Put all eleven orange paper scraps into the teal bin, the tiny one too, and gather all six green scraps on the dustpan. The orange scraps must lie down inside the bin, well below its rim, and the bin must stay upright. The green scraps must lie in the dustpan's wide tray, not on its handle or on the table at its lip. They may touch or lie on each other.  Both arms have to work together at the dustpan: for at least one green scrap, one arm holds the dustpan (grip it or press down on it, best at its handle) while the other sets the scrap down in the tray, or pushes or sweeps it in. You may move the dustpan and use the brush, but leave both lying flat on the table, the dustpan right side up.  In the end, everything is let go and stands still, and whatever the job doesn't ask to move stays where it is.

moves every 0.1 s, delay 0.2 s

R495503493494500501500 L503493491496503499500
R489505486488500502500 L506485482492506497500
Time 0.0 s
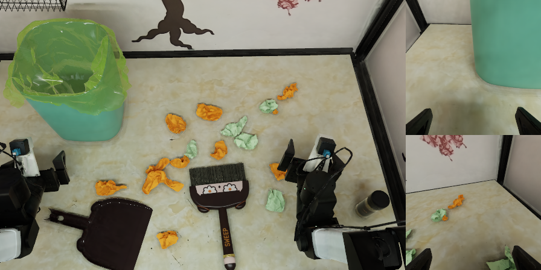C563 R568700343519525595598506479093 L404706339489542590599504510093

R486505479483500504500 L509483475487509496500
R485505476481501504500 L511488473482511496500
R487512474477502504500 L513504472475513495500
R488517472474503504500 L514514470470514494500
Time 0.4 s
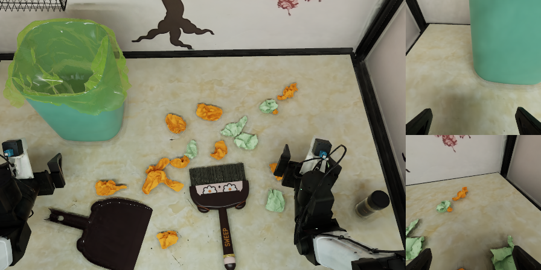C563 R564699338515536592598506482093 L405699334494547588600502506093

R488519469472503503500 L515518468469514494500
R488517466471503503500 L516517467469514493500
R487517464470503503492 L516515466470515493500
R488516462469504503492 L515514466470514493500
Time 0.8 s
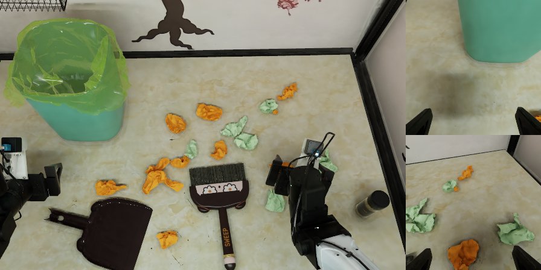C563 R557702331512557582598506482093 L407701327506568573600496496093

R488517459469504503486 L516515465470515492479
R487518456469504503490 L516515464470515492479
R485520454468503503494 L516513463471514491460
R485520455468503503500 L515511464472513492463
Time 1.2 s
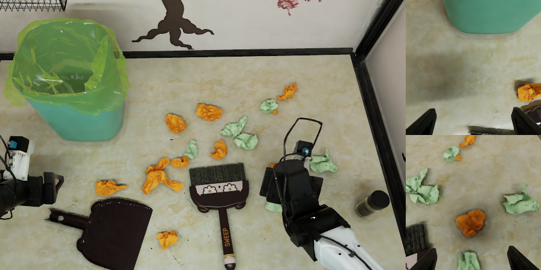C563 R552705322510576564598504480077 L409704321517584551598488487073

R491515464475503502500 L513507470479511493476
R497509474483503501500 L512506470478511492468
R501505482490503500500 L512505470478511492473
R501501489493502500500 L511503475481509492485
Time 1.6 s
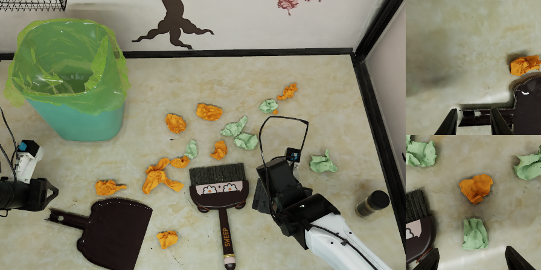C563 R548709312508590544597502478076 L412708314525592529596480481024

R500499493496501499500 L511502474482508492500
R500498496497501499500 L511501474483508493500
R500498496 L510500477484507493500
R501498497 L510500478485507493500
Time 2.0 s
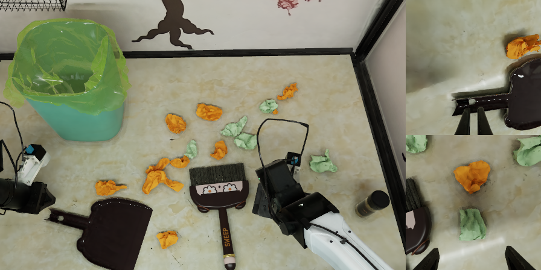C563 R548710310509591540597501477076 L413709310531594513594473478008

R501499498 L510499479485506493500
L510499479485506493500
L510499479485506493500
L510498480487505493500
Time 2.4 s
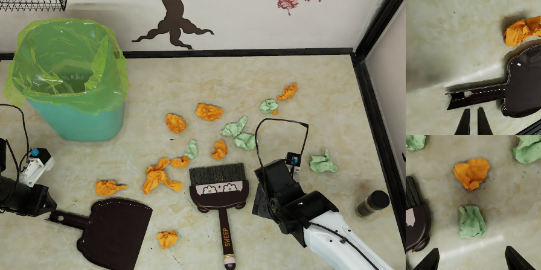C563 R548710309509592538597500476076 L414711307533594501592468476008

L509496483490503494500
L508495486492502495500
L507494488493501495500
L507494489494501495500
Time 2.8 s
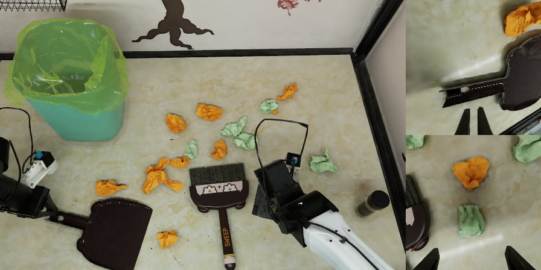C563 R548710309510592538597500476076 L414712305535594495590465476008

L507495489494501495500
L507496490495501496500
L505497492496501497500
L503498495497500498500
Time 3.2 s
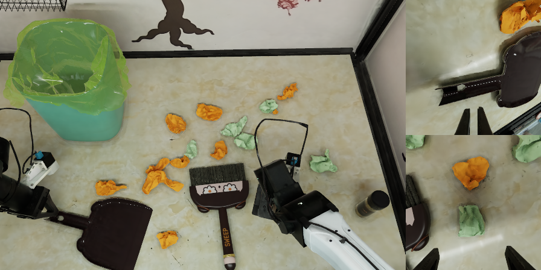C563 R548710309510592538597500476076 L415711304537592492589462476008

L501499497
hold
hold
hold
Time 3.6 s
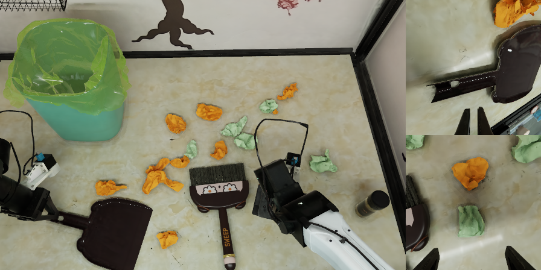C563 R548710309510592538597499476076 L416710302539591489588459477008

hold
R501511506497504502495 L500512501
R501520511495508502495 L500522501
R501525512494510503500 L500527502
R500523510496509504500 L500527500
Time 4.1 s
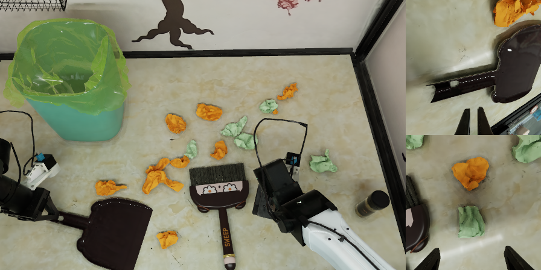C563 R548713311512593534596497473072 L416713302539591489588459477008

R499517508498507505500 L500521502
R498514507500505505500 L500517502
R498513504499504504500 L500514502
R499512502499503504500 L501513500
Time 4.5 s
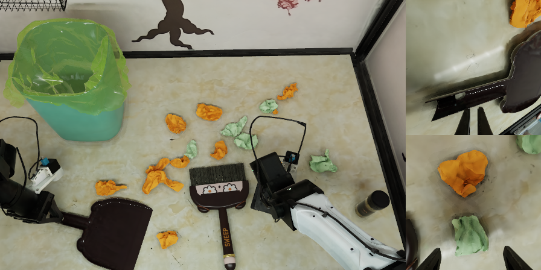C563 R549719313514594531594497467072 L416718303539591489588459477008

R500512500498502503500 L501511499
R501513498498502503500 L501510498
R501514497498501503500 L501510498
R501514496498501502500 L501509498
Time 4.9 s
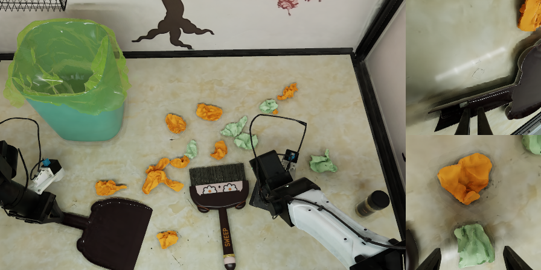C563 R548721316513594532594499465072 L416720303539592490589460477008

R501513493497501502495 L501508497
R502511491497501502495 L501506497
R502509491497501502490 L502506497
R502509490497501502490 L502505497
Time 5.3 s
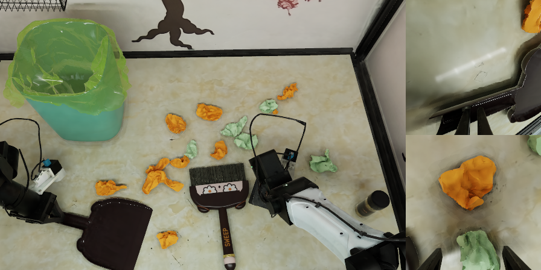C563 R548722317513594532594500465068 L416721303539592490589460477008

R502508490496501501490 L502505497
R502508490496501501490 L501504497
R502507491497500501490 L501504496
R502505493497500501490 L500503496
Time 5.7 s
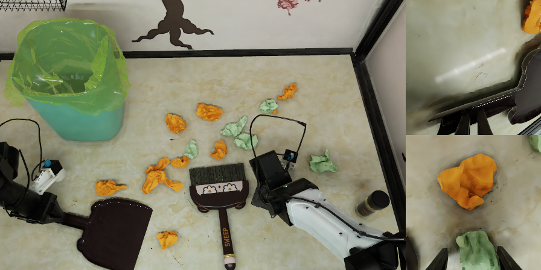C563 R548723316512594532593500464053 L416721304540591491588459477008

R501503496498500501490 L499503496
R500501499499500500490 L499503496
R501500499499500499490 L499503496
R501500499500500499490 L499503496
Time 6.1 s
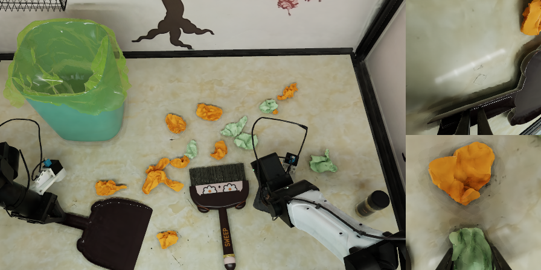C563 R548724315511595530593501464038 L416722304540591491588459477008

R501500499500500499490 L499503496
R501500499500500499490 L499503496
R501500499500500499495 L499503496
R501500499500500499495 L499503495
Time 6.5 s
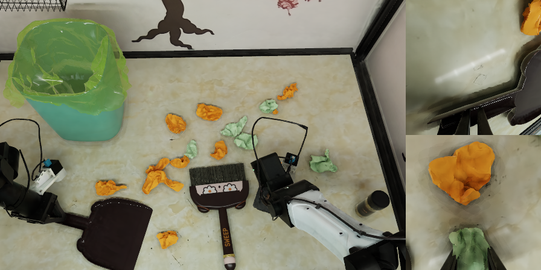C563 R548724315511595530593501464034 L416722304540591491588459477008

R501500499500500499495 L499503496
R501500499500500499505 L499503496
L499503496
L499503496
L499503496
L499503496
L499503496
L499503496
L499503496
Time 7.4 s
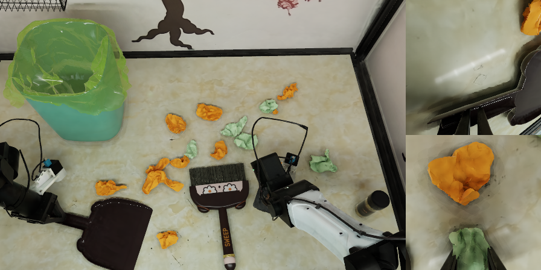C563 R548724315511595530593500464034 L416722304540591491588459477008

L499503496
R494482498499499500507 L499503496
R487463496498498500500 L499503496
R470452498497496501500 L499503496
R456446505499495502500 L499503496
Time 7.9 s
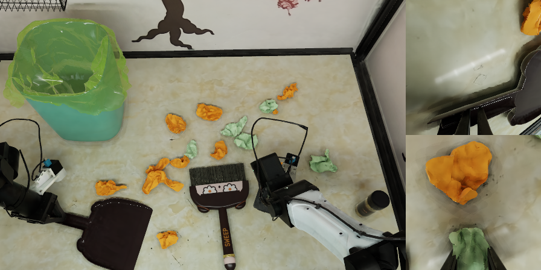C563 R548723312514596526593496464034 L416722304540591491588459477008

R452459503499496501500 L499503496
R456474497497497500500 L499503496
R459487494497498498500 L499503496
R459490496498499498500 L499503496
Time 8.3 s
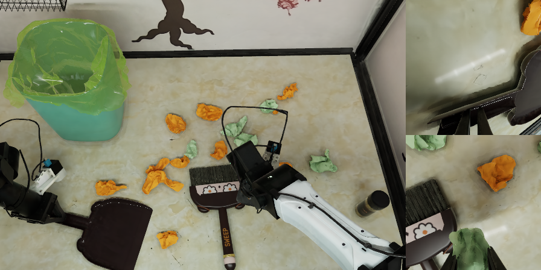C563 R533708314510595528596498472034 L416722304540591491588459477008

R456489500502499500500 L499503496
R454488502504499501500 L499503496
R453489502504499501500 L499503496
R453490502504499501500 L499503496
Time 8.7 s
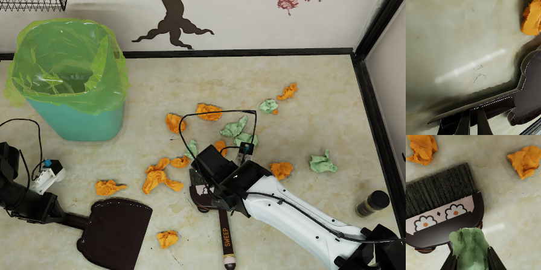C563 R518706311512595528597495478034 L416722304540591491588459477008

R452491503505499501500 L499503496
R453492502505499501500 L499503496
R452493502505499501500 L499503496
R452493502505498501500 L499503496
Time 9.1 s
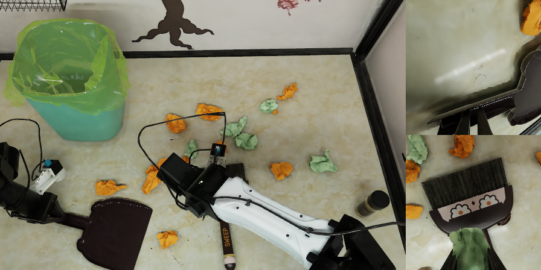C563 R505705310511594531598494481034 L416722304540591491588459477008

R452493501505498501500 L499503496
R452493500505498500500 L499503496
R453494500506498500500 L499503496
R453495500506498501500 L499503496
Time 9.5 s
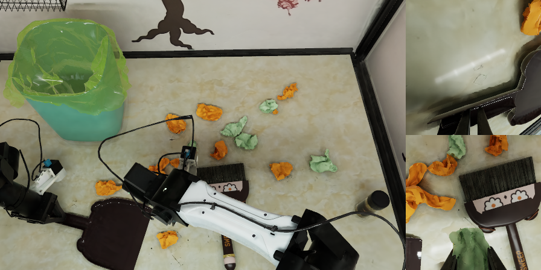C563 R490704310510593536599495485034 L416722304540591491588459477008

R455496499506497501500 L499503496
R454495500506497501500 L499503496
R453495500506497501500 L499503496
R453496499506497502500 L499503496
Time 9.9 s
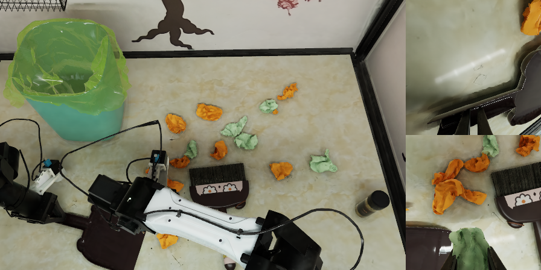C563 R476704308509591541599495490034 L416722304540591491588459477008

R454500498506496502500 L499503496
R455502498506496502500 L499503496
R455507498507495502500 L499503496
R455511499508495502500 L499503496
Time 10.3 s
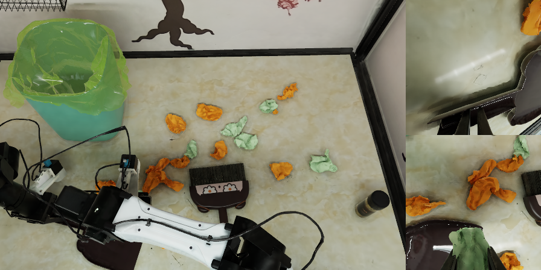C563 R461705307505589546600497495034 L416722304540591491588459477008

R461517499508496501500 L499503496
R467519500507496501500 L499503496
R475517501506497501500 L499503496
R482515503505498503500 L499503496
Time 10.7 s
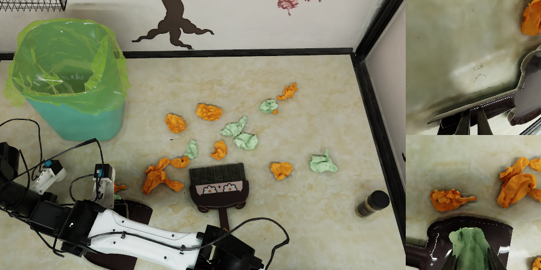C563 R449712305503586551600496500034 L416722304540591491588459477008

R484512505505499504500 L499503496
R486511505504499504500 L499503496
R488513503503499503500 L499503496
R490515501502498502500 L499503496
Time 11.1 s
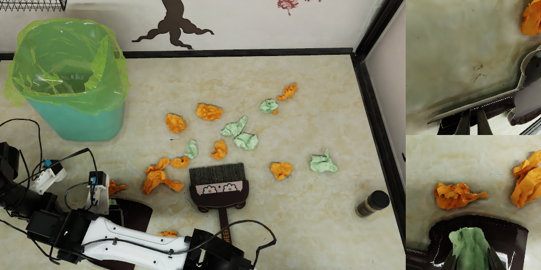C563 R447715305502584554600497501034 L416722304540591491588459477008

R491515500502498501500 L499503496
R491514501502498501500 L499503496
R490513501502498502500 L499503496
R491513501 L499503496
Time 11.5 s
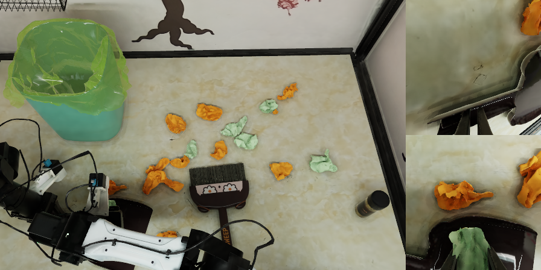C563 R446719305501584554600498501034 L416722304540591491588459477008

R492511501502498501514 L499503496
R492507501502498501513 L499503496
R493505501502498501509 L499503496
R494505501 L499503496
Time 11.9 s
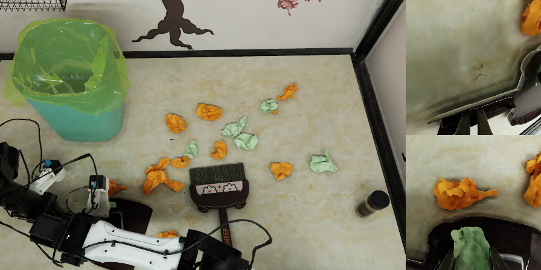C563 R445721305501584555600498501047 L416722304540591491588459477008

R494505501 L499503496
R494503501 L499503495
R495503500 L499503496
R496502500 L499503496
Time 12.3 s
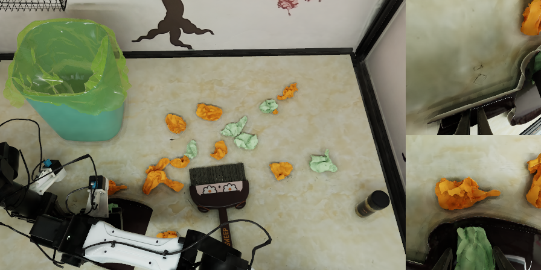C563 R445721306500583555600499502047 L416722304540591491588459477008

R497501500 L499503496
L499503496
L499503496
R499498501 L499503496
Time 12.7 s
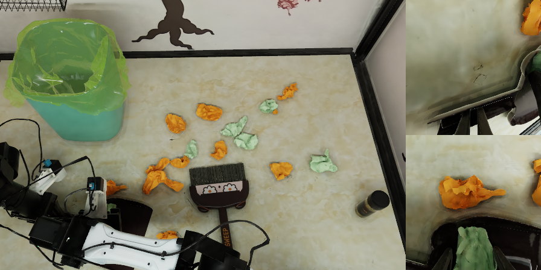C563 R444722305500583556600499503047 L416722304540591491588459477008

R499497501 L499503496
R499498501 L499503496
R499498501 L499503496
R499498501 L499503496
R499498501 L499503496
L499503496
L499503496
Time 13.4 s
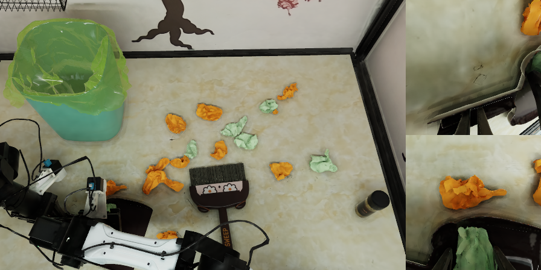C563 R444722306499583556600499503047 L416722304540591491588459477008

L499503496
L499503496
L499503496
R504486502499501500500 L499503496
R507471504 L499503496
R508463505 L499503496
R518461511499503500500 L499503496
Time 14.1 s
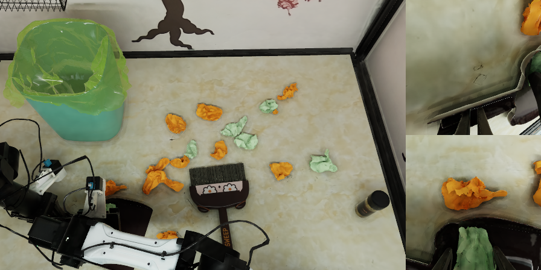C563 R443720306499583556600499503047 L416722304540591491588459477008

R528459518498504500500 L499503496
R529458519498504501500 L499503496
R533459522497505502500 L499503496
R535465521496504503500 L499503496
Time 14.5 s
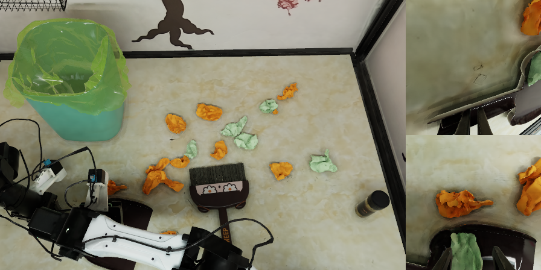C563 R449715311503583555600496499047 L416722304540591491588459477008

R538475521495504502500 L499502496
R539480522494504502500 L499501496
R533482521494503503500 L502486498499503501500
R528482518495502504500 L505472500499505502500
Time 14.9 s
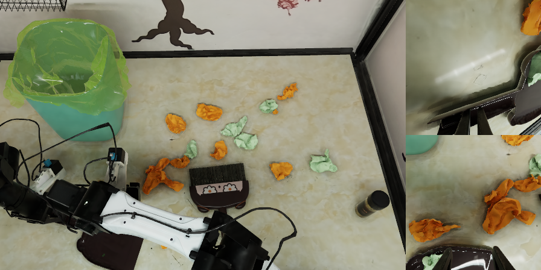C563 R461709319510585553600493493047 L416722304540591491588459477008

R521483513496501504500 L507463501499506502500
R522484514496501504500 L514459511502512503500
R525484516495501505500 L521460515504516503500
R520484512496501505500 L518471511503514503500
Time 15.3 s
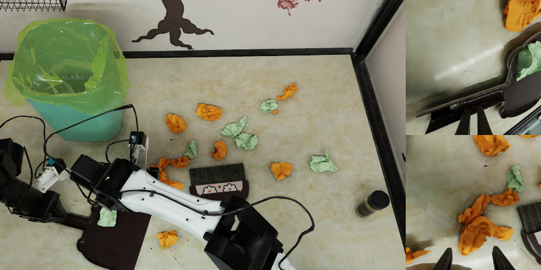C563 R470709326513586549599491489047 L419716304539591487587459473008

R523483515496502505500 L521478511504514503500
R524483516497502505500 L524484512505514504500
R530485519496502505500 L531486518509516505500
R534486522496502505500 L536488521512516505500
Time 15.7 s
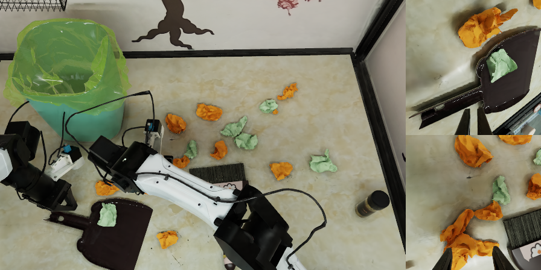C563 R478709333516588545598490486047 L428709308535592484582461458008

R535485524497502505500 L536491523513514505500
R533485523497502506500 L535493528516513505500
R531485521498501506500 L536494532517512504500
R530486521498501506500 L536494534517512504500
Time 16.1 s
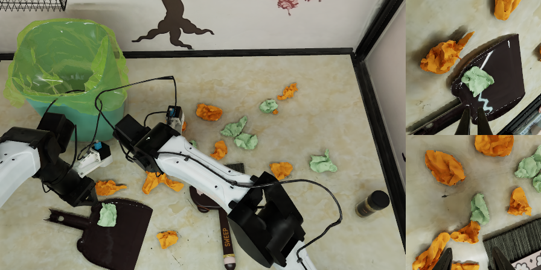C563 R491709342519589541597488481047 L442708311529595486572468439008

R531486521498501506500 L537493536517512503506
R531486522498501506500 L537493538516512502506
R531486522499501506500 L538492538515513501523
R531486523499501506500 L538493539514513501520
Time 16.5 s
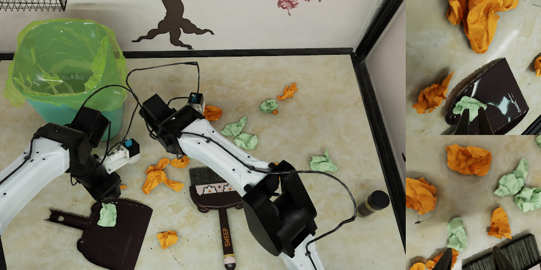C563 R502710350521591537596487477047 L454709317525596492563477425013

R530486523499500507505 L538493538514514501529
R529487524500500507505 L538492537514515500519
R528487526501500507506 L538492537514516500520
R527487527501500507500 L539491537514516500510
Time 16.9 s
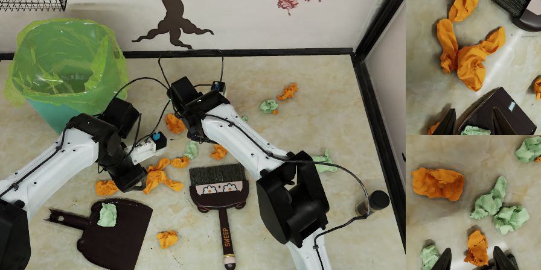C563 R515710358522592533595487473051 L467710325524597496552484416050

R527490527501500507505 L539491536513516500505
R528495527500500506500 L539492533513516500500
R529502525499500505505 L531492528511513500500
R529506524498499505500 L522491523510511501500
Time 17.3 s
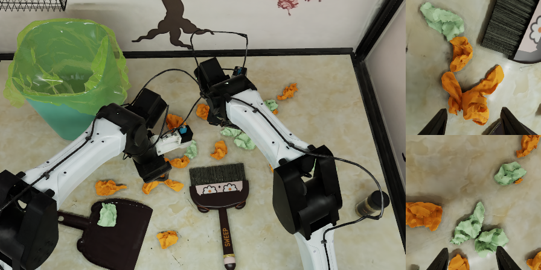C563 R527706367520592534595490469057 L480710334524597501537492408059

R529506524498499505505 L511490517508507501500
R529503525499499505500 L504489514507504500500
R529502525500499505500 L501489511506502500500
R530503522500499505500 L502489511506501500500
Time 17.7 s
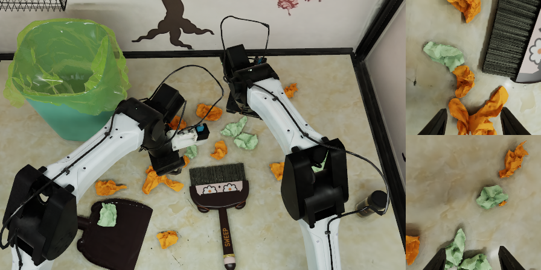C563 R539708376520592533594491467063 L485711336524597502530495405059

R530504522500499506500 L501489511506501500500
R530504522500499506500 L502489511505501499500
R528503522501499506500 L502490510505501499500
R524503518501498505500 L502492508504501499500
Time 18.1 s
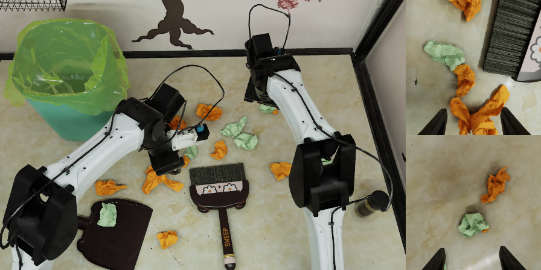C563 R551709384520592533593493464063 L485711337523597504529497404059

R517502514501498505500 L500496505
R507501509500497505500 L500497503
R504501508501497505500 L501497503
R503501507501498505500 L501497502
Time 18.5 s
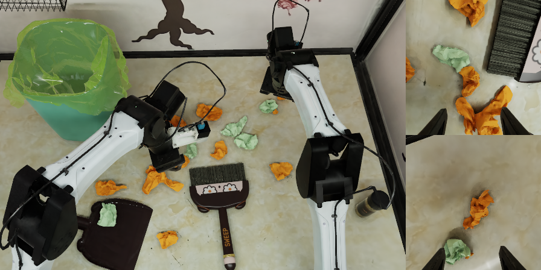C563 R560710389519592534593494463063 L485709338523597506528499404059

R505501508501498505500 L501497502
R506501509502499505500 L501498501
R505501507501499505500
R504501506501498505500
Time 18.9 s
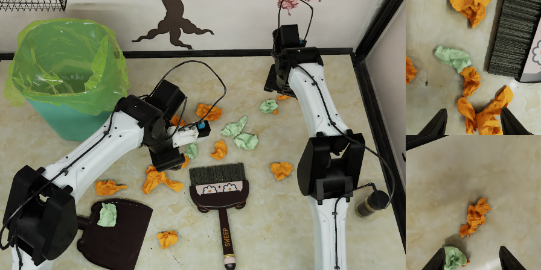C563 R562711391518592535593495463063 L486709339523597506528500404059

R502500507502498505500
R503500506502498505500
R501500506502498505500
R498500506502498504500
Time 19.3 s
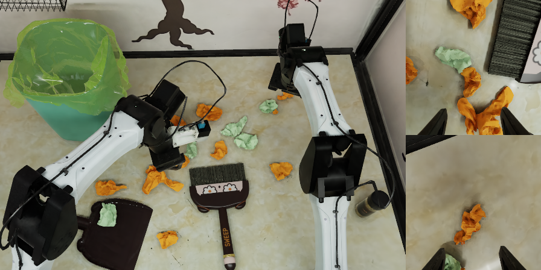C563 R565711392518592535593496463063 L486709339523597507528500404059

R496499506502499504500
R495498505502499504500
R495498504502498504500
R495498503501499504500
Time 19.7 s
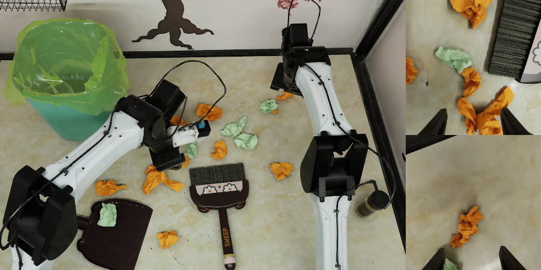C563 R566711393518592535593496463063 L486709339523597507528500404059

R495498503501499504500
R497498502501499503500
hold
hold
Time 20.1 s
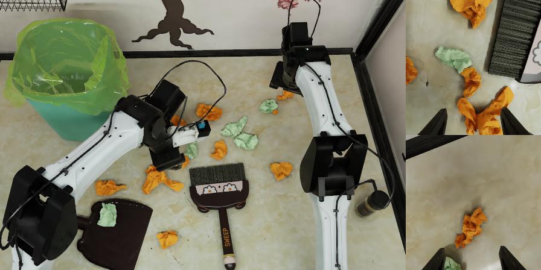C563 R564711394515592536593499464063 L486709339523597507528500404059

hold
hold
hold
hold
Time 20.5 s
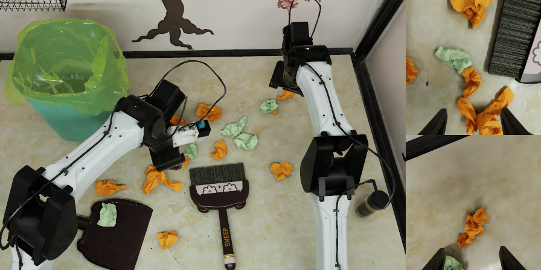C563 R564711394513592536593500464063 L486709339523597507528500404059

R500498501
R500497502
R500497501
R502508504501500500511 L501511500
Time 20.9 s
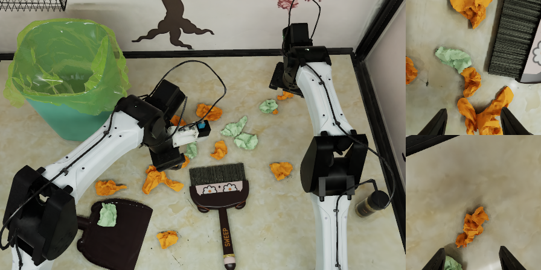C563 R564712393513593535593500464063 L486709339523597507528500404059

R503517505501500500511 L503520501
R504524505501500500506 L503527500
R503520504 L501526498
R502516506 L501527498
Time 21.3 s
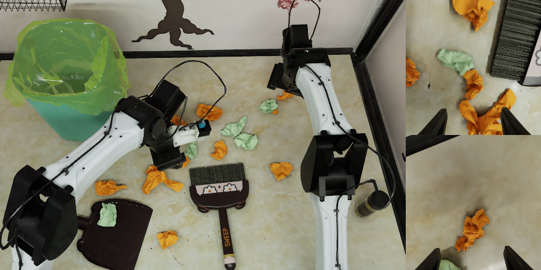C563 R565716394514593535593500464073 L486710340525597508528501404059

R501512508 L501528497497499501500
R500515506 L501530496497499502500
R501519503 L500531495496499502500
R501522502 L500532494495500502500
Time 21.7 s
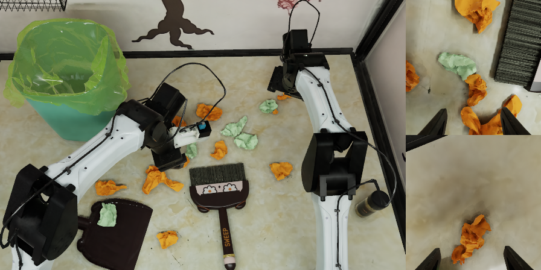C563 R565718396514591538593501464073 L487713341526596511528503404059

R501520500 L500529494495500503500
R500520500 L500529493495500503500
R500520500 L500529492495500503500
R500520501 L500529493496500502500
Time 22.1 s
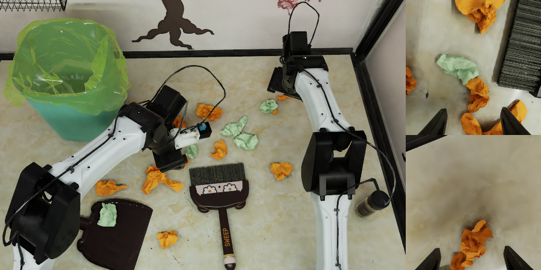C563 R566720396514592538593501464073 L487715341526596510528503404059

R500519500497500500495 L499528492495500502495
R500516499497500500495 L498526492495500503495
R500512499498500500490 L498523492495500503490
R500507500499500500490 L498522492495500503490
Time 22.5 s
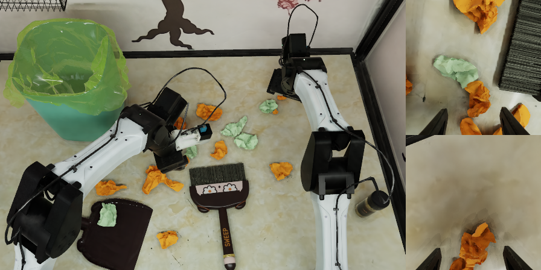C563 R566724396514592537593500464067 L487717342526596511528503404054

R500505500499500500490 L498522492495500502490
R500505500499500500490 L498522492495500502490
R500504500499500500490 L498519492496500502490
R500504500500500500490 L499513494497500502490
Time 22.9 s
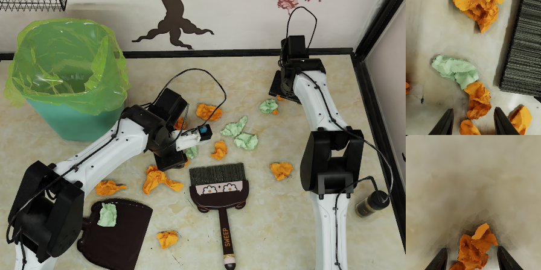C563 R566724396514592537593500464054 L487719341525596509528502404041

R500503500499500500490 L501504497499500500490
R500504499499500500490 L501499500500500500490
R500503499499500500490 L500498501500500500490
R501503497499500500490 L500498501500500500490
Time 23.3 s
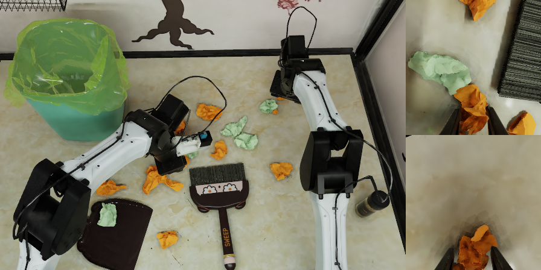C563 R566724397514592537593501464040 L487723339524597507528500404026

R501503497499500500490 L500498501500500500490
R501503497499500500490 L500498501500500500491
R501503497498500500490 L500498501500500500495
R501503496498500499490 L500498501500500500495
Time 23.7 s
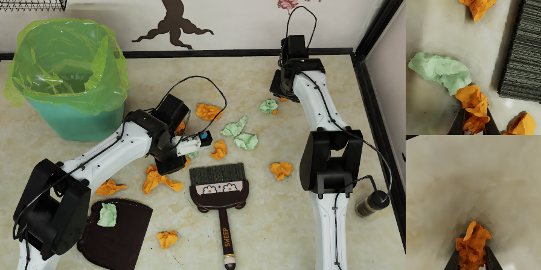C563 R566724397513592538593501464025 L487723339524597507528500404019

R501503496498500499490 L500498501500500500495
R501503496498500499495 L500498501500500500505
R501503496498500499495
R501503496498500499495
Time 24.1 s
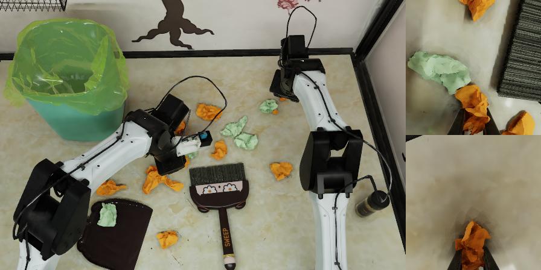C563 R565724397513592538593501464024 L487723339523597506528499404019

R501503496498500499505
R501503496
R501503496
R501503496
R501503496
R501503496
R501503496
R499484491498501500507 L497480502501499499507
R497465485 L494461503502498499500
R493447472499503501500 L488439508505494498500
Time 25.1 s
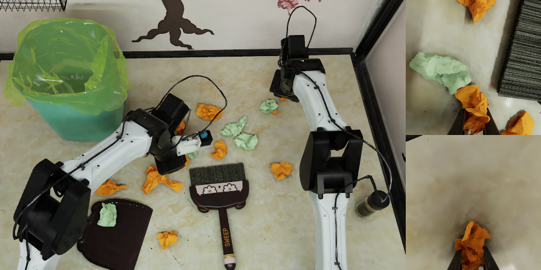C563 R566724397513592538594501465024 L487722339523597506528499404019

R488431462501504503500 L482422514509490496500
R488432475506504503500 L483432512509491496500
R487434490512504503500 L484437512510491496500
R486445497513504503500 L484447510509492498500
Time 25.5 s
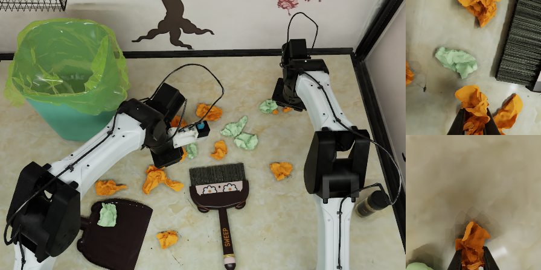C563 R566719382514596525593496463024 L484708342526596511533502406019

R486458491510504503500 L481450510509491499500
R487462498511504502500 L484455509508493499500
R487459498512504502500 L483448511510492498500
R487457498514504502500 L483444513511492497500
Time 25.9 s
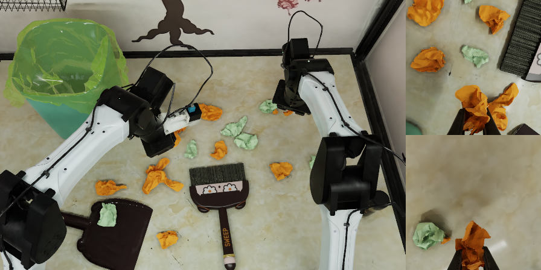C563 R564714376515596523592496461024 L481697345527595517539505408019

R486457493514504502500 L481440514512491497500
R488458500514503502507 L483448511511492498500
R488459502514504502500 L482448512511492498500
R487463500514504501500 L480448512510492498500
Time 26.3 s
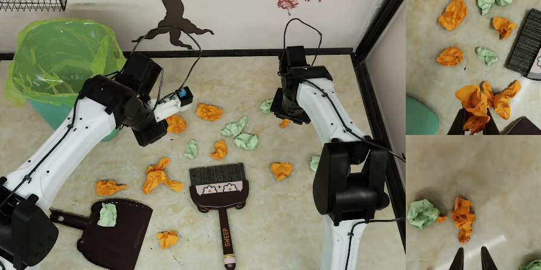C563 R562711368516596522591495459020 L477686349528593525545510411019

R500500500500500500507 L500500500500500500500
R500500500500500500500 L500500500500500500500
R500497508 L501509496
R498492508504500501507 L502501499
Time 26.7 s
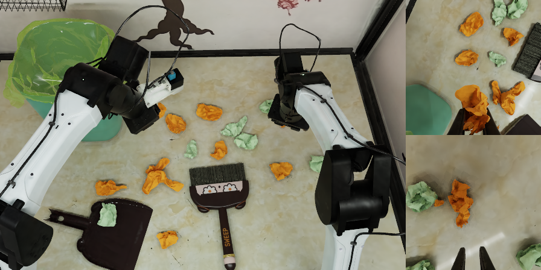C563 R561712364517597519591492459017 L475680351528592529549512413019

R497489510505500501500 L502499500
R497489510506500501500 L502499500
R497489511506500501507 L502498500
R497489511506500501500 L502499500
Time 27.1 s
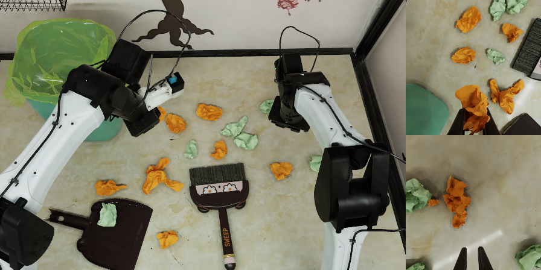C563 R561713363517597518591492459015 L475681351528592528548512413019

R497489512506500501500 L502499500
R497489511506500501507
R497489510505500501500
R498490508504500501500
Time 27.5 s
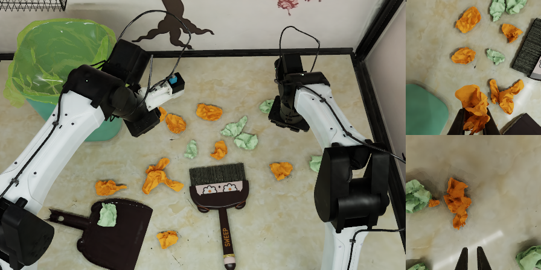C563 R561713364517597519591492458011 L475681351528592528548512413019

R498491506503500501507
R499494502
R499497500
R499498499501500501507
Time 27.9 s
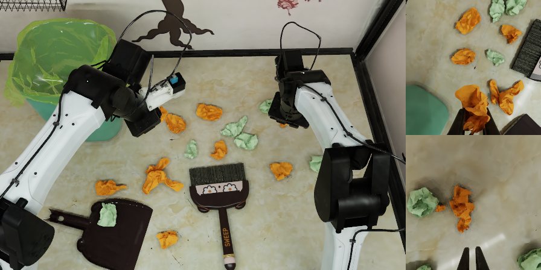C563 R561711366517596522591494458008 L476681351528592528548512413019

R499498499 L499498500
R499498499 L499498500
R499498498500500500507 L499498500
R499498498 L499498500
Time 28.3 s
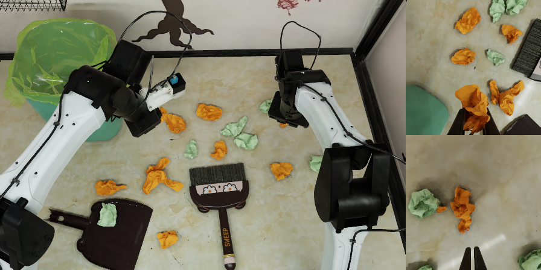C563 R561711367516596523591494458005 L476681351528592528548512413019

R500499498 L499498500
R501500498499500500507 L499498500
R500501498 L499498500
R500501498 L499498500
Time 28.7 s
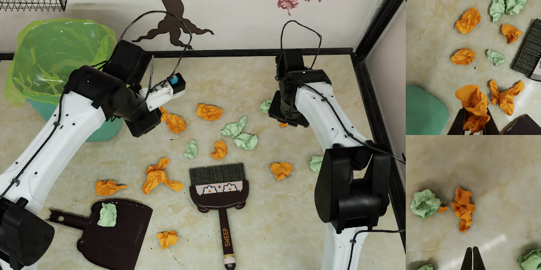C563 R561710367516596523591495458003 L476681351528592528548512413019

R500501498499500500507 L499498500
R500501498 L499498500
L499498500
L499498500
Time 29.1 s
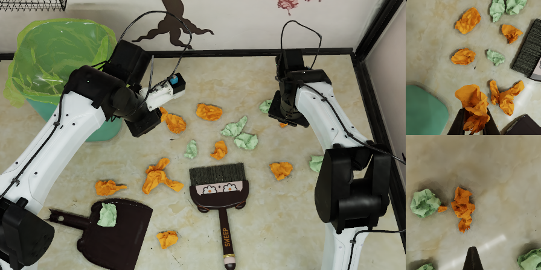C563 R561710366516596523591494458000 L476681351528592528548512413019

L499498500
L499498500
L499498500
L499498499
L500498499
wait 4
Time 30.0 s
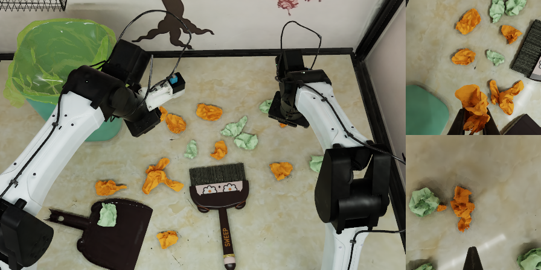C563 R561710366516596522591494458000 L475680351528592529548512413018

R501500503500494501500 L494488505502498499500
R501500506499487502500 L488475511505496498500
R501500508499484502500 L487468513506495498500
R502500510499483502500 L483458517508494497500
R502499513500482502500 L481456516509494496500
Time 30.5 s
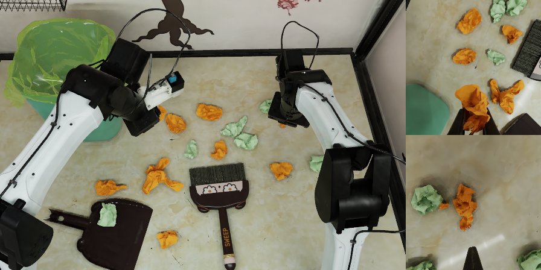C563 R560711366513597522594495465000 L474677352528591531550514414018

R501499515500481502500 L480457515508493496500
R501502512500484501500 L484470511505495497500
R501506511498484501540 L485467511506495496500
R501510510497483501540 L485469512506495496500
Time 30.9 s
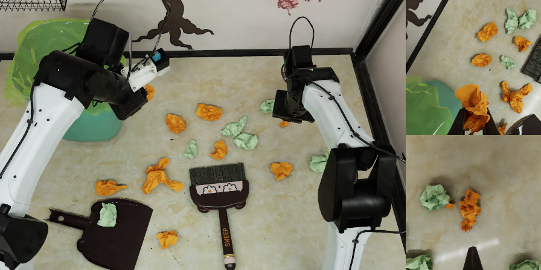C563 R561708368507597525598498480000 L468663357529586542555521419018

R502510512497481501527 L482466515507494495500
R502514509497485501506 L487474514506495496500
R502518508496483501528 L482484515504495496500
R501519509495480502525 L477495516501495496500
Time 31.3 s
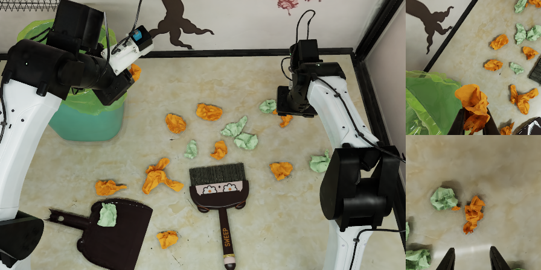C563 R561706371502597526600499496050 L462648361531578554561527426018

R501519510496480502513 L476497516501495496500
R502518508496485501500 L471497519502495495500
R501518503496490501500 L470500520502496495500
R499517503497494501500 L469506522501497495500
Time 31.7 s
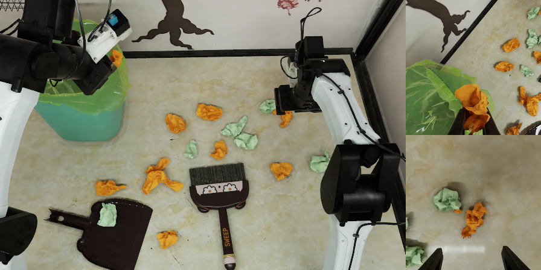C563 R562707372498597525600500509068 L453647363528578557566527430018

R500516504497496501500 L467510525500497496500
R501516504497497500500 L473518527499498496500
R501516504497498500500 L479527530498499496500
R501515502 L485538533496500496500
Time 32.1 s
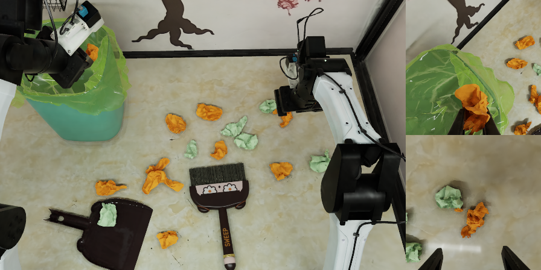C563 R562707373496597524599501514068 L440647368526577559572525435018

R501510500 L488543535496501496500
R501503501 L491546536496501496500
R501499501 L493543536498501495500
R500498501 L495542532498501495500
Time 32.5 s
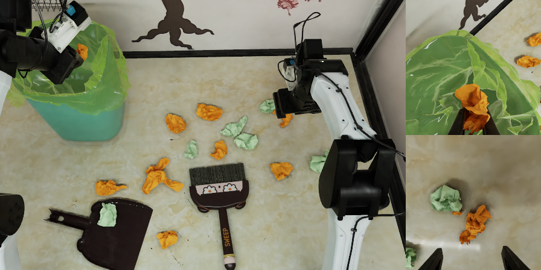C563 R562711373496598521599501515068 L434659375526580554575519436018

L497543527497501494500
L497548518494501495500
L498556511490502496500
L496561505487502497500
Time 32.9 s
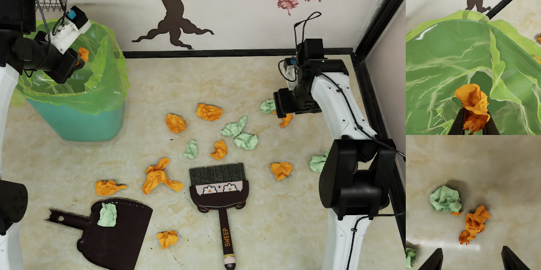C563 R562711373496598522599501515068 L431669381528581552576515437018

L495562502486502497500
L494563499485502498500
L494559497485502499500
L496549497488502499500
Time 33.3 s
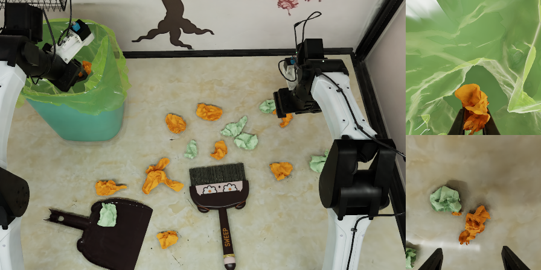C563 R562711373496598522599501515068 L428684381528587541577506436018

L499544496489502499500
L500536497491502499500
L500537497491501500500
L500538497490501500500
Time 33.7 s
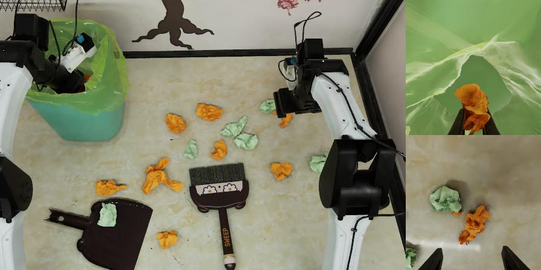C563 R562711373496598522599501515068 L428692380528589535576502436018

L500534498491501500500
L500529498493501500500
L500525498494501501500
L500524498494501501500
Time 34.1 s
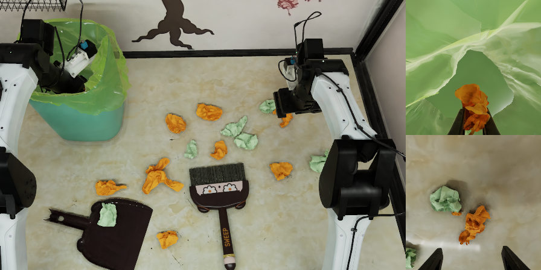C563 R562711373496598522599501515068 L427698380528591530576498436018

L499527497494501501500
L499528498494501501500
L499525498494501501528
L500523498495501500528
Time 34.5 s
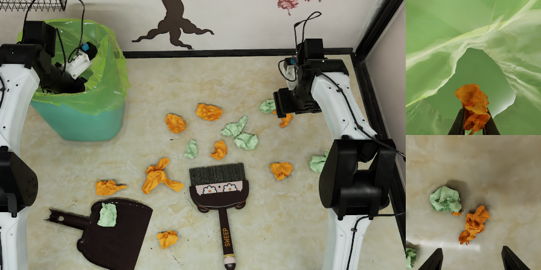C563 R562711373496598522599501515068 L427700380527592529577498436018

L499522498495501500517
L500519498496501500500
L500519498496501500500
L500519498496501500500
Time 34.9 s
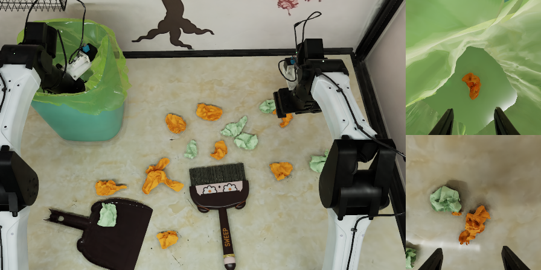C563 R562711373496598522599501515068 L427701380526592528577497436045

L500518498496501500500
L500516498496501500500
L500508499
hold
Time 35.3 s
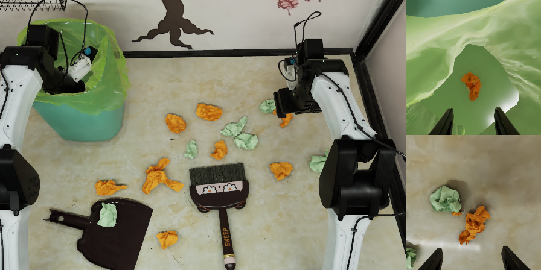C563 R562711373496598522599501515068 L427707379526594524576495435045

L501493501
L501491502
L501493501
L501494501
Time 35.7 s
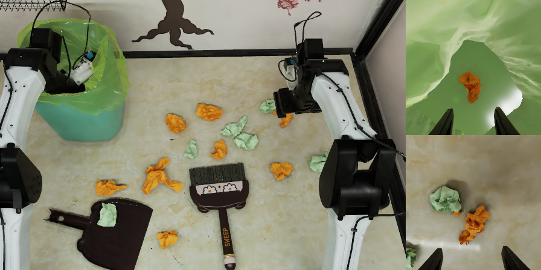C563 R562711373496598522599501515068 L427707379526594523576494435045

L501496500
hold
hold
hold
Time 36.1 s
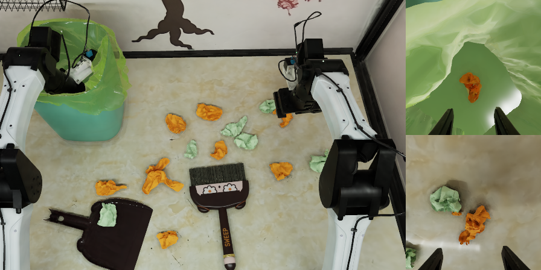C563 R562711373496598522599501515068 L427706379526594523576495435045

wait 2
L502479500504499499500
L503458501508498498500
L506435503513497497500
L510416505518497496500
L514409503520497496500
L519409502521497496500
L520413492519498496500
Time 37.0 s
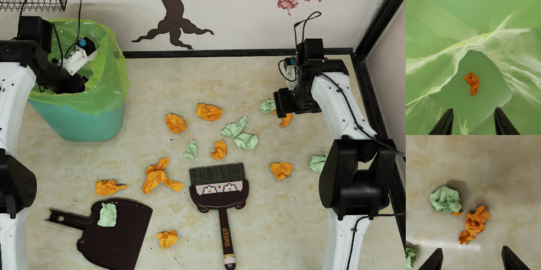C563 R562711373496598522599501515068 L428688380527589536577502437045

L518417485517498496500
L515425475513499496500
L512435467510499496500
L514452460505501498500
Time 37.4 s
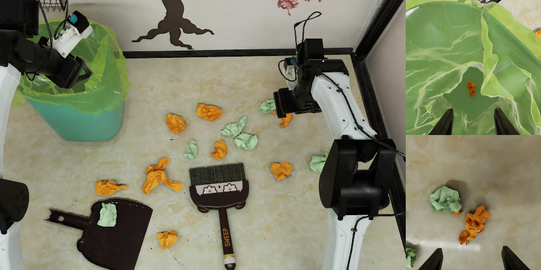C563 R562711373496598522599501515068 L434660375529580552577512438045

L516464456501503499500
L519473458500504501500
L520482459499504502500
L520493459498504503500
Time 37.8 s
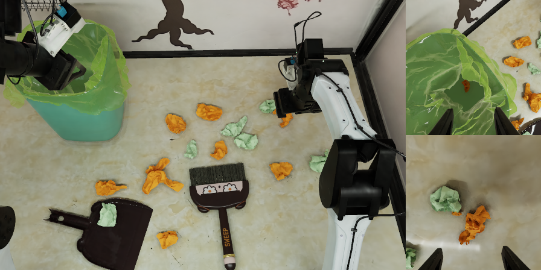C563 R562711373496598522599501515068 L438648363532578554575513436045

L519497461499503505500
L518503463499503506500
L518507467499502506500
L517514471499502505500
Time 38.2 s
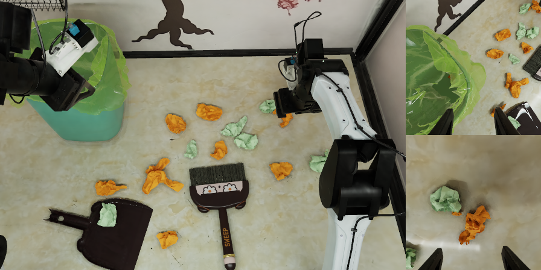C563 R562711373496598522599501515068 L446647348533582547570512429045

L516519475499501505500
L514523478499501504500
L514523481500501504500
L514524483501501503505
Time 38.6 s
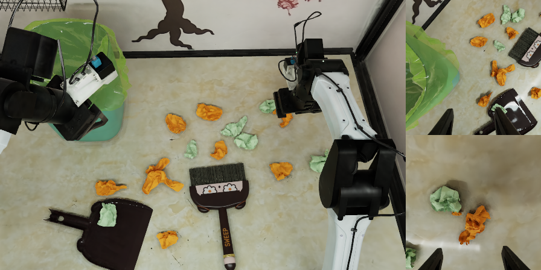C563 R562711373496598522599501515068 L453654335531587539565511424045

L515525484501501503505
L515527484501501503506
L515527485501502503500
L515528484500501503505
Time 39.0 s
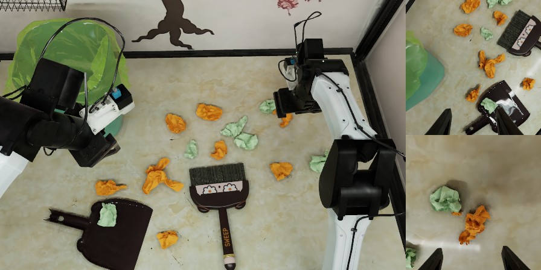C563 R562711373496598522599501515068 L457664326529590532560509420051

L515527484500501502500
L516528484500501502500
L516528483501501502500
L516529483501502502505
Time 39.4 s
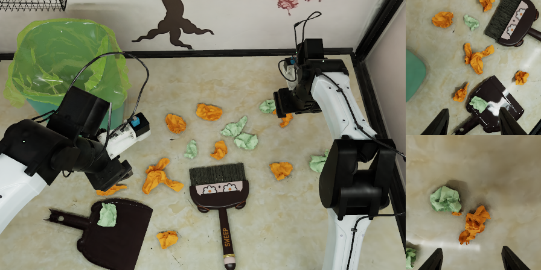C563 R562711373496598522599501515068 L462675317527593525555507417055

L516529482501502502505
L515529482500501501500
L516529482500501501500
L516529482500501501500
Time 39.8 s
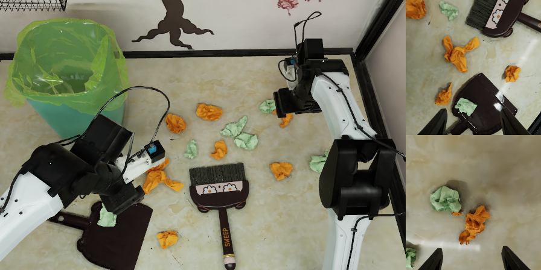C563 R562711373496598522599501515068 L468686308525595520550505413059

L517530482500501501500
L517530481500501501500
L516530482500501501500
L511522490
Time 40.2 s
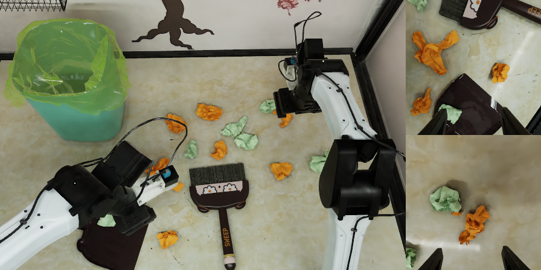C563 R562711373496598522599501515068 L473696299524596514544502410059

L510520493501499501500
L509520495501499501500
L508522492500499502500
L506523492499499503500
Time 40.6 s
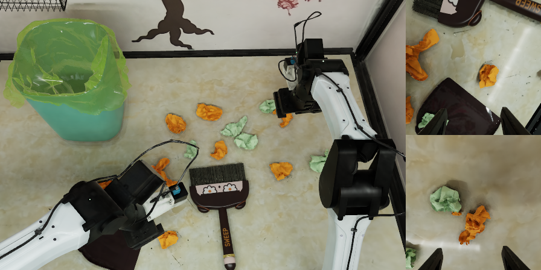C563 R562711373496598522599501515068 L476700295525596513542501409059

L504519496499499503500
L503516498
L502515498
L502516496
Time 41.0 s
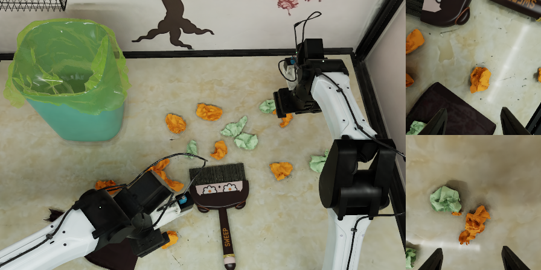C563 R562711373496598522599501515068 L478704292525596511540500409059

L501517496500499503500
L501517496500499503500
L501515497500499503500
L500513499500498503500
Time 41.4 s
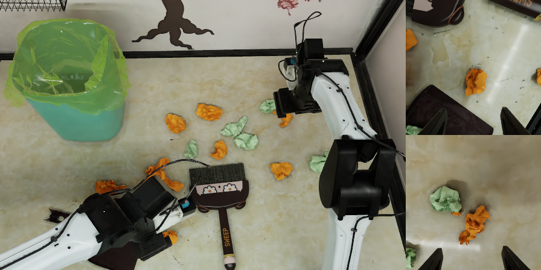C563 R562711373496598522599501515068 L479706290525596510539500408059

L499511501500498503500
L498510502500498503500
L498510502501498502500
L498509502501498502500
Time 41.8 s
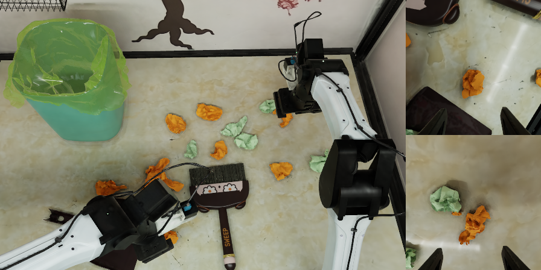C563 R562711373496598522599501515068 L480707290524597510539499408059

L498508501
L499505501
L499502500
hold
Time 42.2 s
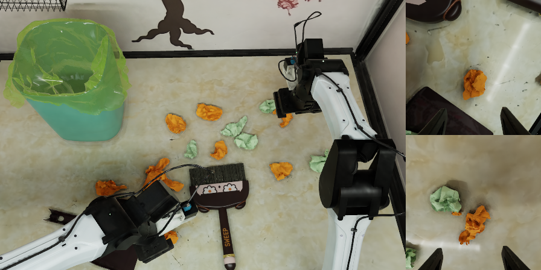C563 R562711373496598522599501515068 L479709290523597511540501409059

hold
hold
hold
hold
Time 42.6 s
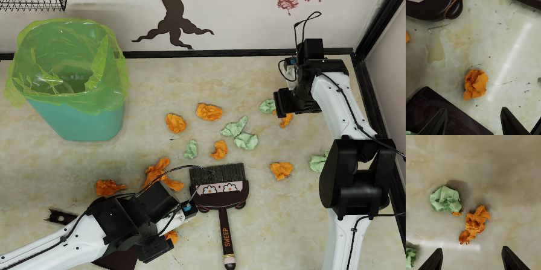C563 R562711373496598522599501515068 L479710290522597511541501409059

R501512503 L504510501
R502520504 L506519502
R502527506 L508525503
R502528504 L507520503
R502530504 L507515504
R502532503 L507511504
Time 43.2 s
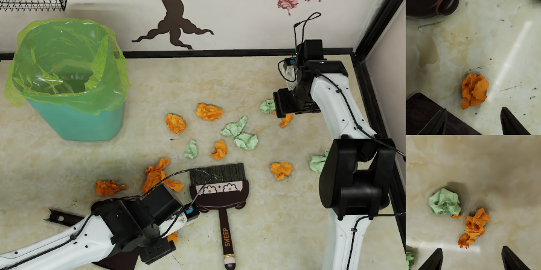C563 R562712374496597523599501515068 L480716290521597510540501409059

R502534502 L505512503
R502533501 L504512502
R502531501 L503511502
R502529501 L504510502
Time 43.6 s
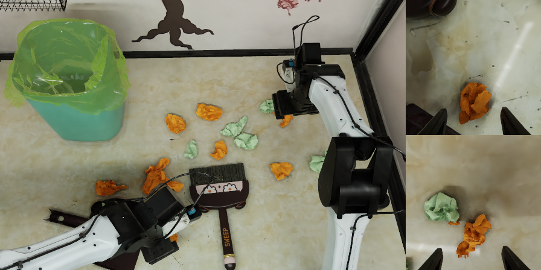C563 R562716375496597524599501515068 L481719291522597511541501409059

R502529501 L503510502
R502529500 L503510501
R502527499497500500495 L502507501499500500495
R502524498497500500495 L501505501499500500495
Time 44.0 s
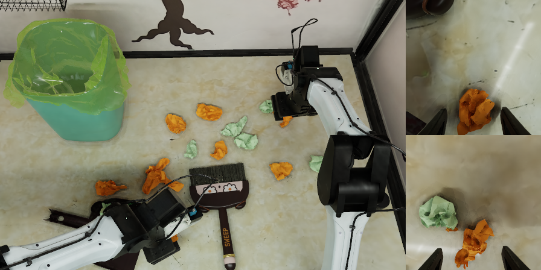C563 R562719376496597524599501515068 L482722291522597511541501409059

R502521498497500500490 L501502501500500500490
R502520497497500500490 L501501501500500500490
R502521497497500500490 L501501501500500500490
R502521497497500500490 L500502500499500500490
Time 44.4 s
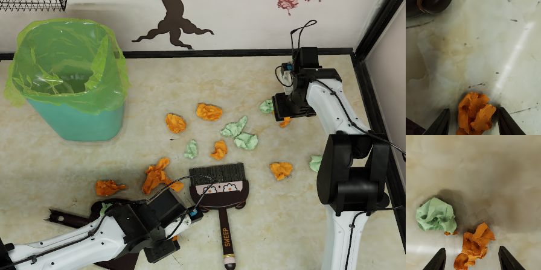C563 R562720376496597524599501515056 L482723291522597511541501409048

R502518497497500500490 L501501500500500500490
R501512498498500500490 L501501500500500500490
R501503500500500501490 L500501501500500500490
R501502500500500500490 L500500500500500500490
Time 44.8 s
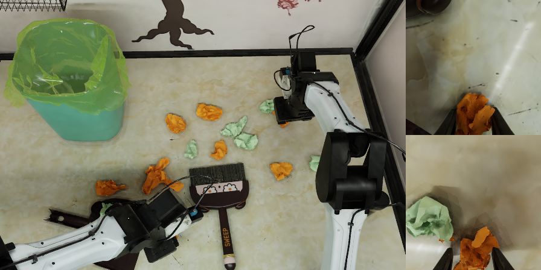C563 R562724375495597522599501515043 L482723291522597511541501409034

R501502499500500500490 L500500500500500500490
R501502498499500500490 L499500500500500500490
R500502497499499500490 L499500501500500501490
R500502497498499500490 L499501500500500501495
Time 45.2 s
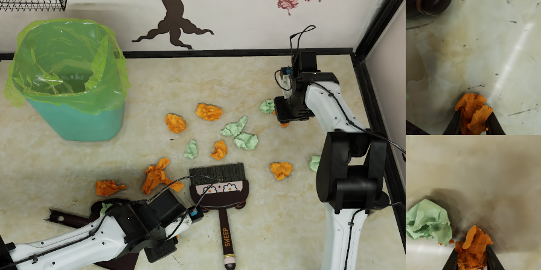C563 R562724376495597523599502515026 L482723291522597511541501409025

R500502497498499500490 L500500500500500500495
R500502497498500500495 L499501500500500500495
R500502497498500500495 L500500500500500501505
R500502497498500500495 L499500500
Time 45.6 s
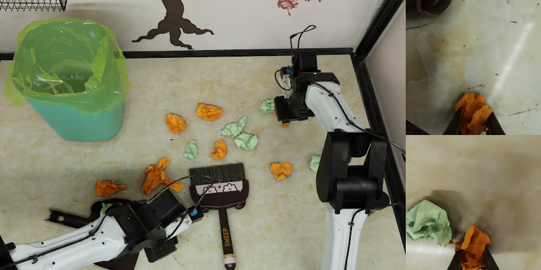C563 R562724376495597523599502515024 L482723291522597511541501409025

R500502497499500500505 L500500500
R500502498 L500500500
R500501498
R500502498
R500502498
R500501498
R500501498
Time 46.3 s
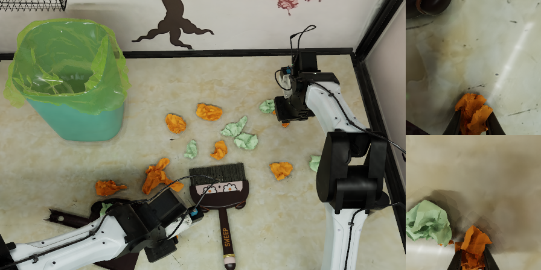C563 R562724376495597523599502515024 L482723291522597510541501409025

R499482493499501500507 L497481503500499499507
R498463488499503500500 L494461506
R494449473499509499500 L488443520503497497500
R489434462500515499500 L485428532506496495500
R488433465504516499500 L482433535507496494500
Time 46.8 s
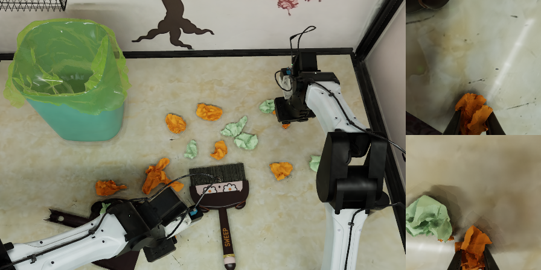C563 R562723369496599515599502511024 L480715294521597511543501410025

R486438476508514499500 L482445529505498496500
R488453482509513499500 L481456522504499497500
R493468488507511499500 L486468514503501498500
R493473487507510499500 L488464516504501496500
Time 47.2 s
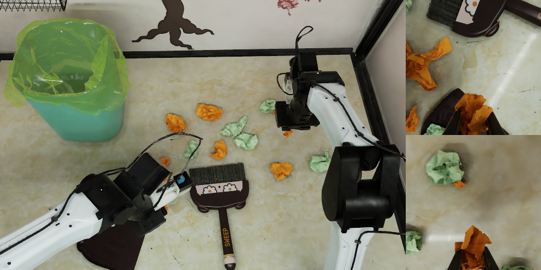C563 R559711360499599515600501501024 L476701304523596517549504413025

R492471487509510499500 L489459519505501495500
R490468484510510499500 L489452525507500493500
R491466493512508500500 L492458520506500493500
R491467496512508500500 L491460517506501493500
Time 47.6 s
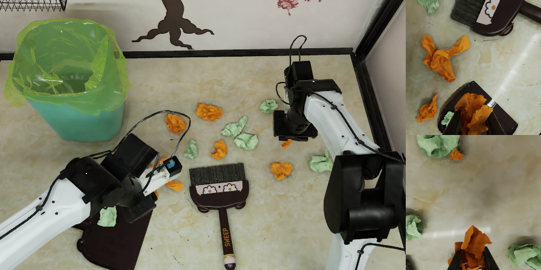C563 R557712351502599510600499493024 L471693311523595520551506414025

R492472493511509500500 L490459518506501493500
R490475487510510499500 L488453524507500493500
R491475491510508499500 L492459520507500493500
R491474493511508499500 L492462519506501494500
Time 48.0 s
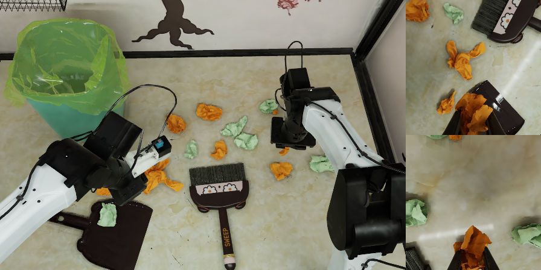C563 R555710344503599510599498487024 L467684318525594525554508416025

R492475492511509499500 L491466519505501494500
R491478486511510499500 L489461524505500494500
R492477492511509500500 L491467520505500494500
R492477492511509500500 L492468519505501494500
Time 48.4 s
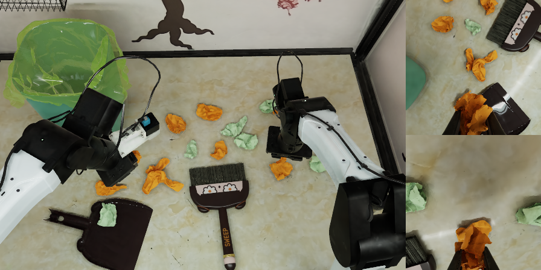C563 R553709337506599510598496481024 L463674326527591531557510418025

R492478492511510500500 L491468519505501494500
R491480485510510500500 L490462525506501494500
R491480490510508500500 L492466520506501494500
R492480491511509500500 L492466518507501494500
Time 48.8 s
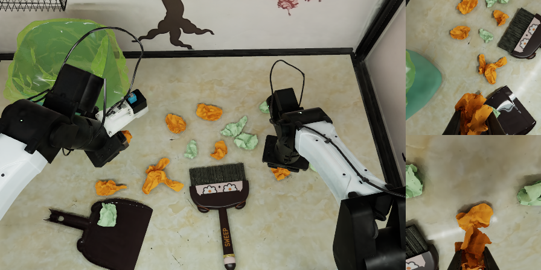C563 R550709331508599510597495474024 L459666333529589535560512421025

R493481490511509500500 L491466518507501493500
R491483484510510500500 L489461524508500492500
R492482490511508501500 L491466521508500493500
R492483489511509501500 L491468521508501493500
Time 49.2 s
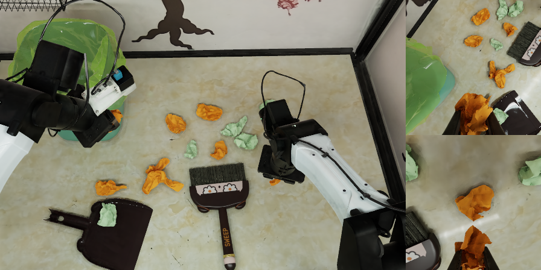C563 R548708324509599510595495469024 L455657341531586541562514423025

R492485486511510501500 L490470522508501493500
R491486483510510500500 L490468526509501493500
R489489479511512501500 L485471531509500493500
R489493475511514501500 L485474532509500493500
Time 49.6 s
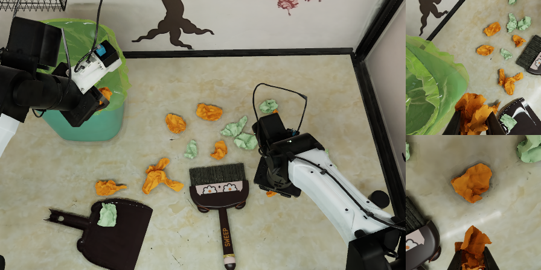C563 R546708316510599511593495463024 L451650349533582547566516426025

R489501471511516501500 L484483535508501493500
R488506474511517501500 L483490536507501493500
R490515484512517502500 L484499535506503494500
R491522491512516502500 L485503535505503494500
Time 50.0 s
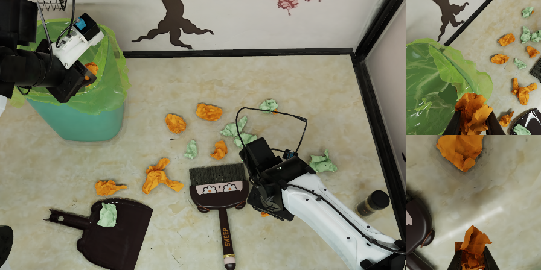C563 R542712304513598511589493455024 L444648360534578552569516430025

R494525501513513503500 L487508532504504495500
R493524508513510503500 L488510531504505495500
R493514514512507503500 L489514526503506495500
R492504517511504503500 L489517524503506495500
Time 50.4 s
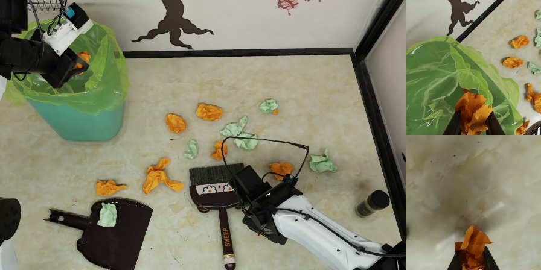C563 R542722297516598511583493445024 L437655371536578551571513430025

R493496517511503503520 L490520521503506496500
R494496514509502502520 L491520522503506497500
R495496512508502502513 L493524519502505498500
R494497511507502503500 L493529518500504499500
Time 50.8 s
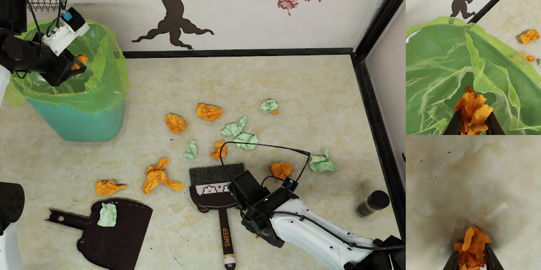C563 R542724298517598513582494443042 L433666377538580547570509429025

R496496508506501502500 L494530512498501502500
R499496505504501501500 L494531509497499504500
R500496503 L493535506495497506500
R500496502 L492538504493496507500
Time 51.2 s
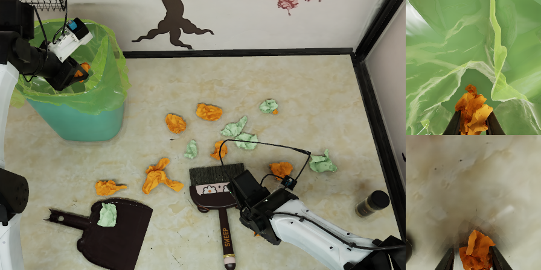C563 R540724300514597518581499442043 L430679380537584541569505428025

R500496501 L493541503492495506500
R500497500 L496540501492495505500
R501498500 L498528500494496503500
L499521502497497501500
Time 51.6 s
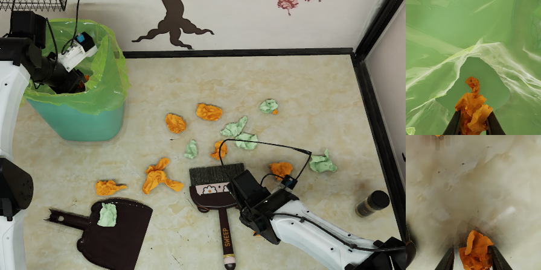C563 R540723301514597520581501442043 L428693379529590532572502431025

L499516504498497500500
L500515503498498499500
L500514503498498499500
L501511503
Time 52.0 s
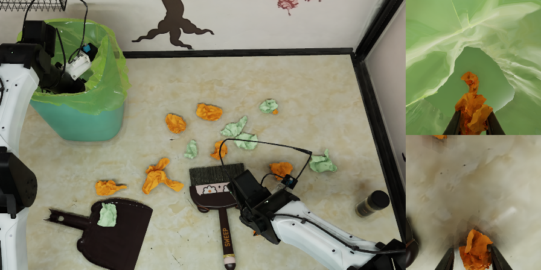C563 R540723301513597521581501442043 L427700379526593527574499433025

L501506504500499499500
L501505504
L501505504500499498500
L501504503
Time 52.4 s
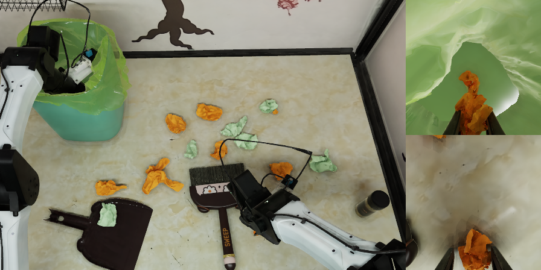C563 R540723301514597520581501442043 L427705379526593524575496434025

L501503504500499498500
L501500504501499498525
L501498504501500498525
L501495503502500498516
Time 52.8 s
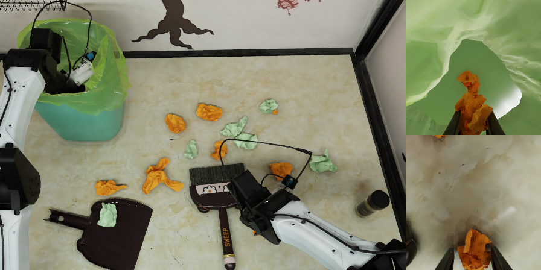C563 R540723301514597520581501442043 L427708379526594523575495434034

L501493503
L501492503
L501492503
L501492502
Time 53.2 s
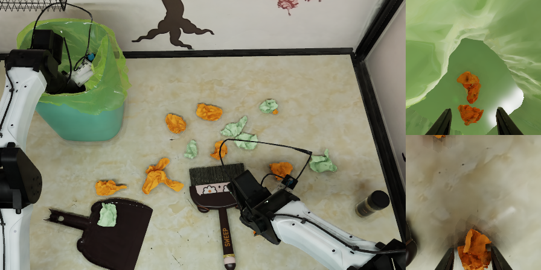C563 R540723301514597520581500442043 L427708379526594522575495434050

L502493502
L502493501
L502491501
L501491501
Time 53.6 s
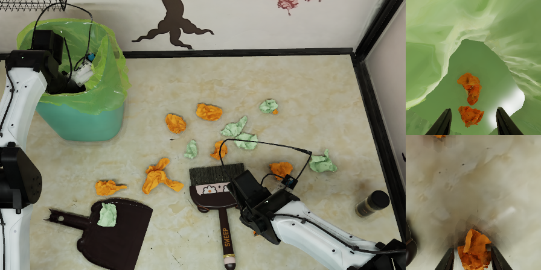C563 R540723301514597520581500442043 L427709379527594523575495434050

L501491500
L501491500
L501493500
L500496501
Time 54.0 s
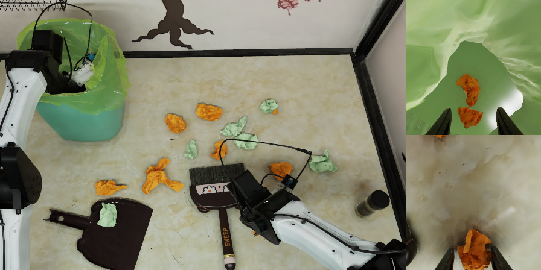C563 R540723301514597520581500442043 L428708379528593523575494434050

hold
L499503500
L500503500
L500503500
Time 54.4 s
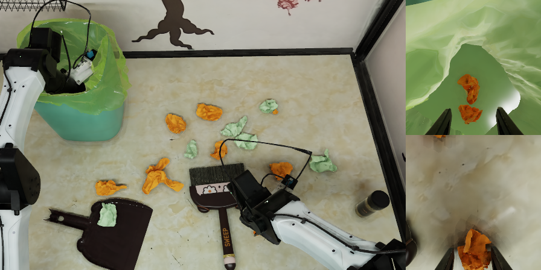C563 R540723301514597520581500442043 L428706379528593525575495434050

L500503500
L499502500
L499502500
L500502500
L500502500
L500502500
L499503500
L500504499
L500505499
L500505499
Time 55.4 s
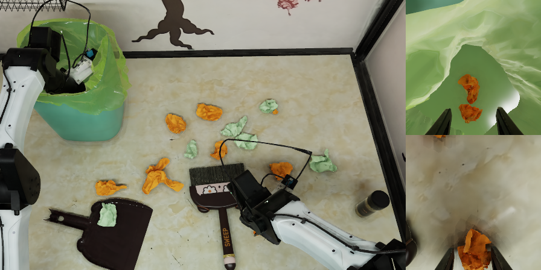C563 R540723301514597520581500442043 L428705380528593525575496434050

L499505499
L499505499
R498483504499495499500 L502485502503499499500
R497466508499491499500 L504465505508499497500
R495463514499486499500 L506451507512499494500
R495469518499483500500 L509437509516500492500
R499483513496481499500 L511428510519501490500
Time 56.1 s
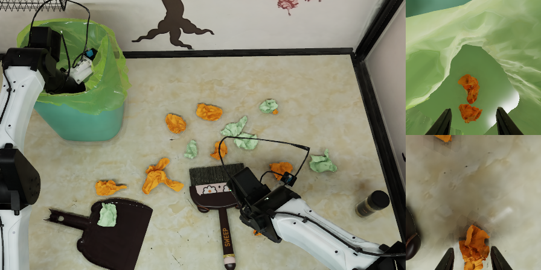C563 R539716303513597521585500447043 L428704380528592526575495435050

R499490515495477498500 L513427510521502488500
R496492521495474499500 L513433508521503487500
R493493526497473500500 L512437507521502490500
R492494527497473501500 L511435508523500493500
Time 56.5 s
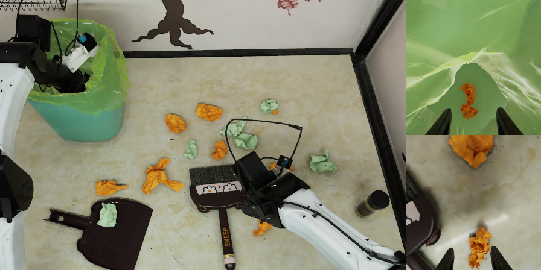C563 R540712308511597521593498464043 L432688381537585539574498433050

R492495522498476502500 L510438509522499495500
R492496523499477502500 L509434509520497497500
R492497524500477503500 L508431509518495498500
R492498524500479503500 L508436507515494499500
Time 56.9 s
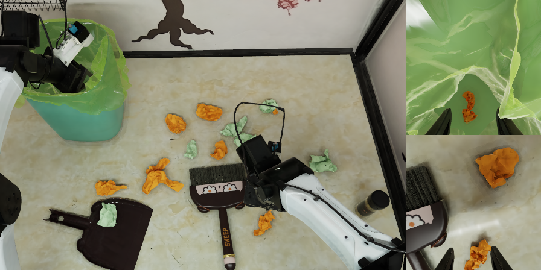C563 R540710313507598519599496486043 L433677382540577551576504435050

R491498529501476504500 L507437504513493499500
R490497532502473504500 L505440500510493498500
R489497536502471504500 L507444495507492498500
R489498537503469505500 L510449492505492497500
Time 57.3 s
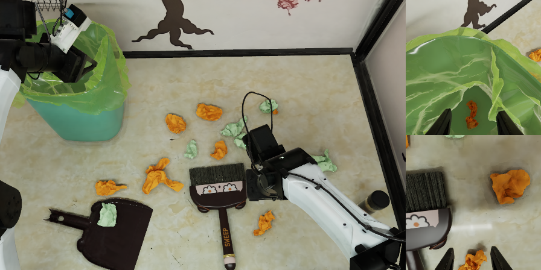C563 R540710319501598518600497507043 L435665384539572558579507439050

R489498537503469505506 L522461489502491498500
R490498537503468505506 L531472487500489498500
R489498537503468505513 L538482487499488500500
R489498536503467506511 L540488488499487501500
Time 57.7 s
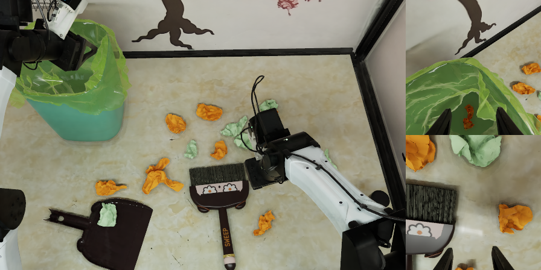C563 R539710330493598517593500537051 L444653381536569562583506445050

R489499533503467506515 L536490490501486503500
R490499531503468506510 L532493493503485504500
R490500530503468505512 L529501495503485505500
R491500530502468505508 L527507495503485505500
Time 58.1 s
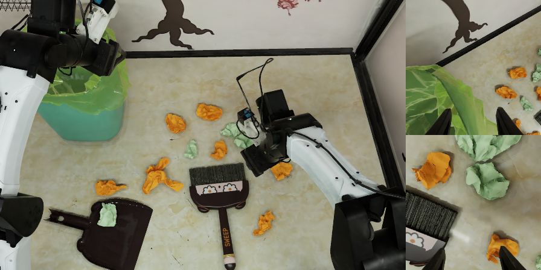C563 R538710339486598517581502559067 L458654377530573562587506450050

R491501529502468506505 L527507496504485505509
R492501527502468506500 L527504496505485503509
R492502525502468506500 L526503497506485502512
R492502524503468506500 L526511497505484501507
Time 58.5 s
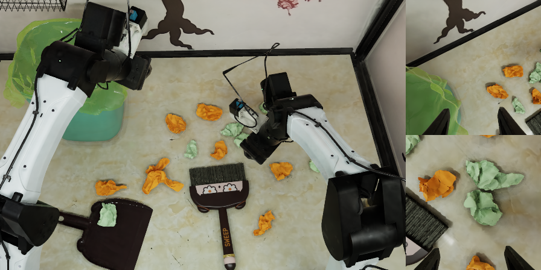C563 R537710349479597514561502580075 L470661373520577561590509458058

R492502515501476506500 L521522498503483500511
R493503506500485505500 L519527499502483500508
R494503499498492504500 L514532502501482499511
R494502499498496504500 L510533504501482499507
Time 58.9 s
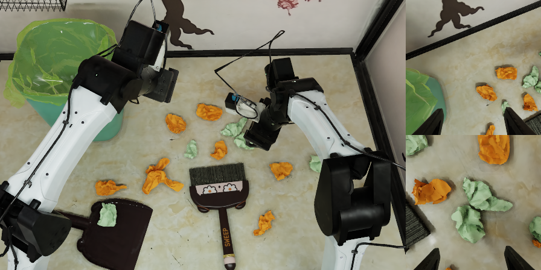C563 R537710355473596512540500592075 L479669368512579561594510468071

R494502501499497504500 L507538505499481498509
R494502502499498504500 L505542505498481498505
R495502502499499504500 L504543505498481498505
R497502502 L502544503498481498500
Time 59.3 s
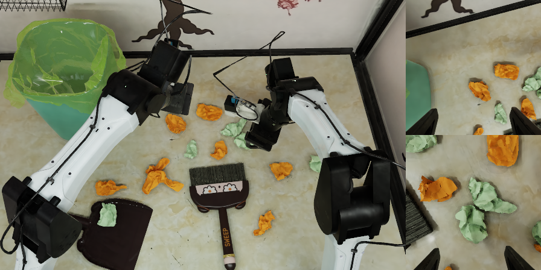C563 R536710355472595510536501593075 L483681367504582558598508481082

L502542502498481498500
L502538502498483498500
L501529503499486498500
L500523503500488499500
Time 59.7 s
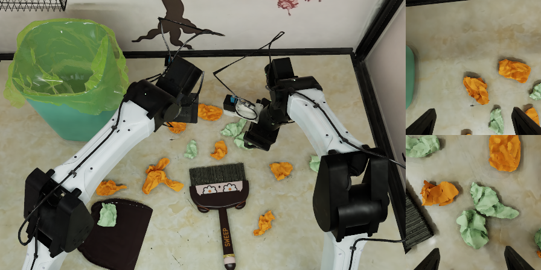C563 R535710355469595509536503593075 L485696366498585552600505497084

L500517504501489499500
L501515504502490499500
L501514503502492500500
L501510504502493500500
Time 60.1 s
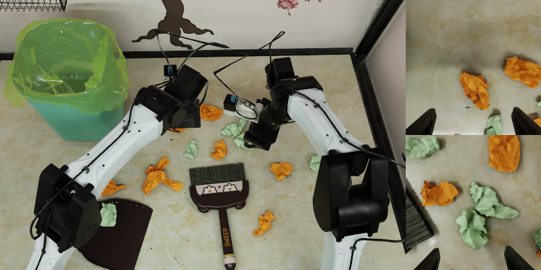C563 R535710355469595509536503593075 L485704366495588548600503506084

L500508504502494501500
L500509504502495501500
L500507504502495501500
L501505504503495501500
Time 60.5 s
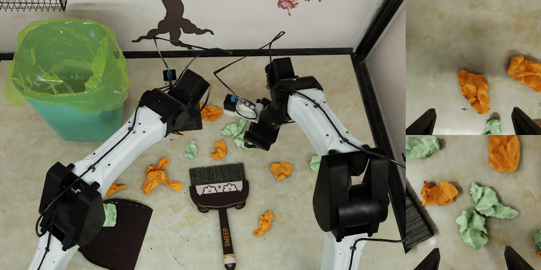C563 R535710355469595509536503593075 L485708366493589546599501511084

L501503504503496501500
L501501504503497502500
L500498505504498502500
L500497505504499502500
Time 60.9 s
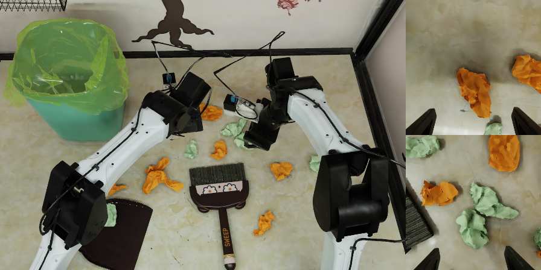C563 R535710355469595509536503593075 L485710365493589545599501514084

L500496505504499502500
L499496504504499502500
L499497504503499502500
L499497503
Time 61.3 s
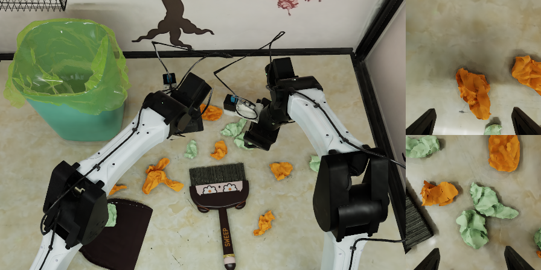C563 R535710355469595509536503593075 L485710366492589546599501515084

L499498502
hold
hold
hold
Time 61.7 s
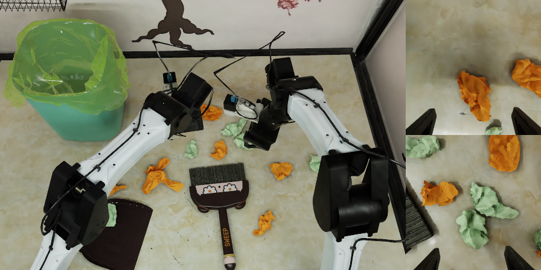C563 R535710355469595509536503593075 L485709366491587548599502516084

hold
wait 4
R500511500500500499507 L500512500499500500495
R500520500500500499507 L500521501500500500495
R499527499 L500528501
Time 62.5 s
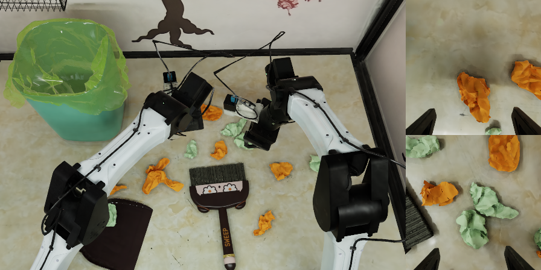C563 R535710355469595509536503593078 L485710367491587548599502516083

R499527498 L499527500
R498525498 L500523502
R496520500 L501518503
R496518499 L500517503
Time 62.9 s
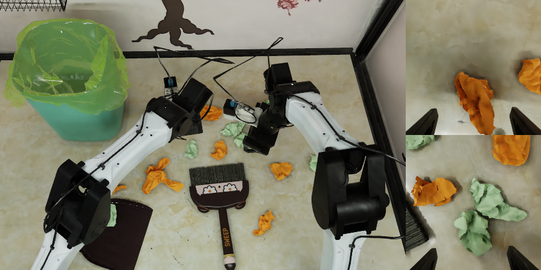C563 R536716355470595508536504593081 L485716367490587548599503516080

R496518499 L498517502
R496518498 L497517501
R496517497 L497517501
R496517497 L496517501
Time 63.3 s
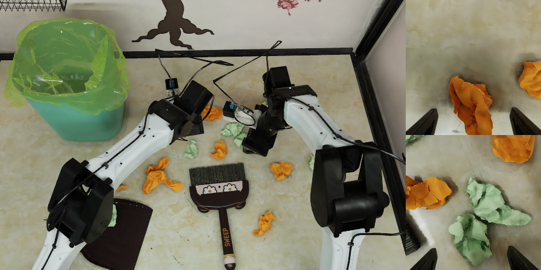C563 R535719356470595509536503593081 L486719368491587549599501516080

R496516497 L496517501
R496513496499500500495 L495514500498500501495
R497510495499500500495 L495511499498500501495
R497508495499500500490 L496508499498500501490
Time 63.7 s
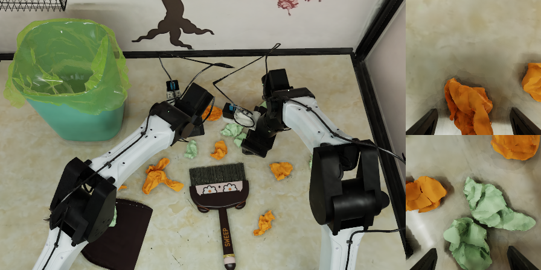C563 R535722356470595510537502593080 L486721369491587549599501516078

R497507495499499500490 L496506499499500500490
R497507495499499500490 L496506499499500500490
R497506495499499500490 L497505499499501500490
R497504497500499500490 L497503499499501500490
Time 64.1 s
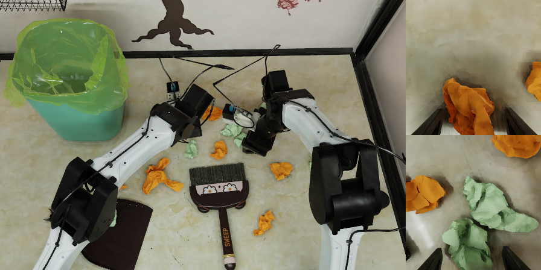C563 R535723356470595509537503593066 L486723369491587549599502516065

R498502499500500500490 L497503498498501501490
R499500500500500500490 L497503497498501501490
R500500499500500500490 L497503497498501501490
R500500499500500500490 L497503496498501501490
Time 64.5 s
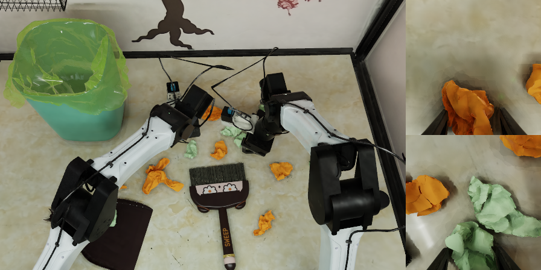C563 R534724355470595509536503593051 L486723369491586549599501516050

R500500499499500500490 L498503496498500500490
R500500498499500500490 L498503496497500500490
R500500499499500500490 L499503496497500500490
R500500500500500500490 L499503496497500500490
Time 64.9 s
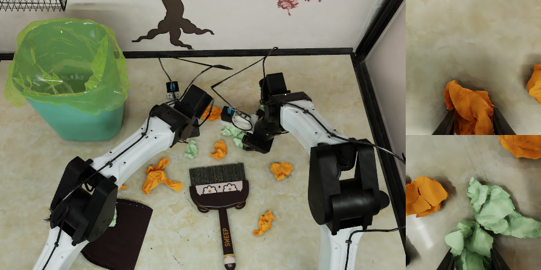C563 R534724356470595510536502593037 L486723369491586550599501515038

R500500500500500500490 L499502496497500500495
R500500500500500500495 L499503496498500500495
R500500500500500500495 L499502496498500500495
R500500500500500500495 L499503496497500500505
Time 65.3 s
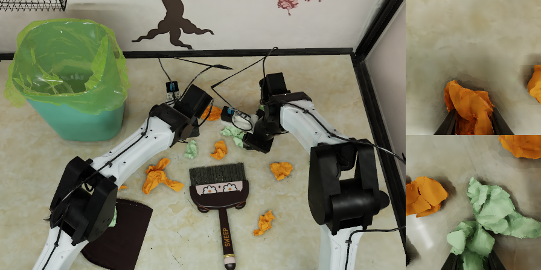C563 R534724356470595510536502593034 L486723369491586550599501515037

R500500500500500500505 L499503496
L499503496
L500502496
L500502497
L500502497
L500502497
L500502497
R500499500500500500507 L500487494498502500507
L500472491499503500500
R500498500 L500463489499504501500
R498479496 L497441492502511501500
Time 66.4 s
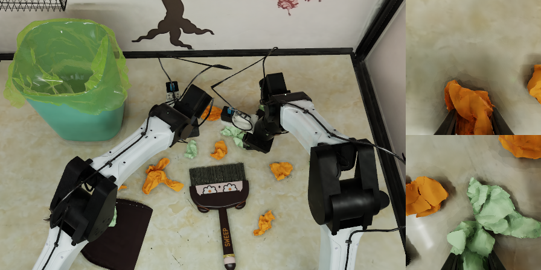C563 R534724356470595510536502593034 L485723368491587548599502515037

R496460492 L497420498507518500500
R496460492 L499426503509516498500
R484450489502501500500 L498417507513518497500
R474445485504502501500 L497419507514521498500
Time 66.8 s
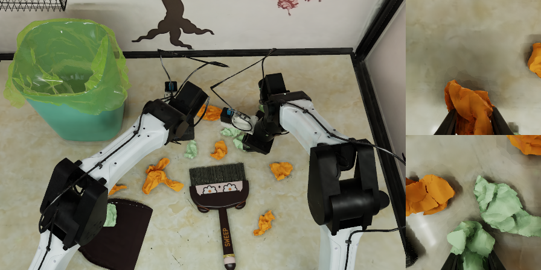C563 R534722352470595505536506593034 L483711364494589546600505502037

R470451483505502501500 L497424504513522499500
R473459484505503501500 L498422507514522498500
R480470485504504501500 L500423507514521497500
R489481489502504500500 L502439505512516497500
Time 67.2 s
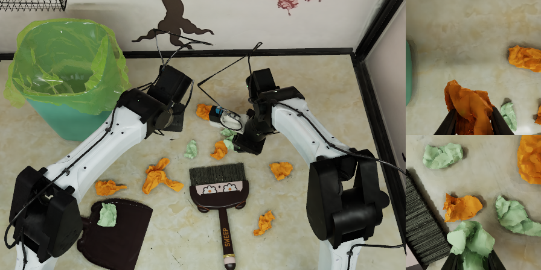C563 R523710347470595507535504594034 L479693364505586551598506482037

R489483490502504500500 L501442505511515498500
R486481490504503500500 L500439506511516498500
R481479487505503501500 L497430507512517498500
R484479491505502502500 L499430508513513496500
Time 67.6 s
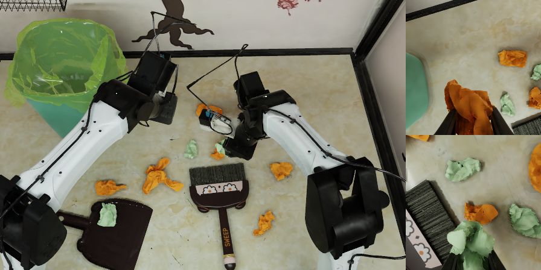C563 R520710342471596505538507592034 L477686363511585551595507469037

R483479493506503502500 L496425508514513496500
R482481494506503502500 L493426508513513497500
R479482491506503502500 L490424509512514498500
R483482494506502502500 L492438508511511498500
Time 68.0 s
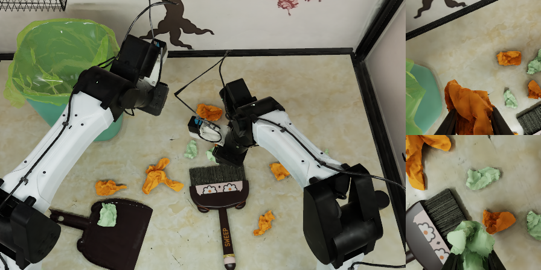C563 R514709337472596504539507592034 L474673365518583553590508458037

R483481495507502503500 L488454508510511500500
R483482495507503503500 L484471506507511502500
R480483493507503503500 L479466509508512501500
R482482496507503503500 L484462511510509499500
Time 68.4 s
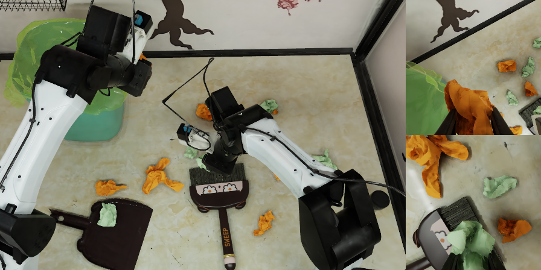C563 R509709332472596504539507592034 L468659367523579557586511450037

R478482493507503503500 L481462512512509498500
R475483491507503503500 L479469511512510499500
R469484485507503504500 L473474513512511499500
R463484482507503504500 L466471515513510499500
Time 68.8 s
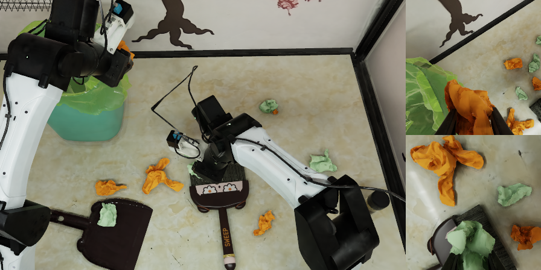C563 R502709327473596505540506592034 L459653370527577558583513445037

R462483482507504504500 L465468516514509498500
R462482484507505505500 L468467516515509498500
R463482485507506505500 L474477515512510499500
R463483485507506505500 L478487515510510499500
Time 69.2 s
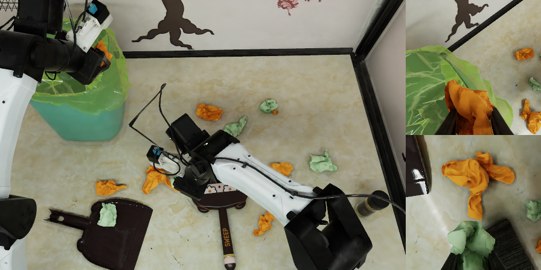C563 R491709318474596506539505592034 L444655374529578556580513441036

R462483485506506505500 L482500516507510500500
R461483485506506505500 L486513518504510500500
R459483487505506505500 L490526519501509500500
R457485487505506505500 L493532519500508501500
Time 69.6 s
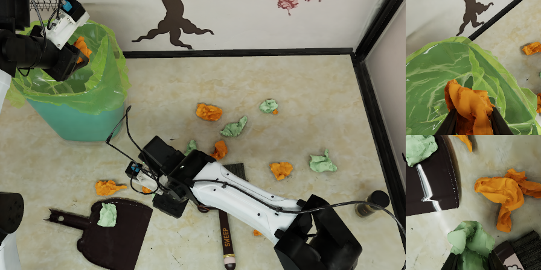C563 R480709308474596507540504591034 L434657376532577555576514437036

R458490486503506503500 L496533517500507501500
R461495483502506502500 L497531518501506502500
R462497483502506501500 L498530518501503503500
R463499482503506501500 L497532518500500505500
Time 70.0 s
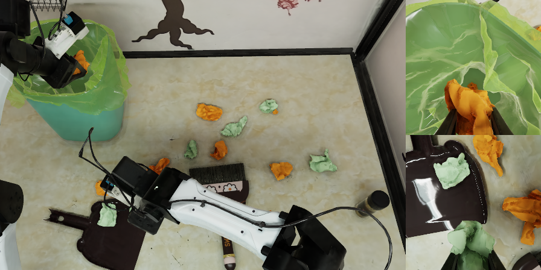C563 R466707299473596509542503591034 L430673378533583545572508431036

R463503483503506502500 L496534515498497507500
R464508484503506502500 L494536514497495510500
R469515489503506503500 L494536512496494510500
R473517495504506504500 L495533510496493509500
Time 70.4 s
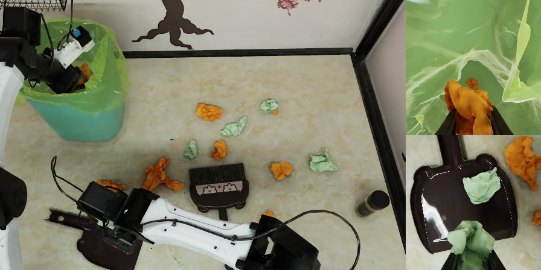C563 R457711290475596509543503590034 L428685379528588539573506432036

R477513500504505505500 L498526508497494508500
R481509505504504505500 L499520507498494506500
R485507507504503505500 L500515507499495504500
R487506508504503505500 L501513507499495503500
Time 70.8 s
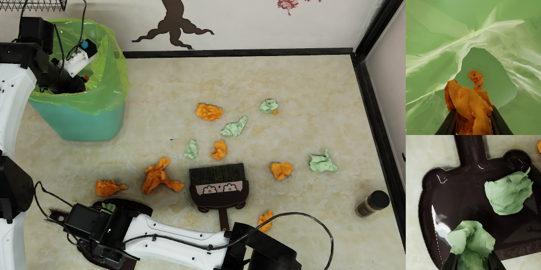C563 R453718286477597510546502589034 L426696379520592533575507434036

R489505507504502505500 L502512506500496503500
R491505506504501504500 L502511506500497502500
R492506505504501503500 L503507507501497502500
R492506505503501503500 L504505509502497502500
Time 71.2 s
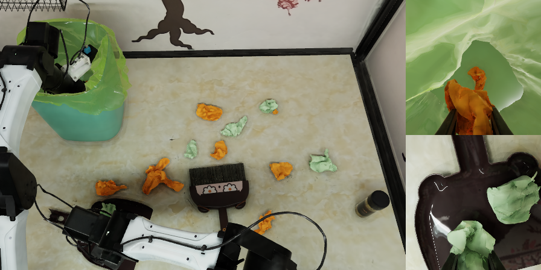C563 R452720287475596511548502588034 L425701378517594528577505436036

R492506505503501503500 L504506509501497502500
R493506505503501503500 L504505509501498502500
R493503505503501503520 L504501509502498501530
R493501505503501503520 L504495509504498501530
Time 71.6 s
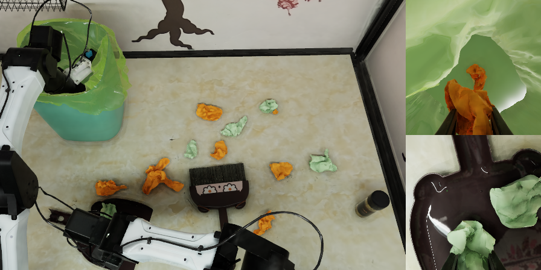C563 R451723287475596511548502588034 L425705378516595525578504437036

R493499505503501503512 L504491510505499501518
R493499506503501503500 L505490510506499501500
R494499506503500503500 L505490510506499501500
R495499505503500503500 L505490510506499501500
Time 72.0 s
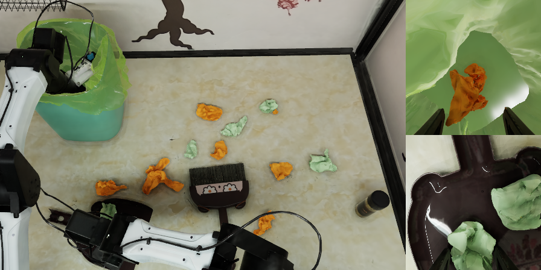C563 R451723287475596512548502588053 L425706378515596524578503438065

R497499503 L504490509505499501500
R498499502 L503490507504499500500
R499499501 L501491506503499500500
L500491506503499500500
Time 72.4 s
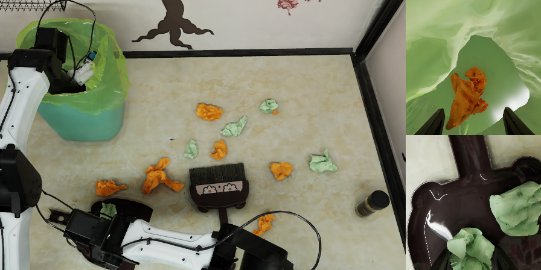C563 R449723288473595514548501588053 L426706379514595526578505438065

L499494504
hold
hold
hold
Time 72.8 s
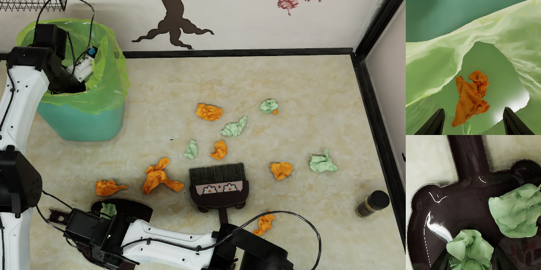C563 R449723288472595514548501587053 L426703381514595529579507439065

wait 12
R506480502 L503481500504501498500
R511461504499498500500 L505461502508500495500
R519456506499496500500 L508447502511502493500
R521452509500495503500 L512434502514503491500
R522455513500495505500 L514426502516504490500
R519469510499496503500 L512437502514503491500
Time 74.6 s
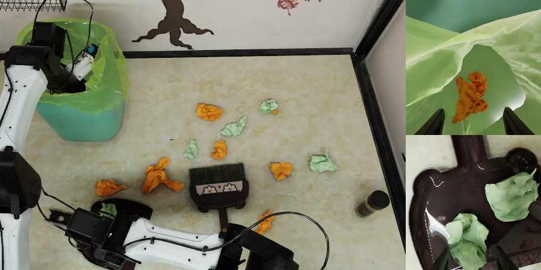C563 R454717288475596513545500589053 L427698381517593533578507438065

R519480508498495502500 L512440502514504491500
R520486507498495501500 L512441500513504491500
R524486508498495501500 L512436500515505490500
R517482509499496503500 L510441500514504492500
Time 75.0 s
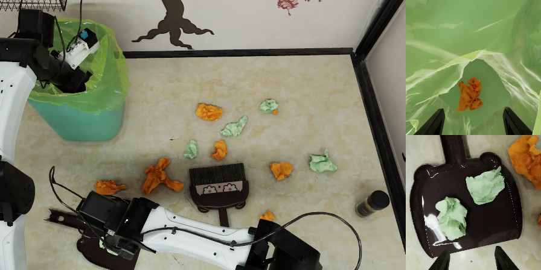C563 R461712291475596511542500591053 L430685381524588541577508437065

R515481510499496504500 L508437496513502493500
R517482509499496503500 L508435494513500495500
R522485510498496502500 L508432490513499495500
R517486508498496502500 L507444489510499496500
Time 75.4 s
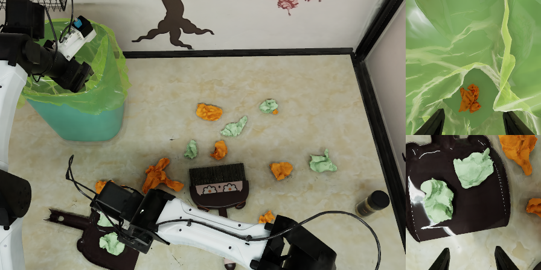C563 R468710294475596510539500592053 L432672381529583548577510437065

R518486508498496502500 L511444485510497495500
R520487508498496502500 L516445481509495494500
R524488509498496501500 L520445478508494493500
R531488513498496501500 L529451480508494495500
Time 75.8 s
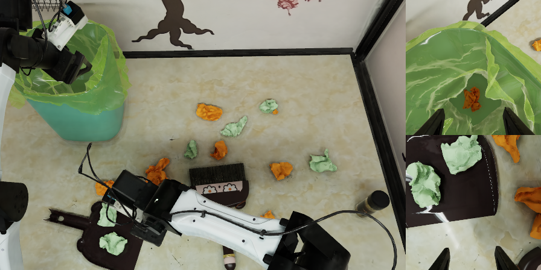C563 R475709297477597508536501593053 L433661378530579554579511440065

R535488515498495501500 L535463483506493496500
R539490515497494501500 L540480486502493498500
R540490515497493501500 L542492489500493499500
R539491513498492501500 L539499491499492500500
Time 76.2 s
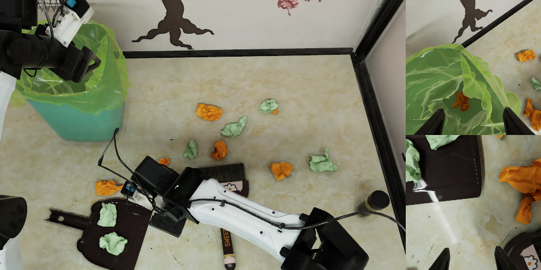C563 R487709302479598506535502594053 L445651372530576558581511443065

R539492512498491501500 L536503493499492501500
R539492511498491501500 L534509494498491502500
R539492512498491502500 L533516495497491502500
R540493512498492502500 L531523496496491502500
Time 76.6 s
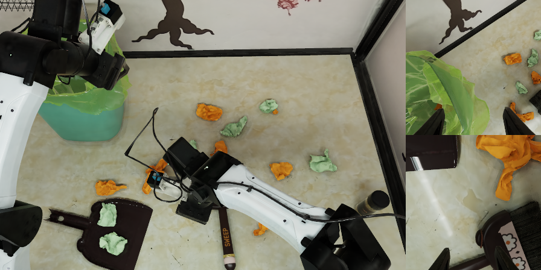C563 R502708309481598503529503596053 L461653367527578556583510446065

R540493511498492502500 L530527495495491502500
R539494511498491502500 L529532495495491502500
R539494510498491501500 L530535496495491502500
R539494509498491501500 L530537496495491501500
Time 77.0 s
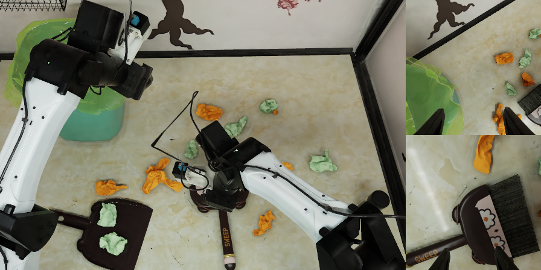C563 R516708315482598501525503597053 L471660363522583552586509449065

R539494509498492502500 L530534498496491500500
R540495509498492502508 L529534498497491500500
R540495509498492502508 L530534497497490500500
R539496508498491502508 L530536496497490500500
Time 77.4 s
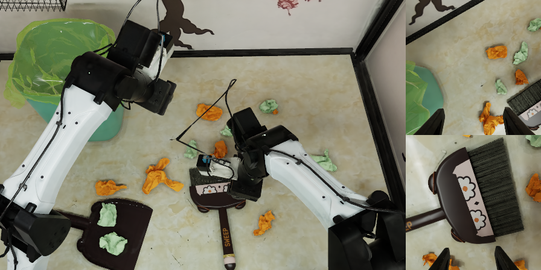C563 R528709320483599500521504598056 L480669360518586547588507453065

R538496509498491502500 L530536496498491500500
R538497511498491502506 L529537495498491500500
R538497513498492502505 L529537495498491500500
R538499513498492502506 L529537495498490499500
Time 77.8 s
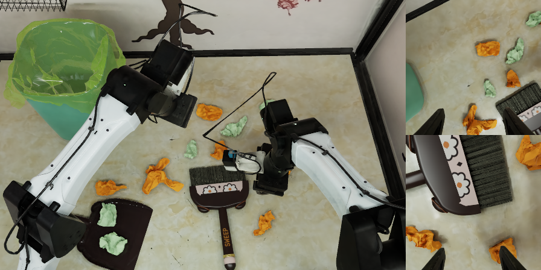C563 R543708323484599499516503599065 L490680356515589544591506458065

R538500512497492502500 L529538494498491499500
R538500512497492502500 L529537494499491499500
R539501512497492502500 L528537493499491500500
R540501511497492502500 L528538493499491500500
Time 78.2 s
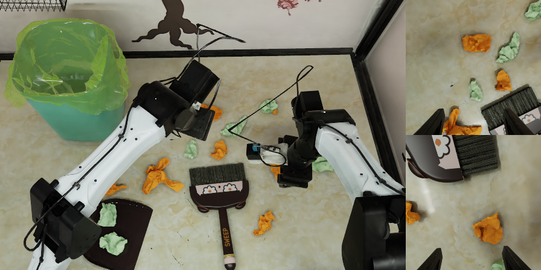C563 R556709329485599499511503599070 L499690353513590541593503463065

R540501510497492502500 L529538492499491499500
R539501509498492502500 L528532494501491498500
R535501507498493501500 L526524496502491497500
R527501504497494501500 L522516499503492497500
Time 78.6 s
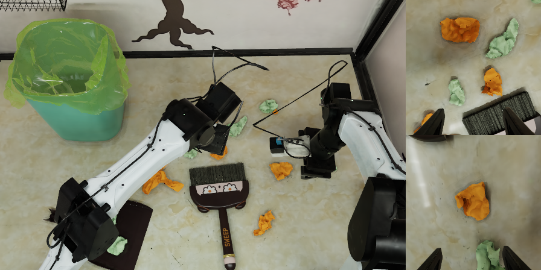C563 R570709335485599499506502600070 L508704348509593537595503469065

R522501502497495501500 L515510502503494498500
R518501501497496502500 L509506504503495499500
R517501500497497502500 L505504504503496499500
R515501500496498502500 L503503503503497500500
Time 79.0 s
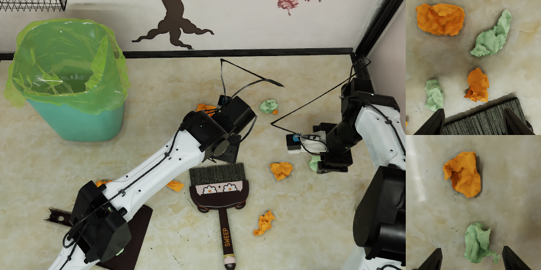C563 R578710337485599500501500600070 L513708346509592537596501473065

R512501500496498502500 L503504502502498500500
R510501499496498502500 L503505501
R509501497496499502500 L503506501
R510501497496499502500 L503506500
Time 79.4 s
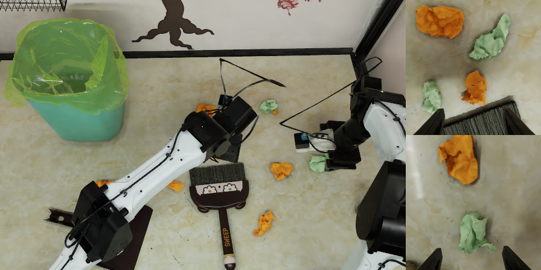C563 R582710339485599500499500600070 L514708347510592538597500475065

R510501498496500502500 L504507500
R508501497497500502500 L503507501
R504501496496501502500 L502507501
R502501495496501502500 L502506502
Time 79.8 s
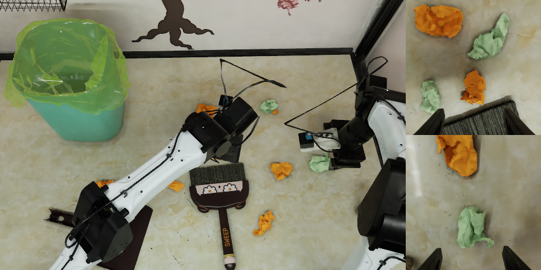C563 R584710340486599500497500600070 L514708346510592538597500475065

R501501496496501502500 L501506502
R501501496496501502500 L501506501
R501501496496501502500 L501503501
R501501496497501502500
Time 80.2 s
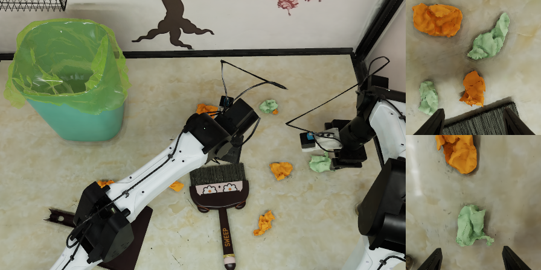C563 R585710340486599499497500600070 L514710347509592539597501476065

R501500496498501502500
R500500498
R499499499
R498500501
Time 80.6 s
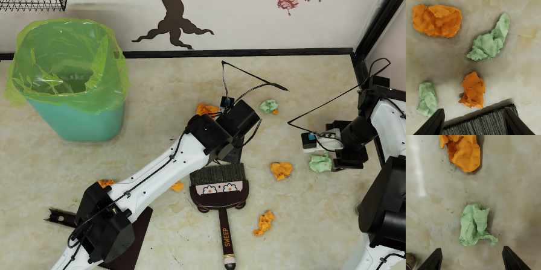C563 R586710338485599497498503600070 L515710347509591540597501476065

R498500501
R498500501
hold
hold
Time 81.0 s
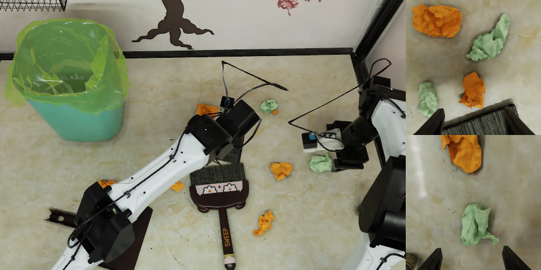C563 R585710338484599497498503600070 L515710347509591540597501476065

hold
hold
R501511501500500500519 L500512502500499500506
R503520502500500500519 L501521504500499500506
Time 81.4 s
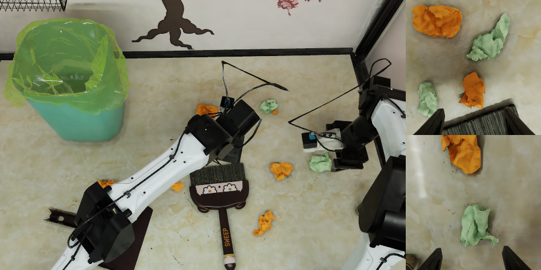C563 R585710338483599497498503600074 L515710347509591540597501476066

R504527502500500500511 L501527505
R503524501 L501522505
R503521501 L501517505
R502517502 L501512506
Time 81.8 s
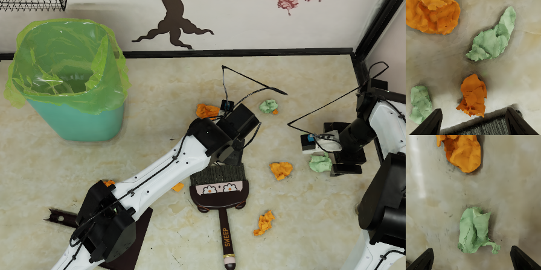C563 R585716338483598495498504600089 L515717347508592539597502476070

R501516501 L501511506
R501516500 L500511505
R501515499 L499512504
R500514499 L499512504
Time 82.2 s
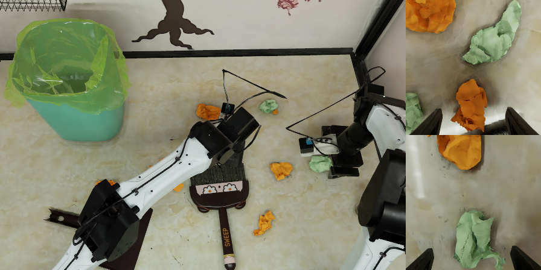C563 R586719339483599496498503600089 L516720348509591540597501476070

R500514499 L499512504
R500514499 L499511503
R500511499500500500495 L498507502500500500495
R500508498500500500495 L498504502500500500495
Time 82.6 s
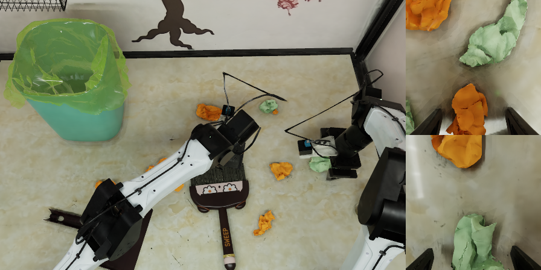C563 R586722339483599497498503600089 L516723349508591540597501476070

R500505498500500500490 L497504501500500501490
R500505498500500500490 L497504500499500501490
R499505498499500500490 L497504500499500501490
R499505497499500500490 L497504499499500501490
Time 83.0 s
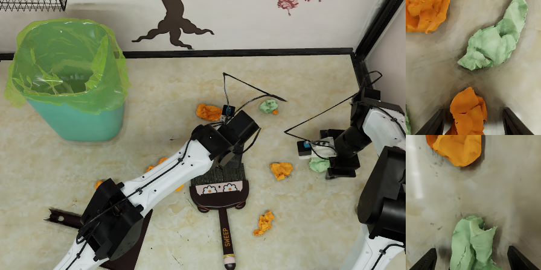C563 R586723340483599497498503600077 L517723349509591541597501476059

R500504497499500500490 L497504499499500501490
R500503498500500500490 L497504499498500501490
R500501500500500499490 L497504498498500501490
R500500500500500499490 L497504498498500501490
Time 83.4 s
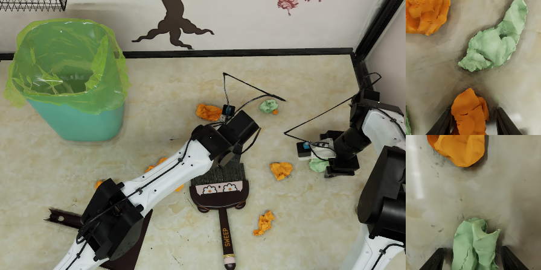C563 R585724339483599496498503600063 L517723350509591542597501477045

R500500500500500499490 L497504497498500501490
R500499500500500500490 L497504497498501501490
R500499500500500500490 L498504497498501501490
R500499499500500500490 L498504497498501501490
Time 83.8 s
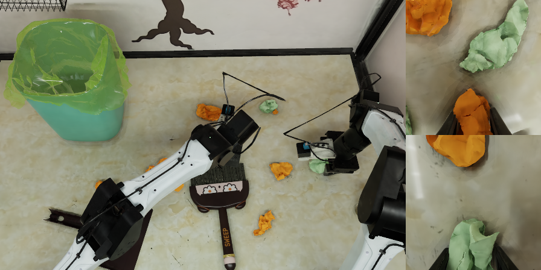C563 R585724339483599497498503600048 L516723350509590542597501477030

R500499499500500500490 L498504496498501501490
R500500499500500500490 L498504496498501501490
R500499500500500500495 L498504496498501501495
R500499500500500500495 L498504496498501501495
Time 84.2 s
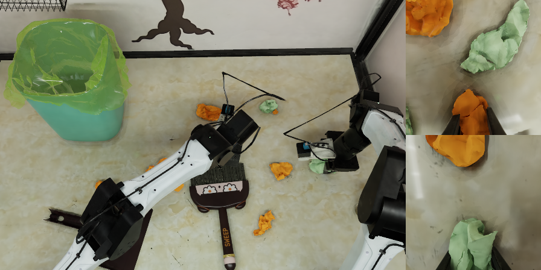C563 R585724339483599497498503600041 L516723350509590542597501477026

R500499499500500500495 L498504496498501501495
R500499500500500500505 L498504496498501501505
R500499499 L498504496
R500500499 L498504496
L498504496
L498504496
L498504496
L498504496
L498504496
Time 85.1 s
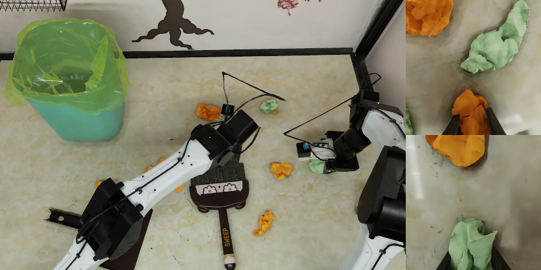C563 R585724339483599497498503600041 L516723350509590542597501477026

R500500499499500500505 L498504496
L498504496
R500500499499500499505 L498504496
R500499499499500499505 L498504496
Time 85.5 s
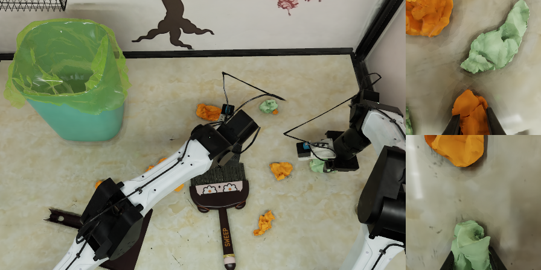C563 R585724339483599497498502600033 L516723350509590542597501477026

L498504496
R501499499499500500505 L498504496
L498504496
L498504496
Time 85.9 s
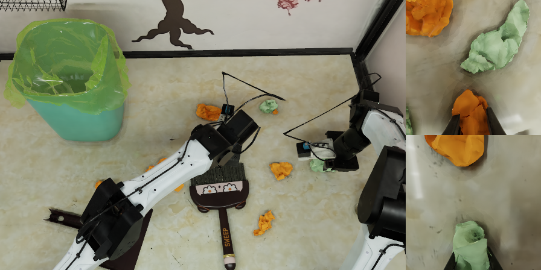C563 R585724339483599497498503600029 L516723350509590542597501477026

R500499500500500500505 L498504496
L498504496
R500500502 L498504496
R500500502 L498504496
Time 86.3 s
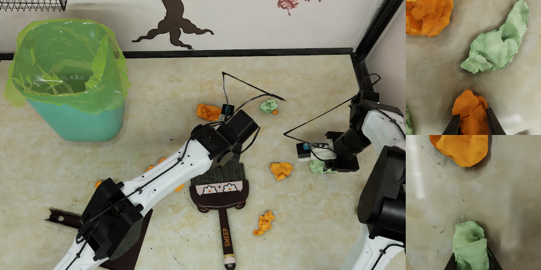C563 R585724338483599496498504600029 L516723350509590542597501477026

R496481501501501499507 L495484494498503501507
R491462500 L491465493499504502500
R477450496501504498500 L478446497501511503500
R465442495503506498500 L468426504505516503500
R470456495503506498500 L477428509507514500500
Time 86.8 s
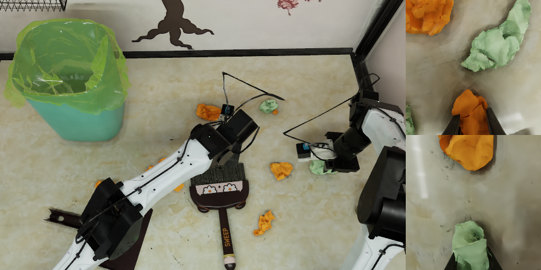C563 R584720337484598493498506600029 L514723348506592538596504474026

R475471494502507499500 L485423517512514496500
R480484494500507499500 L489430515512514495500
R479488493500508499500 L486436511511516497500
R481487495501506499500 L493442510511513495500
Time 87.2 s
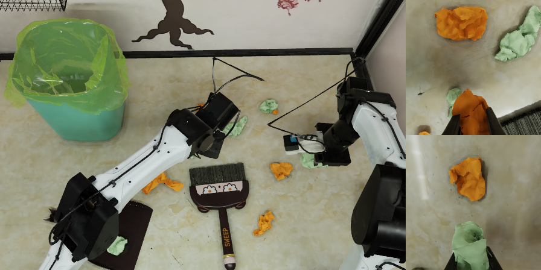C563 R574709336485599495501505600029 L502710351507592539593509464026

R479486495502505500500 L491438514512513494500
R479486496502506500500 L489435515513513494500
R475487494502506499500 L485431515514514494500
R479489496502505499500 L490436514513512494500
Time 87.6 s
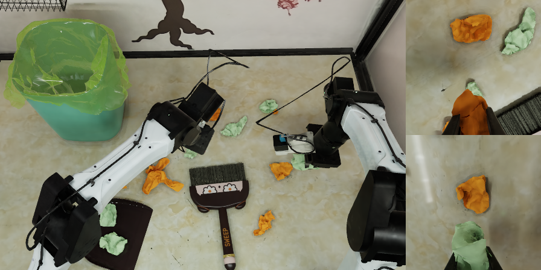C563 R568707334486599494505507600029 L496702352510591540588510454026

R479489496502505500500 L490435514514512494500
R479490496502506500500 L489435514514513494500
R476491495502506500500 L485433514514515494500
R479491496503505500500 L488437512514512494500
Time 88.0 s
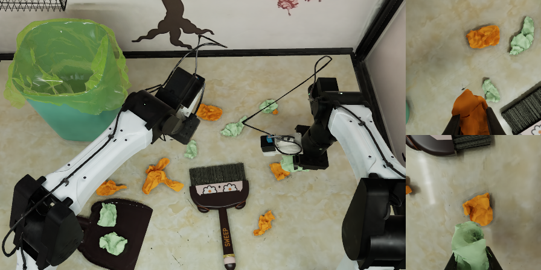C563 R561706332487599493507508599029 L490692355515589543583512446026

R478491497503505500500 L486436512514512495500
R478491497503505500500 L486436511513512496500
R475491497503506500500 L484434513513514496500
R479492498503505500500 L489436511512512495500
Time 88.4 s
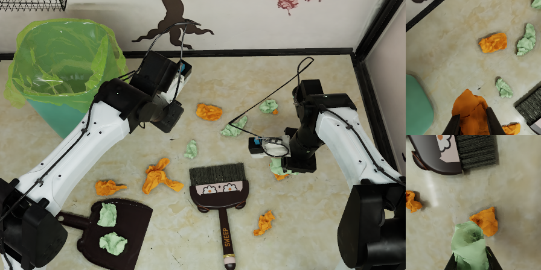C563 R554705329488599493510509599029 L482684359519587546579515440026

R479492498503505500500 L487431512514511495500
R478493498503506500500 L487430510514511495500
R474493497503506500500 L484427511514512495500
R478492498503505501500 L489435509513510495500
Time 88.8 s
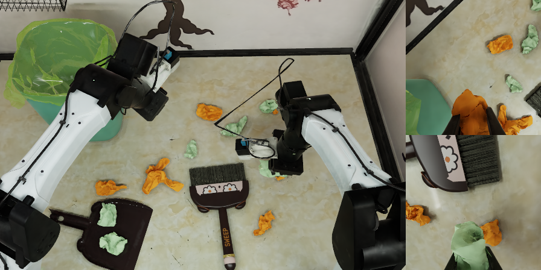C563 R546705328489599492512509599028 L475675363523585548574517434026

R478492498504505501500 L485441510513510496500
R478492498504506501500 L484452509511510497500
R474492497504506501500 L481453511512511497500
R478493499504505501500 L486459509511509497500
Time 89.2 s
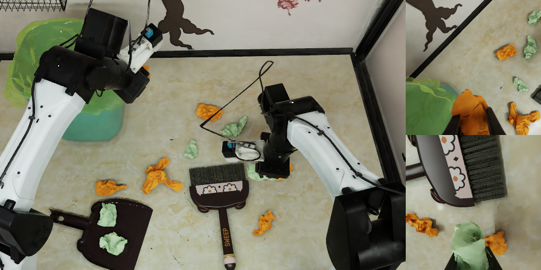C563 R538704325490599491515510598028 L467659367529579554569521431026

R472493498504506501500 L482462508511509497500
R467493498504507501500 L479464508512509496500
R459493497504507501500 L473468511512508496500
R453493496505507502500 L467469512512507496500
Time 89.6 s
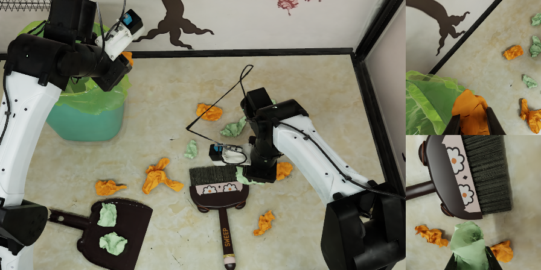C563 R532704322492599490517511598028 L460654370532577555566524429026

R452493499505509502500 L466471513512506496500
R453495500505510502500 L470474513512506497500
R452497502504511502500 L476484512509506497500
R451500500504511502500 L479492513507506498500
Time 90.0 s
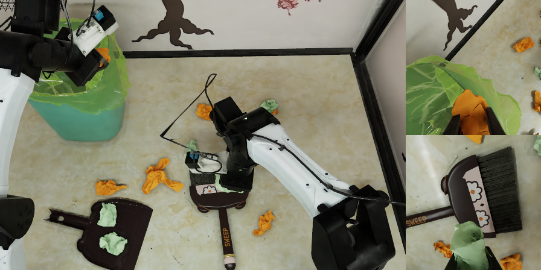C563 R518703317492599492519509598028 L445656374532577555567523429026

R451501500503510502500 L483501515505505497500
R451501499504510502500 L484512517502504497500
R450500500504510503500 L487520518500504497500
R450500498504510503500 L490522518500503497500
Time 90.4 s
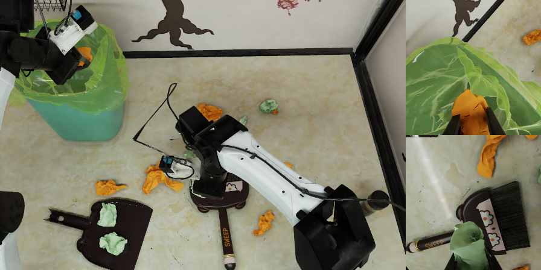C563 R504703314493600493525508597028 L435661377533578553567520428026

R450501498504510504500 L493522516499502497500
R450501497504510504500 L495519514500501498500
R450502496504510504500 L496520512499500499500
R449503496504510504500 L496523510499499500500
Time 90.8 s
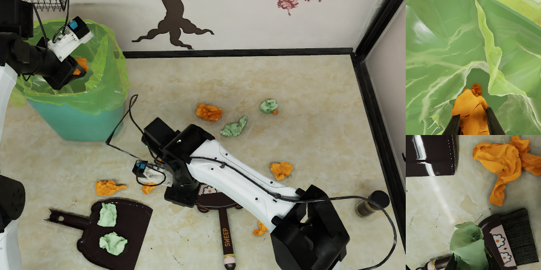C563 R490704310493600496530506595028 L430675380533583545568512428026

R449504495504511504500 L496527508497496503500
R450506495504511505500 L496530506496494505500
R451509495505511505500 L496531507495491507500
R452512496505511505500 L496531507494489508500
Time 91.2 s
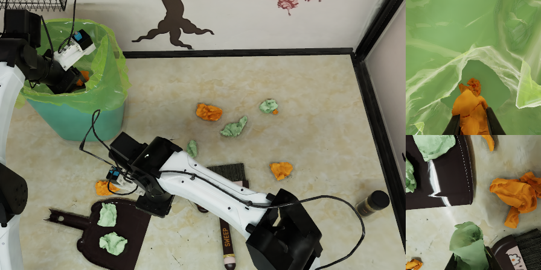C563 R475706306492600498536505593028 L427688380530588537570506429026

R463508501505509505500 L500518508498492507500
R467512504505509506500 L502515506498493506500
R471513505505508507500 L502508505499493505500
R470515507505508507500 L501508505499493505500
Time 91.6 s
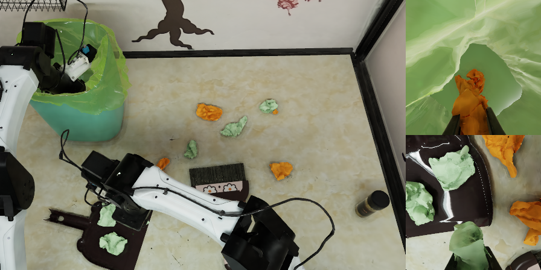C563 R466710301493600500541503591028 L425701379521593529575504434026

R472512507505506507500 L502505505500495504500
R475512506504504507500 L503498506502497502500
R478510507504503507500 L505488507504498501500
R481509508504503507500 L505484508505499500500
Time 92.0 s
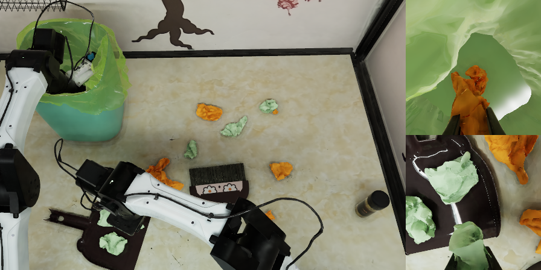C563 R463715300494600502546501589028 L424707378515596525578504437026

R483511507503502506500 L505484508505499500500
R485513506503502505500 L506483508505500500500
R487515504503502504500 L506484508506500500500
R487516503502502504500 L506486507505500500500
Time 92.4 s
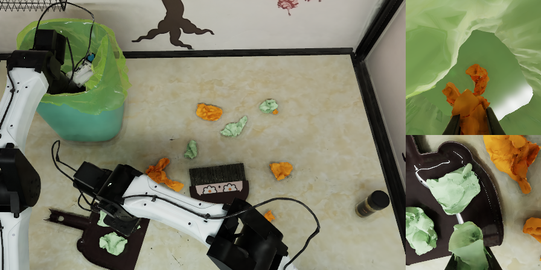C563 R461716302491600503547501588028 L424707378514596525579504438026

R487515503502501504500 L504491505503500500500
R487511504502501505533 L501491504503500500532
R488508505502501505533 L499492503503500500532
R489506504502501504519 L499497501501500500520
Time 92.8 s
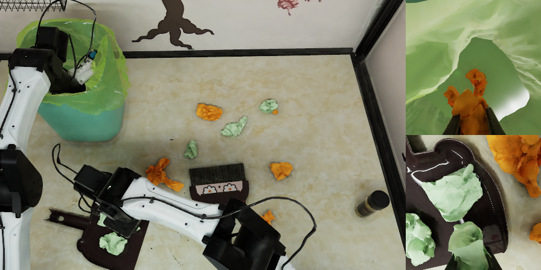C563 R460719301491600503547501588041 L426704380514595528578506438038

R488504504502501504500 L499498500
R489504504502501504500 L499498500
R489504504502501504500 L499498500
R490503504502501504500 L499498500
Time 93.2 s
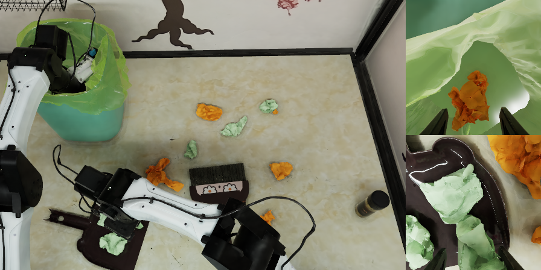C563 R460720301491600504548501588060 L426704380514595529578507438057

R492502503502501503500 L499498499
R495501502 L499498499
R498501501 L500498499
L500494501
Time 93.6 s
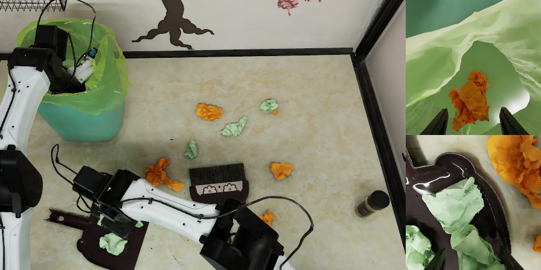C563 R457721302487599505548501588060 L426705380514595528578506438057

L500494501
L500494501
L500494501
L501496501
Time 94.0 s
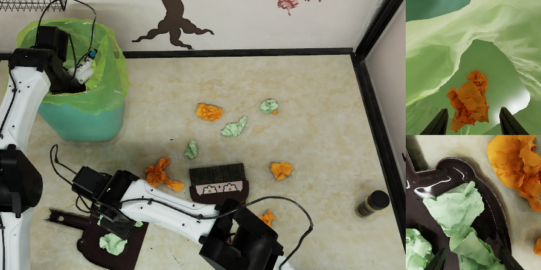C563 R457721302487599506549501587060 L426705380514595528578506438057

L500497500
L500498500
hold
hold
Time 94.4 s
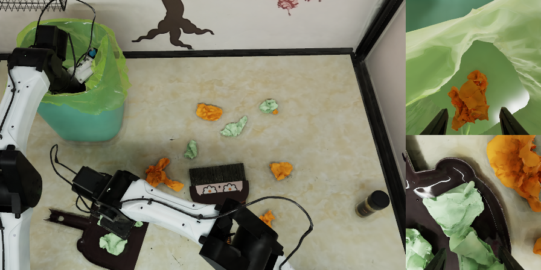C563 R457721302487599506549501587060 L426704380514595529578507438057

hold
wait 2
R505482503500498500500 L501480503505504497500
R509462506499496501500 L502460505510508495500
R514459512500494502500 L505447505513510493500
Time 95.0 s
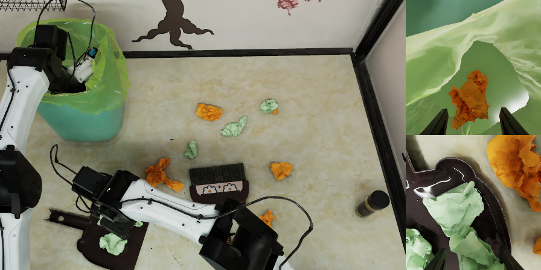C563 R458721302489599505548501588060 L426702380515594530578507438057

R516456518500492505500 L506440505515511492500
R518459521501491506500 L507445504514511492500
R519462520501490507500 L511453502512512493500
R519467518500490507500 L514459500511512494500
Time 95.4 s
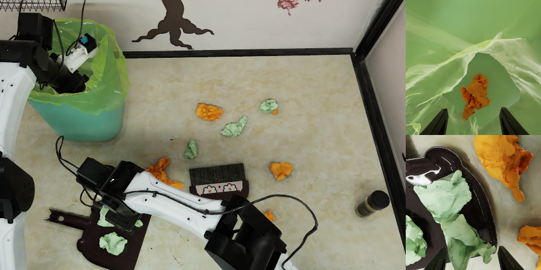C563 R463715308489599504544501590060 L427684382523587543573514433057

R519471516500489506500 L516460498511513495500
R512475511500491506500 L514470498508510496500
R513475512500491506500 L516465497510511496500
R514475512500491506500 L518464494510513495500
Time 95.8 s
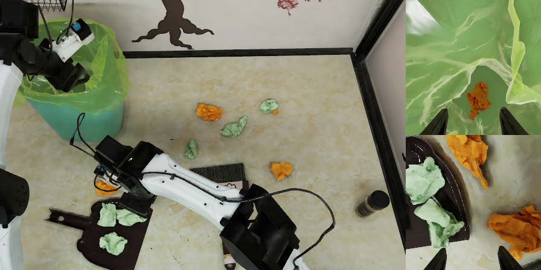C563 R469713313488599502539503592060 L429674382529582549568518429057

R518474516500491506500 L520460491511514495500
R521474519501491506500 L521458484510515495500
R522475519501491506500 L520459478509515496500
R520476517501490506500 L521461472508515497500
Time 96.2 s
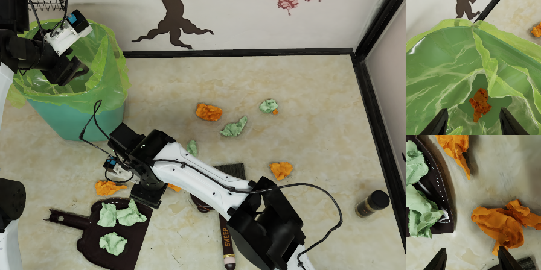C563 R475713319488599499534505594060 L432663380536577553561523425057

R512476510501491506500 L517476479504512498500
R514477512501491507500 L520485476502512499500
R517477515500490507500 L522492475500512501500
R518478515500491507500 L521495475499511502500
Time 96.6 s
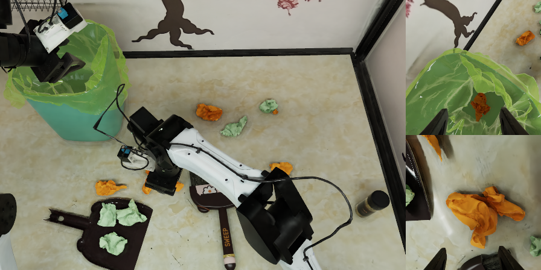C563 R481713324487599498529506596060 L436649372542571556554530421057

R524478521501490507500 L526491471501512503500
R525479523501489508500 L529493469502512505500
R527480526501487508500 L533503468500513508500
R529480528502487508500 L534510470500514511500
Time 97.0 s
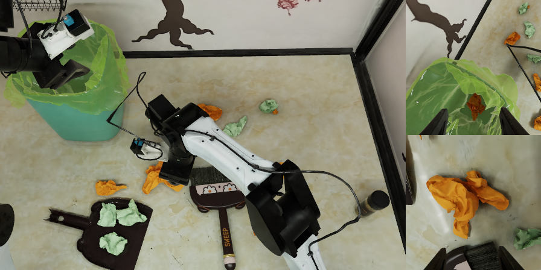C563 R491712332485599494522509597060 L444644361546572552543533416057

R528482529502486508506 L531522474498514513500
R528488527501485507506 L528533476496514515500
R529493525499485507509 L525539479494514515500
R530497524499485506506 L523541481494514515500
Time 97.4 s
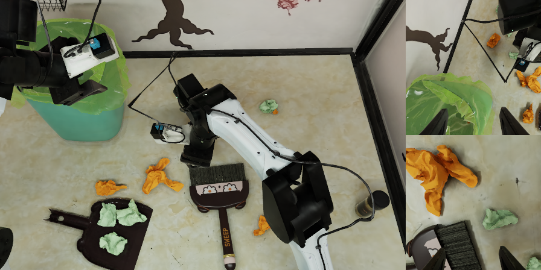C563 R500709341481598496515507599065 L454646352546576546528537411057

R531498522499486506508 L520544482493515514500
R531496522499486507505 L518547483492515514500
R530495522500486507505 L516549484491514513500
R531495522500486508500 L516552485491514512500
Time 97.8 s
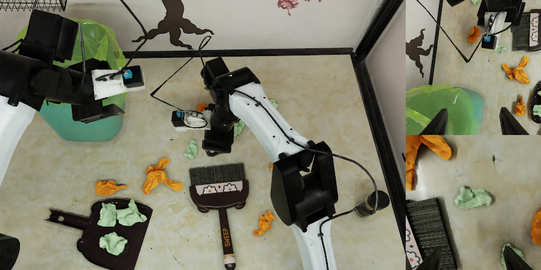C563 R512710351478597493505508600075 L462656345541584535509534406057

R532496520500486508500 L515558486490514512500
R532496518501486508500 L514560487489514511500
R529496515501487508500 L514560489490514511500
R526496512501488507500 L515563490490514510500
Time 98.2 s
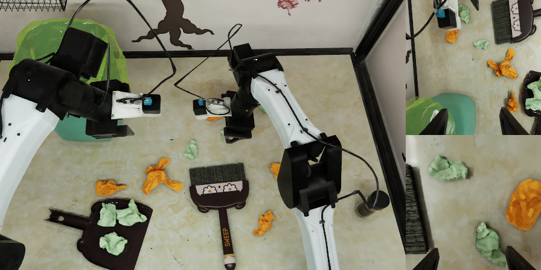C563 R523711362474596494495505600077 L467666339537590523493527404057

R514495505501490506500 L515566489490514511500
R505495498499493505500 L515566488490513511500
R498494492498495505500 L515565488490513511500
R495493493498496505500 L514564487490513511500
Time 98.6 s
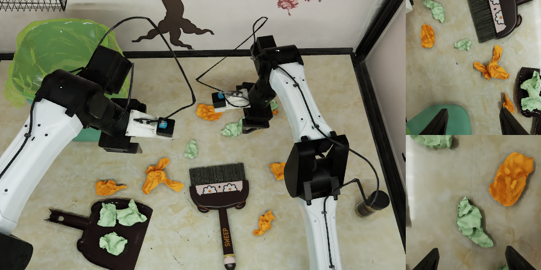C563 R531712367472596495488502599077 L471679335532594512478520404057

R495494494498497504500 L513563487490513510500
R495494494498498504500 L510560486490512510500
R496495496499499503500 L507553488491510509500
R498497498 L505547489492508508500
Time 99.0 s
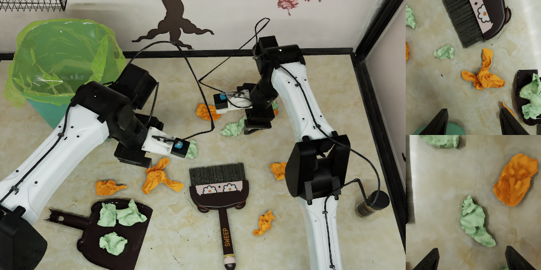C563 R531711366470595493486503599077 L476692331525597503465512407057

R499497499 L503543489492507507500
R500498499 L502541488492506507500
L501539488492506507500
L500538488492505507500
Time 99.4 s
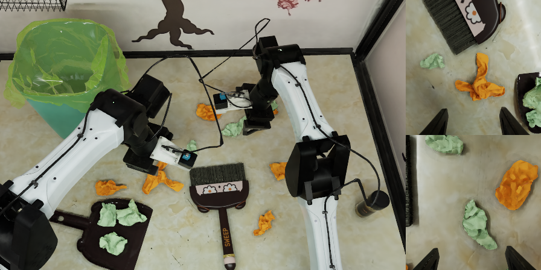C563 R530711365468594492485504599077 L479698330522598500458509410057

L499536489492504507500
L498536489492504507500
L498535488492504507500
L498535488491504507500
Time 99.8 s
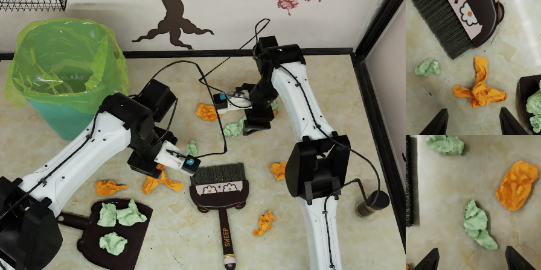C563 R530711365468594491485504599077 L480701329520598499455508411057

R500498501 L498532488492503506500
R500497501 L497530489492502506500
R500497502 L496527490493502505500
R500497502 L496526490493502505500
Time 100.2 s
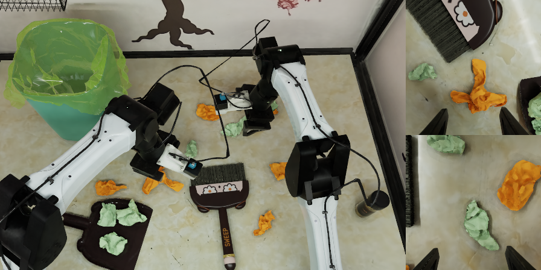C563 R530711365468594491485504599077 L481703329519598497454507412057

R500496502 L495526490493501505500
R500496502 L495526490492501505500
R500496502 L496523491493501505500
R500496501 L497515493495501503500
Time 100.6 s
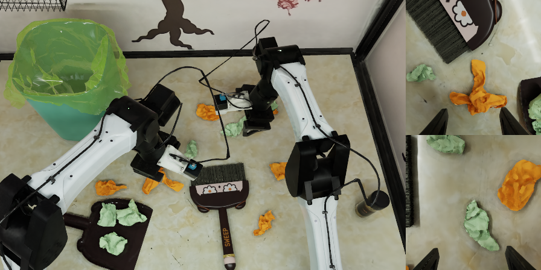C563 R530711365468594491485504599077 L480706328518598495453504412057

R500496501 L498505495497501502500
R501496501 L498498497
R501496501 L499497499
R500496501 L500497500
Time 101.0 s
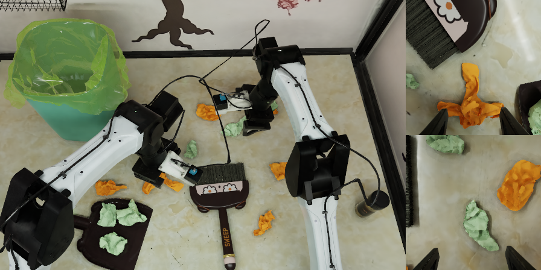C563 R530711365468594491485504599077 L479710326515598490452498412057

R500496501 L501497501
R500497501 L501497502
R501497501 L502497502
R500498501 L502497503
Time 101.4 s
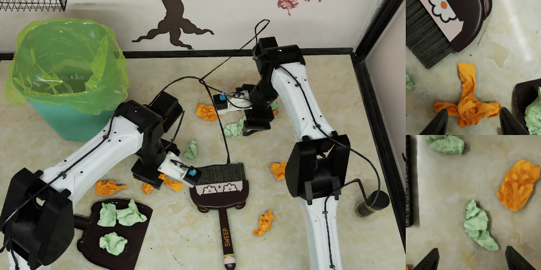C563 R530711365468594491485504599077 L479710325514598489452497412058

L501498502
hold
R501502499
R501502498
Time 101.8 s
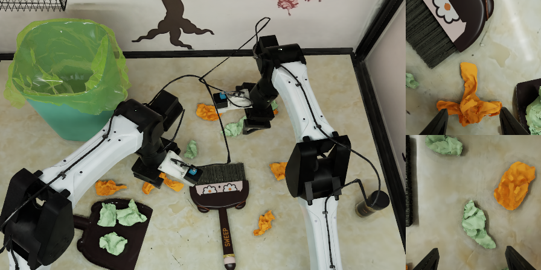C563 R530710365468594493485502599077 L480710326515598490452498412058

R501502498
R500502498
R500502498
R500502498
R501502498
R501502499
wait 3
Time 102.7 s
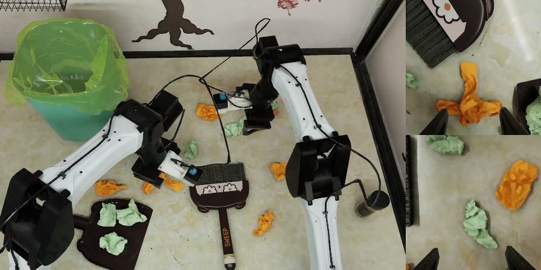C563 R530710365468595492485503599077 L480710326515598490452498412058

R497511501499499507500 L501512500
R496520501498499512500 L502522499
R494524502498499516500 L502528499
R495516506500500513500 L503521500
R493512508502499511500 L505519501
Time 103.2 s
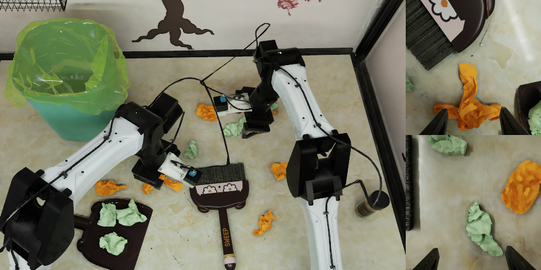C563 R530716363464592488485507599077 L479714325514598490452498412058

R490512507503499509500 L505517501
R490516503501498508500 L504517499
R491516502500499507500 L503517499
R492510504502499506500 L503516499
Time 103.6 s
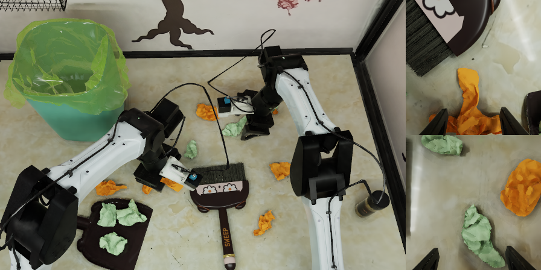C563 R529720364458590488486506599077 L480718326515598491452499412058

R493512503501499505500 L502514499
R493513501500499504500 L502514498
R492511503501499504500 L502514497
R493510502500499504500 L502512497
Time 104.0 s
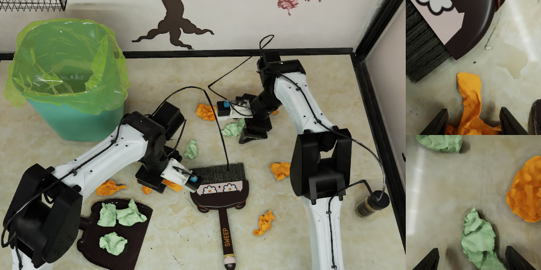C563 R528722364456589489485505599077 L480721326515598491451500413058

R495509500500499504495 L502509497499499500495
R495507500499499504495 L501507498499499500495
R495507499499499504493 L501506498499499500493
R495505500500499504493 L501505498499499500493
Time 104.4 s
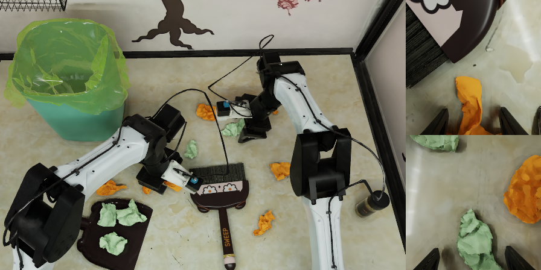C563 R528723365455589490485504599073 L480722326515598491451500413054

R495505500499499503493 L501505498499499501493
R496505500499499503493 L501504497499499501493
R497504500499499502493 L501503498499499501493
R499505500499500501493 L500502499499499500493
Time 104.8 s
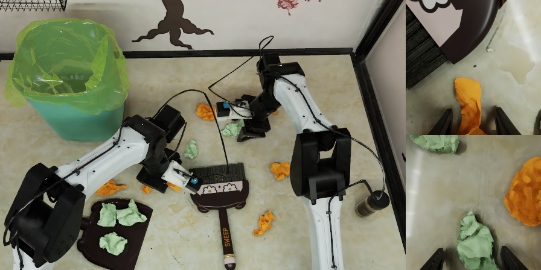C563 R527723365453588490485503599063 L481723326515598491451500413044

R499505500499500500493 L499501499499499500493
R500506500499500500493 L499501499499499500493
R500506500499500500493 L499501499499500500493
R501506500499500500493 L499501498499500500493
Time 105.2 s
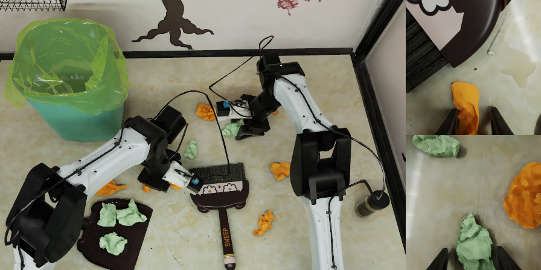C563 R527723365452587490485503599053 L481723326515598492452500412034

R501504499499500499493 L498501498499500501493
R500501500500500499493 L498501498499500501493
R500501499500500499493 L498501498499500501493
R501501500500500499493 L498501498499500501493
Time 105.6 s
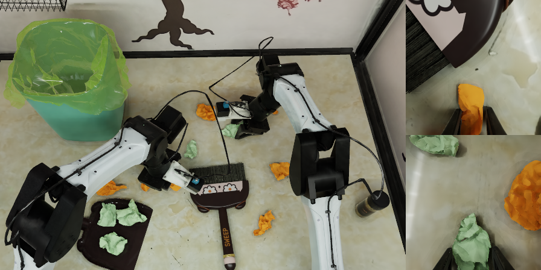C563 R526724365452587489485503599044 L481723326516598492452500412025

R502501500500500499493 L498501498499500501493
R502501500500500499493 L498501498499500501493
R501501500500500499493 L498501498499500501493
R501501499500500499493 L498501498499500501494
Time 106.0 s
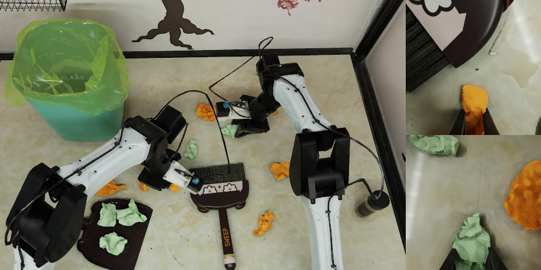C563 R526724365452587489485503599034 L481723326516598492452500412015

R501501500500500499493 L498501498499500501495
R502501500500500499493 L498501498499500501495
R501501500500500499495 L498501498499500501495
R501501500500500499495 L498501498499500501506
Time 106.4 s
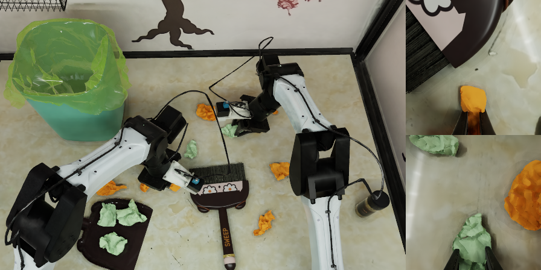C563 R526724365452587489485503599029 L481723326516598492452500412012

R501501500500500500506 L498501498
L498501498
L499501498
L498501498
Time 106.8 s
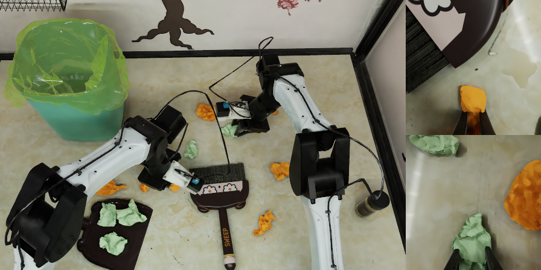C563 R526724365452587489484503599029 L481723326515598491452500412012

L499501499
L499501498
L498501498
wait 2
L498486501500499500500
R500500499 L496471503500498500500
L497462506502497499500
R500481497499501499500 L499440517508493496500
R501461495 L496424525512488493500
R501462495 L497430525513490493500
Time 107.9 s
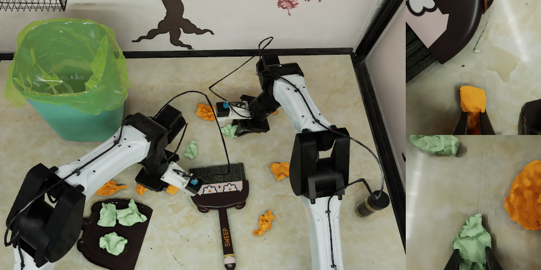C563 R526724365452587489484503599029 L479720323512598486454493412012

R489454487498503499500 L496420527517488491500
R477452475496505498500 L494417527518486491500
R478455477497504499500 L496433522515489492500
R477453480500504500500 L496433523516489492500
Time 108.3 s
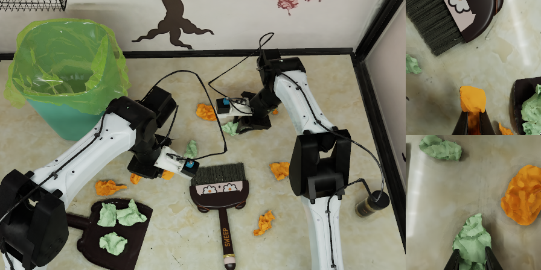C563 R526719363455588487486508599029 L477704328516598494464500407012

R481458484502505501500 L495436522516489493500
R484465483501507500500 L494433522517489492500
R486469489502506501500 L496438521516491492500
R483469492504506501500 L495435522517490492500
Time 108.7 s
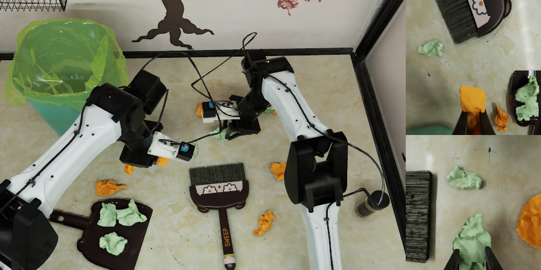C563 R519713355457589484487512598029 L475692332519598502474507404012

R480469490505505502500 L495433523518489492500
R478469486504505502500 L493429524519488492500
R481469491505505502500 L493438521517490492500
R481469492506505502500 L491436521518489492500
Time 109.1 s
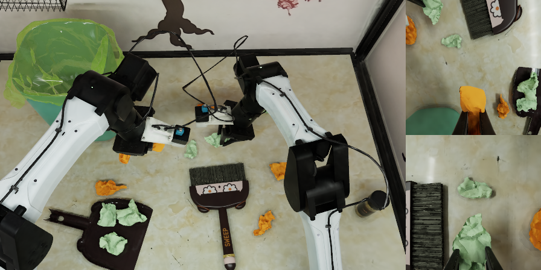C563 R514711350458589484490514599029 L473681336522597511483515403012

R481472491506506502500 L490436522518489492500
R479473487505506502500 L488429525520487491500
R481473492505505503500 L491438522518490492500
R480473492506505503500 L486448523516489492500
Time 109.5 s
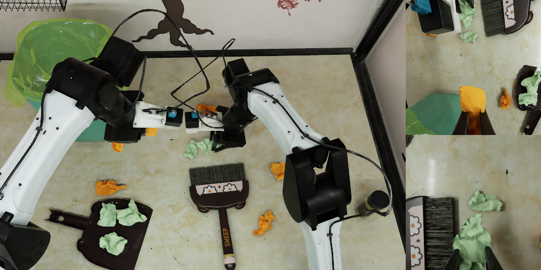C563 R509710345459590485493513599029 L470668340524595522494524403012

R479474491506506503500 L481455525515488492500
R477475486505506503500 L477454530515486490500
R481474493506505503500 L483460527515489492500
R477474491506506504500 L483460528515489490500
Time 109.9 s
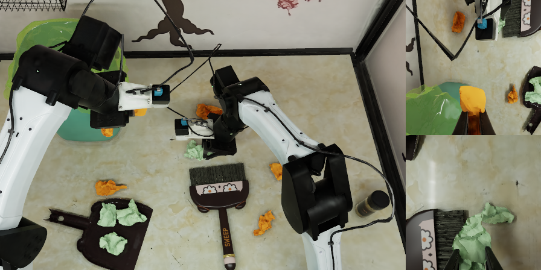C563 R503709339460591486496513599029 L463656346526591534508533406012

R474476487506507504500 L481461529515489490500
R469477479506508503500 L477458535518488488500
R463475477507508504500 L472457540519487486500
R460473478508508505500 L473462543519488486500
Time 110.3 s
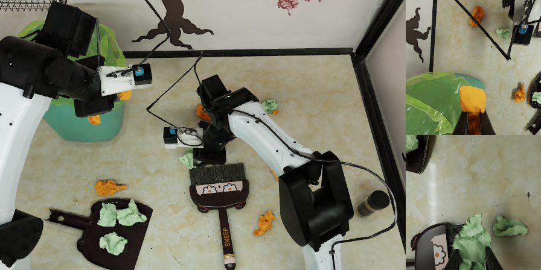C563 R497709333461591488499513599029 L456652351525588540519536409012

R462474480508509505500 L476461545521489485500
R463475482508510506500 L479468547520490485500
R462476482507511506500 L480475548518491485500
R461477482506511506500 L483479547516492486500
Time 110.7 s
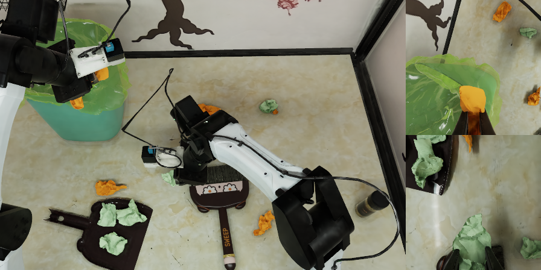C563 R486709321462592491502511599029 L445652360526584547535538414012

R460478482506511507500 L485485548514492486500
R460480481505510507500 L488497548511493488500
R461481481504510507500 L488503547509493488500
R459480482505510507500 L489501543509493489500
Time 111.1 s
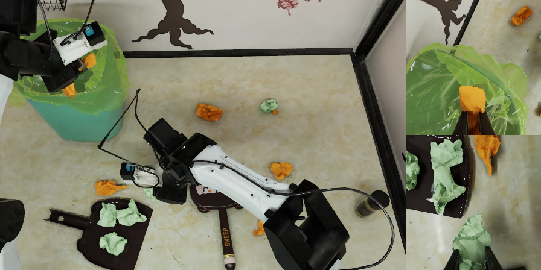C563 R475710311463593495508509599029 L437659371529582549548532419012

R459482482505511508500 L490497540510493489500
R459486481506511508500 L492497536510493489500
R459489480506512509500 L492500534508493489500
R463499483506511510500 L492507529505493489500
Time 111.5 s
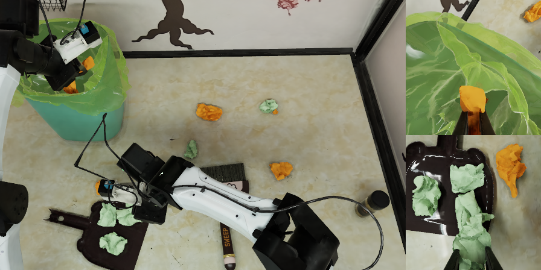C563 R465710302462593499513506599029 L433669377531583547557523421012

R466507487505511510500 L491515525501492490500
R475512497504509510500 L492517519499492490500
R479513504504508509500 L493517514498492491500
R484505509503506508500 L497519510497492493500
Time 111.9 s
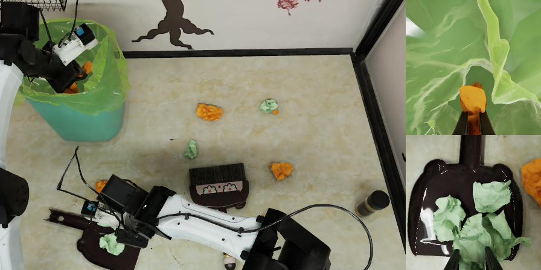C563 R458716293461592504518503598029 L430681380534585541565511425012

R485495509503504508500 L499521510496493495500
R485488508503503508500 L502520510497494497500
R486486507503502508500 L503517510499495499500
R488487506502502507500 L504509510501496500500
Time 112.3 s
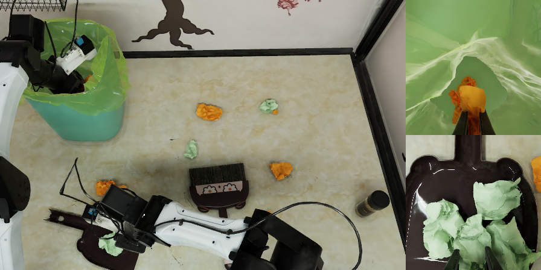C563 R457720294460591507522502598029 L428694379534589530571496430012

R489488506502502507500 L502498512505497500500
R491489504502502506500 L503498514506499501500
R493490503501501504500 L502499514506500501500
R496492502 L502500515506500502500
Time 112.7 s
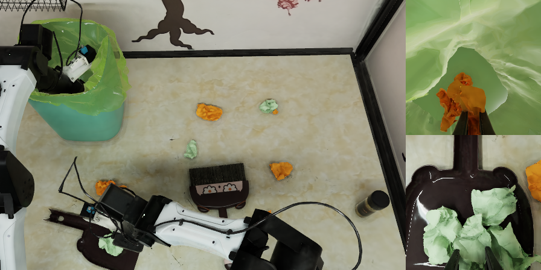C563 R455719295457590508523502597029 L429700377534591525573491433012

R498493501 L502498515506500502500
R498493501 L502495515507500502500
R498493501 L502491516508500502500
R498493501 L502489517509500502500
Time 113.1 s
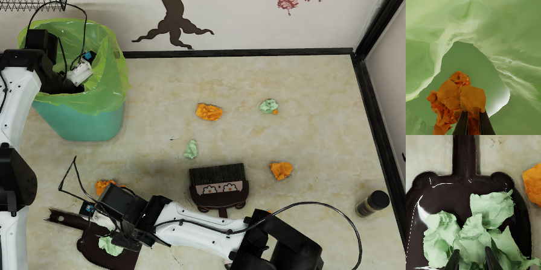C563 R455719295456589509524502597029 L429706376534592520574488433012

R498493501 L501490517509500502500
R498494501 L501489517509501501500
R498494501501500502518 L501487517509501501531
R498494500501500502518 L501485517510501501531
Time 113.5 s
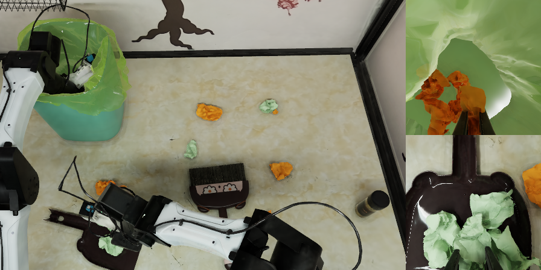C563 R455719295456589509524502597029 L429708376533592519574487434012

R498495500501500501512 L501482518510500501519
R499497500 L501481518511501501500
L501481518511501501500
L501483516510501501500
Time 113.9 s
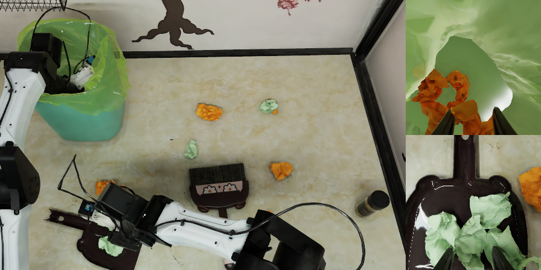C563 R454717296455589509524502597046 L429708376533593519574487434042

L501485513508500501500
L501487510506500501500
L500489506504500500500
L500492502
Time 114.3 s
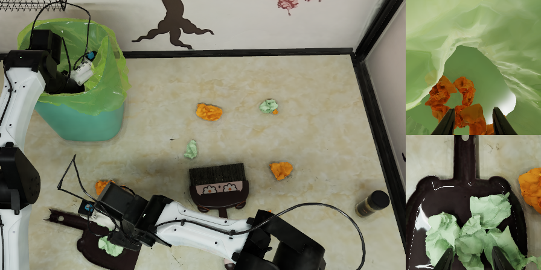C563 R454717296455589509524502597046 L429706380532592524574492433042

L499497499
L499498498
L499498498
L499498498
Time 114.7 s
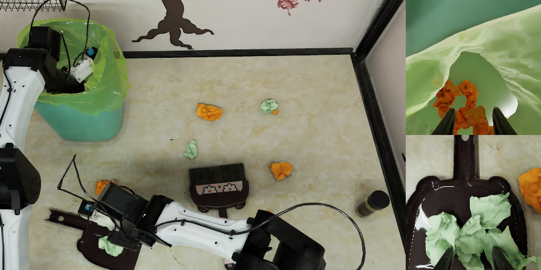C563 R454717296455589509524502597046 L430705381532591527574494432042

L499498498
L500498498
L500498498
L500499498
L500498498
L501499498
L501500498
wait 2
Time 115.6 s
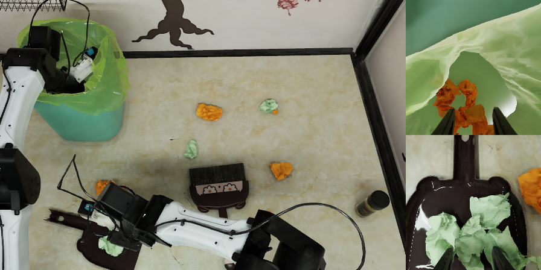C563 R454717296455589509524502597046 L430705380532591526574494433042

hold
hold
R506484506499501499500 L502480501504499499500
R511466511499502498500 L503460501508498498500
R517465515499503498500 L505446502511497498500
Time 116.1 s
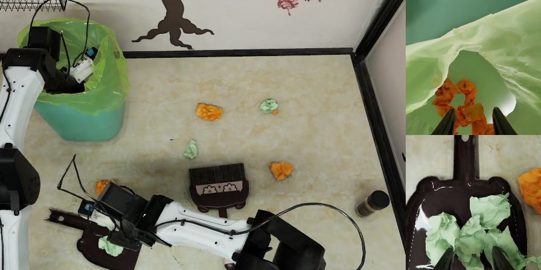C563 R454717296455589509524502597046 L430704380532591526574493433042

R523469519499504497500 L506440505513497498500
R528482518498503496500 L508446506512497498500
R522495510497501495500 L508468506508498498500
R522500508497500495500 L510471505507498498500
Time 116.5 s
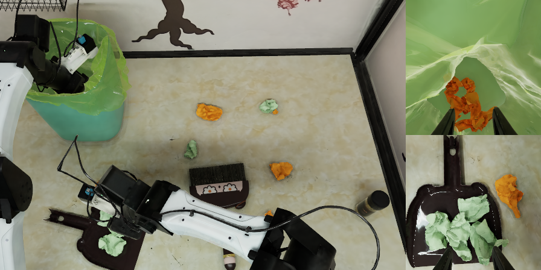C563 R458706302456589512530502596046 L430687380532587537575500434042

R521498508497500496500 L511466504509499498500
R523495513498500497500 L513454505512499498500
R519493512 L511456506512500499500
R518492512498500499500 L510452504513500498500
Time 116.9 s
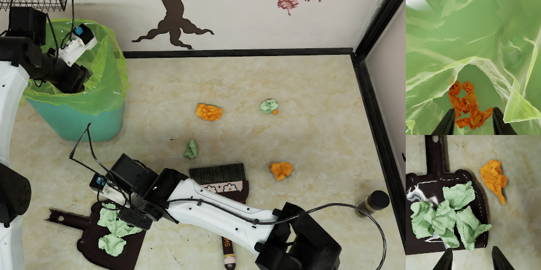C563 R464707306461591511533503594046 L432680380533585542576502435042

R518492511498500499500 L509454499511500498500
R520493513 L508453496511499498500
R518495510 L508461497509500498500
R518495510498499499500 L512460493509501498500
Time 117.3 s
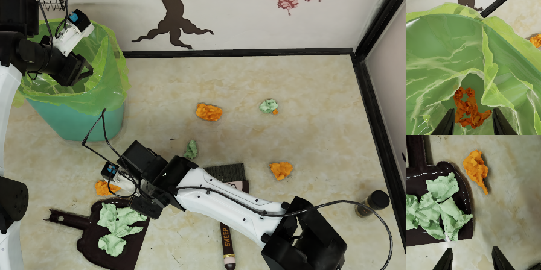C563 R470706312463592511536503593046 L434667379534580550576508436042

R518495510498499499500 L514461490509501498500
R521496512498500499500 L517459485508502498500
R518496510 L515467488507501498500
R521497512498500499500 L521474489506502499500
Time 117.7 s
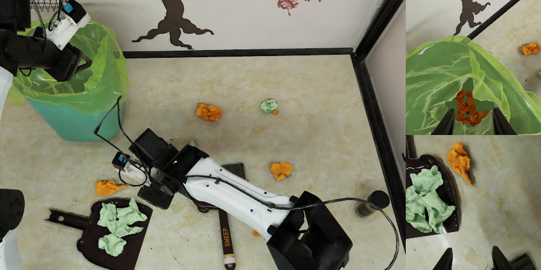C563 R475706317464593511539503592046 L438655375536575556576512436042

R524497515497500499500 L527482488504503499500
R531497521497501499500 L536491487502504500500
R535498525497501499500 L540496486501505501500
R536501524497501498500 L540503489499505501500
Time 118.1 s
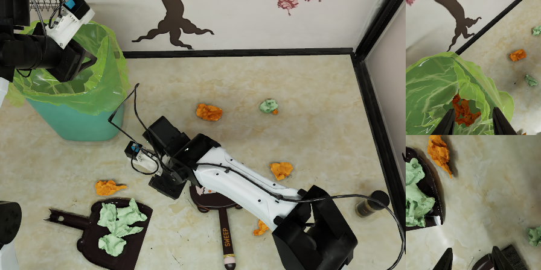C563 R482705324466593512542504590046 L446647369540572557572513432042

R535504521496500498500 L538509492498505502500
R534506520495500498500 L536517494497505502500
R534510520495500497500 L536522496496505502500
R535514520494501497500 L537528497496505502500
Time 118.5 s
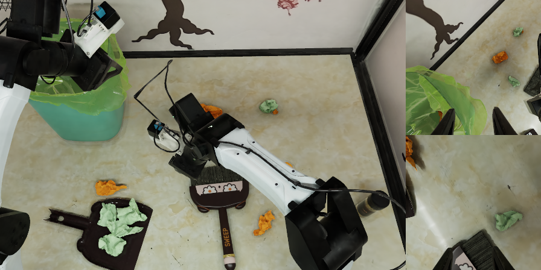C563 R494703334467593515548503588046 L460647363545573552566512426042

R534519520493501496500 L537530499496505502500
R535521519492500496500 L538534500496505502500
R535520519492500497500 L538531502498505502500
R535519519493500498509 L539535503498505501500
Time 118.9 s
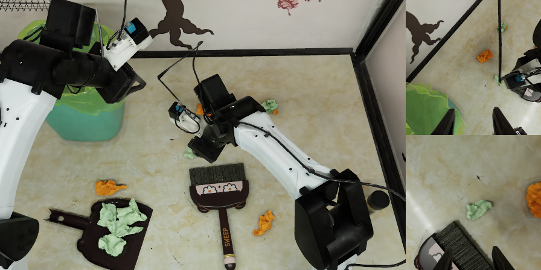C563 R505702344469594516553502585046 L472653357548577543559508420042

R535518518493501498509 L540537504498505501500
R534519518493501498510 L540539504499505501507
R533519518493501498506 L541538504499505500507
R534520518492501499508 L542540503499505500509
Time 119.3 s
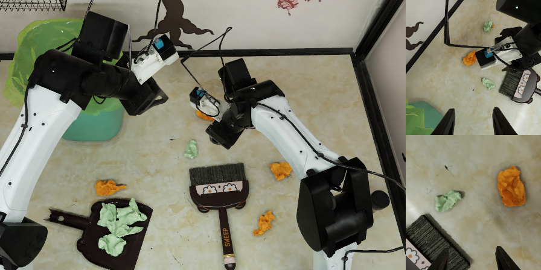C563 R516703354472594518557502582057 L483659353551578537553506415044

R534521517492501499506 L542539503500505500506
R534521517492501499507 L543540503500506500508
R534521515492501499505 L543541502500506499505
R533521515493501500505 L543541502500505499508
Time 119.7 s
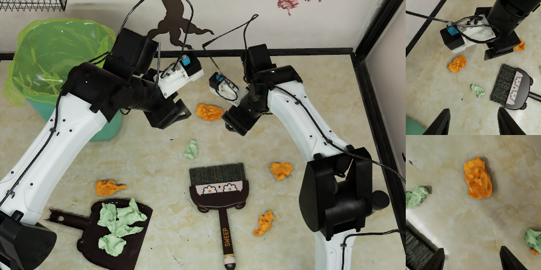C563 R527704364474595519562501579066 L495667349553579531546504411055

R534522515493501500500 L543542500499505499506
R534522515493501500500 L545540499499506498508
R534523515493501500500 L545541498500506498505
R533523514494502501500 L544542497499506497506
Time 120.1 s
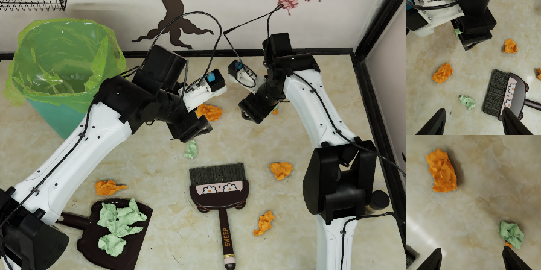C563 R539704374476595521566500575071 L506675346556578527539503408064

R533524513494502501500 L544542496499506497500
R527523508494501501500 L545542496500506497505
R519523504494500502500 L545542495500506497500
R508523496493498502500 L545542493500506497500
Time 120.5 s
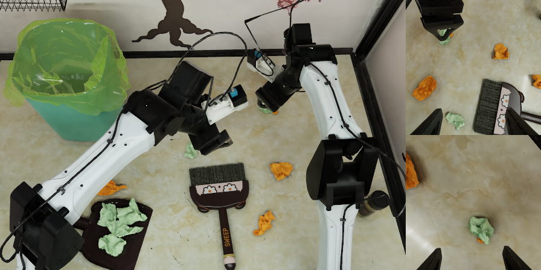C563 R550705383478594525570497571071 L518683343559577522533502406071

R500521492493497502500 L545542493500506497500
R497521491493497502500 L545541493500506496500
R497520491493498502500 L545539494501506496500
R497520491493498502500 L534526499501504495500
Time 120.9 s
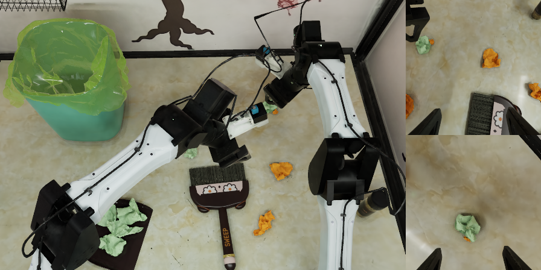C563 R553706384478594525571498571071 L529693338561577517526500403072

R497520492493498502500 L533521500502504494500
R498518493494498502500 L531518501502503494500
R499513495496498501500 L532521501503503495500
R499504497 L527522500502503496500
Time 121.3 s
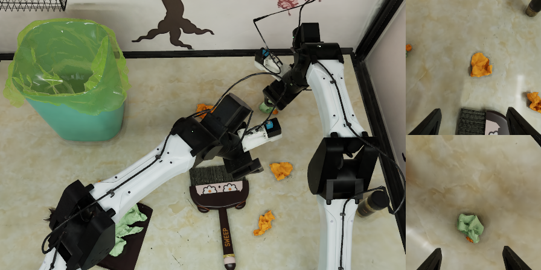C563 R553710383477595521570501572071 L536699335564576514522499402072

L523522498501503497500
L521519501501502497500
L520517503501502496500
L520518502501502496500
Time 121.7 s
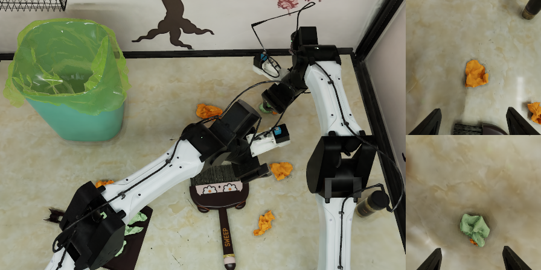C563 R552711382476595519569503573071 L541702334565575512519500402072

L518519501501502497500
L518519500501502497500
L518518500501502497500
L518517501501501497500
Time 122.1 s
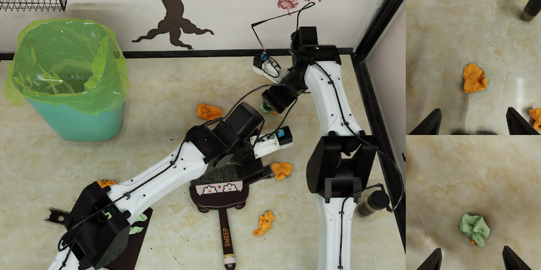C563 R552711382476595519569503573071 L544704333566574511517499402072

L516515502501501497500
L513514503
L511513504
L511512504
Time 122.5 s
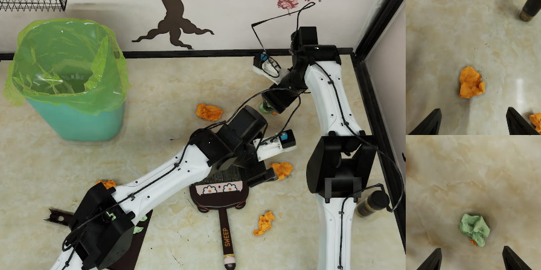C563 R552711382476595519569503573071 L546706332567573511517499401072

L510513504
L510513504
L508512503
L505508501
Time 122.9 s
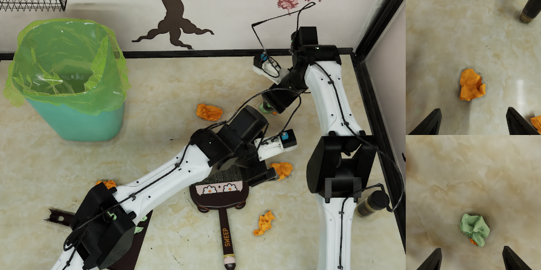C563 R552711382476595519569503573071 L547708333568572511516500401072

L504501500
L503496500
L502495501
L500497500
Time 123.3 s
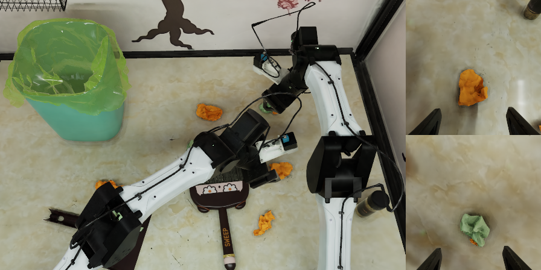C563 R552711382476595519569503573071 L548709333569572511516500401072

hold
hold
hold
hold
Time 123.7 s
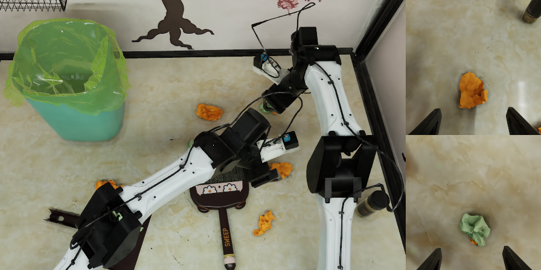C563 R552711382476595518569503573071 L548709333569572511516500401072

hold
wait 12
R501511501 L506509501500495500500
R501521502 L511518501500491500500
R501526504 L514523501501489500500
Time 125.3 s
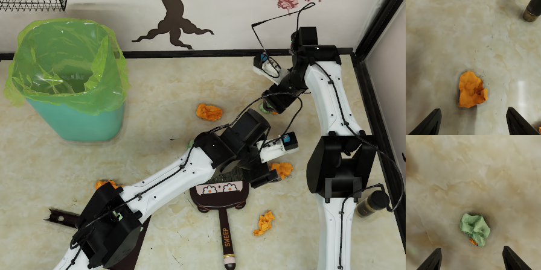C563 R552712382476595518569503573071 L548710333568572511517499401072

R500523507 L516526502502490500500
R499517509503500500500 L513529505502492500500
R498517508 L510532509501493501500
R498515506 L507531510501494501500
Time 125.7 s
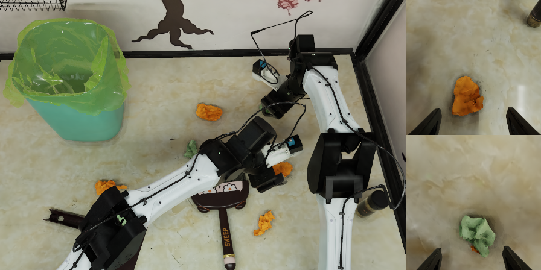C563 R552718381476595518569504572071 L552712331568571516523499403072

R498515505 L506525510501495501500
R498517503 L508517509503496500500
R498518502 L511511509503497499500
R497519501 L512511508503498498500
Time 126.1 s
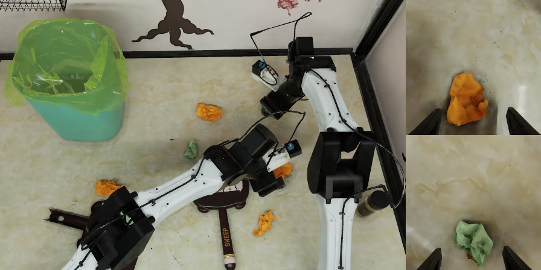C563 R552720383476595520569502573071 L552719332566574517527498404072

R497520500 L511513507503498499500
R497519500498500500495 L507515505502499500495
R497517500498500500495 L506513505502499500495
R497517499497500500490 L505510504502499500490
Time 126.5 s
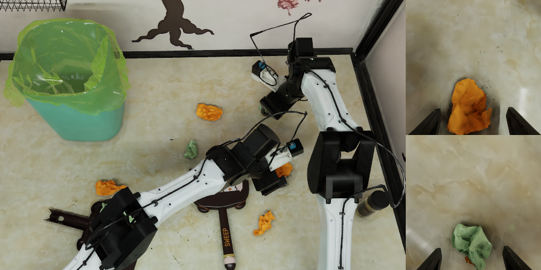C563 R552720383476595521569501573069 L554720333566573518528499404071

R497516499497500500490 L505508504502499500490
R497516499497500500490 L505508504502499500490
R497515499497500500490 L504508503502499500490
R498514499498500500490 L502506502501499500490
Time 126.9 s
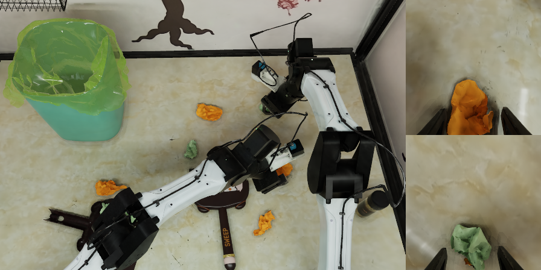C563 R552721383476595521569501572056 L555721334567572519528499404058

R499511500498500500490 L501503501501499500490
R500504501500500500490 L500501501501499500490
R499501501500500500490 L500501501500500500490
R499501499500500500490 L500501500500500500490
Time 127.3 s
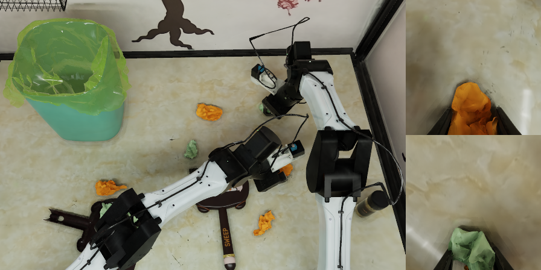C563 R553724383476595519569502572041 L555722334566572520529501404043

R499501499500500501490 L499501499500500500490
R499501499500500500490 L499501500500500500490
R499501498499500500490 L499501499500500500495
R499501498499500500495 L499502499499500500495
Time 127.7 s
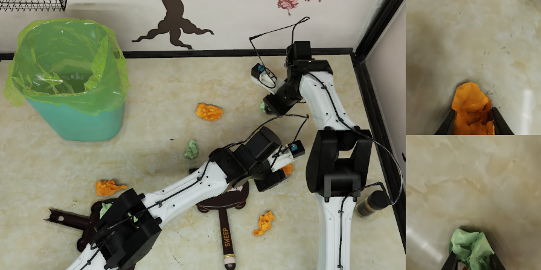C563 R553724384476595520569502572033 L556722335567572521529501404037

R500501498499500500495 L498502499499500501495
R500501498499500500495 L498501499499500501505
R500501498499500500505 L499501499
R500501498 L498501499
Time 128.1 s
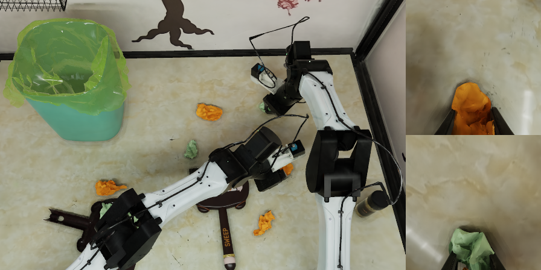C563 R552724383476595520569502572033 L556723334566572521529501404037

R500501498 L498501499
R500501498 L499501499
R500501498 L499501499
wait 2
R500501499500500500507 L493487498500500500507
L487473497501499501500
L483464497
L480452499503498500500
L481440502506498498500
L480432504509497497500
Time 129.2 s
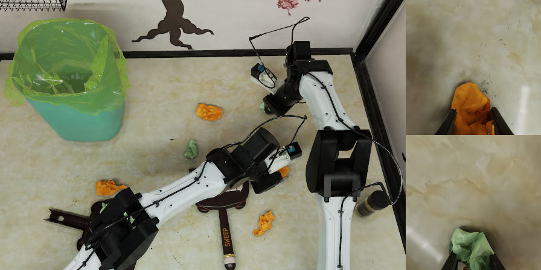C563 R552724383476595520569502572033 L552721332563575519529499404036

L486437508509497496500
R500500499 L481441510510497497500
R500499499 L474447510509497499500
L466450508508496501500
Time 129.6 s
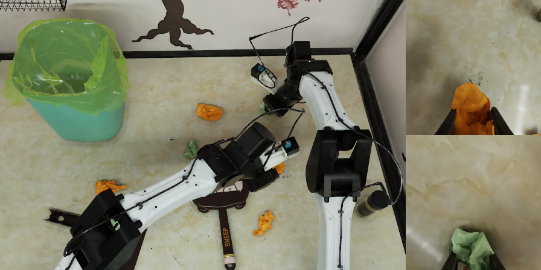C563 R552724383476595520569502572033 L547707331564574523532503405036

R500499499 L473453508508497500500
R498484494 L471452508508497500500
R496470490499499500500 L468456507507498501500
R495460488 L464462505506498502500
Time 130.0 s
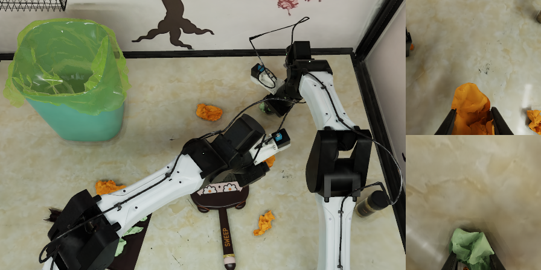C563 R552724383476595520569502572033 L539698332561575528535507407036

R487451483500498499500 L463463506506498502500
R481442481502498499500 L464465506505499501500
R479438482504498499500 L468468504505499501500
R475443479505498499500 L464469504504499501500
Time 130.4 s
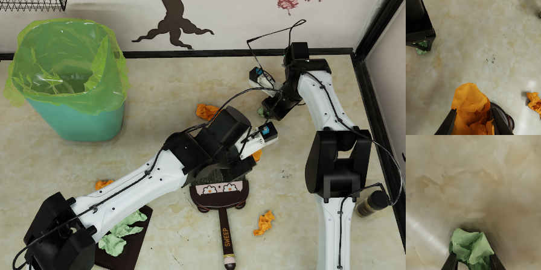C563 R549721377477597512568507573033 L528692332557577530537509408036

R475452477504498499500 L460468502503500502500
R474461473502498498500 L455467502503500502500
R472466474503498498500 L454464503503500501500
R471469474503499499500 L454465501503500501500
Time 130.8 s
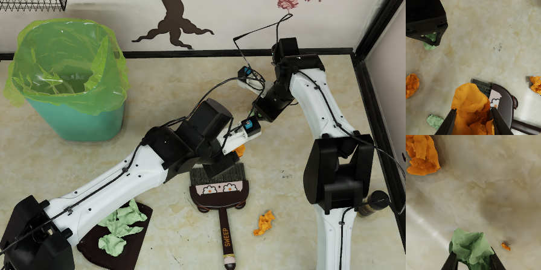C563 R540711369477597510565507575033 L517687333553579531539510409036

R471470473504499499500 L456466500
R472471477506500500500 L457467500503501501500
R472473478506500500500 L458467500503501501500
R473474480507500500500 L459467501503501500500
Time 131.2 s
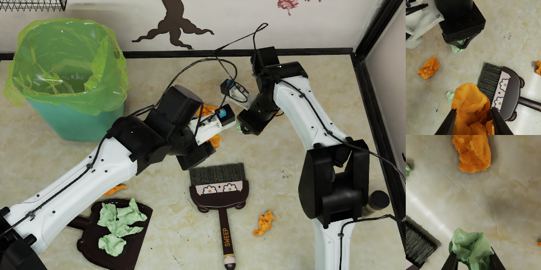C563 R530709356480598504563510577033 L503680335550580533542512410036

R476475485507500501500 L460466502503501500500
R479476488507501501500 L460465503504501500500
R481477490508501501500 L461463504505500500500
R486478496508501501500 L473465502505501498500
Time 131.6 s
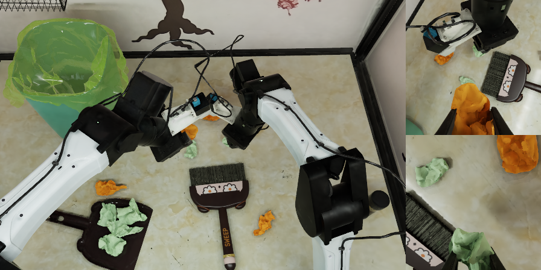C563 R522708347481598502561510579033 L490674337547581535544512411036

R486478495508501502500 L474460505506501497500
R484477495508500502500 L473457508507501497500
R482478490507500502500 L468455512507500498500
R484477494508500502500 L473461509507500498500
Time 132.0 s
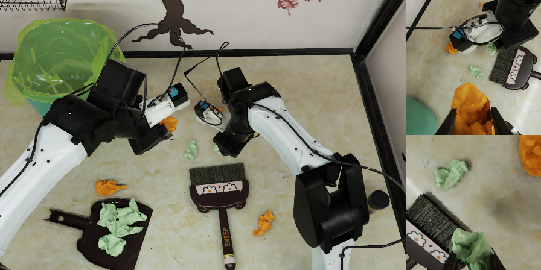C563 R518708342482598502561509579033 L481668340545582536546513412036

R484478494508500503500 L475463510507500498500
R484479493508501503500 L475466511506499499500
R481479490507500502500 L473461516506498498500
R484479495507500502500 L478469515506499498500
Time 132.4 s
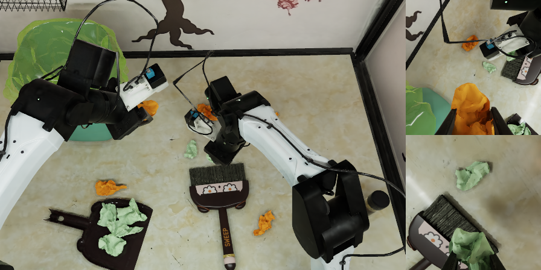C563 R513708336482598502560509580033 L471659344543580541550517415036

R481479493508500503500 L479478518504498499500
R481480490508500503500 L480484520503498500500
R481480489507501503500 L481481523504498499500
R474479486508500504500 L477479526506497498500
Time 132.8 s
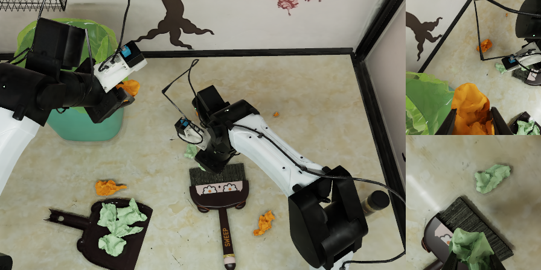C563 R508708331484599502559508581033 L464650351542577548555521419036

R470480482508500504500 L474480527506496498500
R469482478507500504500 L474480529507496498500
R467481477507500504500 L472486531506496498500
R467481479508500505500 L471493530505496498500
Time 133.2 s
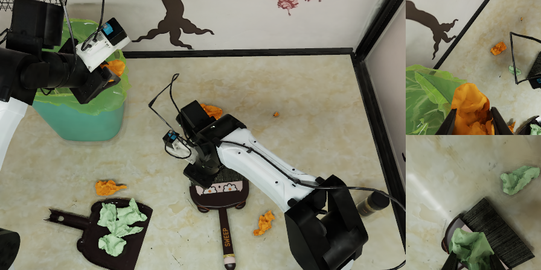C563 R500709321484599502556507582033 L455645360539574555561524424036

R467482479508501505500 L470503528502497498500
R467482478508501506500 L470511526501497498500
R466482478508501506500 L473519523499499498500
R466482478507501507500 L476523521498500498500
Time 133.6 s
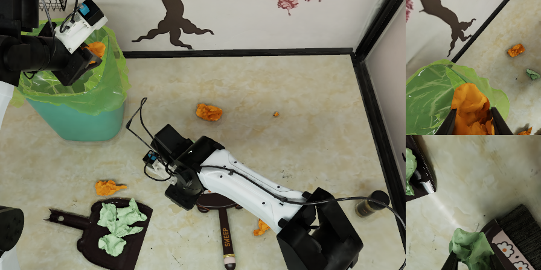C563 R490709310484599503553506584033 L444646369536573558566524429036

R465482479507501507500 L481529521497501498500
R465483479507502508500 L483535522496501499500
R465485478507502508500 L486536522496501499500
R465488477507501508500 L487536522497501499500
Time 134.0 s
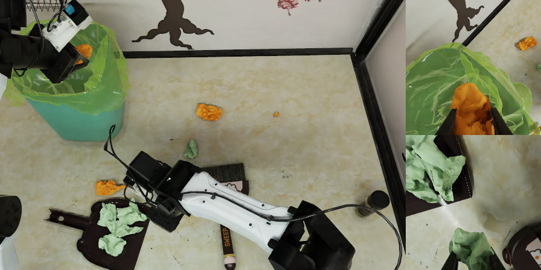C563 R481710300483598504551505586033 L436656374535576554569519430036

R465491478507501508500 L488536521497501500500
R464494479507501508500 L489535519497500500500
R465500480507501508500 L490537515496499502500
R465507481507501507500 L490538513496498504500
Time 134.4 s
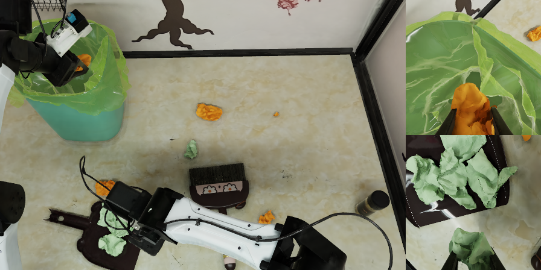C563 R472710289480598507548504587033 L432670379533581548570512430036

R469519485506502506500 L489540509495497507500
R472527489506502506500 L488544507493495509500
R479525497505502506500 L489547505491494509500
R482518504505502506500 L489544503491493509500
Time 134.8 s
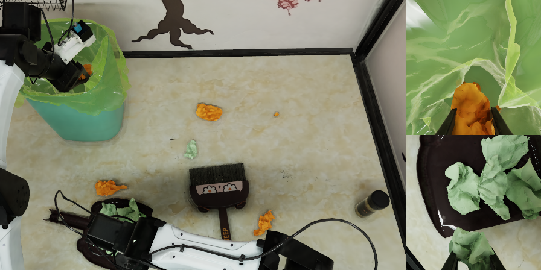C563 R465717279478597509547502588033 L429681381529586542572510431036

R483508508505502507500 L493536501493494508500
R484500509505502507500 L495528499494494506500
R486496509504502506500 L496523499495495504500
R488495508504501505500 L496522501496495503500
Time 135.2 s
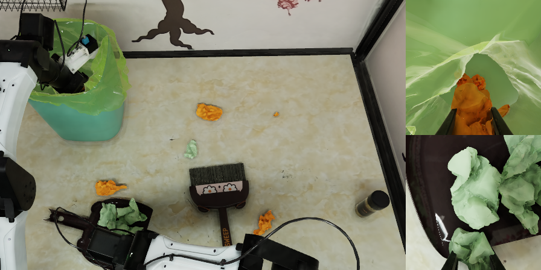C563 R463724278477597511547502588033 L427693381520591535575509434036

R490495507504501504500 L496522500496496502500
R490495507504501504500 L497520500496497502500
R491495506503501504500 L498517500497497502500
R492496505503501503500 L499515501497498502500
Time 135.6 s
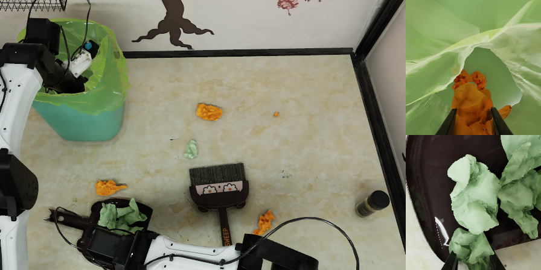C563 R462724279476596512548501588033 L426698380517593532577508437036

R494496504502500503500 L499513501498498501500
R495497502 L499513501498498501500
R497497501 L499509501
R498498501 L499507501499499501528
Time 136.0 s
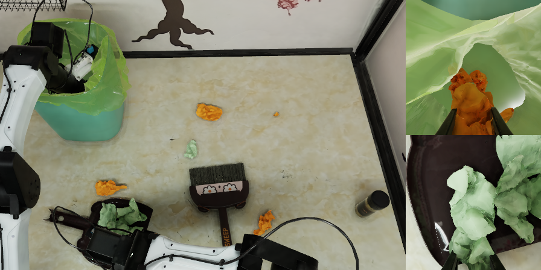C563 R461723280473595514548501588033 L426701380516594530578507438036

L499506501499499501528
L499506501499499501517
L500505501
L500502501
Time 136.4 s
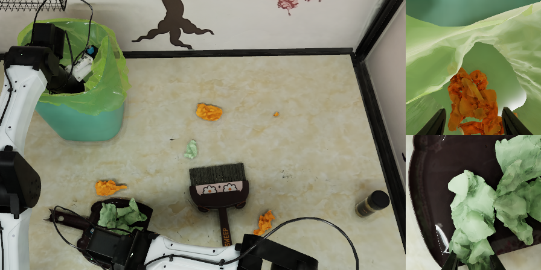C563 R461723280473595514548501587033 L426703380516594529578506438063

hold
hold
hold
hold
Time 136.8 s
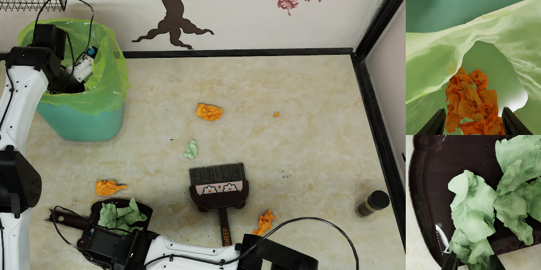C563 R461723280473595514548501587033 L426703380515595529579506439063

hold
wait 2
R495499501
R492499502
R489499502
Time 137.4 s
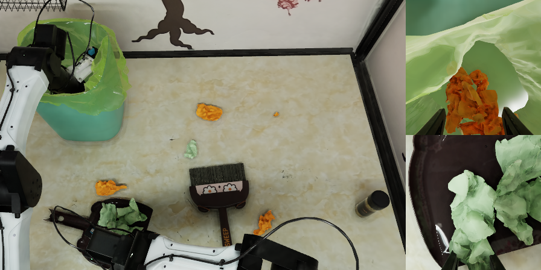C563 R460723280473595514548501588033 L426703380515595529579507439063

R492502501
R495504501
R496504500499500497500
R495504500499500497500
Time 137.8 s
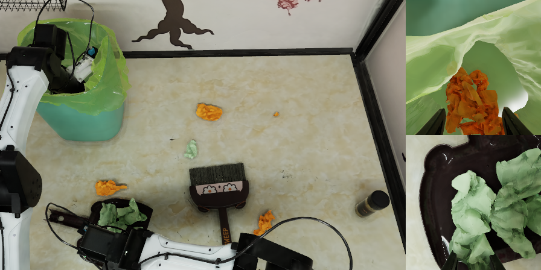C563 R456722282471594515548501588033 L426703380515595529579507439063

R498504500499500498518
R501504499499500498518
R504504498499500497511
R504504498
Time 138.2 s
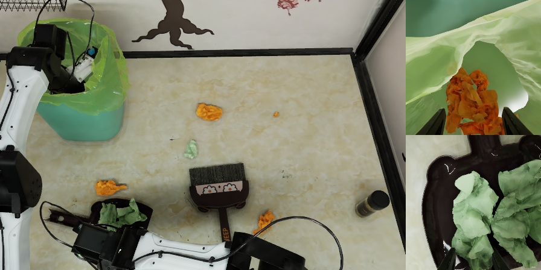C563 R454722282471594515548501588050 L426703380515595529579507439063

R504504498
R503504498
R502504498
R501502499
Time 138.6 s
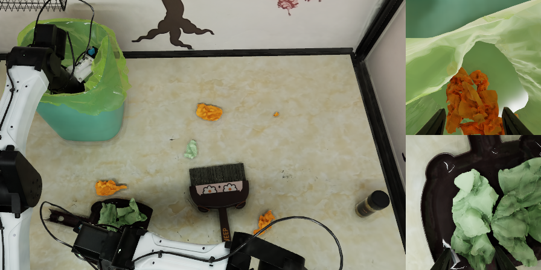C563 R455722282472595515548501588050 L426703380515595529579507439063

hold
hold
hold
R504481503500502502500 L504480502504500497500
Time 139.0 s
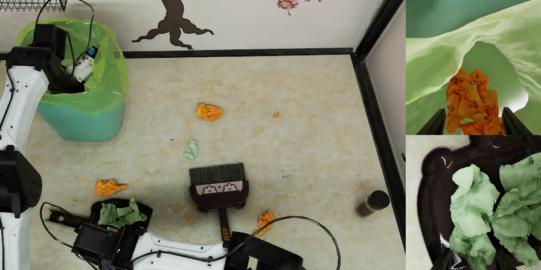C563 R455723282473595514548500588050 L426703380515595529579507439063

R508462507500505503500 L508460504508500493500
R515457513500508504500 L511447503511501491500
R518452518500511507500 L514438501512502489500
R521456523500512508500 L514433498513503488500
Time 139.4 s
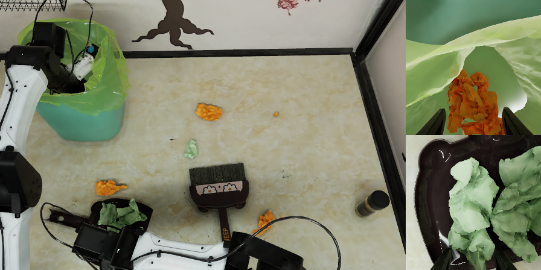C563 R457720282476596514549500587050 L427700382517593532579507439063

R525469523500513506500 L514428498514502489500
R528483519499512503500 L513427496514501489500
R528489516498511501500 L513428496515501490500
R522489512499509502500 L510441495512501492500
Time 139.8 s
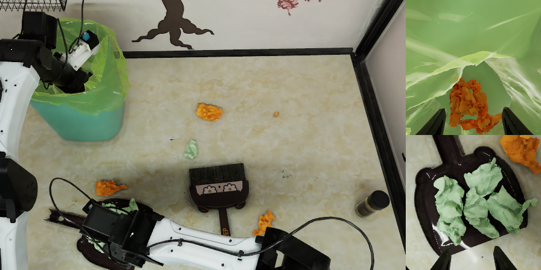C563 R462710289471594517559503581050 L431686382525588541579506438063

R521487514499508502500 L508442490511498493500
R522486516499509502500 L507443486509496494500
R525487519499510502500 L507439482509494494500
R522489515499508502500 L506448484508496495500
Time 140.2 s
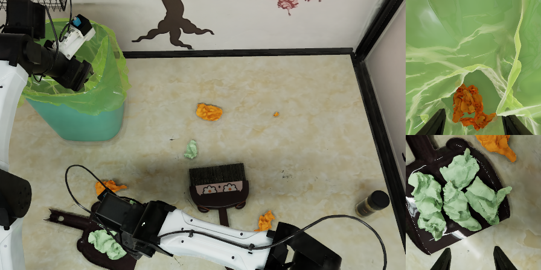C563 R467710294474595518565503576050 L432673381529583548580507441063

R523489514499508501500 L505453476505493496500
R523489515499508501500 L503459470501491497500
R526490518499509501500 L502461465499489498500
R532490523498510500500 L505462460499489499500
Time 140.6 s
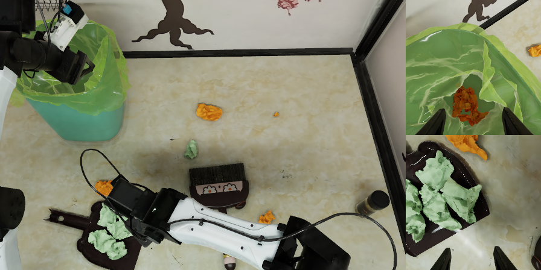C563 R473709300477595520572503570050 L435659375528579555584507446063

R535490525498511499500 L506465456499489500500
R537491527497512499500 L509471452498489501500
R538491528498513500500 L511476452497490502500
R537490528498513500500 L512484453496490502500
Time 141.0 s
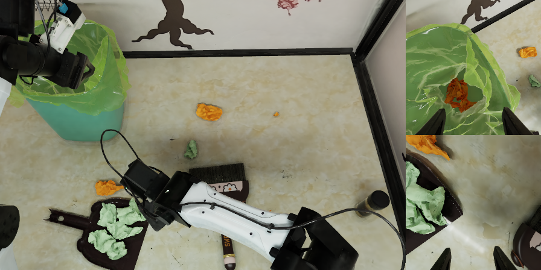C563 R482709308482596520579502562050 L439651366525580555588506452063

R536489528499512501500 L512491453496491502500
R536489528499512501500 L511498452495490502500
R534489529500512501500 L511500453496490502500
R534489530500512501500 L511503456497490502500
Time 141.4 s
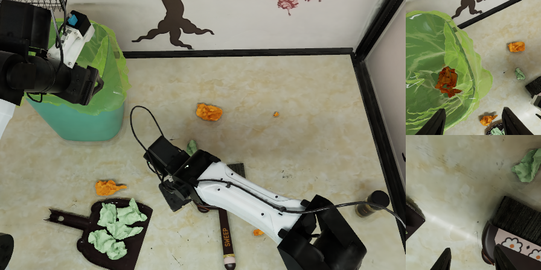C563 R495710319488597519588502548050 L447649350519583552590505458063

R532490530500511501500 L510506458497490502500
R533492530500511501500 L510511461497489501500
R534497529499511500500 L510513464497489501500
R535501529498511499500 L510515466497489500500
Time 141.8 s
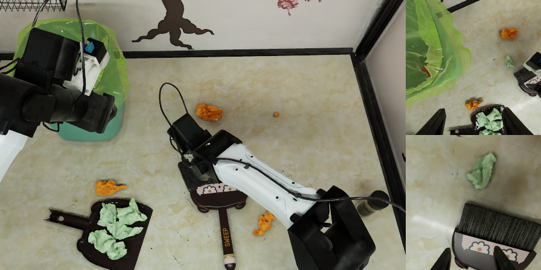C563 R505707330490597522594502535050 L454654337515587547592504462063

R535503528497510499500 L511515468498489500500
R535504528497510499500 L510517468499489500500
R535502527497510499500 L511518468499490500500
R534502527498511499495 L510518469499490500500
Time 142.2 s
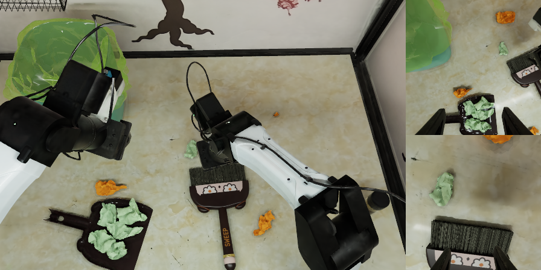C563 R514708339493597521597502524050 L460660327511590542594504467063

R534502527498511499495 L510518470499490500500
R535503527498511499495 L510519470499489500500
R537503527498511499500 L509520469499489500500
R538503527498511499500 L509520469500489499500
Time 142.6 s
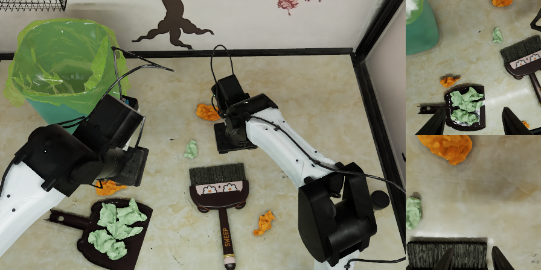C563 R524708349496598521599501512045 L467668316508592538596503471063

R538503526498512499500 L508520470500490499500
R537503526498512499500 L509520470500490499500
R537503525498512499500 L509520471500490500500
R538504525499512499500 L509522470499490500500
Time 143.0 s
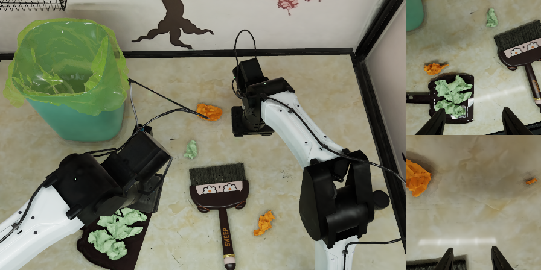C563 R535709360499598521600501500044 L473676306506593535597502476063

R539504524499513499500 L508523470499489501500
R540504524499513498500 L507525470499489501500
R540504525500513498500 L507527470499489502500
R535504520500512499500 L507531471498490503500
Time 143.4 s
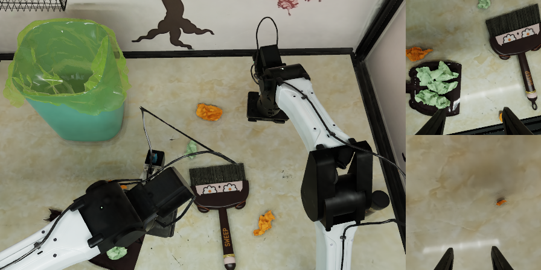C563 R545710370501598522599501488044 L480682295506594533598500481063

R530504515499511499500 L507532471498490503500
R520503507499507499500 L507532471498490503500
R512502502499504499500 L507531471498490503500
R507502496498503499500 L507531471498490504500
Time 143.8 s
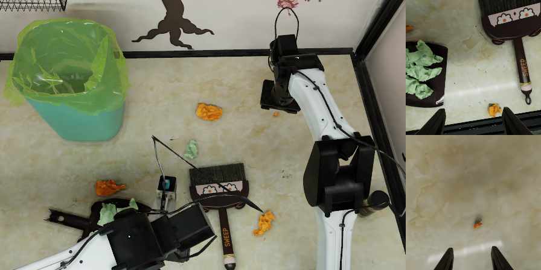C563 R554710377504597523598501479044 L486690284505595530599499486063

R506502497498503499500 L505531471498490504500
R505502497 L504531471499490504500
R505501498 L501528474499491504500
R505502499 L498523481499492504500
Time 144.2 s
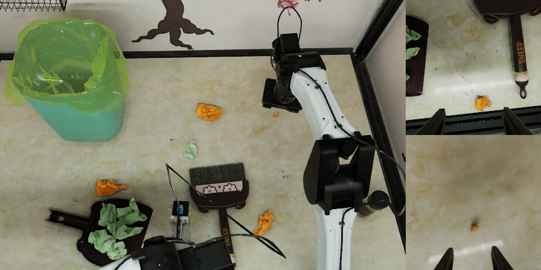C563 R554710377504597522598501478044 L494698274504596528600499492063

R504501499 L495520485499492504500
R503501500 L493518488499493504500
R502501500 L492517488499495504500
L491515489499496505500
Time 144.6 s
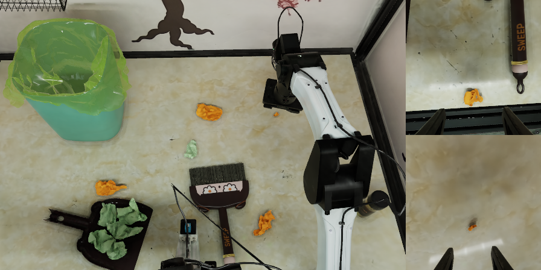C563 R555711376505598521597500476044 L497704268503596527600498498063

L490514491499497505500
L489513492499497506500
L489512492499497505500
L489512492499497505500
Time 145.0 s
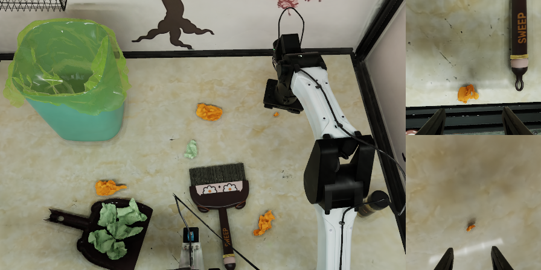C563 R555711376505598521597500476044 L499706266503596527600497500063

L490511492499498505500
L488510495499498506500
L487508497500499506500
L486506499500499505500
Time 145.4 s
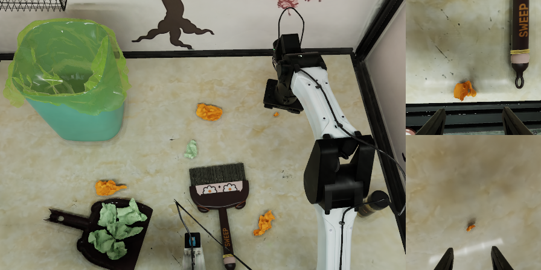C563 R555711376505598521597500476044 L500708263503596526600497501063

L486505499500499505500
L486505499500499505500
L485505500500499506500
L485505500500500506500
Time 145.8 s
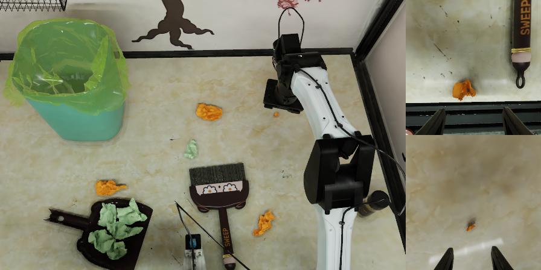C563 R555711376505598521597500476044 L500708263503596526600497502063

L487503500500500505500
L491502500500500503500
L496500500
L499498501
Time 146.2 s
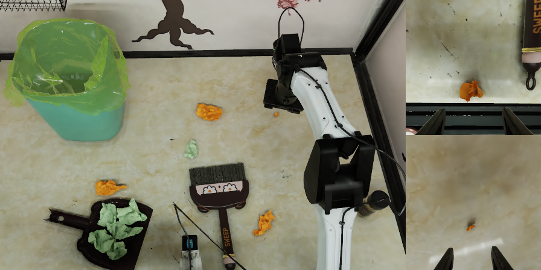C563 R555711376505598521597500476044 L497710263498597526600502502063

L500498501
L500498501
L501498501
L501498501
L501498501
L501498501
L501498501
L501498501
L501498501
L501498501
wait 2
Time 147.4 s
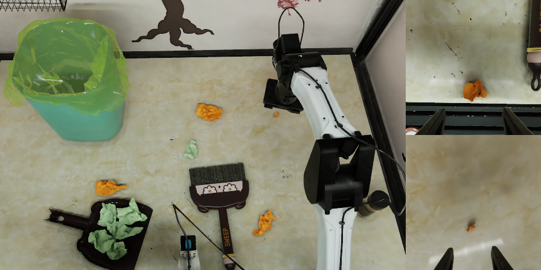C563 R555711376505598521597500476044 L497710263498597526600502502063

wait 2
R499511498500500500495 L501511502
R498520497500499500495 L501520503
R498526495 L501526503
R497518496 L502522503
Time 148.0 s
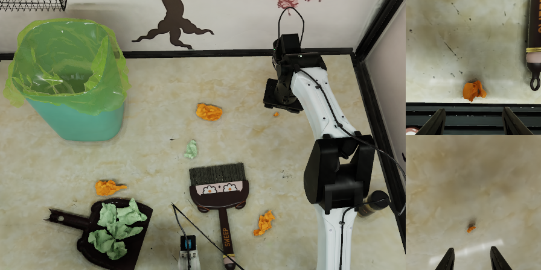C563 R555714376505598521597500476040 L496711263498597526600501502063

R497510502 L504522504
R497507504503500501500 L503522504
R497509502 L502523504
R497511499 L501522503
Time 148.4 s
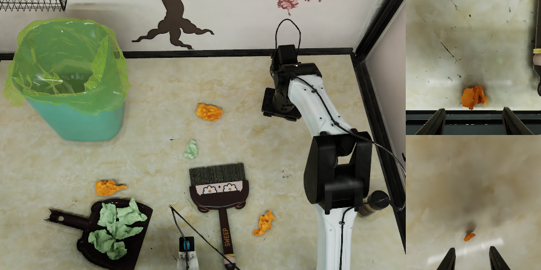C563 R555719376505598521597500476040 L497715263500597526600499503063

R498511498 L501520503
R498511499 L500520503
R498512499 L499520503
R498514498 L499519503
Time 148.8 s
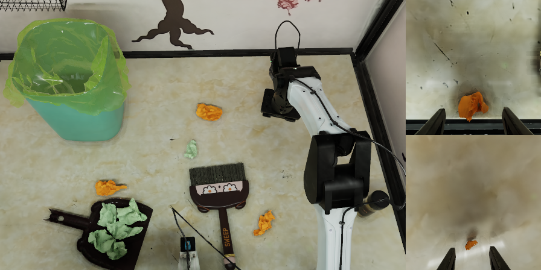C563 R555721376505597522597500476040 L497719264500597526600499503063

R498514496498499500495 L499516502500500503495
R498513495498499500495 L500513501500501503495
R498511494498500500490 L499511501500500503490
R498509495498500500490 L499510501500500503490
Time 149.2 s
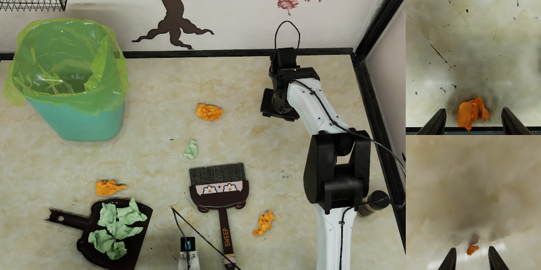C563 R555722377505597524597501476036 L497721264500597526600499503059

R498508495498500500490 L499510501500500503490
R498507496498499500490 L499510501500501503490
R499507495498500500490 L500508501500501502490
R499505496498500500490 L501504501500501500490
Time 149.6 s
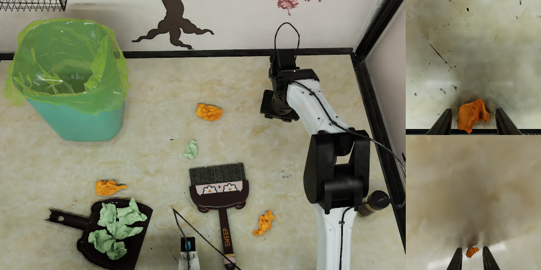C563 R555724377505597523597501476021 L496722264498597526600501503044

R499504497499500500491 L501502501500500500490
R499502499499500500493 L500501501500500501490
R500502499499500500494 L500501500499500501490
R501502499499500500494 L500501500499500500490
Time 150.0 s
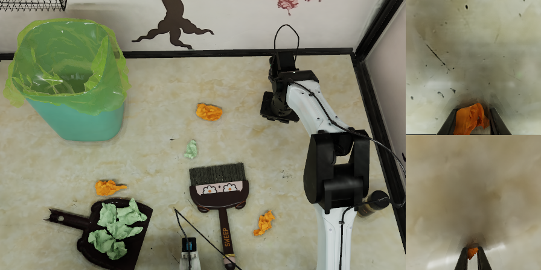C563 R555724376505597523597500476011 L497723264498596527600501502028

R500502499499500500495 L499501499499500500490
R500502498499500500495 L499501499499500500495
R500502498499500500505 L499501499499500500495
R500502498 L499501499499500500495
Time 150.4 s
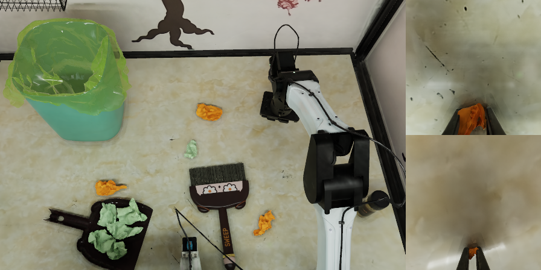C563 R555724376505597523597501476009 L497723265498596527600501502026

R501502498499500500505 L499501499499500500505
R500502498 L499501499
R500501498
R500501498 L499501499
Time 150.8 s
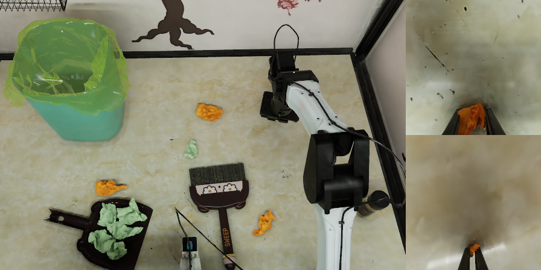C563 R555724376505597523597501476008 L497723265499596527600501502026

R500502498 L499501499
R500502498
R500501498 L499501499
R501501499 L499501499
R500501499 L499501499
L499501499
L499501499
L499501499
R496482496 L497482502500500501507
R491463492501501501500 L495463505500501501500
R477448484502502502500 L487447521502505502500
R463434479506503503500 L483435534504508500500
R467435486508502503500 L485447528504508500500
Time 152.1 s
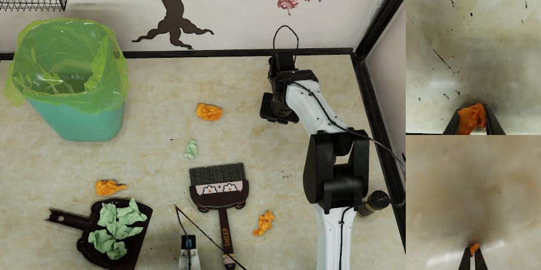C563 R554724373505598518597499475007 L495719267495596526600504501026

R472440492510503503500 L484456526505509501500
R481452496510504502500 L484464524505510502500
R484462494509505502500 L483463528505510501500
R487464496509504501500 L487464526505507499500
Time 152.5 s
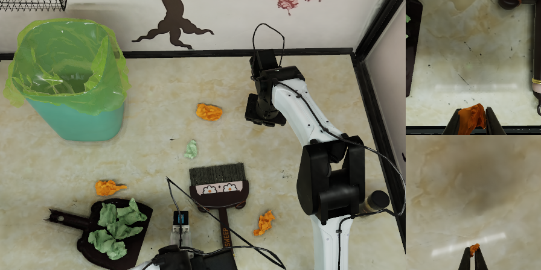C563 R543715367504598517597501476007 L490708276496596528600505496026

R482463496509503501500 L489461527506508498500
R479463498510503501500 L489461527506508497500
R477465496509503501500 L487457531507509497500
R482466497509503501500 L490462526507507497500
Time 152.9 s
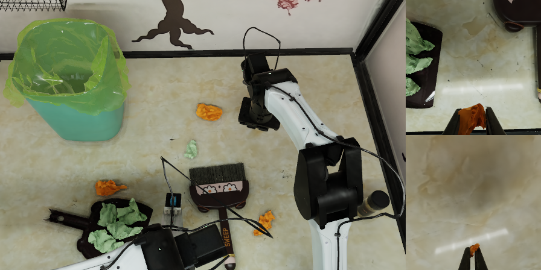C563 R538714363504599516596500473007 L485701284496596529599507491026

R482468498508503500500 L491461526507508497500
R482471498508504500500 L489462527507509498500
R479472497508504500500 L486459532507509498500
R483473500508504500500 L489462527507507497500
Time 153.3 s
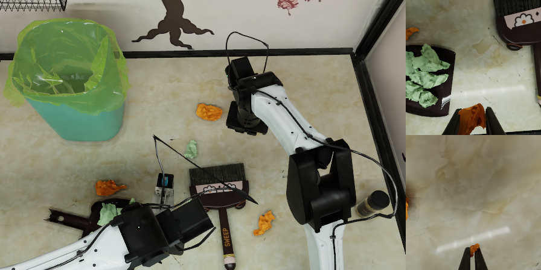C563 R531714360505599515596499472007 L481694293498595532599507486026

R482476500508503500500 L491461525508508496500
R483480500508504500500 L490462526508508497500
R480484499508504500500 L488458531508509497500
R484485500507504500500 L491461526507507496500
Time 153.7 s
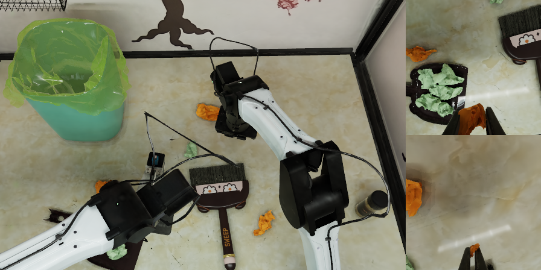C563 R524715357507599515596498471007 L475688302498594534598509481026

R484490499507503500500 L491461525507508496500
R484494498507503500500 L491461524507508496500
R483499496507504500500 L489457529508508496500
R485495500507503501500 L492462524508507496500
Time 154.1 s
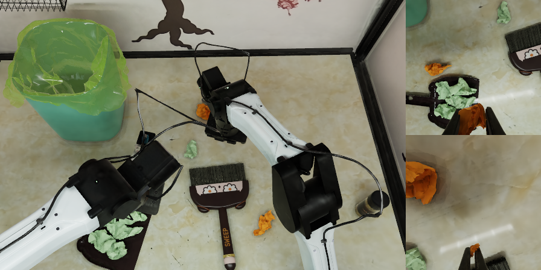C563 R518716353509599515595496470007 L469680312499593538597510478026

R487498504508503501500 L493463523507507496500
R491502507508503501500 L492464524506508497500
R492510506508503501500 L491460530507508496500
R494507507507502501500 L493467526507507497500
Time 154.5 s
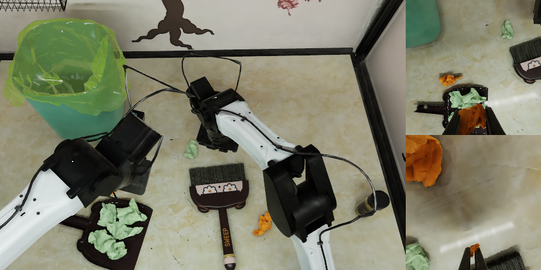C563 R514719350509598515595496469007 L465673319501591541596510474026

R495503509507502501500 L493470524506507498500
R495497511508501502500 L492470525506508498500
R496496510508501502500 L491464531507508498500
R497496509507501501500 L492468526507506498500
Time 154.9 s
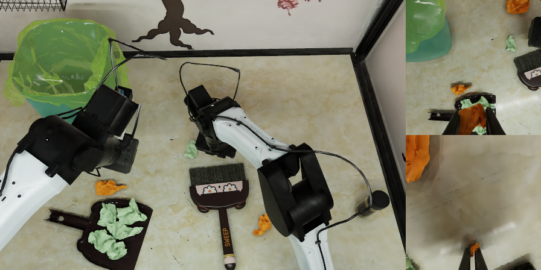C563 R514724349510598515594496467007 L460666328503590544595510471026

R497496509507501502520 L493468526507506497500
R497496509506501502520 L493468526507507497500
R496496509506501502513 L492464531508507496500
R495496507505500503500 L493468525508506497500
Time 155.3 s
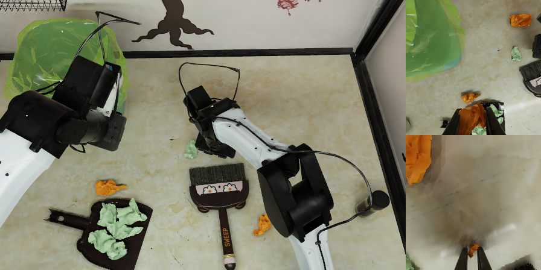C563 R514724350511598517594495467025 L455660337505588546594511469025

R496496507505500503500 L493469525508506497500
R496496507505500503500 L492470526508507497500
R496496507505500503500 L490470534509507496500
R496496507505500503500 L486473537510506496500
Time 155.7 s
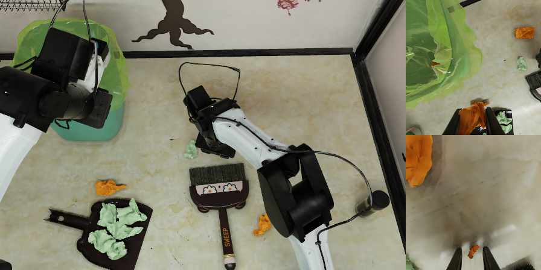C563 R514724350511598518594496467025 L450654347507586550594511467025

R496496507505500502500 L487482537508507497500
R496496506505500502500 L489490537507508497500
R496496506504500502500 L492498537506509497500
R496496506504500502500 L493504536506509497500
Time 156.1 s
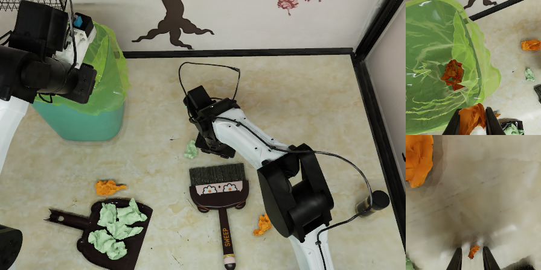C563 R514724350511598518594496467025 L441652361509584553593512465024

R496496506504500502500 L497506536507509497507
R496496506504500502500 L500505538508510497500
R496496506504500502500 L503504541511510497500
R496496506504500502500 L504505541512511498507
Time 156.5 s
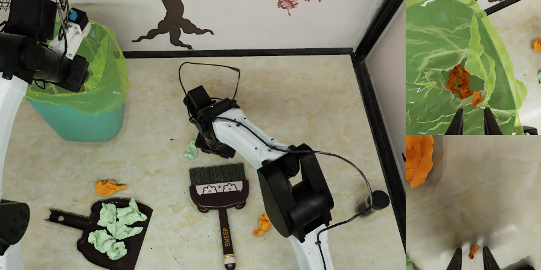C563 R514724350511598518594496467025 L436661369512586549591510460021

R500500500500500500500 L500500500500500500500
L500500500500500500500
L501494497501499500507
R499500502 L502491502503500499500
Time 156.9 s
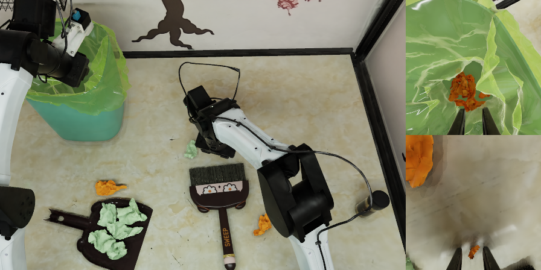C563 R514724350511598518594496467025 L434667374513587547590510457019

R499499502 L505490503504500499500
R499499502 L505488503505500499507
R499499502 L505488504505500499500
R499500502 L505488504505500499500
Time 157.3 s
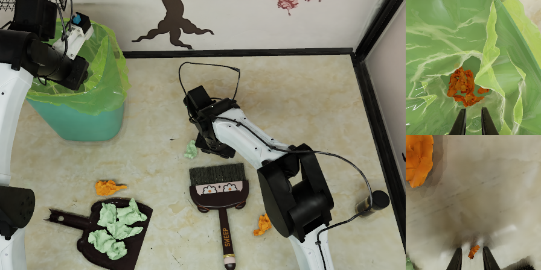C563 R514724350511598518594496467026 L434668373513588546590510457016

R499499502 L504486505506500499507
R499500502 L503487505505500499500
R499499502 L502488504505500499500
R499500502 L502489502504500499507
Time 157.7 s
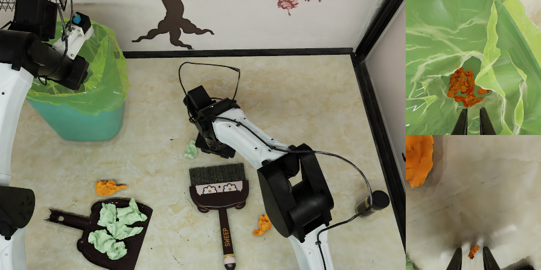C563 R514724350511598518594496467026 L434668374513587547590510457012

R499500502 L502491501
R499499502 L501493499
R498499502 L501493497501500499507
R498500502 L501494497
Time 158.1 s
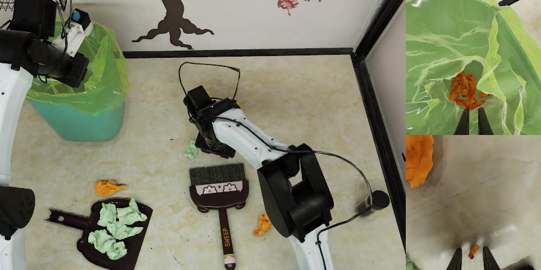C563 R514724350511598518594496467026 L434667375513586549590511457010

R499500502 L501495497
R499499502 L501499498500500500507
R499500502 L501503499
R499500502 L501506500
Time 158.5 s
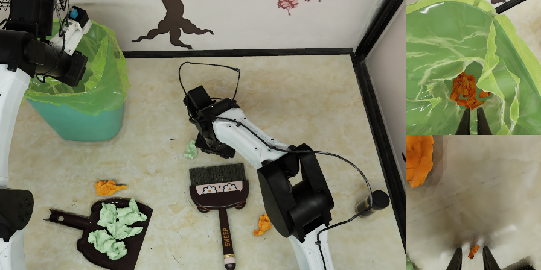C563 R514724350511598518594496467026 L434664374513585551590511458006

R499500502 L500505500498500500507
R498499502 L499504501
R498500502 L500504501
R499500502 L500504501499500500507
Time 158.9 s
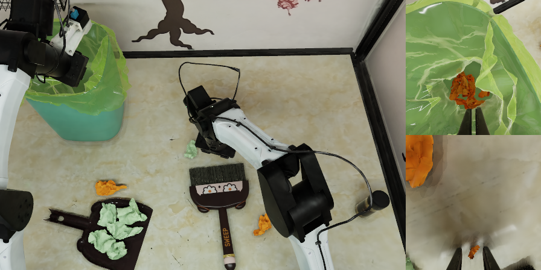C563 R514724350511598518594496467026 L435664374513585550590511458003

R499499502 L499508501
R499499502 L499509501
R498499502 L499509501498500500507
R498499502 L499509501
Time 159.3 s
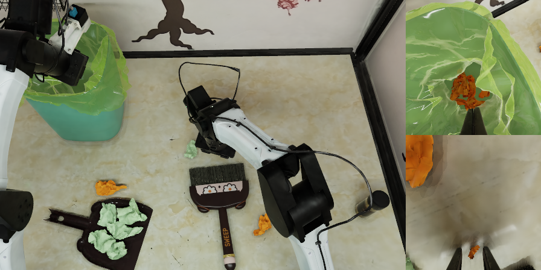C563 R514724350511598518594496467026 L435663374513585552590511458000

R499499502 L500507500
R499500502 L500504501
R499500502
hold
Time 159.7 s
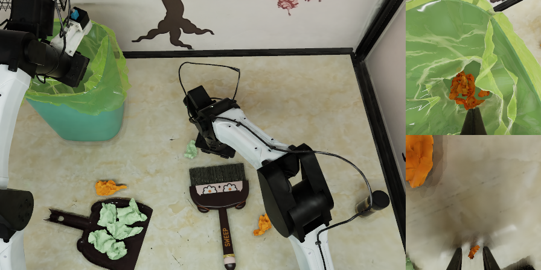C563 R514724350511598518594496467026 L434665374513586550590511457000

hold
R503480500501499500500 L508482493503503497500
R507461500501498500500 L515464486506506494500
R506461501 L513465486506505495500
R503464503503498501500 L510466487506504496500
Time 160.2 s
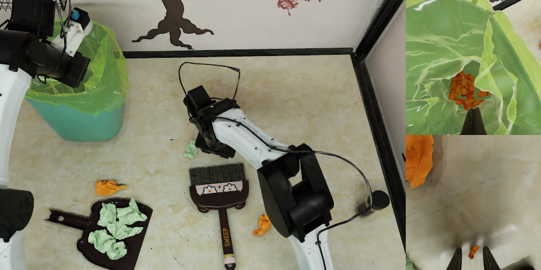C563 R515724350511598516594495467026 L435665374515586549590509456000

R503470503504498502500 L506467488506503498500
R502472503504499502500 L504471490505502499500
R501472505505499502500 L503473491505502499500
R501472505505499503500 L503474491505502499500
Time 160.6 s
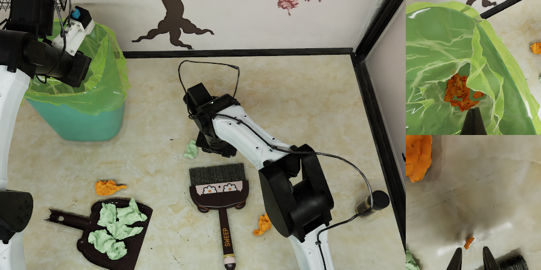C563 R515722349512598515595493469026 L437663373518585550589507455000

R500472506505499503500 L502480492504501500500
R499475507505500503500 L501485494
R498484505504500502500 L500492497
R498496501
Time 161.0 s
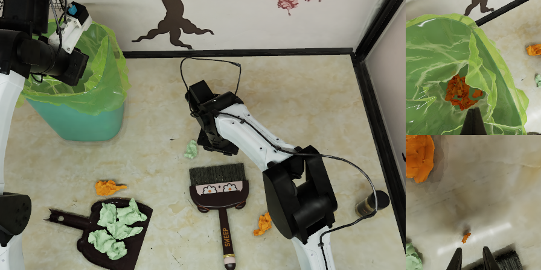C563 R516715351510598519595496469026 L438656370520582553589508454000

R500504498 L499503501
R500506498 L499503502
R500506498 L499503502
R500506498 L499503502
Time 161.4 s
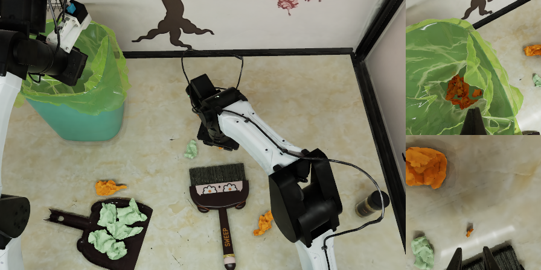C563 R515713351510598520595497469026 L438656370520582553588508454000

R500506498 L499503502
R501505498 L499503502
R501505498 L499503502
R501504498 L499502502
R500503499 L500502502
R500502500 L500502502
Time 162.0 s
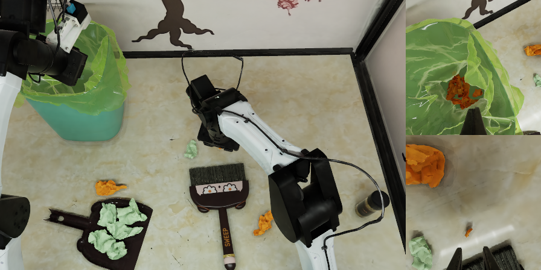C563 R516714350510598519595496469026 L438656370519582553588509454000

L500502502
L500502502
L500502502
L500502502
L500502501
R500503500 L500504501
R501504500499500499500 L500505501499500499500
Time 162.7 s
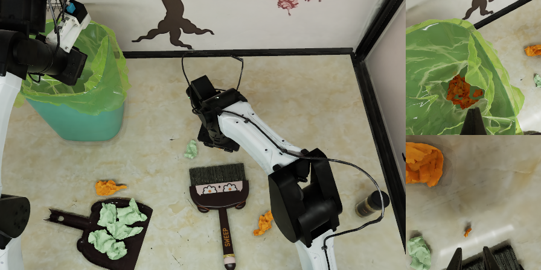C563 R516714350510598519595496469026 L438655370519582554588509454000

R518491498500495499500 L512488491502503498500
R536477496502491499500 L524470480505505498500
R547472495504489500500 L536468474506505499500
R548461500508489502500 L543466471507503500500
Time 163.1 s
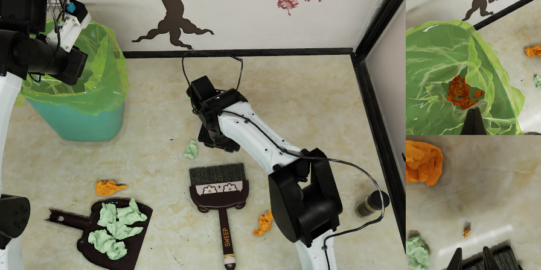C563 R519716349511598517596494472026 L440655370520582554588509453000

R541461505511488504500 L540476473505501500500
R536470504511486504500 L535491479501499500500
R537478502510486503507 L529510487497498500500
R538479502510486503507 L527520491495498501500
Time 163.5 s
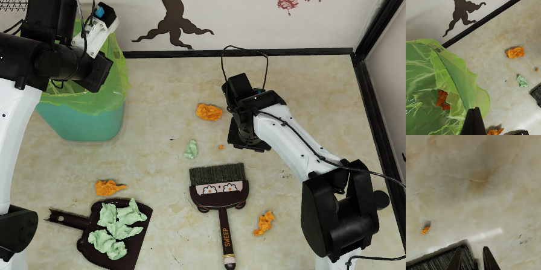C563 R536707347509597521598495479026 L456650363524580555583513446000

R537476504511486503510 L527529492494498501500
R536474505513486503507 L528533494494498500500
R536474504513486503505 L528537495494498500514
R536476503513485502500 L528533496496498499505
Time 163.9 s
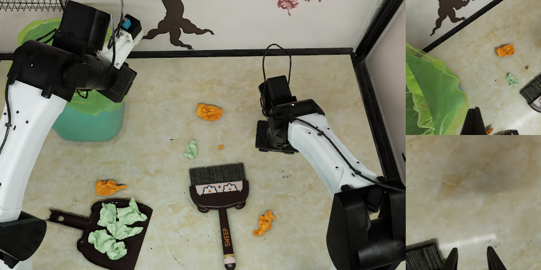C563 R551705345506596526599497488038 L466657359523583550582511444000

R527479505512487502500 L528532496497498499500
R517481506511489502500 L529533496497499498500
R505484507509491502500 L529533496497498498511
R499487507508493502500 L529534496497498498511
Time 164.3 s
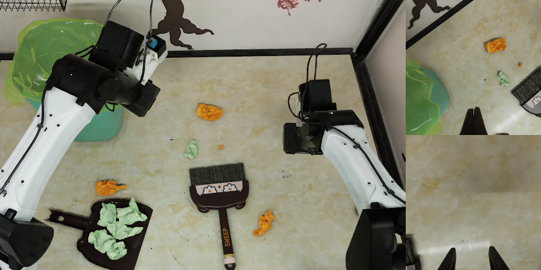C563 R563701344502595533600499496039 L476668357524586545581508442001

R497488506507495501500 L529537496497498499515
R498488506506497501500 L529539495497498499509
R498487506506498501500 L529539495497498499513
R498486506506499502500 L529538494497497499509
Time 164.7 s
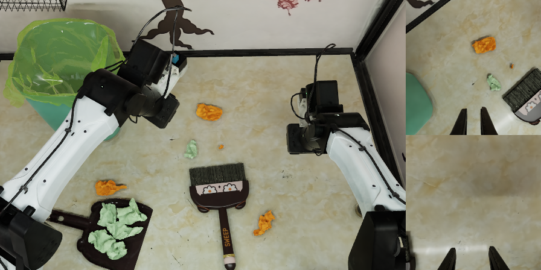C563 R563701345500594534600500502039 L485678355525587543580506440019

R499487505506500502500 L528537494497497499511
R500491504504500501500 L528538494497497499506
R500497502 L527539493497497499506
L527539493496497500500
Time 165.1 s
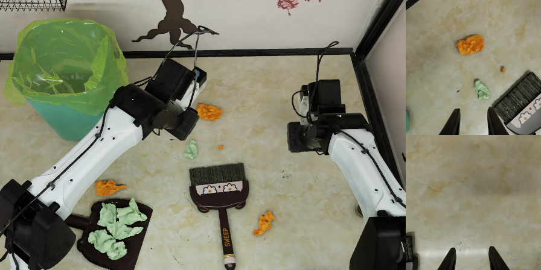C563 R562698346499592539600500502039 L496689353526588540579504439033

R500503499 L517529495497497500500
R500503499 L516526495496497500500
R500503499 L515518498497496500500
R500502499 L516516498498496500500
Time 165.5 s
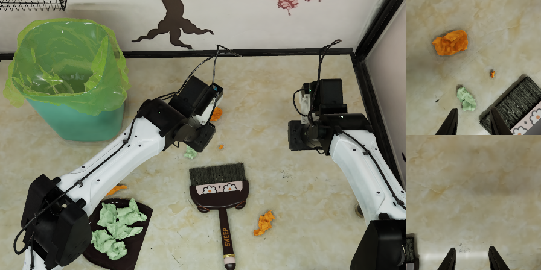C563 R562697346499592539600501502039 L503700351526589537579503439035

R500502500 L512512497498497500500
R500502499 L509511495497498501500
R500502499 L507509497498497501500
R500502500 L506508498498497501500
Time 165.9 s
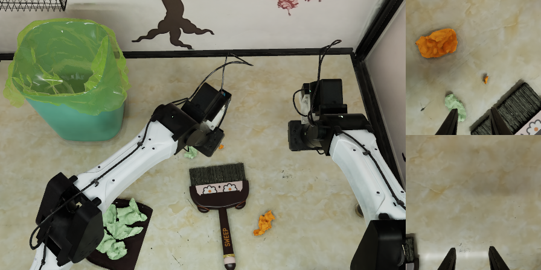C563 R562697346499592539600501502039 L508705350525590535579502439035

R500502500 L504511494497497501500
R500502500 L504510494497498501500
R500502500 L503509495497498502500
R500502500 L504508496497498501500
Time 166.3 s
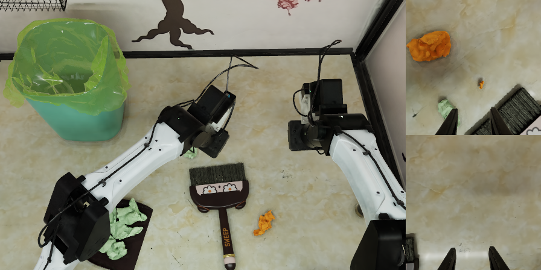C563 R562697346499592539600501502039 L511707350526590535580501439035

R500502500 L504509495497498502500
L501508494497498502500
L499506494497498502500
L496504495497497502500
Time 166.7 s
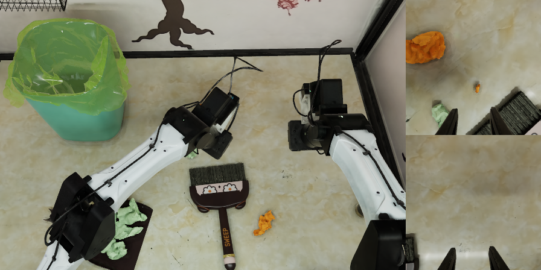C563 R562697346499592539600501502039 L513709350526590535579501439035

L496503496497497502500
L496502496498498502500
L496503497498498502500
L496504496498498502500
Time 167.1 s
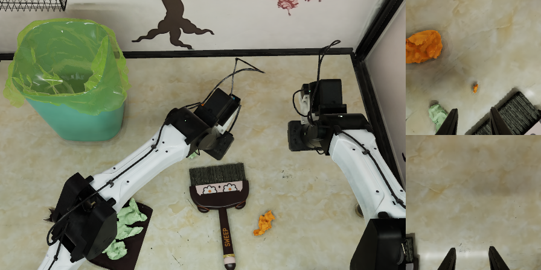C563 R562698346499592539600501502039 L513709350525590534580500440035

L497503497
L498502498
hold
hold
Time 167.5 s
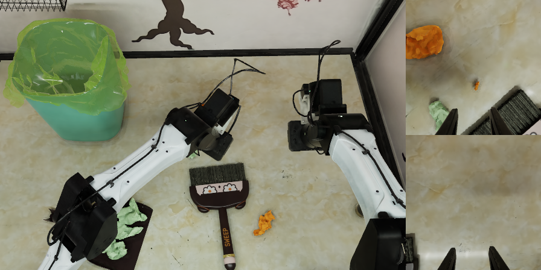C563 R562698346499592539600501502039 L512709349523591533581501441035

hold
L505511503
L509520505
L511525506
L510523506
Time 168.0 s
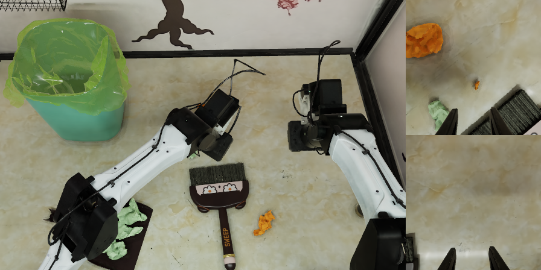C563 R562698346499592538600501502039 L513712349523592533581501441035

L509514507
L509505509503500497500
L509501510504500496500
L508501509503500496500
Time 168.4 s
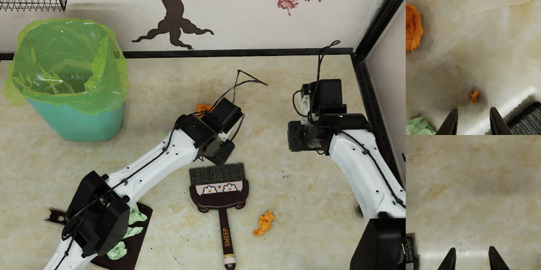C563 R562698346499592538600501502039 L514721349521593530581501441035

L507503508503500497500
L505506506
L505507506
L504505505
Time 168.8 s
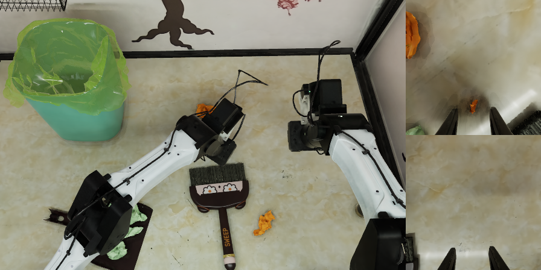C563 R562698346499592538600501502039 L515722351522592532581501441035

L503503504501500498495
L503502504501500499495
L502502503501500499490
L502502503501500499490
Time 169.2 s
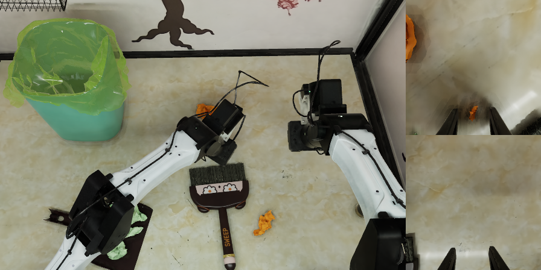C563 R562698346499592538600501502039 L516723351523592533581501441031

L501502502500500499490
L501502501500500499490
L501502501500500499490
L500502500500500500492
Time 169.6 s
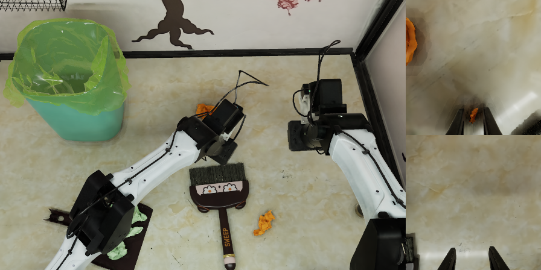C563 R562698346499592539600501502039 L516723352523591533581501441017

L500502499499500500494
L499502499499500500495
L499502499499500500495
L499502499499500500495
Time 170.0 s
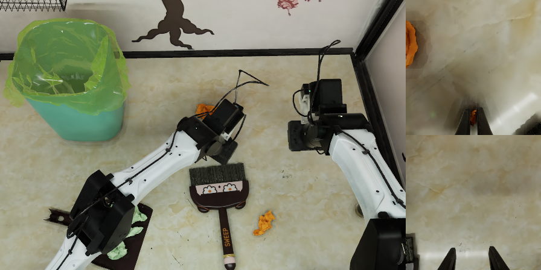C563 R562698346499592539600501502039 L516723352523591534581501441007

L498502499499500501495
L499502499499500501495
L499502499499500501495
L499502499499500501505
L498502499
L498502499
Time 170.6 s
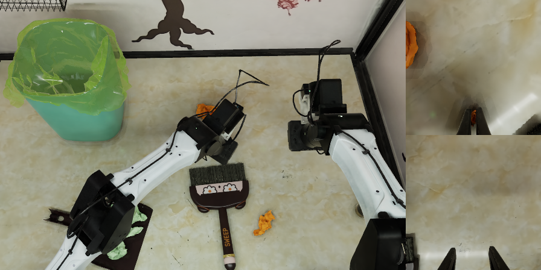C563 R562698346499592539600501502039 L517723352523591534581501441005

L499502498
L499502498
L499502499
L498502499
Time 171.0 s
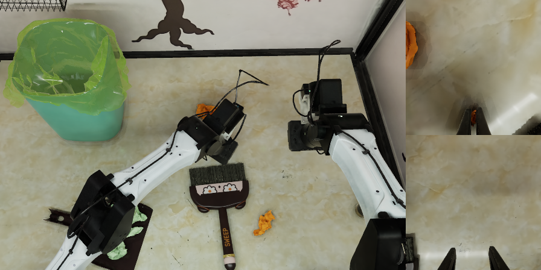C563 R562698346499592539600501502039 L517723352523591534581501441006

L499502499
L499502499
L499502499
L499502499
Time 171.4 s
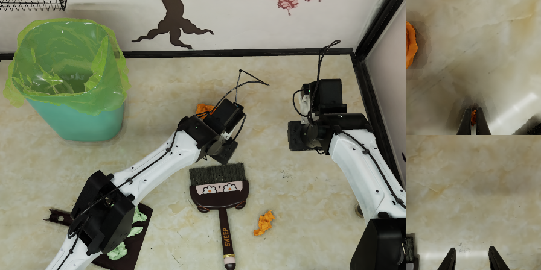C563 R562698346499592539600501502039 L517723352523591534581501441006

L499502499
L499502499
L494482498501500500507
L489463496
L476444501505499500500
L465425507509498498500
L474426513511499496500
L489431518514500493500
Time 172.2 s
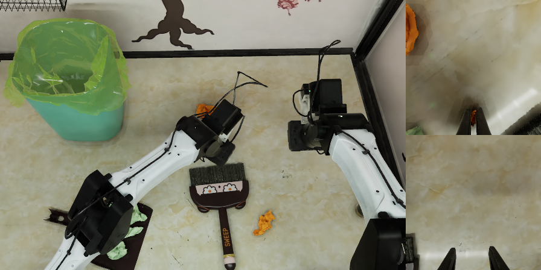C563 R562698346499592539600501502039 L510722349518594529581502442006

L487429521516500493500
L476425520517500494500
L480430518516500494500
L474416526520499492500
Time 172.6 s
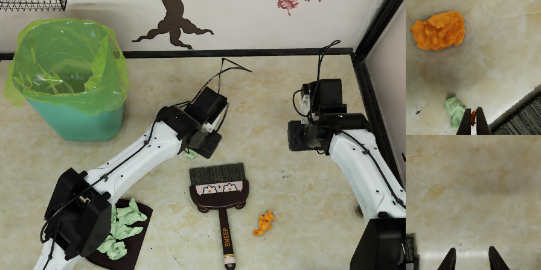C563 R562698346499592539600501502039 L503711351519593533582504443006

L484428523518500492500
L477426521519500494500
L470420524520500494500
L476429520518501494500
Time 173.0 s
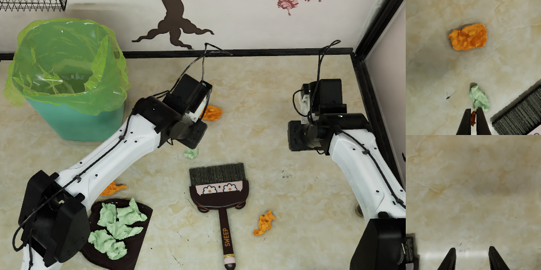C563 R562698346499592539600501502039 L495699355520589541584506446006

L470419524520500493500
L482434517518501494500
L476428518518501495500
L469420521518501495500
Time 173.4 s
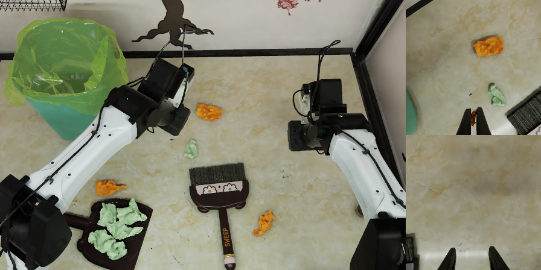C563 R562698346499592539600501502039 L485687360521585548585509448006

L475427519517501495500
L469415523518501494500
L483426514516502495500
L478418517517503495500
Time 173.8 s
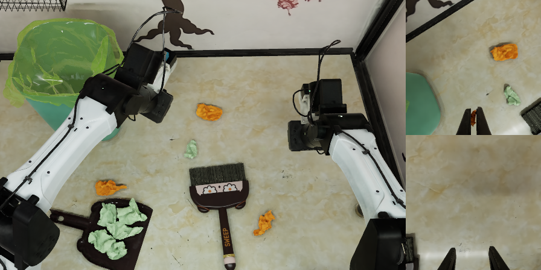C563 R562698346499592539600501502039 L474679366519583553586512451006

L470416519517503494500
L474429515515503495500
L465432519516502495500
L468449515513504497500
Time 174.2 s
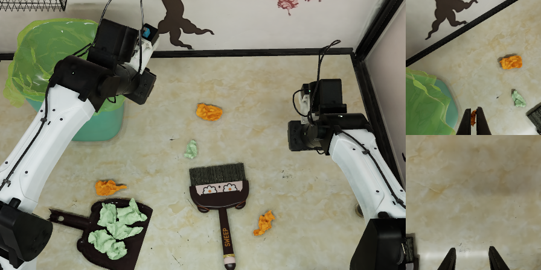C563 R562698346499592539600501502039 L466662372522576561587513452006

L468450515514505496500
L466461517513505497500
L464473517511505498500
L467482517510505499500
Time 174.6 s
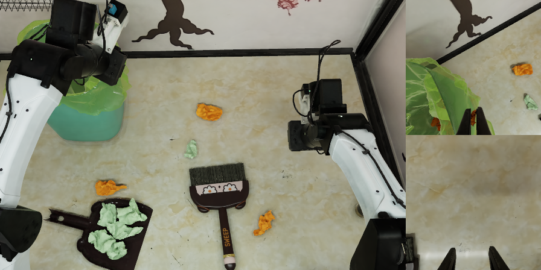C563 R562698346499592539600501502039 L454656376523574564587513453006

L470490517510506499500
L476501519509507499500
L479504521510509499500
L484502522512509500500
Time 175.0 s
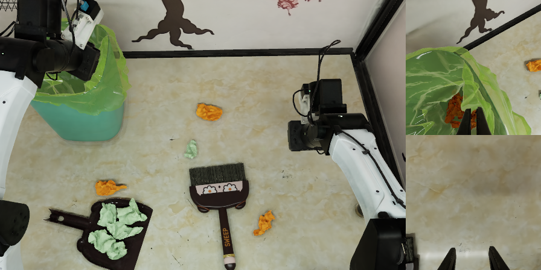C563 R562698346499592539600501502039 L441662379523576561587512452006

L488506523512510501500
L490512519508508504500
L490515516505507506500
L489516510501504509500
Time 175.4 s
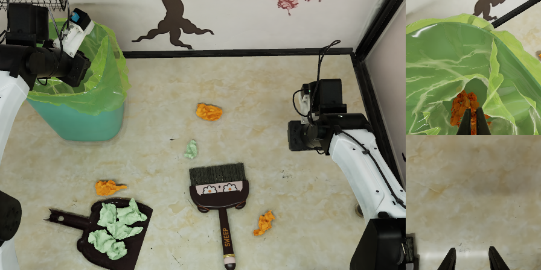C563 R562698346499592539600501502039 L434674382525578557584511447006

L487518506497501511500
L485518502494498514500
L484515502493496515500
L487503501497497512500
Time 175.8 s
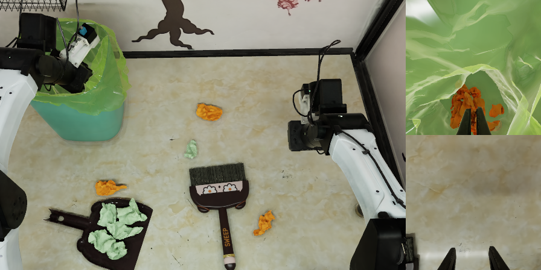C563 R562698346499592539600501502039 L431686382520586548583512445006

L489500500498497510500
L492498499499498509500
L494497503500499508500
L495497504500499507500
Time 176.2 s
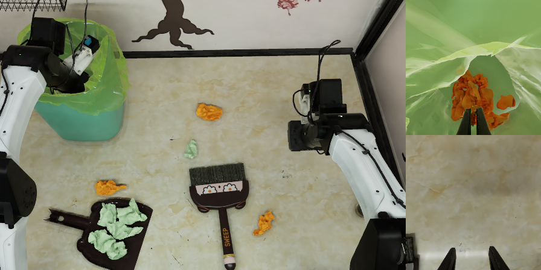C563 R562698346499592539600501502039 L427695381509592538584514447006

L497492505502499505500
L498489504503500504500
L499487504503501502500
L500486506504501502500
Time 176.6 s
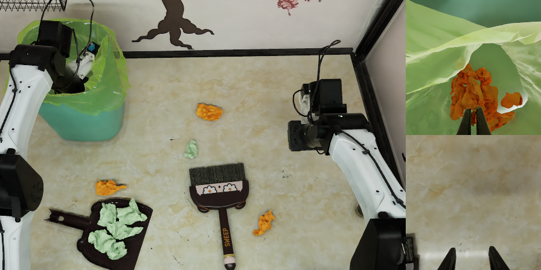C563 R562698346499592539600501502039 L425700380504595531584514447006

L500488506504501501500
L500490504503502501500
L499490505503502501500
L500488506504502501500
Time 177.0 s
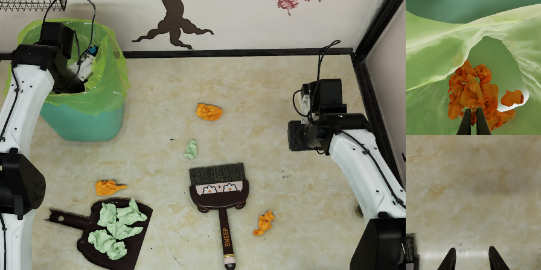C563 R562698346499592539600501502039 L425701379503596528584513447006

L500485507505502501519
L500482508506502501519
L500480509507502501512
L500481509507501501500
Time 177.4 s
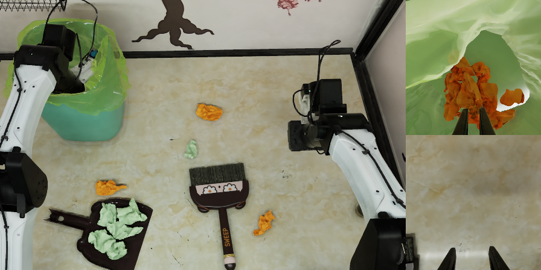C563 R562698346499592539600501502039 L425703378503597525584512446024

L500482508507501501500
L500482509507501501500
L500483508507501500500
L501483507506501500500
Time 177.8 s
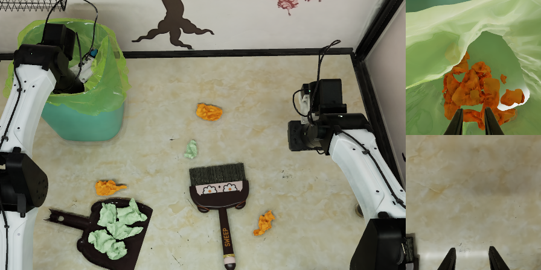C563 R562698346499592539600501502039 L425703379502596526583513446024

L500485505505500500500
L500486502504500500500
L501488501
L501492500
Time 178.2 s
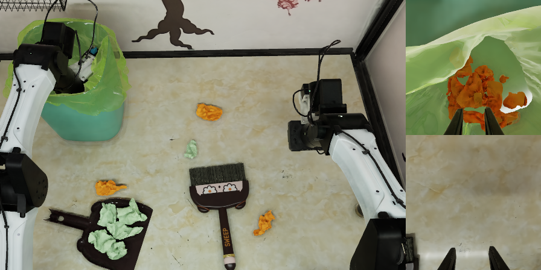C563 R562698346499592539600501502039 L425701380502595530583515446024

hold
L500509497497500500500
L500511497496500500500
L500509497497500500500
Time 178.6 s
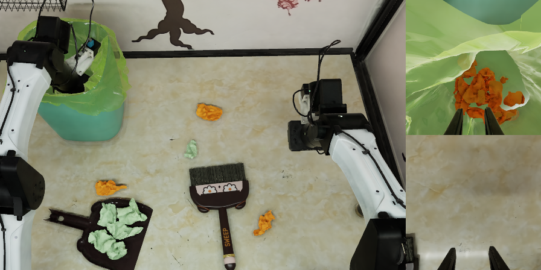C563 R562698346499592539600501502039 L425696381502594534583517446024

L500509498
L500509499
L500508499
L500508499
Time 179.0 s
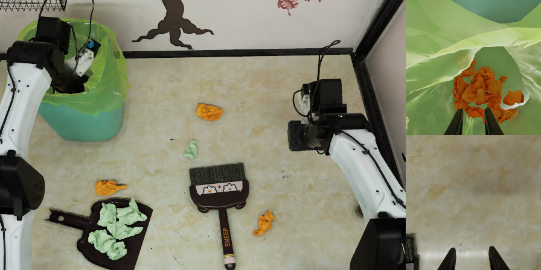C563 R562698346499592539600501502039 L425697381502594533583517446024

L500507499
L501505500
hold
hold
hold
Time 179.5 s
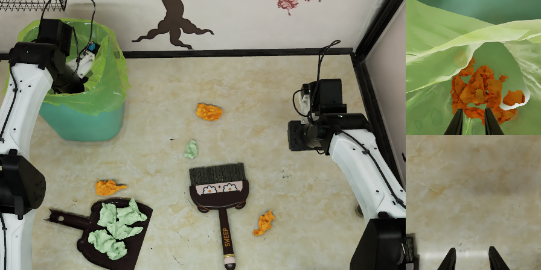C563 R562698346499592539600501502039 L425699380502595531583516446024

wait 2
L506481506506500495500
L511462512512499490500
L518440510516500485500
L523417507520499482500
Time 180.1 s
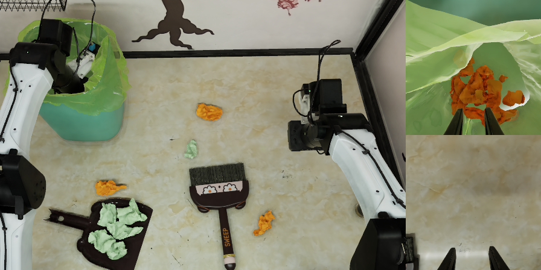C563 R562698346499592539600501502039 L426699380504595532583514446024

L518421505518499485500
L518414495517499486500
L519415485515499487500
L521415473513498489500
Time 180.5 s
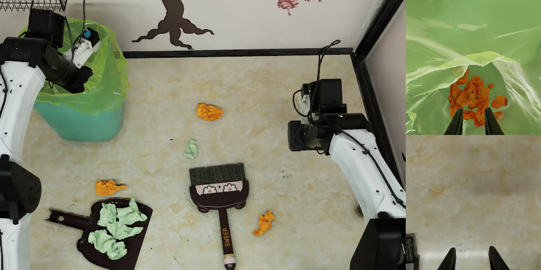C563 R562698346499592539600501502039 L431683382516589543585511448024

L517433475510498491500
L518435470508498493500
L520444465506496494500
L523445458505495496500
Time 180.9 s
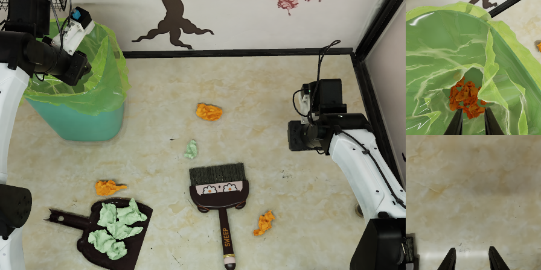C563 R562698346499592539600501502039 L436663376522582553586510449024

L528449456506495497500
L528455458506495498500
L526473463504494499500
L525487469501494499500
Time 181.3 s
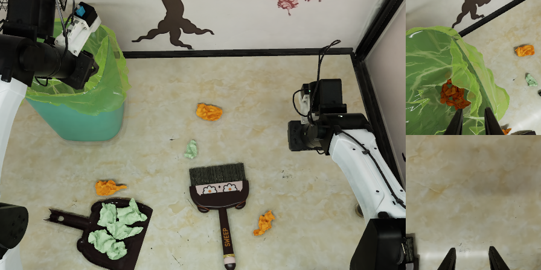C563 R562698346499592539600501502039 L447651364524580555586509450024

L526498473500493500500
L527500477501493500500
L526502478502493500500
L525501479503493499500
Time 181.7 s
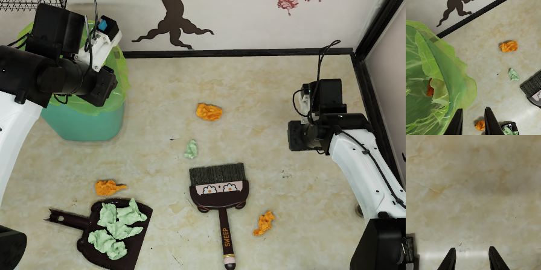C563 R562698346499592539600501502039 L458653354521584551586508450024

L524501481504493499500
L524502482504493498500
L525503483504493498500
L525505483504493497500
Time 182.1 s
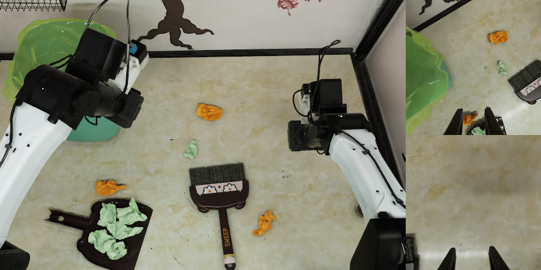C563 R562698346499592539600501502039 L469660346518586547587508451024

L525505484504493497500
L525505483504493497500
L526504484504493497508
L527506484504493497508
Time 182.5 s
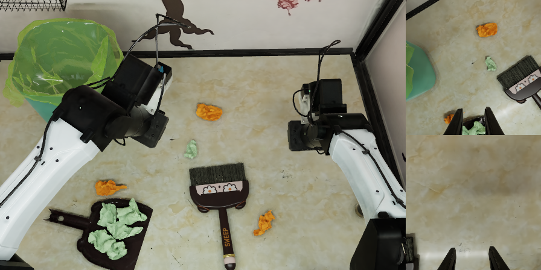C563 R562698346499592539600501502039 L481668337517588545587508452025

L526509484504493497509
L526514484503492498505
L526517485502492499508
L527519486501492499506
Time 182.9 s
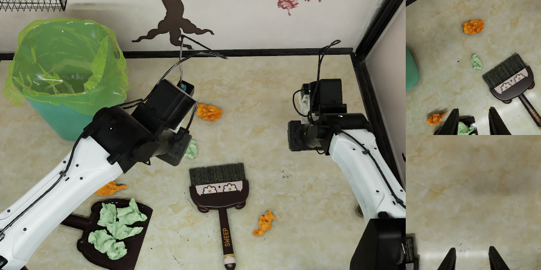C563 R562698346499592539600501502039 L490671331517588545588507453035

L527524487500493500509
L527525486500493500506
L527524486501493500508
L528522485501493499506
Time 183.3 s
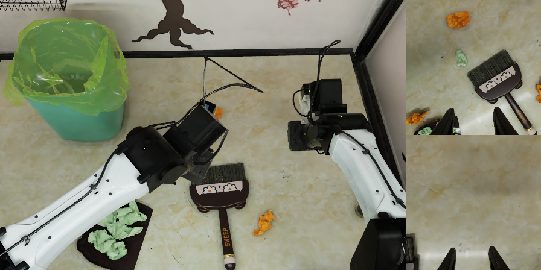C563 R562698346499592539600501502039 L500679324515589543589507454046

L528520486502493499508
L529519486502492499505
L530516487502492498506
L530515487503493498500
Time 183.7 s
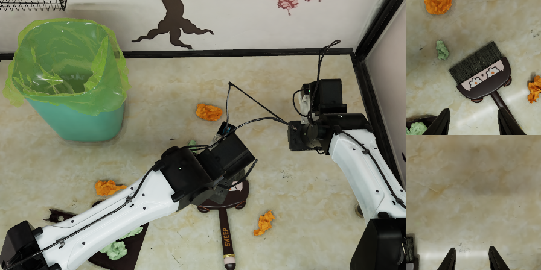C563 R562698346499592539600501502039 L510688317512590541589508456055

L528516486502493498500
L528517486502493499500
L528518485502493499500
L527519484501494499500
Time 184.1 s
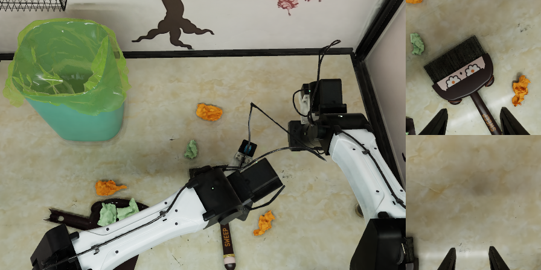C563 R562698346499592539600501502039 L521695310512591540591506458058

L524519483501494499500
L521517486500494499500
L514512491501494499500
L510509493501495500500
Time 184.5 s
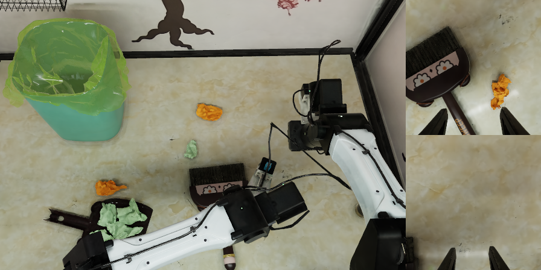C563 R562698346499592539600501502039 L532702303513591539591504459058

L507507495501495500500
L508506496501496499500
L506506496501496500500
L504506496501497500500
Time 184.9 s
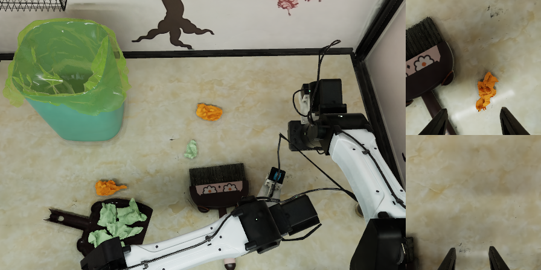C563 R562698346499592539600501502039 L537706300514591539592502461058

L504504498501497500500
L503504498
L504504498
L503504497
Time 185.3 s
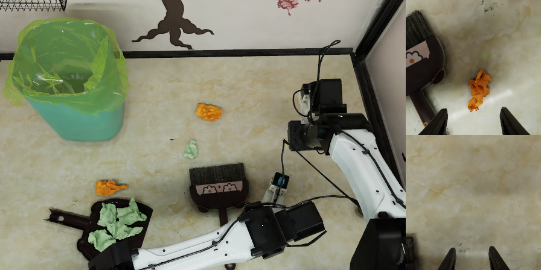C563 R562698346499592539600501502039 L539708299514591538592501462058

L500504498
L498502500
L496500502
L496499503
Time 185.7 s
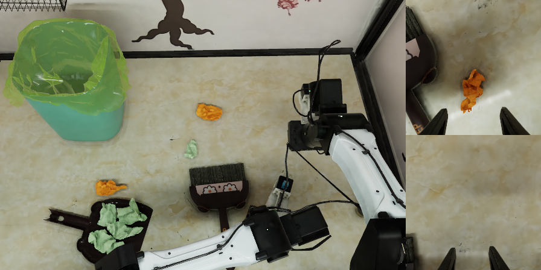C563 R562698346499592539600501502039 L541709297514591538592501462058

L496499503
L496499503
L497499503
L498499503
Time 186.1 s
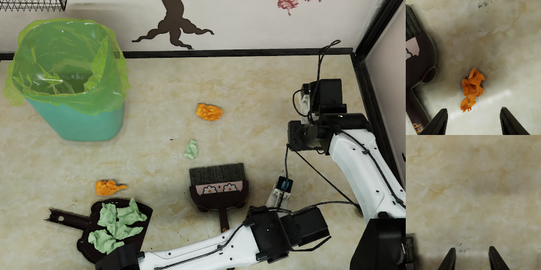C563 R562698346499592539600501502039 L541709297514591538593501463058

L499499502
hold
hold
hold
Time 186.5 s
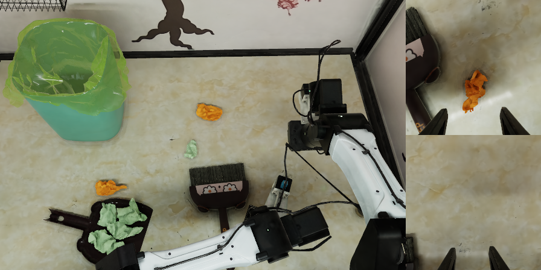C563 R562698346499592539600501502039 L540709298513591539593503464058

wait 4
L501512501
L502521502
L503528502
L502525502
L502522503
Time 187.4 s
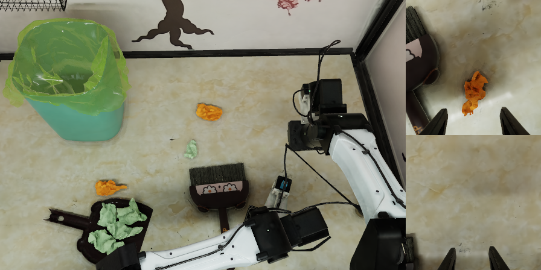C563 R562698346499592539600501502039 L541712298513591540593503464058

L502518503
L501517503
L500518504
L499518504
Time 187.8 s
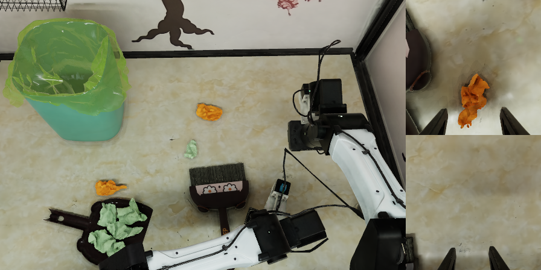C563 R562698346499592539600501502039 L542717298513591540593502464058

L499517504
L499516503
L498515503
L497513502499501500495
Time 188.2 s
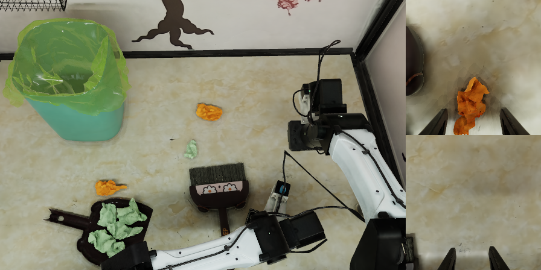C563 R562698346499592539600501502039 L542720299513591540593502464058

L497511502499501501495
L497508502499501501490
L499504502499501500490
L499503502499501500490
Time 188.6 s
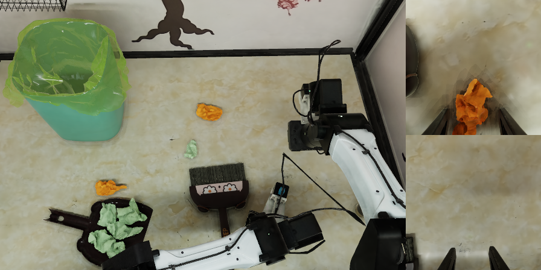C563 R562698346499592539600501502039 L542722299513591540593503464051

L499503502499501500490
L499503502499501500490
L498504501499500500490
L498503499499500500490
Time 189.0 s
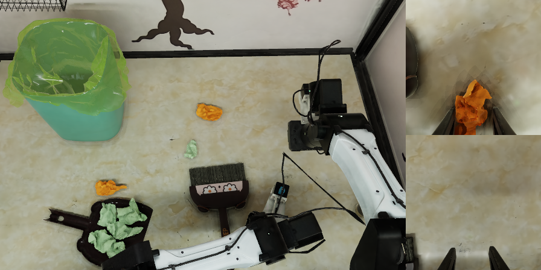C563 R562698346499592539600501502039 L542722299513591540593502464036

L499502498499500500490
L498501498499500501490
L496501497498500502490
L496501497498500502490
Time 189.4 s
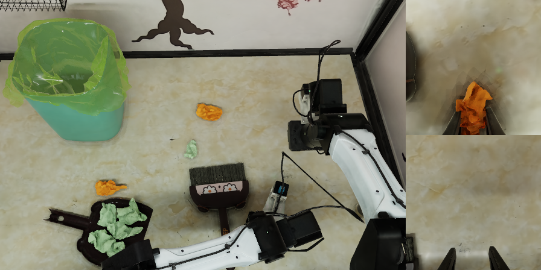C563 R562698346499592539600501502039 L542723300514590540593501464024

L497501497498500502495
L497501498499500501495
L498501498499500501495
L498501498499500501505
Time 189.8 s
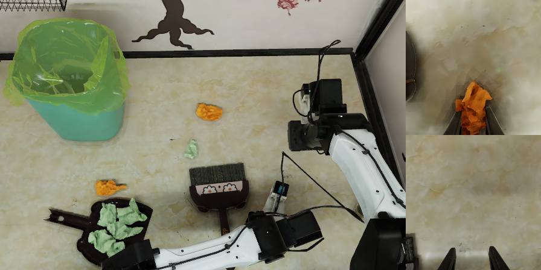C563 R562698346499592539600501502039 L542723300514590540593501464024

L498501498
L498501498
L498500498
L498501498
L498501498
L498500498
L498500498
L498500499
L498501499
L499500499
L494481499500500501507
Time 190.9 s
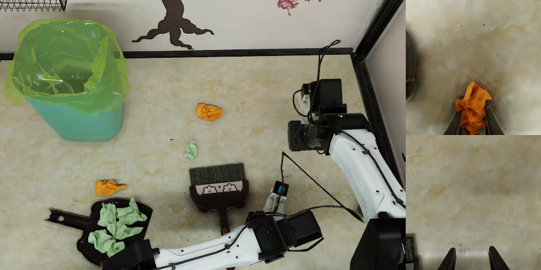C563 R562698346499592539600501502039 L542723300514591540593501464024

L489462499
L476446510501501502500
L469430524503501501500
L481435527505500496500
L477435534507501495500
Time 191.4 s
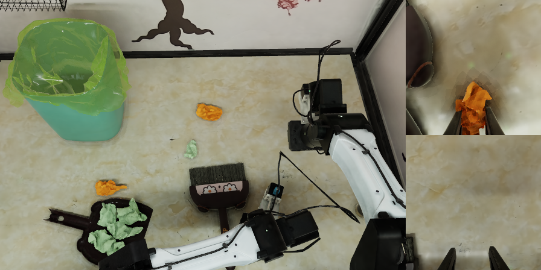C563 R562698346499592539600501502039 L533715300505594534593508463024

L472442534508502496500
L464442537508504497500
L462435541509504496500
L461432546511504494500
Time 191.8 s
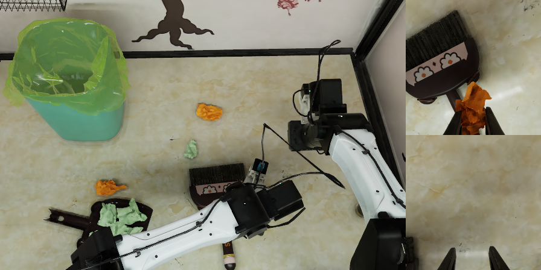C563 R562698346499592539600501502039 L522704307503594534593510463024

L459434546511505494500
L458439543511506495500
L459441543511506495500
L459441543512506495500
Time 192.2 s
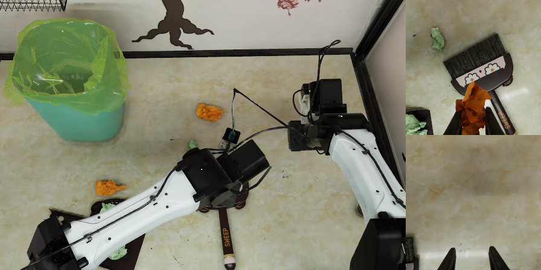C563 R562698346499592539600501502039 L506688319505593537592510463024

L458441543513506495500
L457440542513506496500
L456439543514507496500
L457436544515507496500
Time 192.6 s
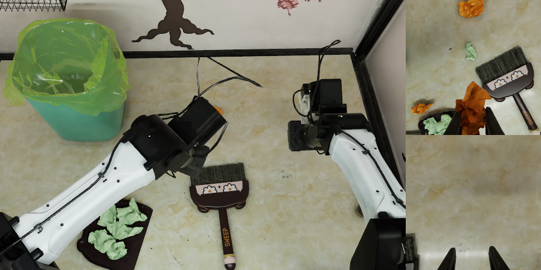C563 R562698346499592539600501502039 L489676330506592540592510461024

L457432544517507495500
L457429543519507494500
L456428542520507494500
L473442530517506495500
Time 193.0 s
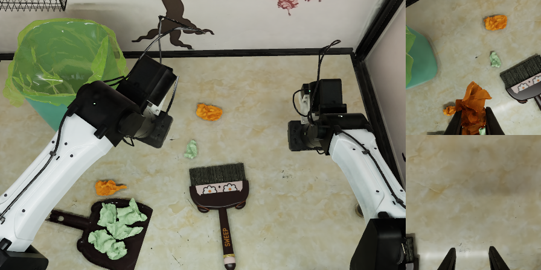C563 R562698346499592539600501502039 L472665342508590543591511460024

L479448527517506496500
L482456525516506497500
L478459530516505497500
L471459537517504497500
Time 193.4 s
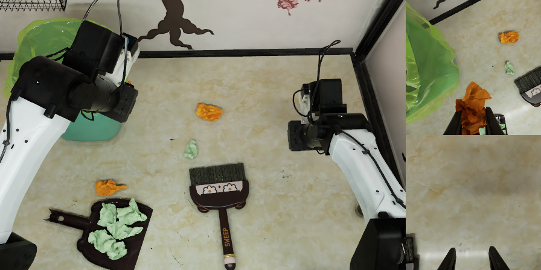C563 R562698346499592539600501502039 L461653349513586549589511457024

L469466542517503499500
L472475543515504500500
L474487544513504501500
L474492544512504501500
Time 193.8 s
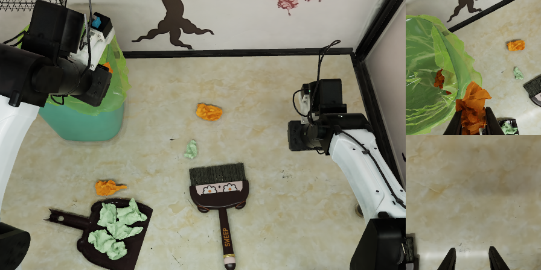C563 R562698346499592539600501502039 L450647356514583555590513457024

L475499543510504501500
L478500544510504501500
L482505543509504502500
L484511540508504503500
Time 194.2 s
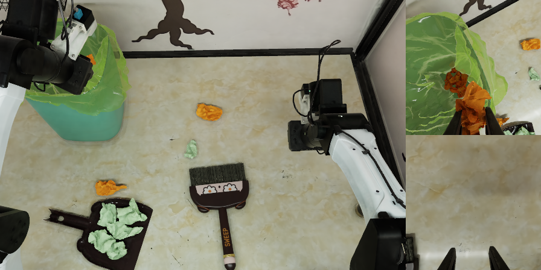C563 R562698346499592539600501502039 L440653364514584553589513456024

L486516536506504504500
L488518536506504504500
L490521536506504505500
L491524535506505505500
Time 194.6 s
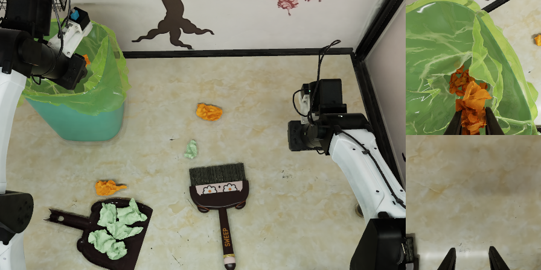C563 R562698346499592539600501502039 L434663371513587547587513453024

L492523533506505505500
L492526532506504505500
L490531530504503505500
L488534527502503504500
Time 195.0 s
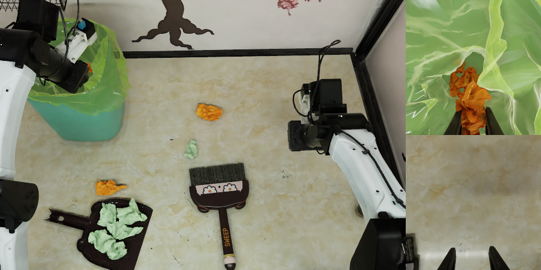C563 R562698346499592539600501502039 L432675374511591540585513448024

L490520525505502503500
L490518522504501503500
L492514520505501503500
L493515521505501503500
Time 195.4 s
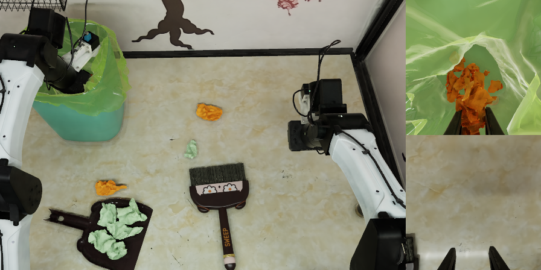C563 R562698346499592539600501502039 L429687375510594532584510446024

L493510520506500503500
L493510520506500504500
L493509520506500504500
L493509520507500505500
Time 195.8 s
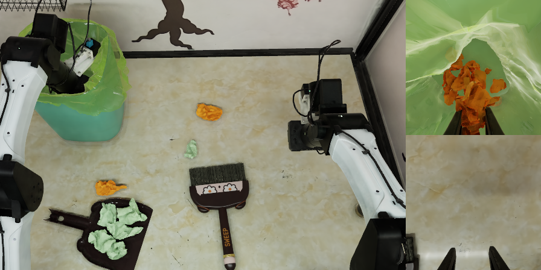C563 R562698346499592539600501502039 L428692375509595528583508445024

L493508520507500505500
L493505520508499505500
L493502522509499505500
L494504521508499505500
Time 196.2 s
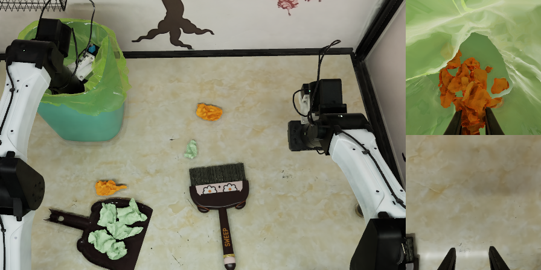C563 R562698346499592539600501502039 L427697375507596525583508445024

L494505521508500505500
L495504521508500505500
L495501521508500504523
L496499520509500504523
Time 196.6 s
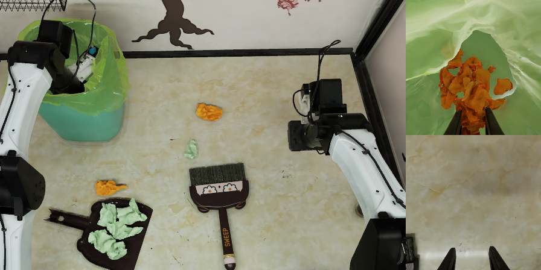C563 R562698346499592539600501502039 L427699375506597524583509445024

L496496520509500503514
L497493520510500503500
L496492520510500503500
L497492519509500502500
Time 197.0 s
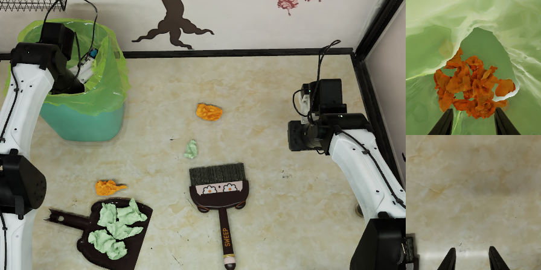C563 R562698346499592539600501502039 L426700376505597524583509445046

L498493515507500502500
L500495511506500501500
L500496508504500500500
L500499504
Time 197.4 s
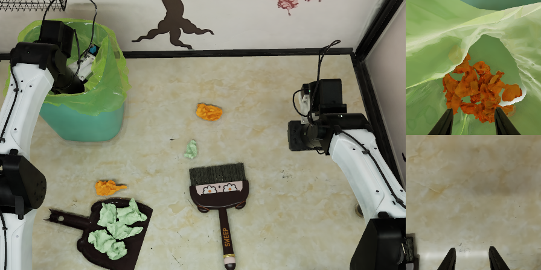C563 R562698346499592539600501502039 L425699379502595530583515446046

hold
hold
hold
R488502500499501500500 L504485504504500497500
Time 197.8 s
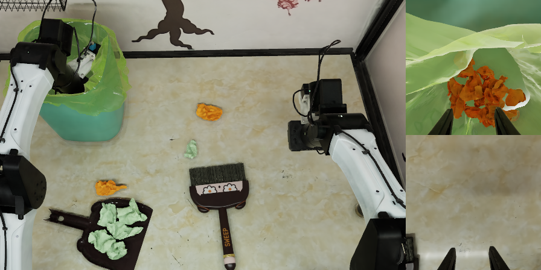C563 R562698346499592539600501502039 L425699380502595532583516446046

R477504500498502500500 L507471508509500494500
R473505500498503500500 L508464510511500493500
R471506501498504500500 L513453507512501490500
R475505502498506499500 L516441502514501487500
R475504503498507499500 L518430500515502484500
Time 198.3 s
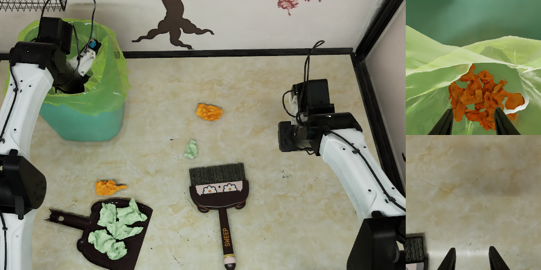C563 R554699346497593537600502503039 L427697382506593535582516446046

R483503502498506499500 L515438500513501487500
R484504501498506499500 L513443495511499489500
R483504500498506498500 L512448490508497490500
R478505501498506498500 L513444485507495490500
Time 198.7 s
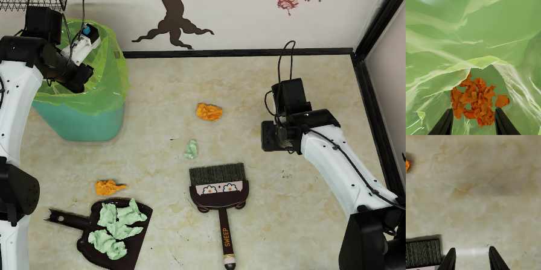C563 R546701346498593536600502499039 L431681382516588545583513446046

R481504500499505498500 L512450486506496492500
R479505500498506498500 L510448481506492493500
R477505500498507498500 L510447477506489493500
R477505502498507497500 L509450476505489494500
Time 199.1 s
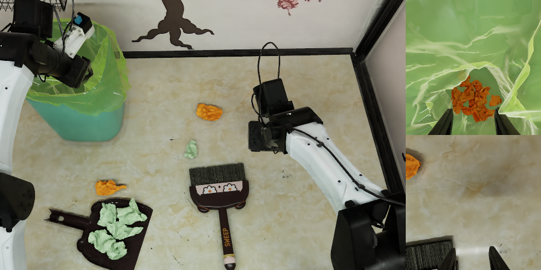C563 R538702346499594534600502496039 L432671380517585550587511452046

R470507500498507498500 L504451470504486494500
R468508499498508497500 L500457466502483494500
R478506499499507497500 L498470472500486495500
R476506499499507497507 L498471469500486494500
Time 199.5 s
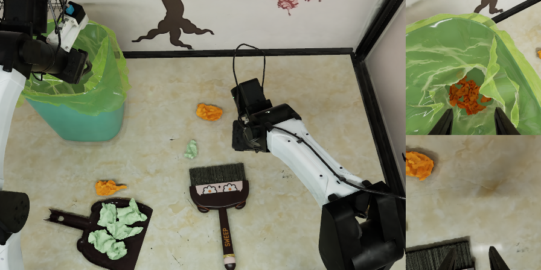C563 R529704347501594533600502493039 L434660374515582555591509461046

R474507499498508497507 L498473465499485494500
R466507501499509497513 L498474456499483494500
R460510499498508497510 L499469452501482494500
R461511496498509497512 L499473450502481494500
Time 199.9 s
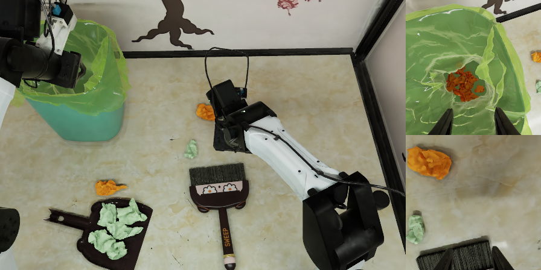C563 R518705348502595532599502488050 L434654365512583555596505473046

R464511497498510497507 L498480451502480494500
R466511497499510496500 L499498455500479495500
R466511496499510496500 L500509461500478495500
R477509495500508496500 L501520469501479495508
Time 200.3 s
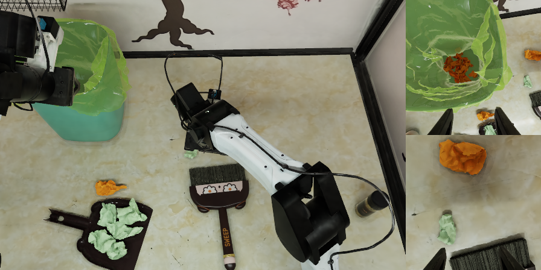C563 R503708348503595531599503483061 L435650348506583555599500488046

R489507495500507496500 L500525474502479495508
R502504496499505495500 L500527480503479496511
R506502500500504495500 L502526484503479496507
R507502501500503495500 L503528487502479496511
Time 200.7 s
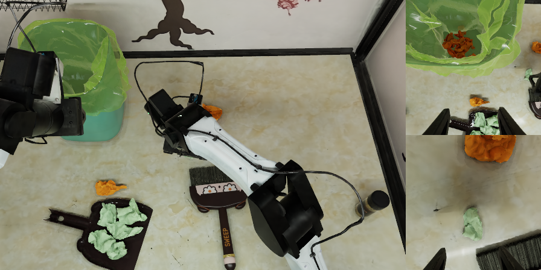C563 R494710346504595530598503479061 L436661337499586550600499505056

R507504499500502495500 L502530487500479497507
R507504499500502495500 L502532487498478498510
R506504500500502496500 L502533486497478498507
R505503499500501496500 L502536486496478499509
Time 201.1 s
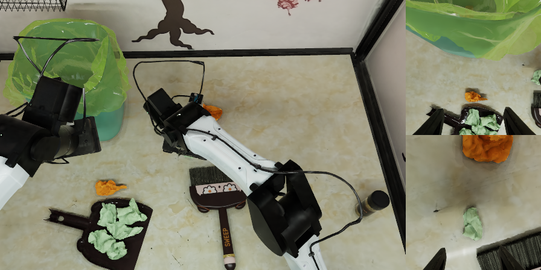C563 R494710346505595531597502478061 L438672332492589546598498521068

R503502500 L500542486494479499505
L500546487492480499505
L500548487492480499500
L500547487492481498500
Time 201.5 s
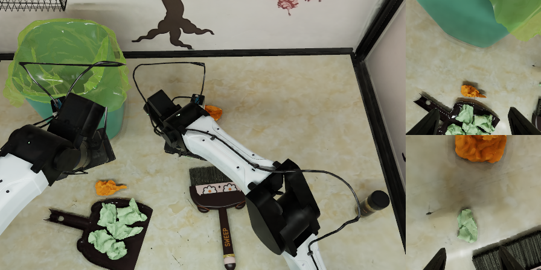C563 R496711346509595531597498477061 L440686328486592537592498540078

L501544488493483498500
L500534490495487498500
L501529491495489498500
L501525491495491498500
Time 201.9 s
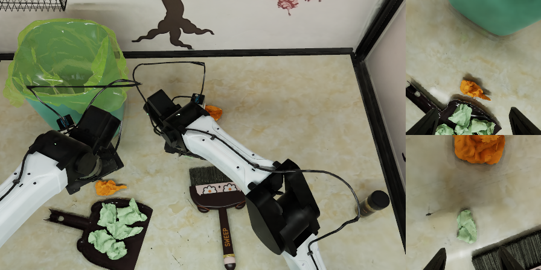C563 R496711347509595531597498476061 L440698326483594529585500552079

L501524490494492498500
L501523489494493499500
L500521489494494499500
L499519489495495500500
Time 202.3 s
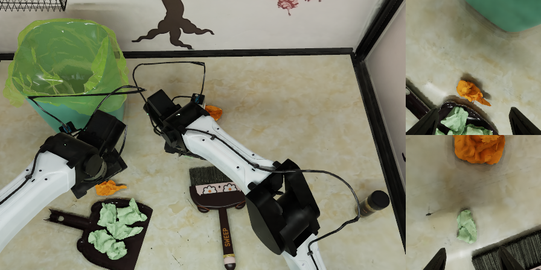C563 R496711347509595531597498476061 L441703326483595525582499558079

L499518488494495500500
L498517488494495500500
L499517488494496500500
L498515488495496500500
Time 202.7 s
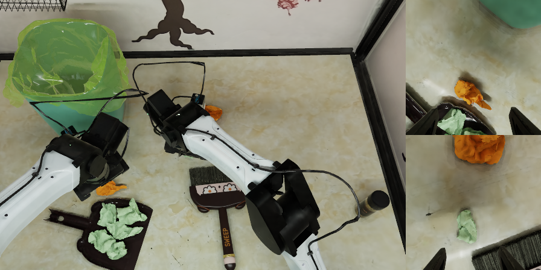C563 R496711347509595531597498476061 L442706325484596524580499560079

L497512488495497501500
L497510488495498501500
L497509488495498501500
L497508488495498501500
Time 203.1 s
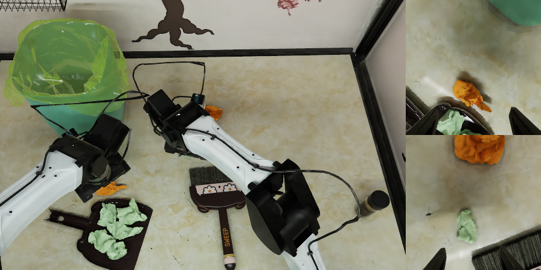C563 R496711347509595531597498476061 L442707325484596523579499562079

L496508488495498502500
L497507490496499502500
L497505492497499501500
L498502494
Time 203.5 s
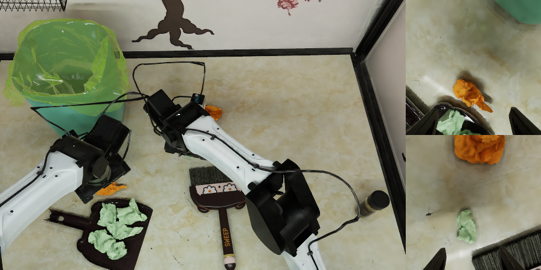C563 R496711347509595531597498476061 L442709324484596521578500563079

L498500497
L499499499
hold
hold
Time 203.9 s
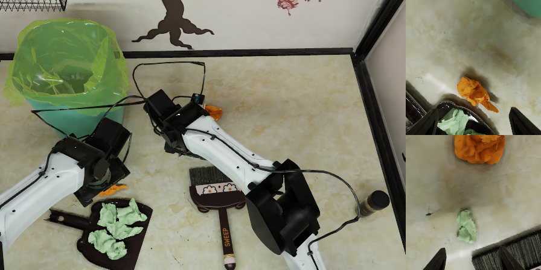C563 R496711347509595531597498476061 L441710323483597519578501563079

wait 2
R498511501500495501500 L499510502500505500507
R496520503500491501500 L498519502500509500507
R496527503499489500500 L498525503500512500500
R497523502499490500500 L500520506501511500500
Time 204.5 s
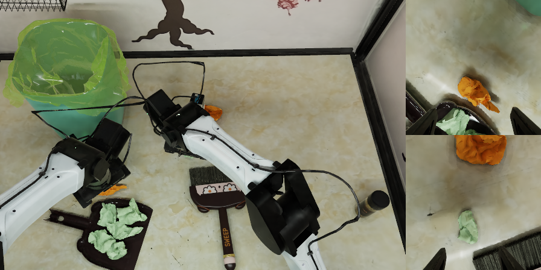C563 R495713347507595531598499480061 L441713321483597518580503560085

R498520503500493500500 L501516511502508499500
R500518503500495500500 L502513512503506499500
R502518503500496500500 L501513510503504499500
R503518502499497500500 L500513507502504500500
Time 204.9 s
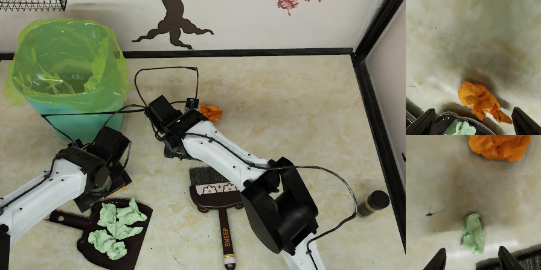C563 R494717347505595532599500486061 L441717322485597519584503555085

R504517501 L500512507502503500500
R504516501 L500511507502503499500
R504516501 L500511507
R504515500 L499510507
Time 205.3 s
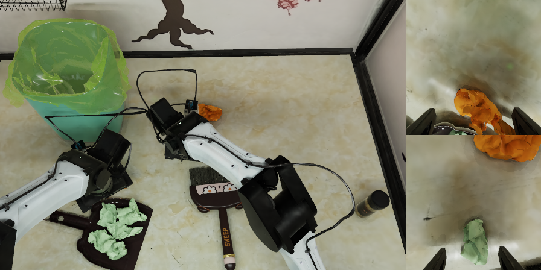C563 R494721348504595532599500488061 L441721322485597519585503553085

R504513499499499499495 L500507507501501500495
R504510498499499499495 L500505506501501500495
R505508498499499499493 L500503505501501500493
R505507498499499499493 L500501506501501500493
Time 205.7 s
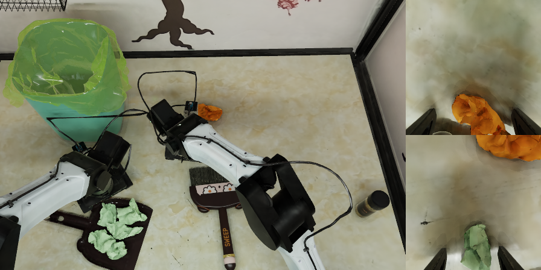C563 R494723349503595532599500489057 L440723322485597519585502553081

R505507498498499499493 L500501505501501500493
R504505498499500499493 L500501505501501500493
R502502500499500499493 L500501505501501500493
R502502499499500499493 L499501504501501500493
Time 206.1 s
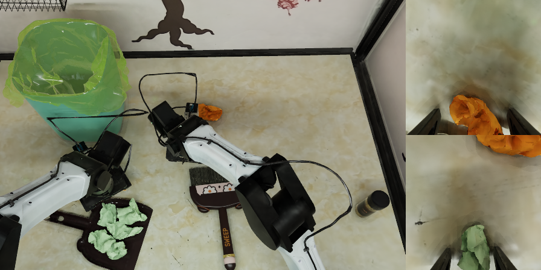C563 R494724348504595532599500489047 L441723323486597520585502552072

R502502499499500499493 L499501503500501500493
R502502499499500499493 L499501501500500501493
R502502499499500499493 L500501500500500501493
R502502499499500499493 L500501500500500500493
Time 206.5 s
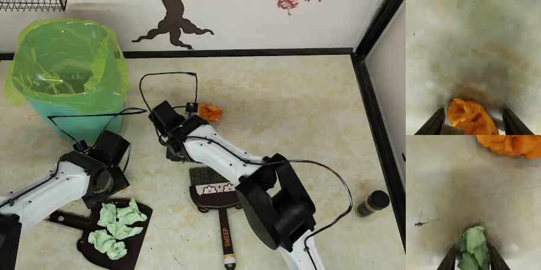C563 R494724349503595532599500490036 L441723324486597521586501552061

R502501498499500499493 L500501499500500500493
R502502498499500499493 L500501499500500500493
R502502498499500499493 L500501499500500500493
R502501499499500499493 L500501498499500500493
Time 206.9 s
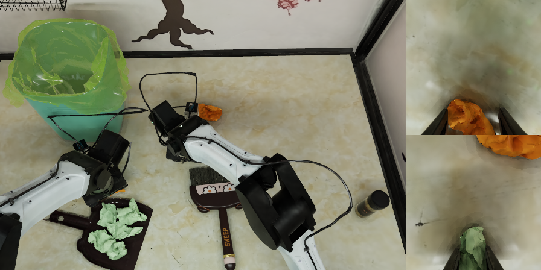C563 R494724349503595532599500490027 L440723324486597521586501552051

R502501499500501499493 L500501498499500500493
R501501500500501500493 L500501498499500500493
R501501500500500500495 L500501498499500500493
R501501500500500500506 L500501498499500500493
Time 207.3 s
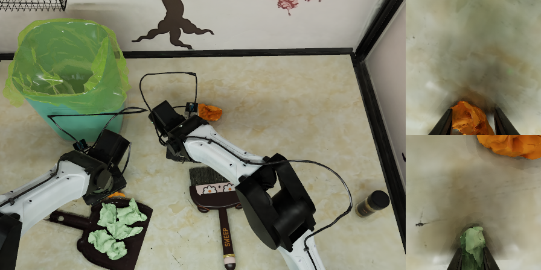C563 R494724349503595532599500490024 L440723324486597522586501552042

L500501498499500500493
L500501498499500500493
L500501497499500500493
L500501497499500500493
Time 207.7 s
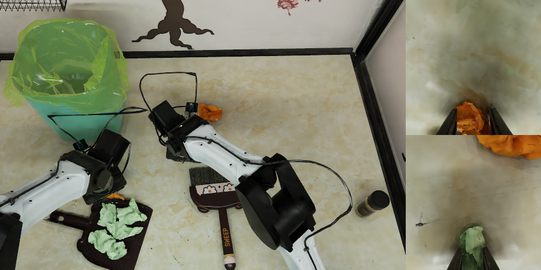C563 R494724349503595532599500490024 L440723324486597522586501552033

L500501497499500500493
R502501499 L500501497499500500493
R502501499 L500501497499500500493
R502501499 L500501497499500500495
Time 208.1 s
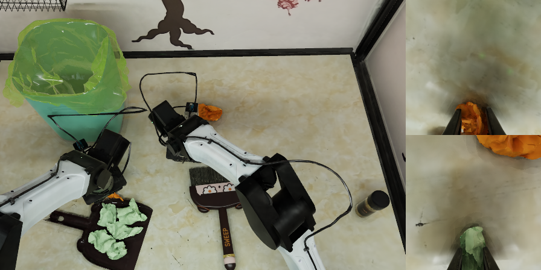C563 R494724349503595532599500490024 L440723325486597522586501552025

R502501498 L500501497499500500495
R502501498 L500501497499500500506
R502501498 L500501497
R502501498 L500501497
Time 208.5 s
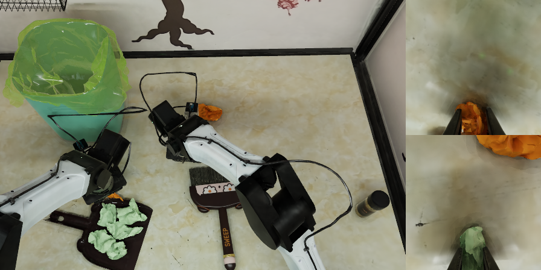C563 R494724349503595532599500490024 L440723324486597522586501552025

R502501498 L500501497
R502501498 L500501498
R502501498 L499501498
R502501498 L499501498
R502501498 L500501497
R500482493499498499500 L501481497500501500500
R497463487499496499500 L501460496501502501500
R491451476500487499500 L499437499505506502500
R483439467501480500500 L499415508512510503500
R480441476504482503500 L501429511513510502500
R475447480505483506500 L497440510512510503500
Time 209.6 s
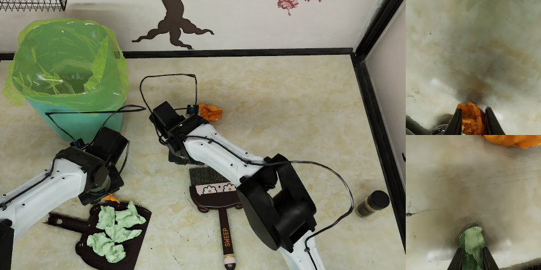C563 R497721343507596526600493496024 L440713323485597521587502549025

R478458481505485506500 L494450506510509505500
R480466478504485506500 L493446508512510505500
R482467482504487506500 L495447511514508503500
R477464483505487508500 L496442515516509502500
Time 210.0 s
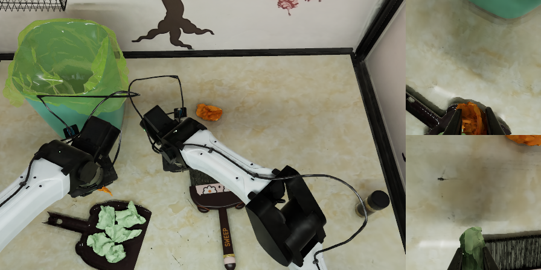C563 R493714336504596527599493511024 L439700323485595527591503541025

R474463482506486509500 L494441516515509503500
R474465478506485509500 L494437518516510503500
R475467483506488509500 L494445516515508502500
R473468484506487510500 L493444517515509503500
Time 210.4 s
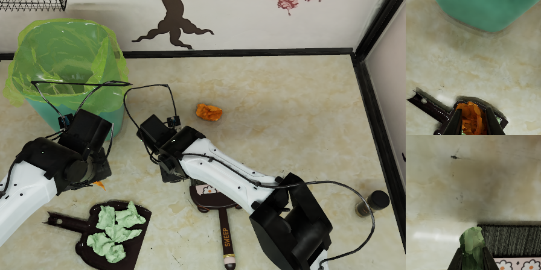C563 R491712329501597525597493523024 L439688325487592537595500532025

R473469484506487510500 L492443518514509503500
R473471479506485510500 L493436522515511503500
R474470484506488510500 L494444519514509503500
R472469483506487511500 L494445518513509503500
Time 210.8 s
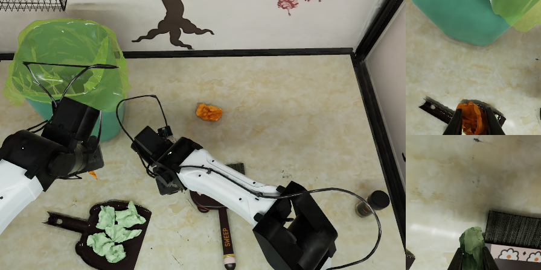C563 R488712321497597524593494535024 L438675330489588546597500522025

R471470484506487511500 L494446517512510503500
R471471479506485510500 L494439522513511503500
R473471483506488510500 L496450519511509502500
R472471482506487511500 L498456521510510502500
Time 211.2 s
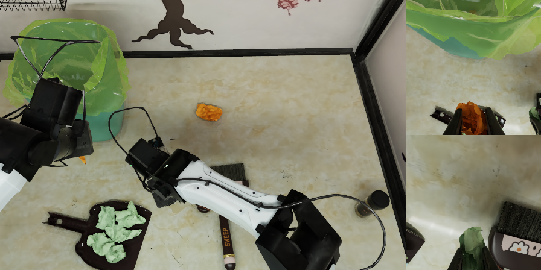C563 R485712316494597523590495544024 L436663334491585552599501515025

R472471482505487511500 L498458524509511502500
R470472479505485511500 L498451530511512502500
R472471483505488511500 L499455525511510501500
R470474479504486510500 L499460527510511502500
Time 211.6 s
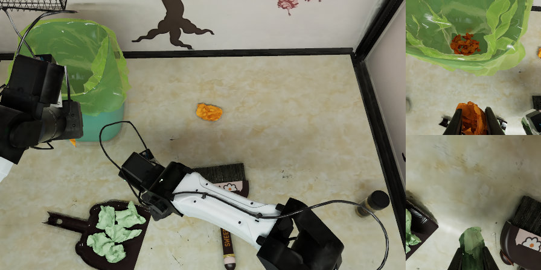C563 R481712310491597522584495554024 L435654341494583556600503506024

R468477476503485509500 L499465532509512503500
R464482469503481508500 L499473543509513503500
R460487464502479508500 L499482547508514504500
R461493463501478508500 L501492545507514504500
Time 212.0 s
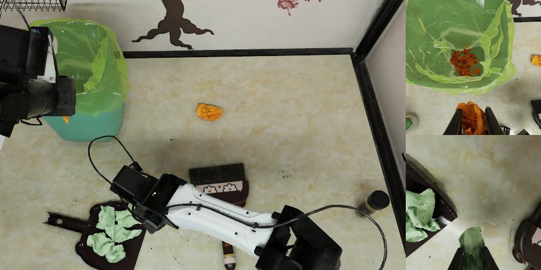C563 R476712301488597520574496567024 L434648352498581559600506496024

R463498463501477508500 L502496545506514504500
R467509466501478508500 L502499542506514504500
R469518469501479509500 L502500542507514503500
R473523479501484509500 L501505538506515504500
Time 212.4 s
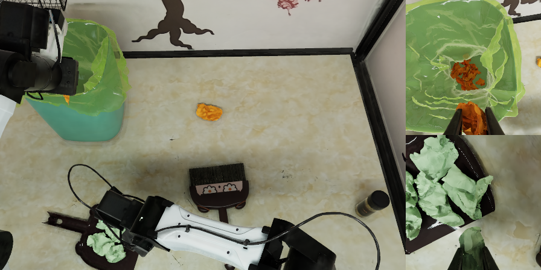C563 R470714291483597517561497579023 L433653364501582557598509485024

R475524487502488510500 L500507536506515505500
R475510495502493511500 L500510534506516506500
R476497497502495511500 L500513532506516506500
R480496496501496509500 L499514530506516506500
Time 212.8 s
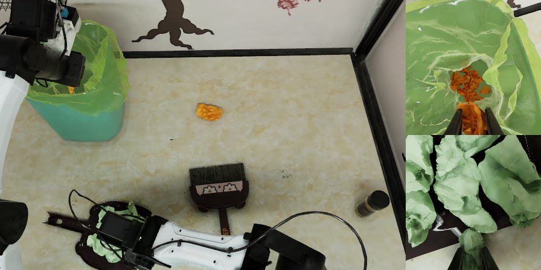C563 R469724286480597514551498586023 L432664373504585552595513472024

R484497495500496507500 L499514531507516506500
R485497495500497506500 L498514529507515506500
R486497494500497505500 L497516528507514505500
R488497494500498504500 L495517524506512504500
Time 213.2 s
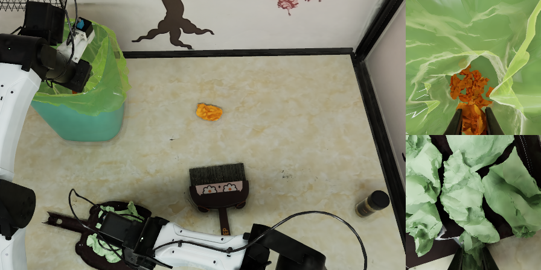C563 R467724287477596515550499586023 L431678377506589545589516458024

R491497495500498503500 L493520521504510503500
R495497498 L495512518504507502500
R497497500 L495511516504505500500
R499497501 L496508514504504499500
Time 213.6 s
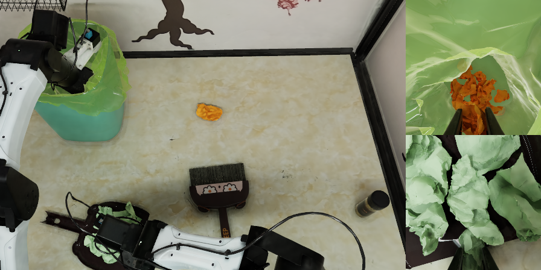C563 R464724285473595515549500587023 L429688380506591540584517449024

R499497501 L495505513504504499500
R500497501 L495504513504503499500
R500497501 L497505512504503499500
R500498501 L499501511504503499500
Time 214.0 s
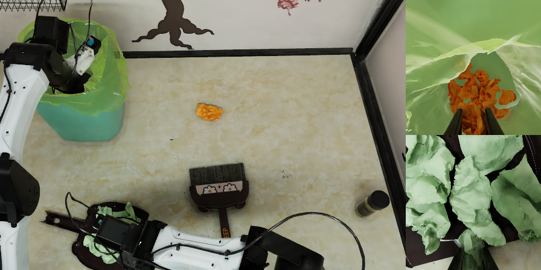C563 R464724285473595514548501588023 L427694380507593536583515446024

R500498501 L501499510504503499500
R500498501 L500498510504503499500
R500498501 L500497510505503500500
R500498501 L499496510505503500500
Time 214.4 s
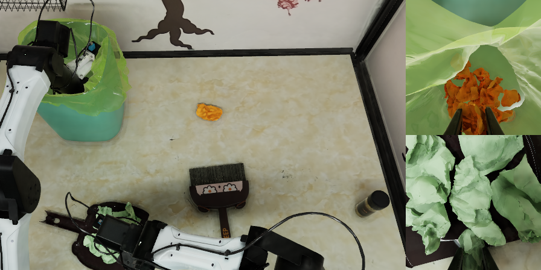C563 R464724285473595514548501588023 L427699380508594533581513444024

R500498501 L499496509505502500500
R499498501 L500494510505502499540
R500498501 L500494510505501499540
R500498501 L500491511506501499531
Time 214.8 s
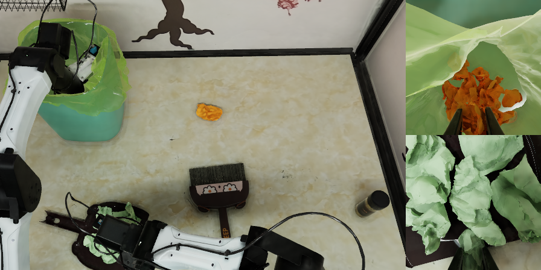C563 R464724285473595514548501588023 L426700379508594532580513442040

R500498501 L500490511506501499509
R499498501 L500489511506501499505
R499498500 L500489511506501499500
R499498500 L500489511506500499500
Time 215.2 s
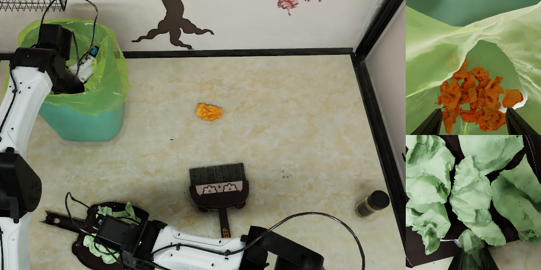C563 R464724285473595514548501588023 L426701379508595531580513442071

R500498501 L500489510506500499500
R500498501 L501491508505500499500
R499498501 L501492505503500500500
R499498500 L501494502
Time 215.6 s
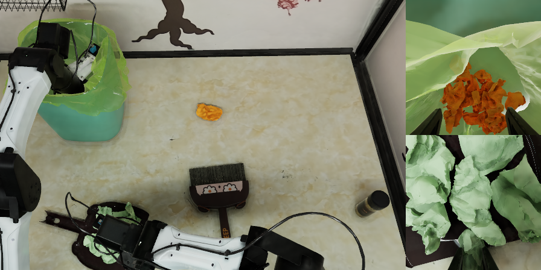C563 R464724285473595514548501588023 L426700382509593535580514442071

R499498500 L500495500
L500500498
L500501497
L500501497
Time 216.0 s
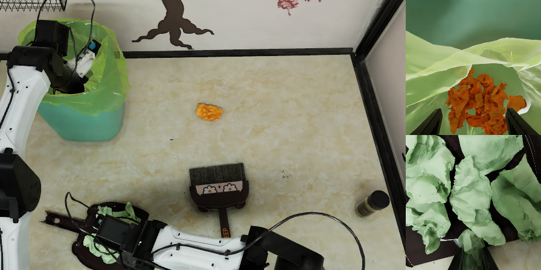C563 R464724285473595514548501588023 L426698383509592537580515442071

L500501497
L500501497
L500500498
L499501498
L499501498
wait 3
R495499502
R492499503
R490500503
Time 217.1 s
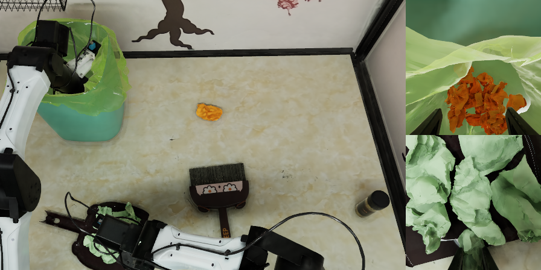C563 R464723285473595514548501588023 L426699382508593536580515442071

R492505502
R496511501498500497500
R497515500498500496500
R498516499498500496500
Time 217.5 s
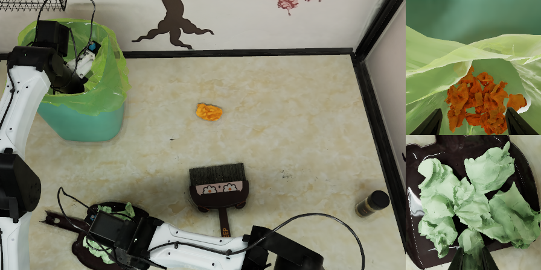C563 R459719287469594516548501588023 L426699382508593536580515442071

R500515499498500496516
R501514498498500496516
R503513498498500496510
R503514497498500496500
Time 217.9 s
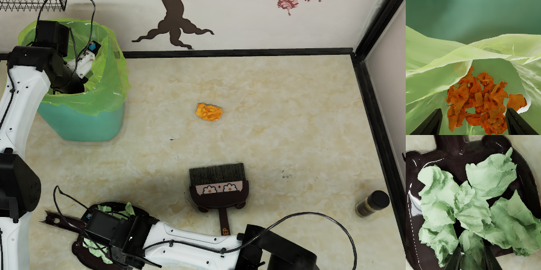C563 R457720287470594515548501588038 L426699382508593536580515442071

R504514497498500496500
R504514497498500497500
R503513497498500497500
R502508498
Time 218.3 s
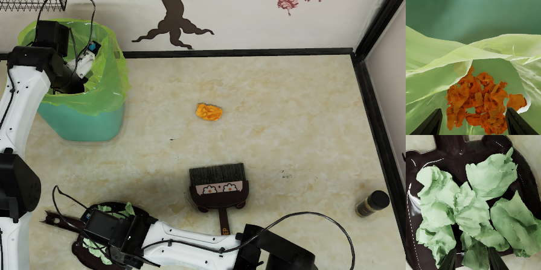C563 R458721287471595515548501588038 L426699382508593536580515442071

R501504498
R501501498
hold
hold
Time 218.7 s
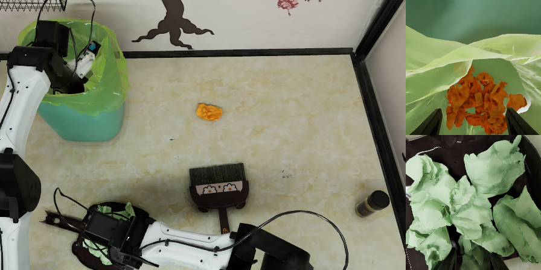C563 R458723287473595514548501588038 L426699382508593536580515442071

hold
hold
hold
hold
hold
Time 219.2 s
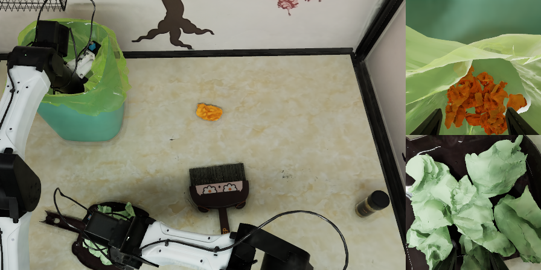C563 R458723287473595514548501588038 L426699382508593536580515442071

hold
hold
hold
hold
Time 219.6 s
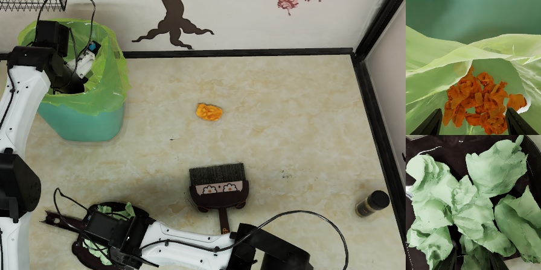C563 R458723287473595514548501588038 L426699382508593536580515442071

R505481502500502500500 L503479501505501497500
R509462504500503500500 L505459503509501494500
R519455508500506501500 L509445505514503490500
R524449513501509503500 L512434507518504487500
R524456515501509504500 L511441507518504487500
R532471516500510501500 L512446509519504489500
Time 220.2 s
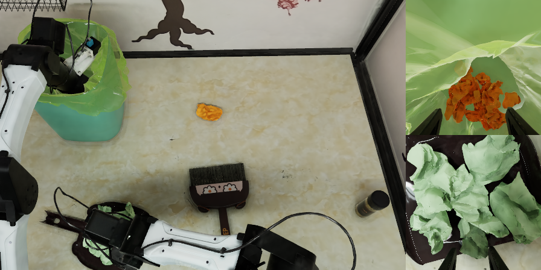C563 R462716287475596513551502586038 L428689382514590542580515442071

R537483514499510499500 L514451510519504490500
R533490511499508498500 L514459511516503491500
R532487512500508500500 L513453509515502492500
R530483513501508501500 L513447506514501492500
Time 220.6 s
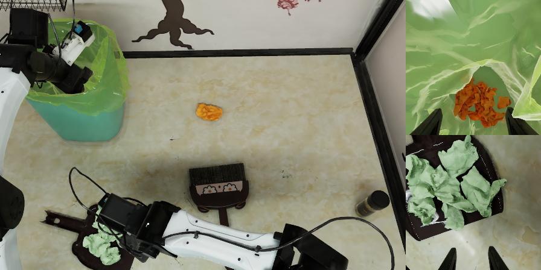C563 R472710291476596515559502581038 L430677382521582554580517442071

R528484512501507501500 L511449503512501493500
R532484515502508501500 L510447502510500493500
R537486516501509501500 L511447499508499494500
R544488517501510500500 L515450495506498493500
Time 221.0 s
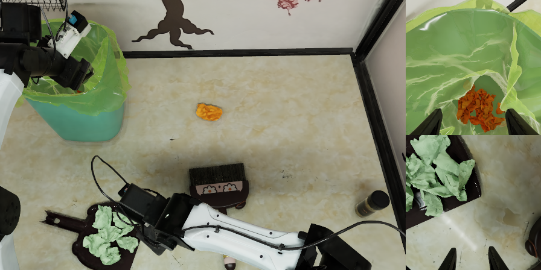C563 R480707294477596516565502576038 L431668383524576560581518444071

R545487518501511501500 L519460492503498493500
R544487517502510501500 L529473490500498494500
R544489516501510501500 L537478490500498496500
R543489515501509500500 L543491492500498499500
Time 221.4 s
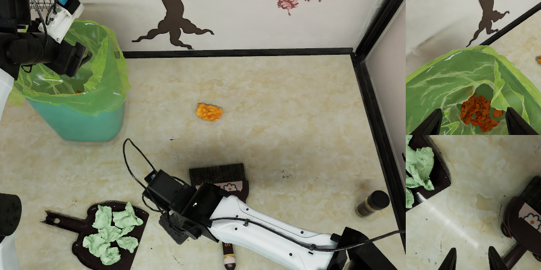C563 R493704300480596519574502568038 L435652381526571566583518447071

R544490515501509500500 L545506494499498502500
R544490514502508500500 L542517496498498504500
R545491514502508500500 L539518497499498505500
R544490514502508500500 L537513500501498504500
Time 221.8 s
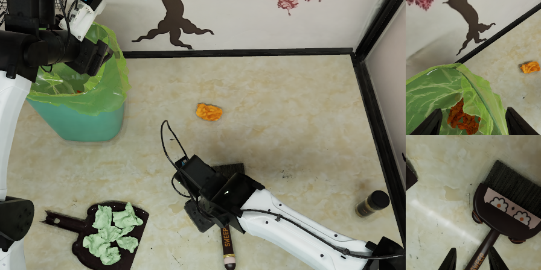C563 R507702305482596522582502557038 L451650376527572564581519445071

R543491514502507500500 L538511502502498503500
R544492513501507500500 L539514504502499502500
R544492512501507500500 L540521506501499501500
R544492512502507500500 L539526509501499501506
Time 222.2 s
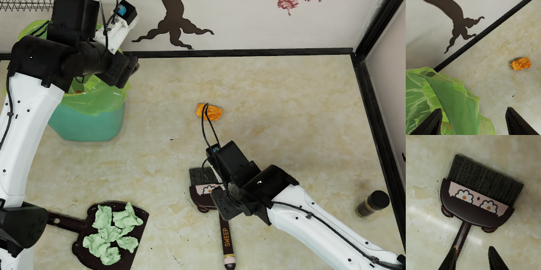C563 R521700310484596525588502547038 L463654372524574562579522443071

R543492511502507500500 L539529510501499500506
R534494508502505499500 L539533510501500500507
R526495506501503499500 L539536510
R514497502 L538538510501500499506
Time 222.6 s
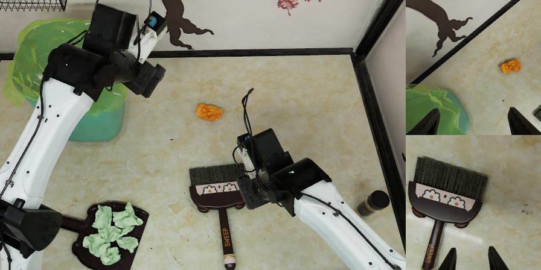C563 R535698315487595528593502536038 L475661371525576560577522440078

R507497500 L537538511502500498505
R504497499 L535539512503500496507
R503497499 L534540513503500495505
R503496500 L532542514503500493505
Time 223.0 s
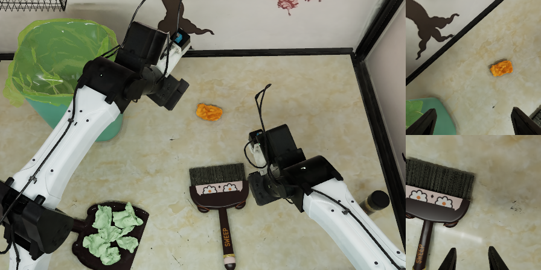C563 R537698315488596527594502535038 L486672370526577558576521438085

R503496500 L531539516503501491500
R503497500 L530542516502502490500
R502498500 L529544516500503489500
L529545514498504489500
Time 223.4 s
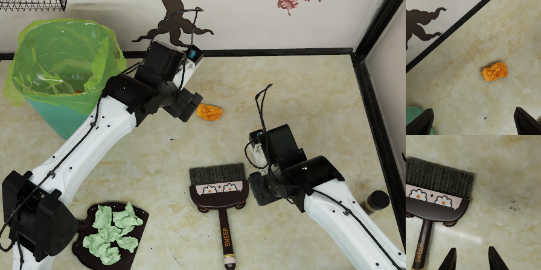C563 R538697315488595528593501536038 L492684371529577557576518438090

L528543512497504490500
L524534510497504491500
L520529508497503493500
L518524507497503494500
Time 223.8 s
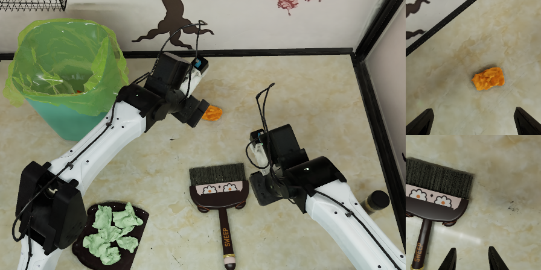C563 R538697315488595528593501536038 L497697374535577553575511435090

L517520508498502495500
L517516509498502495500
L515511508499502495500
L514510506499502495500
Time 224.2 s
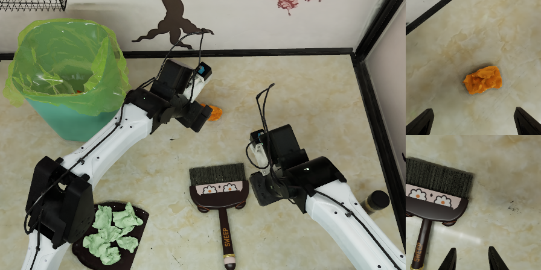C563 R538697315488595528593501536038 L499704374538578549574506433090

L512511504498502496500
L512513505498501496500
L512514506498501497500
L510513504498501497500
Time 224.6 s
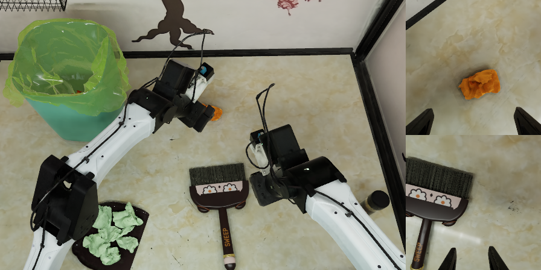C563 R538697315488595528593501536038 L501706375540578548573504432090

L509510503499501498500
L507507502
L507506503
L507506503
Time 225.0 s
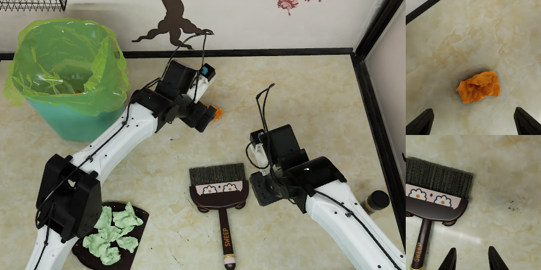C563 R538697315488595528593501536038 L502707375540579547573503432090

L507506503
L506506502
L504504501
L504500501
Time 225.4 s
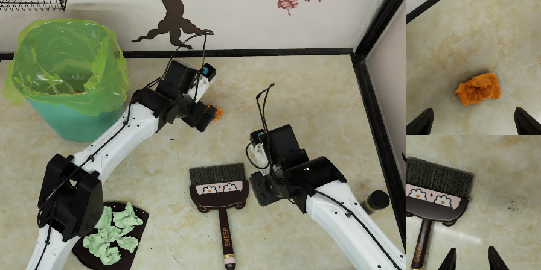C563 R538697315488595528593501536038 L503709376541579546573502432090

L503497501
L503496501
L501498501
L500498501
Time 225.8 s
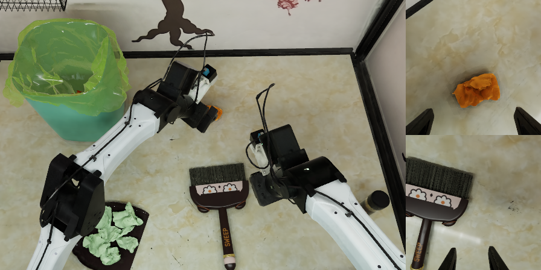C563 R538697315488595528593501536038 L503709376542579546573501432090

L500498501
hold
hold
hold
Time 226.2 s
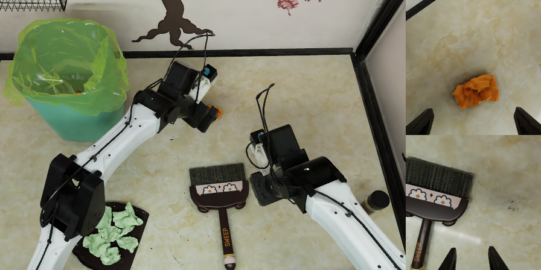C563 R538697315488595528593501536038 L504709376542578546573501432090

L504510503500505500500
L508519504500509500500
L511526506500512500500
L508529504499510501500
L506525502499508501500
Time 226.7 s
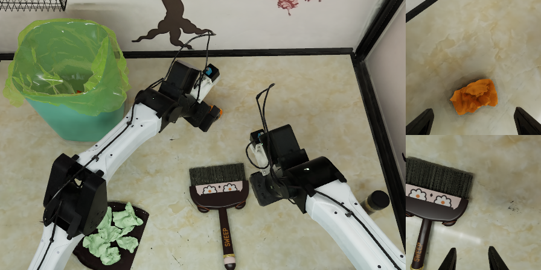C563 R538697315488595528593501536038 L507713377546577544568500427090

L503518501499506501500
L502512502500505501500
L502510502500504501500
L500512502500503501500
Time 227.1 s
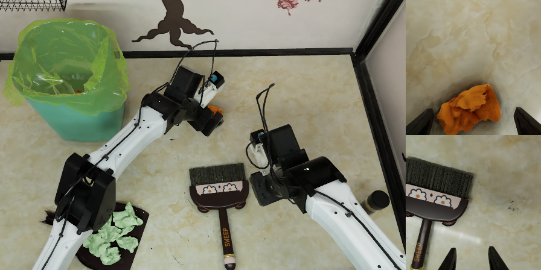C563 R538697315488595528593501536038 L509718378548577541565500424090

L499514501
L499515501
L500513502
L499508502500501501495
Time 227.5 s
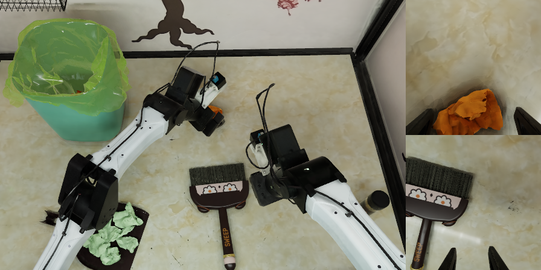C563 R538697315488595528593501536038 L510721378549577541564500423090

L498504501500501501495
L498503501500501501493
L498503501500501501493
L497503501500501501493
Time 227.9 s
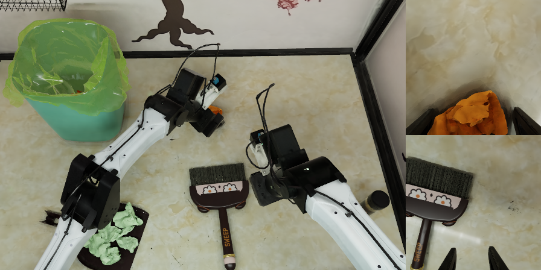C563 R538697315488595528593501536038 L510722379549577541564500423084

L497504500499501501493
L498505499499501501493
L498504499499501501493
L497503498499500501493
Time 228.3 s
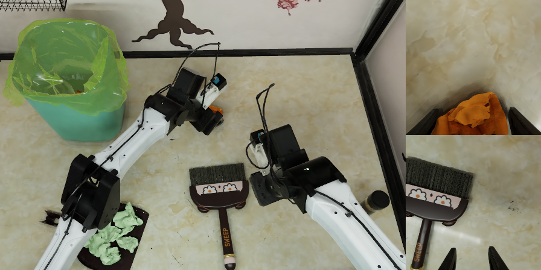C563 R538697315488595528593501536038 L510722379549577541563501423074

L498501499499500501493
L498500500499500501493
L498500500499500500493
L499500500500500500493
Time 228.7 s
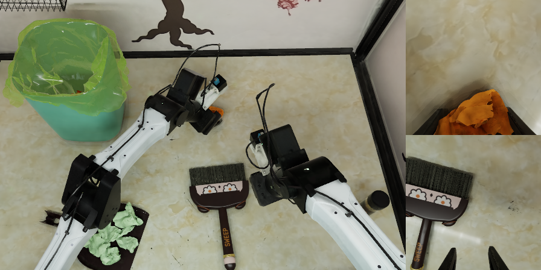C563 R538697315488595528593501536038 L510723379549578540563500422064

L499501499500500500493
L500501499500500500493
L500500499500500500495
L500500499500500500495
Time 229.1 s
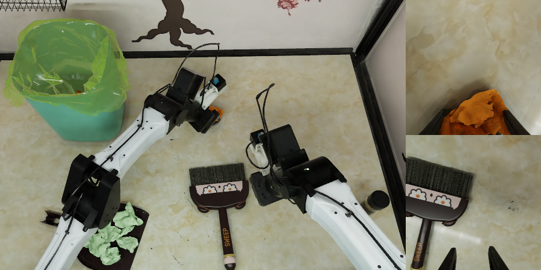C563 R538697315488595528593501536038 L510723379549578540563500422059

L500501498500500500506
L500500498
L499500497
L499500497
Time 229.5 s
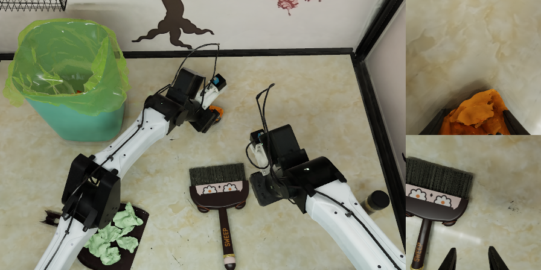C563 R538697315488595528593501536038 L510723380549577541563501422058

L499501497
L499501497
L498500497
L498500497
L498501497
L499500498
hold
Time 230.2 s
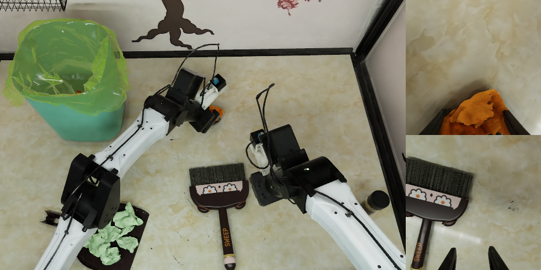C563 R538697315488595528593501536038 L510723379549577540563501422058

hold
hold
hold
hold
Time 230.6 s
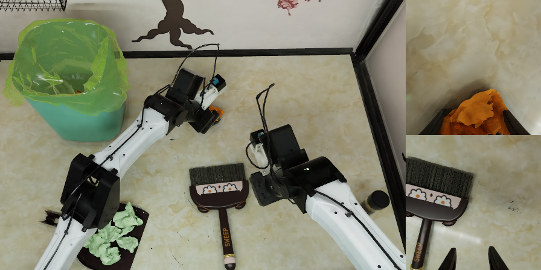C563 R538697315488595528593501536038 L510723379549577540563501422058

L494481497
L489462494501499501500
L484440494504497501500
L484417500510496500500
L491425510513496498500
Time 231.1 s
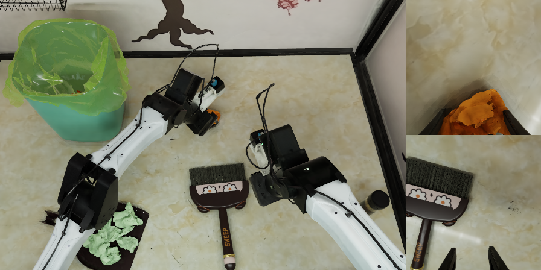C563 R538697315488595528593501536038 L506721374545582535563498422058

L486421513514495498500
L478427511513494500500
L469425508512493503500
L464415507513492503500
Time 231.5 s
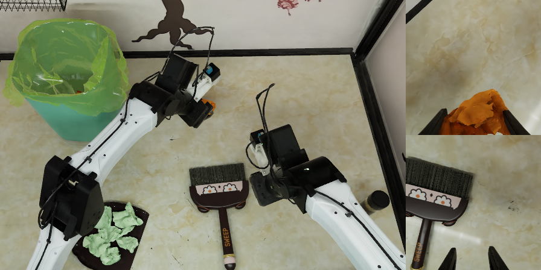C563 R538697315488595528593501536038 L502701373543581541566503425058

L475430508512495502500
L475427508514495501500
L473425507515495501500
L463421506515495501500
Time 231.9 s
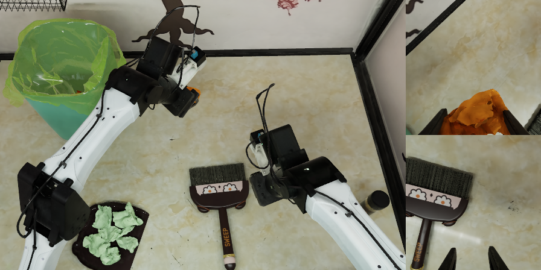C563 R538697315488595528593501536038 L492684372536580547571510430058

L472429509515496500500
L468425509516496499500
L463428507516497498500
L454427505516497498500
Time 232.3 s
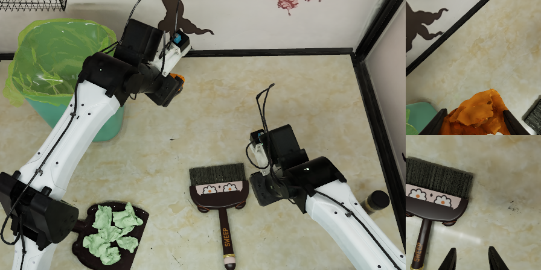C563 R538697315488595528593501536038 L482669372531579553574515434058

L465438506515498497500
L463438506516499496500
L462441506516500496500
L461449509515501496500
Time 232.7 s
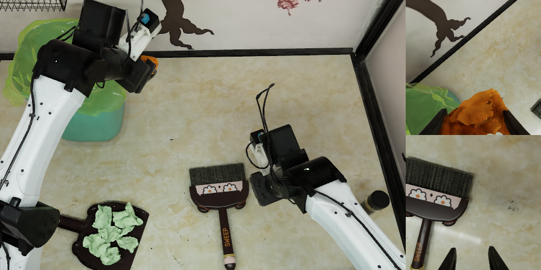C563 R538697315488595528593501536038 L467654371528574561578520440058

L459453512514500497500
L461470516511501498500
L466485517507502500500
L471496519505503500500
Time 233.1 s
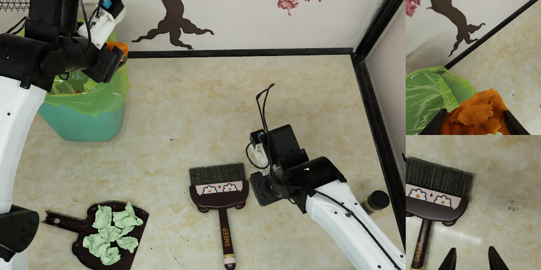C563 R538697315488595528593501536038 L451646372527571565580521444058

L473504521503503501500
L477515524502504501500
L479525526500504501500
L481532525499505502500
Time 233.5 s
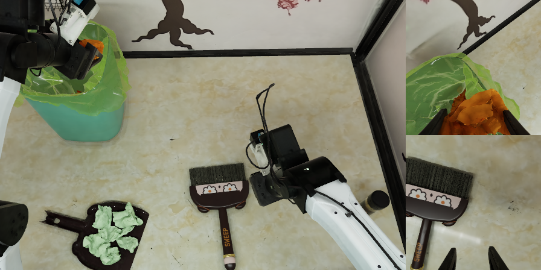C563 R538697315488595528593501536038 L441648374526573563580520444058

L482536526499505502500
L485540524498505502500
L488542524498505503500
L491542523498503504500
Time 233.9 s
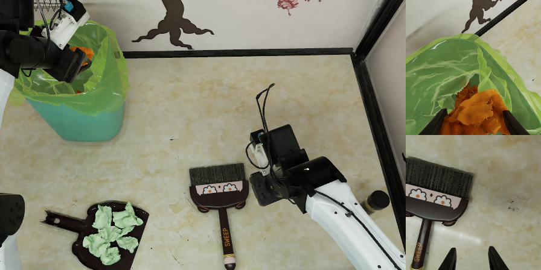C563 R538697315488595528593501536038 L433659376525580555579516441058

L494542523497502505500
L494544521496500507500
L491546519495498509500
L489543515495495511500
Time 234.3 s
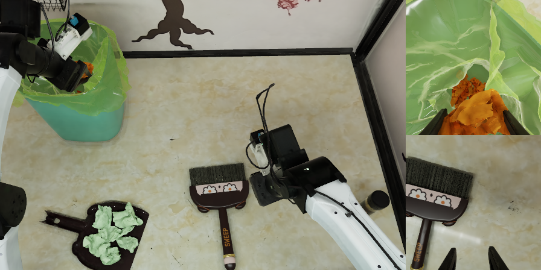C563 R538697315488595528593501536038 L431674378522586546578512439058

L488536513496494512500
L491527513498494510500
L494524513499495508500
L496521514500496506500
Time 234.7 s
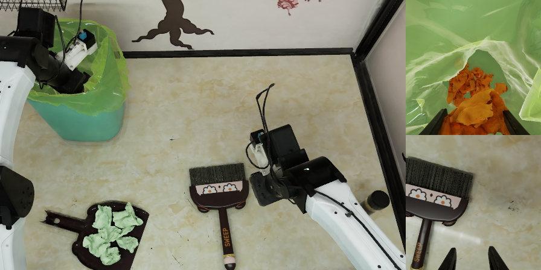C563 R538697315488595528593501536038 L427687377512593536580513441058

L496518514501496504500
L497516515502496503500
L498514515502497503500
L499513514502498502500
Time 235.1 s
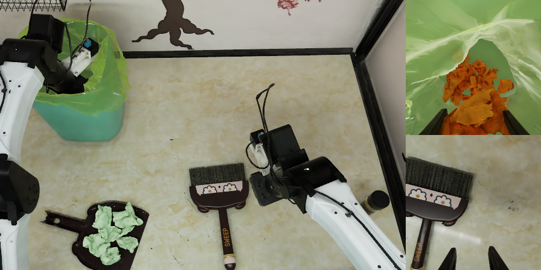C563 R538697315488595528593501536038 L426692377507595532581513443058

L500514514502498502500
L500513513503498502500
L500512514503498502500
L500512514503498502500
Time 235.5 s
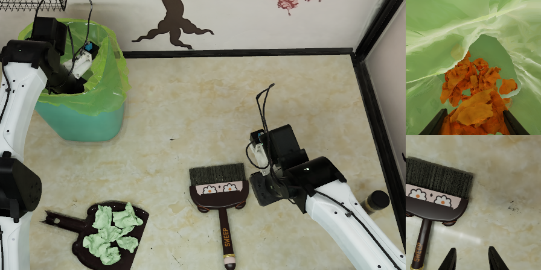C563 R538697315488595528593501536038 L425695377505596529582513445058

L501510514503499502534
L501509514504499501534
L502506514504500501520
L502504515505500501500
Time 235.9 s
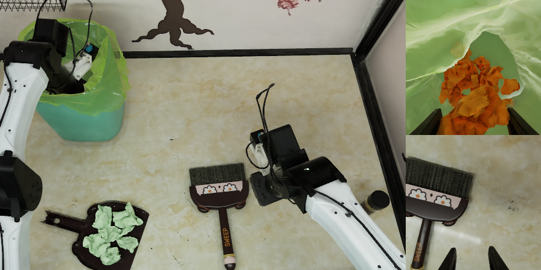C563 R538697315488595528593501536038 L424697376503596528583513445091

L502504515505500501500
L502504515505500501500
L502503514505500501500
L502501511504500500500
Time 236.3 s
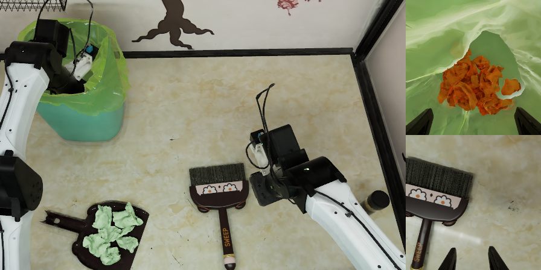C563 R538697315488595528593501536038 L424698377503596528583514445091

L501498508503500500500
L500497505
L500498502
hold
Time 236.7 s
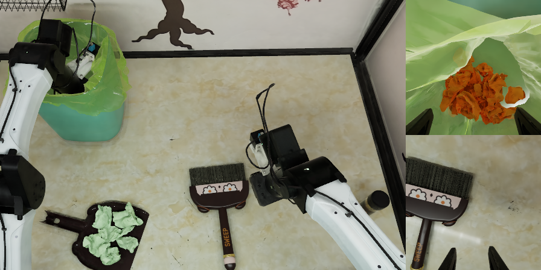C563 R538697315488595528593501536038 L425698380503595532583516446091

L500502498
L500502498
L500501498
L500501498
L500501498
L500501498
L500501498
L500501498
L500501498
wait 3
L501483507507502499500
L502465514514504498500
L502450516520510499500
L503432517525516500500
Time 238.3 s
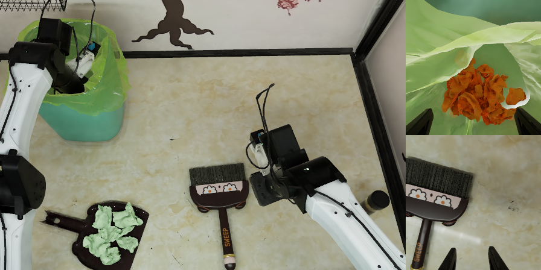C563 R538697315488595528593501536038 L425699381502595532583516446091

L504416515530517500500
L504428515526513499500
L503430512525511499500
L503432509522502496500
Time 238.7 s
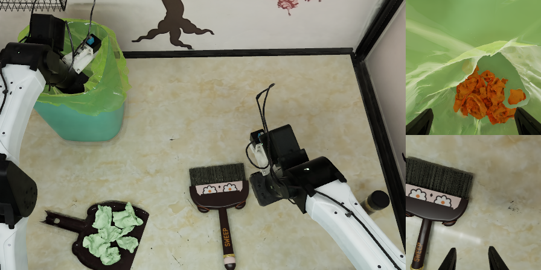C563 R538697315488595528593501536038 L426685382507588547575526440091

L503429502520495493500
L502426496518488490500
L500426491516484489500
L495435485512482487500
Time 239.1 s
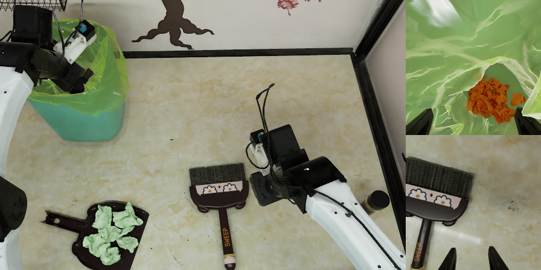C563 R538697315488595528593501536038 L427672383509581558578531445091

L492445481509481487500
L487455472505481487500
L482461465502481488500
L479465459502482489500
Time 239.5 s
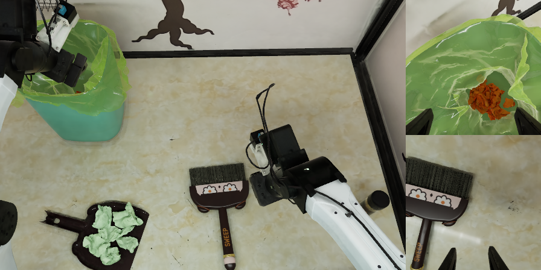C563 R538697315488595528593501536038 L426659378507576565589525461091

L478465457502483489500
L477467456503483490500
L478467458504484491500
L479473457503484491500
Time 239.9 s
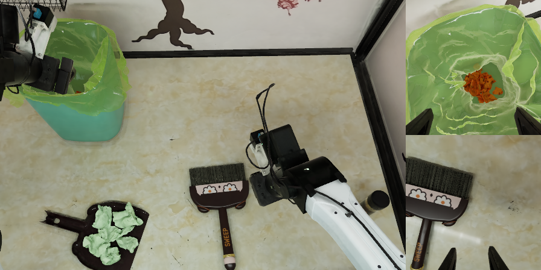C563 R538697315488595528593501536038 L421653365504577563596514476091

L480479459503486492500
L484483470503489494500
L486488474503491496500
L488490479503492496500
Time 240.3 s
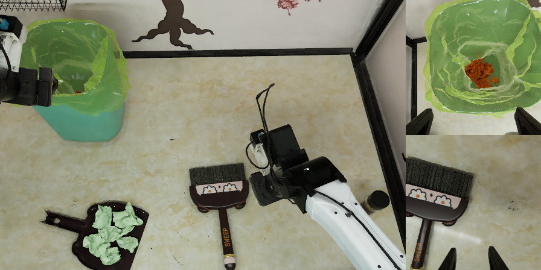C563 R538697315488595528593501536038 L416649352501578562599507490091

L488493479502493497500
L489489481504494497500
L491487486504495498500
L493488487504496499500
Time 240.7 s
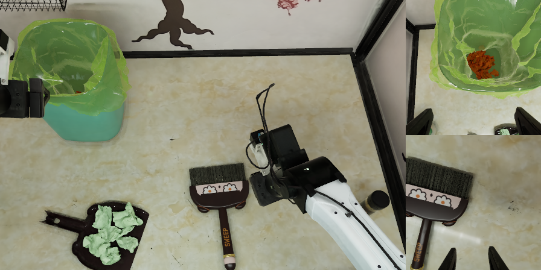C563 R538697315488595528593501536038 L413650346500580561600503496091

L493488490504497499500
L493490489504497499500
L492489489504497499500
L493489489504497499500
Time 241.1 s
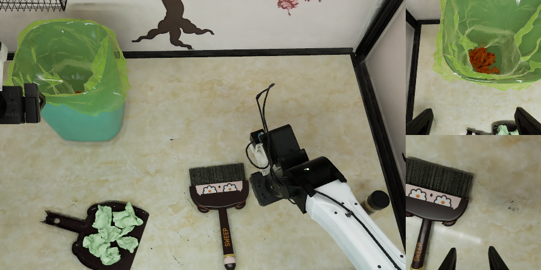C563 R538697315488595528593501536038 L412650343499580560600502499091

L494489490505497499500
L495490492504498500500
L496489495505498500500
L496488498505499500500
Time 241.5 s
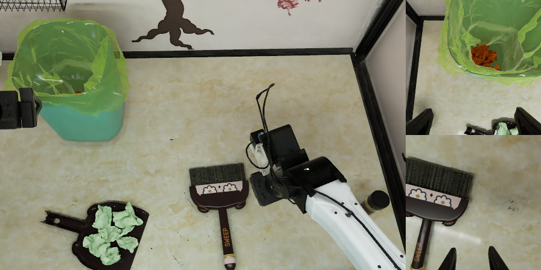C563 R538697315488595528593501536038 L411651340499580559600501501091

L496488499505499500500
L496488499505499501500
L496488499505499501500
L497489499505499501500
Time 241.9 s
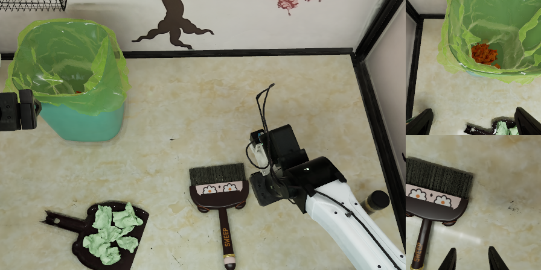C563 R538697315488595528593501536038 L411650340498580560600501502091

L498491500504500500500
L499495502
L499499503
L500501503
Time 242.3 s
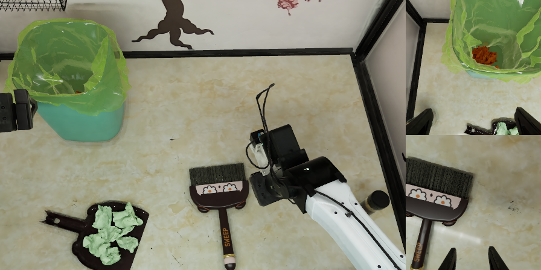C563 R538697315488595528593501536038 L410647339498578563600501503091

L500501502
L500502502
L500502501
L500502501
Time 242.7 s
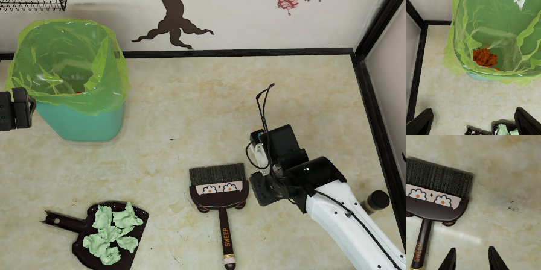C563 R538697315488595528593501536038 L410647340498577563600501503091

L500502501
L500502501
L501502501
L501502501
L501502501
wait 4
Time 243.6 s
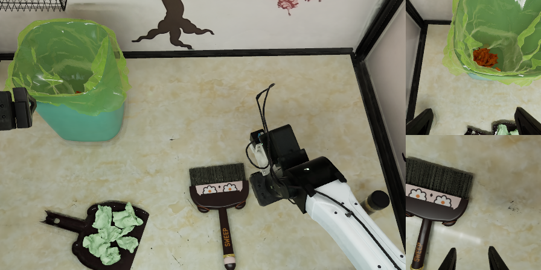C563 R538697315488595528593501536038 L410648340498578563600501503091

hold
hold
hold
hold
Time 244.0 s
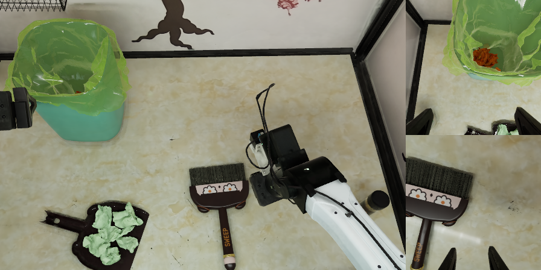C563 R538697315488595528593501536038 L410648340498578563600501503091

hold
hold
hold
hold
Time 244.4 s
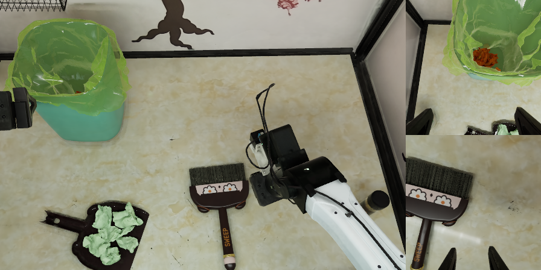C563 R538697315488595528593501536038 L410648340498578563600501503091

hold
hold
hold
hold
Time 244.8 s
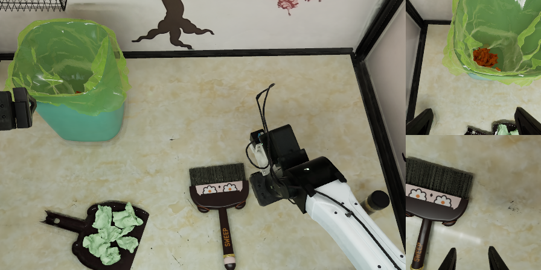C563 R538697315488595528593501536038 L410648340498578563600501503091

done
